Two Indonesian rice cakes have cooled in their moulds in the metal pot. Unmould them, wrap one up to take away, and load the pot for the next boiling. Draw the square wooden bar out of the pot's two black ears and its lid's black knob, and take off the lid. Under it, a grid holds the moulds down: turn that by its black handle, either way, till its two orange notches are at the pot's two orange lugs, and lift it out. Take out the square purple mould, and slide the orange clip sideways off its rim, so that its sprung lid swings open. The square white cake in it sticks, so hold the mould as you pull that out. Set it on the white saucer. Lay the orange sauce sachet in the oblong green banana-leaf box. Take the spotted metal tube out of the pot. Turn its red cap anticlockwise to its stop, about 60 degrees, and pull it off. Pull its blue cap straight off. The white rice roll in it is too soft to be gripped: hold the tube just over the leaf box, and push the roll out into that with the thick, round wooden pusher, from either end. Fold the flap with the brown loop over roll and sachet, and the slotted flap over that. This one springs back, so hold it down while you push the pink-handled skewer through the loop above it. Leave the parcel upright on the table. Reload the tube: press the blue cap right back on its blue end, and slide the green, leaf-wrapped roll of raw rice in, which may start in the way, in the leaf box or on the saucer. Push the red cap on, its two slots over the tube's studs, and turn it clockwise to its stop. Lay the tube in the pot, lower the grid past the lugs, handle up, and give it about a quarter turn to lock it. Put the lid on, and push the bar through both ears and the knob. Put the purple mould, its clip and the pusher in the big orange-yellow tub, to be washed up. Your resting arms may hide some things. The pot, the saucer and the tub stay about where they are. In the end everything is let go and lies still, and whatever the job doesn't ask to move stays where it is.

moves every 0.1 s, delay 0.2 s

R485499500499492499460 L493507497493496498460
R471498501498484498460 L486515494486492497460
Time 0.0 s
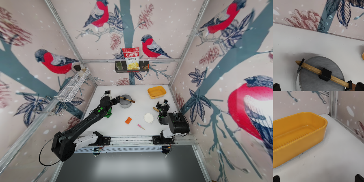C549 R579695376531522593594509467089 L446661374519537591595469493089

R459496501498477497474 L481520491481489496465
R452496501497473496495 L477518491479487495485
R449499500496471495500 L475519490478486494492
R448501499495471495500 L475522488476485494500
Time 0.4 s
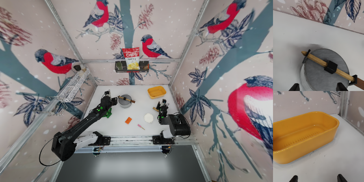C549 R569693377512522597599507486045 L441667372512552585594466507036

R447500499496470495500 L476524486475486494500
R447497500497470495500 L477525485475486494500
R447493502498470495500 L477524484475486494500
R447491502499470495500 L478523484475486494500
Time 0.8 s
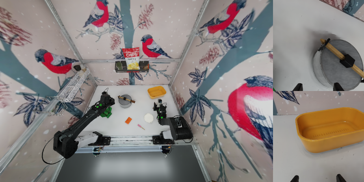C549 R557694377490527596599504510045 L435673370504568573590466526036

R447491501499469495500 L478522483475486494500
R447493500499469495500 L478521483476486494500
R447494499498469495500 L477520481476487494500
R447497497497469495500 L477518480476487494500
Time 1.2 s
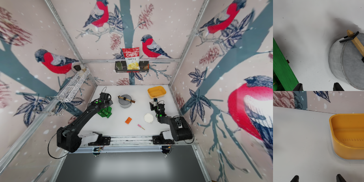C549 R542692378464529589593501537045 L427680367499583556583470547036

R448499496497470495500 L478517480475487493500
R448500495496470495500 L479517480475487493500
R448501494496470495500 L479517479475487494500
R449500494497469495500 L479517478475487494500
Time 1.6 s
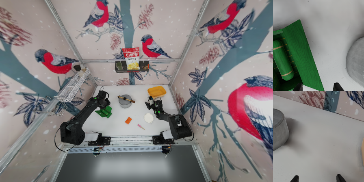C549 R525690379440534572577499564045 L418687363497595532572480566036

R451500493497470496500 L479515478475487494500
R456501492497472496500 L481514479477488494500
R465501491497477497500 L487510481481491496500
R472503492497482497500 L494512483485494497500
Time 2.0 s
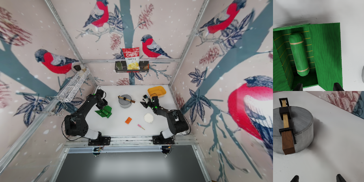C549 R513689380426537556559498580045 L412692360499599514563490577036

R476505494498486498500 L498512487489496498500
R479506495498489499500 L498513490491496498500
R482504497499491499500 L497514491492496498500
R485501498500492499500 L498514491493497499500
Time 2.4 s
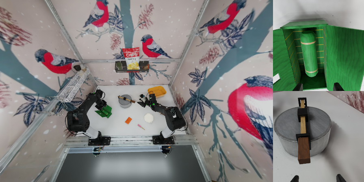C549 R505690379419540543547500588045 L410696358502600504560496580036

R486499499500493500500 L498514491494497499500
R486499499500493500500 L499513492494497499500
R486501498500494500500 L498512493494497499500
R486501499500494500500 L498513493494497499500
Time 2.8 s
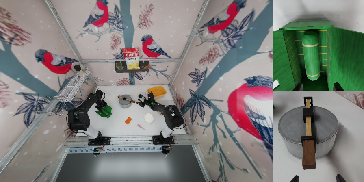C549 R502690379418541540544500590045 L410699358503600501559497581036

R489500499500495500500 L498510492494497500500
R492499499500495500500 L499507491495497500500
R494498499501496500500 L499505492496498500500
R494499498501496500500 L499504491496498500500
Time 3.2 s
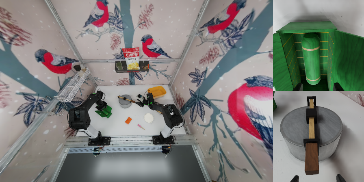C549 R501691380417541538542500591045 L410701358503600500558498582036

R494499498500497500500 L499503491495498500500
R494499498500497500500 L499503492496498500500
R494499498500497500500 L499502492496498500500
R495499499500497501500 L499502492495498500500
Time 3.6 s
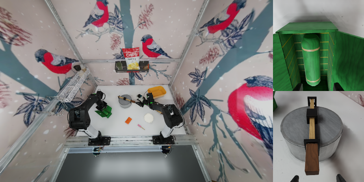C549 R501691379417542538541500591045 L410702358503600500558498582036

R495498499501497501500 L499502491495498500500
R495498499501497501500 L499502491495498500500
R495498499501497501500 L499502491495499500500
R495498499 L499502491495499500500
R495498499501497501500 L499502491495499500500
R495498500 L499502491495499500500
R496498500 L499502491495499500500
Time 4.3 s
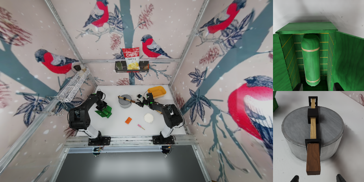C549 R500691379417541537541500591045 L410702358503600500557498582036

R497497501 L499502492496499500500
R498498501 L499502493496499500500
R499498501 L499501495
R499498501 L499501496
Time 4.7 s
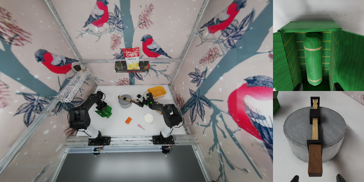C549 R500691379416541536539500592045 L409702357503600498557500582036

R499498501 L499500497
R499498501 L499500497
R499498501 L500500498
R499498501
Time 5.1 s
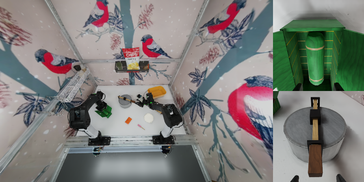C549 R500691379416541536539500592045 L409702356503600497557501582036

R499498501
hold
hold
hold
hold
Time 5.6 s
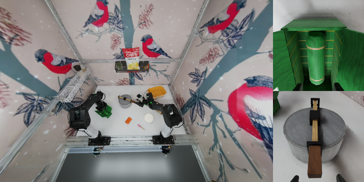C549 R499690379416541536539500592045 L409702356503600496557501582036

hold
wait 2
R497502500 L500508499502499501500
R495504501 L500516498504499501500
R493505501 L500528498504499501500
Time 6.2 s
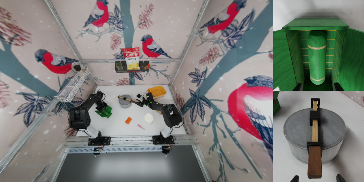C549 R499690379416541536539499592045 L409703355503600496556502583036

R494505502 L499530503506500501500
R496502503500501500500 L499520509507500501500
R495503505 L499518510506500501500
R493504507 L499518509505500501500
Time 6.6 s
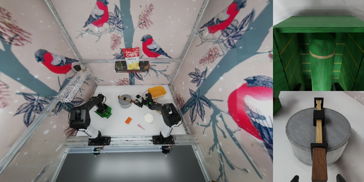C549 R496692379415540534536499593045 L410712353503600496556501583036

R494504505 L499515507504501501500
R493505506 L499509506503501501500
R494505508499503499500 L499507505
R493505509499503499500 L499507504
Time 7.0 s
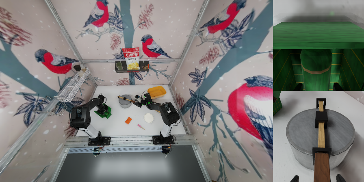C549 R494693379414540533535499594045 L409714354503600498555500583035

R496505508498504499500 L499507503
R497505506498504499500 L499507503
R497505506498504500500 L499507503
R496505507499504500500 L499507503
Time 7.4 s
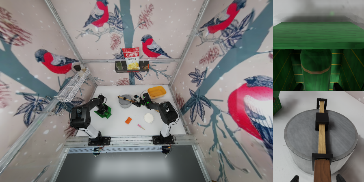C549 R491694380414540532535499594045 L409714354503600498555500583035

R495505508499504500500 L499507503
R497503507499504499500 L499506503
R499502507499504499500 L500505503
R502501505499504499500 L500505502
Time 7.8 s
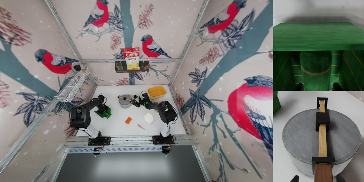C549 R489695381414540532535499594045 L409715354503600498555500583034

R503502504498504499500 L499505502
R503503504498503499500 L499505502
R503503503498503500500 L499505502
R503503503498503500500 L499505502
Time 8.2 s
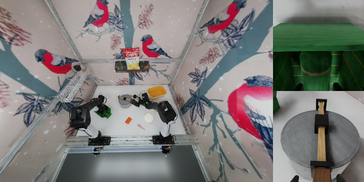C549 R488695382414540533535498594045 L409715354503600498555500583034

R503504503498503499500 L499505502
R503504503498503499500 L499505502
R503504502498503499500 L500505502
R503504503498503499500 L500505502
R503503503498503499500 L499505502
R503503502498503499500 L499505502
R503503503498503499500 L499505502
R503503503498503499500 L500505502501501501495
R503503503498503499500 L499505502501500501495
R503504502498503499500 L499503502501500501490
R503504502498503499500 L499499502501500500490
R503504502498503499500 L500498502501500500490
R503503502498503500500 L500498502501501500495
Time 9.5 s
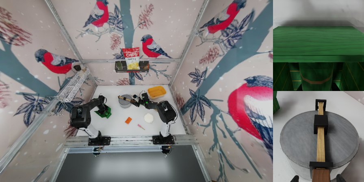C549 R488695382415540533535498594045 L409716354503600499555499583028

R503503502498503500500 L500498502501501500495
R503503502498503500500 L500498502501501500495
R503504502498503499500 L500499502501501500505
R503504501498502499500 L500498502
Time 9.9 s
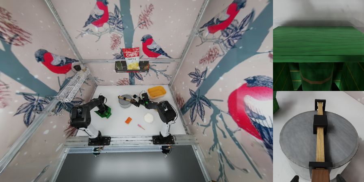C549 R488695382415540533536498593045 L409716354503600499555499583028

R503504501498502499500 L500498502
R503504501498502499500 L500498502
R503504501498502499500 L500498502
R503504501498502499500 L500498502
R503504501 L500498502
R502503501 L500499502
R502503500 L500498502
R502502500 L500499502
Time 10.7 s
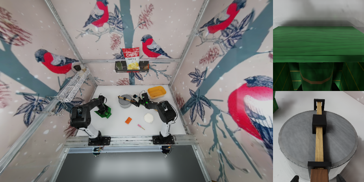C549 R489695382415540534537499593045 L409716354503600499555499583028

R501502500 L500499502
L500499502
L500499501
L500499501
L500499501
L500499501
L500499501
L500499501
R501500500500500500495 L500484501
R501500500500500500495 L500469500
R501500500500500500490 L500464501
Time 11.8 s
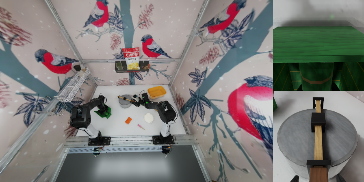C549 R489696382416541534537499593043 L409716354503600499556499583028

R500500500500500500490 L500454500
R500500499500500500490 L501450495499502500500
R500500500500500500490 L501447491498503500500
R501500500500500500490 L501458489497502500500
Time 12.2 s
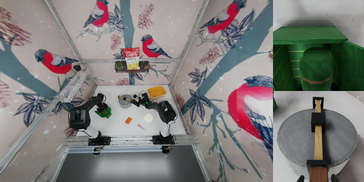C549 R489696382416541534537499593030 L409706357502600502557497582028

R501500500500500500490 L507460483497508500500
R500500500500500500490 L513460479496514501500
R500500499500500500490 L512466482497513501500
R500500499500500500495 L518473481498517501500
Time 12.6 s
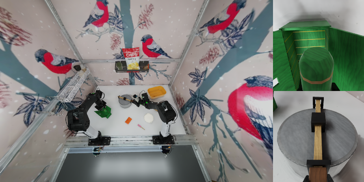C549 R489696382416541534537499593020 L411694356502600502563497577028

R500500500500500500495 L521484477498520501500
R501500500500500500495 L527489473497524501500
R501500500500500500505 L529492472498526501500
L528494471497526501500
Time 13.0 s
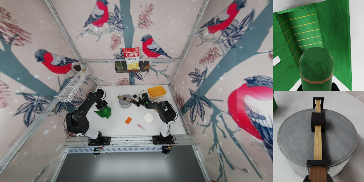C549 R489696382416541534537499593020 L418690353503600502576497565028

L528496472498525502500
L527496473498525502500
L527496474498525502500
L526495475499525502500
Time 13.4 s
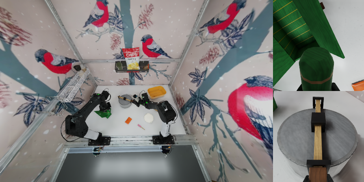C549 R489696382416541534537499593020 L428689346503600500591497541028

L525495475499525502500
L524495474499525502500
L524495474499525502500
L524496475499525502500
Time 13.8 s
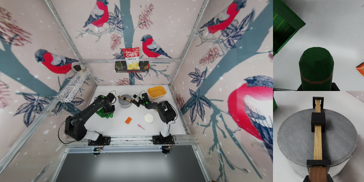C549 R489696382416541534537499593020 L439689340502600500599498513028

L523496475499524502500
L523496476499524502500
L523496476499524502500
L523497477499525502500
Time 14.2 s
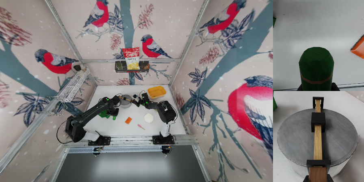C549 R489696382416541534537499593020 L450689333502600499598498482028

L524497479500525502500
L524500481500525502500
L525502483500525502500
L525505487501524502500
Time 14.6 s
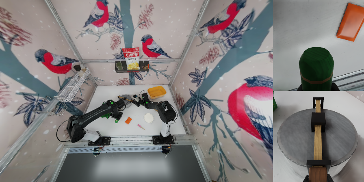C549 R489696382416541534537499593020 L458690326501600498591498459028

L526508489501525501500
L526512490502525500500
L526516491502526499500
L525519490502526499500
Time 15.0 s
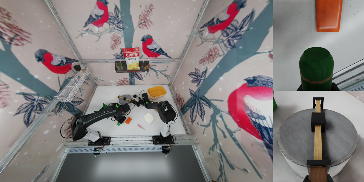C549 R489696382416541534537499593020 L465694321498600497577499436028

L523523489501526500500
L522525489501526500500
L523524489501526500500
L523524489501527500500
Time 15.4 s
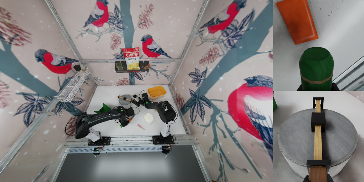C549 R489696382416541534537499593020 L473700317499600498557499418028

L523523489501526500500
L516517493501519500500
L514514494501516500500
L512513494501515500500
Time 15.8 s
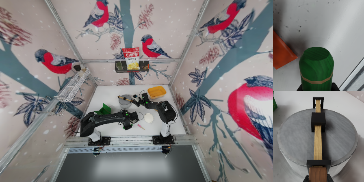C549 R489696382416541534537499593020 L480708313498600499534499406028

L512513493501515500500
L510512493500513501500
L506508496500508501500
L502508498500505501500
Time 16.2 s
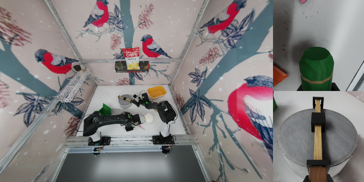C549 R489696382416541534537499593020 L484712311499600500521500402028

L501508498500503501500
L501509498
L500511497
L500511497500502501500
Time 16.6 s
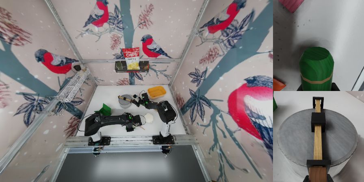C549 R489696382416541534537499593020 L485714311500600500517500401028

L499509497
L499506497
L499503498
L499502498
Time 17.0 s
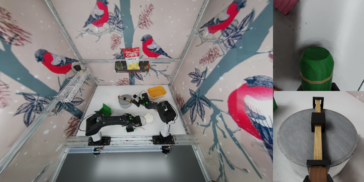C549 R489696382416541534537499593020 L485716311500600500515500401028

L498502497
L498502497
L497502497
L497502497
L497502497
L497502497
L497502497
L497502497
L497502498
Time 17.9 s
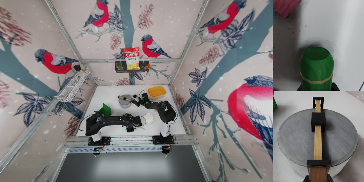C549 R489696382416541534537500593020 L486716311500600500515500401028

L497501499
L497501499
L498500500
hold
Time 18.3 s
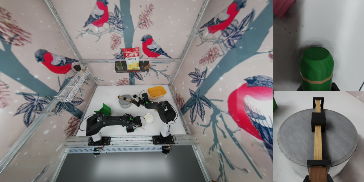C549 R489696382415541534537500593020 L485717310499600500514500401028

hold
hold
hold
hold
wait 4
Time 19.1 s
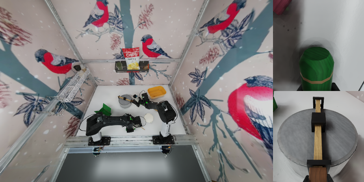C549 R489696382415541534537500593020 L485717310499600500514500401028

hold
R508500497 L501499500500500500520
R516501493 L501499500500500500520
R528501488 L501499500500500500514
R537501485 L502499501
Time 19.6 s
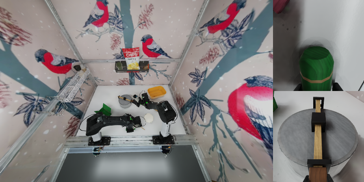C549 R490696381415541534537500593020 L484717310498600500514500401046

R529501488 L503499501
R530500488 L503499501
R532500488 L503498501
R530500489 L503498501
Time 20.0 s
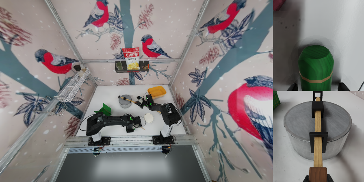C549 R502696377415541534538501593020 L484717310497600499514500401047

R532499488 L503483501
R533499487 L502468501
R531499487 L503462501
R533498486 L501459504500505493500
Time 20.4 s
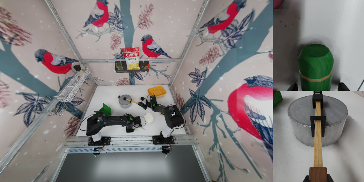C549 R513697372416541534538502592020 L485714310496600499514500401047

R535497486503499499500 L497460506499510489500
R530497488503498499500 L496467506498511489500
R532497487503498499500 L497477510497514487500
R534496487504498499500 L498488510496517486500
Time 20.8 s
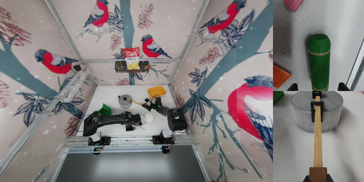C549 R523697368416541535539502592020 L484705313502600500510500400047

R530496488503498499500 L499493507496516487500
R532496487504498499500 L501494508497518484500
R534496486504498499500 L505492510497520481500
R528493488504497500500 L506492509497517481500
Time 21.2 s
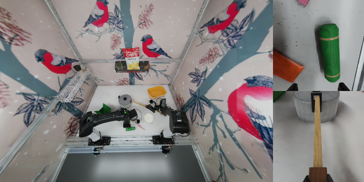C549 R535698364417542536541503591020 L480704317510599495496495400047

R514490493505495500500 L507491512497519479500
R502488497505494501500 L507491512497522478500
R498474500505496501500 L507491512497522478500
R499460502504499501500 L507490511498521478500
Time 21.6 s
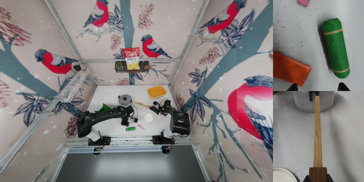C549 R541698361417543535540502592020 L478704323522597488481492402047

R499446504505500501500 L508491507498521479500
R499454505504500501500 L508493502498517483500
R492463511500503502500 L507495503498517483500
R484469517497505502500 L507497504497517483500
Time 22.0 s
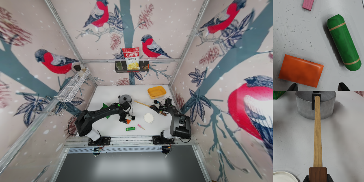C549 R541687362418542538540495592020 L478703327532593483468494406047

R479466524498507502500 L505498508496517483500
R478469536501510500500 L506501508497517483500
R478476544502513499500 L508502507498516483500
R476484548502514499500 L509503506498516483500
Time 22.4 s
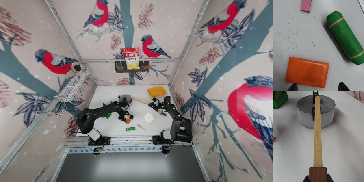C549 R534681364417542537542502591020 L477705330538589475455494411047

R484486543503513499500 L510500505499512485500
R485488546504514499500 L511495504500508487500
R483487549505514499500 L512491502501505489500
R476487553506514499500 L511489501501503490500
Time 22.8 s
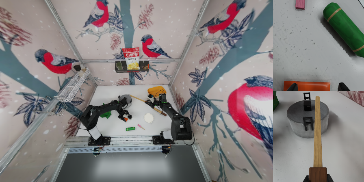C549 R527681372421545542549504587020 L476708331541585469446495416047

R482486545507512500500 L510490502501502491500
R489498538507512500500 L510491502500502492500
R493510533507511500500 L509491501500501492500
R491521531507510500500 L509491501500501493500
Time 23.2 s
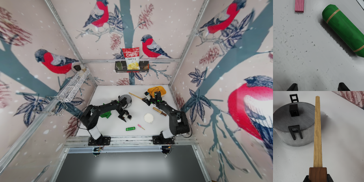C549 R520683381426546548556504583020 L477708331542585468444497417047

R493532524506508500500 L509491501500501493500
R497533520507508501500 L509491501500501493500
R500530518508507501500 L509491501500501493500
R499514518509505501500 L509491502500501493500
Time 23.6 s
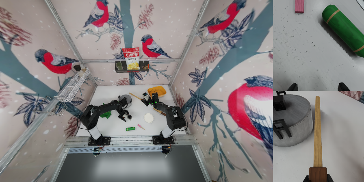C549 R518696385429549551561505579020 L477708331543585468444498417047

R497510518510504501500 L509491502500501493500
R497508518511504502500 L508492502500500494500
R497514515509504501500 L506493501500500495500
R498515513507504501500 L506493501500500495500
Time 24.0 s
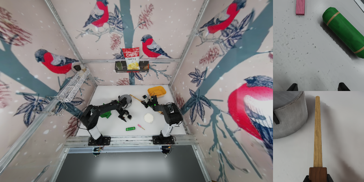C549 R518707386431548554564504577020 L477707331544584468443498418047

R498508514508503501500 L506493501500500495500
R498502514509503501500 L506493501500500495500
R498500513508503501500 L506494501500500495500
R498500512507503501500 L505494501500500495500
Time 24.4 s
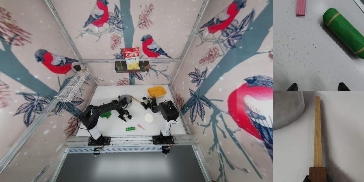C549 R518713386432548555564504576020 L478707331544584468443499418047

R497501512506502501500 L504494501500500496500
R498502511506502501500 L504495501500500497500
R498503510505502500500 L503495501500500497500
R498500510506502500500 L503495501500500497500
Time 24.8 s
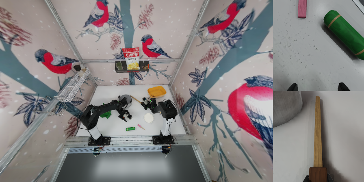C549 R518716387432547556565503576020 L478707331545583468443499418047

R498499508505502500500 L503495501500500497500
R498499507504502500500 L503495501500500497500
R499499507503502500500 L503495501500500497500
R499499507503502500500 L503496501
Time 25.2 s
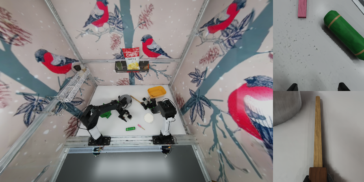C549 R518716387432545558565501576020 L478707331546583467443499418047

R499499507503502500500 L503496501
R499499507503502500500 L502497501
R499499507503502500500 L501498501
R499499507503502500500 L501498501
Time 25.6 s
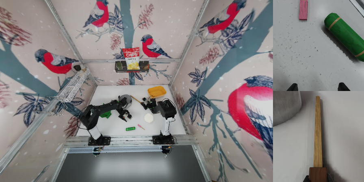C549 R518716387432545558565501576020 L479706331547582467443499418047

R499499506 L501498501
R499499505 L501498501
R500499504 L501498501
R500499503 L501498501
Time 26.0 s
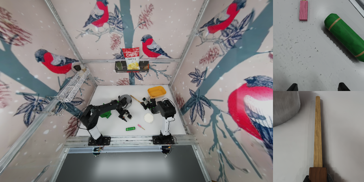C549 R518716388432544559566500575020 L479706331547582467443500418047

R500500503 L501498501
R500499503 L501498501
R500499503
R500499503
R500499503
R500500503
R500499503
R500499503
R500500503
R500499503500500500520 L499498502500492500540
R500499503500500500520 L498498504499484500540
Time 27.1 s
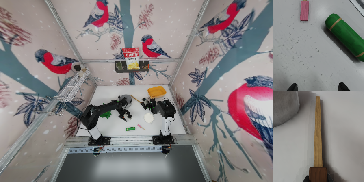C549 R518716389432543560566500575020 L479706331547582467443500418047

R500499502500500500513 L496499504498477501522
R500498503 L494503503495473503500
R500498502 L495505505494471503500
R500498502 L495506507495469504500
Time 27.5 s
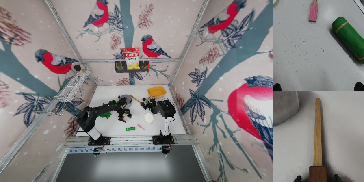C549 R518716389433544560566500575039 L479703332553581476456502410087

R500488502 L494507509495468504500
R500478502 L493507510496468505500
R500468502 L494507511497468505500
R499457504 L493507512497468505500
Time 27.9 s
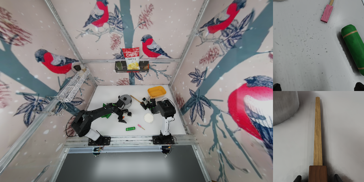C549 R518717388433545559566501575039 L478703333558580487482496402087

R499465504 L494507511497468505500
R499480502 L494507512497467505500
R500493500 L493508512497467505500
R500495499 L492508512497467504500
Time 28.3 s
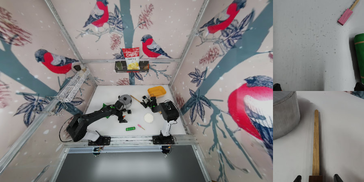C549 R518707389433543560566499575039 L477702335558582500510493401087

R499492501 L491507513498466504500
R499491502 L491506513498466504500
R499491502 L492505514499466504500
R499490502 L491506514499466504500
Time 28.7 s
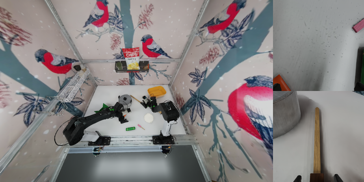C549 R518708389433545559566500575039 L476702336554583512537489408087

R499490502 L490507514499466504500
R499490502 L489506514499465504500
R499490502 L488506514500465504500
R499490502 L488505514500465504500
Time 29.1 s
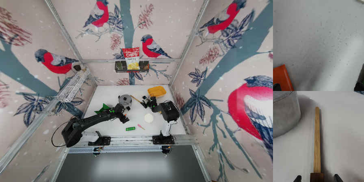C549 R518708389433545559566500575039 L475702338547585523561488422087

R499490502 L488503515500465504500
R499490503 L487502515500465504500
R499492502 L488500516501465504500
R499496501 L488501516500465504500
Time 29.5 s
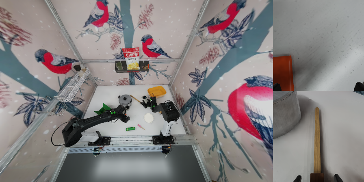C549 R518706389433544560566500575039 L473702339537587533582486445087

L487504514500465505500
L485505514500465506500
L485505513500465506500
L484504513500465506500
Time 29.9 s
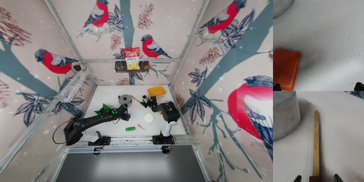C549 R518706389433544560566500575039 L473701341527588538593486467087

L484503512500465506500
L483504511500465507500
L483504510500466507500
L482505509501466508500
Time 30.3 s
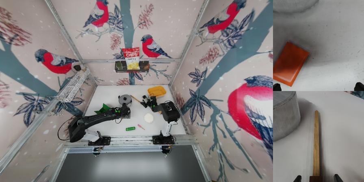C549 R518706389433544560566500575039 L472700344512591540599487499087

L481504508501466508500
L481504507501467509500
L480504507501467509500
L480504507501467509500
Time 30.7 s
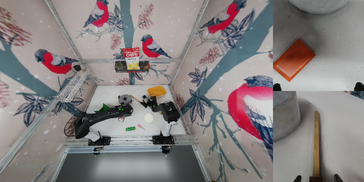C549 R518706389433544560566500575039 L471700345501592539596488525087

L479504506500467510500
L479504506500468510500
L478504505500468511500
L476505505500468511500
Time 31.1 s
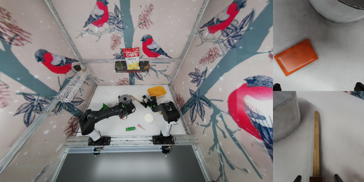C549 R518706389433544560566500575039 L471700347490593534585490551087

L476508504500473511500
L477511503501479511500
L479514502501483511500
L482514502501486511500
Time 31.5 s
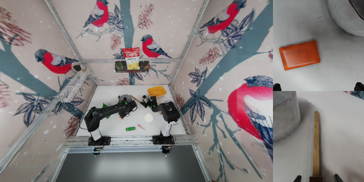C549 R518706389433544560566500575039 L469700348480594527569494573087

L484513504501488510500
L484509503501492510500
L485507503502495509500
L485505502502497509500
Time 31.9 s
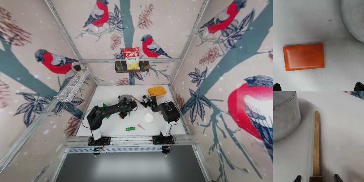C549 R518706389433544560566500575039 L468703348476594524562495578087

L486505502501497509500
L486505502501498509500
L486505502501498509500
L486506501501498509500
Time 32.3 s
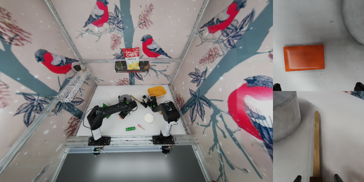C549 R518706389433544560566500575039 L468703348476594524561495579087

L486506501501498509500
L486506501501498509500
L486506501501498509500
L486506501501498509500
L487505502501499509500
L489504502501499508500
L492501502502500505500
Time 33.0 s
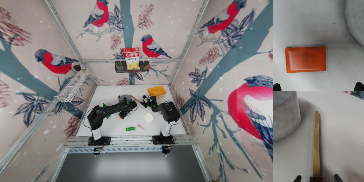C549 R518706389433544560566500575039 L466704348472593523560498580088

L495499502502500503500
L496499501
L496500501
L497500501
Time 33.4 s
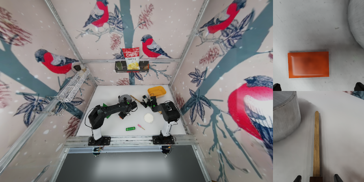C549 R518706389433544560566500575039 L465704349470592524559499580088

L497500500
L497500500
L497500500
L497500500
L497500500
L497500500
L497500500
L498501499
L498501499
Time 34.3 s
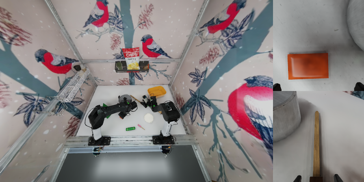C549 R518706389433544560566500575039 L465704349469592525559498580088

L498501499
L491502496500499501500
L485503494500498502500
L484508495
L489509499502498499500
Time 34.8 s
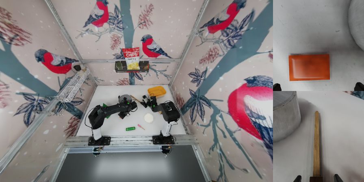C549 R518706389433544560566500575039 L463706348466591523559501581088

L496512503504498497500
L502514505504499496500
L505510506504499496500
L505510506504500496500
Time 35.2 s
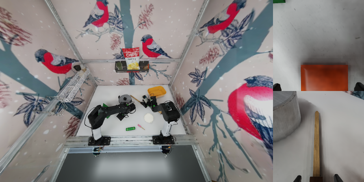C549 R518706389433544560566500575039 L458710346463590522558504582088

L504512505503500497500
L502514503
L503513504
L503513504
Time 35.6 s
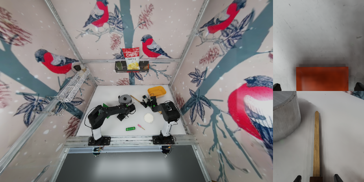C549 R518706389433544560566500575039 L459714346466591524558500582088

L503513503
L502513503
L502512503
L501509502
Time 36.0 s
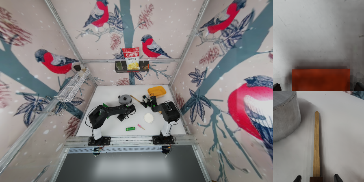C549 R518706389433544560566500575039 L459716347466591524558500582088

L501506502
L501504502
L501504502
L501504502
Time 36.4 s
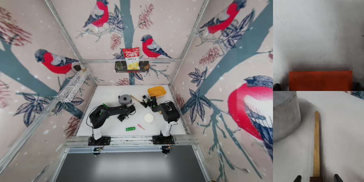C549 R518706389433544560566500575039 L459718347466591524558499582088

L501504502
L501503502
L500504501
L500503501
L500503501
L500503501
L500503501
L500503501
L500503501500500500495
L500503501500500500495
L500502501500500500494
L500502501499500500494
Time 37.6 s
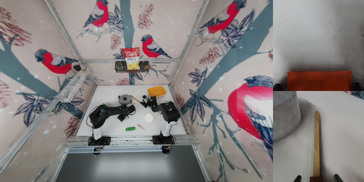C549 R518706389433544560566500575039 L460718347467591525558499582084

L500502501499500500494
L500502500499500500494
L501502500499500500494
L501502500499500500494
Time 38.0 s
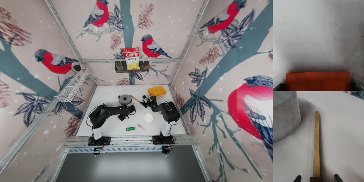C549 R518706389433544560566500575039 L459718347466591525558499582076

L501502500499500500494
L501502500499500500495
L501502500499500500495
L501502500499500500507
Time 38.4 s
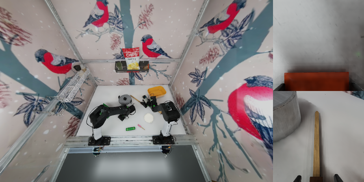C549 R518706389433544560566500575039 L459718347466591525558499582073

L501502500
L501502499
L501502499
L501502499
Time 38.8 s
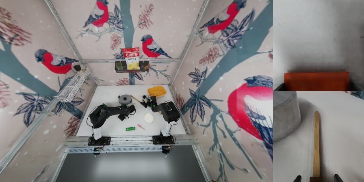C549 R518706389433544560566500575039 L459718348466591525558499582073

L501502499
L501502499
L501502499
L501502498
L501502498
L501502498
L501502498
L501502499
L499487499499503499500
L496472499498506499500
L491460500497514499500
L486448501496521498500
L484441502497526498500
L481442501496529499500
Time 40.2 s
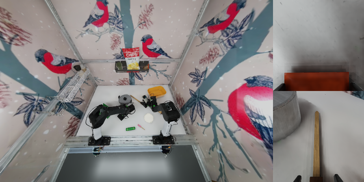C549 R518706389433544560566500575039 L458713348468592524564502577073

L480447498495531501500
L480449498494532501500
L481448498495533500500
L483445500496533499500
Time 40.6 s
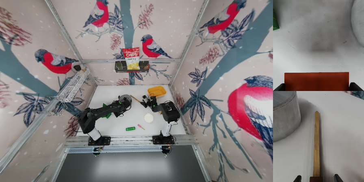C549 R518706389433544560566500575039 L452699349476594526581504559073

L482447499497533499500
L481449499497533499500
L474461499497534499500
L469470499497534499500
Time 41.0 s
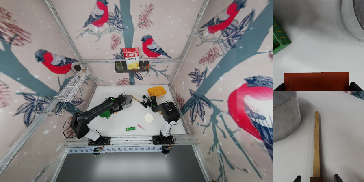C549 R518706389433544560566500575039 L446686351485595526594505534073

L464478500497535499500
L464484500498536499500
L464489501498537499500
L466493501498537498500
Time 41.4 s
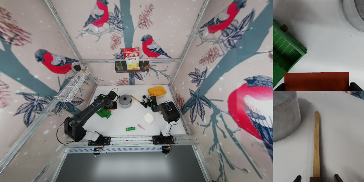C549 R518706389433544560566500575039 L431681353493597522600506506073

L469498502499538498500
L470503502499538498500
L472508502499538498500
L474511504499537498500
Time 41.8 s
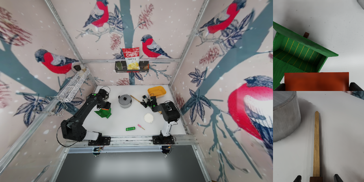C549 R518706389433544560566500575039 L418683353499599516598504481073

L485507504501530498500
L493509505503525498500
L497510506505520498500
L497512507505516498500
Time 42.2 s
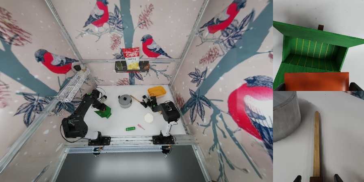C549 R518706389433544560566500575039 L409689353505599509589500455073

L497508507505511498500
L500505508507508498500
L503503508507506499500
L504503507507504499500
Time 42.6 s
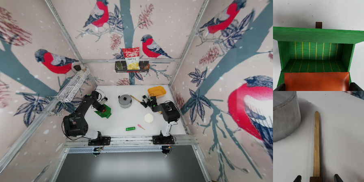C549 R518706389433544560566500575039 L408694354507599508585498447073

L504502507506503499500
L504502507506502499500
L504502507506502499500
L504502506506502499500
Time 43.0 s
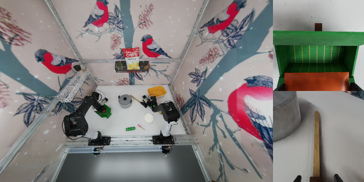C549 R518706389433544560566500575039 L408697353507599508584498446073

L504499506506502499500
L504497507506502499500
L504495507506502499500
L504494506505502499500
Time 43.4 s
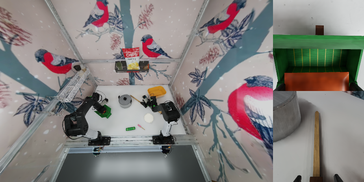C549 R518706389433544560566500575039 L408699354507599508584499446073

L504494505505502499500
L504494504505502499500
L504493505505502499500
L504493504505502499500
L504493504505502499500
L504493505505502499500
L504493505505502499500
L504493505505502499500
L504493505505502499500
L504493505505502499500
L504493504505502499500
L503493503504501499500
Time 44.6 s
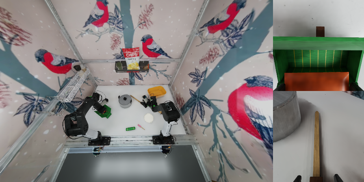C549 R518706389433544560566500575039 L408699354507599509584499446073

L502494502504501499500
L501495501503501499500
L501495501
L501495500
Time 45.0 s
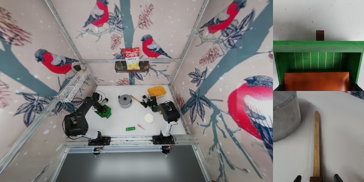C549 R518706389433544560566500575039 L408699355508599510583499445073

L501495500
L501495500
L501495500
L501495500
L501495500
L501497500
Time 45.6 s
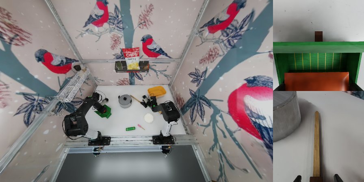C549 R518706389433544560566500575039 L408698355509599512583499444073

hold
hold
hold
L501508502
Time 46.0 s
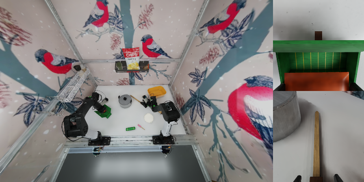C549 R518706389433544560566500575039 L409697355509599513583500444073

L502515504
L502520504
L502522505
L501517505
L501517504
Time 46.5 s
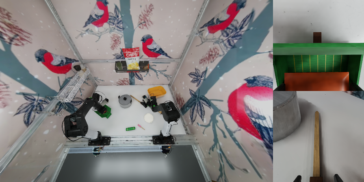C549 R518706389433544560566500575039 L409701355509599513583500444073

L500516504
L500518503
L500514503
L500513503
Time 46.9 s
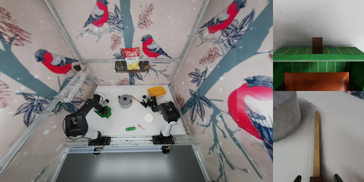C549 R518706389433544560566500575039 L409705355509599514583500444073

L500512503
L501515502
L501516501
L501514501
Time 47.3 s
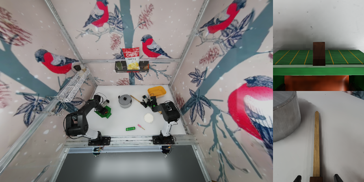C549 R518706389433544560566500575039 L409707356509599514583501444073

L500510501
L501507502
L501506501
L501506500
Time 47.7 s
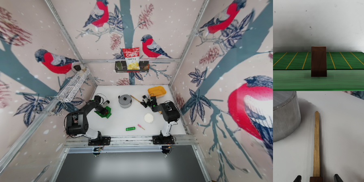C549 R518706389433544560566500575039 L409709356509599515583501444073

L501507500
L501507500
L501506500
L501506499
L501506499
L501506499
L501506499
L501506499
L501506499
L500503500
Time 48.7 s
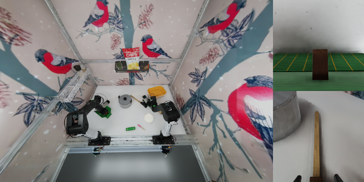C549 R518706389433544560566500575039 L409710356509599514583500444073

hold
hold
hold
L499501501500500501514
L499501501500500501510
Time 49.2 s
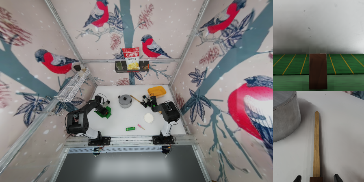C549 R518706389433544560566500575039 L409711356509599513583500444073

L499500501500500501505
L499500500
hold
hold
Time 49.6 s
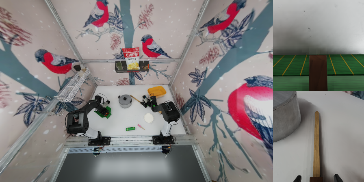C549 R518706389433544560566500575039 L409711356509599513583500444084

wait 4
R498500485497500495496 L499490500500500500495
R496499470493499491500 L499481500500500500495
R496499459490499488500 L499473501500500500494
R499505453488499485500 L499465502501500501494
R503515450484501482500 L499462500501500501494
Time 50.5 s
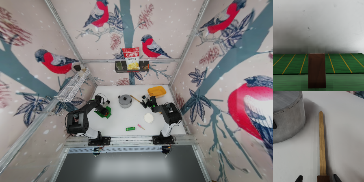C549 R515701384433547558565499576036 L409709356509599512583499444078

R505522449482501481500 L499462497501500500494
R506522448482501480500 L499461495500500500494
R507522447482501479500 L499460494500500500494
R508521448482502480500 L500460494500500500494
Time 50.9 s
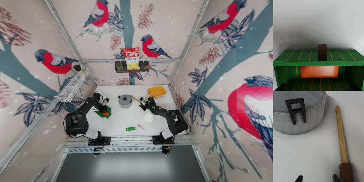C549 R512699371438560551562498578036 L409699358509599513583500444069

R509518449482502480500 L504457496501499500494
R510514451483503480500 L507454498501498499494
R509509454485503481500 L510453499501498499494
R508506455486504481500 L520466505502497498494
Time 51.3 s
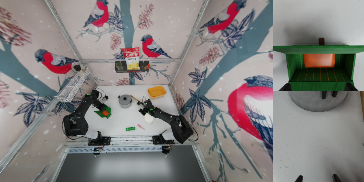C549 R510701355448576540559498581036 L410688359509599514583501444061

R509506455485504481500 L529481510501496498500
R510506455485504481500 L536492514501495497500
R511505455486505480500 L536495521502493497500
R512504454486505480500 L534495525503492497500
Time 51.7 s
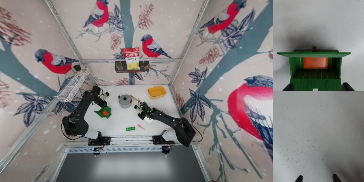C549 R507701339461588527557500582036 L421681362511598516583500444056

R512503455487504480500 L533493529505491498500
R513509460488505481500 L534493532507491498500
R514516464488505481500 L534493532507491498500
R514521467489505482500 L534493533507492497500
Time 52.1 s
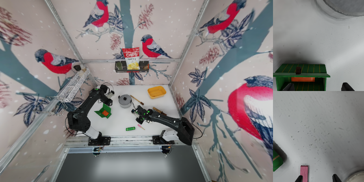C549 R505699327470594518555502583036 L431681368512598517585499448056

R514516479492505486500 L534493534507492497500
R512509490496504490500 L534493534508492497500
R511504498499504493500 L535494533508492497500
R509503500500502494500 L535495533508492497500
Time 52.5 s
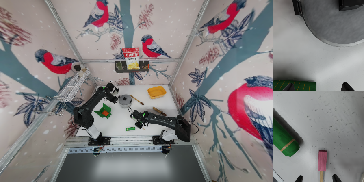C549 R506704319481598509557503582036 L444682376514597521588498452056

R508504500500502494500 L534496533507492498500
R508503500500501495500 L530497531507492498500
R507503500500501495500 L523497526506493498500
R507504500499501495500 L516499521506494498500
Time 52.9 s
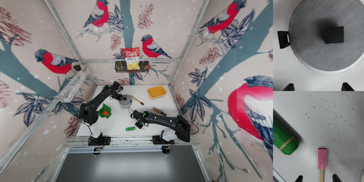C549 R507704318482598510558503581036 L457683384514595526590498456056

R507504500499501495500 L512500519505495499500
R507503500500501495500 L511501518505496499500
R507503500500501495500 L511500517505497499500
R507504500500501495500 L509500515505498499500
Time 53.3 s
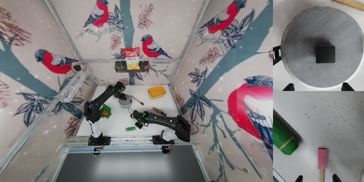C549 R507704318482598510558503581036 L461685387514595528591498460056

R507504500500501495500 L508498515505498499500
R507503500500501495500 L507497515506498499500
R508504500500501495500 L507498515505498499500
R508504500500501495500 L507498514505498500500
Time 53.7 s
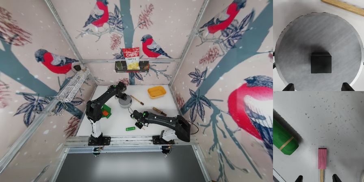C549 R507704318482598510558503581036 L463687389514595529592498461056

R507503500500501495500 L505498512504499500500
R508504500500501495500 L503496511504499500500
R507503500500501495500 L502494510504499500500
R508504500500501495500 L501493510504499500500
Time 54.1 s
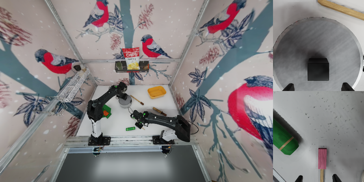C549 R507704318482598510558503581036 L464688389514595529592498461056

R508504500500501495500 L501493510504499500500
R507504500500501495500 L501494509504499500500
R507503500500501495500 L501495509504499500500
R508503500500501495500 L501495509504499500500
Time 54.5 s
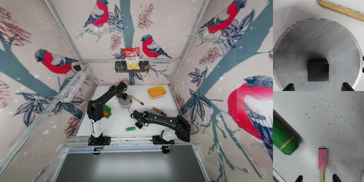C549 R507704318482598510558503581036 L464687390514594530592498462056

R508504500500501495500 L501495509504500500500
R507504500500501495500 L501495508503500500500
R507503500500501495500 L501495508503500500500
R508503500500500495500 L501495508503500500500
R508504500500500495500 L500495508503500500500
R508503500500500495500 L501495508503500500500
R508504500500501495500 L501495508503500500500
R508503500500501495500 L501495508503500500500
R508504500500501495500 L501495508503500500500
R508504500500500495500 L501495508503500500500
R508504500500500495500 L500496506
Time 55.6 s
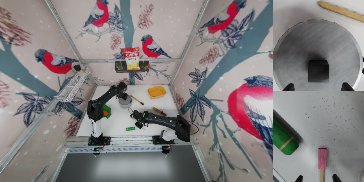C549 R507704318482598510559503581036 L465687391515594531592498462056

R508504500500500495500 L499498504
R507503500500501495500 L499499503
R508504500500501495500 L499499502
R507503500499500495500 L499499502
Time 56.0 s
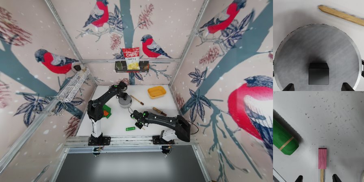C549 R507704318482598510559502581036 L465686392515594532592499462056

R506503500499500496500 L499499502
R506503500499500496500 L499499502
R505503500500501496500 L499499502
R505503500500501496500 L499499502
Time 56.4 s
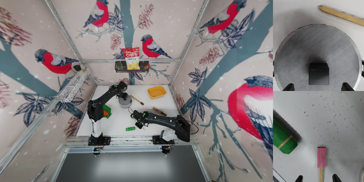C549 R507704318483598510559502581036 L465686392515594532592499462056

R505503501500500496500 L499499502
R505503500500500496500
R505503500499500496500
R505503500499500496500
R505503500500500496500
R505502500500501497500
R505502500500501497500
R504502500500500497500
R505510502500501497500 L501507501
R505518503500501497500 L501514502
R505525503500501497500 L501520502
R507529501499501496500 L500525499
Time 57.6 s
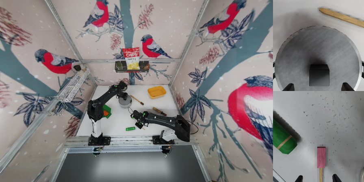C549 R507705319483598510559502581036 L465686393515593535592499462056

R506526501499500496500 L499525498
R505521502 L499521498
R505517502 L499517498
R506517502 L499516497
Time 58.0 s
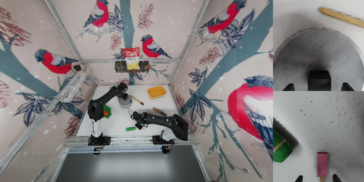C549 R507711318485598509559502581036 L466691393515593534592499462056

R506517501 L498517496
R507517501 L498518496
R508517501500500497500 L498518496
R508514501 L498514496
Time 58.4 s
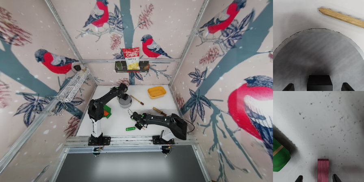C549 R507714319484598509559502581036 L466694394515593535592499462056

R508511501500500497500 L498512496
R508509501500500497500 L498510495
R509509500499500496500 L497510495
R510509500499500496500 L497511494497500501500
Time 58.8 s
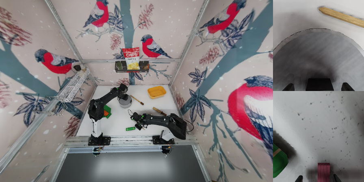C549 R506715319483598510559502581036 L466695394516592535592499462056

R510509500499500496500 L497511494497500502500
R510508500499500496500 L498511494497500501500
R510509499499500495500 L497510494497500501500
R510509499499500495500 L497510494497500501500
R510509499499500495500 L497510494497500501500
R510508499499500496500 L498510493497500501500
R510508499499500496500 L498510493497500501500
R509507499499500496500 L498510493497500501500
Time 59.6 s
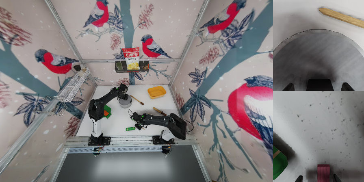C549 R506715319483598510559502581036 L466695394516592535592499462056

R508506500499500496500 L497510494497500501500
R508506500500500496500 L497510494497500501500
R508505500500500497500 L498508495
R507505500500500497500 L499507495
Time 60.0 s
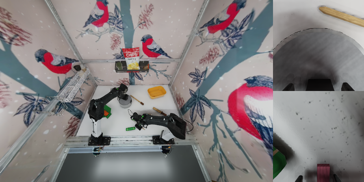C549 R507716319484598510559502581036 L466696394515593535592499462056

R507505500 L499506495
R507505500 L499506495
R507505500 L499506496
R507505500 L498506496
R507504500 L498506496
R505503500 L499506496
R503502500 L499506496
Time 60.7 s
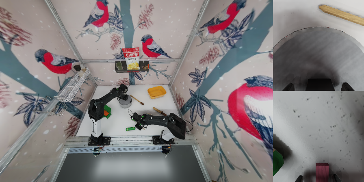C549 R508717319485598510559501581036 L466696394515593535592499462056

R502501500 L499506496
R502501500 L499506496
R502501500 L499506496
R502501499 L499506496
R502501499 L499505497
R502501499 L499503498
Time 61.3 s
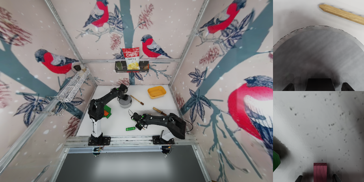C549 R508717319486598510559500581036 L465697393515593534592499462056

R502501499
R502501499
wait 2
R501500500499500499464 L501500499500500500460
R501500500499500499464 L501500499500500500460
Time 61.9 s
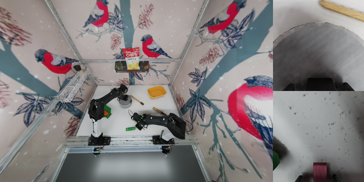C549 R508717319486599510559500581036 L465697393514593533592499462056

R501500500500500500485 L500499499500500500463
R500499500500500500486 L498499500500499501470
R500500500500500500486 L498499500500499501470
L498499500500499501470
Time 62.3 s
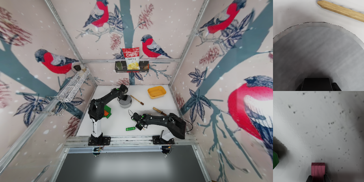C549 R509717319486599510559500581014 L466697393515593533592499461030

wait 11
R500485500
R500470500
R499463500
R504449508501497502490 L500483500
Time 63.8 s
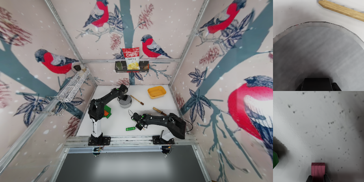C549 R510716318489599509559500581014 L465697392514593533592499462030

R513442512501494502490 L500466500
R525455519500492500490 L500453501
R532472520499489500490 L500446504503500498490
R536489519498487498490 L498448503503500498490
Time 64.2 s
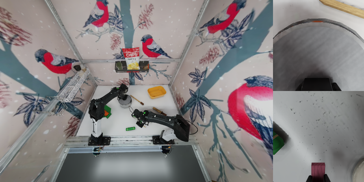C549 R512701324486598512558498581014 L465692392512594531592500462030

R525495512498487499490 L499464500
R521494513499485501490 L488479505499501497490
R522494516500485503490 L478491512498501497490
R527494522500485503490 L470494520499502497490
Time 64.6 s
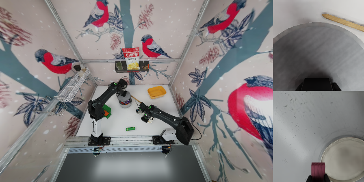C549 R525700332490599509551497586014 L462678394510594534593503464030

R519493516501487503490 L480492518501503495490
R517493516501485503490 L484490518502505494490
R518493519501485504490 L485489519503506493490
R524493526500486504490 L483490523503506493490
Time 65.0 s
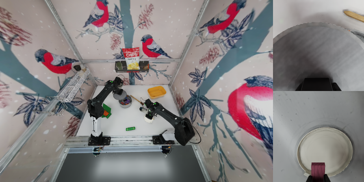C549 R535700339490599508544497590014 L450679399507595532594505467030

R516492522501487504490 L486491520503505493490
R515492522501486504490 L484492521504505494490
R517492523501485504490 L484491521505506493490
R523492528501486504490 L481490524506506493490
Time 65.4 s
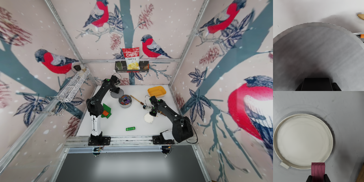C549 R544700346489599507537497593014 L440679405507595531594504467030

R516493522501488503490 L487490521506505493490
R516493521501487504490 L485493522506505493490
R518493522501486504490 L486497523506506493490
R524493528501486504490 L483499526507506493490
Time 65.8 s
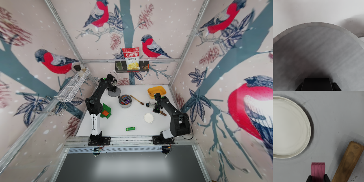C549 R551700353489599507530497595014 L431679410506594533595505468030

R517494522501488503490 L488497523507506493490
R516494521501488503490 L494505521507505493490
R519493521500487504490 L502513520507506493490
R525493526500487504490 L504522520507506493490
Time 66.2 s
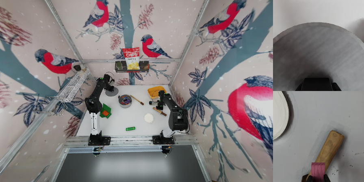C549 R561700361489599506521496598014 L423683413507595532595504468030

R519494521500490504490 L506520517506505493490
R516499518500489503490 L508523517507505493490
R517502519499488504490 L509526517507504493490
R523505525499487504490 L510532515506504493490
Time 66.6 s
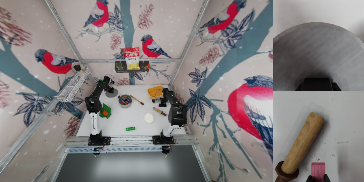C549 R570699369489599505514496599014 L422692415507595530594503466030

R517503518500491504490 L511519515507504493490
R505512509500492504490 L511517517508504493490
R496518502500493504490 L511516517508504493490
R494524502500495504490 L511518515507504493490
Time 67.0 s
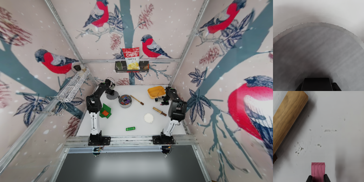C549 R578702375488599504506497600014 L421703415507596529594503466030

R493527502499496504490 L511518514505503493490
R493522504500497503490 L511515513505503493490
R494516505502497503490 L511510512506503493490
R494513504502498503490 L511506511506503493490
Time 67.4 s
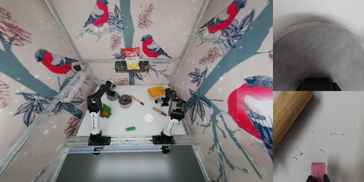C549 R578710375488599502502499600014 L421710416507596528594503466030

R494511503501499503490 L511504511506503493490
R493511503500499503490 L511503511506503493490
R493511502500499504490 L511505510505503493490
R493512500499499504490 L510506509505503493490
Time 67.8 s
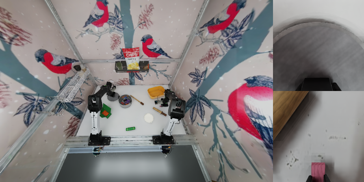C549 R578713376488599503501497600014 L422713416507595529594503466030

R493510500499499504490 L510505508505503493490
R493507500500499504490 L510505507504503494490
R493504500500499504490 L510504505503503494490
R493502499500499504490 L509504503502503494490
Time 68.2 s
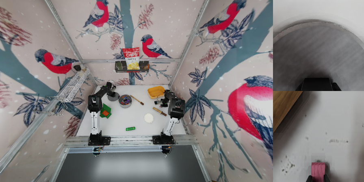C549 R578716376488599503500497600014 L422714417509595531594503465030

R493501500499500504490 L509504503502503494490
R493501499499500504490 L509504503502503495490
R493501499499500504490 L509504503502503495490
R493501499499500504490 L509504503502503494490
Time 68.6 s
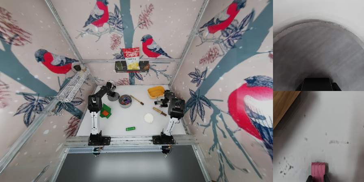C549 R578716376488599504500496600014 L422714417509595531594503465030

R493500499499500504490 L509504503502503494490
R493501499499500504490 L509504503502503495490
R493501499499500503490 L509504503502503495490
R494501499499500503490 L509504503502503494490
R494501499 L509504503502503494490
R494501499 L509504503502503495490
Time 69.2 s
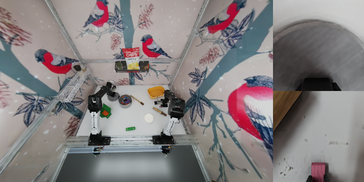C549 R578716376487599504500496600014 L422714417509595531594503465030

R494501499499500503519 L509504503502503495535
R494501499499500503519 L509504503502503495535
R496500498499500502517 L509504503502503494530
R496500498 L509504503502503494500
R496500498 L508503503502503495500
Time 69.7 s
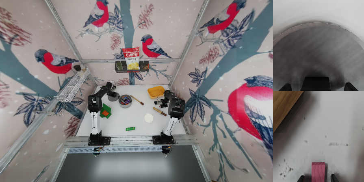C549 R578717376487599504500496600032 L422714418509594532594503465064

R496500498 L508502503502503495500
R497500498 L508502502501503495500
R497500498 L507503501501503495500
R497500498 L507503501501503495500
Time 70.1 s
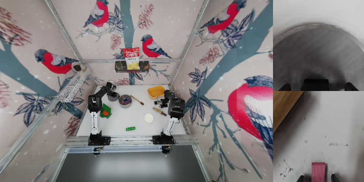C549 R578717376487599504500496600033 L422714418509594533594503465064

R497500498 L507503501501503496500
R497500498 L507502501501502496500
R498485498 L507485501501502496500
R498470498 L507467501501502496500
R499471500 L513455497500497495500
R500475503 L518446495500492494500
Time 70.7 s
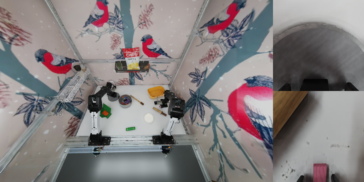C549 R577716375485599501500499600033 L422713417510595531594502465064

R499483501 L520449489499489493500
R500486501 L524446485499486493500
R500486503503500500500 L525440484499483493500
R500486504504500500500 L522439486500482494500
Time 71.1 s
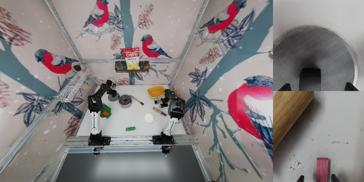C549 R577713374485599499500501600033 L427702416510595529597498474064

R501486505504500499500 L523439484500480494500
R501486506504500499500 L523443479499479494500
R501486505504500499500 L521451478498481494500
R501486506504500499500 L526462474497480494500
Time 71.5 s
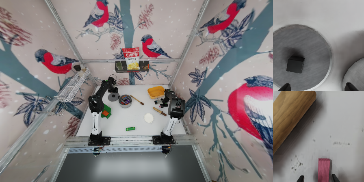C549 R577713374484599499500501600033 L435689413507595529599495491064

R501486506504500499500 L531473471495480494500
R501486506504500499500 L530481472495481494500
R502486506505500499500 L534482472495481494500
R502486506505500499500 L534484473496479494500
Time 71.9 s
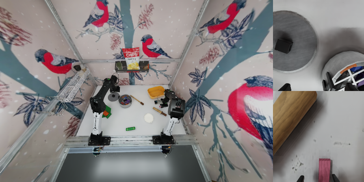C549 R577713374484599499500501600033 L444685406505597524599493508064

R501486507505500499500 L529485476496480494500
R501486507505500499500 L530494476495480494500
R502486506505500499500 L527498479495481495500
R501486506505500499500 L525503481494482496500
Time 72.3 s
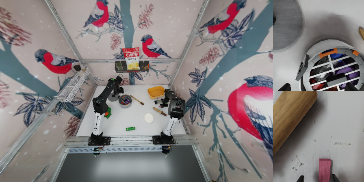C549 R577713374484599499500501600033 L454684399504598520596491525064

R502486506505500499500 L518503485495486497500
R502486507505500499500 L514508488495488498500
R502486507505500499500 L510511491495490498500
R501486506505500499500 L509513492494492499500
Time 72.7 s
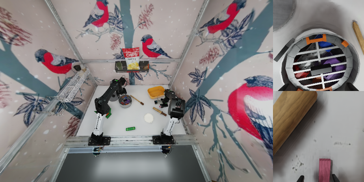C549 R577713374484599499500501600033 L460685396504598517593490536064

R502486506505500499500 L509515491494494500500
R502486506505500499500 L509514491494495500500
R502486506505500499500 L509510492495496499500
R501486506505500499500 L507508492496496499500
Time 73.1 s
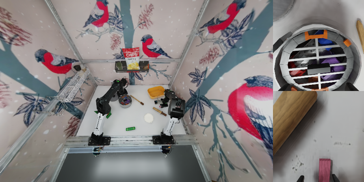C549 R577713374484599499500501600033 L462688395503599514590492542064

R501486506505500499500 L507508493496496499500
R501488506504500499500 L507508493496496499500
R501491505503500499500 L506508493496497499500
R501492505 L505506494496498499500
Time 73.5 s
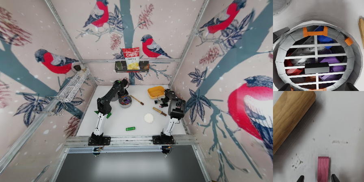C549 R577711374484599500500500600033 L463690394502599512589492545064

R501492505 L503504494497499499500
R501492505 L503504494497499499500
R501492505 L504503495497499499500
R501492505 L503503495497500499500
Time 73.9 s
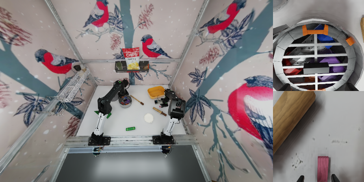C549 R577711374484599500500500600033 L464691394502599511588493546064

R501492504 L503502495497500499500
R501494503 L504501495
R501496501 L504500495
L504500496
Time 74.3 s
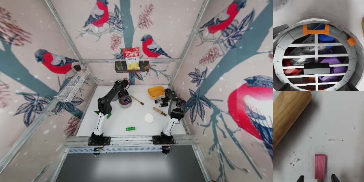C549 R577710376485599502500498600033 L464691393502599510588494546064

L504500496
L504500496
L504501496
L504501495
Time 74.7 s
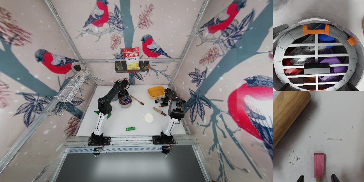C549 R577710376485599502500498600033 L464691393502599510588494546064

L504508494496500500500
L504516493494500501500
L504522493493500501500
L504524493493500501500
L503521494494500500500
L504518495496500500500
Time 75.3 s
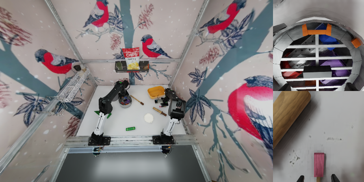C549 R577709376485599503500497600033 L464696393500600507589497546064

L504516496497500499500
L504515496497500499500
L505513497
L505512498
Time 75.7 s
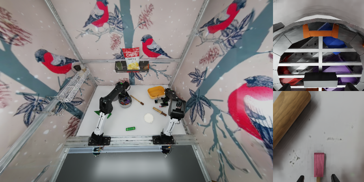C549 R577709376485599503500497600033 L463700392498600504589500546064

L505513497
L504512496
L505507497
L505504497
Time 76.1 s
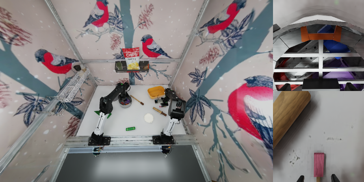C549 R577709376485599503500497600033 L463703392498600504589500546064

L505503496
L504503496
L504503496
L504503496
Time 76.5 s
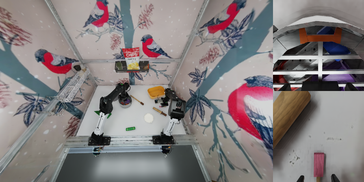C549 R577709376485599503500497600033 L464703393499600504589499546064

L504503496
L504503496
L504504495
L504504495
L504503496
L504502496
L504502496
L504502496
L504502496
L504502496
L504502496
L504502496
L503502497
L503502497
L503502497
L503502497
L503502497
L502502497
L502502497
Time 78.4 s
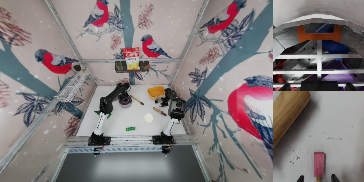C549 R577709376485599503500497600033 L464703392499600504589499546064

L502502498
L502501498
L502501498
L502501498
L502501498
L502501498
L501501498
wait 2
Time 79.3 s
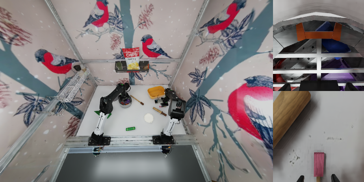C549 R577709376485599503500497600033 L465704392500600503589499546064

hold
hold
L500500500500499500460
L500499500500499500460
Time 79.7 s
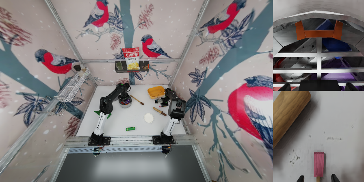C549 R577709376485599503500497600033 L465704391500600502589499546055

L500499500500500500460
L499499500500500500460
L499499500500500500460
L499499499500500500460
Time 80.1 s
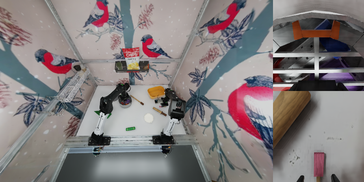C549 R577709376485599503500497600033 L465704392500600503588499547044

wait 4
L499502499
L499505498
L499508498
L499511497
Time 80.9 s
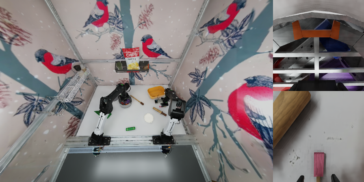C549 R577709376485599503500497600033 L465704391501600503588498547044

L499511497
L499511497
L498511497497506502490
L498511497497512502490
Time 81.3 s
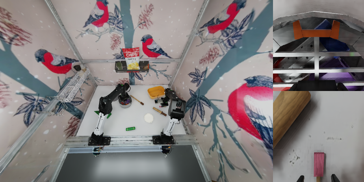C549 R577709376485599503500497600033 L465704391501600505588497547044

L498510497497517502490
L498510498498520502490
L498510498498523502490
L498510498498525502490
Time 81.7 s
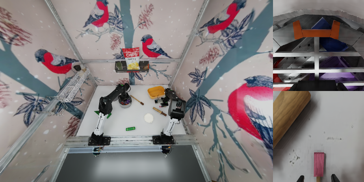C549 R577709376485599503500497600033 L465704391501600505592497539044

L498510498498526502490
L498510498498526502490
L498510498498526502490
L497510498498526502490
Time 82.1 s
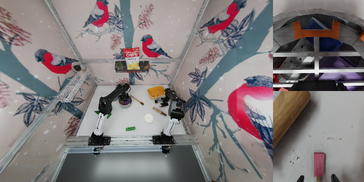C549 R577709376485599503500497600033 L465704391501600505598498520044

L497510498498526502490
L497510498497526502490
L497510497497526502490
L497510497497526502490
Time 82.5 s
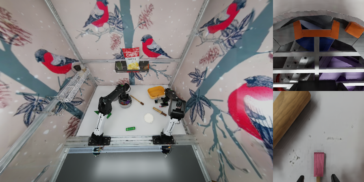C549 R577709376485599503500497600033 L466704391502600506600498500044

L497510497497525503490
L496510497497525503490
L496510497498525503490
L496510496497526503490
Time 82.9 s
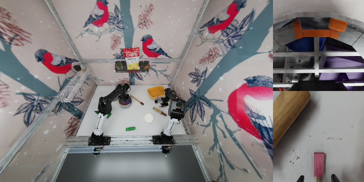C549 R577709376485599503500497600033 L466704391503600506597498478044

L496510496497520503490
L496510497497514503490
L495510497497509503490
L495510497497507503490
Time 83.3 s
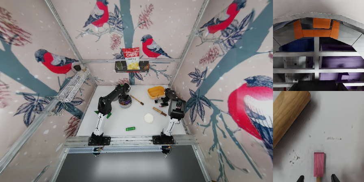C549 R577709376485599503500497600033 L466704391504600505593498464044

L495510497497506503490
L494510497497505503490
L495510497497505503490
L495510497497504503490
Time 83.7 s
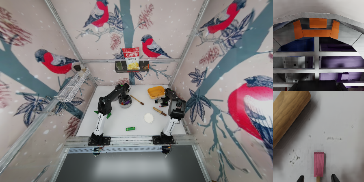C549 R577709376485599503500497600033 L466704391504600505593498463044

L495510497497504503490
L495510497497504503490
L495510497497504503490
L494510497497504503490
L495510497497504503490
L496506497497504503490
L497502498497504503490
L498499499497504503490
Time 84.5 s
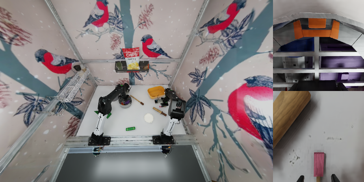C549 R577709376485599503500497600033 L466704391504600505592498462044

L498495499497503502490
L499491499498502502490
L499487499
L499482499
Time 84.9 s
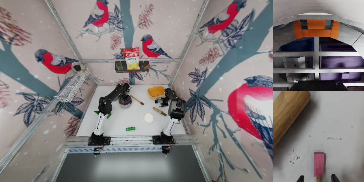C549 R577709376485599503500497600033 L466704391503600504591499459044

L500477499501501500490
L500473500
L501470501503501499490
L501474501503501499490
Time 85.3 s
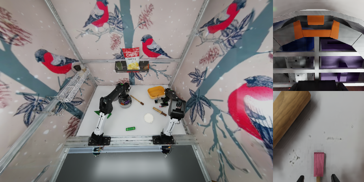C549 R577709376485599503500497600033 L465701391502600502591499459044

L501480501
L500488500
L501489501
L502489503503501499490
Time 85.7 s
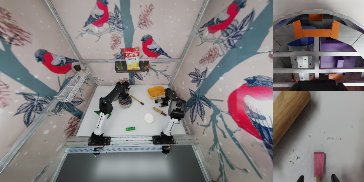C549 R577709376485599503500497600033 L465698390501600502591499459044

L502489504503500499490
L502489504503500499490
L502489504503500498490
L502489504504500498490
L503489505504500498490
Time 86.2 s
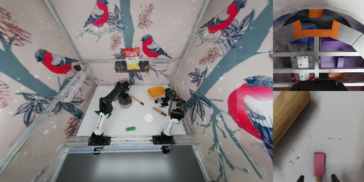C549 R577709376485599503500497600033 L465698390501600501591499459044

L502489505504500498490
L503487505504500498490
L503487505504500498490
L503470506508500496490
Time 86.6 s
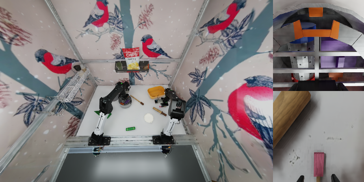C549 R577709376485599503500497600033 L465698390501600501591499459044

L503453506513500494490
L487438506517499493490
L471423506520497491490
L475430506518498492490
L465432511519496493490
L461440510517497494490
L452443507516496495490
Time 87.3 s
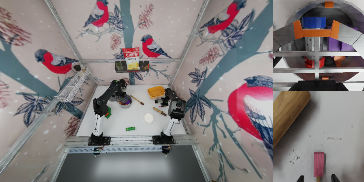C549 R577709376485599503500497600033 L456682389506599512592499462044

L445438507517496495490
L446445506516496497490
L452456504513498498490
L458468501509499499490
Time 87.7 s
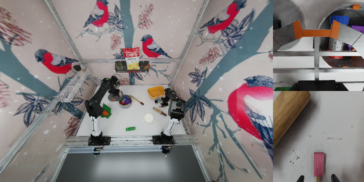C549 R577709376485599503500497600033 L439671391506598521595501468044

L474476501507501499490
L474477500507501499490
L469476500508500500490
L462476500508499500490
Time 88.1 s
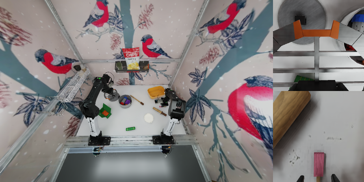C549 R577709376485599503500497600033 L426670391504597522596503471044

L469473500509499500490
L468472501509499500490
L468473500509500501490
L462473500509499502490
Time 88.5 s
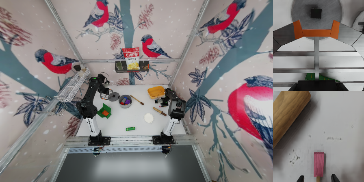C549 R577709376485599503500497600033 L415670391502598521596504474044

L469473501510499501490
L468473502510499502490
L467473502510499502490
L461474503510499503490
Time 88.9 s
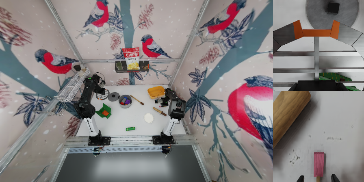C549 R577709376485599503500497600033 L402670390500598521597505477044

L469473504510499502490
L469480506509499503490
L469488507508500503490
L464496508506499503490
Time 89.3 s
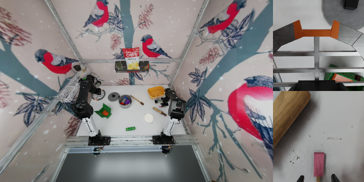C549 R577709376485599503500497600033 L392669389497598522598507480044

L467510509504498502490
L474524510502499501490
L484533511500500500490
L490519513
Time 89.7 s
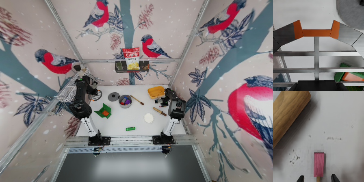C549 R577709376485599503500497600033 L383676387497598518598507482044

L493518516504500501490
L494519515504500501490
L494528513501499500490
L494520513
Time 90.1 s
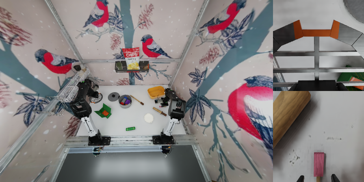C549 R577709376485599503500497600033 L382686388498599513598505481044

L494522513502499500490
L495524512502499500490
L495530512500498500490
L495522512
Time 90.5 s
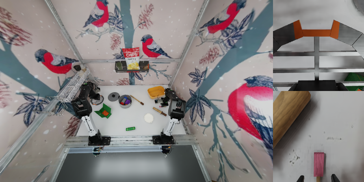C549 R577709376485599503500497600033 L382697388500600508598502481044

L495521512501498500490
L495516511502498501490
L495516511502498501490
L496516510501498501490
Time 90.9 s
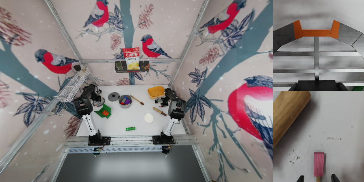C549 R577709376485599503500497600033 L382708389501600503598500481044

L496513509
L496509509502498501490
L495502509503498501490
L495500510504498501490
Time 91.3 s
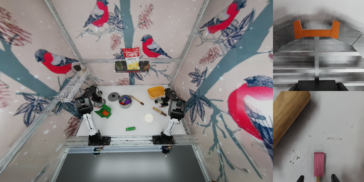C549 R577709376485599503500497600033 L382714389502600500598498481044

L496500510504498501490
L496501509504498501490
L497503508503498501490
L497505508503498501490
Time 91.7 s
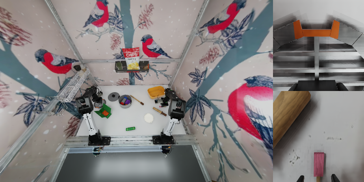C549 R577709376485599503500497600033 L382716389502600500598499481044

L497503508503498501490
L496502507502498501490
L497502505
L497502504
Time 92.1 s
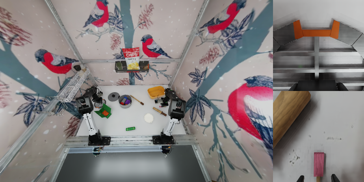C549 R577709376485599503500497600033 L381717390501600502598499481044

L497501505
L497501504
L497501505
L497501504
L497501504
L497502504
L497501504
L497501504
L497502504
L497501504
L497501504501498501516
L497502504501498501516
L497502504501498501515
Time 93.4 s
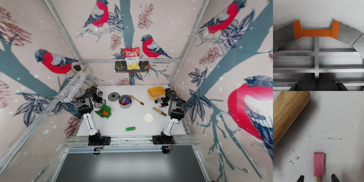C549 R577709376485599503500497600033 L381717390501600502598499481044

L497501505
L497499505502498501500
L496499506502498501500
L496498505502498501500
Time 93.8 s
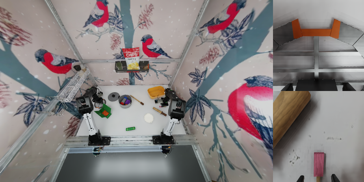C549 R577709376485599503500497600033 L382718390501600501598499482059

L497498506502498501500
L497498506502498501500
L497498506502498501500
L497479505503498501500
L497461505503499501500
L497437505507502501500
L498419505511506502500
L505410501513511501500
L505427499511510500500
L510428499511513499500
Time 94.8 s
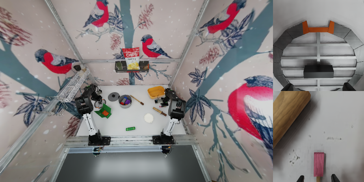C549 R577709376485599503500497600033 L381703391500600506598501478059

L523443497509518497500
L535449497509523496500
L545457496509527495500
L552463498509529494500
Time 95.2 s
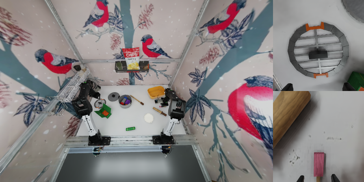C549 R577709376485599503500497600033 L384689391502599512594502465059

L539472499508522495500
L538479498507521494500
L540483497506522494500
L533483498506518495500
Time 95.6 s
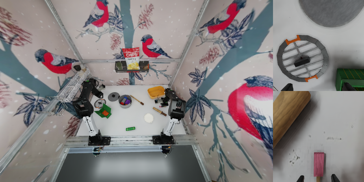C549 R577709376485599503500497600033 L398684391510598514583500444059

L539481498507520494500
L543479498507522494500
L534479498507518494500
L539479498507520494500
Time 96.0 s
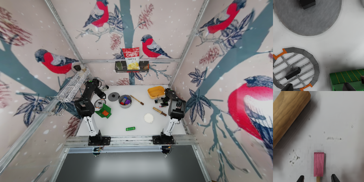C549 R577709376485599503500497600033 L407685391516598512571497430059

L541479497507522493500
L533480497507518494500
L538480498507520493500
L542480498507522492500
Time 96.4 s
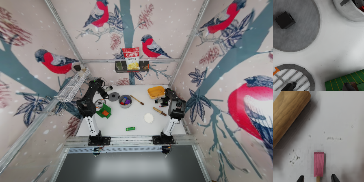C549 R577709376485599503500497600033 L418685390522597510556496417059

L534481498507518493500
L540481499507520492500
L542482500507522492500
L534483501507518493500
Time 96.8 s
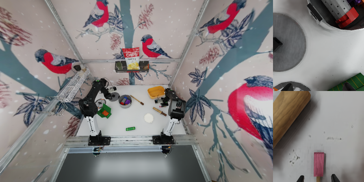C549 R577709376485599503500497600033 L430683389527596508537497407059

L539487501506520492500
L542493500505522492500
L534494501504518493500
L539496499504520492500
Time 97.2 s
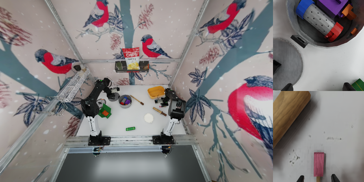C549 R577709376485599503500497600033 L439682389532595507521500402059

L542497499505522491500
L534495500505518492500
L538498500505520492500
L541499502505522491500
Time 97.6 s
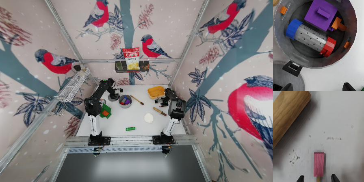C549 R577709376485599503500497600033 L449685388536593501502500400059

L534497504505518492500
L536499501504519492500
L533498498503518492500
L533497499503518492500
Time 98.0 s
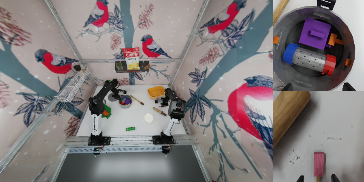C549 R577709376485599503500497600033 L460688389539592496482504402059

L526496498502513493500
L521498496501511494500
L517498496500509494500
L516499498499508494500
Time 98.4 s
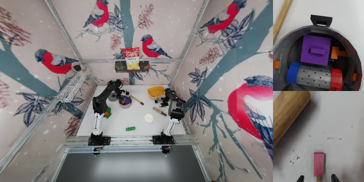C549 R577709376485599503500497600033 L466690389540591493470506405059

L516500498499507495500
L515499497499506495500
L514497496499506495500
L514496497499506495500
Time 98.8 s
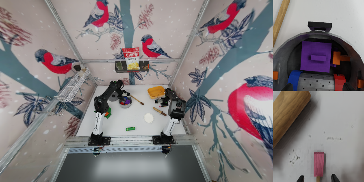C549 R577709376485599503500497600033 L468693389540591490465505406059

L514496498499506495500
L512496497499505495500
L510494496499503495500
L508492496499502495500
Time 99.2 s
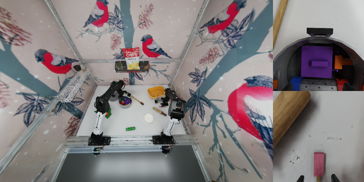C549 R577709376485599503500497600033 L470695389540591488461505408059

L507491496499502495500
L507491496499502495500
L507491496499502495500
L507491496499501496500
L507491496499501496500
L506492497499501496500
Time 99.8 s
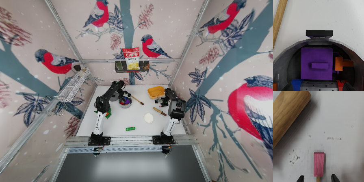C549 R577709376485599503500497600033 L471695389541591488461505408059

L506492498500501496500
L505492498500501496500
L505493499500501497500
L505493499500501497500
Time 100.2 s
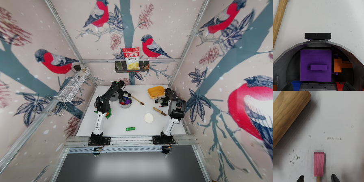C549 R577709376485599503500497600033 L471695388541590487460505408059

L505493499500501497500
L505493499500501497500
L505493499500501497500
L505493499500501497500
L505494499500501497500
L505494499
L505494499
L504494499
L505494499
L505494498
L505494499
L504494498
L507501497498501498485
L508508496496502499485
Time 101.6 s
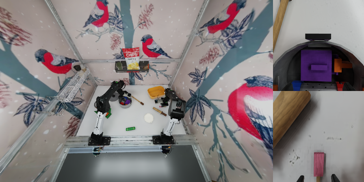C549 R577709376485599503500497600033 L471694388541590487460505408059

L508516496495502500491
L507520497495501500500
L505513498497501499500
L503511499
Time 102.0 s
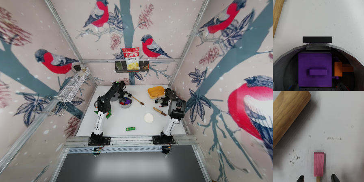C549 R577709376485599503500497600033 L473699387540590483459501409045

L503512501
L503513501
L504509502
L504507503502500497500
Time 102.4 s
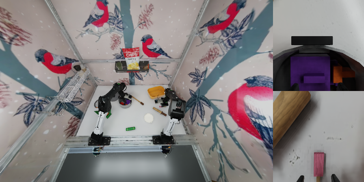C549 R577709376485599503500497600033 L472704387539590481459498409045

L504505503502500497500
L505503503502500497500
L505502504502500497500
L504499503502500497500
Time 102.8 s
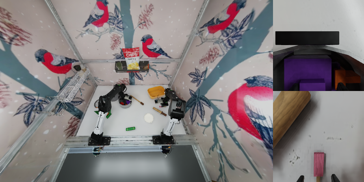C549 R577709376485599503500497600033 L472708387539590481459498409045

L504499502
L503499501
L502499501
L501499501
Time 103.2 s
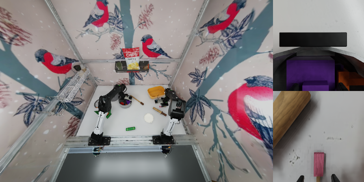C549 R577709376485599503500497600033 L473708387540590481459499409044

hold
L502499501
L502499501
L501499501
L501499501
L501499501
L502499501
L501499501
L501499501501500499460
L501499501501500499460
L501499501501500500464
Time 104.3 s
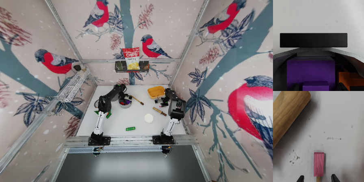C549 R577709376485599503500497600033 L473708387541589481459500409037

L501499501501500500464
L501499501501500500464
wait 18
L500499500500500500514
L500499500500500500508
L500499501500500500507
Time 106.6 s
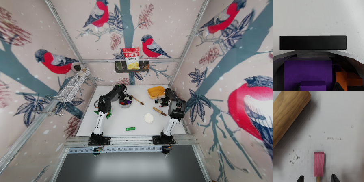C549 R577709376485599503500497600033 L473708387541589482459500409036

L498500498
L498500498
L498500498
L498500498
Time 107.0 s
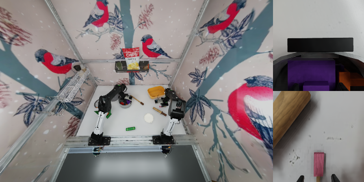C549 R577709376485599503500497600033 L474708388541589483458502409044

L498500498
L498500498
L498500498
L498500498
L498500498
L498500498
L498500498
L498500498
L498500498
L498500498
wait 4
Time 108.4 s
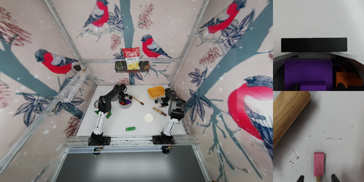C549 R577709376485599503500497600033 L474708387541590482458501409044

L500490501501500499500
L500480501502500498500
L500471501503500498500
L499465500503500498500
L499461499503500497500
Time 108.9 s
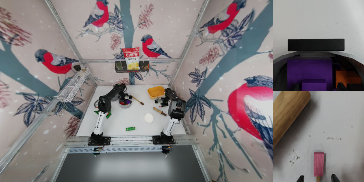C549 R577709376485599503500497600033 L474705387541590483458501409044

L499458498503500497500
L499468496502500498500
L500477496
L499486495
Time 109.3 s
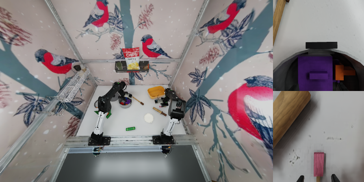C549 R577709376485599503500497600033 L474696389542590486458505409044

L499488497
L500488499502500498500
L500488500503500497500
L501488499503500497500
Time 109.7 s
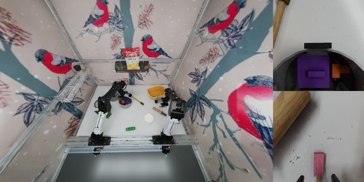C549 R577709376485599503500497600033 L474696387541590484458503409044

L501488499502500497500
L501486500503500497500
L501486501503500497500
L502486501503500497500
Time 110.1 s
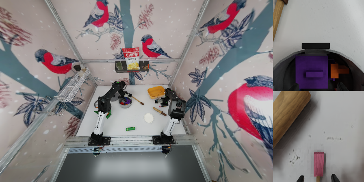C549 R577709376485599503500497600033 L473696387541590483458502409044

L502486501504500497500
L502486501504500497500
L502494503501500498500
L502503505499500500500
L503511505
L501524502497500500500
L499529499496499501500
L500527501
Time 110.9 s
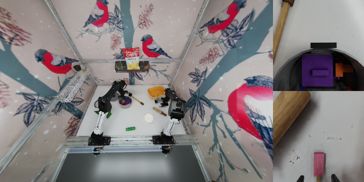C549 R577709376485599503500497600033 L474698388541590483458502409044

L502520504
L501516505
L501513505
L501514504
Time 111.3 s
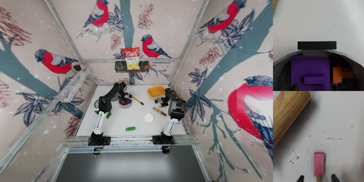C549 R577709376485599503500497600033 L474702387540590482458500409044

L501513503
L501513503
L500510503
L501506503
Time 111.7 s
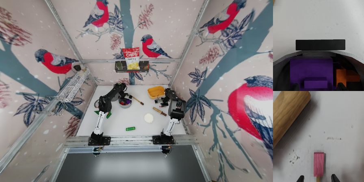C549 R577709376485599503500497600033 L474706388540590481458500409044

L501503503
L500503502
L500503502
L500503501
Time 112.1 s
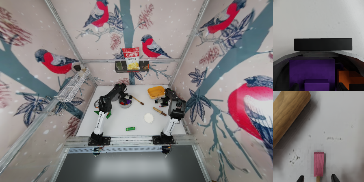C549 R577709376485599503500497600033 L474707388541590482458501409044

L500503501
L500503501
L500503501
L500503501
L500502501
L500502501
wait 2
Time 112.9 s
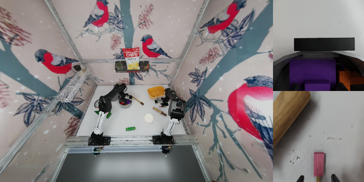C549 R577709376485599503500497600033 L474707388541590482458501409044

hold
hold
hold
hold
hold
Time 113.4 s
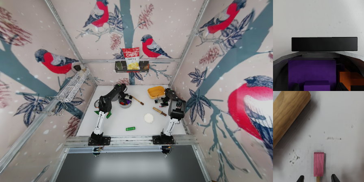C549 R577709376485599503500497600033 L474708388541590482459500409044

hold
L500499501500500499460
L500499501500500499460
L501499501500501500473
L501499500500501500473
L501499501500501500473
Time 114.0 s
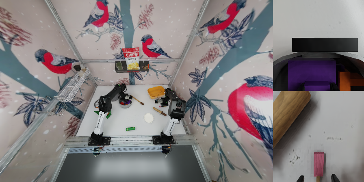C549 R577709376485599503500497600033 L474708388541589482459501409028

hold
hold
hold
hold
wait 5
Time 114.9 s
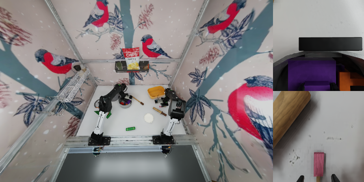C549 R577709376485599503500497600033 L474708389541590482459501409028

hold
hold
hold
hold
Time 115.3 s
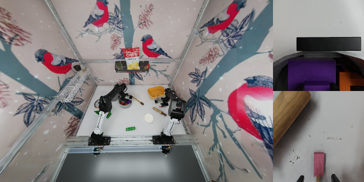C549 R577709376485599503500497600033 L474708388541590482459500409028

L499481500502500498490
L498463500504500497490
L496441501509500494490
L495423501514499492490
L495409499518495489490
L498423499515495490490
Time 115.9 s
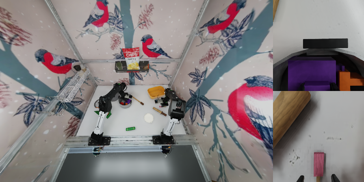C549 R577709376485599503500497600033 L473697389542590487459506409028

L501424498515493488490
L505445491509486490490
L508456484505479491490
L511464477502474492490
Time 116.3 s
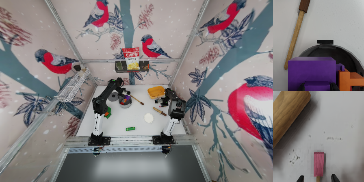C549 R577709376485599503500497600033 L472679388549587500464520409028

L515468478502472493490
L517476480502470494490
L514483482501468496490
L512486483500467496490
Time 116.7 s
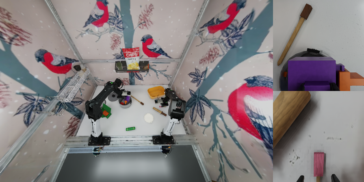C549 R577709376485599503500497600033 L475673376550586506485515402028

L511484484500467496490
L511483484501466496490
L511483484501466496490
L510484483502466495490
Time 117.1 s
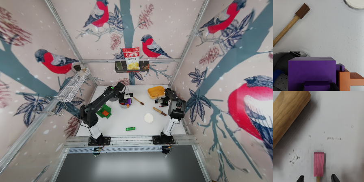C549 R577709376485599503500497600033 L479674366545588512511508401028

L509485483503465495490
L508487484504464494490
L509487485505464494490
L507492489505463493490
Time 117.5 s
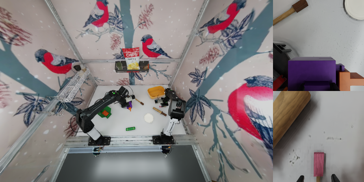C549 R577709376485599503500497600033 L482674355538590519537504407028

L506497493506463493490
L504506498506463493490
L504510501507463493490
L504513504508463492490
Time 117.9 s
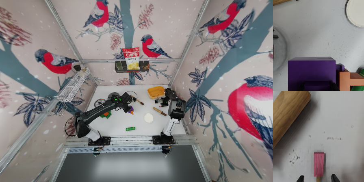C549 R577709376485599503500497600033 L485678346530592526561503420028

L505513504508463491490
L506514504508463491490
L507516504508463491490
L507520504507463493490
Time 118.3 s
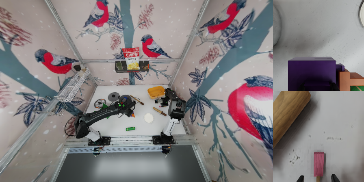C549 R577709376485599503500497600033 L485686341520592533581503441028

L506525503506463494490
L504526502506463494490
L503524501507465494490
L501515504508472494490
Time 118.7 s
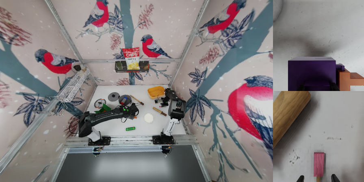C549 R577709376485599503500497600033 L487695338510593537594503467028

L501512506508475495490
L500511506508477495490
L501512505508479496490
L501510505508482497490
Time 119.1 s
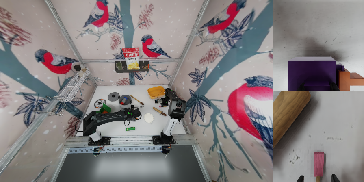C549 R577709376485599503500497600033 L488702335503593538599502489028

L500507507508486497490
L500504509508489497490
L500504510509492497490
L499505510508494498490
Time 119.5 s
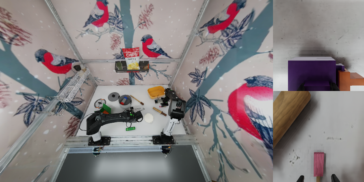C549 R577709376485599503500497600033 L489706334499593537600501501028

L498507509508495499490
L497506509508495500490
L498503509508496500490
L498501509508496500490
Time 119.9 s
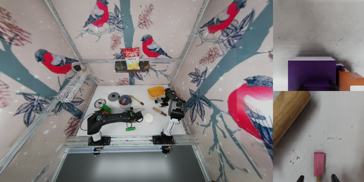C549 R577709376485599503500497600033 L489708334499593538600500504028

L497501508507497500490
L497501508507497500490
L497501508507497500490
L497501508507497500490
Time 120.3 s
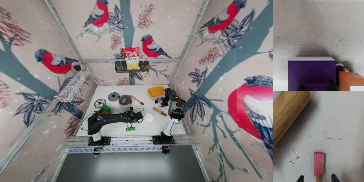C549 R577709376485599503500497600033 L489708334499592539600499505028

L497501508507497500490
L497501508507497500490
L497501508507497500490
L496501507506497500490
L496501505504498500490
L497500503
L498500502
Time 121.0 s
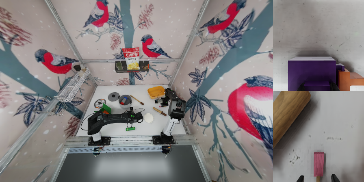C549 R577709376485599503500497600033 L489709336498590543600499506028

L498500501
L498500501
L498500501
L498500501
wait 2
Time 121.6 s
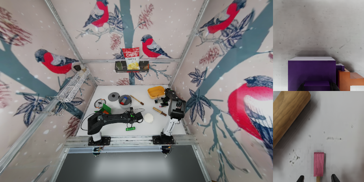C549 R577709376485599503500497600033 L489709336498590544600499506028

hold
hold
R495486497500500503500 L499500499499500500540
R490472494500500505500 L499500499499500500540
R486461493500500507500 L500499499500500500540
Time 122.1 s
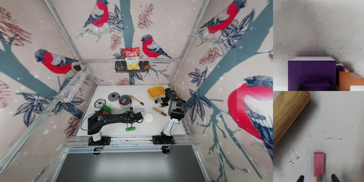C549 R577709375485599502500498600033 L489709336498590544600499507034

R475465488501499511500 L501499499499500500521
R464477481500499514500 L500499499499500500516
R454490473498498517500 L500499499499500500507
R461497476497499514500 L500499499
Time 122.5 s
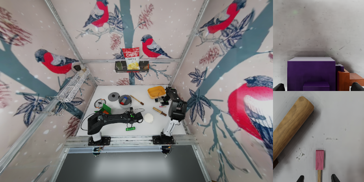C549 R571700372477597504499496600033 L489709336498589545600498507085

R462497479498499514500 L500499498
R461495481500500515500 L500498499
R455495478500500517500 L501498499
R463495485501500514500 L501498499
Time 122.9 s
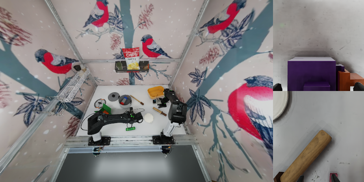C549 R560700364464593499497500600033 L489709336498589545600498507085

R463495486501501514500 L500491499500502500500
R461495486501501515500 L499484499501504499500
R455496480501500517500 L498477499501505499500
R463494486501501515500 L498476499501505499500
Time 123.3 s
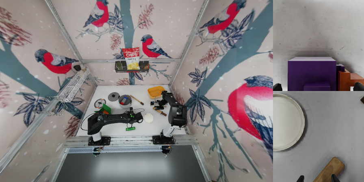C549 R551700359455589498496500600033 L489709336498589545600498507085

R463495487501501515500 L497478499503509498500
R462496487501501516500 L495482500504512497500
R456498481501500518500 L494483500505515496500
R464496487501501515500 L499484502505513496500
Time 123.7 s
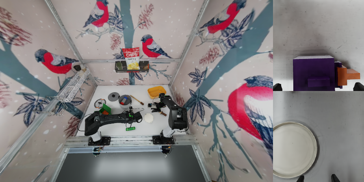C549 R540701353444583497495500600033 L487705335502589546600497502085

R464496489501501515500 L504483504506514494500
R462499489501502516500 L504483504506515494500
R456502483500501518500 L501483503506517494500
R465500488501501516500 L504482504505514494500
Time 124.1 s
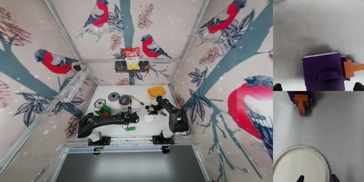C549 R530702346435576496493500600033 L483703335509587549599496490085

R464500494502502515500 L506482503506516493500
R461503496502502515500 L506483502506517493500
R457506492501501514500 L503484502506518493500
R469501498502501512500 L502482503508522491500
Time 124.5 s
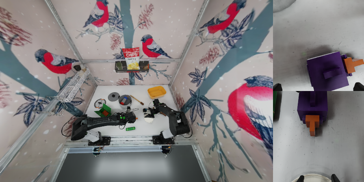C549 R518706339426567494492501600033 L481700335519584551597493476085

R481495507503503509500 L501483503509525490500
R490492510503503507500 L499485502510528489500
R493493506502502505500 L501484502511529488500
R495495502501500505500 L504484501512531488500
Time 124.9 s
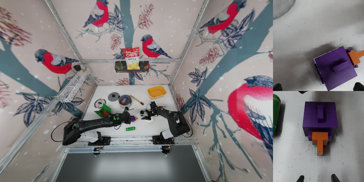C549 R513707339423563495494499600033 L475700335531580551591490461085

R496495501500500504500 L505483500513532487500
R496496500500500504500 L508486500514533487500
R496496500500500504500 L510488499515533487500
R496496500500500504500 L514491498515534487500
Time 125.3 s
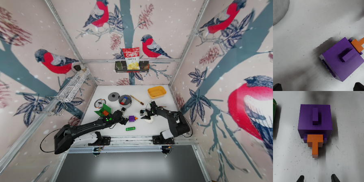C549 R513707339422563496494499600033 L469701336547574548580487441085

R496496500500500504500 L516491498516535486500
R496496500500500503500 L516490499517535484500
R497497499500500503500 L516491499517535484500
R497497499500499503500 L515491498518536484500
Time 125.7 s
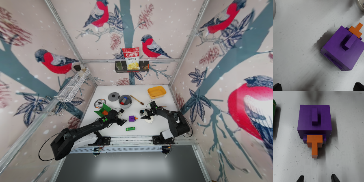C549 R513707339422563496495499600033 L467707336564567537561485422085

R497497499500499503500 L515490497519536484500
R497497499500499503500 L514489497520536483500
R497497499500499503500 L513489496520534484500
R497496499500500503500 L512485496518528485500
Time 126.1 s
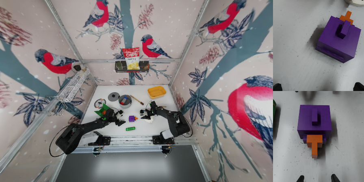C549 R513707339422563496495499600033 L466711336576560525541485410085

R497497500500500503500 L515483497517523487500
R497497500 L517483499515519488500
R497497500 L516487501513516490500
R497497500 L515488503512514490500
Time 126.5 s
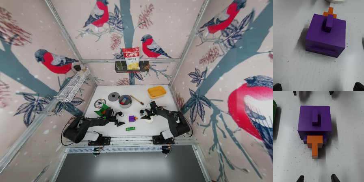C549 R512706339422562496494499600033 L467713334584552514523490403085

R497498500 L515487505512513490500
R497498500 L515486506511512490500
R498498500 L514484507510510491500
R498498499 L512482507509509492500
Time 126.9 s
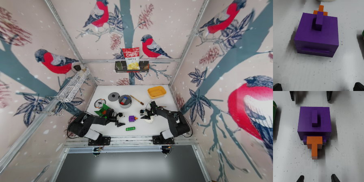C549 R512706340421562496494499600033 L469715333586550509515492401085

R499499499 L510482506508507492500
R499499499 L509483505507507493500
R499499499 L509485503506506493500
R499499499 L508486503506506494500
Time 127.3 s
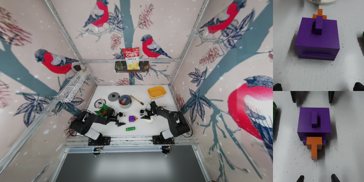C549 R512706340421561496494499600033 L470714334587548509513495401085

L508486503506506494500
L508486503505506494500
R499498501 L508486503505506494500
R499498501 L508486503505506494500
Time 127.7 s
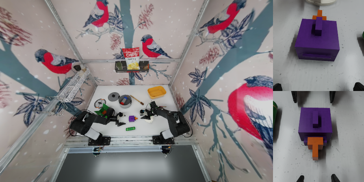C549 R512706339421561496494499600033 L470714334588548509512496401085

L508486503505506494500
L508486503505505494500
L508486503504505494500
L508486503504505494500
L507486503504505494500
L507486503504505494500
L508486503504505494500
L508486503504506494500
R497502499 L508486503504505494500
R495504499 L508486503504505494500
R493506498 L508487502504505494500
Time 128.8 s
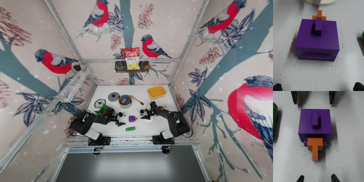C549 R512706339420560496495499600033 L470714334588547509512496401085

R493508497 L507487503504505494500
R492511497 L507487503504505494500
R490513498 L507487503504505494500
R487517499 L511488504504506494500
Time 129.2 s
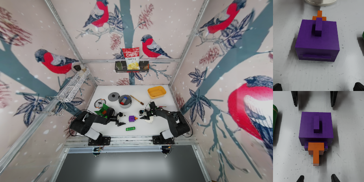C549 R509706338419559496494498600033 L470714334588547509512496401085

R486520500 L514490505504506494500
R486521502500502497500 L517493505504506495500
R486520504500503497500 L519494504504505495500
R491516506501503497500 L520494504504504495500
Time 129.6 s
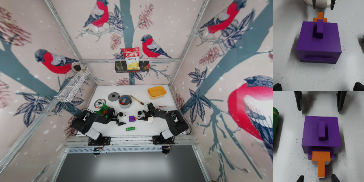C549 R504710336419558494492500600033 L472715335588546507510497401085

R496512506501503497500 L520495506504502496500
R500509506501503497500 L519495509504501496500
R502509504501502497500 L518495510504500497500
R502509502500502497500 L514495511504499497500
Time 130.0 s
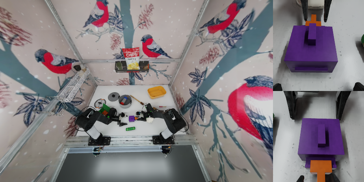C549 R502711337419558495493499600033 L476716333589545503506496400085

R502510502500502497500 L513494510504499497500
R502510501500502497500 L513495509504499497500
R503510501500501496500 L513496509504500497500
R503510501500501496500 L513497508503500498500
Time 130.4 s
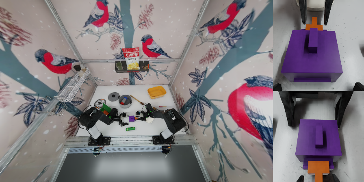C549 R501711337418558495493499600033 L479717334589545504507497400085

R503510501500501496500 L511497507503500498500
R503510501500501496500 L508497506
R503510501500501496500 L506497505
R503510501500501496500 L505497505
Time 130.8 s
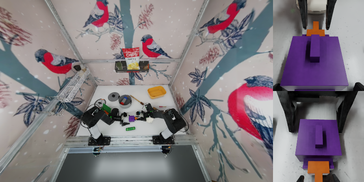C549 R501711337418558495494499600033 L482717335590544505506498400085

R503510501500501496500 L504497505
R502508501500501497500 L504497505
R501505500 L504497505
R500503500 L504497505
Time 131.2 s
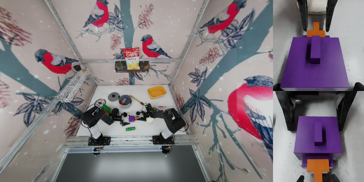C549 R502713338420560496495499600033 L482717335590543505507498400085

L504497505
L504497504
L503498502
L502497501
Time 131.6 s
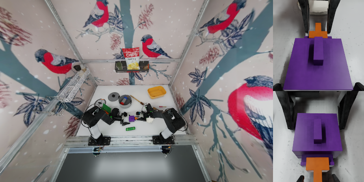C549 R502713338420560496495499600033 L482717336590543506507499400085

L502498501
L502498501
L502498501
L502498501
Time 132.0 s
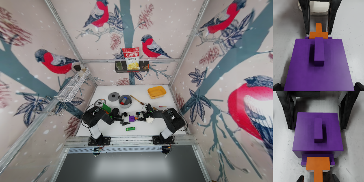C549 R502714338420560496495499600033 L482717336590543506507499400085

L502498501
L502498501
L501498501
L501498500
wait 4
R500500500500500500495 L500499500500500500495
R500500500500500500495 L500499500500500500495
R500499500500500500494 L500499500500500500494
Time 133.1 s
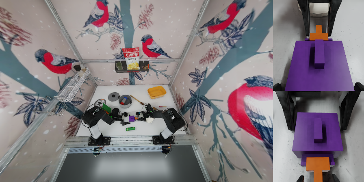C549 R502714338420560496495499600030 L483716336590543506506500400083

R500499500500500500494 L500499500500500500494
R500500500500500500494 L500499500500500500494
R500500500500500500494 L500499500500500500494
R500500500500500500494 L500499500500500500494
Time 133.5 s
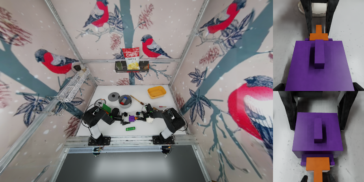C549 R502714338420560496495499600022 L483716336590543506506500400075

R500500500500500500494 L500499500500500500494
R500500500500500500494 L500499500500500500494
R500500500500500500494 L500499500500500500494
R500500500500500500495 L500499500500500500494
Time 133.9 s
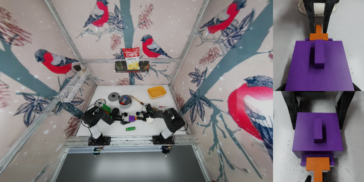C549 R502714338420560496495499600014 L483716336590543506506500400067

R500500500500500500495 L500499500500500500494
R500500500500500500495 L500499500500500500494
R501500500500500500495 L500499500500500500494
R501500500500500500495 L500499501500500500494
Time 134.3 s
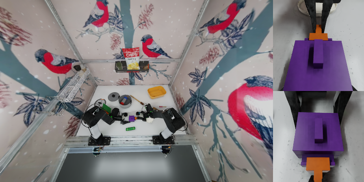C549 R502714338420560496495499600009 L483717336590543505506499400059

R500499500500500500495 L500499501501500499495
R500499500500500500507 L500499501501500499495
L500499501501500499507
hold
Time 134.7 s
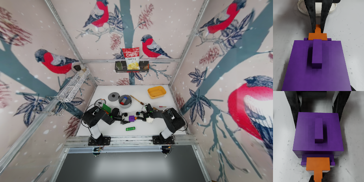C549 R502714338420560496495499600009 L483717336590543505506499400058

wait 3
R500500507502501500500
R500499513505502500500
R499499519505502500500
R499499525504502500500
R498498528504501500500
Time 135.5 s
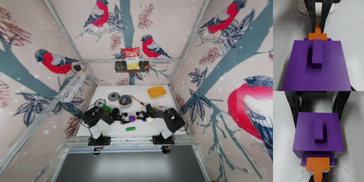C549 R502714339420560497495498600009 L483717337590543506507499400058

R499498528504501500500 L501499498
R500498526505501499500 L502499495
R500498520505501500500 L502499495
R500498519505501500500 L502499495
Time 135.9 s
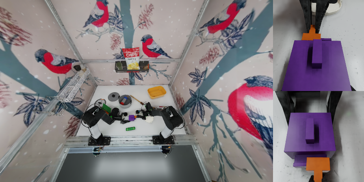C549 R501714343420560496495499600009 L482717338590543508509500400058

R500498520505501500500 L502499494
R500498522505501500500 L502499494
R500498523505501500500 L502499494
R500498520505501500500 L502499494499503499500
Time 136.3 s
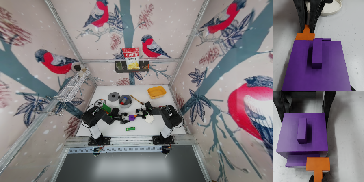C549 R501714345420560496495499600009 L482717338590543508509500400058

R500498517505501499500 L502499494499503499500
R501498512504501500500 L501499495
R501498511503501500500 L501499495
R501498510503501500500 L501499495
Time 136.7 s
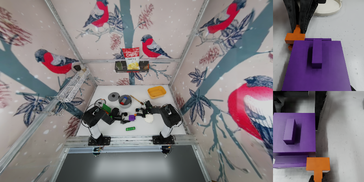C549 R501714348420560498495497600009 L483716338590543508509500400058

R501499510503501500500 L501499495
R501498510503501500500 L501499495
R501498510503501500500 L501499495
R501498510503501500500 L500500497
R501498510503501500500 L498502501
R500497510503501501500 L498503503
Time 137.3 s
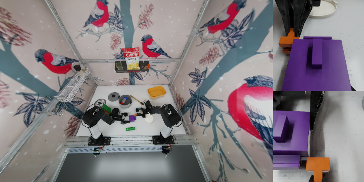C549 R501714348421561498495497600009 L484716336591541504505499400058

R500497509 L498503503500498502500
R500497509 L498503504500498502500
R500497509 L497503504500497502500
R500497509 L498503504500497502500
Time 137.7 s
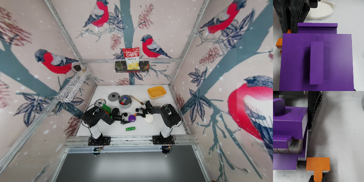C549 R501714348421561498496497600009 L484715336591541504505499400058

R500497508 L497503504500497502500
R500497508 L497503504500497502500
R500497508 L497503504500497502500
R500497508 L497503504500497502500
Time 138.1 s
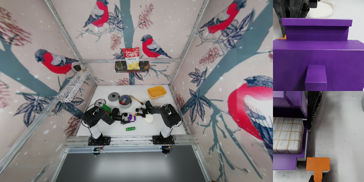C549 R501714348421561498496497600009 L484715336591541504504499400058

R500497508 L497503504500497502500
R500498508 L498503504500497502500
R500498507 L498503504500497502500
R500498504 L498503504500498502500
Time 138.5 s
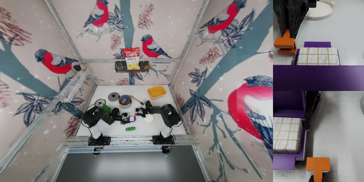C549 R501714350420560500496496600009 L484716335591541504505499400058

R500498503 L498503504
R500498502 L498502504
R500498502 L498502503
R499498502 L499503503
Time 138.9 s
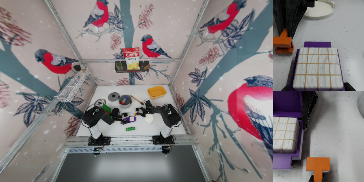C549 R501714350420560500497495600009 L483716336591541504505499400058

R499498502 L499502503
R499498502 L499502503
R499498502 L498502504
R499498502 L498502504
R500499501 L498502503
R500499500 L499502503
L499502503
L499502503
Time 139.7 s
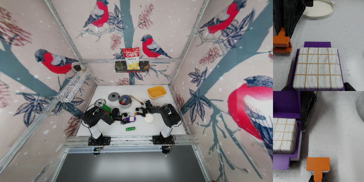C549 R501713350420560500496495600009 L483716335591541504504499400058

R500479500 L498502503
R501457499 L498502504
R501435499500500499500 L498502504
R502423497500501498500 L499502503
R512431501497503494500 L499502503
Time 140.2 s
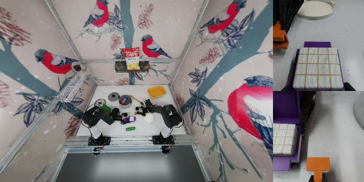C549 R500703352420559502496492600009 L483716335591541504504499400058

R521445506493506490500 L499502503
R530472513491507488500 L498502504
R535492518491508487500 L498502504
R535508519491507487500 L498502503
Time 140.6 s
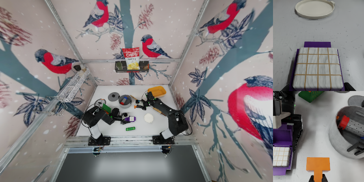C549 R503679360421561509501487599009 L483716335591541504504499400058

R526514512492504489500 L499502503
R524510514495504491500 L499502503
R525505519497504491500 L499502503
R528503528497505491500 L499502503
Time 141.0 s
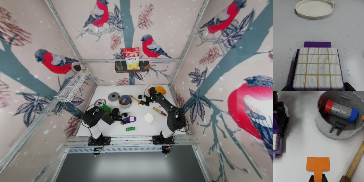C549 R513680368429569511508492599009 L483716335591541504504500400058

R523503521497504492500 L498502503
R523505519497504492500 L498502504
R524505519497504491500 L499501503
R528504527498505491500 L500500503
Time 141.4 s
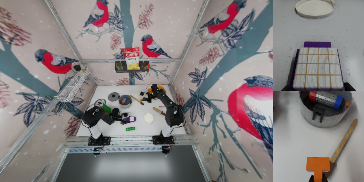C549 R519680377434573515513491599009 L483716335591542504505499400058

R523504520498505492500 L500500503
R523505519498505492500 L500500503
R524505520499505492500 L500500503
R528504528500506492500 L500500503
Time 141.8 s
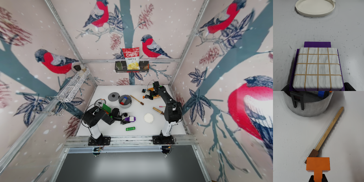C549 R527680387440577519518489598009 L483716335590542504505499400058

R524505522499505493500 L500500503
R524505521500505493500 L500500503
R523505522501506493500 L500500503
R527504528502507492500 L500500502
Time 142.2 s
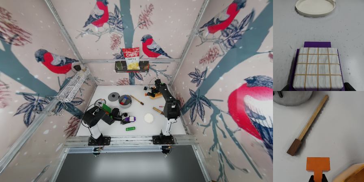C549 R535680398447580526523484596009 L483716336590543504505499400058

R523504523501506493500 L500499502
R523504524501506493500 L500499502
R524504525502506493500 L500500502
R528504530503507493500 L500499502
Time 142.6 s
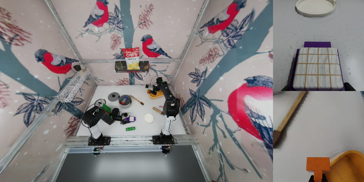C549 R542680407453582533528478593009 L483716336590543504505499400058

R524505523502506494500 L500499502
R524509523500506493500 L500499502
R523511526500507493500 L500499502
R526513532500507492500 L500499502
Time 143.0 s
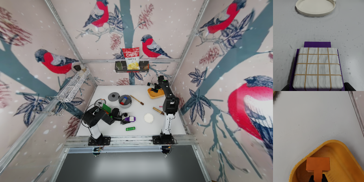C549 R549680415459583539533473591009 L483716336590543504505499400058

R522514520498506493500 L500499502
R516526510493505494500 L500499502
R509538500487504495500 L500499502
R506546500484504495500 L500499502
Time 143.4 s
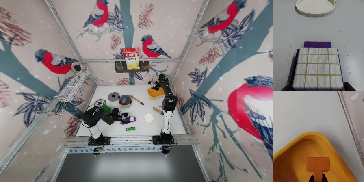C549 R555684425467585542536470588009 L483717336590543504505499400058

R504541497486504496500 L501499502
R503538493487503497500 L501499502
R501531491490503498500 L501499502
R500528494492503499500
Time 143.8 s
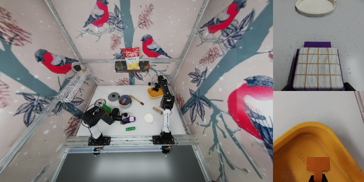C549 R557696427471590534536478590009 L483717336590543505506499400058

R500527494492503499500
R500528495493502499500
R499527495494502499500
R499523495496502499500
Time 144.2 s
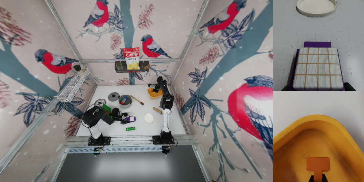C549 R558701426472591530537481591009 L483717336590543505506499400058

R499521495496502499500
R499517496497502500500
R499512499
R499514498
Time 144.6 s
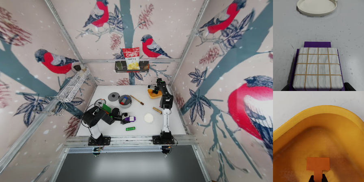C549 R558707426473592528537483591009 L483717336590543505506499400058

R498511497
R498509496
R498507496
R498507495497502500500
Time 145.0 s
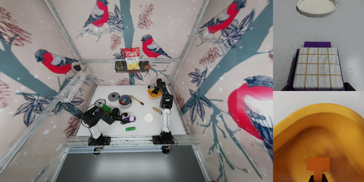C549 R558708426473592529537482591009 L483717336590543505506499400058

R498507494497502500500
R498507494497502500500
R498506494497502500500
R498503495
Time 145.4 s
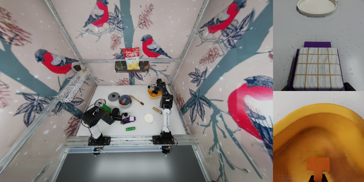C549 R558709426473592529537483591009 L483716336590543505506499400058

R499502495
R499503495
R499502495
R498502495
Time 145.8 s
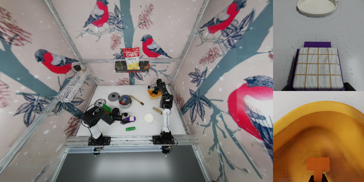C549 R558710426473592529537483591009 L483716336590543505506499400058

R498502495
R498502495
R499502495
R499502495
R499502495
R499502495
R499501496
R499500497
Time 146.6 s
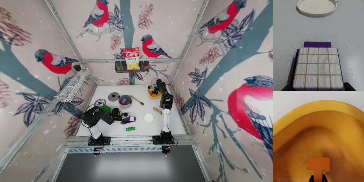C549 R558710426473592528538484591009 L483716336590543505506499400058

R499499497
R499499497
R499499497499501499540
R499499497499501499540
R499499497499501500538
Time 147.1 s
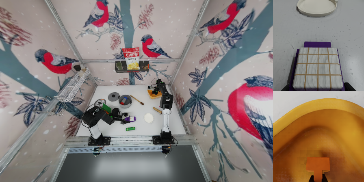C549 R558710426473592528538484591037 L483716336590543505506499400058

R499499497499501500516
R499499497499501500508
R498499497
R498499497
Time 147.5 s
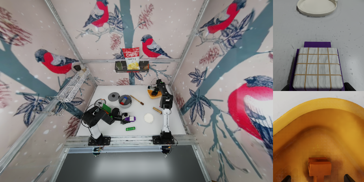C549 R558710426473592528538483591063 L483716336590543505506499400058

R498499497
R499499497
R499499497
R498499497
R498499497
R499485496
R498471496
R498451497502500501500
R498439496506499502500
R491444480505497505500
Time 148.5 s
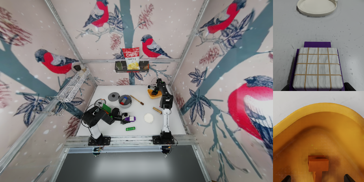C549 R558701428473591532538479590063 L483716336590543505506499400058

R483443467506495508500
R475451459505493511500
R472461462505492512500
R470477464503491512500
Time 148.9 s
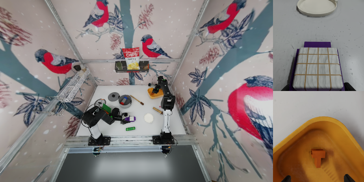C549 R556690419468589532538480591063 L483716336590543505506499400058

R475491475501492509500
R472494473500492509500
R470490470501491510500
R467487461500491511500
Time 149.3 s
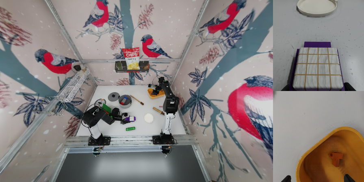C549 R549688408458586529534485593063 L483716336590543505506499400058

R473482472502492509500
R473483472502492509500
R472487469501492510500
R469491459498491511500
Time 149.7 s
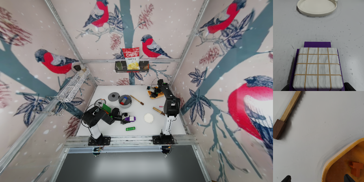C549 R544686401451583526530488595063 L483716336590543505506499400058

R474489468500492509500
R473487469501492510500
R473488466501492511500
R469490458499491512500
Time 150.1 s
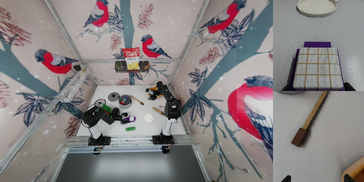C549 R537686391444580520525493597063 L483716336590543505506499400058

R474489468500493510500
R474489469501493510500
R474490467502493511500
R470492458500492512500
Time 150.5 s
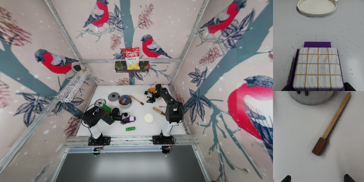C549 R530686380436576515519496598063 L483716336590543505506499400058

R475490468501494511500
R475493470501494512500
R475498468501495512500
R472504461500494513500
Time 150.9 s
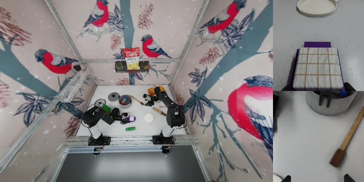C549 R524686371430571512514497599063 L483716336590543505506499400058

R477499471500495511500
R478500475501495512500
R477505475501495513500
R474513465500493513500
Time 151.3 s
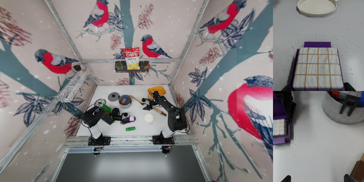C549 R518690361424565508509498600063 L483716336590543505506499400058

R479507474501494511500
R479504477502495512500
R478505477503495513500
R477509471502494513500
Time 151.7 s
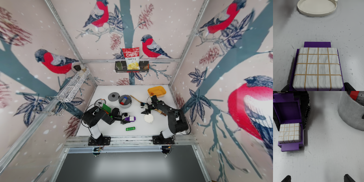C549 R513696353419559503504500600063 L483716336590543505506499400058

R480506476501495511500
R481501485502496510500
R481499489503497509500
R482500489502497508500
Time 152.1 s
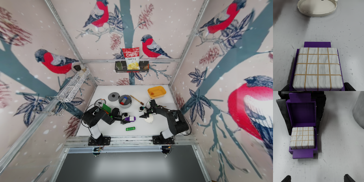C549 R508702344415553499499501600063 L483716336590543505506499400058

R485502489500498507500
R487501491499498506500
R489502491499498505500
R490503491498498504500
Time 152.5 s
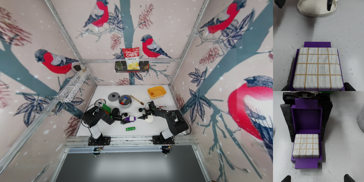C549 R504703342413549499497497600063 L483716336590543505506499400058

R491504490498498504500
R491504489498498504500
R492504490498498504500
R494502492498498503500
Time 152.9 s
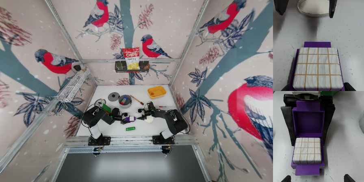C549 R501704341412547498497497600063 L483716336590543505506499400058

R496500494498498502500
R497499493498498502500
R498499492497498502500
R498499492497498502500
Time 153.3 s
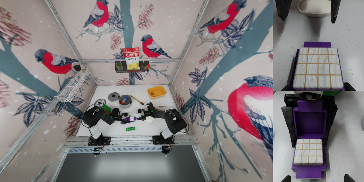C549 R501705341411546499497497600063 L483716336590543505506499400058

R498500492497498502500
R498500493497498502500
R498500493498498502500
R498500493497498501500
R498500492497498501500
R498500492497498501500
R498500492497498501500
R498500492497498501500
R497502490497499501500
R497503488497499501500
R494505490
R491503495
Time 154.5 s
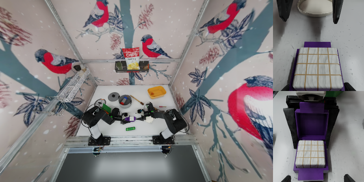C549 R500706339411545497496499600063 L483716336590543505506499400058

R489503499
R489506500
R489508501
R489508503
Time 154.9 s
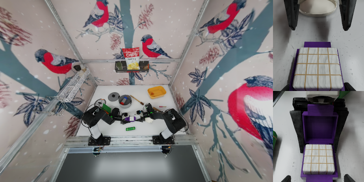C549 R497706337410544494493500600063 L483716336590543505506499400058

R489508504502503500500
R490507505502503500500
R493505505502503499500
R493504505502503499500
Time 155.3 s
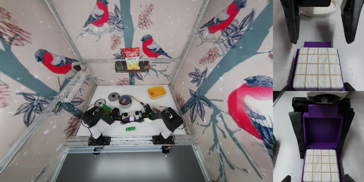C549 R493709336410544493493501600063 L483716336590543505506499400058

R493504505502503499500
R492506505502503500500
R492506505502503500500
R494504505502503500500
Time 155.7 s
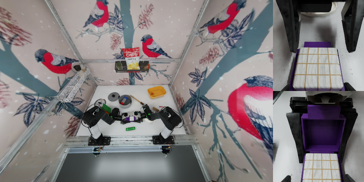C549 R490710336410544494494501600063 L483716336590543505506499400058

R497501505502502499500
R499501505502502499500
R500501505502502499500
R500501505
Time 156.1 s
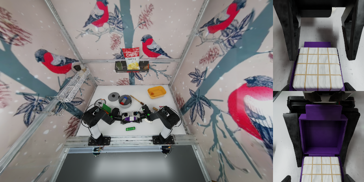C549 R489711336410544494494501600063 L483716336590543505506499400058

R500501505
R500501505
R500501505
R499501504
R499500503
R499499502
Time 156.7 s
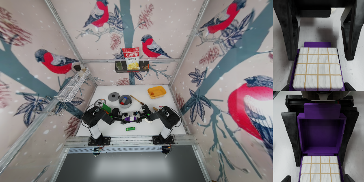C549 R490711337411544496495500600063 L483716336590543505506499400058

R499499502
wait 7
R499499501500500501495
R499499501500500500495
R499500500500500500490
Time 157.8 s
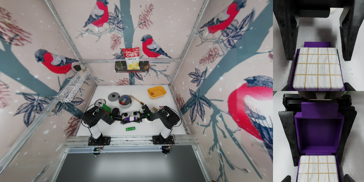C549 R490711337410544496496499600062 L483716336590543505506499400058

R500500500500500500490
R500500499500500500490
R500500499500500500490
R500500500500500500490
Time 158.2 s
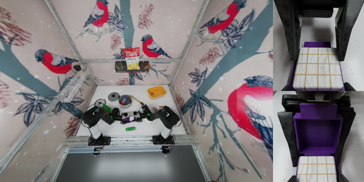C549 R489711337410544496496499600049 L483716336590543505506499400058

R500500500500500500495
R500500500500500500495
R500500499500500500495
R500500499500500500505
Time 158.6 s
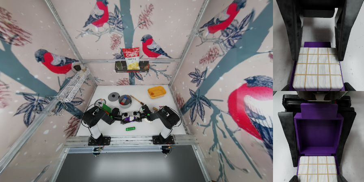C549 R489711337410544496496499600048 L483716336590543505506499400058

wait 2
R500495499
R500490500
R500487499
R500485499
R500486500
R499487500 L498503500
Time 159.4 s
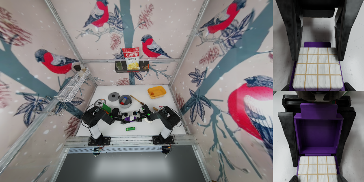C549 R490710337411546497496499600048 L484716336591542505505500400059

R499487500 L498504500
R499487499 L498505500
R499487499 L498505500
R499487500 L497505500498498502500
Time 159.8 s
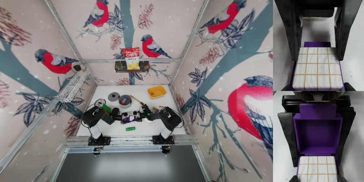C549 R490709337411546497497500600048 L484715336591541505505501400059

R498483499500499503500 L497506500498498502500
R498478499500499503500 L497506500498498502500
R498474499501499503500 L497506499498498503500
R498471499501498503500 L497508499498498503500
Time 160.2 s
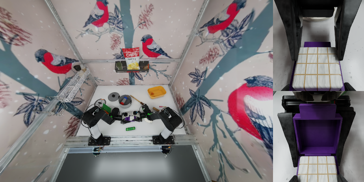C549 R490708337412547498498501600048 L484714336592540504504502400059

R497475499501498504500 L496510499497497504500
R496478499501497504500 L495513500497497505500
R496482499502497505500 L494514500496496505500
R496482499502497505500 L494514500496496506500
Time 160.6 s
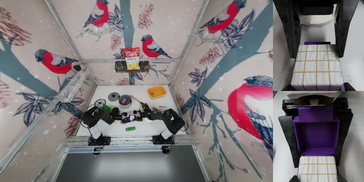C549 R491706337413549498499501600048 L485713336592538504503503400059

R496482499502497506500 L495514499496496506500
R496482499502497506500 L495514499496496506500
R496482499502497506500 L494514500496496506500
R496482499502497506500 L494514500496496506500
R496482499502497506500 L494514500496496506500
R496483499502497505500 L494514500496496506500
R496485499502497505500 L494515500496496506500
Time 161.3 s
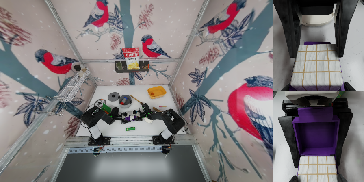C549 R491705337412548498499501600048 L485713336592538504503503400059

R497492500501498503500 L495512500497497504500
R501504499 L497507499
R502508499 L498505498
R502509500499501497500 L499504497
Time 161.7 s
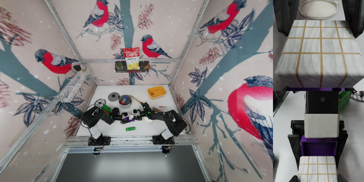C549 R489699337409542496495498600048 L483715337590542506507501400059

R503509501499502497500 L499504496
R503509501499502497500 L500503497
R503509501499502497500 L500502497
R503509501499502497500 L500502497
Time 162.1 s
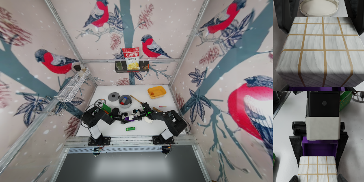C549 R489699337409542496495498600048 L483716337590543506507501400059

R503509501499502497500 L500502498
R503509501499502497500 L499502498
R503509501499502497500 L499502498
R502509501499501497500 L500502498
R502508500498501497500 L500502498
R502507499 L500502498
R502506499 L500502498
R502506499 L500502498
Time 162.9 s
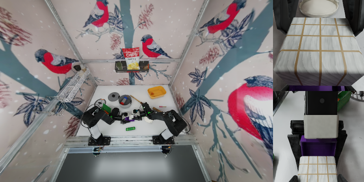C549 R489699337410543497495498600048 L483716337590543506507500400059

R502506499 L500502498
R502506499 L500502498
R501505498 L500501498
R501504499 L500501498
R500502499 L500501498
R501502500 L500501498
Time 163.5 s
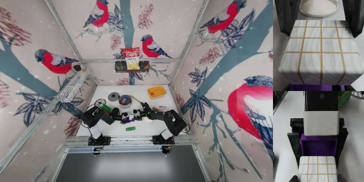C549 R489700337410544496496499600048 L483716337590543506507500400059

R501502499 L500501498
L500501498
L500501498
hold
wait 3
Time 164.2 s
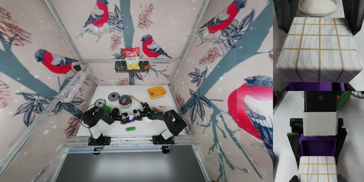C549 R489700337410544496496500600048 L483716336590543506507500400059

L500499500500501499520
L500499500500501499520
L501499499500501500512
hold
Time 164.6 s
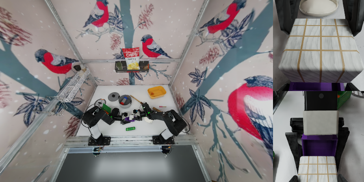C549 R489701337410544496496500600048 L483716337590543506507500400077

hold
hold
hold
hold
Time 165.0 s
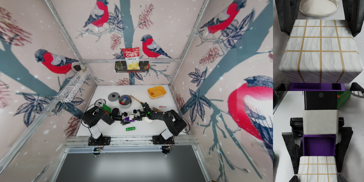C549 R489701337410544496496500600048 L483716337590543506507500400077

hold
hold
L487493500
L475486499
L468476498500499500500
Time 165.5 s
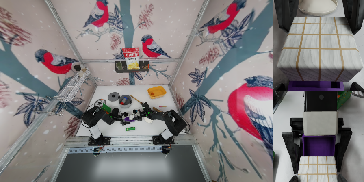C549 R489701337410544496496500600048 L481716337590543506507499400077

L467472492
L478483487497502502500
L487483485494501504500
L494478487493499506500
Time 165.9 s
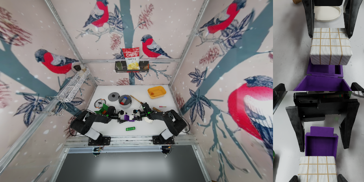C549 R489701337410544496496500600048 L473705339591541511511504401077

L497464493494497506500
L498471498496497505500
L496477501493493508500
L494481504489489512500
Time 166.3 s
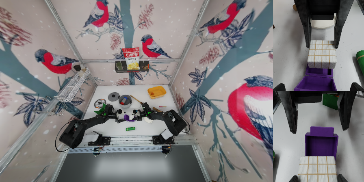C549 R489701337411544496496500600048 L473693337590542511510505401077

L494474508491487512500
L492472518492484514500
L489482524490480517500
L487494531488478520500
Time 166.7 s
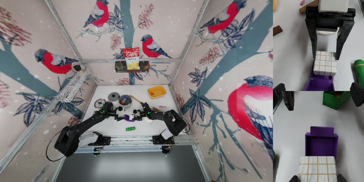C549 R489701337411544496496500600048 L472682341584551517520501402077

L486502535488476521500
L484510537488475521500
L483512538489475521500
L483510539491475521500
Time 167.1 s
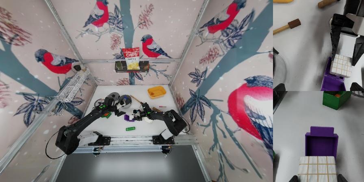C549 R489701337411544496496500600048 L471679350572564526536497407077

L483507541492475520500
R514495502500504500500 L484506537493477519500
R528490503501507500500 L483506534494478518500
R534486503501509501500 L484507528495481516500
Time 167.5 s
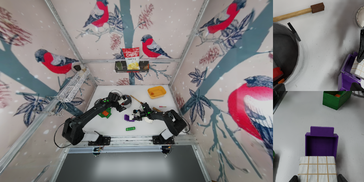C549 R491701337411545497497501600048 L468681363551579533557498418077

R537483503502510502500 L485506525495482515500
R539488501501509501500 L486505525495483514500
R543492498499509501500 L487504526496483514500
R529494496499505501500 L488504518497487511500
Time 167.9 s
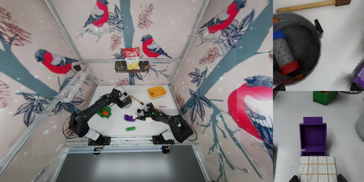C549 R503698339411545510510498599048 L466681370538586536567502425077

R528495494499504502500 L488505517497487512500
R531497494498505502500 L488504519496486513500
R541497496499508502500 L489503525496485514500
R528495494499504502500 L489504518497488511500
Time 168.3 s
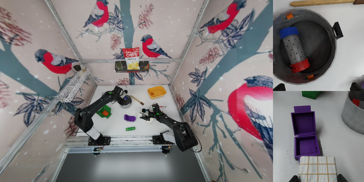C549 R515698340413546519521498598048 L465681376526590536574505433077

R526496491499503503500 L486505515496487512500
R529497491499503503500 L486505516496486513500
R539496494500507503500 L487503524496485514500
R526494493501503503500 L488506516496488512500
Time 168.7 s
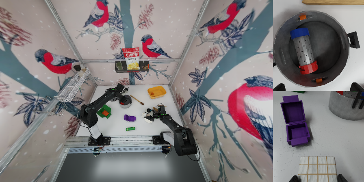C549 R527698341416547529532499595048 L464681383515592535580509440077

R513505492501500504500 L485507514495487513500
R505514494502499504500 L484506514495486514500
R505521497502500504500 L485504519496485514500
R504517498503501503500 L485506513496487513500
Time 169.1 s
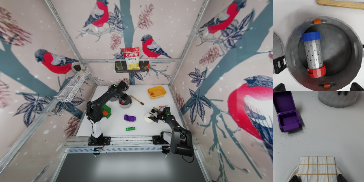C549 R535702340419547533538500592048 L463681390505594533584514448077

R501506503506500503500 L484515504496490512500
R499499505506499503500 L485519500496492511500
R498498504505499504500 L487521500497493509500
R498498502503499504500 L490522501498494508500
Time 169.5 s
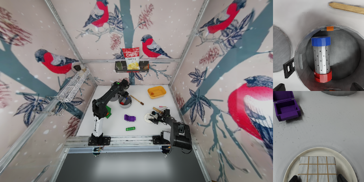C549 R537709340419548535540500592048 L462683394495595530588519456077

R498498501503499504500 L491521502498495508500
R498497501502499504500 L492520503499495507500
R498497500502499504500 L493520504499496507500
R498497500502499504500 L493519504500496507500
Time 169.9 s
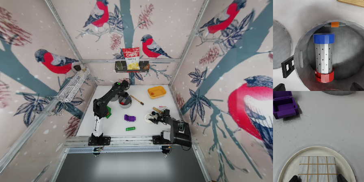C549 R537711340419547535540499592048 L461686394492596528588520457077

R497498499501499504500 L494519504500496507500
R497497499501499504500 L494517503500496507500
R498497499501499503500 L494514503500497506500
R498497498 L494512502500498506500
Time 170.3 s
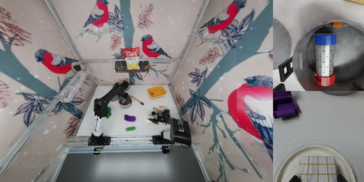C549 R537711340419546536539498592048 L461688394490596528589521459077

R498497498 L494510502500498506500
R498497498 L494510502500498506500
R498497498 L493510502500498506500
R498497498 L494510502500498505500
R498497498 L494510502500498505500
R498497498 L494510502500498506500
R499497498 L494510501500498506500
R499497499 L493510501500498506500
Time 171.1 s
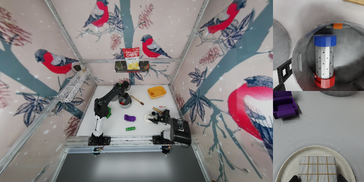C549 R536711340418545535539498592048 L461689394490595528589521459077

R499497499 L493510501499498506500
R499498500 L493510501499498505500
R500498500 L494510501500498505500
R500498500 L494510501500498505500
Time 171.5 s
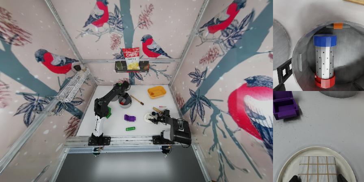C549 R536711340418545535539498592048 L461689394490595528589521459077

R500498500 L494510501500498505500
L494508502500498505500
L494507502500498505500
L494507501500498505500
L495507501500498504500
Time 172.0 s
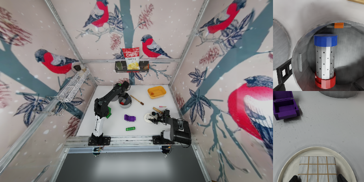C549 R536711340418545535539498592048 L460690394489595528589522459077

L495507501500498504500
L496507501499498504500
L496507501499498504500
R500499502 L496507501499499504500
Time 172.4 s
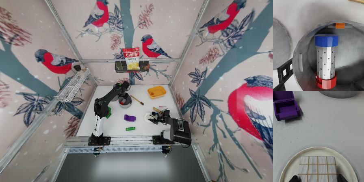C549 R536711340417544535539499592048 L460690394489595528589522460077

R500499502 L496505501500499504500
L496503501500499504500
L495503501500499504500
R500499502 L496503501500499504500
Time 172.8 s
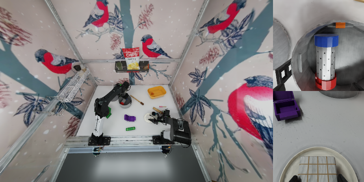C549 R536710340417544535539499592048 L460691395488595528589523460077

L496503501500499504500
L496503501500499504500
L496503501500499504500
L496503500500499504500
L496503500500499503500
L497501500
L498501500
L498501500
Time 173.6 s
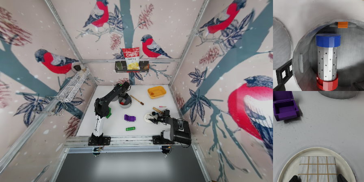C549 R536710340417544535539498592048 L459691395486595528588525460077

L498501500
L498501500
L498501500
hold
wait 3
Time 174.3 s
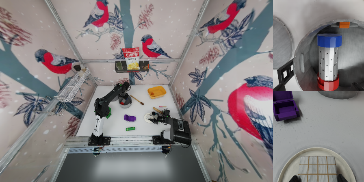C549 R536710340417544535539498592048 L459691395485595528588525461077

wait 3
R500500500500500500534 L500499500500500500495
R500500500500500500534 L500499500500500500495
R500500500500500500520 L500499500500500500494
L500499501500500500494
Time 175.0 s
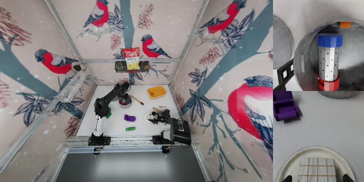C549 R536710340418544535539498592081 L459692395485595528588525461073

L500499501500500500494
L501499501501500500494
L501498501501500499494
L501498501501500499494
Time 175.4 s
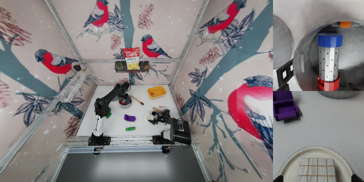C549 R536710340418544535539498592081 L459692395485595527588525461066

L500498500500500499494
L500498500500500500494
L500498500500500499495
L501498500
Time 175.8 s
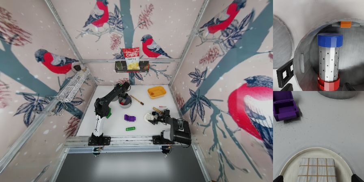C549 R536710340418544535539498592081 L459692395485595527588526461057

L501498501
L501498501
L501498501
L501505501
L501513501
L500520501
L500524502
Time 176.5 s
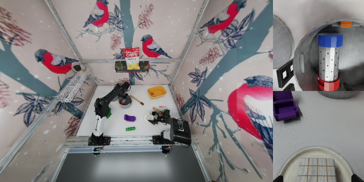C549 R536710340418544535539498592081 L459693395485595527588526461055

R500485499 L502526505
R500470499 L503530506503501498500
R501472499 L503522506503501498500
R492473496496497497500 L503522506503501498500
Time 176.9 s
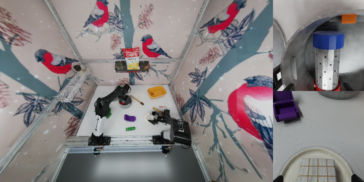C549 R537706341418544537539496592081 L458702393483595525588526460055

R482477489491494495500 L504522508504501498500
R482478491492494494500 L502522505503501498500
R477488493492495490500 L502520505
R470503493490495487500 L502516505
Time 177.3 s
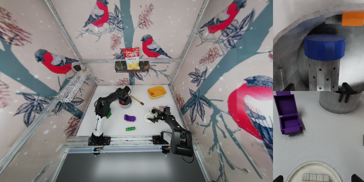C549 R532695341416545532532492595081 L458709394484595526588526460055

R468509494491495486500 L502513505
R469507501494496485500 L501510504
R469505508497497485500 L501506503
R470505509498497486500 L501504502
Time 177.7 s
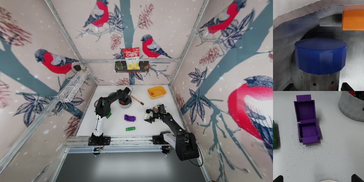C549 R518695336419557515517498598081 L459713394485595527588525461055

R470511509500497485500 L500503501
R473515509501497486500 L499504501
R474517509501497486500 L500504501
R484512511502499490500 L499504500
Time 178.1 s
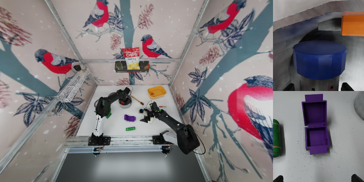C549 R508697335425566506508501600081 L459713395485595528588525461055

R487510512503500493500 L499504500
R489510511504501494500 L499504500
R487511508504500495500 L499503500
R488509508504500496500 L499503500
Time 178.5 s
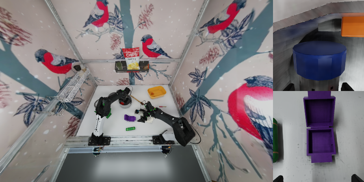C549 R503701335430572502505502600081 L459713395485595528588525461055

R490507510504500497500 L499503500
R491505511504500497500 L500503500
R491505510504500497500 L500503500
R491505508504500497500 L500503500
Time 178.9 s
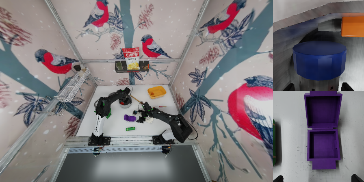C549 R500704335432574500503502600081 L459713395485595528588525461055

R491506508504500497500 L499503500
R493504508503501498500 L499503500
R495502509503501498500 L500502500
R497500508504501499500
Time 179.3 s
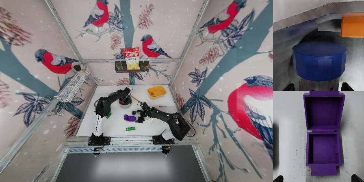C549 R498706335434575499502502600081 L459713395485595528588525461055

R497500508504501499500
R498501507503501499500
R498501506503501499500
R498501506503501499500
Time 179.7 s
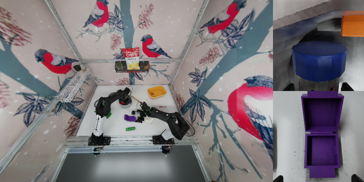C549 R498705336434575500502502600081 L459713395485595528588525461055

R498501506503501499500
R498502506503501498500
R499502506503501498500
R499501505503500499500
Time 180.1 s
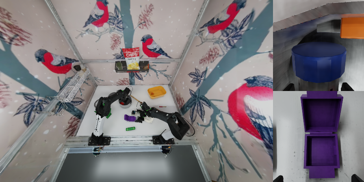C549 R498706336434575500502501600081 L459713395485595528588526460055

R499500505
R499500505
R499501505
R499501505
R499501504
R499500504
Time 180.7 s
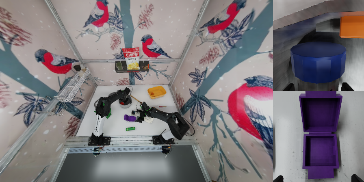C549 R497706336434575501502501600081 L459714395485595528588526460055

R499500503
R499500503
R499500503
R499500503
R499500503
R499500503
R499500502
hold
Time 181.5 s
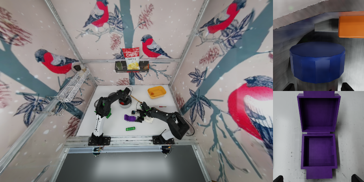C549 R497706337434575502503500600081 L459714395486595528588525460055

hold
hold
hold
R498503500 L499500500500500500460
R496505500 L500500500500500500460
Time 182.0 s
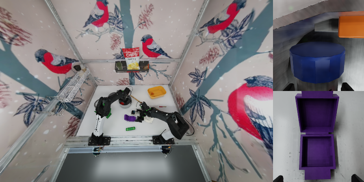C549 R497706337434575502503499600081 L459714395486595528588525460055

R494507500 L500500500500500500460
R493507500 L500500500500500500460
R492509501 L500500500500500500460
R491511501
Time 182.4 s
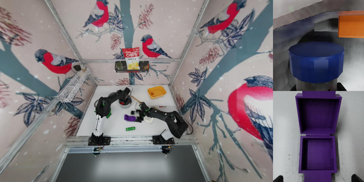C549 R495707337434575502501498600081 L459714395486595528588525460041

R490513501
R491513501
R492511501498503500500
R495508501498503500500
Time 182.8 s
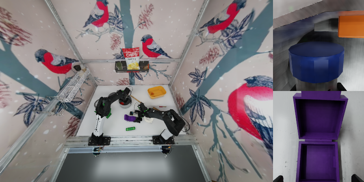C549 R492711337435576501500498600081 L459714395486595528588525460041

R496507500498503500500
R496506500
R495507500
R495508500
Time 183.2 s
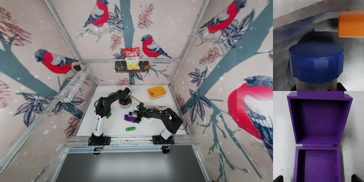C549 R490713338435576502500498600081 L459714395486595528588525460041

R496508500
R498505500
R499503501
hold
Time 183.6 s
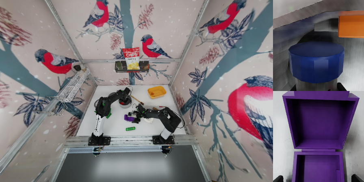C549 R488715338435576502501498600081 L459714395486595528588525460041

hold
R501502499
R501501499
R501501499
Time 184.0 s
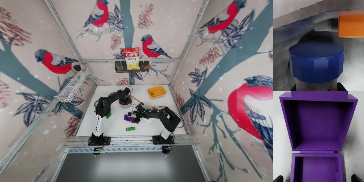C549 R488715338434575502501498600081 L459714395486595528588525460041

R502502499
R502502499
R501502499
R501502498
R502501499
R502502499
R502502499499501500460
R502502498499501500460
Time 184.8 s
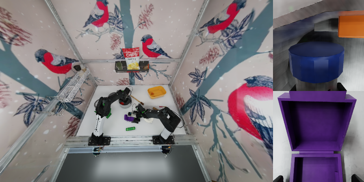C549 R488715338434575502502498600081 L459714395486595528588525460041

R502502498499501500460
R502502498499501500460
R502502498499501500460
R502502498499501500460
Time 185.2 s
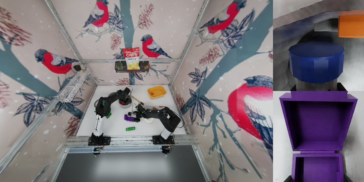C549 R488715338434575502502498600058 L459714395486595528588525460041

R502502498
R502502498
R502502498
R502502498
R502502497
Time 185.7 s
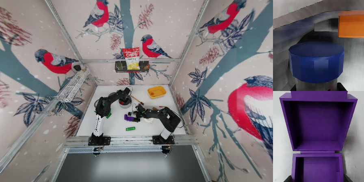C549 R488715338434575503502498600058 L459714395486595528588525460041

R502502497
R502502497
R502502497
R503502497
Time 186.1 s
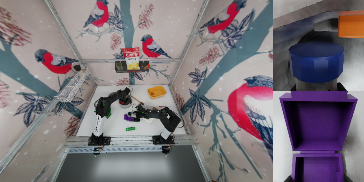C549 R488715338434575503503498600058 L459714395486595528588525460041

R503502497
R503502497
R503502497
R502502497
R503484497 L499483500
R503466497499501499490 L499465499
R502443498499504499490 L500443500
R497424503501507502490 L501423502
R496416505501509502490 L505419501502497495490
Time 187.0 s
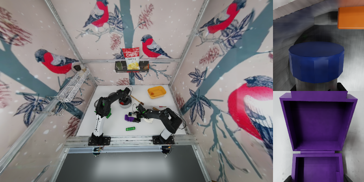C549 R489707337435576503504500600058 L459707394485595526588525459041

R500419502499510501490 L506426494499494491490
R504433500497510499490 L508451487496492489490
R505444499497509498490 L511474483493490488490
R506450498497509498490 L513492483491489488490
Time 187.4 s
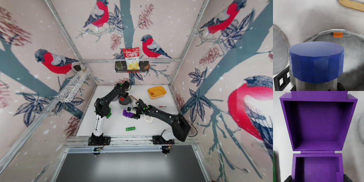C549 R488685338433573509511497599058 L463686397493595530591519462041

R504462499498507499490 L511495488493491490490
R504458501500507501490 L514490492496491488490
R504453502501508501490 L517485494498490487490
R503443504502508502490 L521482495499489485490
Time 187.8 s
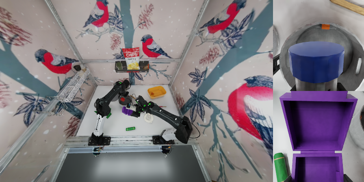C549 R489673337436576511518501598058 L466687392500598519595506469041

R502450504502507503490 L517482498500491487490
R509456510502511503490 L519482496499491486490
R517461515501515502490 L523480495499490484490
R518460518501517503490 L523478495500490484490
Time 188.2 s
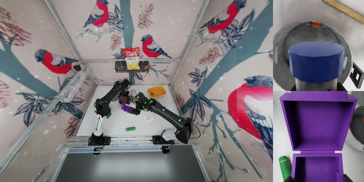C549 R489662338436575515524501597058 L469685390507598517597497476041

R523462528503520504490 L527473495499488481490
R528469534503523505490 L529468495500487478490
R524477528503520504490 L525467497501489481490
R525478530504520504490 L526463496502489479490
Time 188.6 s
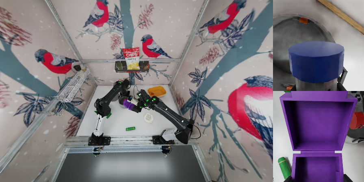C549 R496656345440576526542502591058 L476685388519597512598482489041

R526479533504521505490 L527459494501488478490
R523479530505518505490 L524459495503490480490
R525479533506520505490 L525462495503490480490
R525478535506521506490 L525468495503490479490
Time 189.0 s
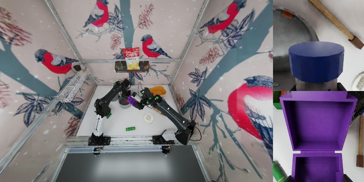C549 R504656353446577535558503581058 L481682387531594511595469500041

R521478532507519506490 L522471496503491482490
R524478536507521506490 L518470500505494485490
R525479538507522506490 L514466505507496488490
R522480534507519505490 L510466504507498490490
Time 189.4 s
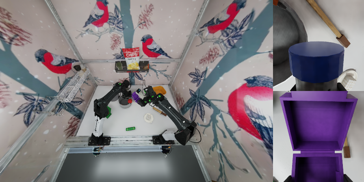C549 R510656359452576543570504571058 L485683384538592510592461508041

R524480538507520505490 L508467502507499492490
R524481540507521505490 L507467501507499492490
R521481537507519504490 L507468502507500493490
R523479540508521504490 L506468501507500493490
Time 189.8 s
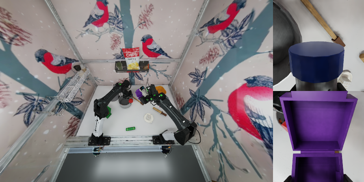C549 R518656366459576551582506557058 L486683385540591511591459510041

R525477543509522505490 L506468501507500493490
R523477539509519505490 L506468501507500493490
R526477541509521504490 L506468501507500493490
R527477542508522504490 L506468501507500493490
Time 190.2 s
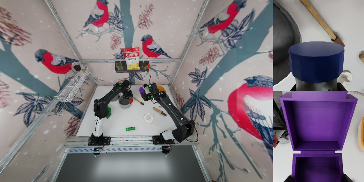C549 R525656375469575558591506541058 L486683385540591511591459510041

R523476539509520504490 L506468501507500493490
R527477540509522504490 L506471501506500494490
R530478541508523503490 L505479501505500495490
R526477538509520503490 L504490502502500497490
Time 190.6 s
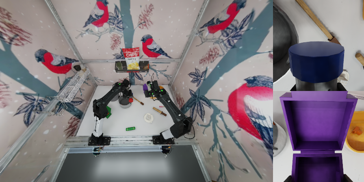C549 R532656383479575563597507524058 L486677385543589515589455508041

R529479540508522503490 L503497502
R531481539508524503490 L502499502
R527480535508520502490 L502499502
R530487534508523502490 L502499503
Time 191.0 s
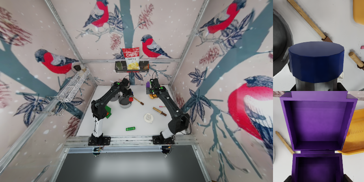C549 R539656392490574566599509506058 L487675385545588516588453507041

R531492535508525502490 L502499503
R534498540508529502490 L502499503
R535504542508531502490 L502499503
R528498532509524502490 L502499503
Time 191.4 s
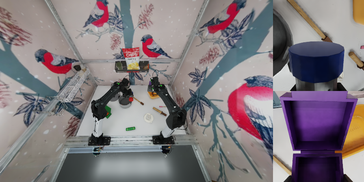C549 R545659400503575566599509485058 L487675385545588516588453507041

R526500529510523502490 L502500502
R526501529511524502490 L501502501
R524501527510522501490 L501504501
R525510528508524501490 L500504501
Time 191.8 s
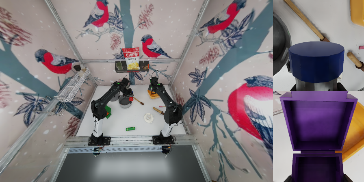C549 R551666406515575565593511466058 L487674385546587517588453507041

R527512529508525501490 L501504501
R525504527509522500490 L500504501
R527506528510524500490 L500504501
R528507528510526500490 L501504501
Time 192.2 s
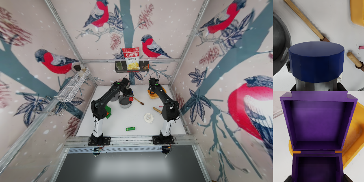C549 R555677411526576559585510449058 L487673385546587517588452507041

R525502526510523500490 L501504501
R527508526509524500490 L500504501
R529511526508525499490 L500505501
R526506523507522499490 L500505500
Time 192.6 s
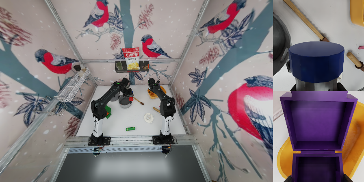C549 R559684417536576555574512434058 L487673385546587517588452507041

R528512521506524498490 L500505501
R529516518505525498490 L500505500
R527511516505522498490 L500505501
R529517515503524498490 L500505501
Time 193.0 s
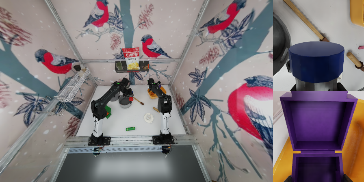C549 R563691424544575549560516421058 L487673385546587517588452507041

R531518514502525498490 L500505500
R528513514503522497490 L500505501
R526518505501518496490 L500505501
R522517498500514495490 L500505501
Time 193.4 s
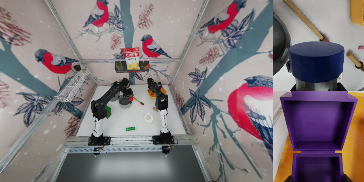C549 R567700431551576541543520412058 L487673385546587517588452507041

R520513500501512495490 L500505501
R518508502502510495490 L500505501
R517505503502508495490 L500505501
R517503501502506495490 L500505500
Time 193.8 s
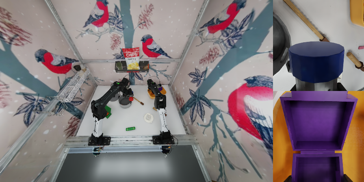C549 R569707431554577535535517408058 L487673385546587517588452507041

R516502501502505495490 L500505500
R515503501502505494490 L500505500
R515504501502504494490 L500505500
R514505502502504494490 L500505501
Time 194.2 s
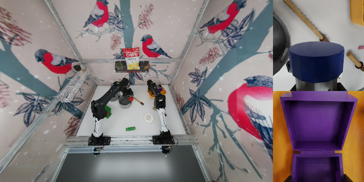C549 R570710430554577534533517407058 L487673385546587517588452507041

R514506501502504494490 L500504501
R512506501501503496490 L500504500
R511507500500503497490 L500504500
R508507499 L500505500
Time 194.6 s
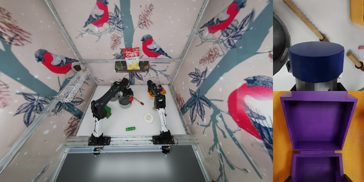C549 R571710431558574535532519407058 L487673385546587517588452507041

R507507498 L500504500
R507507498 L500504500
R507507498 L500504500
R507507498 L500504500
R507507498 L500505500
R507507498 L500504500
R507507498 L500505500
R506506498 L500504500
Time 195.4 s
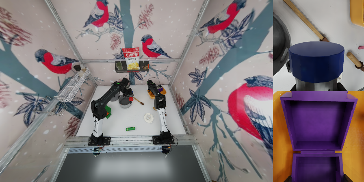C549 R572710431558574535531519407058 L487673385546587517588452507041

R504504499 L500504500
R503496500 L500504500
R502495500 L500504500
R503495500 L500504500
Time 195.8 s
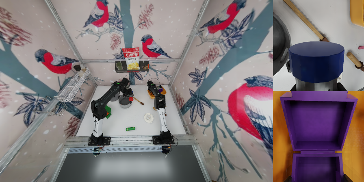C549 R573713431559574533531517406058 L487673385546587517588452507041

R502495500 L500504501
R503495500 L500504500
R503495500 L500503500
R502495500
R503495500
R502495500
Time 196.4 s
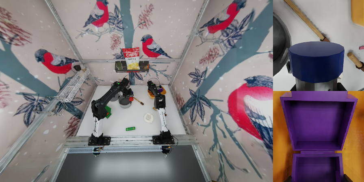C549 R573713431559574533531517406058 L487674385546587517588453507041

R502495500501500499514
R502495500501500499512
R503495500501500499511
R502492502
R502491503
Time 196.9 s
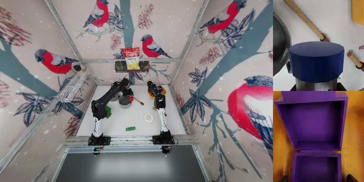C549 R573714430559574532531516406070 L487674385546587517588453507041

R502490503
R502490503
R502490503
R502490503
R502490503
R502476503
R502461502
R494444495506499501500
R486439485509497503500
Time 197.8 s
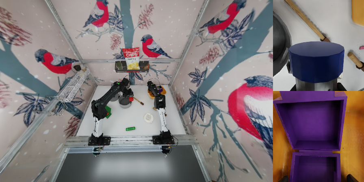C549 R573711431559574533531517406070 L487674385546587517588453507041

R475435472512494506500
R465421475521492509500
R467430491522493508500
R465431494524493509500
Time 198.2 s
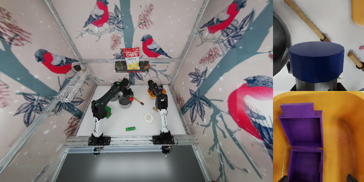C549 R570699421556575536533520408070 L487674385546587517588453507041

R465438490522493510500
R462439476521492510500
R457427474524491511500
R468437485521493509500
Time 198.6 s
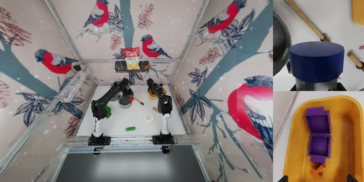C549 R561684415547571552537537415070 L487674385546587517588453507041

R471449487519495509500
R473464486516495508500
R469471478515494508500
R472469483514495507500
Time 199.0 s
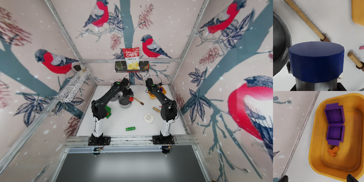C549 R552670409539565566538554425070 L487674385546587517588453507041

R471467482517495509500
R471471480518496509500
R466478473518495509500
R472476481516497507500
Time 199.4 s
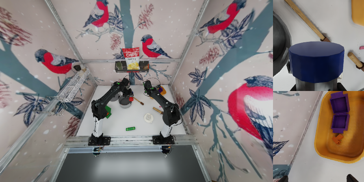C549 R543668402530561573539562432070 L487674385546587517588453507041

R474473482517498508500
R474473481518499508500
R470477473519498508500
R475476479517498507500
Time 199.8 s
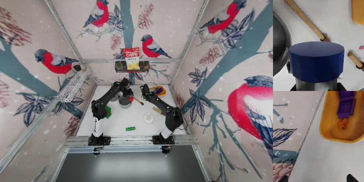C549 R531668393522554581540571442070 L487674385546587517588453507041

R477475480517499508500
R477475480518500509500
R472477473518499510500
R477478478516499509500
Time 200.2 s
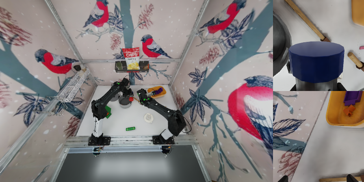C549 R522668385515546587539578452070 L487674385546587517588453507041

R479478480516500510500
R478479478517500510500
R472482472518498510500
R478481478515499510500
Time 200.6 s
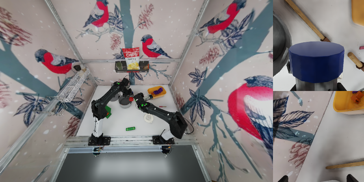C549 R514668379510539592537584460070 L487674385546587517588453507041

R480481480516500511500
R479481478516500512500
R473487472517499512500
R478487478514499510500
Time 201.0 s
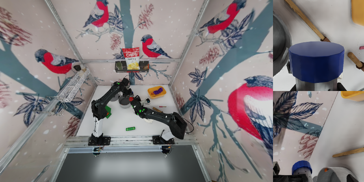C549 R506669371504529596534590472070 L487674385546587517588453507041

R479489480513500509500
R480490481513500508500
R478492478512499507500
R481492480511499507500
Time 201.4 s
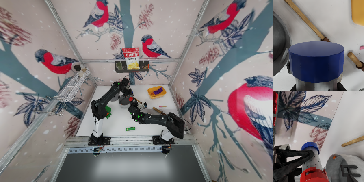C549 R497669364499518598528594483070 L487674385546587517588453507041

R487489485510500507500
R492490495508500506500
R495493501506500504500
R496495505505500503500
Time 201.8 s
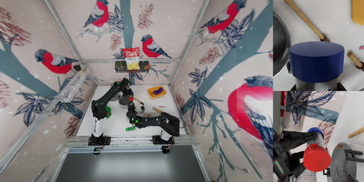C549 R491670359495510599524597491070 L487674385546587517588453507041

R497496505504500502500
R497497506503500501500
R497497507503499501500
R496498507503499501500
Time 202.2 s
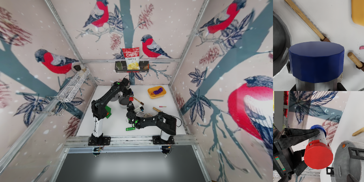C549 R489672361496507600522597494070 L487674385546587517588453507041

R496496505503498501500
R496494503502498501500
R497491502502498501500
R497492501
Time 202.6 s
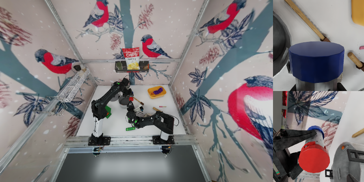C549 R489673362496506600522597495070 L487674385546587517588453507041

R497492501
R497492501
R498492501
R498493501
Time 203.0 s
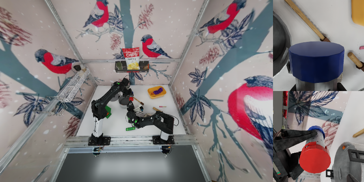C549 R489673362496506600522597495070 L487674385546587517588453507041

R498493501
R498493500
R498494500
R498494500
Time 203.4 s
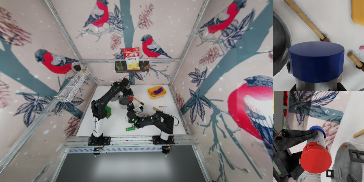C549 R489672362496506600522597495070 L487674385546587517588453507041

R498494500
R498494500
R498494500
R498494500
R499495500
R499495500
R499496500
R500496500
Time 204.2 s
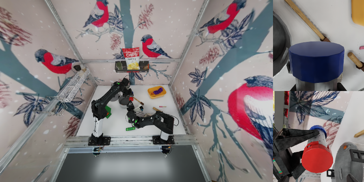C549 R489672362495505600523597496070 L487674385546587517588453507041

R500496500
R500496500
R500496500
R500496500
R500496500
R500496500
R500496500
R499498507
R498500514
R498501519
R496504519
R495507516
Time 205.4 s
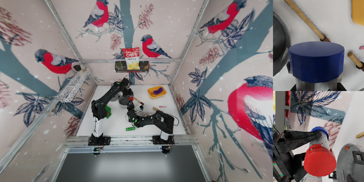C549 R489671366496504600521598497070 L487674385546587517588453507041

R495506513
R495505510
R495505509
R496506509
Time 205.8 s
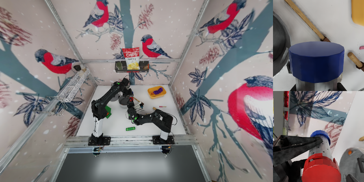C549 R489671370495504600521598497070 L487674385546587517588453507041

R497506510
R497506509
R497505506
R497505504
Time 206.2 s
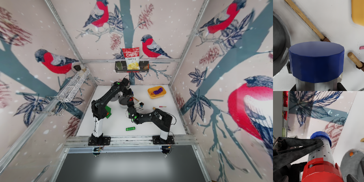C549 R488671373495504600521598497070 L487674385546587517588453507041

R497506502
R497506502
R498506502
R498505502
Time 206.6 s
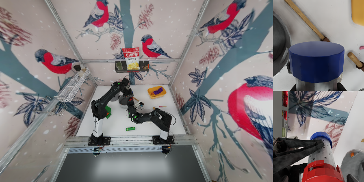C549 R488671373495504600521598497070 L487674385546587517588453507041

R498505502
R498505502
R498505502
R498505502
R498505502
R499504501
R500503501
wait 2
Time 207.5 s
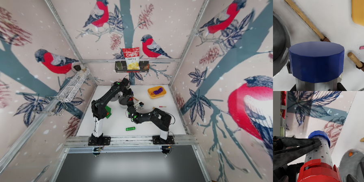C549 R488673373495505600522598496070 L487674385546587517588453507041

R500501500500500500460
R500501500500500500460
R500501500500500500460
R500500500500500500460
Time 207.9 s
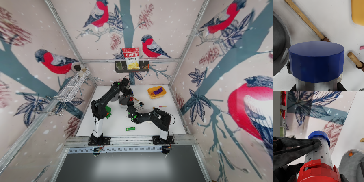C549 R488673373495505600522598496048 L487674385546587517588453507041

R500500500500500500460
R500500500500500500460
hold
hold
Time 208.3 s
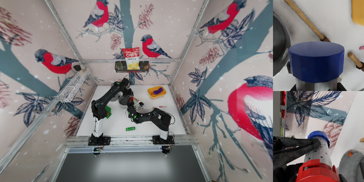C549 R488673374495505600522597496048 L487674385546587517588453507041

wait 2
R500500500500500492490
R500500500501499484490
R500500500501499477490
R500500500501499472490
R500500500501499470490
R500500500501499469490
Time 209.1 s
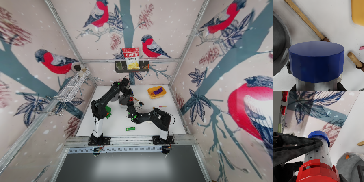C549 R488673374495505600537593498048 L487674385546587517588453507041

R500500500501499469490
R500500500501499469490
R500500500502499468490
R500500500502499468490
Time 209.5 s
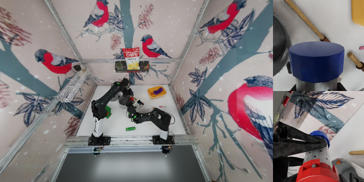C549 R488672374495505600562579499048 L487674386546587517588453508041

R501500500502499468490
R501501499501499469490
R501500499501499469490
R501500499501499469490
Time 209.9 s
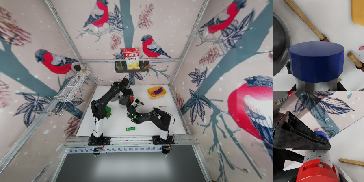C549 R488672374495504600584554502048 L487674386546587517588453507041

R501500499501500477490
R501501499501500485490
R501501499500500492490
R501501499500500496490
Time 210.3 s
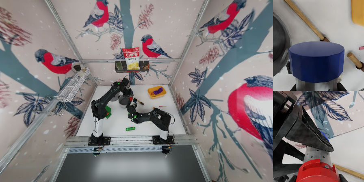C549 R488672374495504600593537503048 L487674386546587517588453507041

R501501499
hold
R502501491496502499490
R502501483493503499490
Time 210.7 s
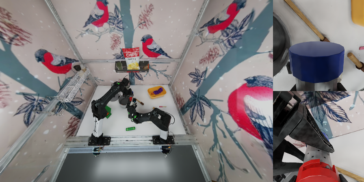C549 R488672374495504600594534504048 L487674386546587517588453507041

R503501476491504499490
R505501471490504499490
R505500469491504500490 L500498507503499500490
R504499470492503500490 L500497511505499499490
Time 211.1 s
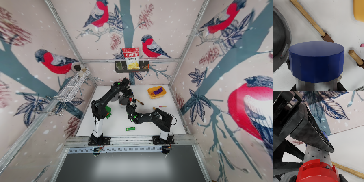C549 R488672370497511599594533499048 L488675382545588512588454508041

R504500474494503500490 L499496512505498499490
R507499480497503501490 L499498508503499499490
R509496485499504502490 L498499504
R509492485500504503490 L498500503
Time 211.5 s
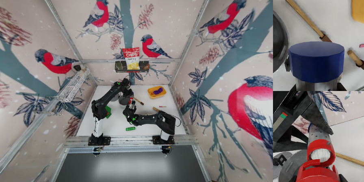C549 R487674362497518598595531497048 L488674384546587516588452507041

R509491485501504503490 L498500502
R508491486501503503490 L497500502
R508491486501503503490 L498500502
R508492488501503503490 L497500502
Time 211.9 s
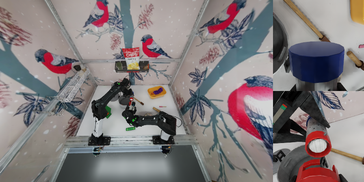C549 R487674359497519598595531497048 L489674385546587516588452507041

R509492490501503503490 L498500502
R509493493502503503490 L498500502
R508493494502503503490 L498500502
R508493495502503502490 L498500502
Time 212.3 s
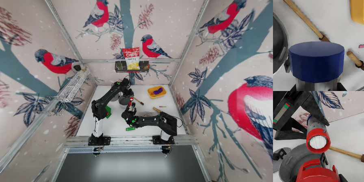C549 R488673357498519598595531496048 L488674385546587516588452507041

R508493495502503503490 L498500502
R507493495501503503490 L498500502
R507493495501503503490 L498500502
R507493495501502503490 L498500501
R506492495502502503490 L498500501
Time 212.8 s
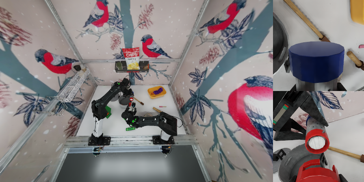C549 R488674357498519598595531496048 L488674385546587516588452507041

R506492495502502503490
R506492495502502503490
R506492495502502503490
R506492495502502503490
R506492495502502503490
R506492495502502503490
R506493496502502503490
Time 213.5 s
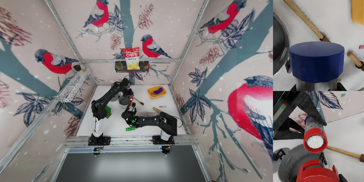C549 R488673357498519598595531496048 L488674385546587516588453507041

R505496497501502502490
R503499499
R502501499
hold
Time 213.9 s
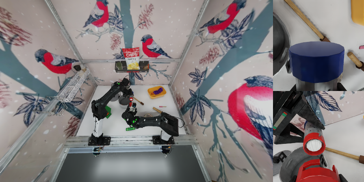C549 R489671356499517598594533495048 L488674385546587516588453507041

hold
L492503500502507503490
L484506501505515506490
L477509501506521509490
L473511499506524511490
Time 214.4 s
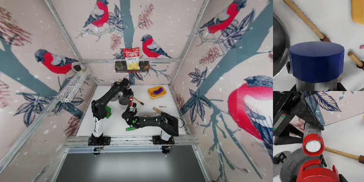C549 R489671356499517598594534495048 L487675386545587517589454502041

L478511496506526511490
L484510495506528511490
L489509495507528511490
L490508496507528511490
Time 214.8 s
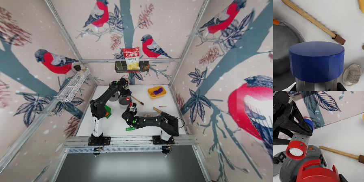C549 R489672356500518598594534494048 L479676387541590514590462479041

L491507497508528510490
L492506498508527510490
L493506499509527510490
L494505499509527510490
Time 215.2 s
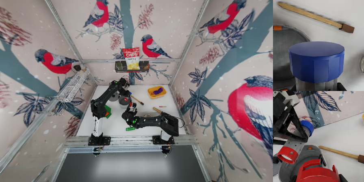C549 R490672356500518598594533494048 L476677386537592513584473453041

L496504499510527509490
L497504498510526509490
L499503498511526508490
L499502498512526508490
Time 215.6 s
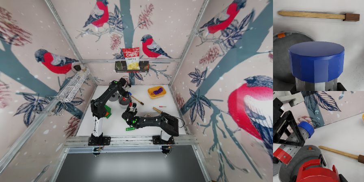C549 R490672356500518598594533494048 L474678387532594514570487429041

L501498498514526507490
L503491498516527505490
L505485498518527503490
L507482499519526502490
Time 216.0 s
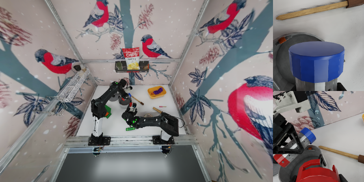C549 R490672356500518598594533494048 L473683386528595515554497416041

L507483500519526502490
L509484501519526502490
L509485501520525501490
L510485501521525501490
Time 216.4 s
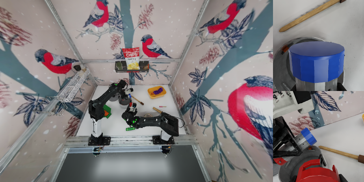C549 R490672356500518598594533494048 L474681386530593523529514405041

L511483501521525500490
L513481503522525499490
R502508496492500500490 L514481504523524497490
R505516492484500500490 L514481503523524496490
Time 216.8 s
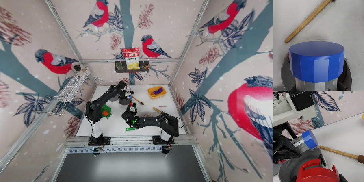C549 R490672356500518598594533494048 L474681386534590529509527404041

R506522489478499500490 L516480502523524494490
R507526487474499501490 L518478503523525493490
R509533485471498499490 L519477503523525491490
R511537484470499498490 L519476503523525489490
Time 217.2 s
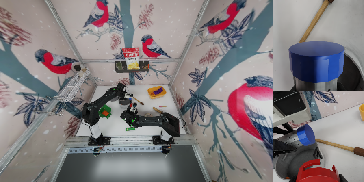C549 R491676353499535594594533488048 L476681385542583537487546412041

R511536483469499499490 L518476503523524488490
R512534484469500499490 L518475503523524488490
R512533485469500499490 L519473503524524486490
R511532484469500499490 L520472502523525485490
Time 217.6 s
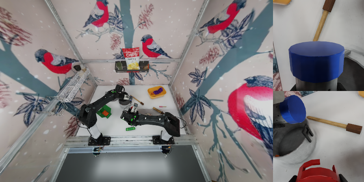C549 R494685349498559581594528482048 L478681385555574540473560425041

R510532483469500499490 L519471501523525484490
R508531482469500500490 L520470500523525483490
R508532482469500500490 L520470498523525482490
R507533481469499499490 L520470496522525481490
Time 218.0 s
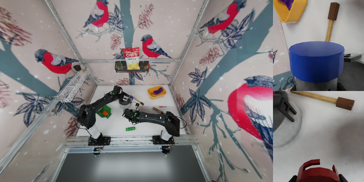C549 R497693345498578562594523474048 L480680386569561539468575442041

R507534480468499498490 L519470496521526480490
R506533480468498498490 L519472495521526480490
R506532479468498499490 L518478495519526480490
R507530479469497499490 L517486493516526480490
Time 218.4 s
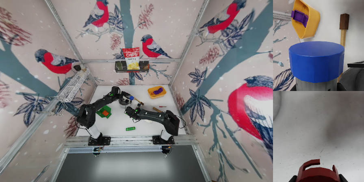C549 R500700341499591542594516468048 L483674387583544535470587461041

R504522483476497499490 L514491492511520485490
R502519484478497499490 L512490491509519486490
R501517485480497500490 L511487491509518487490
R502517487481497500490 L510489493508517487490
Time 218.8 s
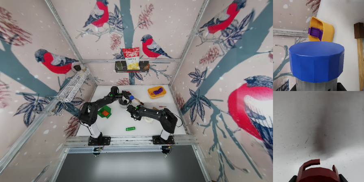C549 R502707337498598519594508466048 L486672387593527523479595477041

R504515489483498499490 L507493494506514489490
R502514491487498499490 L506495494504512491490
R501513493490498499490 L505498494503511492490
R501513495492498499490 L505502494501510493490
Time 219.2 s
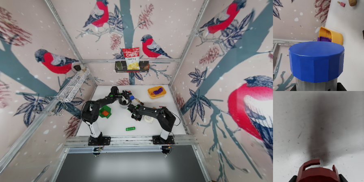C549 R502711335498600508594505466048 L488671386597517516485598486041

R501514496493499499490 L504506495500509494490
R502515496494499499490 L503507495500509494490
R502514496494499499490 L502506494499508495490
R504512496494499498490 L502505495498506497490
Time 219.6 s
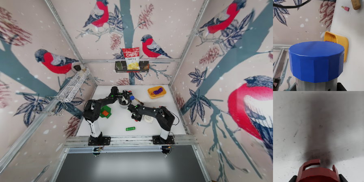C549 R502713335497600506594505466048 L489671386599512511489599490041

R504510496494499498490 L501503495498505498490
R505510496495499498490 L501503495497504498490
R504509496495499498490 L501504496497504499490
R505509496495499498490 L501505496496504499490
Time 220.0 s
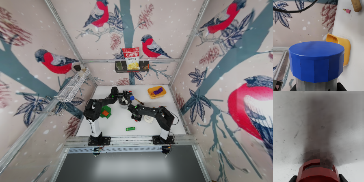C549 R502713335497600505594505466048 L489671386599510509491599492041

R505508496495499498490 L501505496496503499490
R505509496495499497490 L501505497496503499490
R505508496495499497490 L501505497496503499490
R505508496495499497490 L501506497496503500490
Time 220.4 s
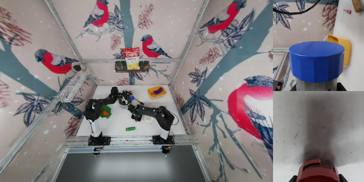C549 R502714335496600505594505467048 L489671386599509509491599492041

R504508496495499498490 L501506497496503500490
R504508496495499498490 L501506497496503500490
R504508496495499498490 L501506497496503500490
R505508496495499498490 L501506497496503500490
R505508496495499497490 L501506497496503500490
R505508496495499497490 L501506498496503500490
R505508496495500498490 L501505498497502500490
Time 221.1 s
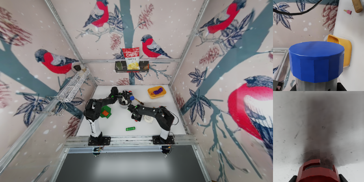C549 R502714335496600505594505467048 L489672385599509507491599492041

R504508496495500498490
R504508496495500498490
R505508496495500497490
R505508496495500498490
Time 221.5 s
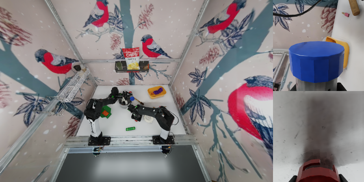C549 R502714335496600505594505467048 L489673385599510506491599490041

R505508496495500498490
R504508496495500498490
R505508496495500497490
R505508496495500497490
R505508496495500498490
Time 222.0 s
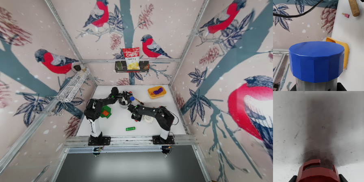C549 R502714335496600505594505467048 L489673385599510506491599489041

R504508496495500498490
R504508496495500498490
R505508496495500497490
R505508496495500497522
R504508496495500498522
R504508496495500498520
R504508496495500498500
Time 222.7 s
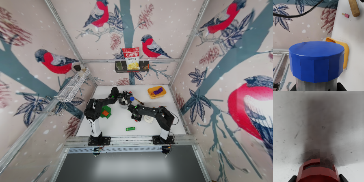C549 R502714335496600505594505467069 L489673385599510506491599489041

R504508496495500498500
R504508496495500498500
R505508496495500497500
R505508496495500497500
R505508496495500498500
R504508496495500498500
R504490496495499498500
R505471496496499498500
R502463502504499499500
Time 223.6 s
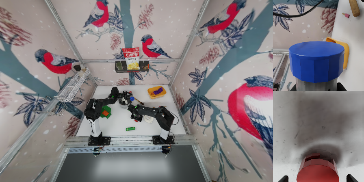C549 R502713334497600505594504467069 L489672385599509506491599489041

R500460507513498502500
R502467511520498501500
R501473512523497501500
R502480515524498500500
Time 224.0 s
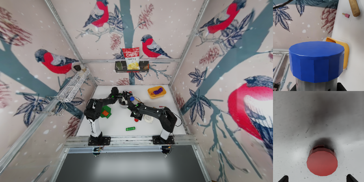C549 R501701336493598516594512469069 L489672385599509506491599489041

R501481518526499501500
R498478521527500502500
R496476523528499503500
R495474524529499503500
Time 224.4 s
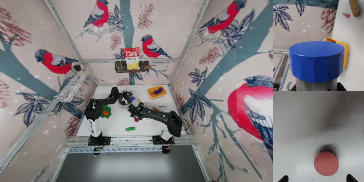C549 R501696339490592539595520476069 L489672385599509506491599489041

R495474524530499503500
R494473523530498503500
R493471524530498503500
R492469524531498503500
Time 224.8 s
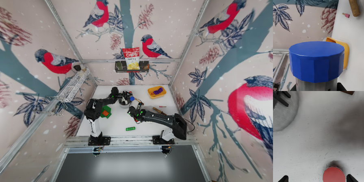C549 R500689344486577562594529485069 L489672385599509506491599489041

R491467524531498504500
R491466523531498504500
R491464523531498505500
R490462522532498505500
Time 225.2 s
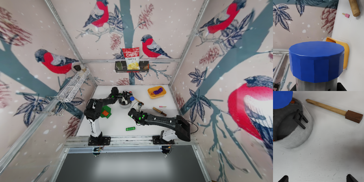C549 R499684349482557580594535497069 L489672385599509506491599489041

R489460521532497506500
R488458521532497507500
R488456521532497507500
R489466522525498506500
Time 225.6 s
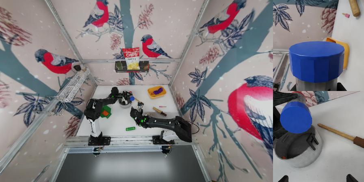C549 R498677354477532592592537510069 L489672385599509506491599489041

R491477521518499504500
R493484519512500503500
R493490515508499502500
R493495513505498501500
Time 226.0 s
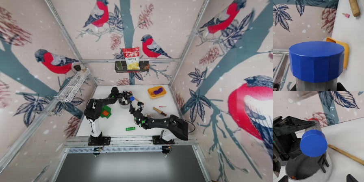C549 R495670359476512596591538518069 L489672385599509506491599489041

R492498513504497501500
R491500513503497500500
R491500512503497500500
R491499509503497500500
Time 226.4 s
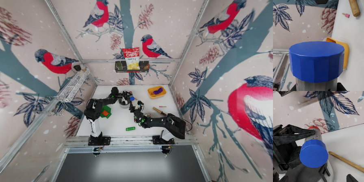C549 R496671362477509597591538518069 L489672385599509506491599489041

R492496507503497501500
R492496505502497501500
R493496505502498501500
R493497505
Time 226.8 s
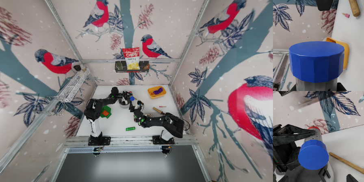C549 R495671363476508597591538519069 L489672385599509506491599489041

R493498505
R493499505
R493498505
R493498505501497499500
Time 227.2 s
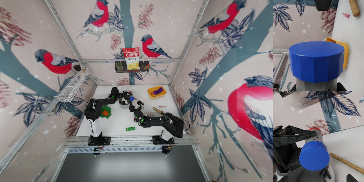C549 R495671363476508597590538519069 L489672385599509506491599489041

R493498505
R493498505
R494498505
R494498505
R494499504
R494499504
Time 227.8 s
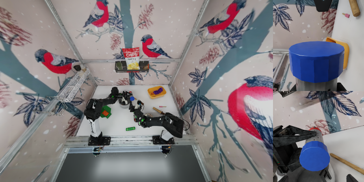C549 R495671363476507597590538520069 L489672385599509506491599489041

R494499504
R494498504
R495498504
R495497504
R495498504
R495498504
R495498504
R495498504
R494498506
R494499508
R495499509
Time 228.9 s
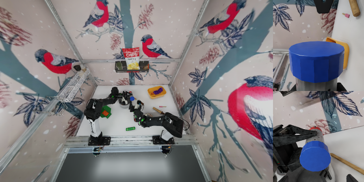C549 R494671364475508597591537521069 L489672385599509506491599489041

R495500509
R495500510
R494499512
R494499514
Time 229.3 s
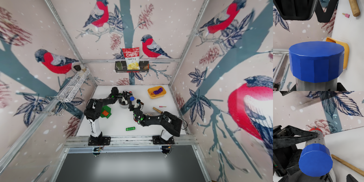C549 R493671367475508597591537521069 L489672385599509506491599489041

R494499513
R494499511
R495499507
R495499507
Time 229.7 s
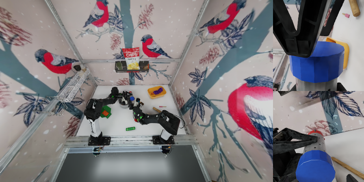C549 R492672371475508597591537520069 L489672385599509506491599489041

R495499508
R495499509
R496500509
R497499506
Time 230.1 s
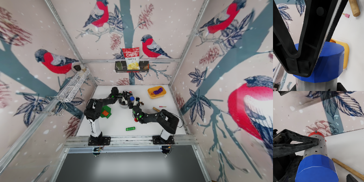C549 R491672374475508596591537521069 L489672385599509506491599489041

R497500504
R497499502
R498499501
R498499501
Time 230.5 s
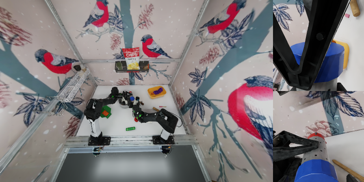C549 R491672375475508596590537521069 L489672385599509506491599489041

R498499501
R498499501
R498499501
R498499501
R499499501
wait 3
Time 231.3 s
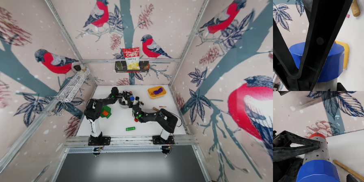C549 R490672375474507596590537522069 L489672385599509506491599489041

R500500501501500501460
R500500500501500501460
R500500500500500500460
R500500499500500500460
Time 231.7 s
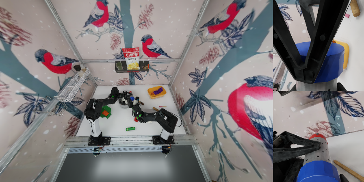C549 R490672375474506596590537522048 L489672385599509506491599489041

R500500499500500500460
R500500499500500500460
hold
hold
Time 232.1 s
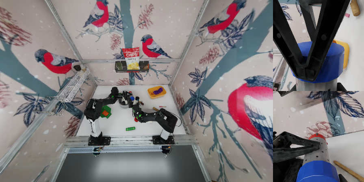C549 R490672375475506597590537521048 L489672385599509505491599490041

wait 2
R502499492499503500490
R503499485498507499490
R506498480498509499490
R507498475497510499490 L500500502
R508498474497508499490 L498501506500497500490
R508498474497506500490 L496502509500495501490
R509499479498505500490 L497502509499495501490
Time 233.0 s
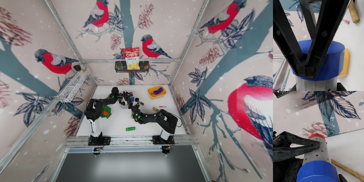C549 R491671370483508598592536514048 L490672382600508501492599490041

R512502484498505499490 L499502504
R513505487498505499490 L499501502
R512505486498503499490
R511503487498503500490
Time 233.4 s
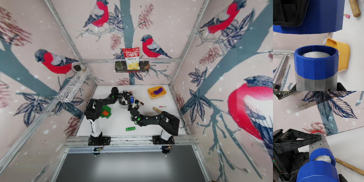C549 R491669365484508598592536512048 L489672385599509505491599490041

R511502487
R510502487
R509503489
R508503493
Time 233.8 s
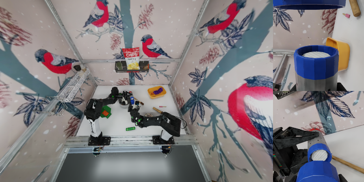C549 R492669361485508599592537511048 L489672385599509506491599490041

R508503495
R508504496
R507503496
R507503496
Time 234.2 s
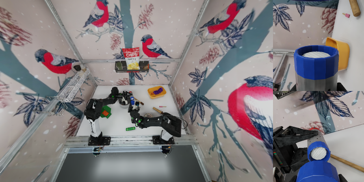C549 R492669361485509599593536511048 L489672385599509506491599489041

R507503496
R507503496
R507503496
R507503496
R507503496
R505502496
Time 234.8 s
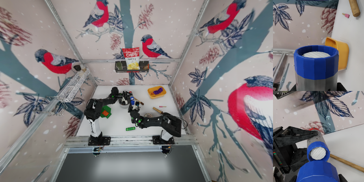C549 R493670360486509599593536510048 L489673385599510506491599489041

R503501498
R501501499
hold
hold
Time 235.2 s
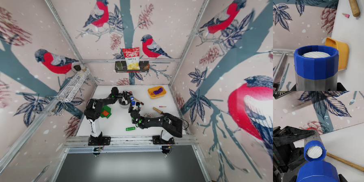C549 R494670360487509599593537509048 L489673385599510506491599489041

hold
L487500493497495504490
L474500485493489509490
L476498485494490509490
R504508500494496496490 L473494483495489511490
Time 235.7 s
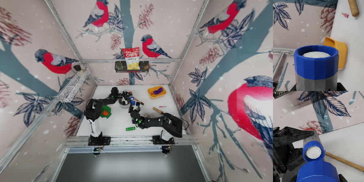C549 R494670360487510599593536509048 L486674383599513510489598483041

R507516500488493492490 L471500482493487513490
R506515500488493492490 L476509484492490511490
R507523501485492490490 L472510482490488512490
R506530502481490487490 L469510481489487514490
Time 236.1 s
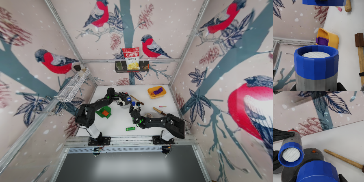C549 R496670359484516597593534510048 L477670378595524521482595476041

R504524502484491490490 L475510482491490512490
R503521501483490490490 L472506480491489512490
R502521500482489490490 L469508478489488513490
R501515501485491493490 L474511481490490511490
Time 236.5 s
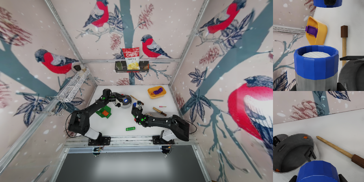C549 R499679359479535591596523513048 L467670374587537532474590465041

R503517501484491492490 L471509479490489512490
R503519500482489491490 L469510477488488514490
R502514501485491493490 L475510480490491511490
R503514500484490492490 L472508478489489512490
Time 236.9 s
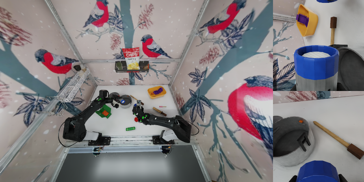C549 R502685359477551583597517516048 L458670369577550539470583453041

R503517498482488490490 L469507477488488513490
R502512500486490492490 L474506481491491511490
R503516499484489491490 L474503480489491512490
R504523498482487489490 L473502479487491514490
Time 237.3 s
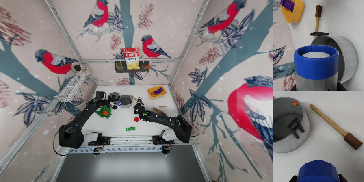C549 R504688359476564573597513520048 L449672363565563542468573440041

R507527499478486487490 L473503476484492515490
R508529499477485486490 L474504473481493516490
R508529496476484486490 L479509472478496516490
R508529495476484486490 L482512472475497515490
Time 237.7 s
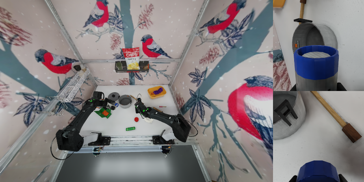C549 R507693360478577560596507526048 L442673358553575539466561429041

R509529494475484486490 L485517472472499515490
R510529494475484486490 L487519471471500514490
R512529493475484486490 L488519469470500514490
R513528492474484486490 L489519469471500513490
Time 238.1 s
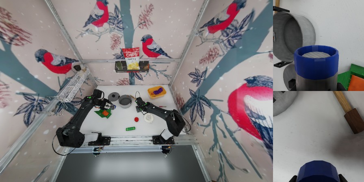C549 R510701361484591539593501536048 L436675353540589523463539416041

R513527491475485487490 L489525472473500511490
R512524491477486489490 L490528474476500510490
R512521490480488490490 L491527478480501508490
R509517491485491493490 L494525482485501505490
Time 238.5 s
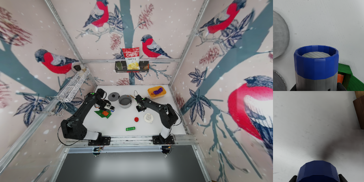C549 R513708361494598517588497547048 L433681348529596503461515409041

R506514493489494496490 L496523484488501503490
R504513494492496498490 L497521487491502501490
R503511497493497499490 L499518491493502501490
R502511498494498500490 L499517493494502500490
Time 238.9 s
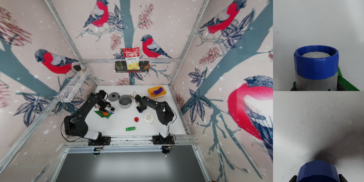C549 R515712360499600508585497553048 L431688346525597495461506408041

R502511499494498500490 L499516493495502500490
R501511499494498500490 L499516493495502500490
R501512499495498500490 L499515493494502500490
R501511499495499500490 L499512493494502500490
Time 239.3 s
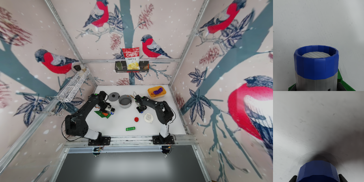C549 R516714359499600506584497554048 L430690346524597495461505408041

R501508500496499500490 L499510492494502500490
R501508499496499500490 L500508491494502500490
R501508499496499500490 L500507490494503500490
R501508499496499500490 L500507490494503500490
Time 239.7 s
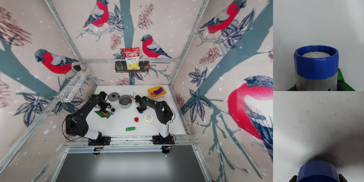C549 R516714359500600506584497554048 L430692347524597496461506408041

R501508499496499500490 L501507489494503499490
R501508499495499500490 L501507489494503499490
R501506499496499500490 L501507489494503499490
L501506490494503499490
R498498501 L501506490494502499490
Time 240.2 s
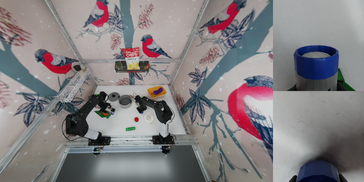C549 R516717359500600503584498554048 L430692347524597496461506408041

R498498501 L501505490494502499490
R498498501 L501504490494502499490
R498499501 L501504491495502499490
R499499501 L501504491494502499490
R499499501 L501504491494502499490
R499499501 L502504491494502499490
R499499501 L502503491495501499490
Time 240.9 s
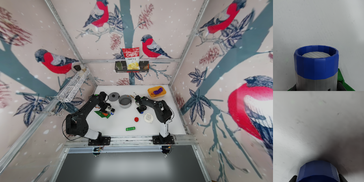C549 R516717359500600503584498555048 L430693346524597495460505408041

L502503491495501499490
L502503491495501499490
L502503491495501499490
L502503491495501499490
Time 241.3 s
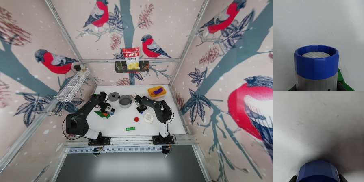C549 R516716360499600503584499555048 L430693346524597495460505408041

R501500498 L502503491495501499490
L502503491495501499490
L502502492496501499490
L502501494497501499490
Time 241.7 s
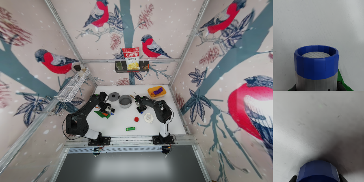C549 R516716359499600502584499555048 L430693346524597493460503408041

L502500496
L502500498
L502500498
L502500498
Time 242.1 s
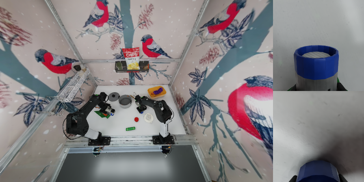C549 R516716359499600502584499555048 L430694345524597491460502408041

R500500500500500500518 L502500498
R499500500500500500518 L502500498
R500500500500500500517 L502499499
L502499499
L502499499
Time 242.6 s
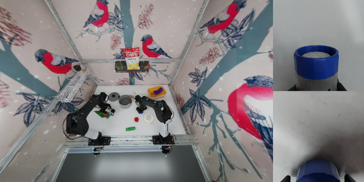C549 R516716359499600502584499555065 L430694344524597491460501408041

L502499499
L502499499
L502499500
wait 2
R500482500
R500464499
R506444499503499503500
R512432496507498506500
R528447491509496508500
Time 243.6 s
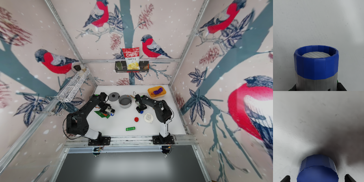C549 R515710360499600502583499555065 L430694344524596490460501408041

R538467490511494510500
R544489488511493510500
R542500490511491510500
R535498497515490512500
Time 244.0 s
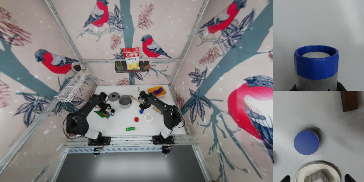C549 R528697357491599511583501556065 L430694344525596490460501408041

R532495501518489513500
R532494501518488513500
R532494502519488513500
R531494501518487513500
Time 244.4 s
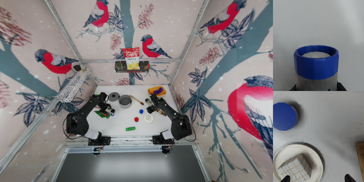C549 R545698353479595523580504559065 L430694344525596490460501408041

R531495499518486513500
R530494499519485513500
R529495497519484513500
R528495496520483513500
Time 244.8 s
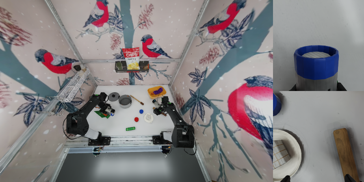C549 R559698352469589533578505562065 L430694344525596490460501408041

R525495496519483512500
R520499494517484511500
R511499494514485510500
R507498496513487508500
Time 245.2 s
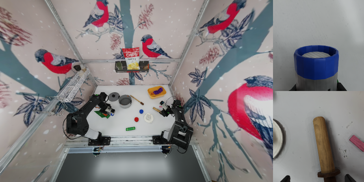C549 R572698351458580542573503568065 L430693344525596490460501408041

R504498498511489507500
R504499500510491506500
R503499501509493505500
R502498501508495505500
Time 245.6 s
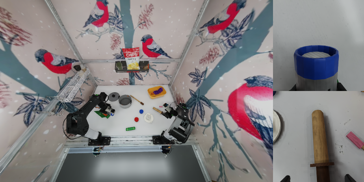C549 R578700350449573545567501574065 L430693344525596490460501408041

R502497501507496504500
R502497501506497504500
R502498500505497505500
R501498500504497505500
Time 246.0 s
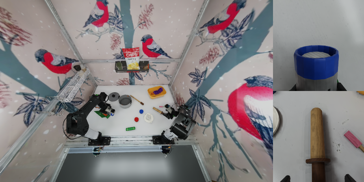C549 R580702350447570547565498576065 L430693344525596490460501408041

R499497500504498504500
R496495500503498504500
R495494500503499503500
R495495500502500504500
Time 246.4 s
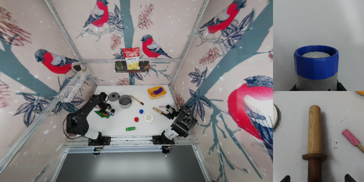C549 R581702350445569547563497577065 L430693344525596490460501408041

R495495500501500504500
R495495500501500504500
R495495500501500504500
R495495500501500504500
R495495501501500504500
R495496501501500504500
R495496501501501504500
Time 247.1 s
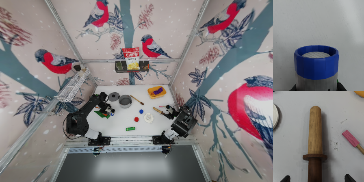C549 R581702349445568548563496578065 L430693344525596490460501408041

R495496501501501504500
R495496500501500504500
R495496500501500504500
R495496500501501504479
R495496500501501504479
R495496500501501504489
R495496500501501504500
R495496500500501504500
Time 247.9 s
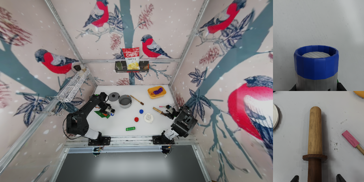C549 R581702350445568548563496578045 L430693344525596490460501408041

R495496500500501504500
R496504499500501503500
R496512499
R496518499
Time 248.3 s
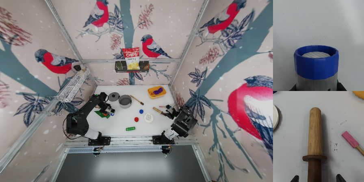C549 R581702350444568548563496578045 L430693344525596490460501408041

R496521498500500503500
R497518499
R498515500
R497512500
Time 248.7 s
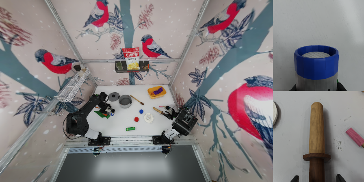C549 R581707349443568547563498578045 L430693344525596490460501408041

R497510500
R496510500
R496510500
R496510499
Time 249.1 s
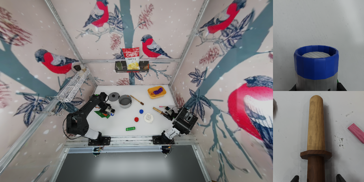C549 R581711350444568548563497578045 L430693344525596490460501408041

R496507499
R495504499
R495502498
R494501498
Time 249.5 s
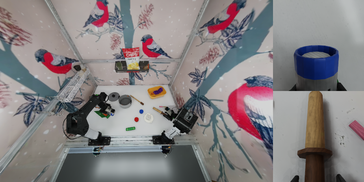C549 R581713350444568548563497578045 L430693344525596490460501408041

R494501498
R494501498
R494501497
R494501497
R494501497
R494501497
R494501497
R495501498
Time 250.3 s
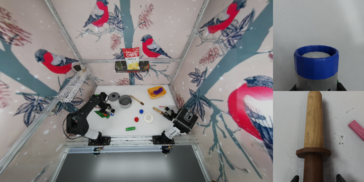C549 R581713350444567548563497578045 L430693344525596490460501408041

R497500499
hold
hold
hold
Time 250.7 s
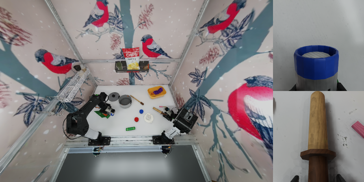C549 R580713349443566548563498578045 L430693344525596490460501408041

R499500500500500500460
R499500500500500500460
R499500500500500500475
R500500500500500500478
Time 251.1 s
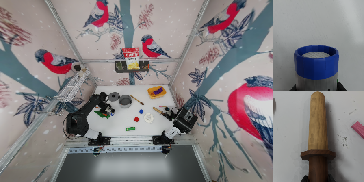C549 R580713349443566548563498578022 L430693344525596490460501408041

R500500500500500500478
R500500500500500500478
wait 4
R500482500499500500490
R500464500
R492444497495500503490
R485432495492499504490
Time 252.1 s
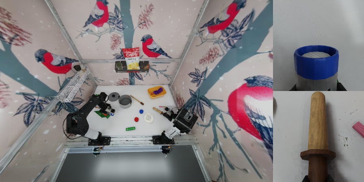C549 R580711349442566548563499578022 L430693344525596490460501408041

R469450488487499508490
R455473481482498512490
R448491476479499513490
R462497481483500510490
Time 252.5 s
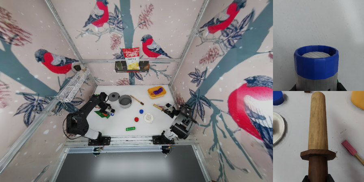C549 R574694349439566544560503580022 L430693344525596490460501408041

R464497483484501508490
R464496485485501507490
R456497484484500508490
R467496487487501507490
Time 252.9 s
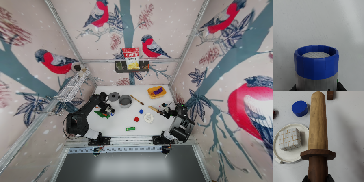C549 R560694343431566530556523580022 L430693344525596490460501408041

R468496489487503507490
R464495490487503508490
R456495488486501509490
R467494493490502508490
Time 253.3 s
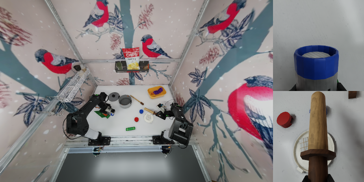C549 R550695339427566521553535577022 L430693344525596490460501408041

R468494495490503508490
R465494495489503508490
R456493492488501509490
R467492496491502508490
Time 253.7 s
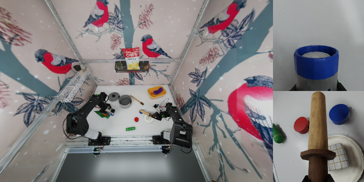C549 R536695334422562509548550572022 L430693344525596490460501408041

R467492499491504508490
R464492499490503509490
R456492495489501510490
R466490499492502509490
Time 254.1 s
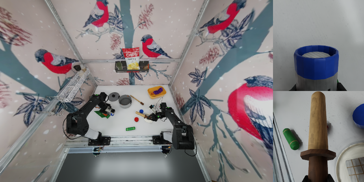C549 R527695331419558501544560566022 L430693344525596490460501408041

R465488501492503509490
R462485501492503510490
R454484497491501511490
R464484501493502510490
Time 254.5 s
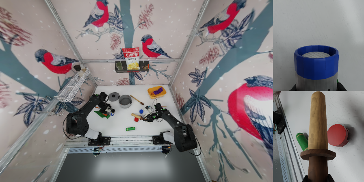C549 R514696326415552491539573557022 L430693344525596490460501408041

R463481504494503510490
R460479503493503511490
R453478499491501511490
R462480502493501510490
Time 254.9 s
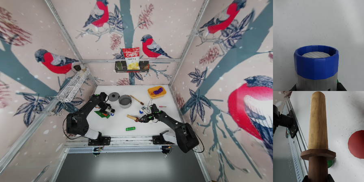C549 R505694323412546486534580549022 L430693344525596490460501408041

R461478504494502511490
R460477503494502511490
R459478500494501511490
R463478502496502511490
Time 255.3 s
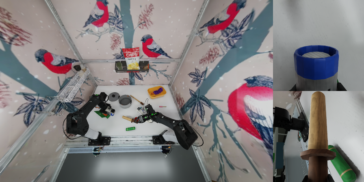C549 R494692320410539479529588539022 L430693344525596490460501408041

R472479507499503510490
R476483511502504509490
R478486514504504507490
R478489513505503506490
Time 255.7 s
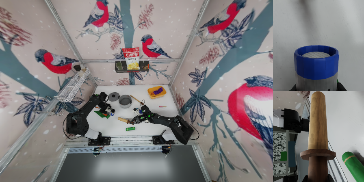C549 R486690318409532475524592530022 L430693344525596490460501408041

R480488514507503506490
R480485515508503507490
R479483517509503507490
R479482516509503507490
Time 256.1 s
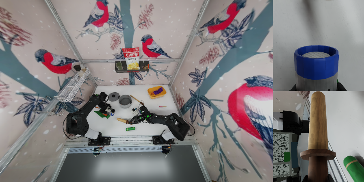C549 R483693318409532474525593526022 L430693344525596490460501408041

R479483516509503507490
R482483515509503507490
R485483514509503507490
R487481513509503507490
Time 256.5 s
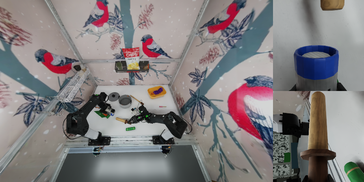C549 R481694319409532473525593527022 L430693344525596490460501408041

R487481513509503507490
R488482512508503506490
R488482512508503506490
R488483512508503506490
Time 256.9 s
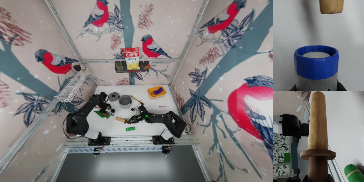C549 R480694319409531474524593527022 L430693344525596490460501408041

R488483512508503506490
R488483512508503506490
R488483512508503506490
R488483511509503506490
R488483511509503506490
R489483511508503506490
R489483512508503506490
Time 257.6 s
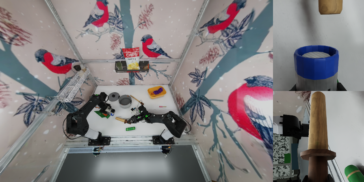C549 R480693319409531474524593527022 L430693344525596490460501408041

R489483512508503506490
R489483512508502506490
R500500500500500500490
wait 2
R497496502
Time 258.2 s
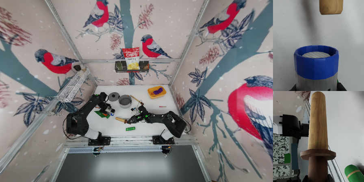C549 R480694319409532473526593525022 L430693344525596490460501408041

R496494503504500503490
R496494504504501503490
R496494504504501503490
R496494504504501503490
R496494505504501503490
R496493505504501503490
R496494505504501503490
R496494505503501503490
R496494505503501503490
R497494504503501503490
R497494504503501503490
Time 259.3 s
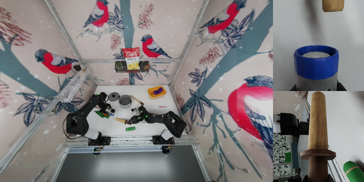C549 R481695318409533473526593524022 L430693344525596490460501408041

R497494504503501502490
R497494504503501502490
R497494504503501502490
R497494504503501502490
R497494504503501502490
R497494504503501502490
R497494504503501502490
R497494504503501502490
R497495504503501502490
R497495504503501502490
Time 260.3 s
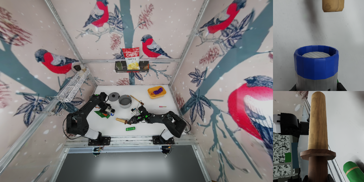C549 R481695318409532473526593525022 L430693344525596490460501408041

R498496503
R498496502
R498497502
R499497502
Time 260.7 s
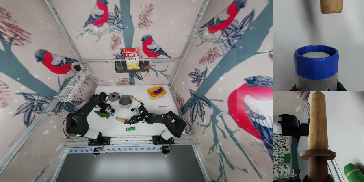C549 R480694319409532474525593526022 L430693344525596490460501408041

R499497501
R499497501
R499497501
R499497501
R499497501
R499497501
R499497501
R499497501
R499498501
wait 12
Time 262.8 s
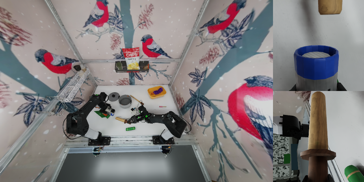C549 R480693319408531475524593527022 L430693344525596490460501408041

R494492505503500503490
R489483511507501506490
R490485510507501505490
R494492506505501503490
R499500501
R500503500
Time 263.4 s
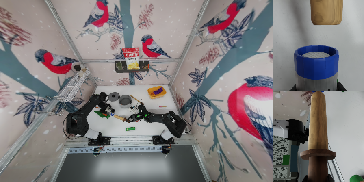C549 R477689322407528477520592533022 L430693344525596490460501408041

R500503500
R500503499
R501503499
R501503499
R501503499
R501503499
R501503499
R501503499
R501503499
R501503499 L503499497
R501503499 L505498495
R501503499 L506498494
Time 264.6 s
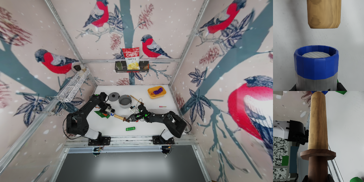C549 R477689322407528478520592533022 L430693344525596490460501408041

R501503499 L507497492
R501503499 L507496491
R501503499 L507496490
R500502499 L505497490
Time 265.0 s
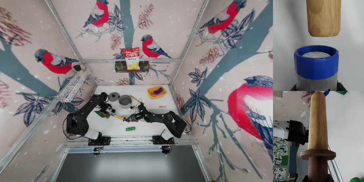C549 R477689322407528478520592534022 L432693344524597491458502409041

L503499491
L501500492
L500501492
L500500493
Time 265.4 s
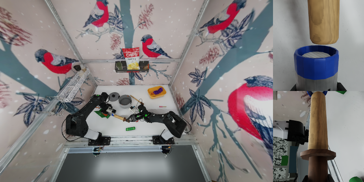C549 R477689322407528478520592534022 L433692343524597491459502409041

L500500493
L501500494
L501500494
L500499494
L500500493
L500500494
L500500494
L500500494
L500500494
L500500494
L501499495
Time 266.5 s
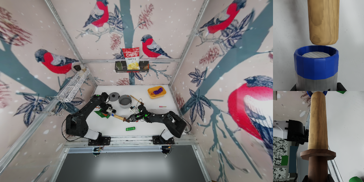C549 R477689322407528478520592533022 L433692342524597491459502409041

L501499496
L501500497
L501500498
hold
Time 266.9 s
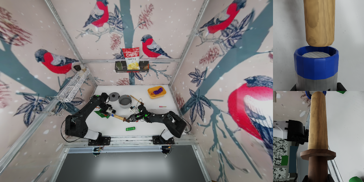C549 R477689322407528478520592533022 L433692342524597491460502409041

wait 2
L503500497
L506500496
L508500495
L505500497
L504500499
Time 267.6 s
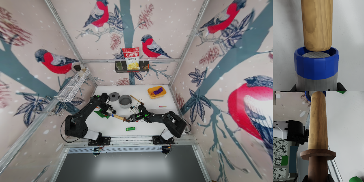C549 R477689322407528478520592533022 L434692340524597490459501409041

L502499500
L502499500
L502499500
L502499500
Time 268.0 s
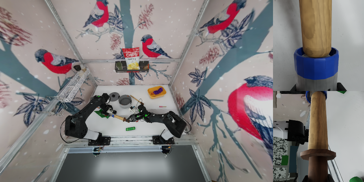C549 R477689322407528478520592534022 L435692340524597490460500409041

L502499500
L502499500
L502500501
L502500501
L502500501
L502500501
L502500501
R493505505 L499504503
R486510508 L497508505
R480513512 L495512506
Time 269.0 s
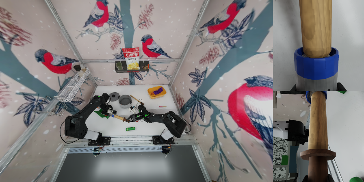C549 R477689322407528477520592534022 L435692340524597490460501408041

R477514512 L495513507
R476514513 L498513508499502497490
R476515514 L499514508499502496490
R476515515 L501514508499503495490
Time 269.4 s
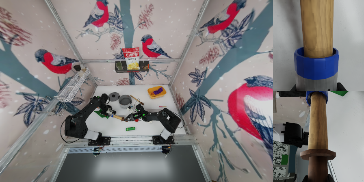C549 R470694326407527475518592534022 L430696342520598492462500408041

R476515515 L502514507499502494490
R478511513 L504510505499502494490
R480507511 L507506503499502494490
R482504509 L509502501498503494490
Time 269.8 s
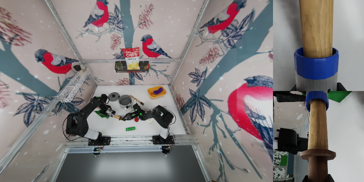C549 R463698329407527475518592534022 L428700344519598492462500408041

R482503509 L509501500498502494490
R482504509 L509501499497502494490
R482504509 L509501498497502494490
R483504509 L509501498497502494490
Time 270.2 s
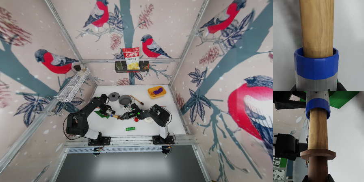C549 R459698331407527476518592534022 L428700344520598493461501408041

R483504510 L509501498497502495490
R484504509 L508501498497502495490
R485504508 L508501498497501495490
R487504507 L508501497497501495490
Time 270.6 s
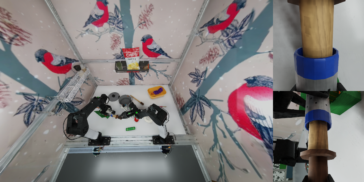C549 R454698334407527476518592534022 L428700344520598493461502408041

R489504506 L507501497497501496490
R490504504 L504502498497501498490
R491504504 L500503498497501499490
R492504503 L499503499
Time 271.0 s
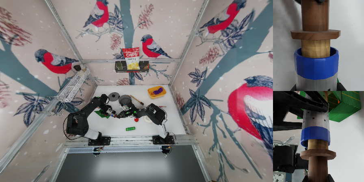C549 R450698336407528478519592534022 L431700344524597493460503408041

R495504502 L499503499
R498505500 L498503499
R499505500 L498503499
R499504500 L498503499
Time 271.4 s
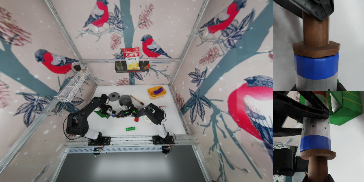C549 R449698336407528478519592534022 L431700344525597493460503408041

R499504500 L498503499
R499504500 L498503499
R499504500 L498503499
R499503500 L498501499
hold
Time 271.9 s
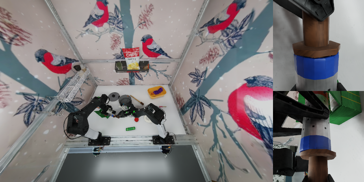C549 R449699336407528477520592533022 L431701344525596491460502408041

L499499499
L499499499
L499499499
L499499499
L499499499
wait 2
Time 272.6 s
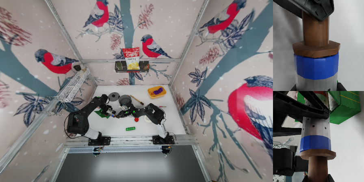C549 R449699336407528477520592533022 L431701344525596491460502408041

hold
R509500496 L503499498
R518499492 L506498496
R532499486 L509498495
R543498481 L510498495
R546498480 L507498498
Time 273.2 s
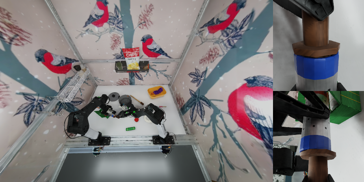C549 R451699335406528478519592534022 L432701343525596489458500409041

R548500479 L501499502503498502490
R548500479 L498500503503498502490
R547499479 L497499503503498502490
R537499484 L496499503503498502490
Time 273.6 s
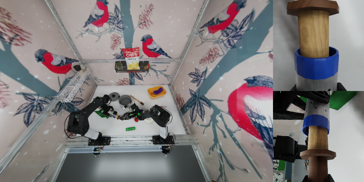C549 R464698329406528479520592534022 L435700341526596487458499409041

R532499486 L496499503503498502490
R529499487 L497499503503498502490
R529499487 L497499503504498502490
R526499488 L497499503504498502490
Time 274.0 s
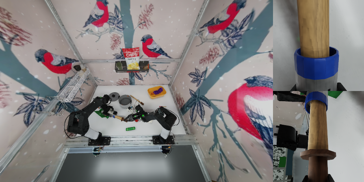C549 R473697325407528478520592534022 L435700341526596487458499409041

R522500490 L497499503504498502490
R519500490 L497499503504498502490
R517500491 L497500503503498502490
R517499491 L496500503503498502490
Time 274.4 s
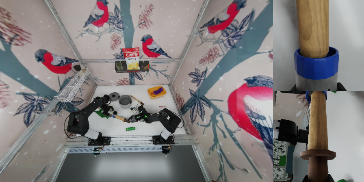C549 R478697323407528478520592534022 L435700341526596487458499409041

R516497492 L496499504504498502490
R515494492 L497500504504498502490
R511492492502498503490 L497500504504499502490
R508492492501498503490 L497500504504499502490
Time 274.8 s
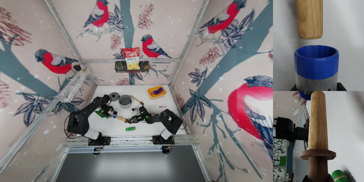C549 R482699322407531479523592531022 L435700341526596486458499409041

R506492493501497504490 L497500504504498502490
R506492494501497504490 L497500504504498502490
R506493494501497504490 L497500504504498502490
R505493494501497504490 L497500504504498502490
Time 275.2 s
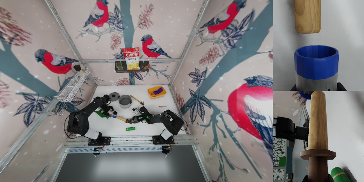C549 R482699322407531479523592531022 L435700341526596486458499409041

R505493493501497503490 L497500504504498502490
R505493493502497503490 L497500504504498502490
R505493493502497503490 L497500504504498502490
R505492494502497504490 L497500504504498502490
R505492494502498504490 L497500504504498502490
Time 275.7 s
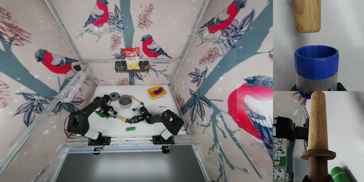C549 R482699322407531479524592531022 L435700341526596487458499409041

R505492494502498504490 L497502504503499502490
R505492494502498504490 L497503503
R504491495502498504490 L498503503
R504490495502498504490 L498503503
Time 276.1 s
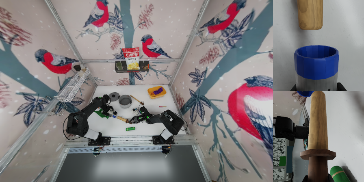C549 R483699321407531479524592531022 L435700341526596489459501409041

R503490496502498504490 L498503503
R502492497502498504490 L498503502
R502493496501498503490 L498503502
R502493497501498503490 L498503502
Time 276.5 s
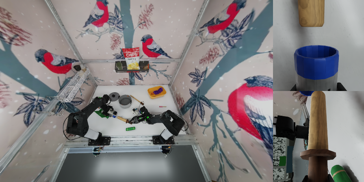C549 R483699321407531479523592532022 L435700341526596489459501409041

R503493496501498503490 L498503503
R503493496501498503490 L498503503
R503493496501498503490 L499502502
R503493496501498503490 L499502502
R502493497501498503490 L499502501
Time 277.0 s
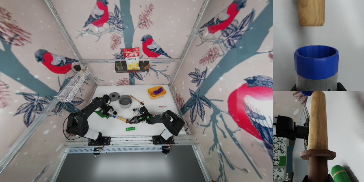C549 R483698321407530479523592532022 L435700342525596490459501409041

R502494497501498503490 L499502501
R501496498 L499502501
R501498499 L499502502
R501498500 L499501502
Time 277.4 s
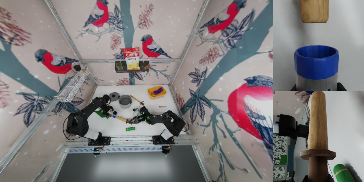C549 R483697320407529478521592532022 L435700342525596490459501409041

R501498500 L499501502
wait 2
R508485505500506497490 L503484499
R515471511498513493490 L506466498
R521460516497520490490 L510451503506500497490
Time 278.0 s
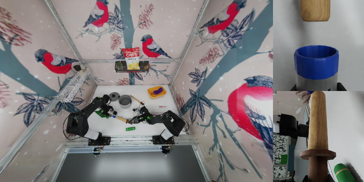C549 R484697320407529478521592532022 L434700342525596490459501409041

R523462520494524486490 L513443507511501494490
R525473523490526482490 L513454509515501491490
R528483524487527480490 L515466512516502488490
R523498517487521483490 L513480510512502490490
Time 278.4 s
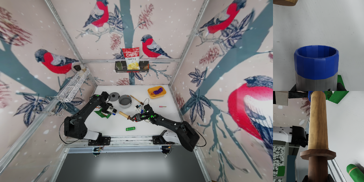C549 R490678325405532496529590532022 L437685345527596502459514410041

R527501518487521484490 L515483518515503488490
R531500520488522484490 L516483523519505487490
R537493527491525484490 L519481527522506484490
R540489529493526485490 L521478530525507483490
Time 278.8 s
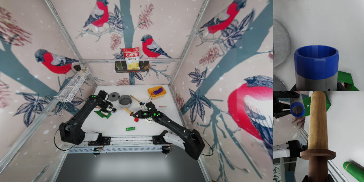C549 R497675330411545511546587515022 L439680347535593513459528413041

R530497521494519488490 L519482525520506486490
R532505520493519487490 L521483526519508485490
R534507521493519487490 L524482528520509484490
R531503520495517489490 L521483526518508486490
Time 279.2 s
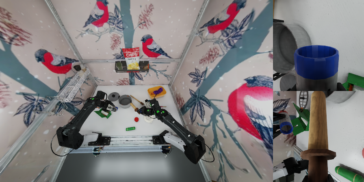C549 R506672337420554526557582502022 L443677352546585527460546421041

R532501524496518489490 L526482527519510485490
R534503526495519488490 L530480529520512483490
R529503523495517490490 L528483525517512485490
R530502526496518489490 L532485526517514484490
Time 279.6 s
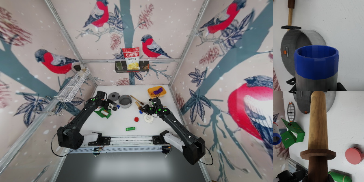C549 R517672345433563538564576487022 L449675359559573534462562432041

R531502528496520489490 L537488528516516483490
R527501526496518490490 L533490524514515485490
R528500530497519490490 L535489524515516484490
R529500533497521489490 L537486524517517482490
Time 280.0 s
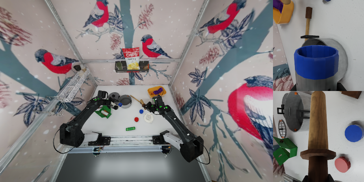C549 R524673352443569545567570476022 L456674364569564534463571440041

R525500529497518491490 L533487521515515484490
R526500533498520490490 L535487521516516484490
R527500536498522490490 L536485522517517483490
R524499532498520491490 L532485519515515484490
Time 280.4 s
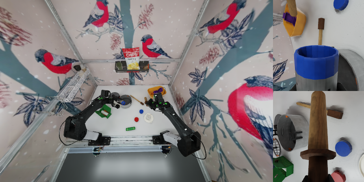C549 R530673361457575551567564463022 L465674370581550531467582453041

R526499535499521490490 L533485520515516483490
R528498538499523489490 L535481522517517482490
R525498534499521490490 L532481519516515484490
R528499536499522490490 L533478520517516483490
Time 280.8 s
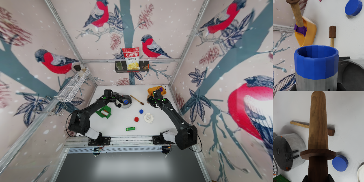C549 R535673371472578556565558451022 L473676376590538524472589463041

R530499536499524490490 L534474521518516481490
R527498532499521491490 L530474520517515483490
R528499534499522490490 L529483518516514484490
R530499534498524489490 L528489515516515484490
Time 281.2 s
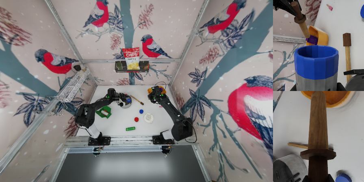C549 R540673381485580559560554441022 L481675381595525517480594473041

R528499530498522489490 L524490513515513486490
R530500531498523489490 L516490508512509490490
R533502530497524488490 L509484503510506493490
R530501527498522489490 L506481502509505495490
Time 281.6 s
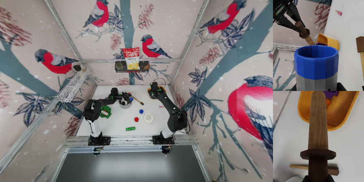C549 R544672391500581559553550432022 L487677385599515509487597481041

R531502528498523488490 L505485502507504496490
R533502528497524487490 L504488502506503497490
R530501525497522488490 L504490502506503497490
R533505525496523487490 L504490502505503497490
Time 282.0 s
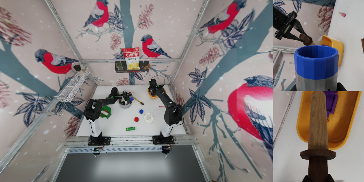C549 R550672404517580557542546422022 L488675385599512508489598484041

R535508523494525486490 L504490502505502497490
R530507518495521487490 L504491502505502497490
R528522510491519487490 L504491502505502497490
R525536499487518487490 L504492502505502498490
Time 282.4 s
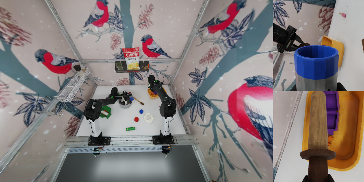C549 R554672415530579553532544416022 L488675385599512508490598484041

R523538501487517488490 L504492502505502498490
R520545496486514488490 L504493502505502498490
R518545490487512489490 L504493502505502498490
R516539488489510490490 L504493502505502498490
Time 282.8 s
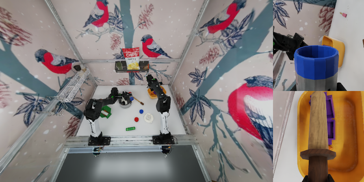C549 R557683419539582541524534409022 L488674385599511508490598485041

R515534491492508491490 L504493502505502498490
R514532492494506491490 L504493502505502498490
R514530492495505491490 L504493502505502498490
R513524493496505491490 L502496501504502498490
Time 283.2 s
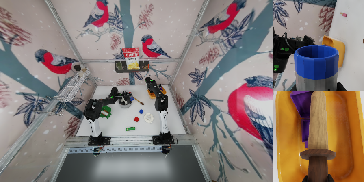C549 R558693417543584534521527406022 L488674385599511507490599486041

R512518496498504492490
R512517496498504493490 L500502501
R512519495497504493490 L500503501
R510519493496504494490 L500503501
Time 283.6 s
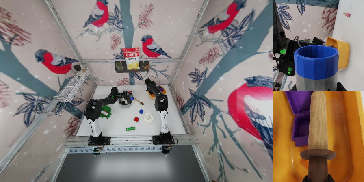C549 R558697418545583533520527406022 L489672385599509506492599490041

R509519492496503495490 L500503501
R509520493496503495490 L500503502
R509519493496503495490 L500503502
R508513495497503495490 L500503501
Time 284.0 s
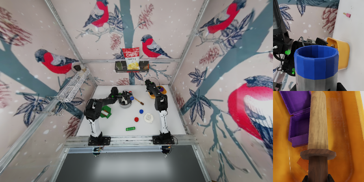C549 R559701417546583532520526406022 L489672385599509506492599490041

R508511495497503495490 L500502501
R509511493496503495490
R509511493496503495490 L500502501
R509511492496503495490 L500502501
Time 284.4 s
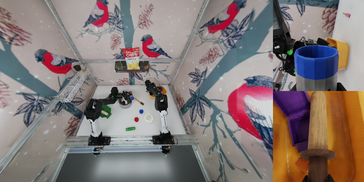C549 R559701418545583533520527406022 L489672385599509506492599490041

R509511492496503495490 L500502501
R508510492496503495490
R508509492496503495490
R508508492496503495490
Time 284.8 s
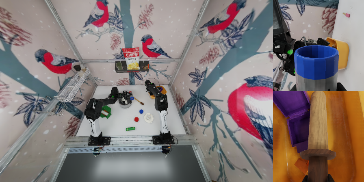C549 R559702418545583533520527406022 L489673385599509506492599490041

R508509492496503495490
R508508492496503495490
R508508492496503495490
R508508492496503495490
R508508492496503494490
R508508492496503494490
R508508492496503495490
R508508492495502494490
R508508492495502494514 L485500499500497500490
R508508492495502494514 L470500498500494500490
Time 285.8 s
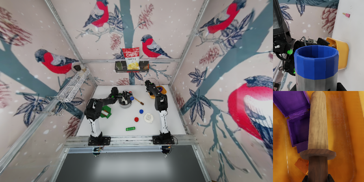C549 R559702418545583533519528406022 L489673385599509506492599489041

R508508493496502494513 L469501496499494500490
R508508493496502495500 L461496494500492500490
R508508493496502495500 L460488492503493500490
R508508493496503495500 L467487490504495500490
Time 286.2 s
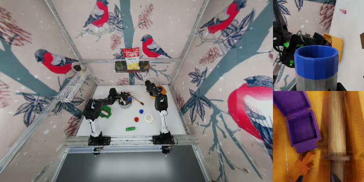C549 R559702418545583533519527406035 L481676386599510512492599485041

R508508493496503495500 L464489491504494500490
R508508493496502494500 L462495489502493500490
R508508493496502494500 L468498488501495500490
R508493493496502494500 L480495491503497500490
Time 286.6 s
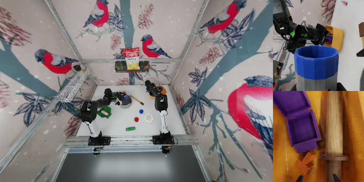C549 R559702418545583533519527406035 L469674385598510520493599485041

R508477492496502495500 L493493492504500500490
R508477493496502495500 L499494490504501500490
R506472490494497494500 L500494490503501500490
R505472484491493494500 L500494491503501500490
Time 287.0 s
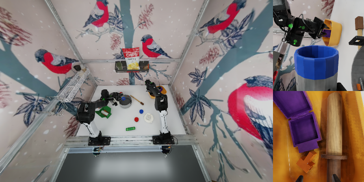C549 R559696419545582535519529406035 L464674385597509523494599485041

R503471482490490494500 L499494492
R496474478489485495500 L499494492
R489479471489480496500 L499494492
R484483466488476496500 L499494492
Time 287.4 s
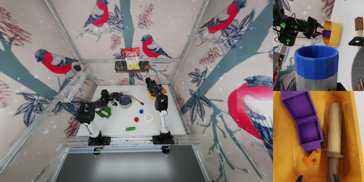C549 R559691416545583533526523406035 L464674385597509523494599485041

R479487466489473497500 L499494492
R474490471490471498500 L500495493
R474494472490471498500 L500497496
R475495473490471498500
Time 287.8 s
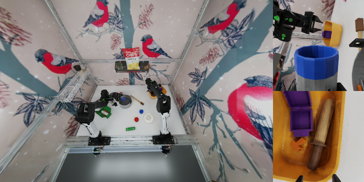C549 R555688406538586533548512413035 L464673383597509523494599487041

R475495473491472499500
R475494472491472499500
R475494471491472499500 L500502499
R475494470491471499500
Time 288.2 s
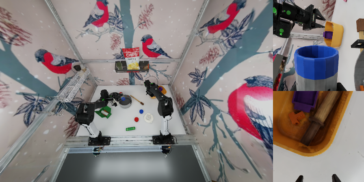C549 R548688398529590533569504428035 L464672383597509523494599488041

R476495470490471499500
R476496469490471499500
R477496469490471498500
R477498465489471498500
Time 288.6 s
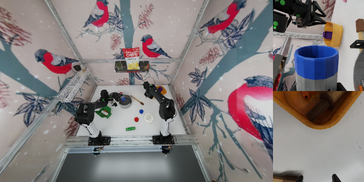C549 R541687391519593533586500449035 L464673383597509522494599488041

R477498465489471498500
R479500464488472498500
R480502464488472498500
R481507464488472498500
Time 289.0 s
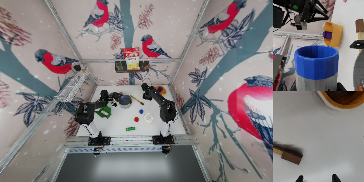C549 R533687383511595529597497474035 L464673383597509522494599488041

R482510464488471498500
R482513466488471498500
R483514467488471498500
R483515468489471498500
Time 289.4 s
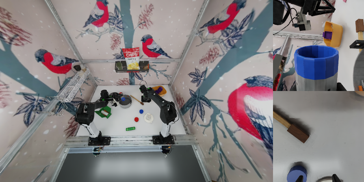C549 R527691375505598521600495501035 L464673383597509522494599488041

R483516468489471498500
R483516469489472499500
R484514472490474499500
R488512477491479499500
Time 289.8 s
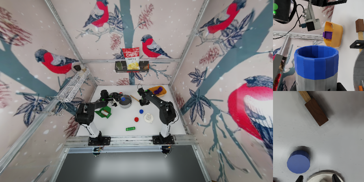C549 R522696367501599512596496528035 L464673383597509522494599488041

R491514481493484499500
R494516484493488499500
R496517485494490498500
R496516487494491498500
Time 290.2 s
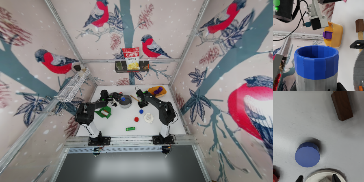C549 R518699363498600508590498544035 L464673383597509522494599488041

R496516488495492498500
R497516488494493497500
R497516488494493497500
R497515488494494497500
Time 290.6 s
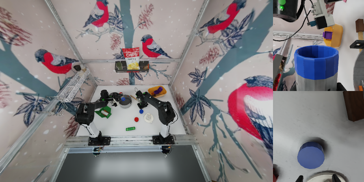C549 R517701362498600506587499549035 L464673383597509522494599488041

R499512489495495498500
R500510489495496498500
R501508490496497497500
R501507491496498497500
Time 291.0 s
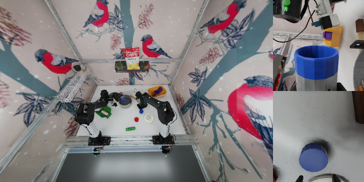C549 R516703361497600505585500552035 L464673383597509522494599488041

R501507491496498497500
R501507491496498497500
R502507490495498497500
R502507490495498497500
R502507490495498497500
R502507490495498497500
R502507490495498497500
R502507490495498497500
R502506491496499497500
R501504492497499498500
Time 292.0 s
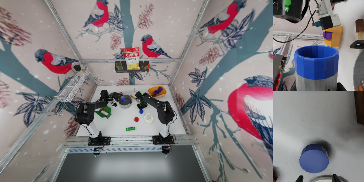C549 R516704361497600504585500553035 L464673383597509522494599488041

R502502495
R502501496
R502501497
R502500497
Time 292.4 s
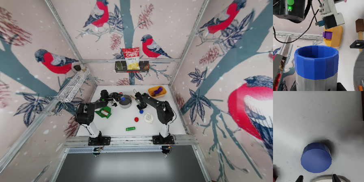C549 R516705360499600502584500554035 L464673383597509523494599488041

R502500497
R502500497
R502500497
R502500497
R502500497
R501500498
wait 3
R500499500500500500532
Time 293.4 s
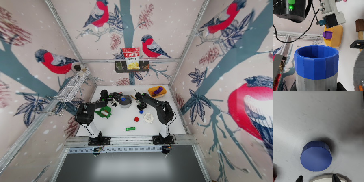C549 R516705359499600502584500554035 L464673383597509523494599488041

R500500500500500500532
R500500500500500500517
hold
hold
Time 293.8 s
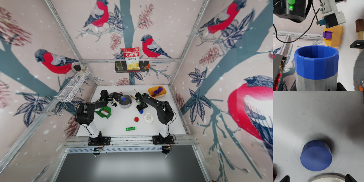C549 R517705359499600501584500554066 L464673383597509523494599488041

hold
R499507500
R498514500
R498520500
R497520502
R496518505
R495514506
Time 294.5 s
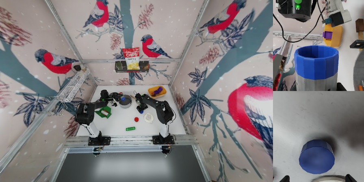C549 R517710357501600499584500554066 L464673383597509523494599488041

R495511506
R496510505
R496510505
R497511504
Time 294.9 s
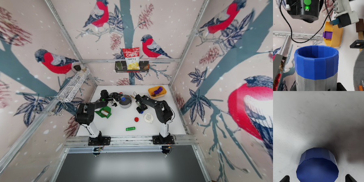C549 R517714358500600500584500554066 L464673383597509523494599488041

R497510504
R498507503
R497504504
R498502503
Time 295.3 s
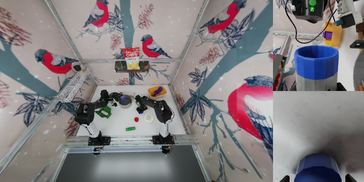C549 R517716358500600500584500554067 L464673383597509523494599488041

R498502503
R498502503
R498502503
R498502502
R498502502
R498502502
R499502502
R499502502
R499502502
R499502502
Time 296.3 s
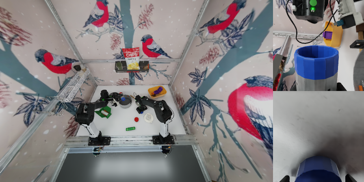C549 R516716358500600501584500554067 L464673383597509523494599488041

R499502502
R499501502
R499501502
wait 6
R500499501500500500460
R500500501500500500460
R500499501500500500460
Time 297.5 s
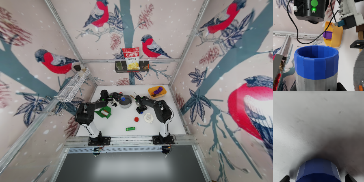C549 R516717359500600501584500554048 L464673383597509523494599488041

R500499501500500500460
R500499501500500500460
hold
hold
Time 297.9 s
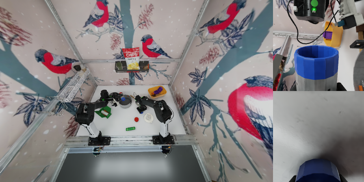C549 R516717359500600501584500554048 L464673383597509523494599488041

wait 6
R498487500503501502490
R497474500505502503490
R493467500511505508490
R490462500517508512490
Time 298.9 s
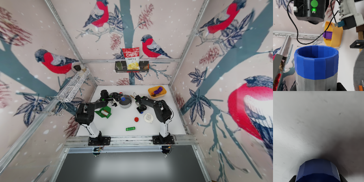C549 R516717359499600501584500554048 L464673383597509523494599488041

R488463499520509515490
R487469499521511515490
R485472502522511516490
R485472505523512516490
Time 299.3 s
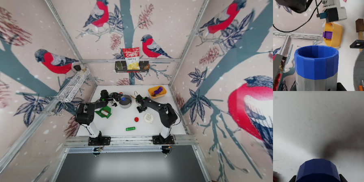C549 R514706357488598517587502549048 L464673383597509523494599488041

R485469507524513517490
R485467510525513518490
R486467510526514518490
R486466511526514518490
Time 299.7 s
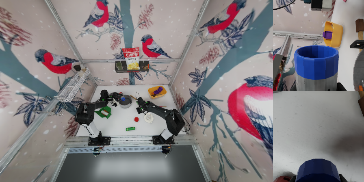C549 R509699355476589538591507542048 L464673383597509523494599488041

R486464511526514519490
R487462512526515520490
R488460512527515520490
R488459512527515521490
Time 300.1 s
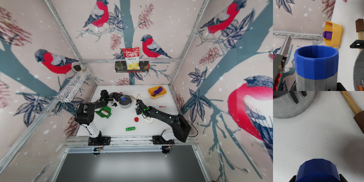C549 R506694355469578555593511536048 L464673383597509523494599488041

R489457511527515521490
R490456511527516522490
R491454510528516522490
R493453510528516523490
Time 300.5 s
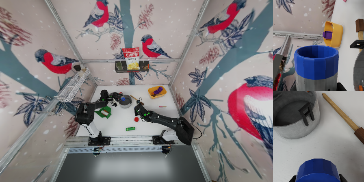C549 R501688355465560572594516531048 L464673383597509523494599488041

R495452509527516523490 L515500502500503500490
R496453508526516523490 L530499503500505500490
R498461507520513520490 L531499504500506500490
R500467508519512518490 L533501508499506500490
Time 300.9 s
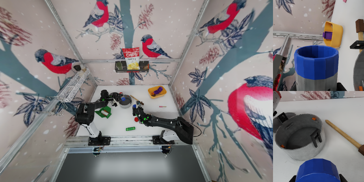C549 R497679356465536587593524527048 L467672382598509520494599489041

R501469509518511517490 L530505511498505500490
R499472508517510515490 L529507511497504501490
R501476505513508512490 L522507508496503501490
R503480507510506510490 L518506507496502501490
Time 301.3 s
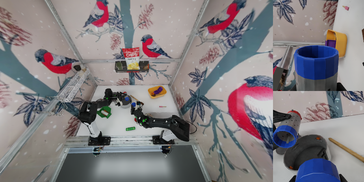C549 R494674359470518594592532523048 L478671383599508512493599492041

R504484510507505508490 L516507508496502501490
R504490511505504506490 L516509509495502501490
R503491511504503505490 L516510507495502501490
R503488511504502506490 L514510506495502501490
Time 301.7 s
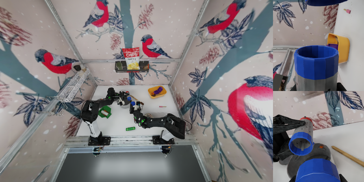C549 R493674361471514595591534523048 L482670383599508510493599493041

R500487510504501506490 L512509507495501501490
R499486510504501506490 L512508507495501501490
R498487509504501505490 L512508507495501501490
R499487508504501505490 L511509507495501501490
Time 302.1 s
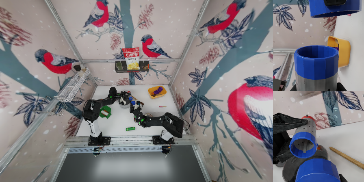C549 R493675363473513595591534522048 L486670384599508507492599493041

R500487506504501505490 L508510506495501501490
R501487504504501505490 L505510506495500501490
R501486503504501505490 L503509506495500501490
R502486502504501505490 L503509506495500501490
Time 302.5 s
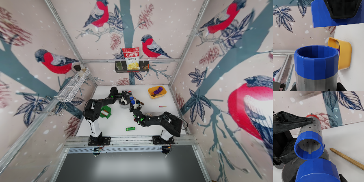C549 R492675365473513595591534522048 L488670384599508506492599493041

R502486502503501505490 L503509506495500501490
R502487502503501504490 L503509505495500501490
R502487502503501504490 L503509505496500501490
R502487502503501504490 L503509505496500501490
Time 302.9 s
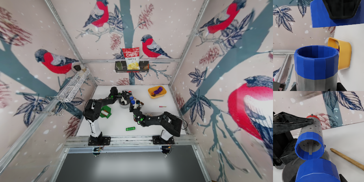C549 R492675365473512595591535522048 L488670384599508506492599493041

R502487502503501504490 L503509505496500501490
R502487502503501504490 L503509505496500501490
R502488502503501504490 L503509505496500501490
R502489502503500504490 L503508504496500501490
R501491501502500503490 L502505503497500500490
R501493500502500503490 L502501501
R501494499
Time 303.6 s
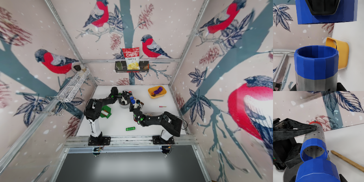C549 R493673366473510596591536521048 L488673385599509506491599490041

R501494499
R501496499 L501498501
R501496499
R501496499
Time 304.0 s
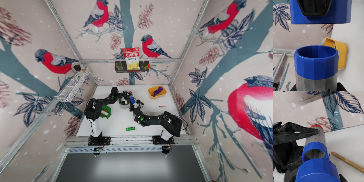C549 R493672366473509596590537522048 L488673385599510506491599488041

R501497499
R501497499
R501497499
R501497499
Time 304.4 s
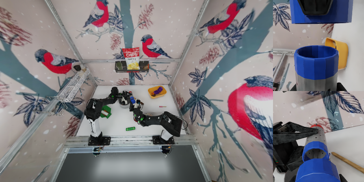C549 R493672366473509596590537522048 L489672385599509506492599489041

R501497499
R501497499
R501498499
R501499499
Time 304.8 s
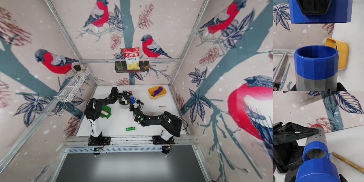C549 R493672366473509596590537522048 L489672385599509506492599489041

R501499499
hold
hold
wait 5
R501502499
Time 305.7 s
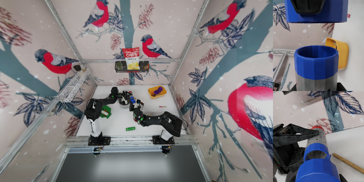C549 R493671366473508596590538522048 L489672385599509506492599489041

R501502499
L501500496
L502500492
R500502500 L503500490
L501500491
L500498489
L500496489
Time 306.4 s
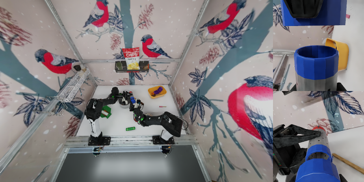C549 R493671366473508596590538522048 L490673384599509505491599489041

L500495487
L501491486
L499488489
L498486491503499499490
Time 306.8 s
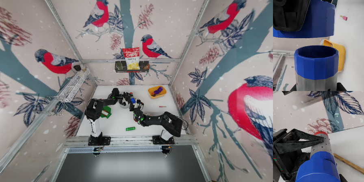C549 R493671366473508596590538522048 L491675382599510505490599487041

L497488493
L497489493
L497490494
L497490493
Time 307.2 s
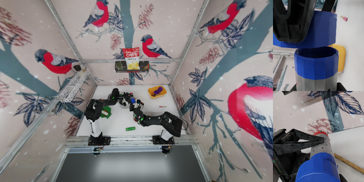C549 R493671366473508596590538522048 L491675382599510506491599487041

L497490493
L497490493
L497490493
L497490493
L498490495
L499493497
L499498499
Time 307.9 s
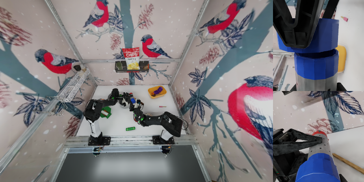C549 R493671366473508596590538522048 L491672380599509506491599489041

hold
L499502499
L499502499
L499502499
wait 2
L500501497
L501500494
L502499492
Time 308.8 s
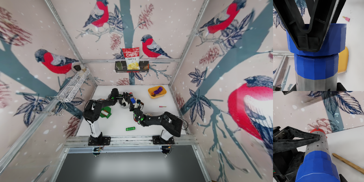C549 R493671366473508596590538522048 L490672380599509506491599489041

L503498494
L502497497
L501498499
L501500500
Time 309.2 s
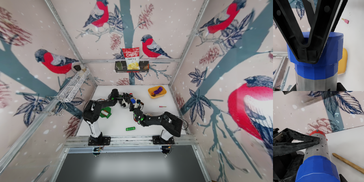C549 R493671366473508596590538522048 L491672378599509506491599489041

hold
R498501505500497500490
R497501511501495500490
R494502518501493501490
R492502523502491501490
R489501525502490501490 L501499496
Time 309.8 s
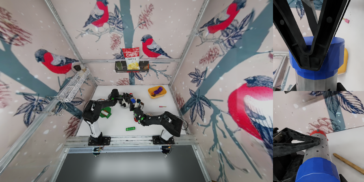C549 R493672368470508595589538525048 L491672379599510509491599489041

R487501527502488501490 L503498491499506499490
R487501527502488501490 L506497485499509498490
R488501528502488501490 L509497480499511498490
R493499512501496500490 L511497476499514498490
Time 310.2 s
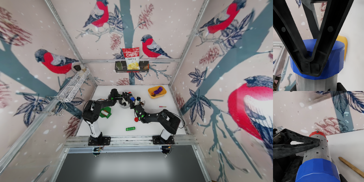C549 R490673376458506591585539536048 L487673385597512520491599488041

R498498497500503499490 L515496470499517497490
R503497488499508498490 L517496466499519497490
R507497485498511498490 L517496467499519497490
R508498485498510498490 L516496470499517498490
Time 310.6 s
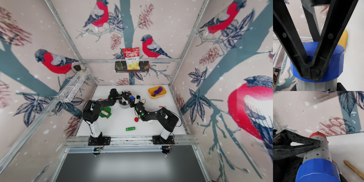C549 R489673377459505591585539536048 L487673386597512521491599488041

R506499490498507499490 L513497475500514498490
R505499491499506500490 L510498479500512499490
R505499491499506500490 L509498482500510499490
R505499490498506500490 L509499483500509499490
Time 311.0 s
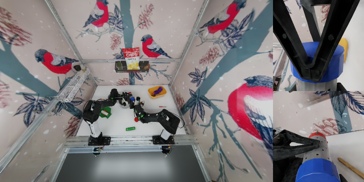C549 R491672373466507594588537529048 L489672382598510514491599488041

R505499489498506500490 L507499486500508499490
R505500489498506500490 L506499488500507499490
R505500490498505500490 L505499490500505500490
R504500493499504500490 L504500493500504500490
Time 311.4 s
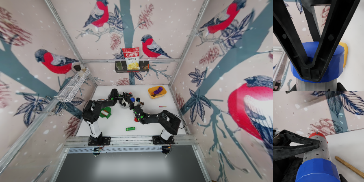C549 R492672370471508595590537525048 L490672380599510509492599488041

R503500495499503501490 L503500495
R502500496 L502500496
R502500497 L502500497
R502501497 L502500497
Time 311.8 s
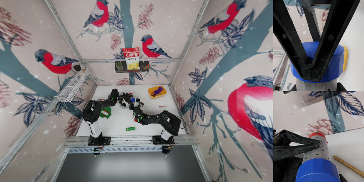C549 R492672369472508596590537523048 L490672379599509508492599488041

R502501497 L502500497
R502501497 L502500497
R502500497 L502500497
R502500497 L502500497
R502501498 L501500498
R502500498 L501500498
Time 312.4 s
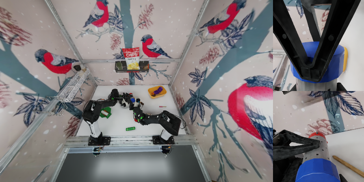C549 R492672369473508596590537523048 L491672379599509507491599488041

R501500498 L501499498
R501500498
R501500498
R501500498
R501500498
hold
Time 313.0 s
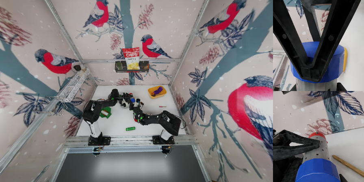C549 R492672369473508596590537522048 L491672378599510507491599488041

hold
hold
hold
hold
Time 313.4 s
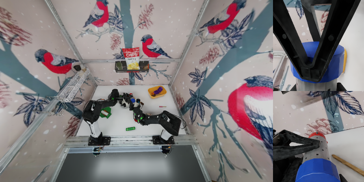C549 R492672368474508596590537522048 L491672378599510506491599488041

R500499501500500500522
R500499501500500500522
R500499500500500500520
R500497501 L498500504
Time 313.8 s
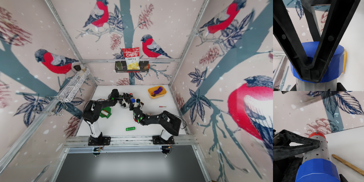C549 R492673368474509596591537521068 L491672377599509504491599489041

R500496501 L497501506
R500496501 L498501506
R500495501 L498501506
R500495501 L498501506
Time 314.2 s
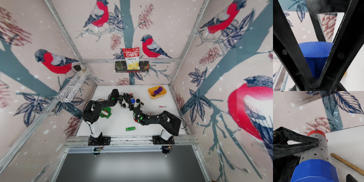C549 R492673368474510596591536521068 L492671376600509504491599489041

R500495501 L497501506
R500495501 L498501506
R504494487 L498501506
R507493474 L498501506
R507497465501495499500 L498501506
R506501466500491496500 L498501506
R503509473500486492500 L498501505
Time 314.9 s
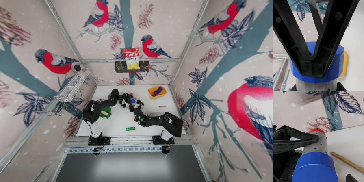C549 R494671360470509595590537524068 L492671376600509504491599489041

R498513476500481489500 L498501506
R492515476500477487500 L498500506493493499490
R489516475500474486500 L498499507487489499490
R488515474501473486500 L498498508481484498490
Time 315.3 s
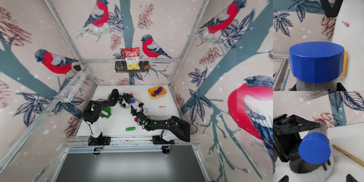C549 R497674353460512591588531535069 L492671376600509504491599488041

R489516474501472485500 L497499508477482498490
R490518473501472485500 L498500509475481497490
R490518473501472485500 L497501512474480497490
R490519471501472485500 L496502513473479497490
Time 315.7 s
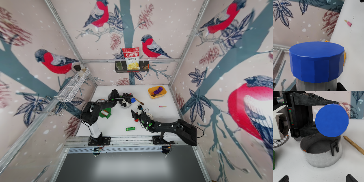C549 R496678346441518579581522555069 L492669376599509514495595471041

R490520471500471484500 L496503512473479497490
R491521470500471484500 L495504512472479497490
R492521469500471485500 L495506512471479498490
R493522468500471485500 L494508512471478498490
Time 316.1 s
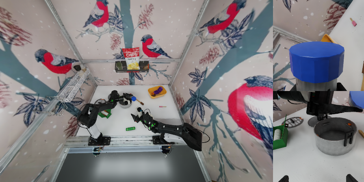C549 R495682339426527561566511575069 L492666378596511527505585448041

R494522467500471485500 L493510511471478498490
R494521467500470486500 L493511511471478498490
R494519467500470486500 L492512511470478498490
R494515468501470487500 L492512512470478498490
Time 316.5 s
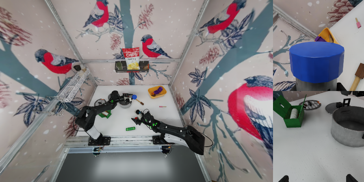C549 R494688332419538544549505587069 L492665378591516537515573433041

R493510469501470489500 L492510512471479498490
R493507470502470490500 L492506514473479498490
R494509470501471490500 L492502515475478498490
R495511469500471489500 L493500515475478497490
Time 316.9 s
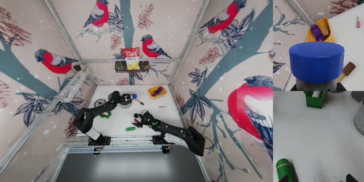C549 R494693324416550523527501596069 L491668379585528545526552419041

R496511470500471489500 L493501513475478497490
R496516473500474491500 L492502513476479497490
R497518476500477493500 L491503512479481498490
R498519480500481495500 L492502511482483498490
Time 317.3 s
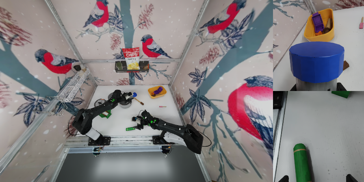C549 R493698317420560503504499600069 L491668381578538551541531414041

R496509485500485499500 L493501510489487499490
R494500490500489501500 L494501510487486499490
R494495493500492503500 L494502511484484498490
R494494494500494503500 L495501512480481498490
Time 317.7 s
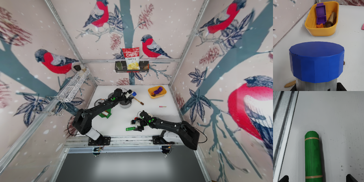C549 R494704313424565494492500600069 L490669381572545552550518415041

R494494495499495503500 L495504512478480498490
R494494495499495503500 L495512511476480499490
R494494495499495503500 L494521510473479500490
R494494495499495503500 L493526510472479500490
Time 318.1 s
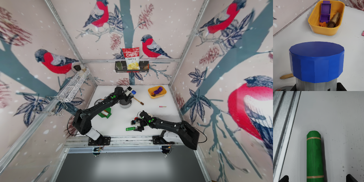C549 R494704313425565494491499600069 L490664382567551553561501421041

R494494495499495503500 L493526509472479501490
R494494495499495503500 L493523508473479500490
R494495496499496502500 L494522508473480500490
R495496498500497502500 L494522507473480501490
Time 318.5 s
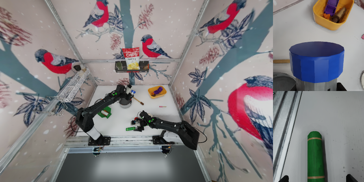C549 R493703312424565492490500599069 L489666383560563549573481434041

R497497499 L494523506473480501490
L493524505473480501490
L493525504473480502490
L493525505473480502490
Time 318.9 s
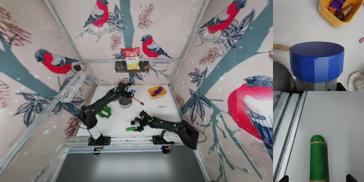C549 R492703312423564490487500599069 L490667384556572542581466452041

L493525504472480501490
L492525503472481501490
L492525502471481501490
L491525502471481501490
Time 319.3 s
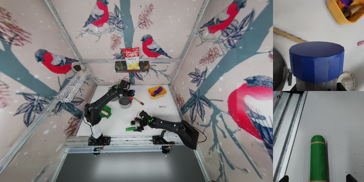C549 R492703312423564490487500599069 L490668385551579533586456474041

L491526501470481501490
L492525499477486502490
L492524498483490503490
L492522497489494504490
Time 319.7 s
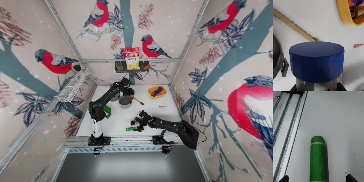C549 R492702312423563490487500599069 L490669386549584523586450497041

L494519500492496504490
L495518504495497503490
L496517505496497503490
L496518506496497503490
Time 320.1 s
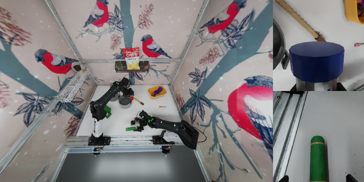C549 R492702312423563490487500599069 L489670384548586519587450503041

L496518506496497503490
L496518506496497503490
L496518506496497503490
L496518506496497504490
L496518506496497504490
L495518506496497504490
L500500500500500500490
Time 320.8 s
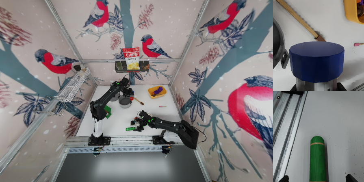C549 R492702312423563490487500599069 L489670384549585518587450503041

hold
hold
L498501502
L497501502
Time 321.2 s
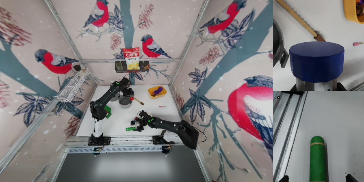C549 R492702312423563490487500599069 L489669383549585518586449503041

L497501503
L497501503
L497501502
L497501502
L497502502
L497502502
L497501502
L497501502
L497501502
L497501502
L497501503
L498501502
L498501502
L498501502
L498501502
L499501501
L499501501
L498501502
L498501502
L498501502
L499501501
L499501501
L499501501
L498501501
L498501502
L498501501
L499501501
L499501501
L499501501
L498501501
L498502501
L499502501
L499501501
L499501501
L499501501
L499502501
L499502501
L497506503499499502490
L497509504499498502490
L497512504498498503490
L496515505498498503490
L496518506497498503490
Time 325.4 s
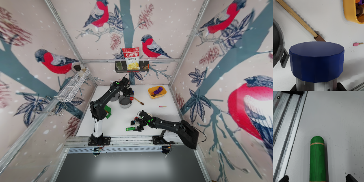C549 R492702312423563490487500599069 L489669384548585519587450504041

R499500500 L496520506497498504490
L495522507496497504490
L496522506496498504490
L497522505496498503490
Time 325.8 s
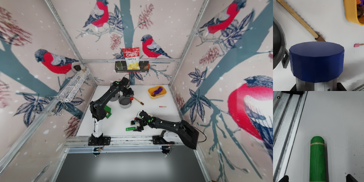C549 R492702312423563490487500599069 L488670384547586519587451504041

L498520505496498503490
L498519504496499503490
L498519504497499503490
L498518504497499503490
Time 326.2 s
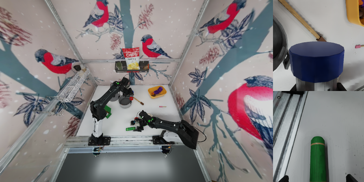C549 R492702312423563490487500599069 L488670385547586519587451505041

L498518504497499503490
L498518504497499503490
L498518504497499502490
L498517503497499502490
L498518503497499502490
L498517503497499502490
L498518503497499502490
L498518504497499502490
L499518503497499502490
R500500501500500500481 L498518503497499502490
R500500501500500500481 L498518503497499502490
R500500501500500500489 L498518503497499502490
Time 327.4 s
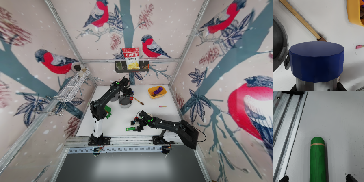C549 R492702312423563490487500599061 L488670385547586519587452505041

L498517504497499502490
L498517504497499502490
L499516503497499502490
R501507500 L499516503497499502490
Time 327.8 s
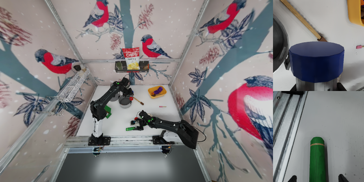C549 R492702312423563490487500599050 L488671385546586519587452506041

R502515500 L500515503497500502490
R502522500 L500516503497500502490
R504526498 L500515503497500502490
R504523497 L500514502497500502490
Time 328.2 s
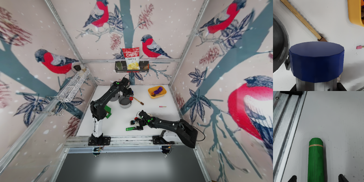C549 R491705312423563490487499599050 L488671385546587519588452506041

R503517498 L500512502
R502513499 L499512502
R503513499 L499512502
R504513498 L500511502
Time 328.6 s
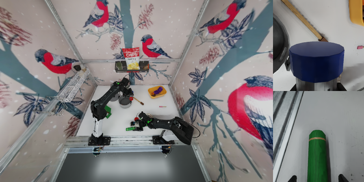C549 R491710312423563490487500599050 L488672385546587519588452506041

R505514497 L499511502
R505514497 L499511502
R505511497 L500511502
R505508497 L500511502
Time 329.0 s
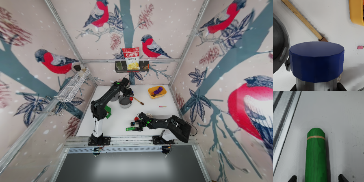C549 R491713312423563490487500599050 L488672385546587519588452506041

R505505497 L499511502
R506506496 L499511502
R507507496 L499511502
R507507496 L499511502
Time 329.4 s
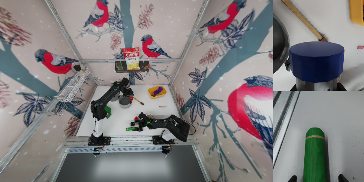C549 R490713313422562491487499599050 L488672385546587519588452506041

R507507495 L499511502
R507507495 L500510502
R507507495 L500506501
R508508495
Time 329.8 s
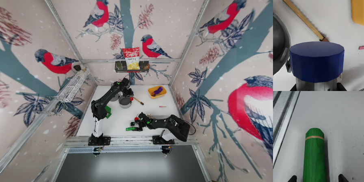C549 R490713313422562491487498599050 L488675385545588517588453507041

R507507495 L500497500
R506506497 L500497500
R504504498 L500497500
R504504498 L500498500
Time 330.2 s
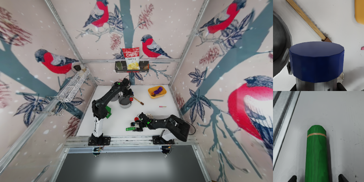C549 R491714312423563490487499599050 L488675385544588516588454508041

R504504498 L500498500
R504504498 L500498500
R505504498 L500498500
R504504497 L500498500
R503503498 L500498500
R502502498 L500498500
R502502498 L500498500
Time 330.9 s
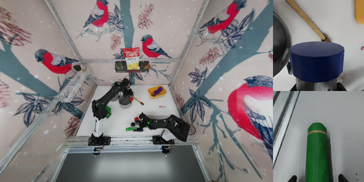C549 R492715312423563490487499599050 L488675385545588516588454508041

R502502498 L500498500
R502502498 L500498500
R502501498
R502501498
R501501499
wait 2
R501501499500499500495
R501501499500499500495
R501501499500500500490
R501501499500500500490
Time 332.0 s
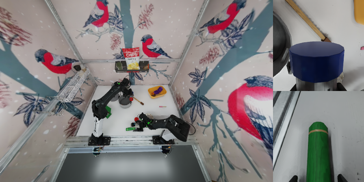C549 R492715312423563490486499599046 L488675385545588517588454508041

R501501500500500500490
R500500500500500500490
R500500500500500500490
R500500500500500500490
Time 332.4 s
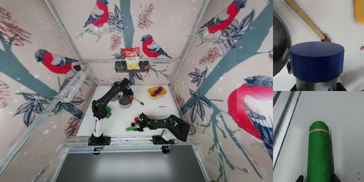C549 R492715312423563490486499599030 L488675385545588517588454507041

R500500500500500500490
R500500500500500500495
R500500500500500500495
R500500500500500500495
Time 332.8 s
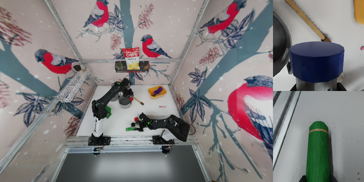C549 R492715312423563490486499599028 L488675385545588517588454507041

R500500500500500500505
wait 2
R500487500499503500500
R500474501498505501500
R500465504496512502500
R498463509494519503500
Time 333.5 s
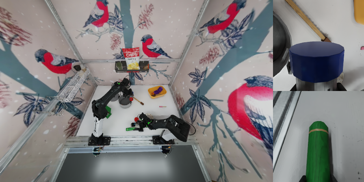C549 R493713311423563490487499599028 L488675385545588517588454507041

R498467510491524503500
R499470510489527502500
R499469512489529503500
R499468513489530503500
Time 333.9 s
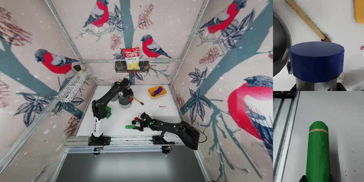C549 R492702312419558500503504600028 L488675385545588517588454507041

R498465516490531504500
R498463517490531505500
R500463518490532505500
R501463518491532505500
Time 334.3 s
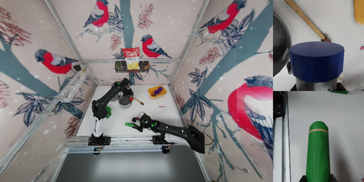C549 R492694314419556514526514596028 L488675385545588517588454507041

R502462518491532506500
R502462519491533506500
R504461519492533507500
R504460519492533507500
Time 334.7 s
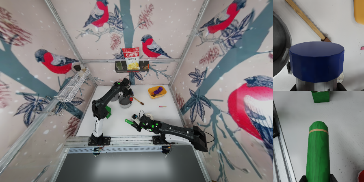C549 R491685316422556529548524585028 L488675385545588517588454507041

R505462519492534507500
R506464520492534506500
R506473526493534506500
R507480532493534506500
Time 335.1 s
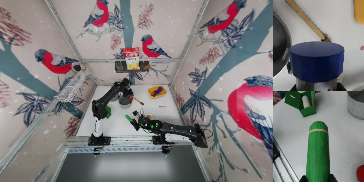C549 R490675318429555543566533567028 L488675385545588517588454507041

R506487536493533506500
R505488538494533507500
R504486539495533509500
R504483540495533509500
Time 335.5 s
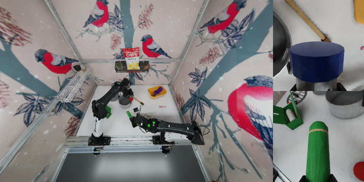C549 R489674325441559555581539544028 L488675385545588517588454507041

R504481539496532509500
R504480537496530509500
R506483529498524507500
R507488524500518505500
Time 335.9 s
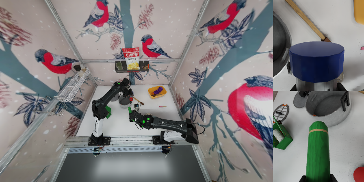C549 R488672336455561565587547515028 L488675385545588517588454507041

R507492521502512503500
R506493520503510502500
R504491519503508503500
R501489517504506504500
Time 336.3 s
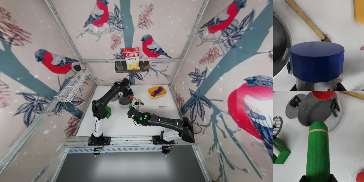C549 R489674341461563567588547506028 L488675385545588517588454507041

R500488516504506504500
R498489515504504504500
R498490514503504503500
R498489512504503503500
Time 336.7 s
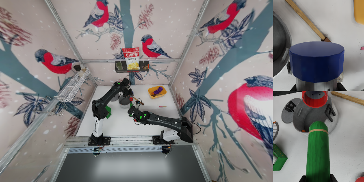C549 R490675344463563569588548503028 L488675385545588517588454507041

R498488509504503503500
R498486507504502503500
R499487506504502502500
R499487506504502502500
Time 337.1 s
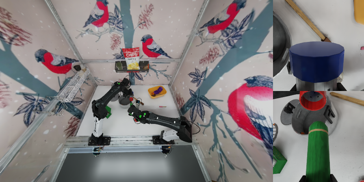C549 R490675345463562569587549502028 L488675385545588517588454507041

R499487506504502502500
R499487506504502502500
R500487506504503502500
R500487506504503502500
R500487506504503502500
R500487506504503502500
R500487506504503502500
R500487506504503502500
R500489505503502501500
R501494504502502501500
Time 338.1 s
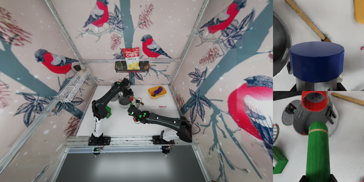C549 R489674346463561570587550503028 L488675385545588517588454507041

R501497502
R502500501
R502500501
hold
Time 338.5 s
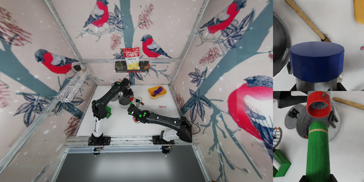C549 R489672347463560571586551502028 L488675385545588517588454507041

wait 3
R501500505
R501500509
R500500513
R498501513
R495500512
R493500511500496500500
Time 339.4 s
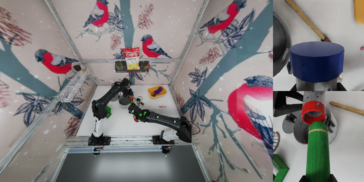C549 R491672351466559573586550500028 L488675385545588517588454507041

R492500511499496500500
R492500512500496500500
R493500518500497501500 L502500496
R494500523 L504500494
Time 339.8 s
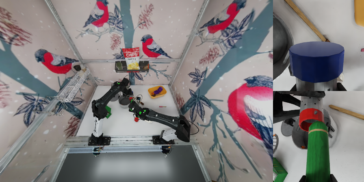C549 R490672355466560572587550501028 L486675387544588519588454508041

R494500527 L505501490497502499490
R494501526 L506502486495503499490
R496501524 L509503479493504498490
R498500519 L510505475491505498490
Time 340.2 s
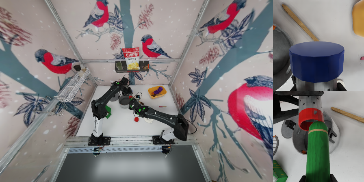C549 R489672360464561571587550502028 L485674393542586527589454508041

R499498519 L510506471489506498490
R499498519 L510507469488506499490
R499498521 L510507468487506499490
R500498522502502501500 L511508466487507498490
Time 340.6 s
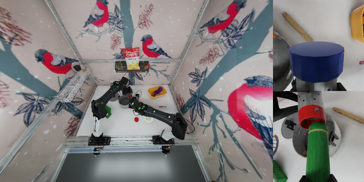C549 R488673362463561570587550503028 L484673395542585531588454507041

R501498523503502501500 L513508464486507498490
R502499523503503501500 L514508462486508497490
R502499520503503501500 L515509460485508497490
R502499518503503501500 L516509458484509497490
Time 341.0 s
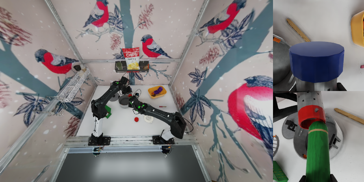C549 R488673365462562569587550504028 L483672397540585534589455508041

R502500517503503501500 L516510457483509497490
R502500516503503501500 L516510456483509497490
R503500516503503501500 L516510456483509497490
R503500516503503501500 L516510456483509497490
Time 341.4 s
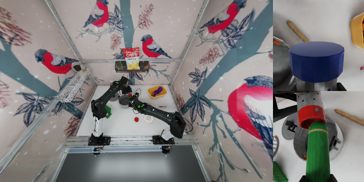C549 R488673365462562569587549504028 L483672398540585535589455508041

R503500516503503501500 L516510456483509497490
R503499516503504501500 L517511456483509497490
R503500516503504501500 L517510456483509497490
R503500516503504501500 L517510456483509497490
R503500516503504501500 L517510456483509497490
R503499516503504501500 L517510456483509497490
R503499516503504501500 L517510456483509497490
R503499506503504501500 L517510456483509497490
R504499496503504501500 L517510456483509497490
R505498487502504501500 L517510456483509497490
R506498479502504502500 L517510457483509497490
R506496478502504502500 L516507463486508496490
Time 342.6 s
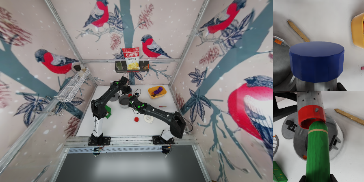C549 R487673363462562569587549504028 L483673396540586532589456508041

R505494481503504503500 L512505472489506496490
R504495485503504503500 L507503480491504496490
R503495491503503503500 L504502486493502497490
R503495493502503503500 L502501490495502497490
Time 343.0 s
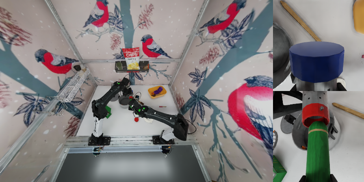C549 R489673356464562570588548503028 L487674389542588523589455507041

R502495493502502503500 L501501493496501498490
R502495491502502503500 L501501494497501498490
R502495490502502502500 L500501496
R503497489 L498500500
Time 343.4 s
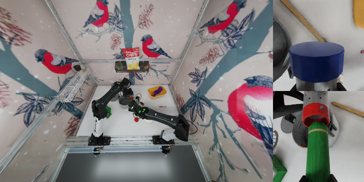C549 R489672354464560571587549503028 L488675385544588516589454507041

R502501486 L494499509502497500490
R501501487 L492498513504496500490
R502501490 L492498514505496500490
R502501492 L492498516505496500490
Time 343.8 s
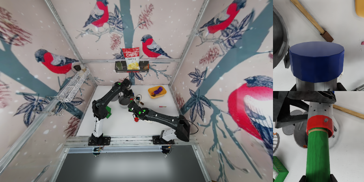C549 R489671353465559573587549502028 L489676382545589512589454507041

R502502492 L492498516505496500490
R501501492 L493497516505496500490
R501502492 L493497516505496500490
R501502493 L492497516505496500490
R501502493 L492497516506496500490
R501502493 L492497516506496500490
R501502493 L492497517506496500490
R501502493 L492497517506496500490
R501502494 L493497517506496500490
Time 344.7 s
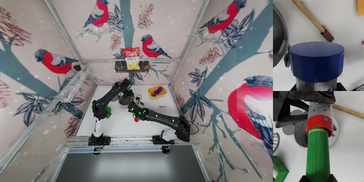C549 R490671352465559572587549502028 L489676382545589511589454507041

R501502496 L493497517506496500490
R500502498 L492497517506496500490
R500502499 L492497517506496500490
R500502499 L492497517506496500490
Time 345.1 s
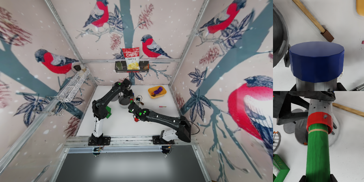C549 R490671351464559572587550502028 L489676382545589511589454507041

R500502499 L492497517506496500490
R500502499 L492497517506496500490
R500502499 L493497516505496500490
R500502499 L493497513505496500490
R500502499 L494497511504497500490
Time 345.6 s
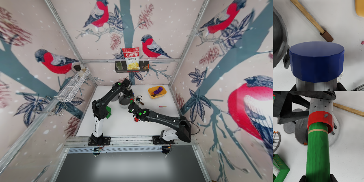C549 R490671351464559572586550502028 L489676383545588513588454507041

R500502499 L495497508503498501490
R500502499 L496497507502498501490
R500502499 L496497507502498501490
R500502499 L496497506502498501490
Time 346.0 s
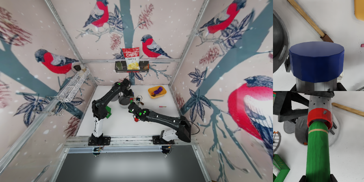C549 R490671351464559572587550502028 L489676384545588515588453507041

L496496506502498500490
L496497507502498500490
L496497506502498500490
L496497506502498500490
L496496506502498500490
L496497506502498500490
L496497506502498501490
L496497504502498500490
L496497501502498500490
L496497499502498501490
L496496497502498500490
L497496497503498500490
L497498496502498500490
L498498499
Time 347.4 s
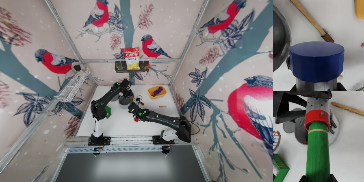C549 R490671351464559572587550502028 L487676382545588515588453508041

hold
L499499502
L499500502
L499500502
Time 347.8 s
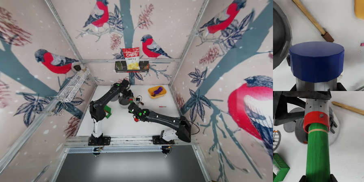C549 R490672350464559572587550502028 L487675381546588516588453508041

L499500502
L499500502
L499500502
L499499502
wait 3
L500500497
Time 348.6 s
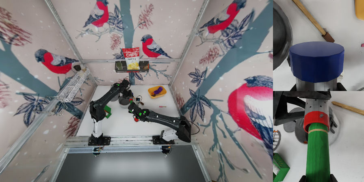C549 R490672350464559572587550502028 L487675382545588517588453508041

L501501494
L501500490
L501500487
R500500502 L501500487
R500500504 L500499488
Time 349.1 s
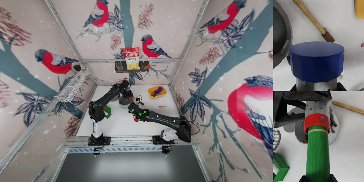C549 R489672350464560571587550502028 L487675379545588517588453508041

R500500507 L500500493
R499500510 L499501496
R499500514 L499502500
R498500516 L498503499
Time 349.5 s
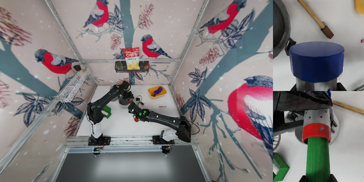C549 R490672351464560572586550502028 L488674376546587518588453507041

R498499517 L498503498
R498499516 L498503498
R498499514 L498503497
R498499513 L498502497
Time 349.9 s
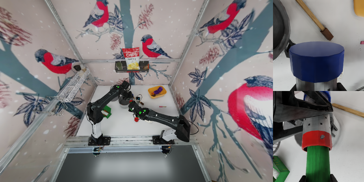C549 R489672355463559572586551502028 L488675377545587519588453507041

R498499513 L498502497
R498499513 L498502497
R499498511 L498502497
R499498507 L498502497
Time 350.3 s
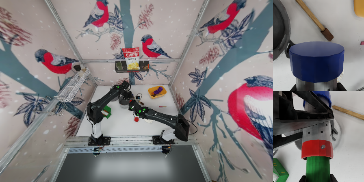C549 R489673357464559572586551502028 L488675377545587519588453508041

R499498505 L498502497
R499498505 L499502497
R499498505 L499502497
R499498505 L499501497
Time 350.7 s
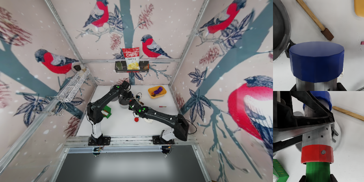C549 R489673358463559572586551502028 L488675377545587518588453508041

R500498504 L500501498
R500497502 L500501498
R500498501 L500501498
R500498501
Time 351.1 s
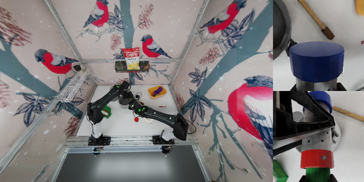C549 R489673359464560571587550502028 L488675376545588518588453508041

R500497501
R500497501
R500497501
R500498501
R500498501
R500498501
R500498501
R500497501
R500498501
R500497501500500501540
R500498501501500501540
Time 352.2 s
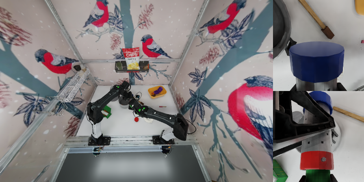C549 R489673359464560571587550502036 L488675376545588517588453508041

R499498500501500501523
R497498498 L502498503
R497498498 L502497504
R497498498 L502497504
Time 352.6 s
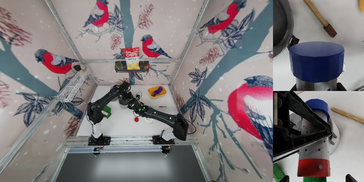C549 R490672360464560572587550501067 L487676375544588516589454509041

R497498498 L502497504
R497498498 L502497503
R498498498 L502497504
R498499499 L502497503
R504491489 L502497503
R508483479 L502498503
R513483471497500499500 L502497503
R517487469493501498500 L502497503
R517506474486503495500 L502497508
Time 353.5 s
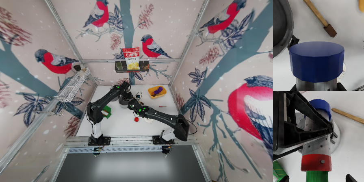C549 R490669356463559572587550504067 L487676375544588516589454509041

R515523477480504492500 L502497513
R514535478476504490500 L503496517
R512542476473503489500 L502497521
R512545475472503488500 L501504521
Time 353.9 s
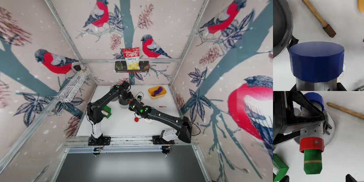C549 R494671350469571564589545494067 L488673377545587518588453507041

R513543474472503489500 L501510519
R514540475472504489500 L501511517497500502490
R515539475471504490500 L502509517
R514538474471505490500 L502508512
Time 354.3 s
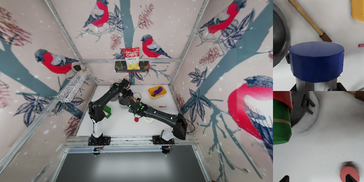C549 R495681346478585548593533484067 L487672382545587519588453507041

R514538473471505489500 L501508508
R514537472471504489500 L501509504
R514533473473504490500 L501509504
R514525476478504492500 L502509505
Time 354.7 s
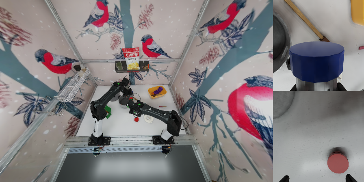C549 R497691341488595527595519475067 L487672384544588519588454507041

R511520479483504494500 L502509505
R509517482486503495500 L502509505
R508516485488503496500 L502509505
R509515487489503496500 L502509505
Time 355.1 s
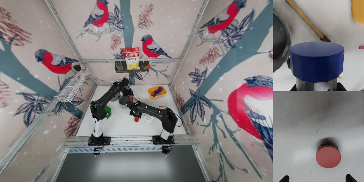C549 R499698338494599513595510471067 L487672384544588519588454507041

R509514488490503496500 L502508505
R509515487490503496500 L502507505
R509516487490503495500 L502505504
R510516487491503495500 L501501502
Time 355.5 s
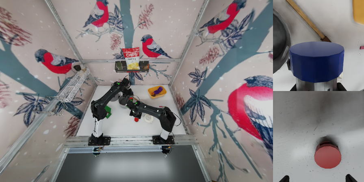C549 R499700337494599509595508470067 L488674385544588518589454508041

R510513487492503496500 L501500502
R510510488492503496500 L501501502
R511509488493503496500 L501501502
R511509489493503496500 L501501502
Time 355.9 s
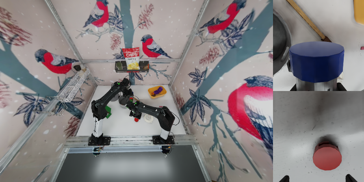C549 R499702337495600506595506470067 L488674385544588517589454508041

R510509489493502496500 L501501502
R511509489493502496500 L501501502
R511509488493502496500 L501501502
R510508488494502496500
R510508488494502496500 L501501501
R510508488494502496500
R510508488494502496500 L501502501
R511508488494502496500 L501502501
R509507490494502496500
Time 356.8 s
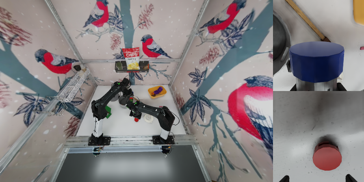C549 R499703336495600506595506469067 L488674385544588518588454508041

R508506491495502497500
R507506491495502497500 L501502501
R507505491495502497500
R508505491495502497500
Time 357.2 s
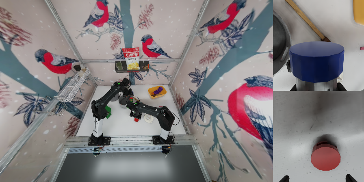C549 R499703336496600505595506469067 L488674385544588517589454508041

R508505492495502497500
R508505492495502497500
R508506492495502497500
R508505492495502497500
R508505492495502497500
R508505492495502497500
R508505492495502497500
R508505492496502497500
R507505493496501497500
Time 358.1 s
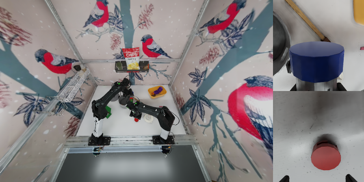C549 R500703336496600504595506469067 L488674385544588517588454508041

R506504494497501497500
R504503495498500498500
R504502496
R504502496
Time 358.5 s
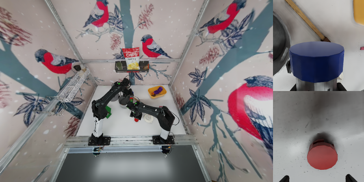C549 R500704335497600503595504468067 L488674385544588517588454508041

R503502497
R503502497
R504510498
R505518499
R505517500
R502517501
R499514502
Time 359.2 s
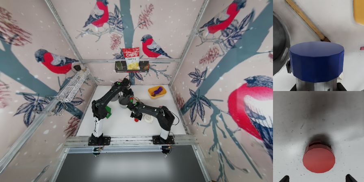C549 R502708334499600501594501467067 L488674385544588517588454508041

R498515501
R499514501
R499513501
R498511501
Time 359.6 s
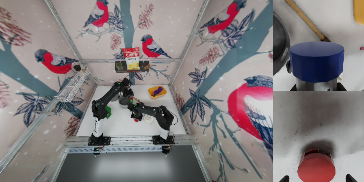C549 R502712335499600501594502467067 L488674385544588517588454508041

R499511500
R499511500
R500509500
R499506500
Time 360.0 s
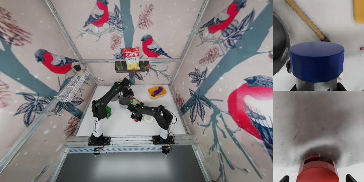C549 R502715335498600501594502467067 L488674385544588517588454508041

R500504500
R500503499
R501503499
R501503499
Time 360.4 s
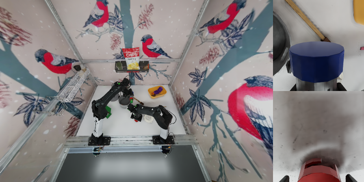C549 R501716335498600502594503467067 L488674385544588517588454508041

R502503498
R502503498
R502502498
R501502499
R501502499
R501502499
R501502499
R501502499
R501502499499499499460
R501502499499499499460
R501501499499499499460
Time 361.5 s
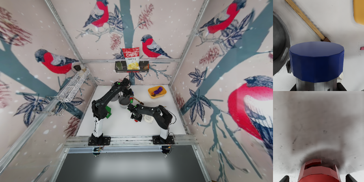C549 R502716335498600502594502467049 L488674385544588517588454508041

R501501499499499499460
R501501499499499499460
hold
hold
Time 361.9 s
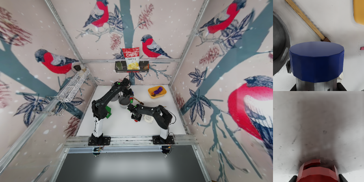C549 R502716335498600502594502467048 L488674385544588517588454508041

hold
hold
R500488500502500500490
R500476501505500500490
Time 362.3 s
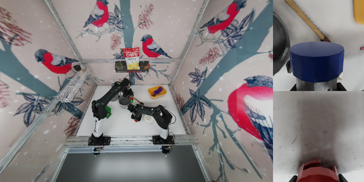C549 R502716335498600501595502467048 L488674385544588517588454508041

R497469504512500501490
R494463510521501503490
R490460513527501504490
R490461514530502504490
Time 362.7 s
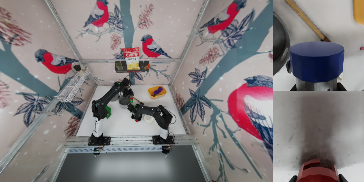C549 R502712335500600506595502469048 L488674385544588517588454508041

R493466516531504504490
R494467517532505504490
R493465519533505505490
R492462521534505506490
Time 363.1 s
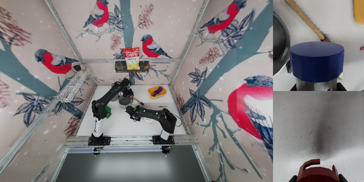C549 R500704336499595532596510473048 L488674385544588517588454508041

R491460521534505507490
R492459520534505508490
R491458520534504508490
R492457519534504509490
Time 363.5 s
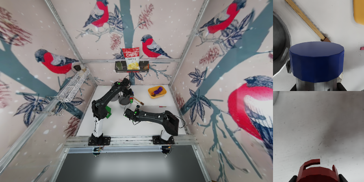C549 R498699339498585553596516477048 L488674385544588517588454508041

R491455519534504509490
R491453518535504510490
R491451517535503510490
R491450516535503509490
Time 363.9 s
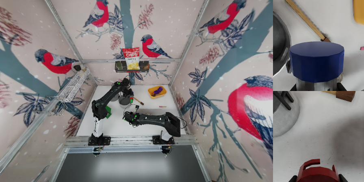C549 R496692343497568573595524482048 L488674385544588517588454508041

R491449515535503510490
R491447514535503510490
R492447512534503510490
R492444511534503511490
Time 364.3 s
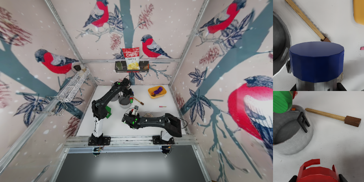C549 R493685347494542590596528493048 L488674385544588517588454508041

R491444514533503513490
R492446517532503513490
R494456519524504513490
R498465518518504512490
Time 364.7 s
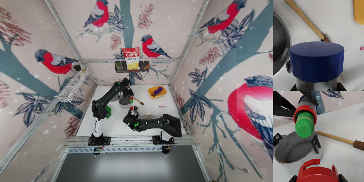C549 R490679350491520598595531502048 L488674385544588517588454508041

R503470516512504512490
R504474511508503511490
R503480508506501510490
R501486508504500508490
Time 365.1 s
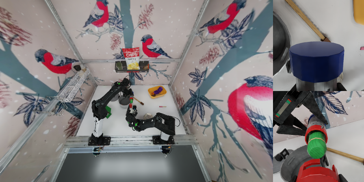C549 R489674356493508599594533504048 L488674385544588517588454508041

R500489508503500508490
R499489507503500508490
R498487504503499508490
R498485502503499508490
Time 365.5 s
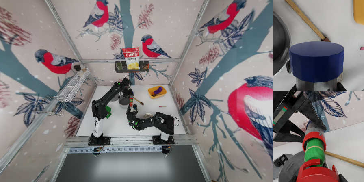C549 R490675358495507600594533503048 L488674385544588517588454508041

R498483501503499509490
R498484500503500509490
R499483500503500509490
R499483500503500509490
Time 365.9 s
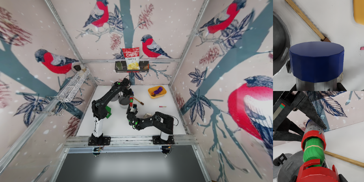C549 R490676359494507600595532503048 L488674385544588517588454508041

R499483500503500509490
R499483500503500509490
R499483500503500509490
R499484500503500508490
R499486500503500507490
R500489500502500505490
R500491500501500504490
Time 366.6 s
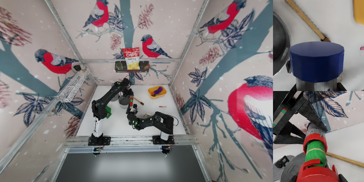C549 R489674359494505600593536504048 L488674385544588517588454508041

R500493500
R500493499
R500494499
R501494499
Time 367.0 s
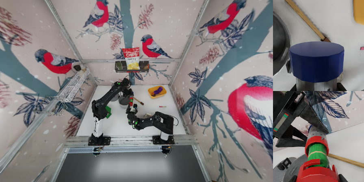C549 R489673359494505600593538504048 L488674385544588517588454508041

R501494499
R501494499
R501494499
R501494499
R501495499
R500497500
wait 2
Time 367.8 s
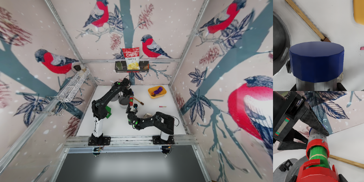C549 R489672359494504600592539504048 L488674385544588517588454508041

hold
L500500496
L500499491
L500499487
L500496485
L502487485504500498490
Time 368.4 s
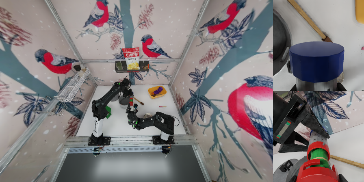C549 R489672359494504600592539504048 L487678383542589514589456510041

L503482485505501497490
L502483487505501498490
L502485490505500498490
L501488491504500498490
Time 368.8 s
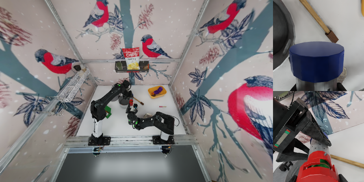C549 R489672359494504600592539504048 L487677379543589514589455509041

L501488489504500498490
L501487492504500498490
L501487495504500499490
L501487497504500499490
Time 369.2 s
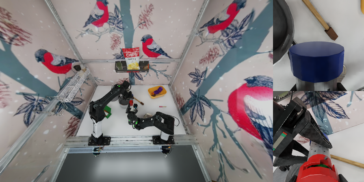C549 R489672359494504600592539504048 L488677377544589514589455509041

L501488498504500499490
L501488498504500499490
L501488498504500499490
L501488498504500499490
L501488498504500499490
L500489498504500499490
L499491499503500499490
L499496500
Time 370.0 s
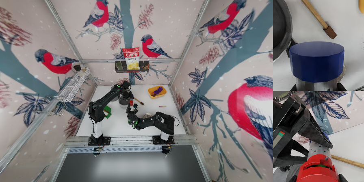C549 R489671359494504600592540504048 L488675376544588516588454508041

hold
L499503501
L499503501
L500503501
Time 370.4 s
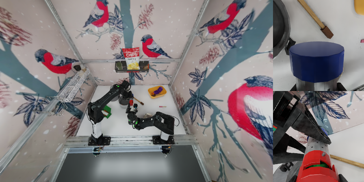C549 R489671359494504600592540504048 L488674376545588517588454508041

L499503501
L500503501
L499503501
L499503501
L499503501
L500502501
L499503501
L499503501
L499503501
hold
L500500499
L500500497
L500500495
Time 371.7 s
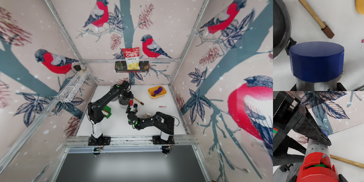C549 R489671359494504600592540504048 L488675376544588516588454508041

L500498494
L501498495
L500499497
L500500498
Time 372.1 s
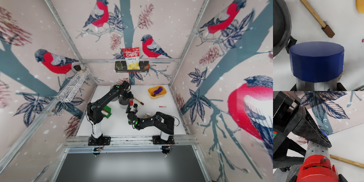C549 R489671359494504600592540504048 L488674375545588517588454508041

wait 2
R500500504502499499490
R500500509503498499490
R499501516504498499490
R499501522505497499490 L499501498
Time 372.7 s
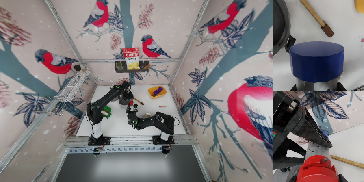C549 R489671360494503600591540505048 L488674375545588518588453508041

R497499525507496499490 L499502496
R497498527508496498490 L499503492496501500490
R497498521507496498490 L501503487494502500490
R499499508502498497490 L502505481492503500490
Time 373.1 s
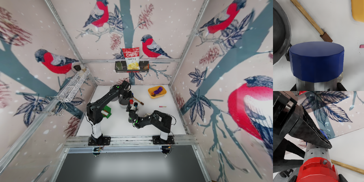C549 R489671366492498600591541508048 L488673380544586525588453507041

R500500498498499497490 L503505479492504500490
R501501495497501498490 L503505479492504500490
R501501492496501498490 L503505479492504500490
R502500492496502499490 L503504480492504499490
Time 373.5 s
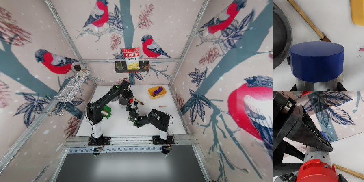C549 R488672367491497600591540510048 L487673380543587525588454508041

R503499491496502499490 L504503482493504499490
R504499491496502499490 L503502484494503499490
R504499490496503500490 L503501486495503499490
R503499492497502500490 L502501489495502499490
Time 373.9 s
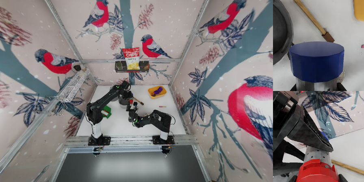C549 R489672364492501600592539507048 L487674377544587522588454508041

R503500495 L501501492496502499490
R502499497 L501500494497501499490
R502499498 L501500495497501499490
R503499498 L501500495497501499490
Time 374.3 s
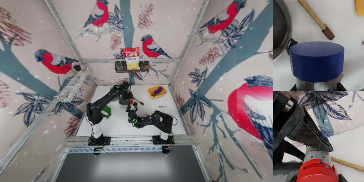C549 R489672363493503600592539505048 L488674376544588520589454508041

R503499499 L501499495
R503499499 L501499495
R503499498 L501500495
R503499498 L501499495
R503499499 L501499495
R503499499 L501499495
R503499499 L501499495
R503499499 L501499495
R503499499 L501499495
R503499499499501507490 L501499496
R502499499498501516490 L501499496
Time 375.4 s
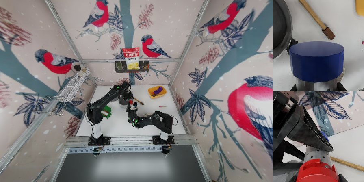C549 R489672363493503600592539505048 L488674375544588519589454508041

R502499499498501523490 L501499497
R502499500498502527490 L501498499
R502499500498502529490 L501498499
R501499500498502529490 L501498499
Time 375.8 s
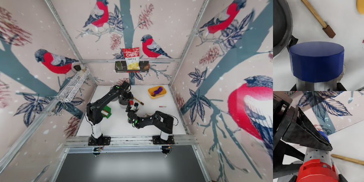C549 R489672362493504600585553504048 L488675375544588518589454508041

R501500501498502530490 L501498500
R502500501498502530490 L502498500
R501500501498501530490 L502498500
R501500501498501530490 L502498500
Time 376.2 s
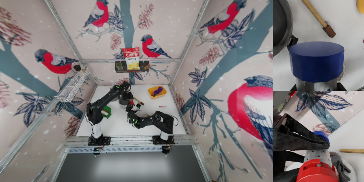C549 R489673362493505600567574501048 L487675375544588518589455508041

R501500501498501530490 L502498500
R501500501498501530490 L502498500
R500500501498501530490 L502498500
R500501501498501529490
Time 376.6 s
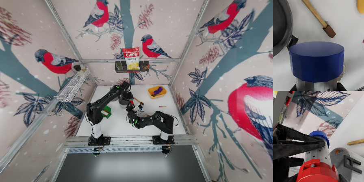C549 R488673362493505600540592498048 L487674375544588518589454508041

R500501501498501529490
R500502501498501529490
R500502501498500521490
R500502501499500513490
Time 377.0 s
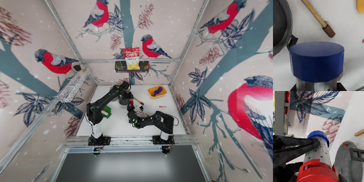C549 R488673362493505600517599497048 L487674375544588518589454508041

R501502502499500510490 L503499501
R502501503500501510490 L503499502
R502501503500501510490 L503498502
R502500503500501509490 L503498502
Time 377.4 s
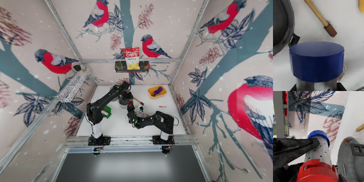C549 R488673362492505600514599496048 L487675374543589517589455509041

R502500503500501509490 L503498502
R502500503500501509490 L503498502
R502500503500501509490 L503498502
R502500503500501509490 L503498502
R502500503500501509490 L503498502
R502500503500501509490 L503498502
R501500502500501509490 L503498502
R501499503500501509490 L503497501
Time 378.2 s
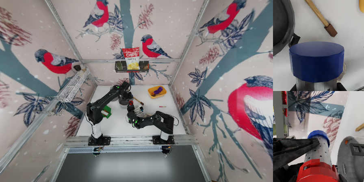C549 R488673361492506600514599495048 L487675374543589517589456509041

R502499503500501508490 L503497501
R502499503500501508522 L503497501
R501499503500501508522 L503497502
R501499502500501507520 L503497501
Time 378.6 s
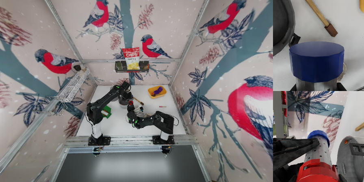C549 R488673362492506600512599495050 L487675374543589517589455509041

R498500499 L496501504503499502490
R497501498501498496500 L492504505503498505490
R496501498501498494500 L491505506504497506490
R496502498500498493500 L490505506504497507490
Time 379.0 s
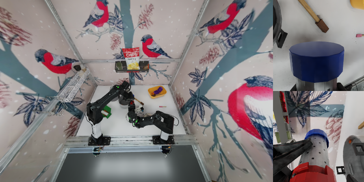C549 R489673363494505600499600495069 L490673373550586513586449507041

R496504498500498491500 L489506507504497507490
R496504498500498491500 L489506506504497507490
R496504498500498490500 L489506506504497507490
R496505498500498490500 L489506506504497507490
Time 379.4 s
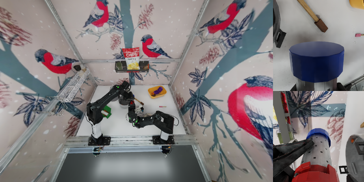C549 R489672363494504600496600496069 L491673373550585513585449507041

R497505498500498490500 L489506506504497507490
R497505498499498490500 L489506506504497507490
R496505497499498489500 L489506506504497507490
R497505483499498489500 L490505506504497507490
R499504469499498489500 L492505504503497506490
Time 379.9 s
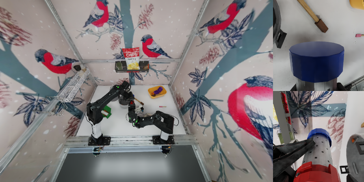C549 R489672363494504600496600496069 L490673373549586514586450507041

R502506470501495485500 L484512510504504509490
R506508476502492480500 L476520516505511512490
R510512494504490474500 L468528521505517516490
R509512504506487471500 L463535526505519519490
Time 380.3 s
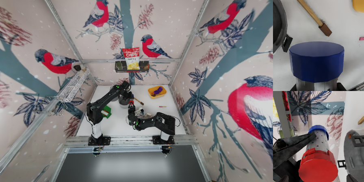C549 R490673356492504600499600496069 L488674375546587517588453502041

R507510511507484469500 L461539527504521521490
R504509512508482468500 L461537524504522521490
R500507511509479468500 L460532523504523521490
R498507509509478468500 L458528523504523521490
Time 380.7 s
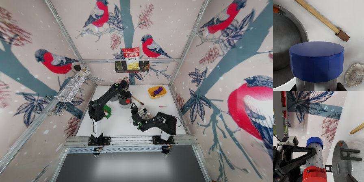C549 R498678361484504599522597500069 L477682385535592516593469480041

R497508508509478468500 L464536518503520519490
R495507507509477468500 L471547512501517517490
R492505502508481474500 L481544504499512514490
R493506501509480474500 L488548502497507510490
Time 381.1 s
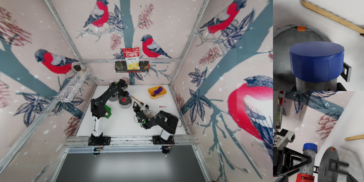C549 R501681366473504596541591507069 L468686391526595517591482463041

R494509502509479472500 L492548502497503507490
R499512506510479469500 L493551502497501506490
R499513507510478468500 L494553501497500505490
R496515504510476468500 L494553502498500505490
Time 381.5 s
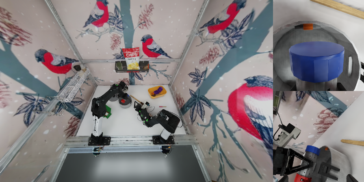C549 R505683371463506593555582516069 L467696391523596515589486457041

R496518503509476467500 L495553502498499504490
R496519502509475466500 L495540502498499504490
R495520503509475466500 L495529502498499504490
R495518504510475467500 L495520501498499504490
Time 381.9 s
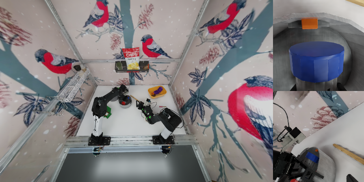C549 R510687377451513586570565530069 L467708392522596515589486457041

R494516505511475468500 L494517499498499504490
R495518505511474468500 L493518497497499504490
R496521505510474468500 L492518495496499505490
R497524505509475468500 L492518494495499505490
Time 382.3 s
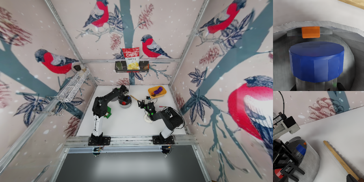C549 R513689381444519580577548543069 L467708393523596517589486456041

R497526504508475468500 L492518494495499505490
R498527503508475468500 L491518494495499505490
R499527502507476470500 L492518494495499505490
R497524498506479476500 L492518494495499505490
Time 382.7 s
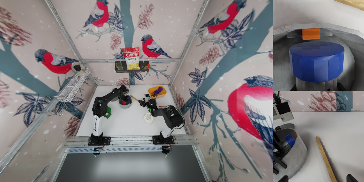C549 R517693388438530572578523558069 L467708393523596517589486456041

R494524494504481481500 L492518494495499505490
R493524492504484484500 L492518494495499505490
R493522494504486487500 L492518494495499505490
R494518496504487489500 L492517494496499504490
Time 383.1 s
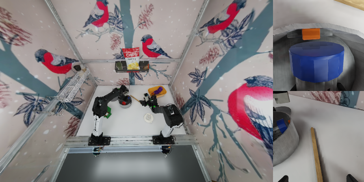C549 R518697389436538567575512565069 L467708393523596517589487456041

R494515498505488490500 L494512494496499503490
R494513498505488490500 L495507495497500502490
R494513497505488491500 L497503498
R494511496505489492500 L497503498
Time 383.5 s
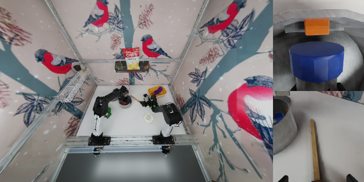C549 R518701390436542564573507568069 L466712392520597514589488457041

R493509495504490494500 L497502498
R492507495504491495500 L497502499
R492506495504491495500 L497501499
R492506495504491495500 L497502499
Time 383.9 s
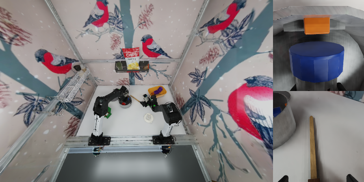C549 R519702390436543563572505570069 L466712392520597514589488457041

R492505495504491496500 L497502499
R492505495503491496500 L497502499
R492505495503492496500 L497502499
R492505495503492496500 L497501499
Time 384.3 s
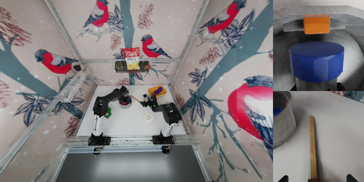C549 R519702390435543563571504570069 L466712392520597514589488457041

R492505495503492496500 L497501499
R492505495503492496500 L498501499
R492505495503492496500
R492505495503492496500
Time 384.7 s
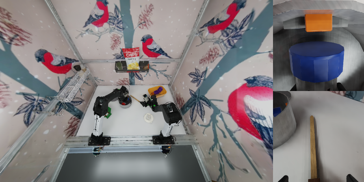C549 R519702390435543563571504570069 L466713391519597513589488457041

R492505495503492496475 L499500500500499500514
R493505495503493496475 L499500500500499500512
R495504496503494497486 L499500500500499500511
R497502498503496498500
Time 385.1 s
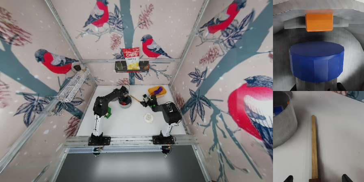C549 R518703389434544561569503572045 L466713392519597513589488457052

R498501498502497498500
R497500499502498498500
R498499499502498498500
R498499499502498499500
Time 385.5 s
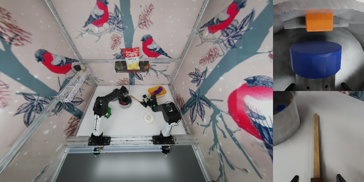C549 R518704389433544560568502574045 L466713392519597513589488457052

hold
R498499500
R502504497 L500485499
R505508495502499499500 L500471499
R503515495 L500456499
R503521495 L500445500
R502518496 L499454498
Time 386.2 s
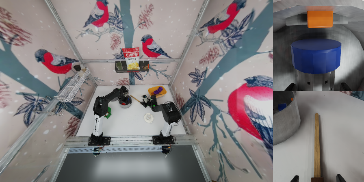C549 R518705389433544560567502574045 L466709392519597513590488457052

R501514497503499499500 L496454493501500500500
R501510498504499499500 L495451492502499500500
R501512498504499499500 L495443493503499499500
R501511497503499499500 L496447496504499498500
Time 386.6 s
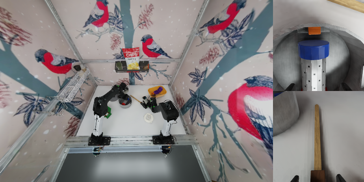C549 R518711388433545560567502574045 L466697392519597513590488457052

R501510497503499499500 L483456495504498499500
R501509497503499499500 L468467492502497501500
R502510497503499499500 L458470493501496502500
R502509496 L454477493500497503500
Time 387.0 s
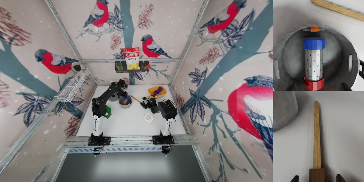C549 R518713389433544560567502574045 L463687393520596517591488459052

R502505496 L454484492500498504500
R501502496 L455490490499500504500
R501502496 L467492491499501503500
R502503496 L468491493500501503500
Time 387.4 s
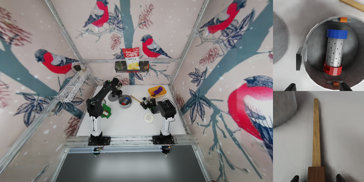C549 R518715389433544560567502574045 L447683393516597518594490466052

R502503496 L466490493501501503500
R502504495 L460490492501500503500
R501504495 L467488493
R501504495 L467488494501501503500
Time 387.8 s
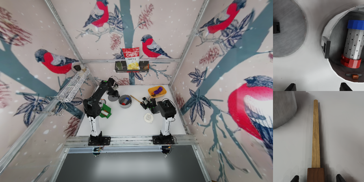C549 R518715389433544560567501574045 L435684393513598517595493469052

R501504495 L466490493500501504500
R501504495 L461491492499501504500
R502504495 L468490493499501503500
R501503496 L467492493498500504500
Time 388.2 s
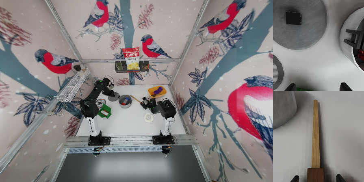C549 R518715389433543560567501574045 L423683393510598517596495472052

R501502498 L467493494498501504500
L462494495497500504500
L469496497498501503500
L469506497495500503500
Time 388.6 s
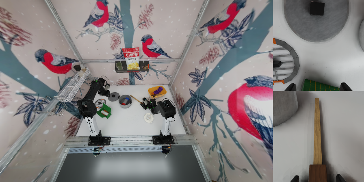C549 R518716388433544560567500574045 L411683392506598516597498476052

L471518497492501503500
L468525498490500503500
L474520497492500503500
L473519497492500503500
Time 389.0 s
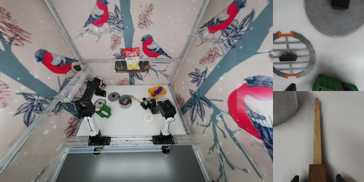C549 R518716388433544560567500574045 L400686392503599512598500479052

L473519497493500503500
L472522498492500502500
L474521497492500502500
L480519499493501501500
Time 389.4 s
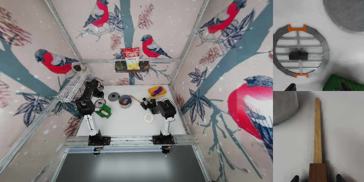C549 R519716388433544560567500575045 L391693392500600505598501483052

L487516498494502501500
L491514498494502500500
L493513498495502500500
L493511498495501500500
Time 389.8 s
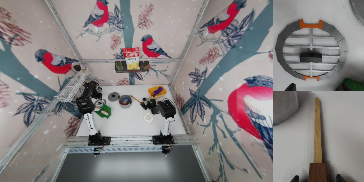C549 R519716388433544560567500575045 L384699392499600499599501484052

L494510497496501500500
L495509498496501500500
L495509498496502500500
L495509499496502500500
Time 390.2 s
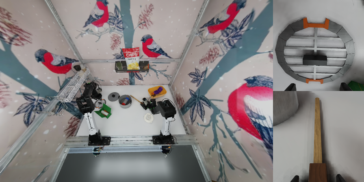C549 R519716388433544560567500575045 L382702391498600497599501485052

L496508498496502500500
L497505498497501500500
L499502498
L500501498
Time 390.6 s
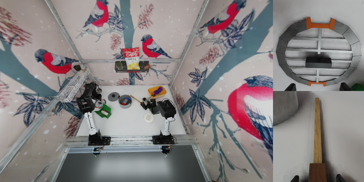C549 R519716388433544560567500575045 L381704391498600495599501485052

L500501498
L501502498
L501502498
L501502498
L500502498
L500502498
L501501498
L501501498
L501501498
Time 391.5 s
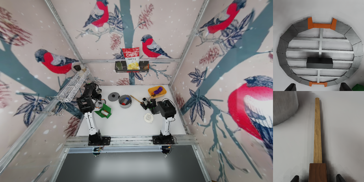C549 R519716388433544560567500575045 L381704392498600496599502485052

L501501498
L501501497
R500500500500500500460 L501509495498503499513
R500500500500500500460 L501516493498504499513
R500500500500500500476 L501522493498504499508
R500500500500500500480 L500519497499503500500
R500500500500500500480 L499513502502503501500
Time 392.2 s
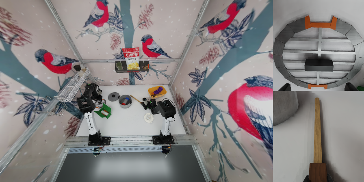C549 R519716388433544560567500575020 L381709389499600492599500483064

R500500500500500500480 L499511503502502501500
L500510501
L500507501
L500508501
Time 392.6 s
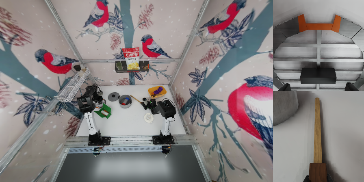C549 R519716388433544560567500575020 L381714390498600493598501482064

L500510499
L501510499
L501508498
L501506498
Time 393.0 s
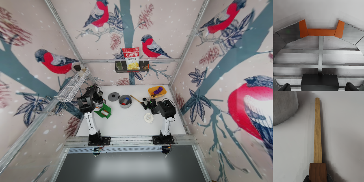C549 R519716388433544560567500575020 L381716390498600494598501482064

L501504498
L501504497
L501504497
L501503497
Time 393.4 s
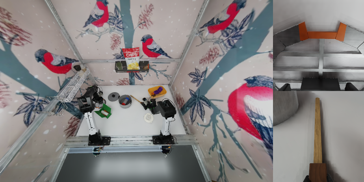C549 R519716388433544560567500575020 L381716390497600495598502482064

L501503497
L501503497
L501503497
L501503497
L501503497
L501503497
L501503497
L501503497
L501503497
L501503497499501499460
L501503497499501499460
L501502498499501500460
L501502498499501500460
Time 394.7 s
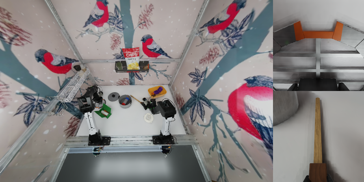C549 R519716388433544560567500575020 L381717390498600495598501481044

L501502499499501500460
L501502498499501500460
L501502498
L501502498
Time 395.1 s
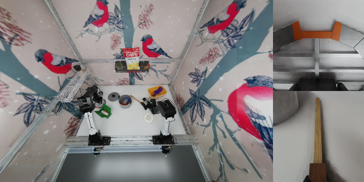C549 R519716388433544560567500575020 L381717390498600495598501481044

L501502498
L501502498
L501502498
L501502498
L501501499
L501502498
L500502498
L500501498
L500501498
L500502498
L501502498
L501484498501500500490
L501466498503500501490
L501443498508500502490
L501420499513500504490
L500424503515500504490
L499415505519500505490
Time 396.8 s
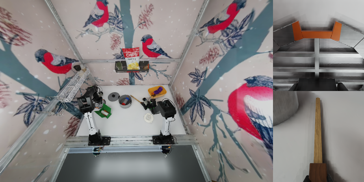C549 R519716388433544560567500575020 L381712388497600494598501480044

L499415505520500505490
L503410505521500504490
L503424505518500503490
L506419506520500504490
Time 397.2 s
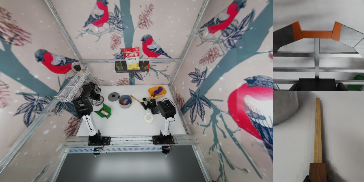C549 R519716388433544560567500575020 L381694389494600508597508479044

L525428504518502501490
L543430504519503499490
L555442505517504497490
L556453505515502496490
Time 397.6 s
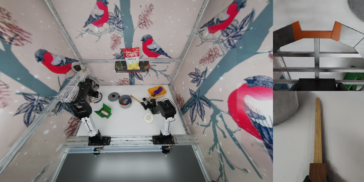C549 R519716388433544560567500575020 L385679389491598518597513477044

L551466504512500494490
L534476502509498494490
L534478503509498494490
L538475504510498493490
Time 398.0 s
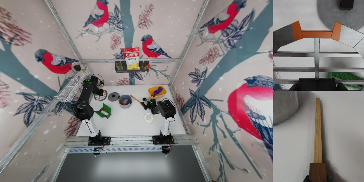C549 R519716388433544560567500575020 L402673390495597524595512471044

L545473505511499493490
L538471505512499493490
L538470505512499493490
L539470506512498492490
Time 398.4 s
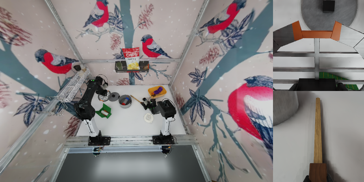C549 R519716388433544560567500575020 L413675390498597522594509468044

L545470507512498492490
L538470507512498493490
L539470508512498493490
L540470509512498492490
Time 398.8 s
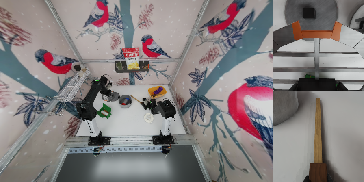C549 R519716388433544560567500575020 L425674389501597523594507466044

L545470510512498492490
L537470511512498493490
L538472513511498493490
L539476514510498493490
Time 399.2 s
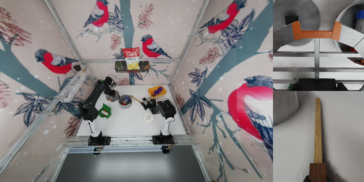C549 R519716388433544560567500575020 L437673388504597525593505463044

L545479514509498492490
L538481510508498493490
L539481510508498493490
L540480511508498493490
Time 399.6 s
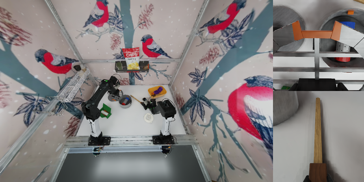C549 R519716388433544560567500575020 L450672389508596527592503461044

L545479512508498493490
L536481509507498494490
L527496506501497496490
L516507505497496499490
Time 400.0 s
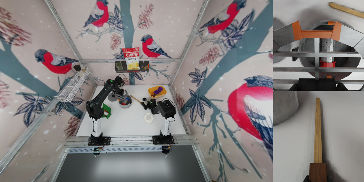C549 R519716388433544560567500575020 L461672391511595529591502459044

L513512507495496500490
L511510505496497500490
L509504503498497500490
L507498502501497499490
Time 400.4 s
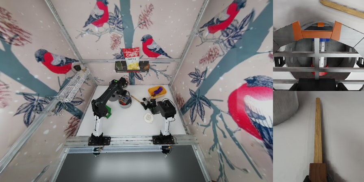C549 R519716388433544560567500575020 L464681391507598520591501459044

L506494504502497498490
L504494505503497498490
L504497505502497498490
L504498505502497498490
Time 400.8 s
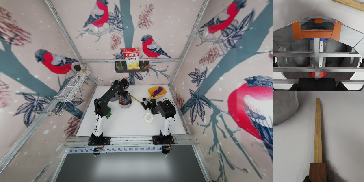C549 R519716388433544560567500575020 L465685391505599516591502459044

L504499505502497498490
L504500505502497498490
L504499506502497498490
L505496507503497498490
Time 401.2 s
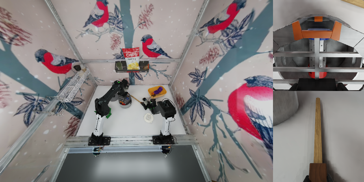C549 R519716388433544560567500575020 L465687390504599514591502459044

L505493507504497497490
L505490507504497497490
L505488507505497497490
L505488507505497497490
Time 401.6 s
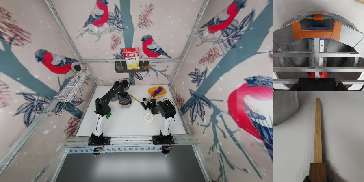C549 R519716388433544560567500575020 L465689390504599512591502459044

L505488507505497497490
L505488507505497497490
L505488507505497497490
L505487507505497497490
L504488506505498497490
L504488506504499497490
L504489505504499498490
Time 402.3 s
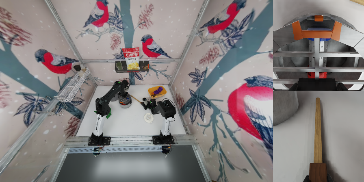C549 R519716388433544560567500575020 L465689391504599513592502460044

L503489504503499498490
L503490503503499498490
L503490503503499498490
L503491503503499498490
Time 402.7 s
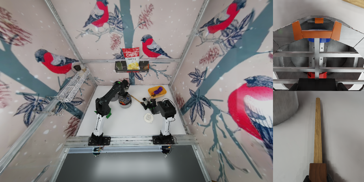C549 R519716388433544560567500575020 L465688391504599514592502460044

L503491503503499498490
L503491503503499498490
L503491503503499498490
L503491503503500498490
L503491502503500498490
L502491502
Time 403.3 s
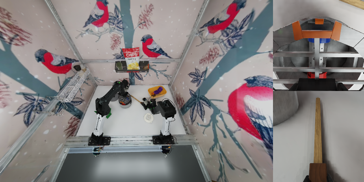C549 R519716388433544560567500575020 L465688391505599515592501461044

L502492501
L502492501
L502492501
L501492500
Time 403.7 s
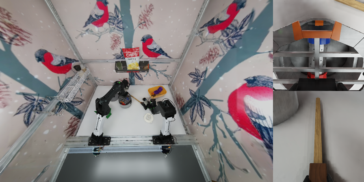C549 R519716388433544560567500575020 L465688392505599515592501461044

L501492500
L501492500
L501492500
L501492500
L501492500
L501492500
L501493500
L502499502
L503506504
L504512505
L503517504
L503518503
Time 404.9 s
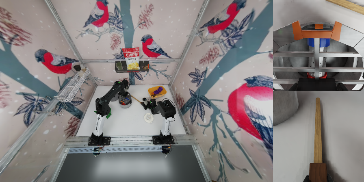C549 R519716388433544560567500575020 L466689393506598516592501461044

L502518502
L501511501
L501506499
L500502498
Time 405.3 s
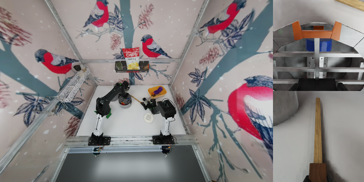C549 R519716388433544560567500575020 L466696393505599515592501461044

L499500495
L498495493
L498492494
L497492494
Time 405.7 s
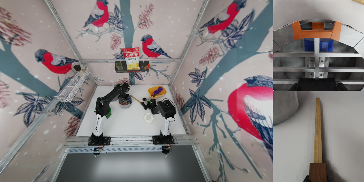C549 R519716388433544560567500575020 L466699392505599515592501461044

L497494493
L497495493
L498495495
L499494497
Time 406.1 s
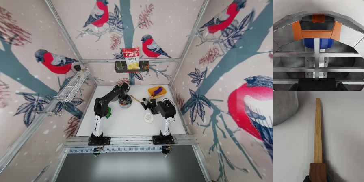C549 R519716388433544560567500575020 L465698390506599516592501461044

L499495497
L499495497
L499495497
L499495497
L499495497
L499495497
L499495497
L499495497
L499495497
L499495497
L499496497
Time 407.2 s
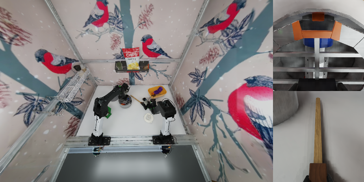C549 R519716388433544560567500575020 L465698390506598517592501461044

L499499497
L499501498
L499502498
L499502498
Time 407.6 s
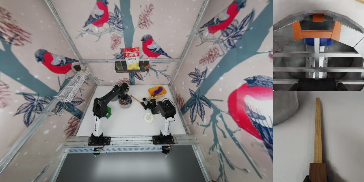C549 R519716388433544560567500575020 L465696390507598518592501461044

L499503498
L499502498
L499502498
L499502498
L499502498
L499502498
L500507499498500501508
L501512500
L501515501
L501518501
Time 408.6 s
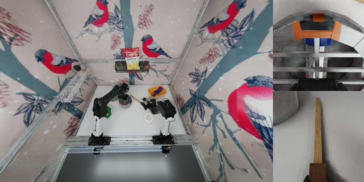C549 R519716388433544560567500575020 L465697390507598518592501461044

L501519501
L501519502
L502520502
L502521503
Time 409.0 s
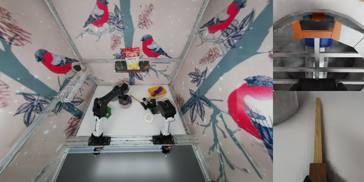C549 R519716388433544560567500575020 L465698390507598518592501461044

L502522504
L502521504
L502521504
L502521504
L502521504
L502521504
L502520504
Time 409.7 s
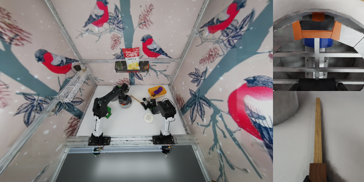C549 R519716388433544560567500575020 L465699390507598518592501461045

L502517503
L501511501
L501508500
L501508500
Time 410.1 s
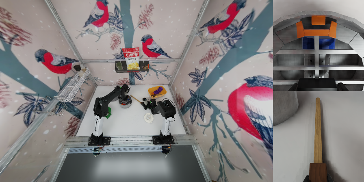C549 R519716388433544560567500575020 L465702391506598518592501461045

L501508500
L500508500
L501507500
L501507500
L501507500
L500507500
L500507500
L501507500
L501507500
L500508500
L501509500
L501510500
L501511500
L500511500
L500511500
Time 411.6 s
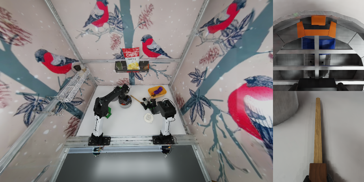C549 R519716388433544560567500575020 L465702391506598518592501461044

L500511500
L500510500
L500510500
L500510500
L500510499
L500510499
L500509499
L500509499
L500509499
L500509499
L500509499
L500509499
L500509500
L499509498499500501505
L498510497
L498510497
L498510497
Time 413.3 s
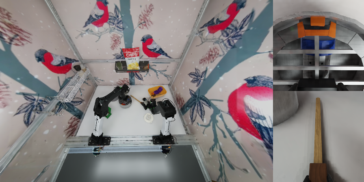C549 R519716388433544560567500575020 L465703391507598518592501461044

L499509497
L499510497
L498510497498506501500
L498510497498512501500
L498510497498518502500
L497510497498522503500
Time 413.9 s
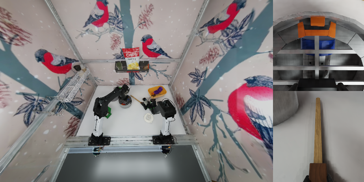C549 R519716388433544560567500575020 L466703391507598519592501460044

L497510495497525503500
L497510494497527503500
L497509494497528503500
L497510494497528504500
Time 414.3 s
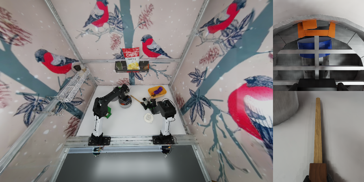C549 R519716388433544560567500575020 L466703392511598519584501445045

L496509494497528504500
L496509494497528504500
L496509493497528504500
L496509493497527504500
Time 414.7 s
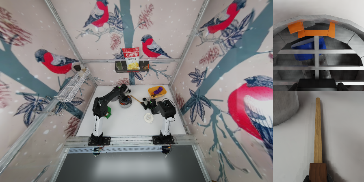C549 R519716388433544560567500575020 L466703392515597517570502428045

L495509493497527504500
L495509494497528505500
L495509494497528505500
L494509494497528505500
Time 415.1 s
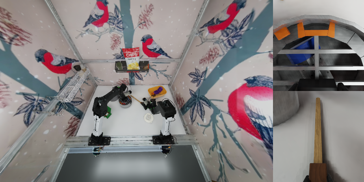C549 R519716388433544560567500575020 L466703392518597514554502416045

L494509494497528505500
L494509493497528505500
L494509493497528505500
L493509494497528505500
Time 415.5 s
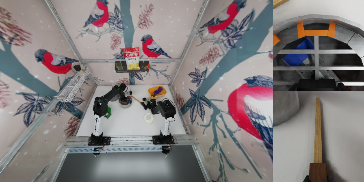C549 R519716388433544560567500575020 L466703392521597510531503405045

L493509494497527505500
L493509494498528505500
L493509493498527504500
L493509494498528504500
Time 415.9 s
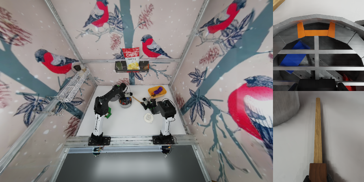C549 R519716388433544560567500575020 L467703392521598507513504401045

L493508495498528504500
L493508495498528505500
L493508495498528505500
L492508495498527504500
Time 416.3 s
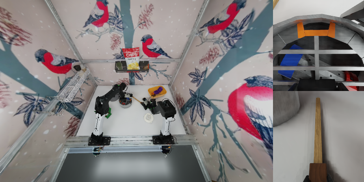C549 R519716388433544560567500575020 L467703391522598502489505401045

L492508495497527504500
L492508495498527504500
L492508496498521504500
L493508494497515503500
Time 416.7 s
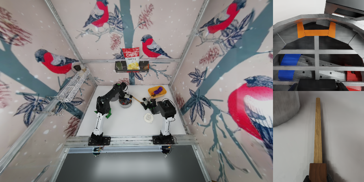C549 R519716388433544560567500575020 L466703392520598499470505405045

L492508496498510503500
L492508498498507503500
L492508498498506503500
L492508498498506503500
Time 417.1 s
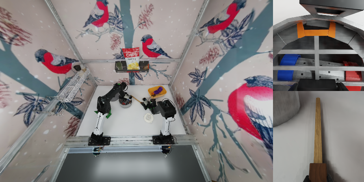C549 R519716388433544560567500575020 L467703391520598497463505407045

L492508498498506503500
L492508498498505503500
L492508498498505503500
L492508498498505503500
L492508498498505503500
L492508498498505503500
L493508498498505503500
L493505498498504503515
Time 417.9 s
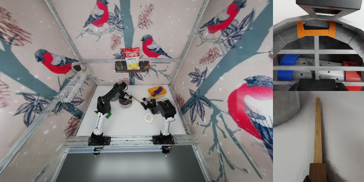C549 R519716388433544560567500575020 L467703391520598497461505408045

L493502498498504503515
L494500498498502502511
L495498495497501502500
L495486495
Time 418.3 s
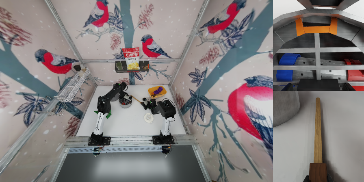C549 R519716388433544560567500575020 L466704392519598498458506409059

L494474495498500501500
L490463497501493498500
L484452499504487495500
L479448503505479493500
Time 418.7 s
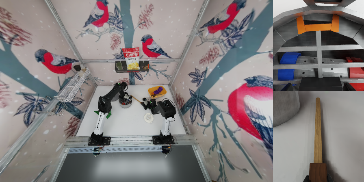C549 R519716388433544560567500575020 L466703393517598497458505409059

L477441507507474491500
L479439509508472490500
L481442509507471489500
L482447509506471489500
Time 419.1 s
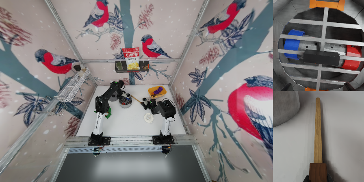C549 R519716388433544560567500575020 L457694396520598505480509402059

L482451509505470488500
L480455511505470488500
L478458512506470488500
L476462513506470489500
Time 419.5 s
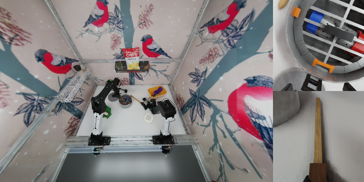C549 R519716388433544560567500575020 L450689400521597512505511401059

L475465514505470489500
L475467516506470489500
L474469517506470489500
L476474516506470489500
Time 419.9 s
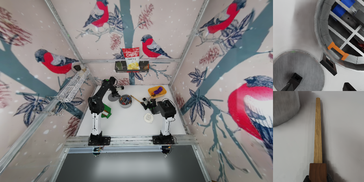C549 R519716388433544560567500575020 L441688405521596519534511406059

L477479515505470490500
L481487513505470491500
L482490514505470491500
L482494515505470492500
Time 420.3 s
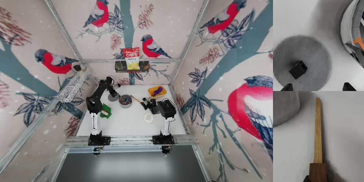C549 R519716388433544560567500575020 L432692409519595523562507422059

L481492518506469493500
L480493519507469494500
L482495517506471494500
L485493515505476495500
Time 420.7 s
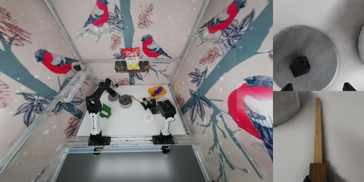C549 R519716388433544560567500575020 L426699412516595527581503441059

L489491514506481496500
L491493512505486496500
L493497509504489497500
L493497508503490497500
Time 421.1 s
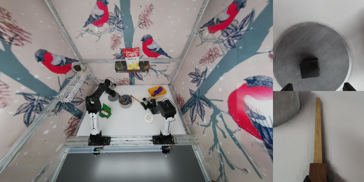C549 R519716388433544560567500575020 L424701414513594531589502454059

L494497507503491498500
L494497507503492498500
L494497506503493498500
L494497506503493498500
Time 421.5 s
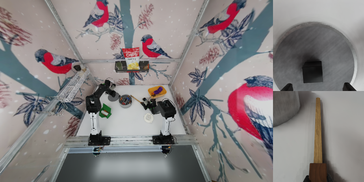C549 R519716388433544560567500575020 L423704415512594531592501460059

L495495506503494498500
L496492505503495498500
L496490505503496498500
L497488504503497499500
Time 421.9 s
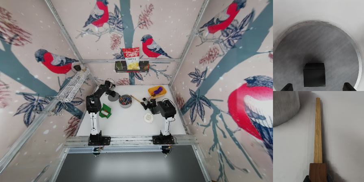C549 R519716388433544560567500575020 L422706416512594532593501463059

L497488504503497499500
L497488504503497499500
L497488504503497499500
L497488504503497499500
L497489503503497499500
L498489503503497498500
L498488503502498498500
L498486504503498498500
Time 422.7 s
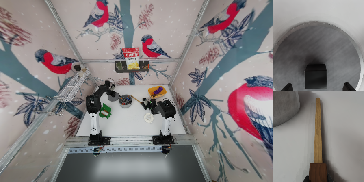C549 R519716388433544560567500575020 L422707416511594532593501464059

L498486504503498498500
L498485504503498498500
L498492505503501498495
L499499506503504498495
L499505507503504498500
L500508505503503498500
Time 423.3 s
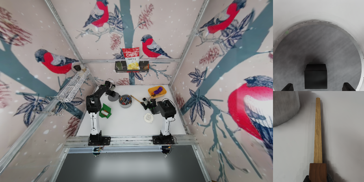C549 R519716388433544560567500575020 L421708416511594532593501463055

L501505505503502498500
L502500506504501498500
L502495508505501497500
L502495507504501497500
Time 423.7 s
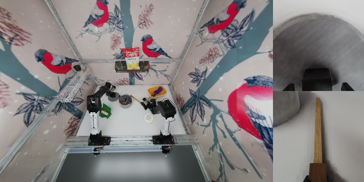C549 R519716388433544560567500575020 L421714416511595530592501461055

L502496506504501497500
L502497506503501497500
L502497505503500497500
L501497503
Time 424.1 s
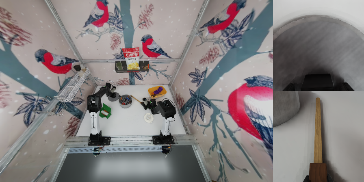C549 R519716388433544560567500575020 L421715417512594532592502461055

L501497502
L500497501
L500497500
L500497500
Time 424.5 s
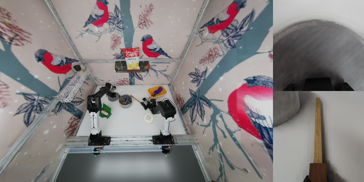C549 R519716388433544560567500575020 L421715417513593534592501460055

L500497500
L500497500
L500497500
L500497500
L500497500
L500497500
L500497500
L500497500
L500497500500500499460
L500497500500500500460
L499497500500500501463
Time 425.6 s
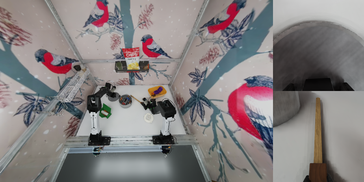C549 R519716388433544560567500575020 L422715417515593534592500460037

L498497500500500501470
L498497500500500501470
L498497500500500501470
L498497500
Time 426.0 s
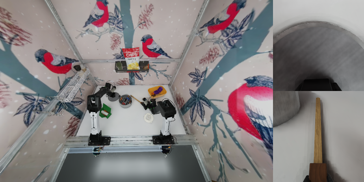C549 R519716388433544560567500575020 L422715417515593534592500460031

L498497500
L498497500
L498497500
L498497500
L498497500
L498497500
L499497500
L499497500
L500497501
L500497501
L500497501
L500497501
L500480499
L499464497
L498442493
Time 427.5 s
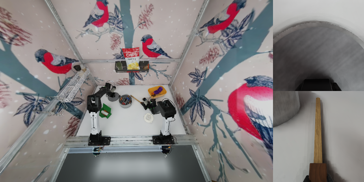C549 R519716388433544560567500575020 L421715416514594531592500460031

L497424492504501499490
L499408490507502499490
L501420494508502499490
L503418491508502499490
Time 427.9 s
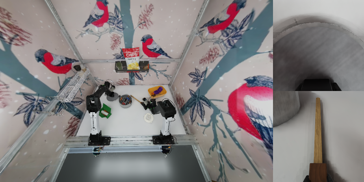C549 R519716388433544560567500575020 L419702413513595527592499460031

L515430479506503499490
L525434466505503498490
L534446461505503498490
L542459463506503498490
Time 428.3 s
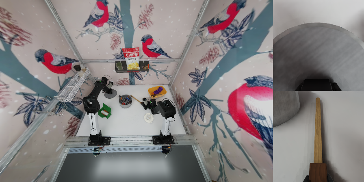C549 R519716388433544560567500575020 L421686407513595528591500458031

L543475467506501498490
L529484481506499498490
L526485487507498497490
L528481489510498497490
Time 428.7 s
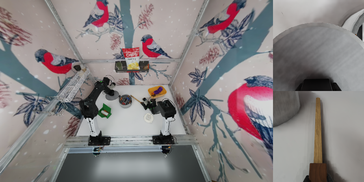C549 R519716388433544560567500575020 L432683394514596524589499454031

L534480482510498497490
L530477488511499497490
L532476489511499496490
L532479488511498496490
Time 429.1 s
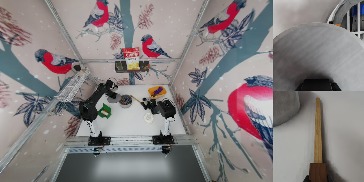C549 R519716388433544560567500575020 L441684387513596524588500453031

L535483481509497496490
L529482487509498495490
L530485488509498495490
L529490489510497495490
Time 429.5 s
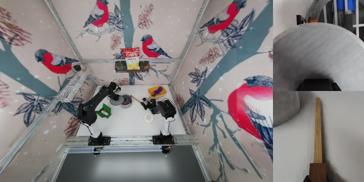C549 R519716388433544560567500575020 L448684380513596524587501452031

L530494486509497495490
L526490491509498495490
L519492505510497494490
L512495514510497494490
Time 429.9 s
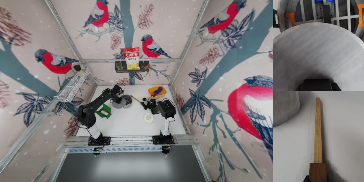C549 R519716388433544560567500575020 L456688373512596524587501451031

L509499516510497494490
L510499516509497495490
L509497515508497495490
L510496516507498495490
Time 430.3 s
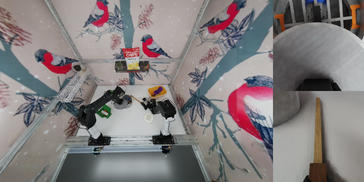C549 R519716388433544560567500575020 L457690374513595527588501452031

L510499515506498496490
L510501515505498496490
L510500516506498496490
L511498517506498496490
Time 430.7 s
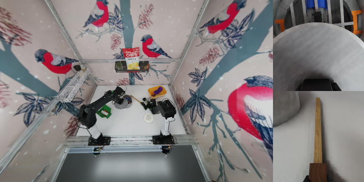C549 R519716388433544560567500575020 L458692376513595527588501452031

L511495516506499496490
L510493514506499496490
L509490514507499496490
L509487514508499495490
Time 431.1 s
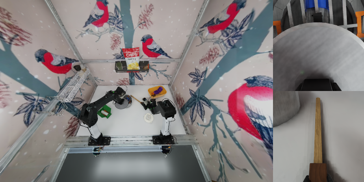C549 R519716388433544560567500575020 L458695377513596526588501452031

L509486513508499495490
L509487513507499495490
L508487512507499496490
L508487512507499496490
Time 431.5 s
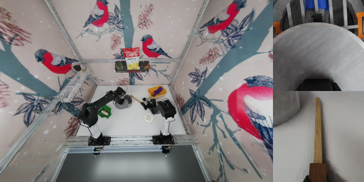C549 R519716388433544560567500575020 L458694377513595527588501452031

L508487512507499496490
L508487512507499496490
L508487512507499496490
L508488511506499496490
L507489509505499497490
L505491505504499497490
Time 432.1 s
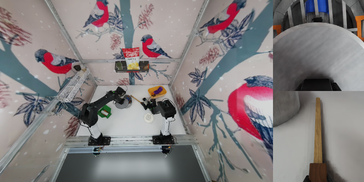C549 R519716388433544560567500575020 L459693379515594530588501453031

L503494502502499498490
L502495501
L502495501
L502495501
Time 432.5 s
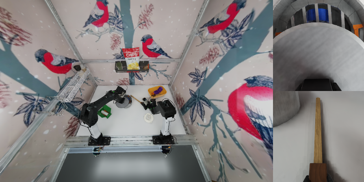C549 R519716388433544560567500575020 L460693380515594531589501454031

L502495501
L502496500
L502495500
L502496501
L502496501
L502496501
L502495501
L505498507
L508500513
L511503518
L511509518
L508509511
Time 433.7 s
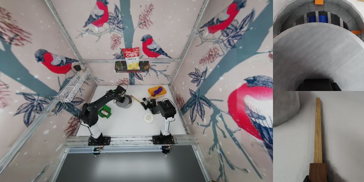C549 R519716388433544560567500575020 L462691385516593533589501454031

L507508509
L506505509
L507504510
L504505507
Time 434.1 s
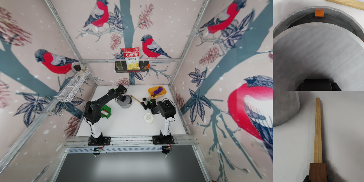C549 R519716388433544560567500575020 L464692388517593533589500454031

L503506505
L502506504
L503507505
L503507505
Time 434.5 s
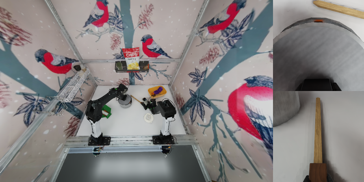C549 R519716388433544560567500575020 L465692391517592534589500454031

L502508503
L501507500
L499507498498500502490
L499506497
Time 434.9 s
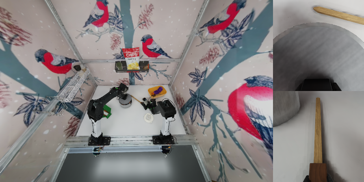C549 R519716388433544560567500575020 L467693393518592534589500454031

L499506497
L499506497
L499506497
L499506497
L499506497
L499506497
L499505498
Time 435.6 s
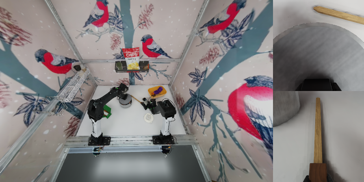C549 R519716388433544560567500575020 L466693393517593534589501454031

L500503498
L500502498
L500502498
L500502499
L500502499
L500502499
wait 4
L500504499
L500507499
L500507499
L500510499
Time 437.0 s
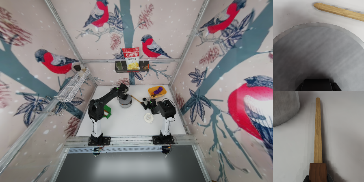C549 R519716388433544560567500575020 L466694392516593533589501454030

L500511500
L501510501
L501508501
L500506501
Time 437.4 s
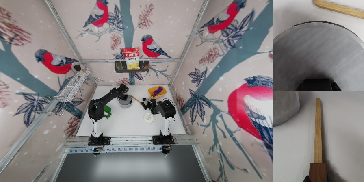C549 R519716388433544560567500575020 L466696392516593532589501454030

L500504501
L500503501
L500503501
L500503501
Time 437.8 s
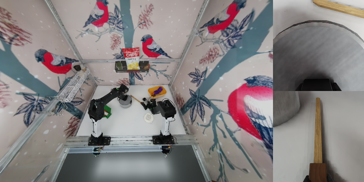C549 R519716388433544560567500575020 L466697392515593532589501454030

L500503501
L500503501
hold
hold
hold
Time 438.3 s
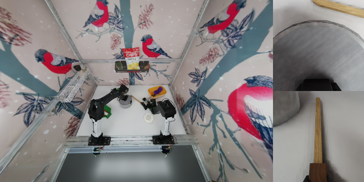C549 R519716388433544560567500575020 L466697392516593533589501454030

hold
L500500500500501500530
L500500500500501500530
L500500499499501500526
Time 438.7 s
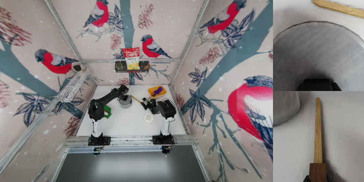C549 R519716388433544560567500575020 L466697393516593533589501454046

L500501498
L500501497
L499501497
L499501497
L499501497
L499486497498500500500
L499471497
L499467497498499500500
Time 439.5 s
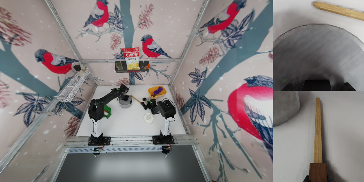C549 R519716388433544560567500575020 L467696393516593534589501454059

L498467495495492497500
L495475491490485495500
L494476489487480492500
L494479490485477490500
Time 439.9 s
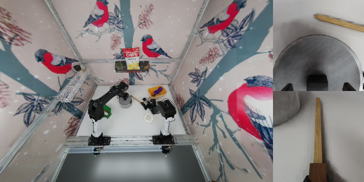C549 R519716388433544560567500575020 L468685395518592536591499459059

R500485499 L492486489483476490500
R500470499 L492490488483477491500
R500464499 L493495487484481493500
R499454501 L491498488486484493500
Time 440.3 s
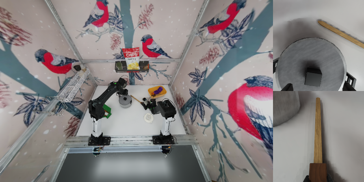C549 R519714387433545559567501575020 L467676396520592534597486481059

R499452502501499501490 L488500491487485493500
R499449502501498501490 L486500495487484493500
R498458502 L489500496489488495500
R499459500 L487503498490488494500
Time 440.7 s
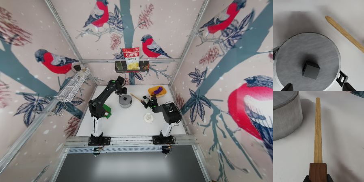C549 R519701387433544560567500575020 L464674396522593529597478498059

R499458498500497500490 L483508498490488494500
R499450498500496501490 L478509502489486493500
R498453499502496501490 L482510501490489494500
R504459488502495501490 L482511501490489493500
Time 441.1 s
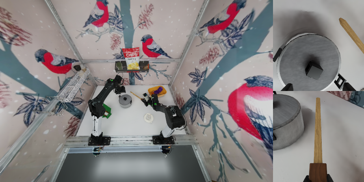C549 R519689388433545559566500575020 L458674399524593528595471514059

R510467475501493501490 L483509502491488492500
R515466468501492501490 L481509504491487491500
R516472462503491502490 L478511506490485491500
R516485457502489502490 L478512507490485491500
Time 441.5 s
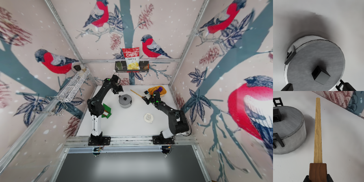C549 R523680384432544558565500576020 L453675401527593526591467525059

R516497453500488502490 L481511508491486491500
R511500462500490501490 L488505504493490492500
R509497462501489502490 L490506503493490492500
R510495459502488502490 L491508502492489492500
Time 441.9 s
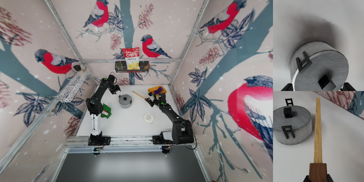C549 R531677372429544555561500579020 L445679405529592525583462542059

R515495455503488502490 L489512504490487492500
R510495462503489502490 L490510503491490493500
R506507464502489503490 L494515500489489493500
R504519465501488503490 L498520495487489493500
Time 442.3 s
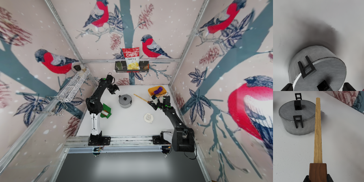C549 R537676363427543552558499582020 L441682408532592524576460552059

R507527464501489503490 L500524494485488493500
R500530474503490503490 L501529493483487493500
R493532485504490503490 L500532492482486493500
R489533493504491503490 L501530492483486493500
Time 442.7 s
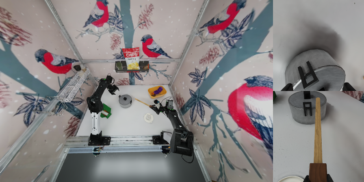C549 R541686355424544547553501585020 L441688408534592519567462564059

R484518504506494503490 L502532491482485492500
R478501510508495503490 L503535490481485492500
R479490512509496503490 L502534490482487493500
R488490511506499502490 L507529487484490495500
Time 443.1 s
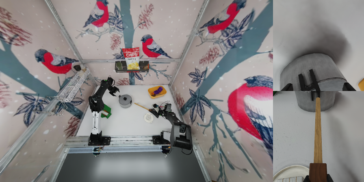C549 R537697353421544542548503588020 L441696408537592513556467576059

R495494507503500502490 L510522485486493496500
R497497503 L513516484488495497500
R496498500 L512514486490497497500
R496498499 L513514485490498498500
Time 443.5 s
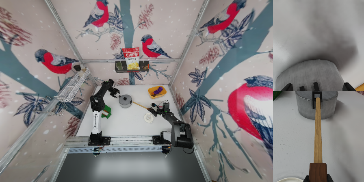C549 R535695356420541544547499588020 L442702407539592508547473584059

R496497499 L512514484491499498500
R496498499 L511513484491499499500
R496498499 L511512484491500499500
R496498498 L511508486492500499500
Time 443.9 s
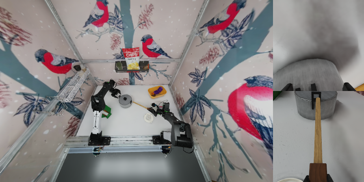C549 R535695356420541544548499588020 L445705406539592506546475585059

R496498498 L509508486493500499500
R496498498 L506508487493500499500
R496498498 L503507488493500499500
R496498498 L502505489494500499500
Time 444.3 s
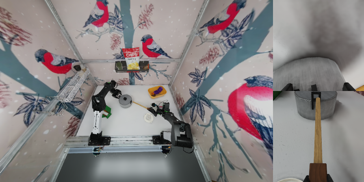C549 R535695356420541544548499588020 L447705405539592505546476585059

R497498499 L502505489494500499500
R498498499 L502505489494500499500
R498498499 L502505488494500499500
R498498499 L502505488493500499500
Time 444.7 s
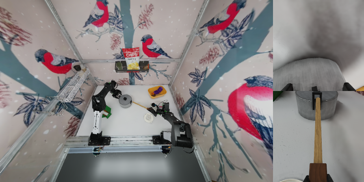C549 R535695356420541543547499588020 L447705406539592505546476585059

R498498499 L502504489494500499500
R499498499 L502502490495500499500
R499499499 L502503490495500499500
L502502490495500499500
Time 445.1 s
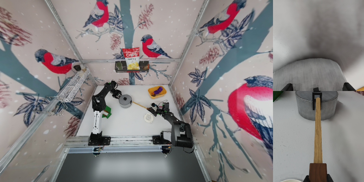C549 R534695356420541543547499588020 L447706405540592504546477586059

R499499499 L502502490495500499500
R499498499 L502502491495500499500
R499498499 L502502491495500499500
R499498499 L502502491495500499500
R499498499 L502502491495500499500
R499498499 L502502491495500499500
R499498499 L502502492496500500500
L501502494497500500500
L501502496
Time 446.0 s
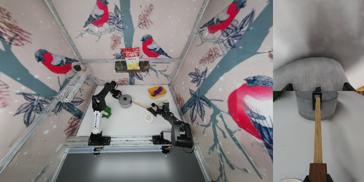C549 R534695356420541543547499588020 L448706403540592502545478587059

L501501497
L500502497
L500502497
L500501497
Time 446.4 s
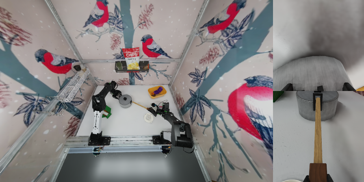C549 R534694356419540543547499588020 L448706403540592501545479587059

L500502497
L500502497
L500502497
L500502497
L500502497
L500502497
R498504501 L500502497
R496507502 L500501497
R492508505 L501501498
R491508507
R491506510
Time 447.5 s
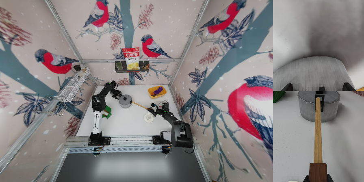C549 R532695355418539541545500590020 L448707403540592501545480587059

R493504512500504499490
R494504512500504498490
R494504513501504498490 L501500499
R494504513501504497490 L504499498
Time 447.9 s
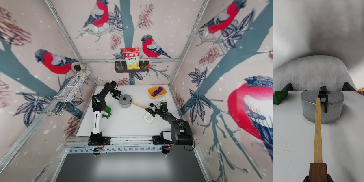C549 R529695356417539540544501590020 L447707403539592501545480587059

R494504514501504497490 L506499497
R495503513502504497490 L508499495498502498500
R497503512502503497490 L510498494498502497500
R499503511502503497490 L512498493497503497500
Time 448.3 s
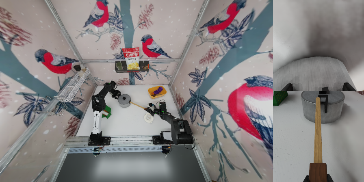C549 R527696357417539540544502590020 L444707404537593503544480587059

R500503511502503497490 L513498493497503497500
R500503511502503497490 L513498493497503497500
R500503511502503497490 L513498493497503497500
R500503511502503497490 L513498493497503496500
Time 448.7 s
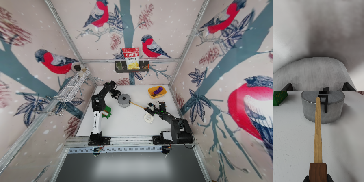C549 R526696357417539540544502590020 L444707404537593503544480587059

R501503510502503497490 L513498493497503496500
R501503510502504497490 L513498493497503496500
R501503510502503497490 L514498493497503496500
R501503510502503497490 L513498493497503496500
R500503510502503497490 L513498493497503496500
R500503510502503497490 L513498493497503496500
R501503510502504497490 L513498493497503496500
R505503507502504497490 L513498493497503496500
R509503503502504497490 L513498493498503496500
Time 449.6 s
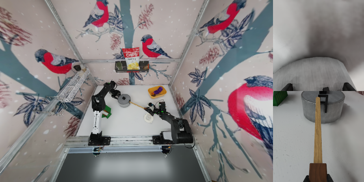C549 R526696357417539540544502590020 L444707404537593503544480587059

R509503503502504497490 L513498493498502496500
R512503500501504497490 L512498493498502496500
R513503499501504497490 L511498494498502497500
R514503497501504498490 L510498494499502497500
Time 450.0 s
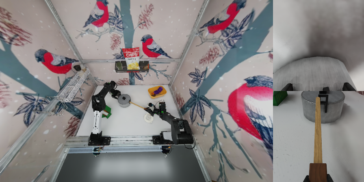C549 R527696356417539541545501589020 L445707404538593502544480587059

R510504497501503498490 L507499496
R509504497 L504499497
R509503496 L503499498
R510503496 L503500498
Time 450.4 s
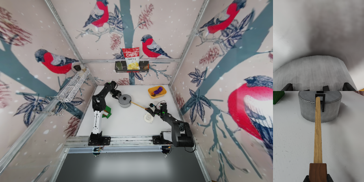C549 R530696355419540543547500588020 L447707403539592501545480587059

R506503498 L503500498
R502503499 L503499498
R501503501 L502500498
R501503501 L502500498
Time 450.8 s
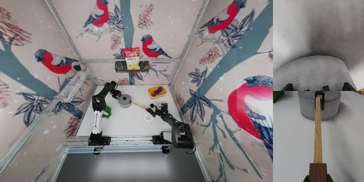C549 R531696355419540544548500588020 L447707403539592501545480587059

R502503501 L503500498
R502503501 L503500498
R502503501 L503500498
R502503501 L502500498
R502502502 L502499498
R502502502 L502499498
R502501502 L502499498
R502501502 L502499498
R502501502 L502499498
R502501502 L501499499
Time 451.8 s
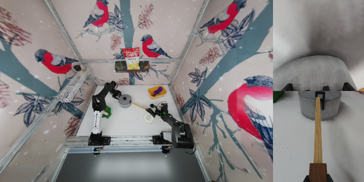C549 R531696354419540544548500588020 L447707403540592500545480587059

R502501502
R502501502 L501499499
R501501502
R501501501
R501501501
R501502501
R501502501 L500498500
R501502501 L500497500
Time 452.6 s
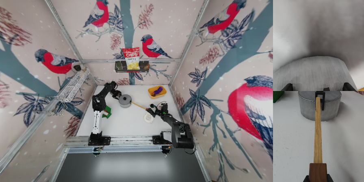C549 R531696355419540544548500588020 L447707403541591500545480587059

R501502501 L500497500
R501502501 L500496500
R501502501 L500496500
L499496500
L499496500
L500496500
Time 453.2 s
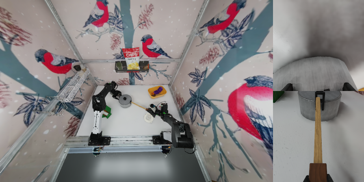C549 R531696355419540544548499588020 L448708403541591500545480587059

L499496500
R500500502 L499496500
R500500503 L500497500
R500501503 L500496500
R499499504 L499496500
R499499505 L499496500
R499498505 L499496500
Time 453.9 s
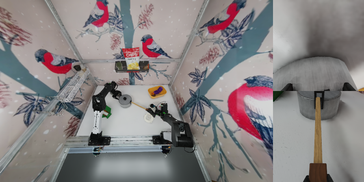C549 R531697355420541544548500588020 L448708403541591500545480587059

R499497505 L499496500
R499496504 L499496500
R499495504 L499496500
R499495504 L499496500
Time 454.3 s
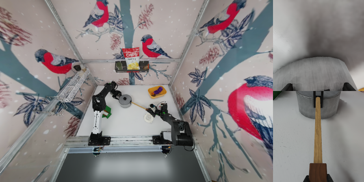C549 R531698356420541544548500588020 L448708403541591500545480587059

R499495504 L499496501
R499495504 L499495501
R499495504 L498495501
R499495504 L498495501
R500495504 L498495501
R500495504 L498495501
R499495503 L498495501
R498495503 L498495501
R499495503 L498495501
R499495504 L499496501
R499495503 L499496501
R499495503 L499496501
R499495504 L499496501
R499495503 L499496501
R499495503 L499496501
R500495504 L498496501
R499495504 L498496501
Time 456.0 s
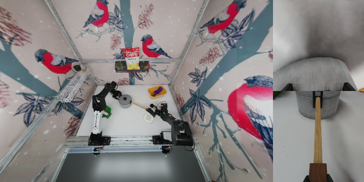C549 R531698356420541544548499588020 L448708402540591499545480587059

R499495503 L499496501
R499495503 L499497501
R499495503 L499497501
R499495503 L499497501
R499495503 L499497501
R499495503 L499497502
R499495503 L499498502
R499495503 L499498502
R499495503 L499498502
R499495503 L499498502
R499495504 L498498502
R500495503 L499498502
R500496503 L499498502
R499497502 L498498502
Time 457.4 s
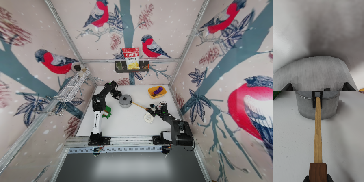C549 R531697356420540545548499588020 L448707402540592499546481587059

R499498501 L499499502
R500498501 L499499502
R500498501 L499499502
R499498501 L498499502
R499498501 L498499502
R500498501 L499499502
R500498501 L499499502
R499498501 L498499502
R499498501 L499499502
R500498501 L499499502
R500498501 L499499502
R499498501 L498499502
R499498501 L499499502
R500498501 L499499502
R500498501 L499499502
R500498501 L499499502
R499498501 L499499502
R499498501 L499499502
R500498501 L499499502
R500498501 L499499502
R499498501 L499499502
R499498501 L499500502
R500498501 L499500502
R500498501 L498500502
R499498501 L498500502
R499498501 L499500501
R499498501 L498500501
R498496502501500501490 L498501501
R497495503502499501490 L498501502
R497495502 L498502502
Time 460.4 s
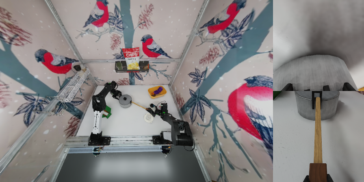C549 R531697356420540545548499588020 L448706402540591500546480587059

R497496502 L498503502
R496497501 L498503502
R495497502 L498503502
R494498502 L498503502
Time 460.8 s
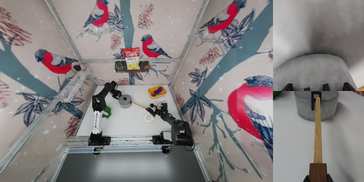C549 R531697357420540545548498588020 L448706402541591500546480587059

R495498502499500500490 L498503502
R495498503 L498503501
R495498503 L498502501
R495499503 L498502502
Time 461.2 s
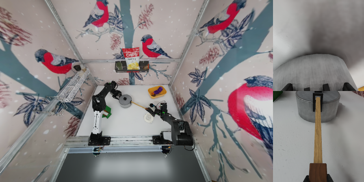C549 R530696357420540544548498588020 L448706402541591500546480587059

R496499503 L498503501
R496499503499501500490 L498503501
R496499503 L498502502
R496499503 L498502501
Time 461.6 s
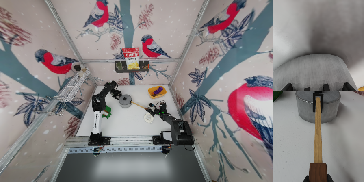C549 R529697357420540544548498588020 L448706402541591500546480587059

R497499503 L498503501
R498499502 L498503501
R499499502 L498502502
R499499502 L498502502
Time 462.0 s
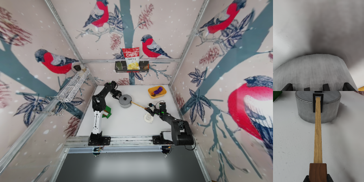C549 R528697357420540544548499588020 L448706402541591500546480587059

R499499502 L498503501
R499499502 L498503501
R499499502 L498503501
R499499502 L498502501
R499499501 L498503501
L498502501
L498502501
L498502501
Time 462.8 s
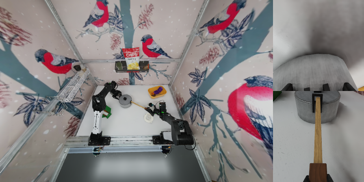C549 R528696358420541545548499588020 L448706402541591500546480587059

R498500500 L498503501
R496500501 L498502501
R494500502 L498503501
R493501503 L499502501
R491500505 L498503501
R490500507 L498502501
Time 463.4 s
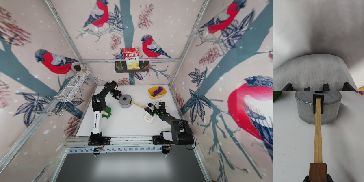C549 R526696358420541544548499588020 L448706402541591500546480587059

R488500508 L499502501
R487500509 L498503501
R485500510 L498503501
R483500511 L498503501
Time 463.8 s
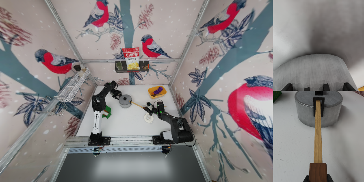C549 R522696361420541544548499588020 L448706402541591500546480587059

R482500511 L498503501
R482500511 L498503501
R481500512 L499503501
R480501512 L499502501
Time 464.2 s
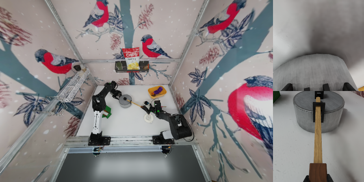C549 R516696364420541544547499588020 L448706402541591500546480587059

R479501513 L499502501
R478501513 L499502501
R477501513 L499502501
R477501513 L499502501
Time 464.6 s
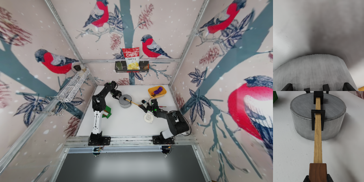C549 R509696368420541544548499588020 L448706402541591500546480587059

R476501514 L499502501
R476501514499501501490 L499502501
R477501514 L498502501
R478501513 L499501501
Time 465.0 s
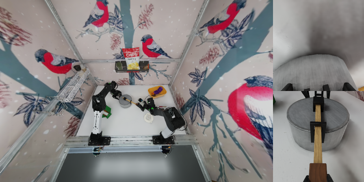C549 R501696372420541544548499588020 L448707402541591500546480587059

R486501509
R487502508
R489502507
R488502508
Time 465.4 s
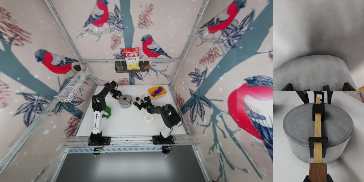C549 R495696376420540544548500588020 L448707402541591500545480587059

R491502506
R493502505
R493502505
R492502506
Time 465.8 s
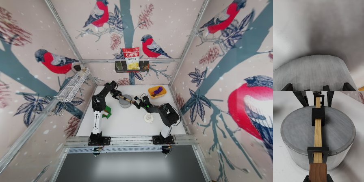C549 R492696378420540544548500588020 L448707402541591500545480587059

R490502507
R490502506
R493502504
R496502503
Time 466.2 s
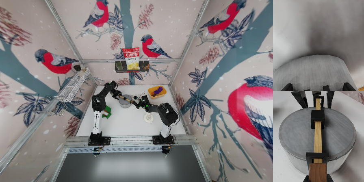C549 R489696379420541544548500588020 L448707402541591500545480587059

R497503502
R497502502
R497502502
R497502502
R498502502
R497502502
R498502501
R498502501
R498502501
R498502501
R498502501
R498502501
R498502500
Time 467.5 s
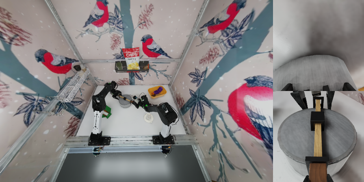C549 R489696380420540544548500588020 L448707403540592500545480587059

R499502500
R499502499
R499502499
R499502499
R499502499500500500530 L491495504
R499502499500500500530 L482489509
R499502499500500500525 L481477509502501501500
R503499500 L480475503504501502500
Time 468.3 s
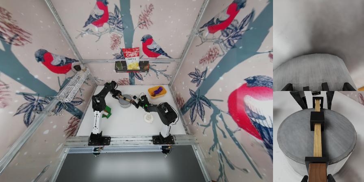C549 R488697379420541544548500588049 L447701406541591504546476586059

R504497502 L483474495504502504500
R509483498 L480464485506504507500
R515468495 L473446479511505510500
R519463495500505500500 L466449471510505513500
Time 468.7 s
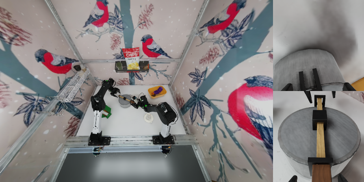C549 R488697379420541544548500588049 L443694405539592506548474584059

R520460496500510501500 L460464467507505514500
R522470499498514501500 L459485466503505515500
R520487499495512499500 L468502476500504513500
R523499498494514499500 L468504477499504513500
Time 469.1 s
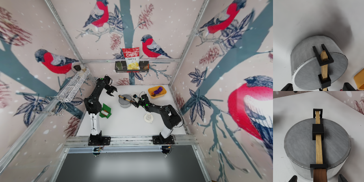C549 R490685379422538550553499585049 L435681396532594512553472580059

R525504496494515499500 L467500475500504513500
R529504495494517500500 L462496468501504515500
R524502496496513500500 L467493476502503512500
R526500497496516500500 L469502479499503511500
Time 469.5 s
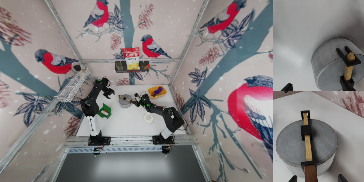C549 R495685379429541558564503577049 L427683387523597506559481579059

R528501497495518500500 L470515478495504510500
R529502495495518500500 L471523476492503509500
R533501496495521501500 L478515484495502507500
R537503497495524501500 L485503494500502506500
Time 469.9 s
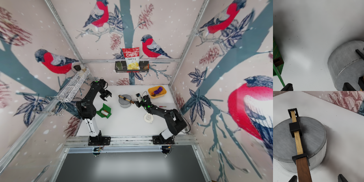C549 R500684379438542566574505567049 L420685379517599501562489578059

R541504496494527500500 L490498498502502505500
R544504497494529500500 L491498498502501504500
R546504497493530500500 L492498498502501504500
R547506496493531500500 L492498498502500504500
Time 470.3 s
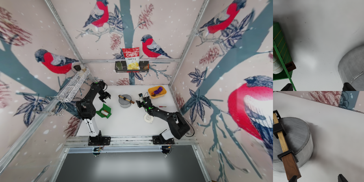C549 R508683379453543577587509548049 L419687378515599499563491577059

R548508495493531500500 L492498498501500504500
R548508494493531500500 L493499498501500503500
R549508494493531500500 L493499498501500503500
R549506494493531500500 L493499498501500503500
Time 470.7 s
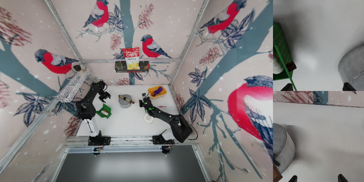C549 R518683379475547585597513522049 L418686378515599500563491577059

R548502494494531500500 L493499498501500503500
R547497495495531501500 L493499498501500503500
R546495495496531501500 L493499498501500503500
R547498494495531500500 L494499499
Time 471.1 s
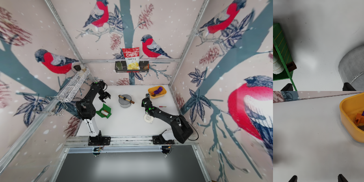C549 R530685379501553585598515490049 L418686378514599500563491577059

R549501493494531500500 L496499501
R550504492493532499500 L498501501
R551507491492532498500 L498501501
R552508490492532498500 L498501501
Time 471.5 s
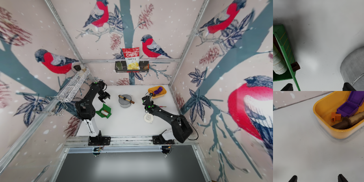C549 R537683379518556581593518467049 L417686377513599500563492577059

R551509489492532498500
R551510487492532497500
R550512486492532497500
R549513485492531497500
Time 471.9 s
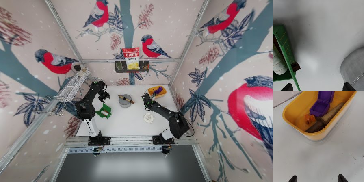C549 R547685380538561569579517441049 L417686377513599500564492577059

R548514484492531497500
R547514483492531497500
R546514483492531497500
R546514481492531497500
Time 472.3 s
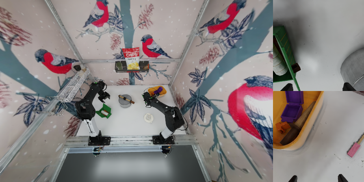C549 R556690380554566552559515421049 L417686378512599500563492577059

R545513480491530496500
R545512479491530496500
R543510479490529496500
R540509478490527496500
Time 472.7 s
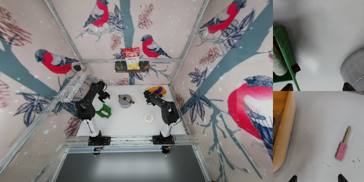C549 R566696381565570530530512405049 L417686378512599500563492577059

R533505477490521497500
R526506476491516497500
R521506477491512498500
R519507479491510498500
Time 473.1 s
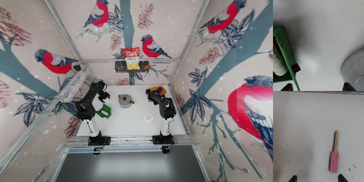C549 R573700380570570515510510401049 L417686378512599501563492577059

R518507481491508498500
R517506481491507498500
R516505482491507498500
R516505482491507498500
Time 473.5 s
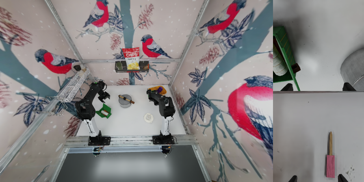C549 R575703379570570509504510401049 L417686378512599501563492577059

R515503482491506498500
R514501481491504498500
R512498481491503498500
R512497482491502498500
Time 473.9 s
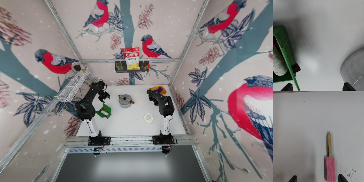C549 R576705379571571507500509400049 L417686378512599501563492577059

R512497482491502498500
R512497482491502498500
R512497482491502498500
R512497482491502498500
R512497482491502498500
R510497483491502498500
R506497486493501498500
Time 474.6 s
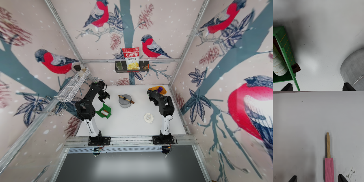C549 R577704378571570504498507400049 L417686378512599501563492577059

R503498490495500499500
R502498493497500499500
R501499494
R501499494
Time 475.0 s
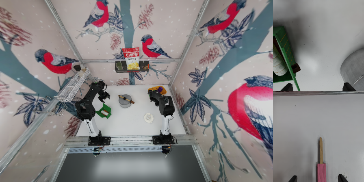C549 R578704376571570501498504400049 L417686378512599501563492577059

R501499494
R501499494
R501499495
R501499495
R501499496
R501499497
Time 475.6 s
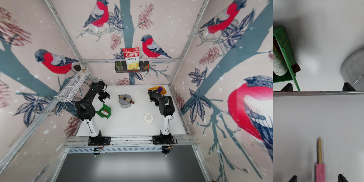C549 R578704376572570500498503400049 L417686378512599501563492577059

R501499497
R501499497
R501499497
R501499497
R501499497
R501499497
R500499498
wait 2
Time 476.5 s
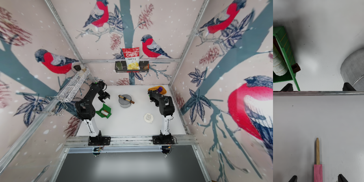C549 R579704375572570499498501400049 L417686378512599501563492577059

hold
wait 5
R501506501500499500486 L500500500500500500460
R502514501500499500486 L500500500500500500460
R501525502500499500492 L501500500500500500460
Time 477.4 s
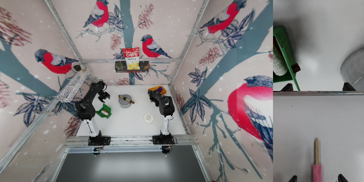C549 R579704374572570499497501400043 L417686378512599501563492577041

R500532505 L501500500500500500479
R500532506 L500515500498500500493
R500531506 L500530500496500500500
R500524506 L500536500495500500500
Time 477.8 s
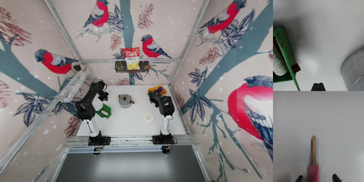C549 R579711373572570499497501400036 L417688377512599499563493577000

R501517506 L497537500495500500500
R501512505 L495540500495500501500
R501510503 L490527492495500501500
R501510502 L485511485496501501500
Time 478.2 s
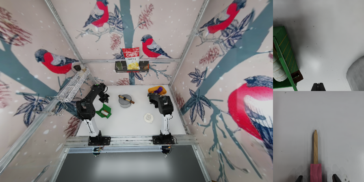C549 R578714374571570500497503400036 L416696375512599495563496577000

R501510502 L481497480
R502510502 L480489475
R502510501 L480489471
R502510501 L480495469
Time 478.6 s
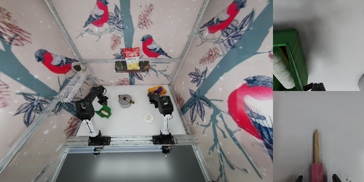C549 R578714375571570500497503400036 L411698369512599492562498578000

R502510501 L481508469
R502509502 L481516471
R502509502 L486504481503502503500
R502509502 L490487491507502506500
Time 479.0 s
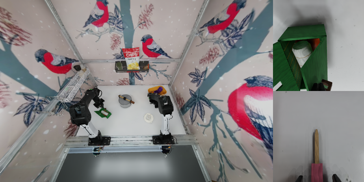C549 R578714374571570500497503400036 L405697358512599491562499578000

R501509502 L493468499511502508500
R502509502 L495459500511502509500
R501508502 L496464498508501508500
R501506502 L489476487507501506500
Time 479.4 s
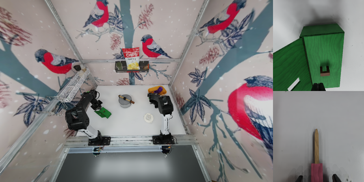C549 R578715374572570500498502400036 L402691355507600500562496578000

R501505502 L483489475506501504500
R501505502 L477497464505501503500
R501505502 L482501476503501503500
R501505502 L482503480504503502500
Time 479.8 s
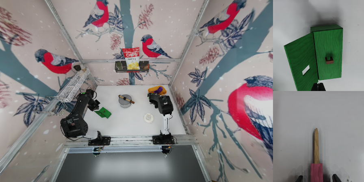C549 R579715374572570500498502400036 L396684346502600509561492579000

R501505502 L481505479504504500500
R501505502 L476507470504503498500
R501502502 L484503481504504498500
L495515495501506495500
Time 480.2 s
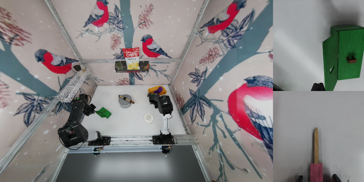C549 R579716374572570499498501400036 L389685337500599511560491580000

L503527505499507492500
L504534506497505490500
L501525508499503493500
L501519511500503494500
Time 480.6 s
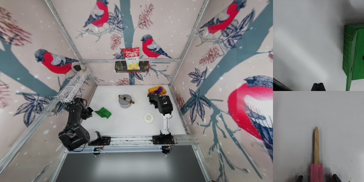C549 R579717374572570499498501400036 L388691333505599509562490578000

L501516512500502494500
L502519510499502493500
L502519508498501493500
L503516508499501493500
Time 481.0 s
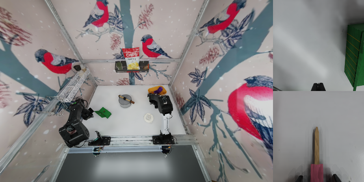C549 R579717374572570499498501400036 L388696335509599507562489577000

L503514508499501494500
L503514507499501494500
L503514506499500494500
L503513506499500494500
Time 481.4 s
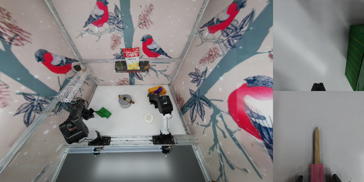C549 R579717375572570499498501400036 L388699336513599505562488577000

L503511505499500495500
L503508505500501496500
L503506504500501497500
L503506504500501497500
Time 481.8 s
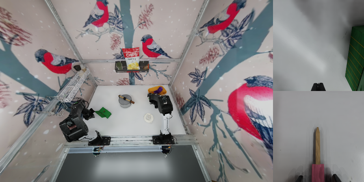C549 R579716375572570500498501400036 L388701336515599504562487578000

L503506504500500497500
L503505504500500497500
L503505503500500497500
L503505503500500497500
L503505503500501497500
L503505504500500497500
L503505504500500497500
L503505504500500497500
L503505504500500497500
R500501500500500500491 L503505504500500497500
R500502500500500500491 L502504503499500497500
R500502500500500500482 L502503502
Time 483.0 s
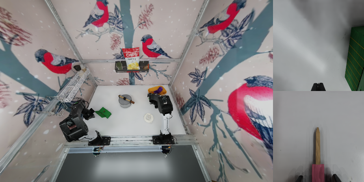C549 R579716375572570500498501400032 L389702337516599505562486578000

R500502500500500500482 L501501501
R500502499500500500485
R500502499500500500489
R500502499500500500494
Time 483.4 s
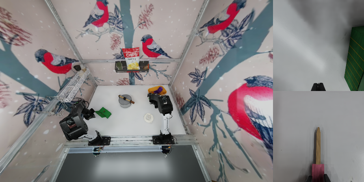C549 R579716375572570500498502400014 L389703337518598504561486578000

R500502498500500500494
R500502498499500500494
R500502498
R500502498
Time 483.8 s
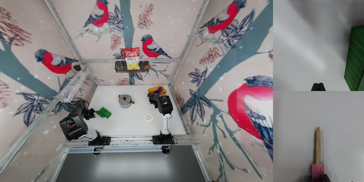C549 R579716375572570500498502400014 L389703337518598504561486578000

R500502498
R500502498
R500502498
R500502498
R500501498
R500501498
R500501498
R500501498
R500501498
R500501498
R500486498
R500471498499498500490
R500465499
R495454499502494501490
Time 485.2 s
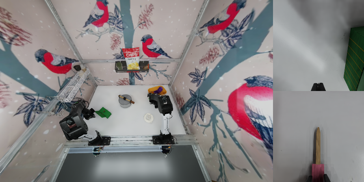C549 R579715374572569499499499400014 L389703337518598504561486578000

R490446499503490501490
R487444497503488501490
R474458493503483500490
R464473489501478499490
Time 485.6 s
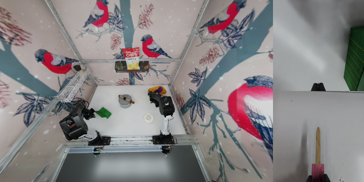C549 R577702374571570505506501400014 L389703337518598504561486578000

R469485489500481499490
R467490492502481500490
R465490494504480501490
R471490495505483501490
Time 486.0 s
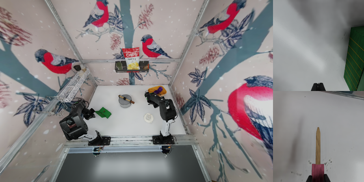C549 R568699370570570516525497403014 L389703337518598504561486578000

R465489495506481502490
R463490495506480502490
R469491495506483502490
R464490495506481502490
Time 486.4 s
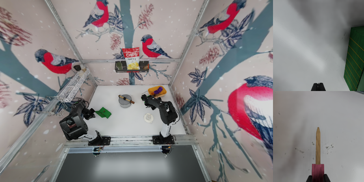C549 R558699366565570528543496410014 L389703337518598504561486578000

R462490494506480502490
R468490495506483502490
R464490493506482503490
R463490492506481503490
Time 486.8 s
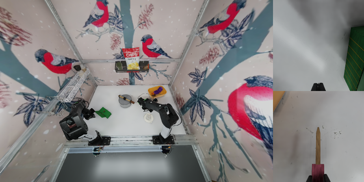C549 R546699362557570542562497422014 L389703337518598504561486578000

R468491492505484503490
R464491490505482503490
R462491490505481504490
R466491490505483504490
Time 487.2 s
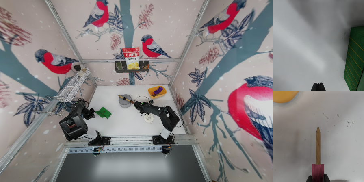C549 R536699359549570552575497434014 L389703337518598504561486578000

R463490489505481504490 L504495506
R461490488504481505490 L509490511
R465491489504483504490 L509489511
R462491487504482505490 L511489512
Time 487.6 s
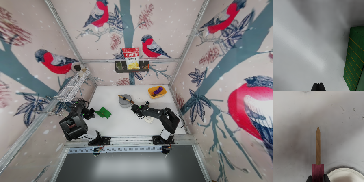C549 R527699355539570560586496449014 L390701338518598504562486577000

R461492486504480505490 L512489511
R465491487503482505490 L511491510
R461491487503481506490 L512492512
R457490486503480507490 L512494513499497499500
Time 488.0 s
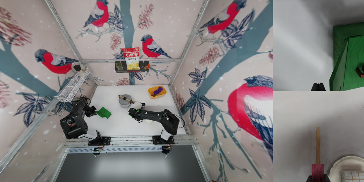C549 R517699350527570566594495467014 L393697343517598505564485576000

R461491487502482507490 L511495512
R458491486502481507490 L512496515
R455492486501479507490 L513496517500497499500
R460492487500481507490 L512497515
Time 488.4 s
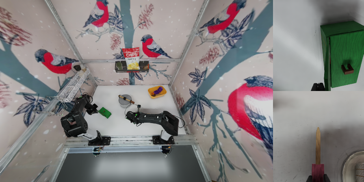C549 R508699346515569571599495484014 L396695347518598504563486576000

R456493487500479507490 L511501517
R452493488500478507490 L510504519500497499500
R457493489500481507490 L508504518
R453493489500479507490 L505508521
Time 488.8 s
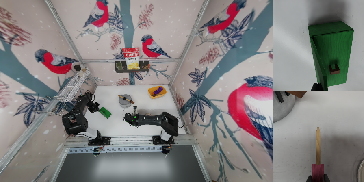C549 R498698343501569572600495503014 L400695352518598503563486576000

R448493489499476507490 L502510523
R453492491499480507490 L501509521
R448489490499478508490 L500512521503498501500
R442485490500476509490 L498514522503498501500
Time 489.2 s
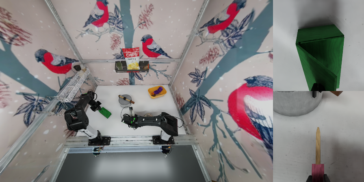C549 R488699340488570570597494523014 L401698357519598501562487577000

R448485491500479509490 L498512519503499501500
R445484490500477509490 L497515518503499501500
R442483488500475509490 L496516517503499501500
R448482489500478510490 L497513514503499501500
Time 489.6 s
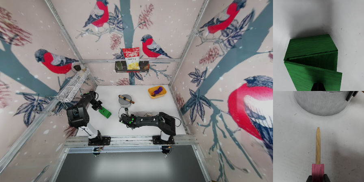C549 R479699339477571566592493539014 L401702360519598501562487577000

R444481487500476510490 L498510511503499501500
R441480486500474510490 L498504508503499501500
R447480488500478510490 L499503506
R448479486500478510490 L499503504
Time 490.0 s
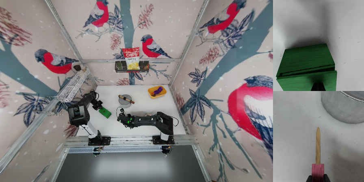C549 R468699338465572560583494556014 L400705363519598502562486577000

R451479485500479510490 L500503504
R451478485500479510490 L500503503
R457479486500482510490 L500503503
R461481487500485510490 L500503503
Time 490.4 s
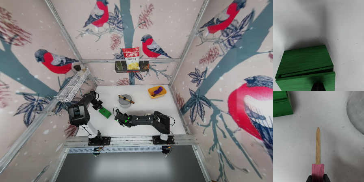C549 R458699336456573552572494569014 L400705363519598503562486577000

R464483488500486511490 L500503503
R466485489499488511490 L500503503
R468484489499489511490 L500503503
R469482490500490511490 L500503502
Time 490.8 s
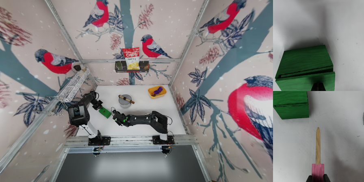C549 R453700334451574546564495576014 L400705363519598503562486577000

R469480491500490512490 L500503501
R469481492500490511490 L500503499
R470481492500491511490 L500503498
R473479493500493511490 L501503498
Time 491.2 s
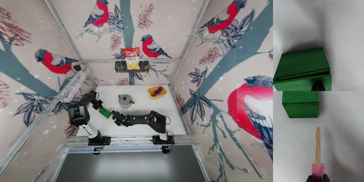C549 R450701333448574543559495580014 L400705365518598505562485577000

R477478494500495511490 L501503497
R479478494500495512490 L501503497
R479478495500496511490 L501503497
R480479495500496511490 L500503497
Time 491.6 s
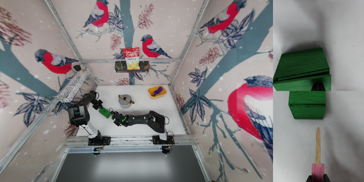C549 R448702333447574541557496582014 L400705365518598505562485577000

R481479495500496511490 L500503497
R481479495500496511490 L501503497
R481479495500496511490 L500503497
R481479495500496511490 L501503497
R481479495500497511490 L501503497
R483480496501497510490 L500503497
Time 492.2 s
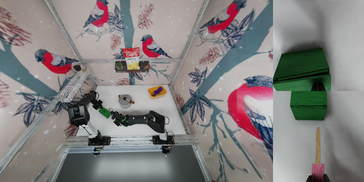C549 R448701333446574540557496582014 L400705365518598505562485577000

R484481496501497509490 L500503497
R485482496501497509490 L500503497
R486482496500498508490 L500503497
R486483496500498508490 L501503497
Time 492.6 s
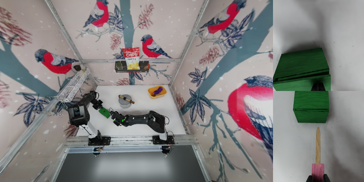C549 R447701333445573540556497583014 L400705365518598505562485577000

R486483496500498508490 L500502497
R486483496500498508490 L500502497
R486483496500498508490 L500502497
R486483496500498508490 L500502497
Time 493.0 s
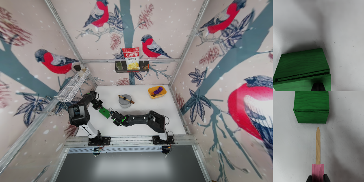C549 R447701333445573540556497583014 L400705365518598505562485577000

R486483496500498508490 L500502497
R487484496500498508490 L500501497
R491487497500499506490 L500501497
R495491499500499504490 L500501498
R497493500 L500501497
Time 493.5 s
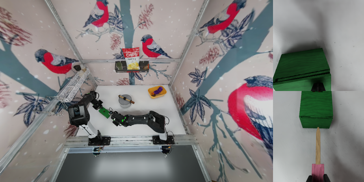C549 R444698332440570539555500584014 L400705365518598505562485577000

R498493500 L500501497
R498493500 L500501498
R499493500 L500501498
R499493500 L500501498
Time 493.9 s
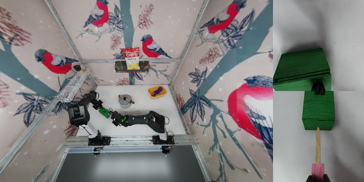C549 R444698332440570539554500584014 L400705364518598505562485577000

R499494500 L500501498
R499494500 L500501498
R499493500 L500500498
R499494501 L500500498
R499494500 L500500498
R499494500 L500500498
R490497506 L500500498
R481500513 L500500498
R474504518 L500500498
R477512518500501499490
R488512515
R491510514
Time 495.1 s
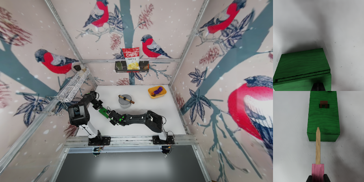C549 R435698335437567539554502584014 L400705364518598505562485577000

R493509514
R492509514
R497511511500500497490
R499512509499500497490
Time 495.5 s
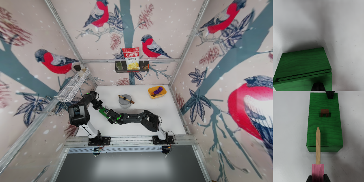C549 R430698337437567540554502584014 L400705364518598504562485577000

R499511509499500497490
R498510510500501497490
R498510510500501497490
R498511510500501497490
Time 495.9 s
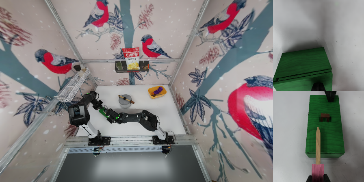C549 R428699339437567539554502584014 L400705364518598504562485577000

R499511510500501496490
R502510509500501496490
R505510507499501496490
R506509506499501497490
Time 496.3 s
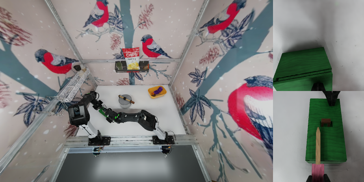C549 R426699340437567539554502584014 L400705364518598504562485577000

R506509506499501497490
R505508506500501497490
R505509506500501497490
R505509506
R505508506
R505508506
R505508506
R505509506500501497490
R505508506
R505508505
R504507504
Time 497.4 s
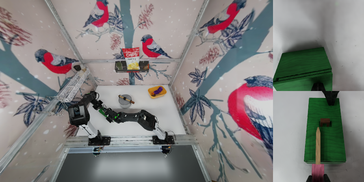C549 R426700341437567539554502584014 L400705364518598504562485577000

R504506504
R504506504
R504506504
R504506504
R504506504
R504506503
R503504502
R502503501
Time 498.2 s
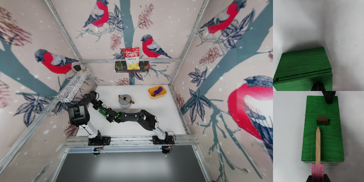C549 R427701341438568540555501584014 L400705364518598504562485577000

R501502500
hold
hold
R501502500
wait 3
R500502502
R499502504
R498503505
R496501506
R496499507
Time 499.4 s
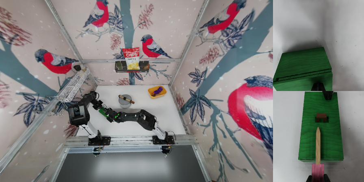C549 R427703342440569540555500584014 L400705364518598504562485577000

R495498506
R497498504
R497498502
R498498501
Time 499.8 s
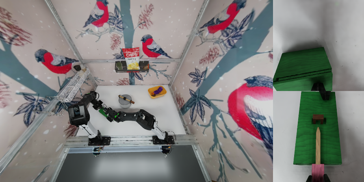C549 R426704344440569540555500583014 L400705364518598504562485577000

R498498500
R498498500
R498498500
R498498501
R498498500
R498498500
R499498500
R498498500
R499498501
R499498500
R497498501
R496498502
R495498503
R495498503
R495498503
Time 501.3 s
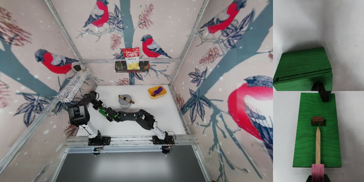C549 R425704344440569540555500583014 L400705364518598504562485577000

R495499503
R494499503
R493499504
R492499504
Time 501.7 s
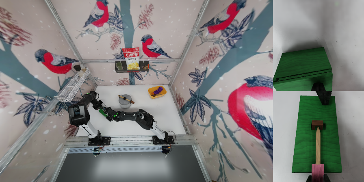C549 R424704345439568541556500583014 L400705364518598504562485577000

R492499505
R495499503
R498499502
hold
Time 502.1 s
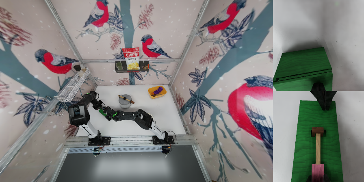C549 R422704347439568541556500583014 L400705364518598504562485577000

hold
R496499502
R493499504
R489499506
R489499507
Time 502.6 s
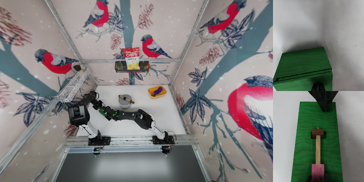C549 R421703347439569540555500583014 L400705364518598504562485577000

R490499506
R494499503
R495499503
R494500503
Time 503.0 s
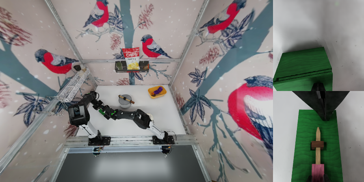C549 R418703350439569540555500583014 L400705364518598504562485577000

R492500504
R492500504
R495499503
R497499501
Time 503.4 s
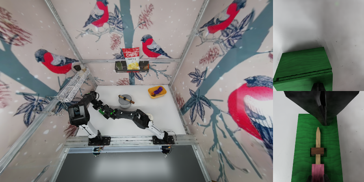C549 R416703351439569540555500583014 L400705364518598504562485577000

hold
hold
hold
R499500500499500501522
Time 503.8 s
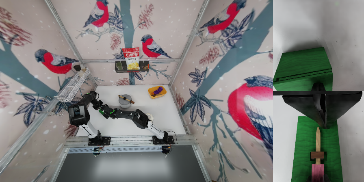C549 R415703351440569540555500583014 L400705364518598504562485577000

R499500500499500501522
R499500500500500501517
hold
R498500498
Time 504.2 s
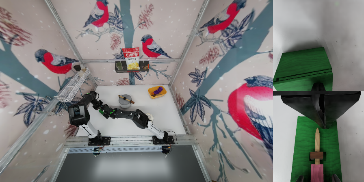C549 R415703352440569540555500583035 L400705364518598504562485577000

R498500498
R498500499
R498500499
R501494497
R503488495
R507481493 L500496500
R511474490 L500492500
R519468484 L499487501
R525459480 L498482502
R529455478501500504500 L495474505
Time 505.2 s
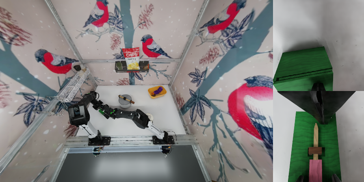C549 R420703350442571539555499583035 L400704363519598503561486578000

R528455477501500505500 L493471506
R517464481501500505500 L493476505
R514469482501501505500 L492479503
R513474483501501504500 L492482501
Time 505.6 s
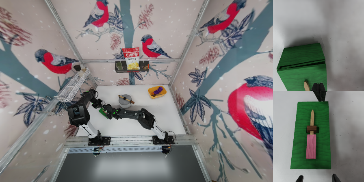C549 R428695345441571539555499584035 L399698366518598505561485577000

R517477482501501503500 L492481502
R513475485501501504500 L493486502
R508476489501502505500 L494489501
R505480493501502505500 L495491501
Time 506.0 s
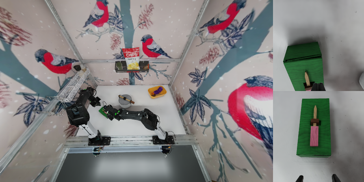C549 R432692342441571538554499584035 L397692367518598506561484578000

R503485494501502504500 L494491502
R503486494501502504500 L494491502
R502484494501502504500 L494491502
R501484494501501504500 L494491503
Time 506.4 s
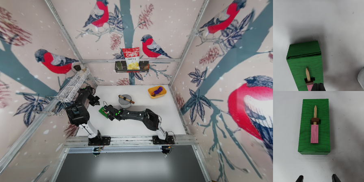C549 R433691342441571539554499584035 L396689367518598505561485578000

R501484494501501504500 L495492503
R501484494501501504500 L496495502
R501484494501501504500 L497497501
R501484494501501504500 L498499501
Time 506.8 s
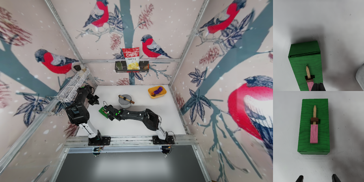C549 R433691342441571539555499584035 L395687368518598505561485578000

R501484494501501504500 L497499501
R501485495501501504500 L497499502
R500488497501501503500 L497499502
R500494499 L497499502
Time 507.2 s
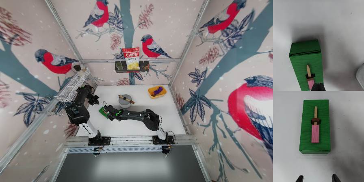C549 R433689340440570539555500584035 L395687368518598504561485578000

L497499502
L497499502
L498499502
L499500502
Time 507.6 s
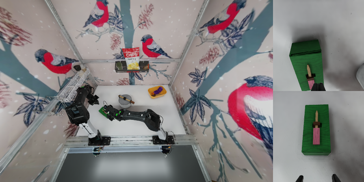C549 R433687340439569540555500583035 L395687368518598504561485578000

hold
hold
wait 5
L500500500500500500540
L500500500500500500540
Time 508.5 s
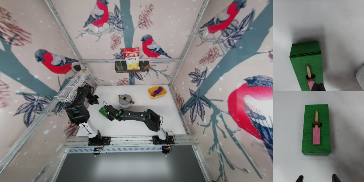C549 R433687340440569540555500583035 L394687368518598504562485577000

L500500500500500500525
hold
hold
hold
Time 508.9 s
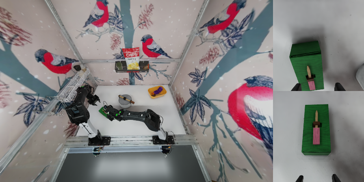C549 R433687340440569540555500583035 L394687368518598504562485577039

hold
hold
hold
hold
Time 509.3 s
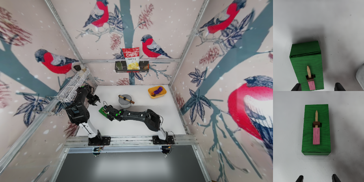C549 R433687340440569540555500583035 L394687368518598504562485577039

hold
hold
hold
hold
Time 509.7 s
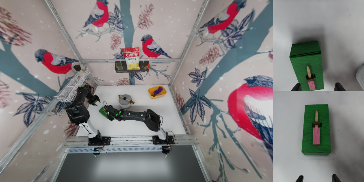C549 R433687340440569540555500583035 L394687368518598504562485577039

hold
hold
hold
hold
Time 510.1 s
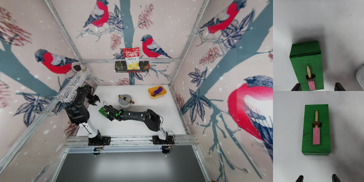C549 R433687340439569540555500583035 L394687368518598504562485577039

done
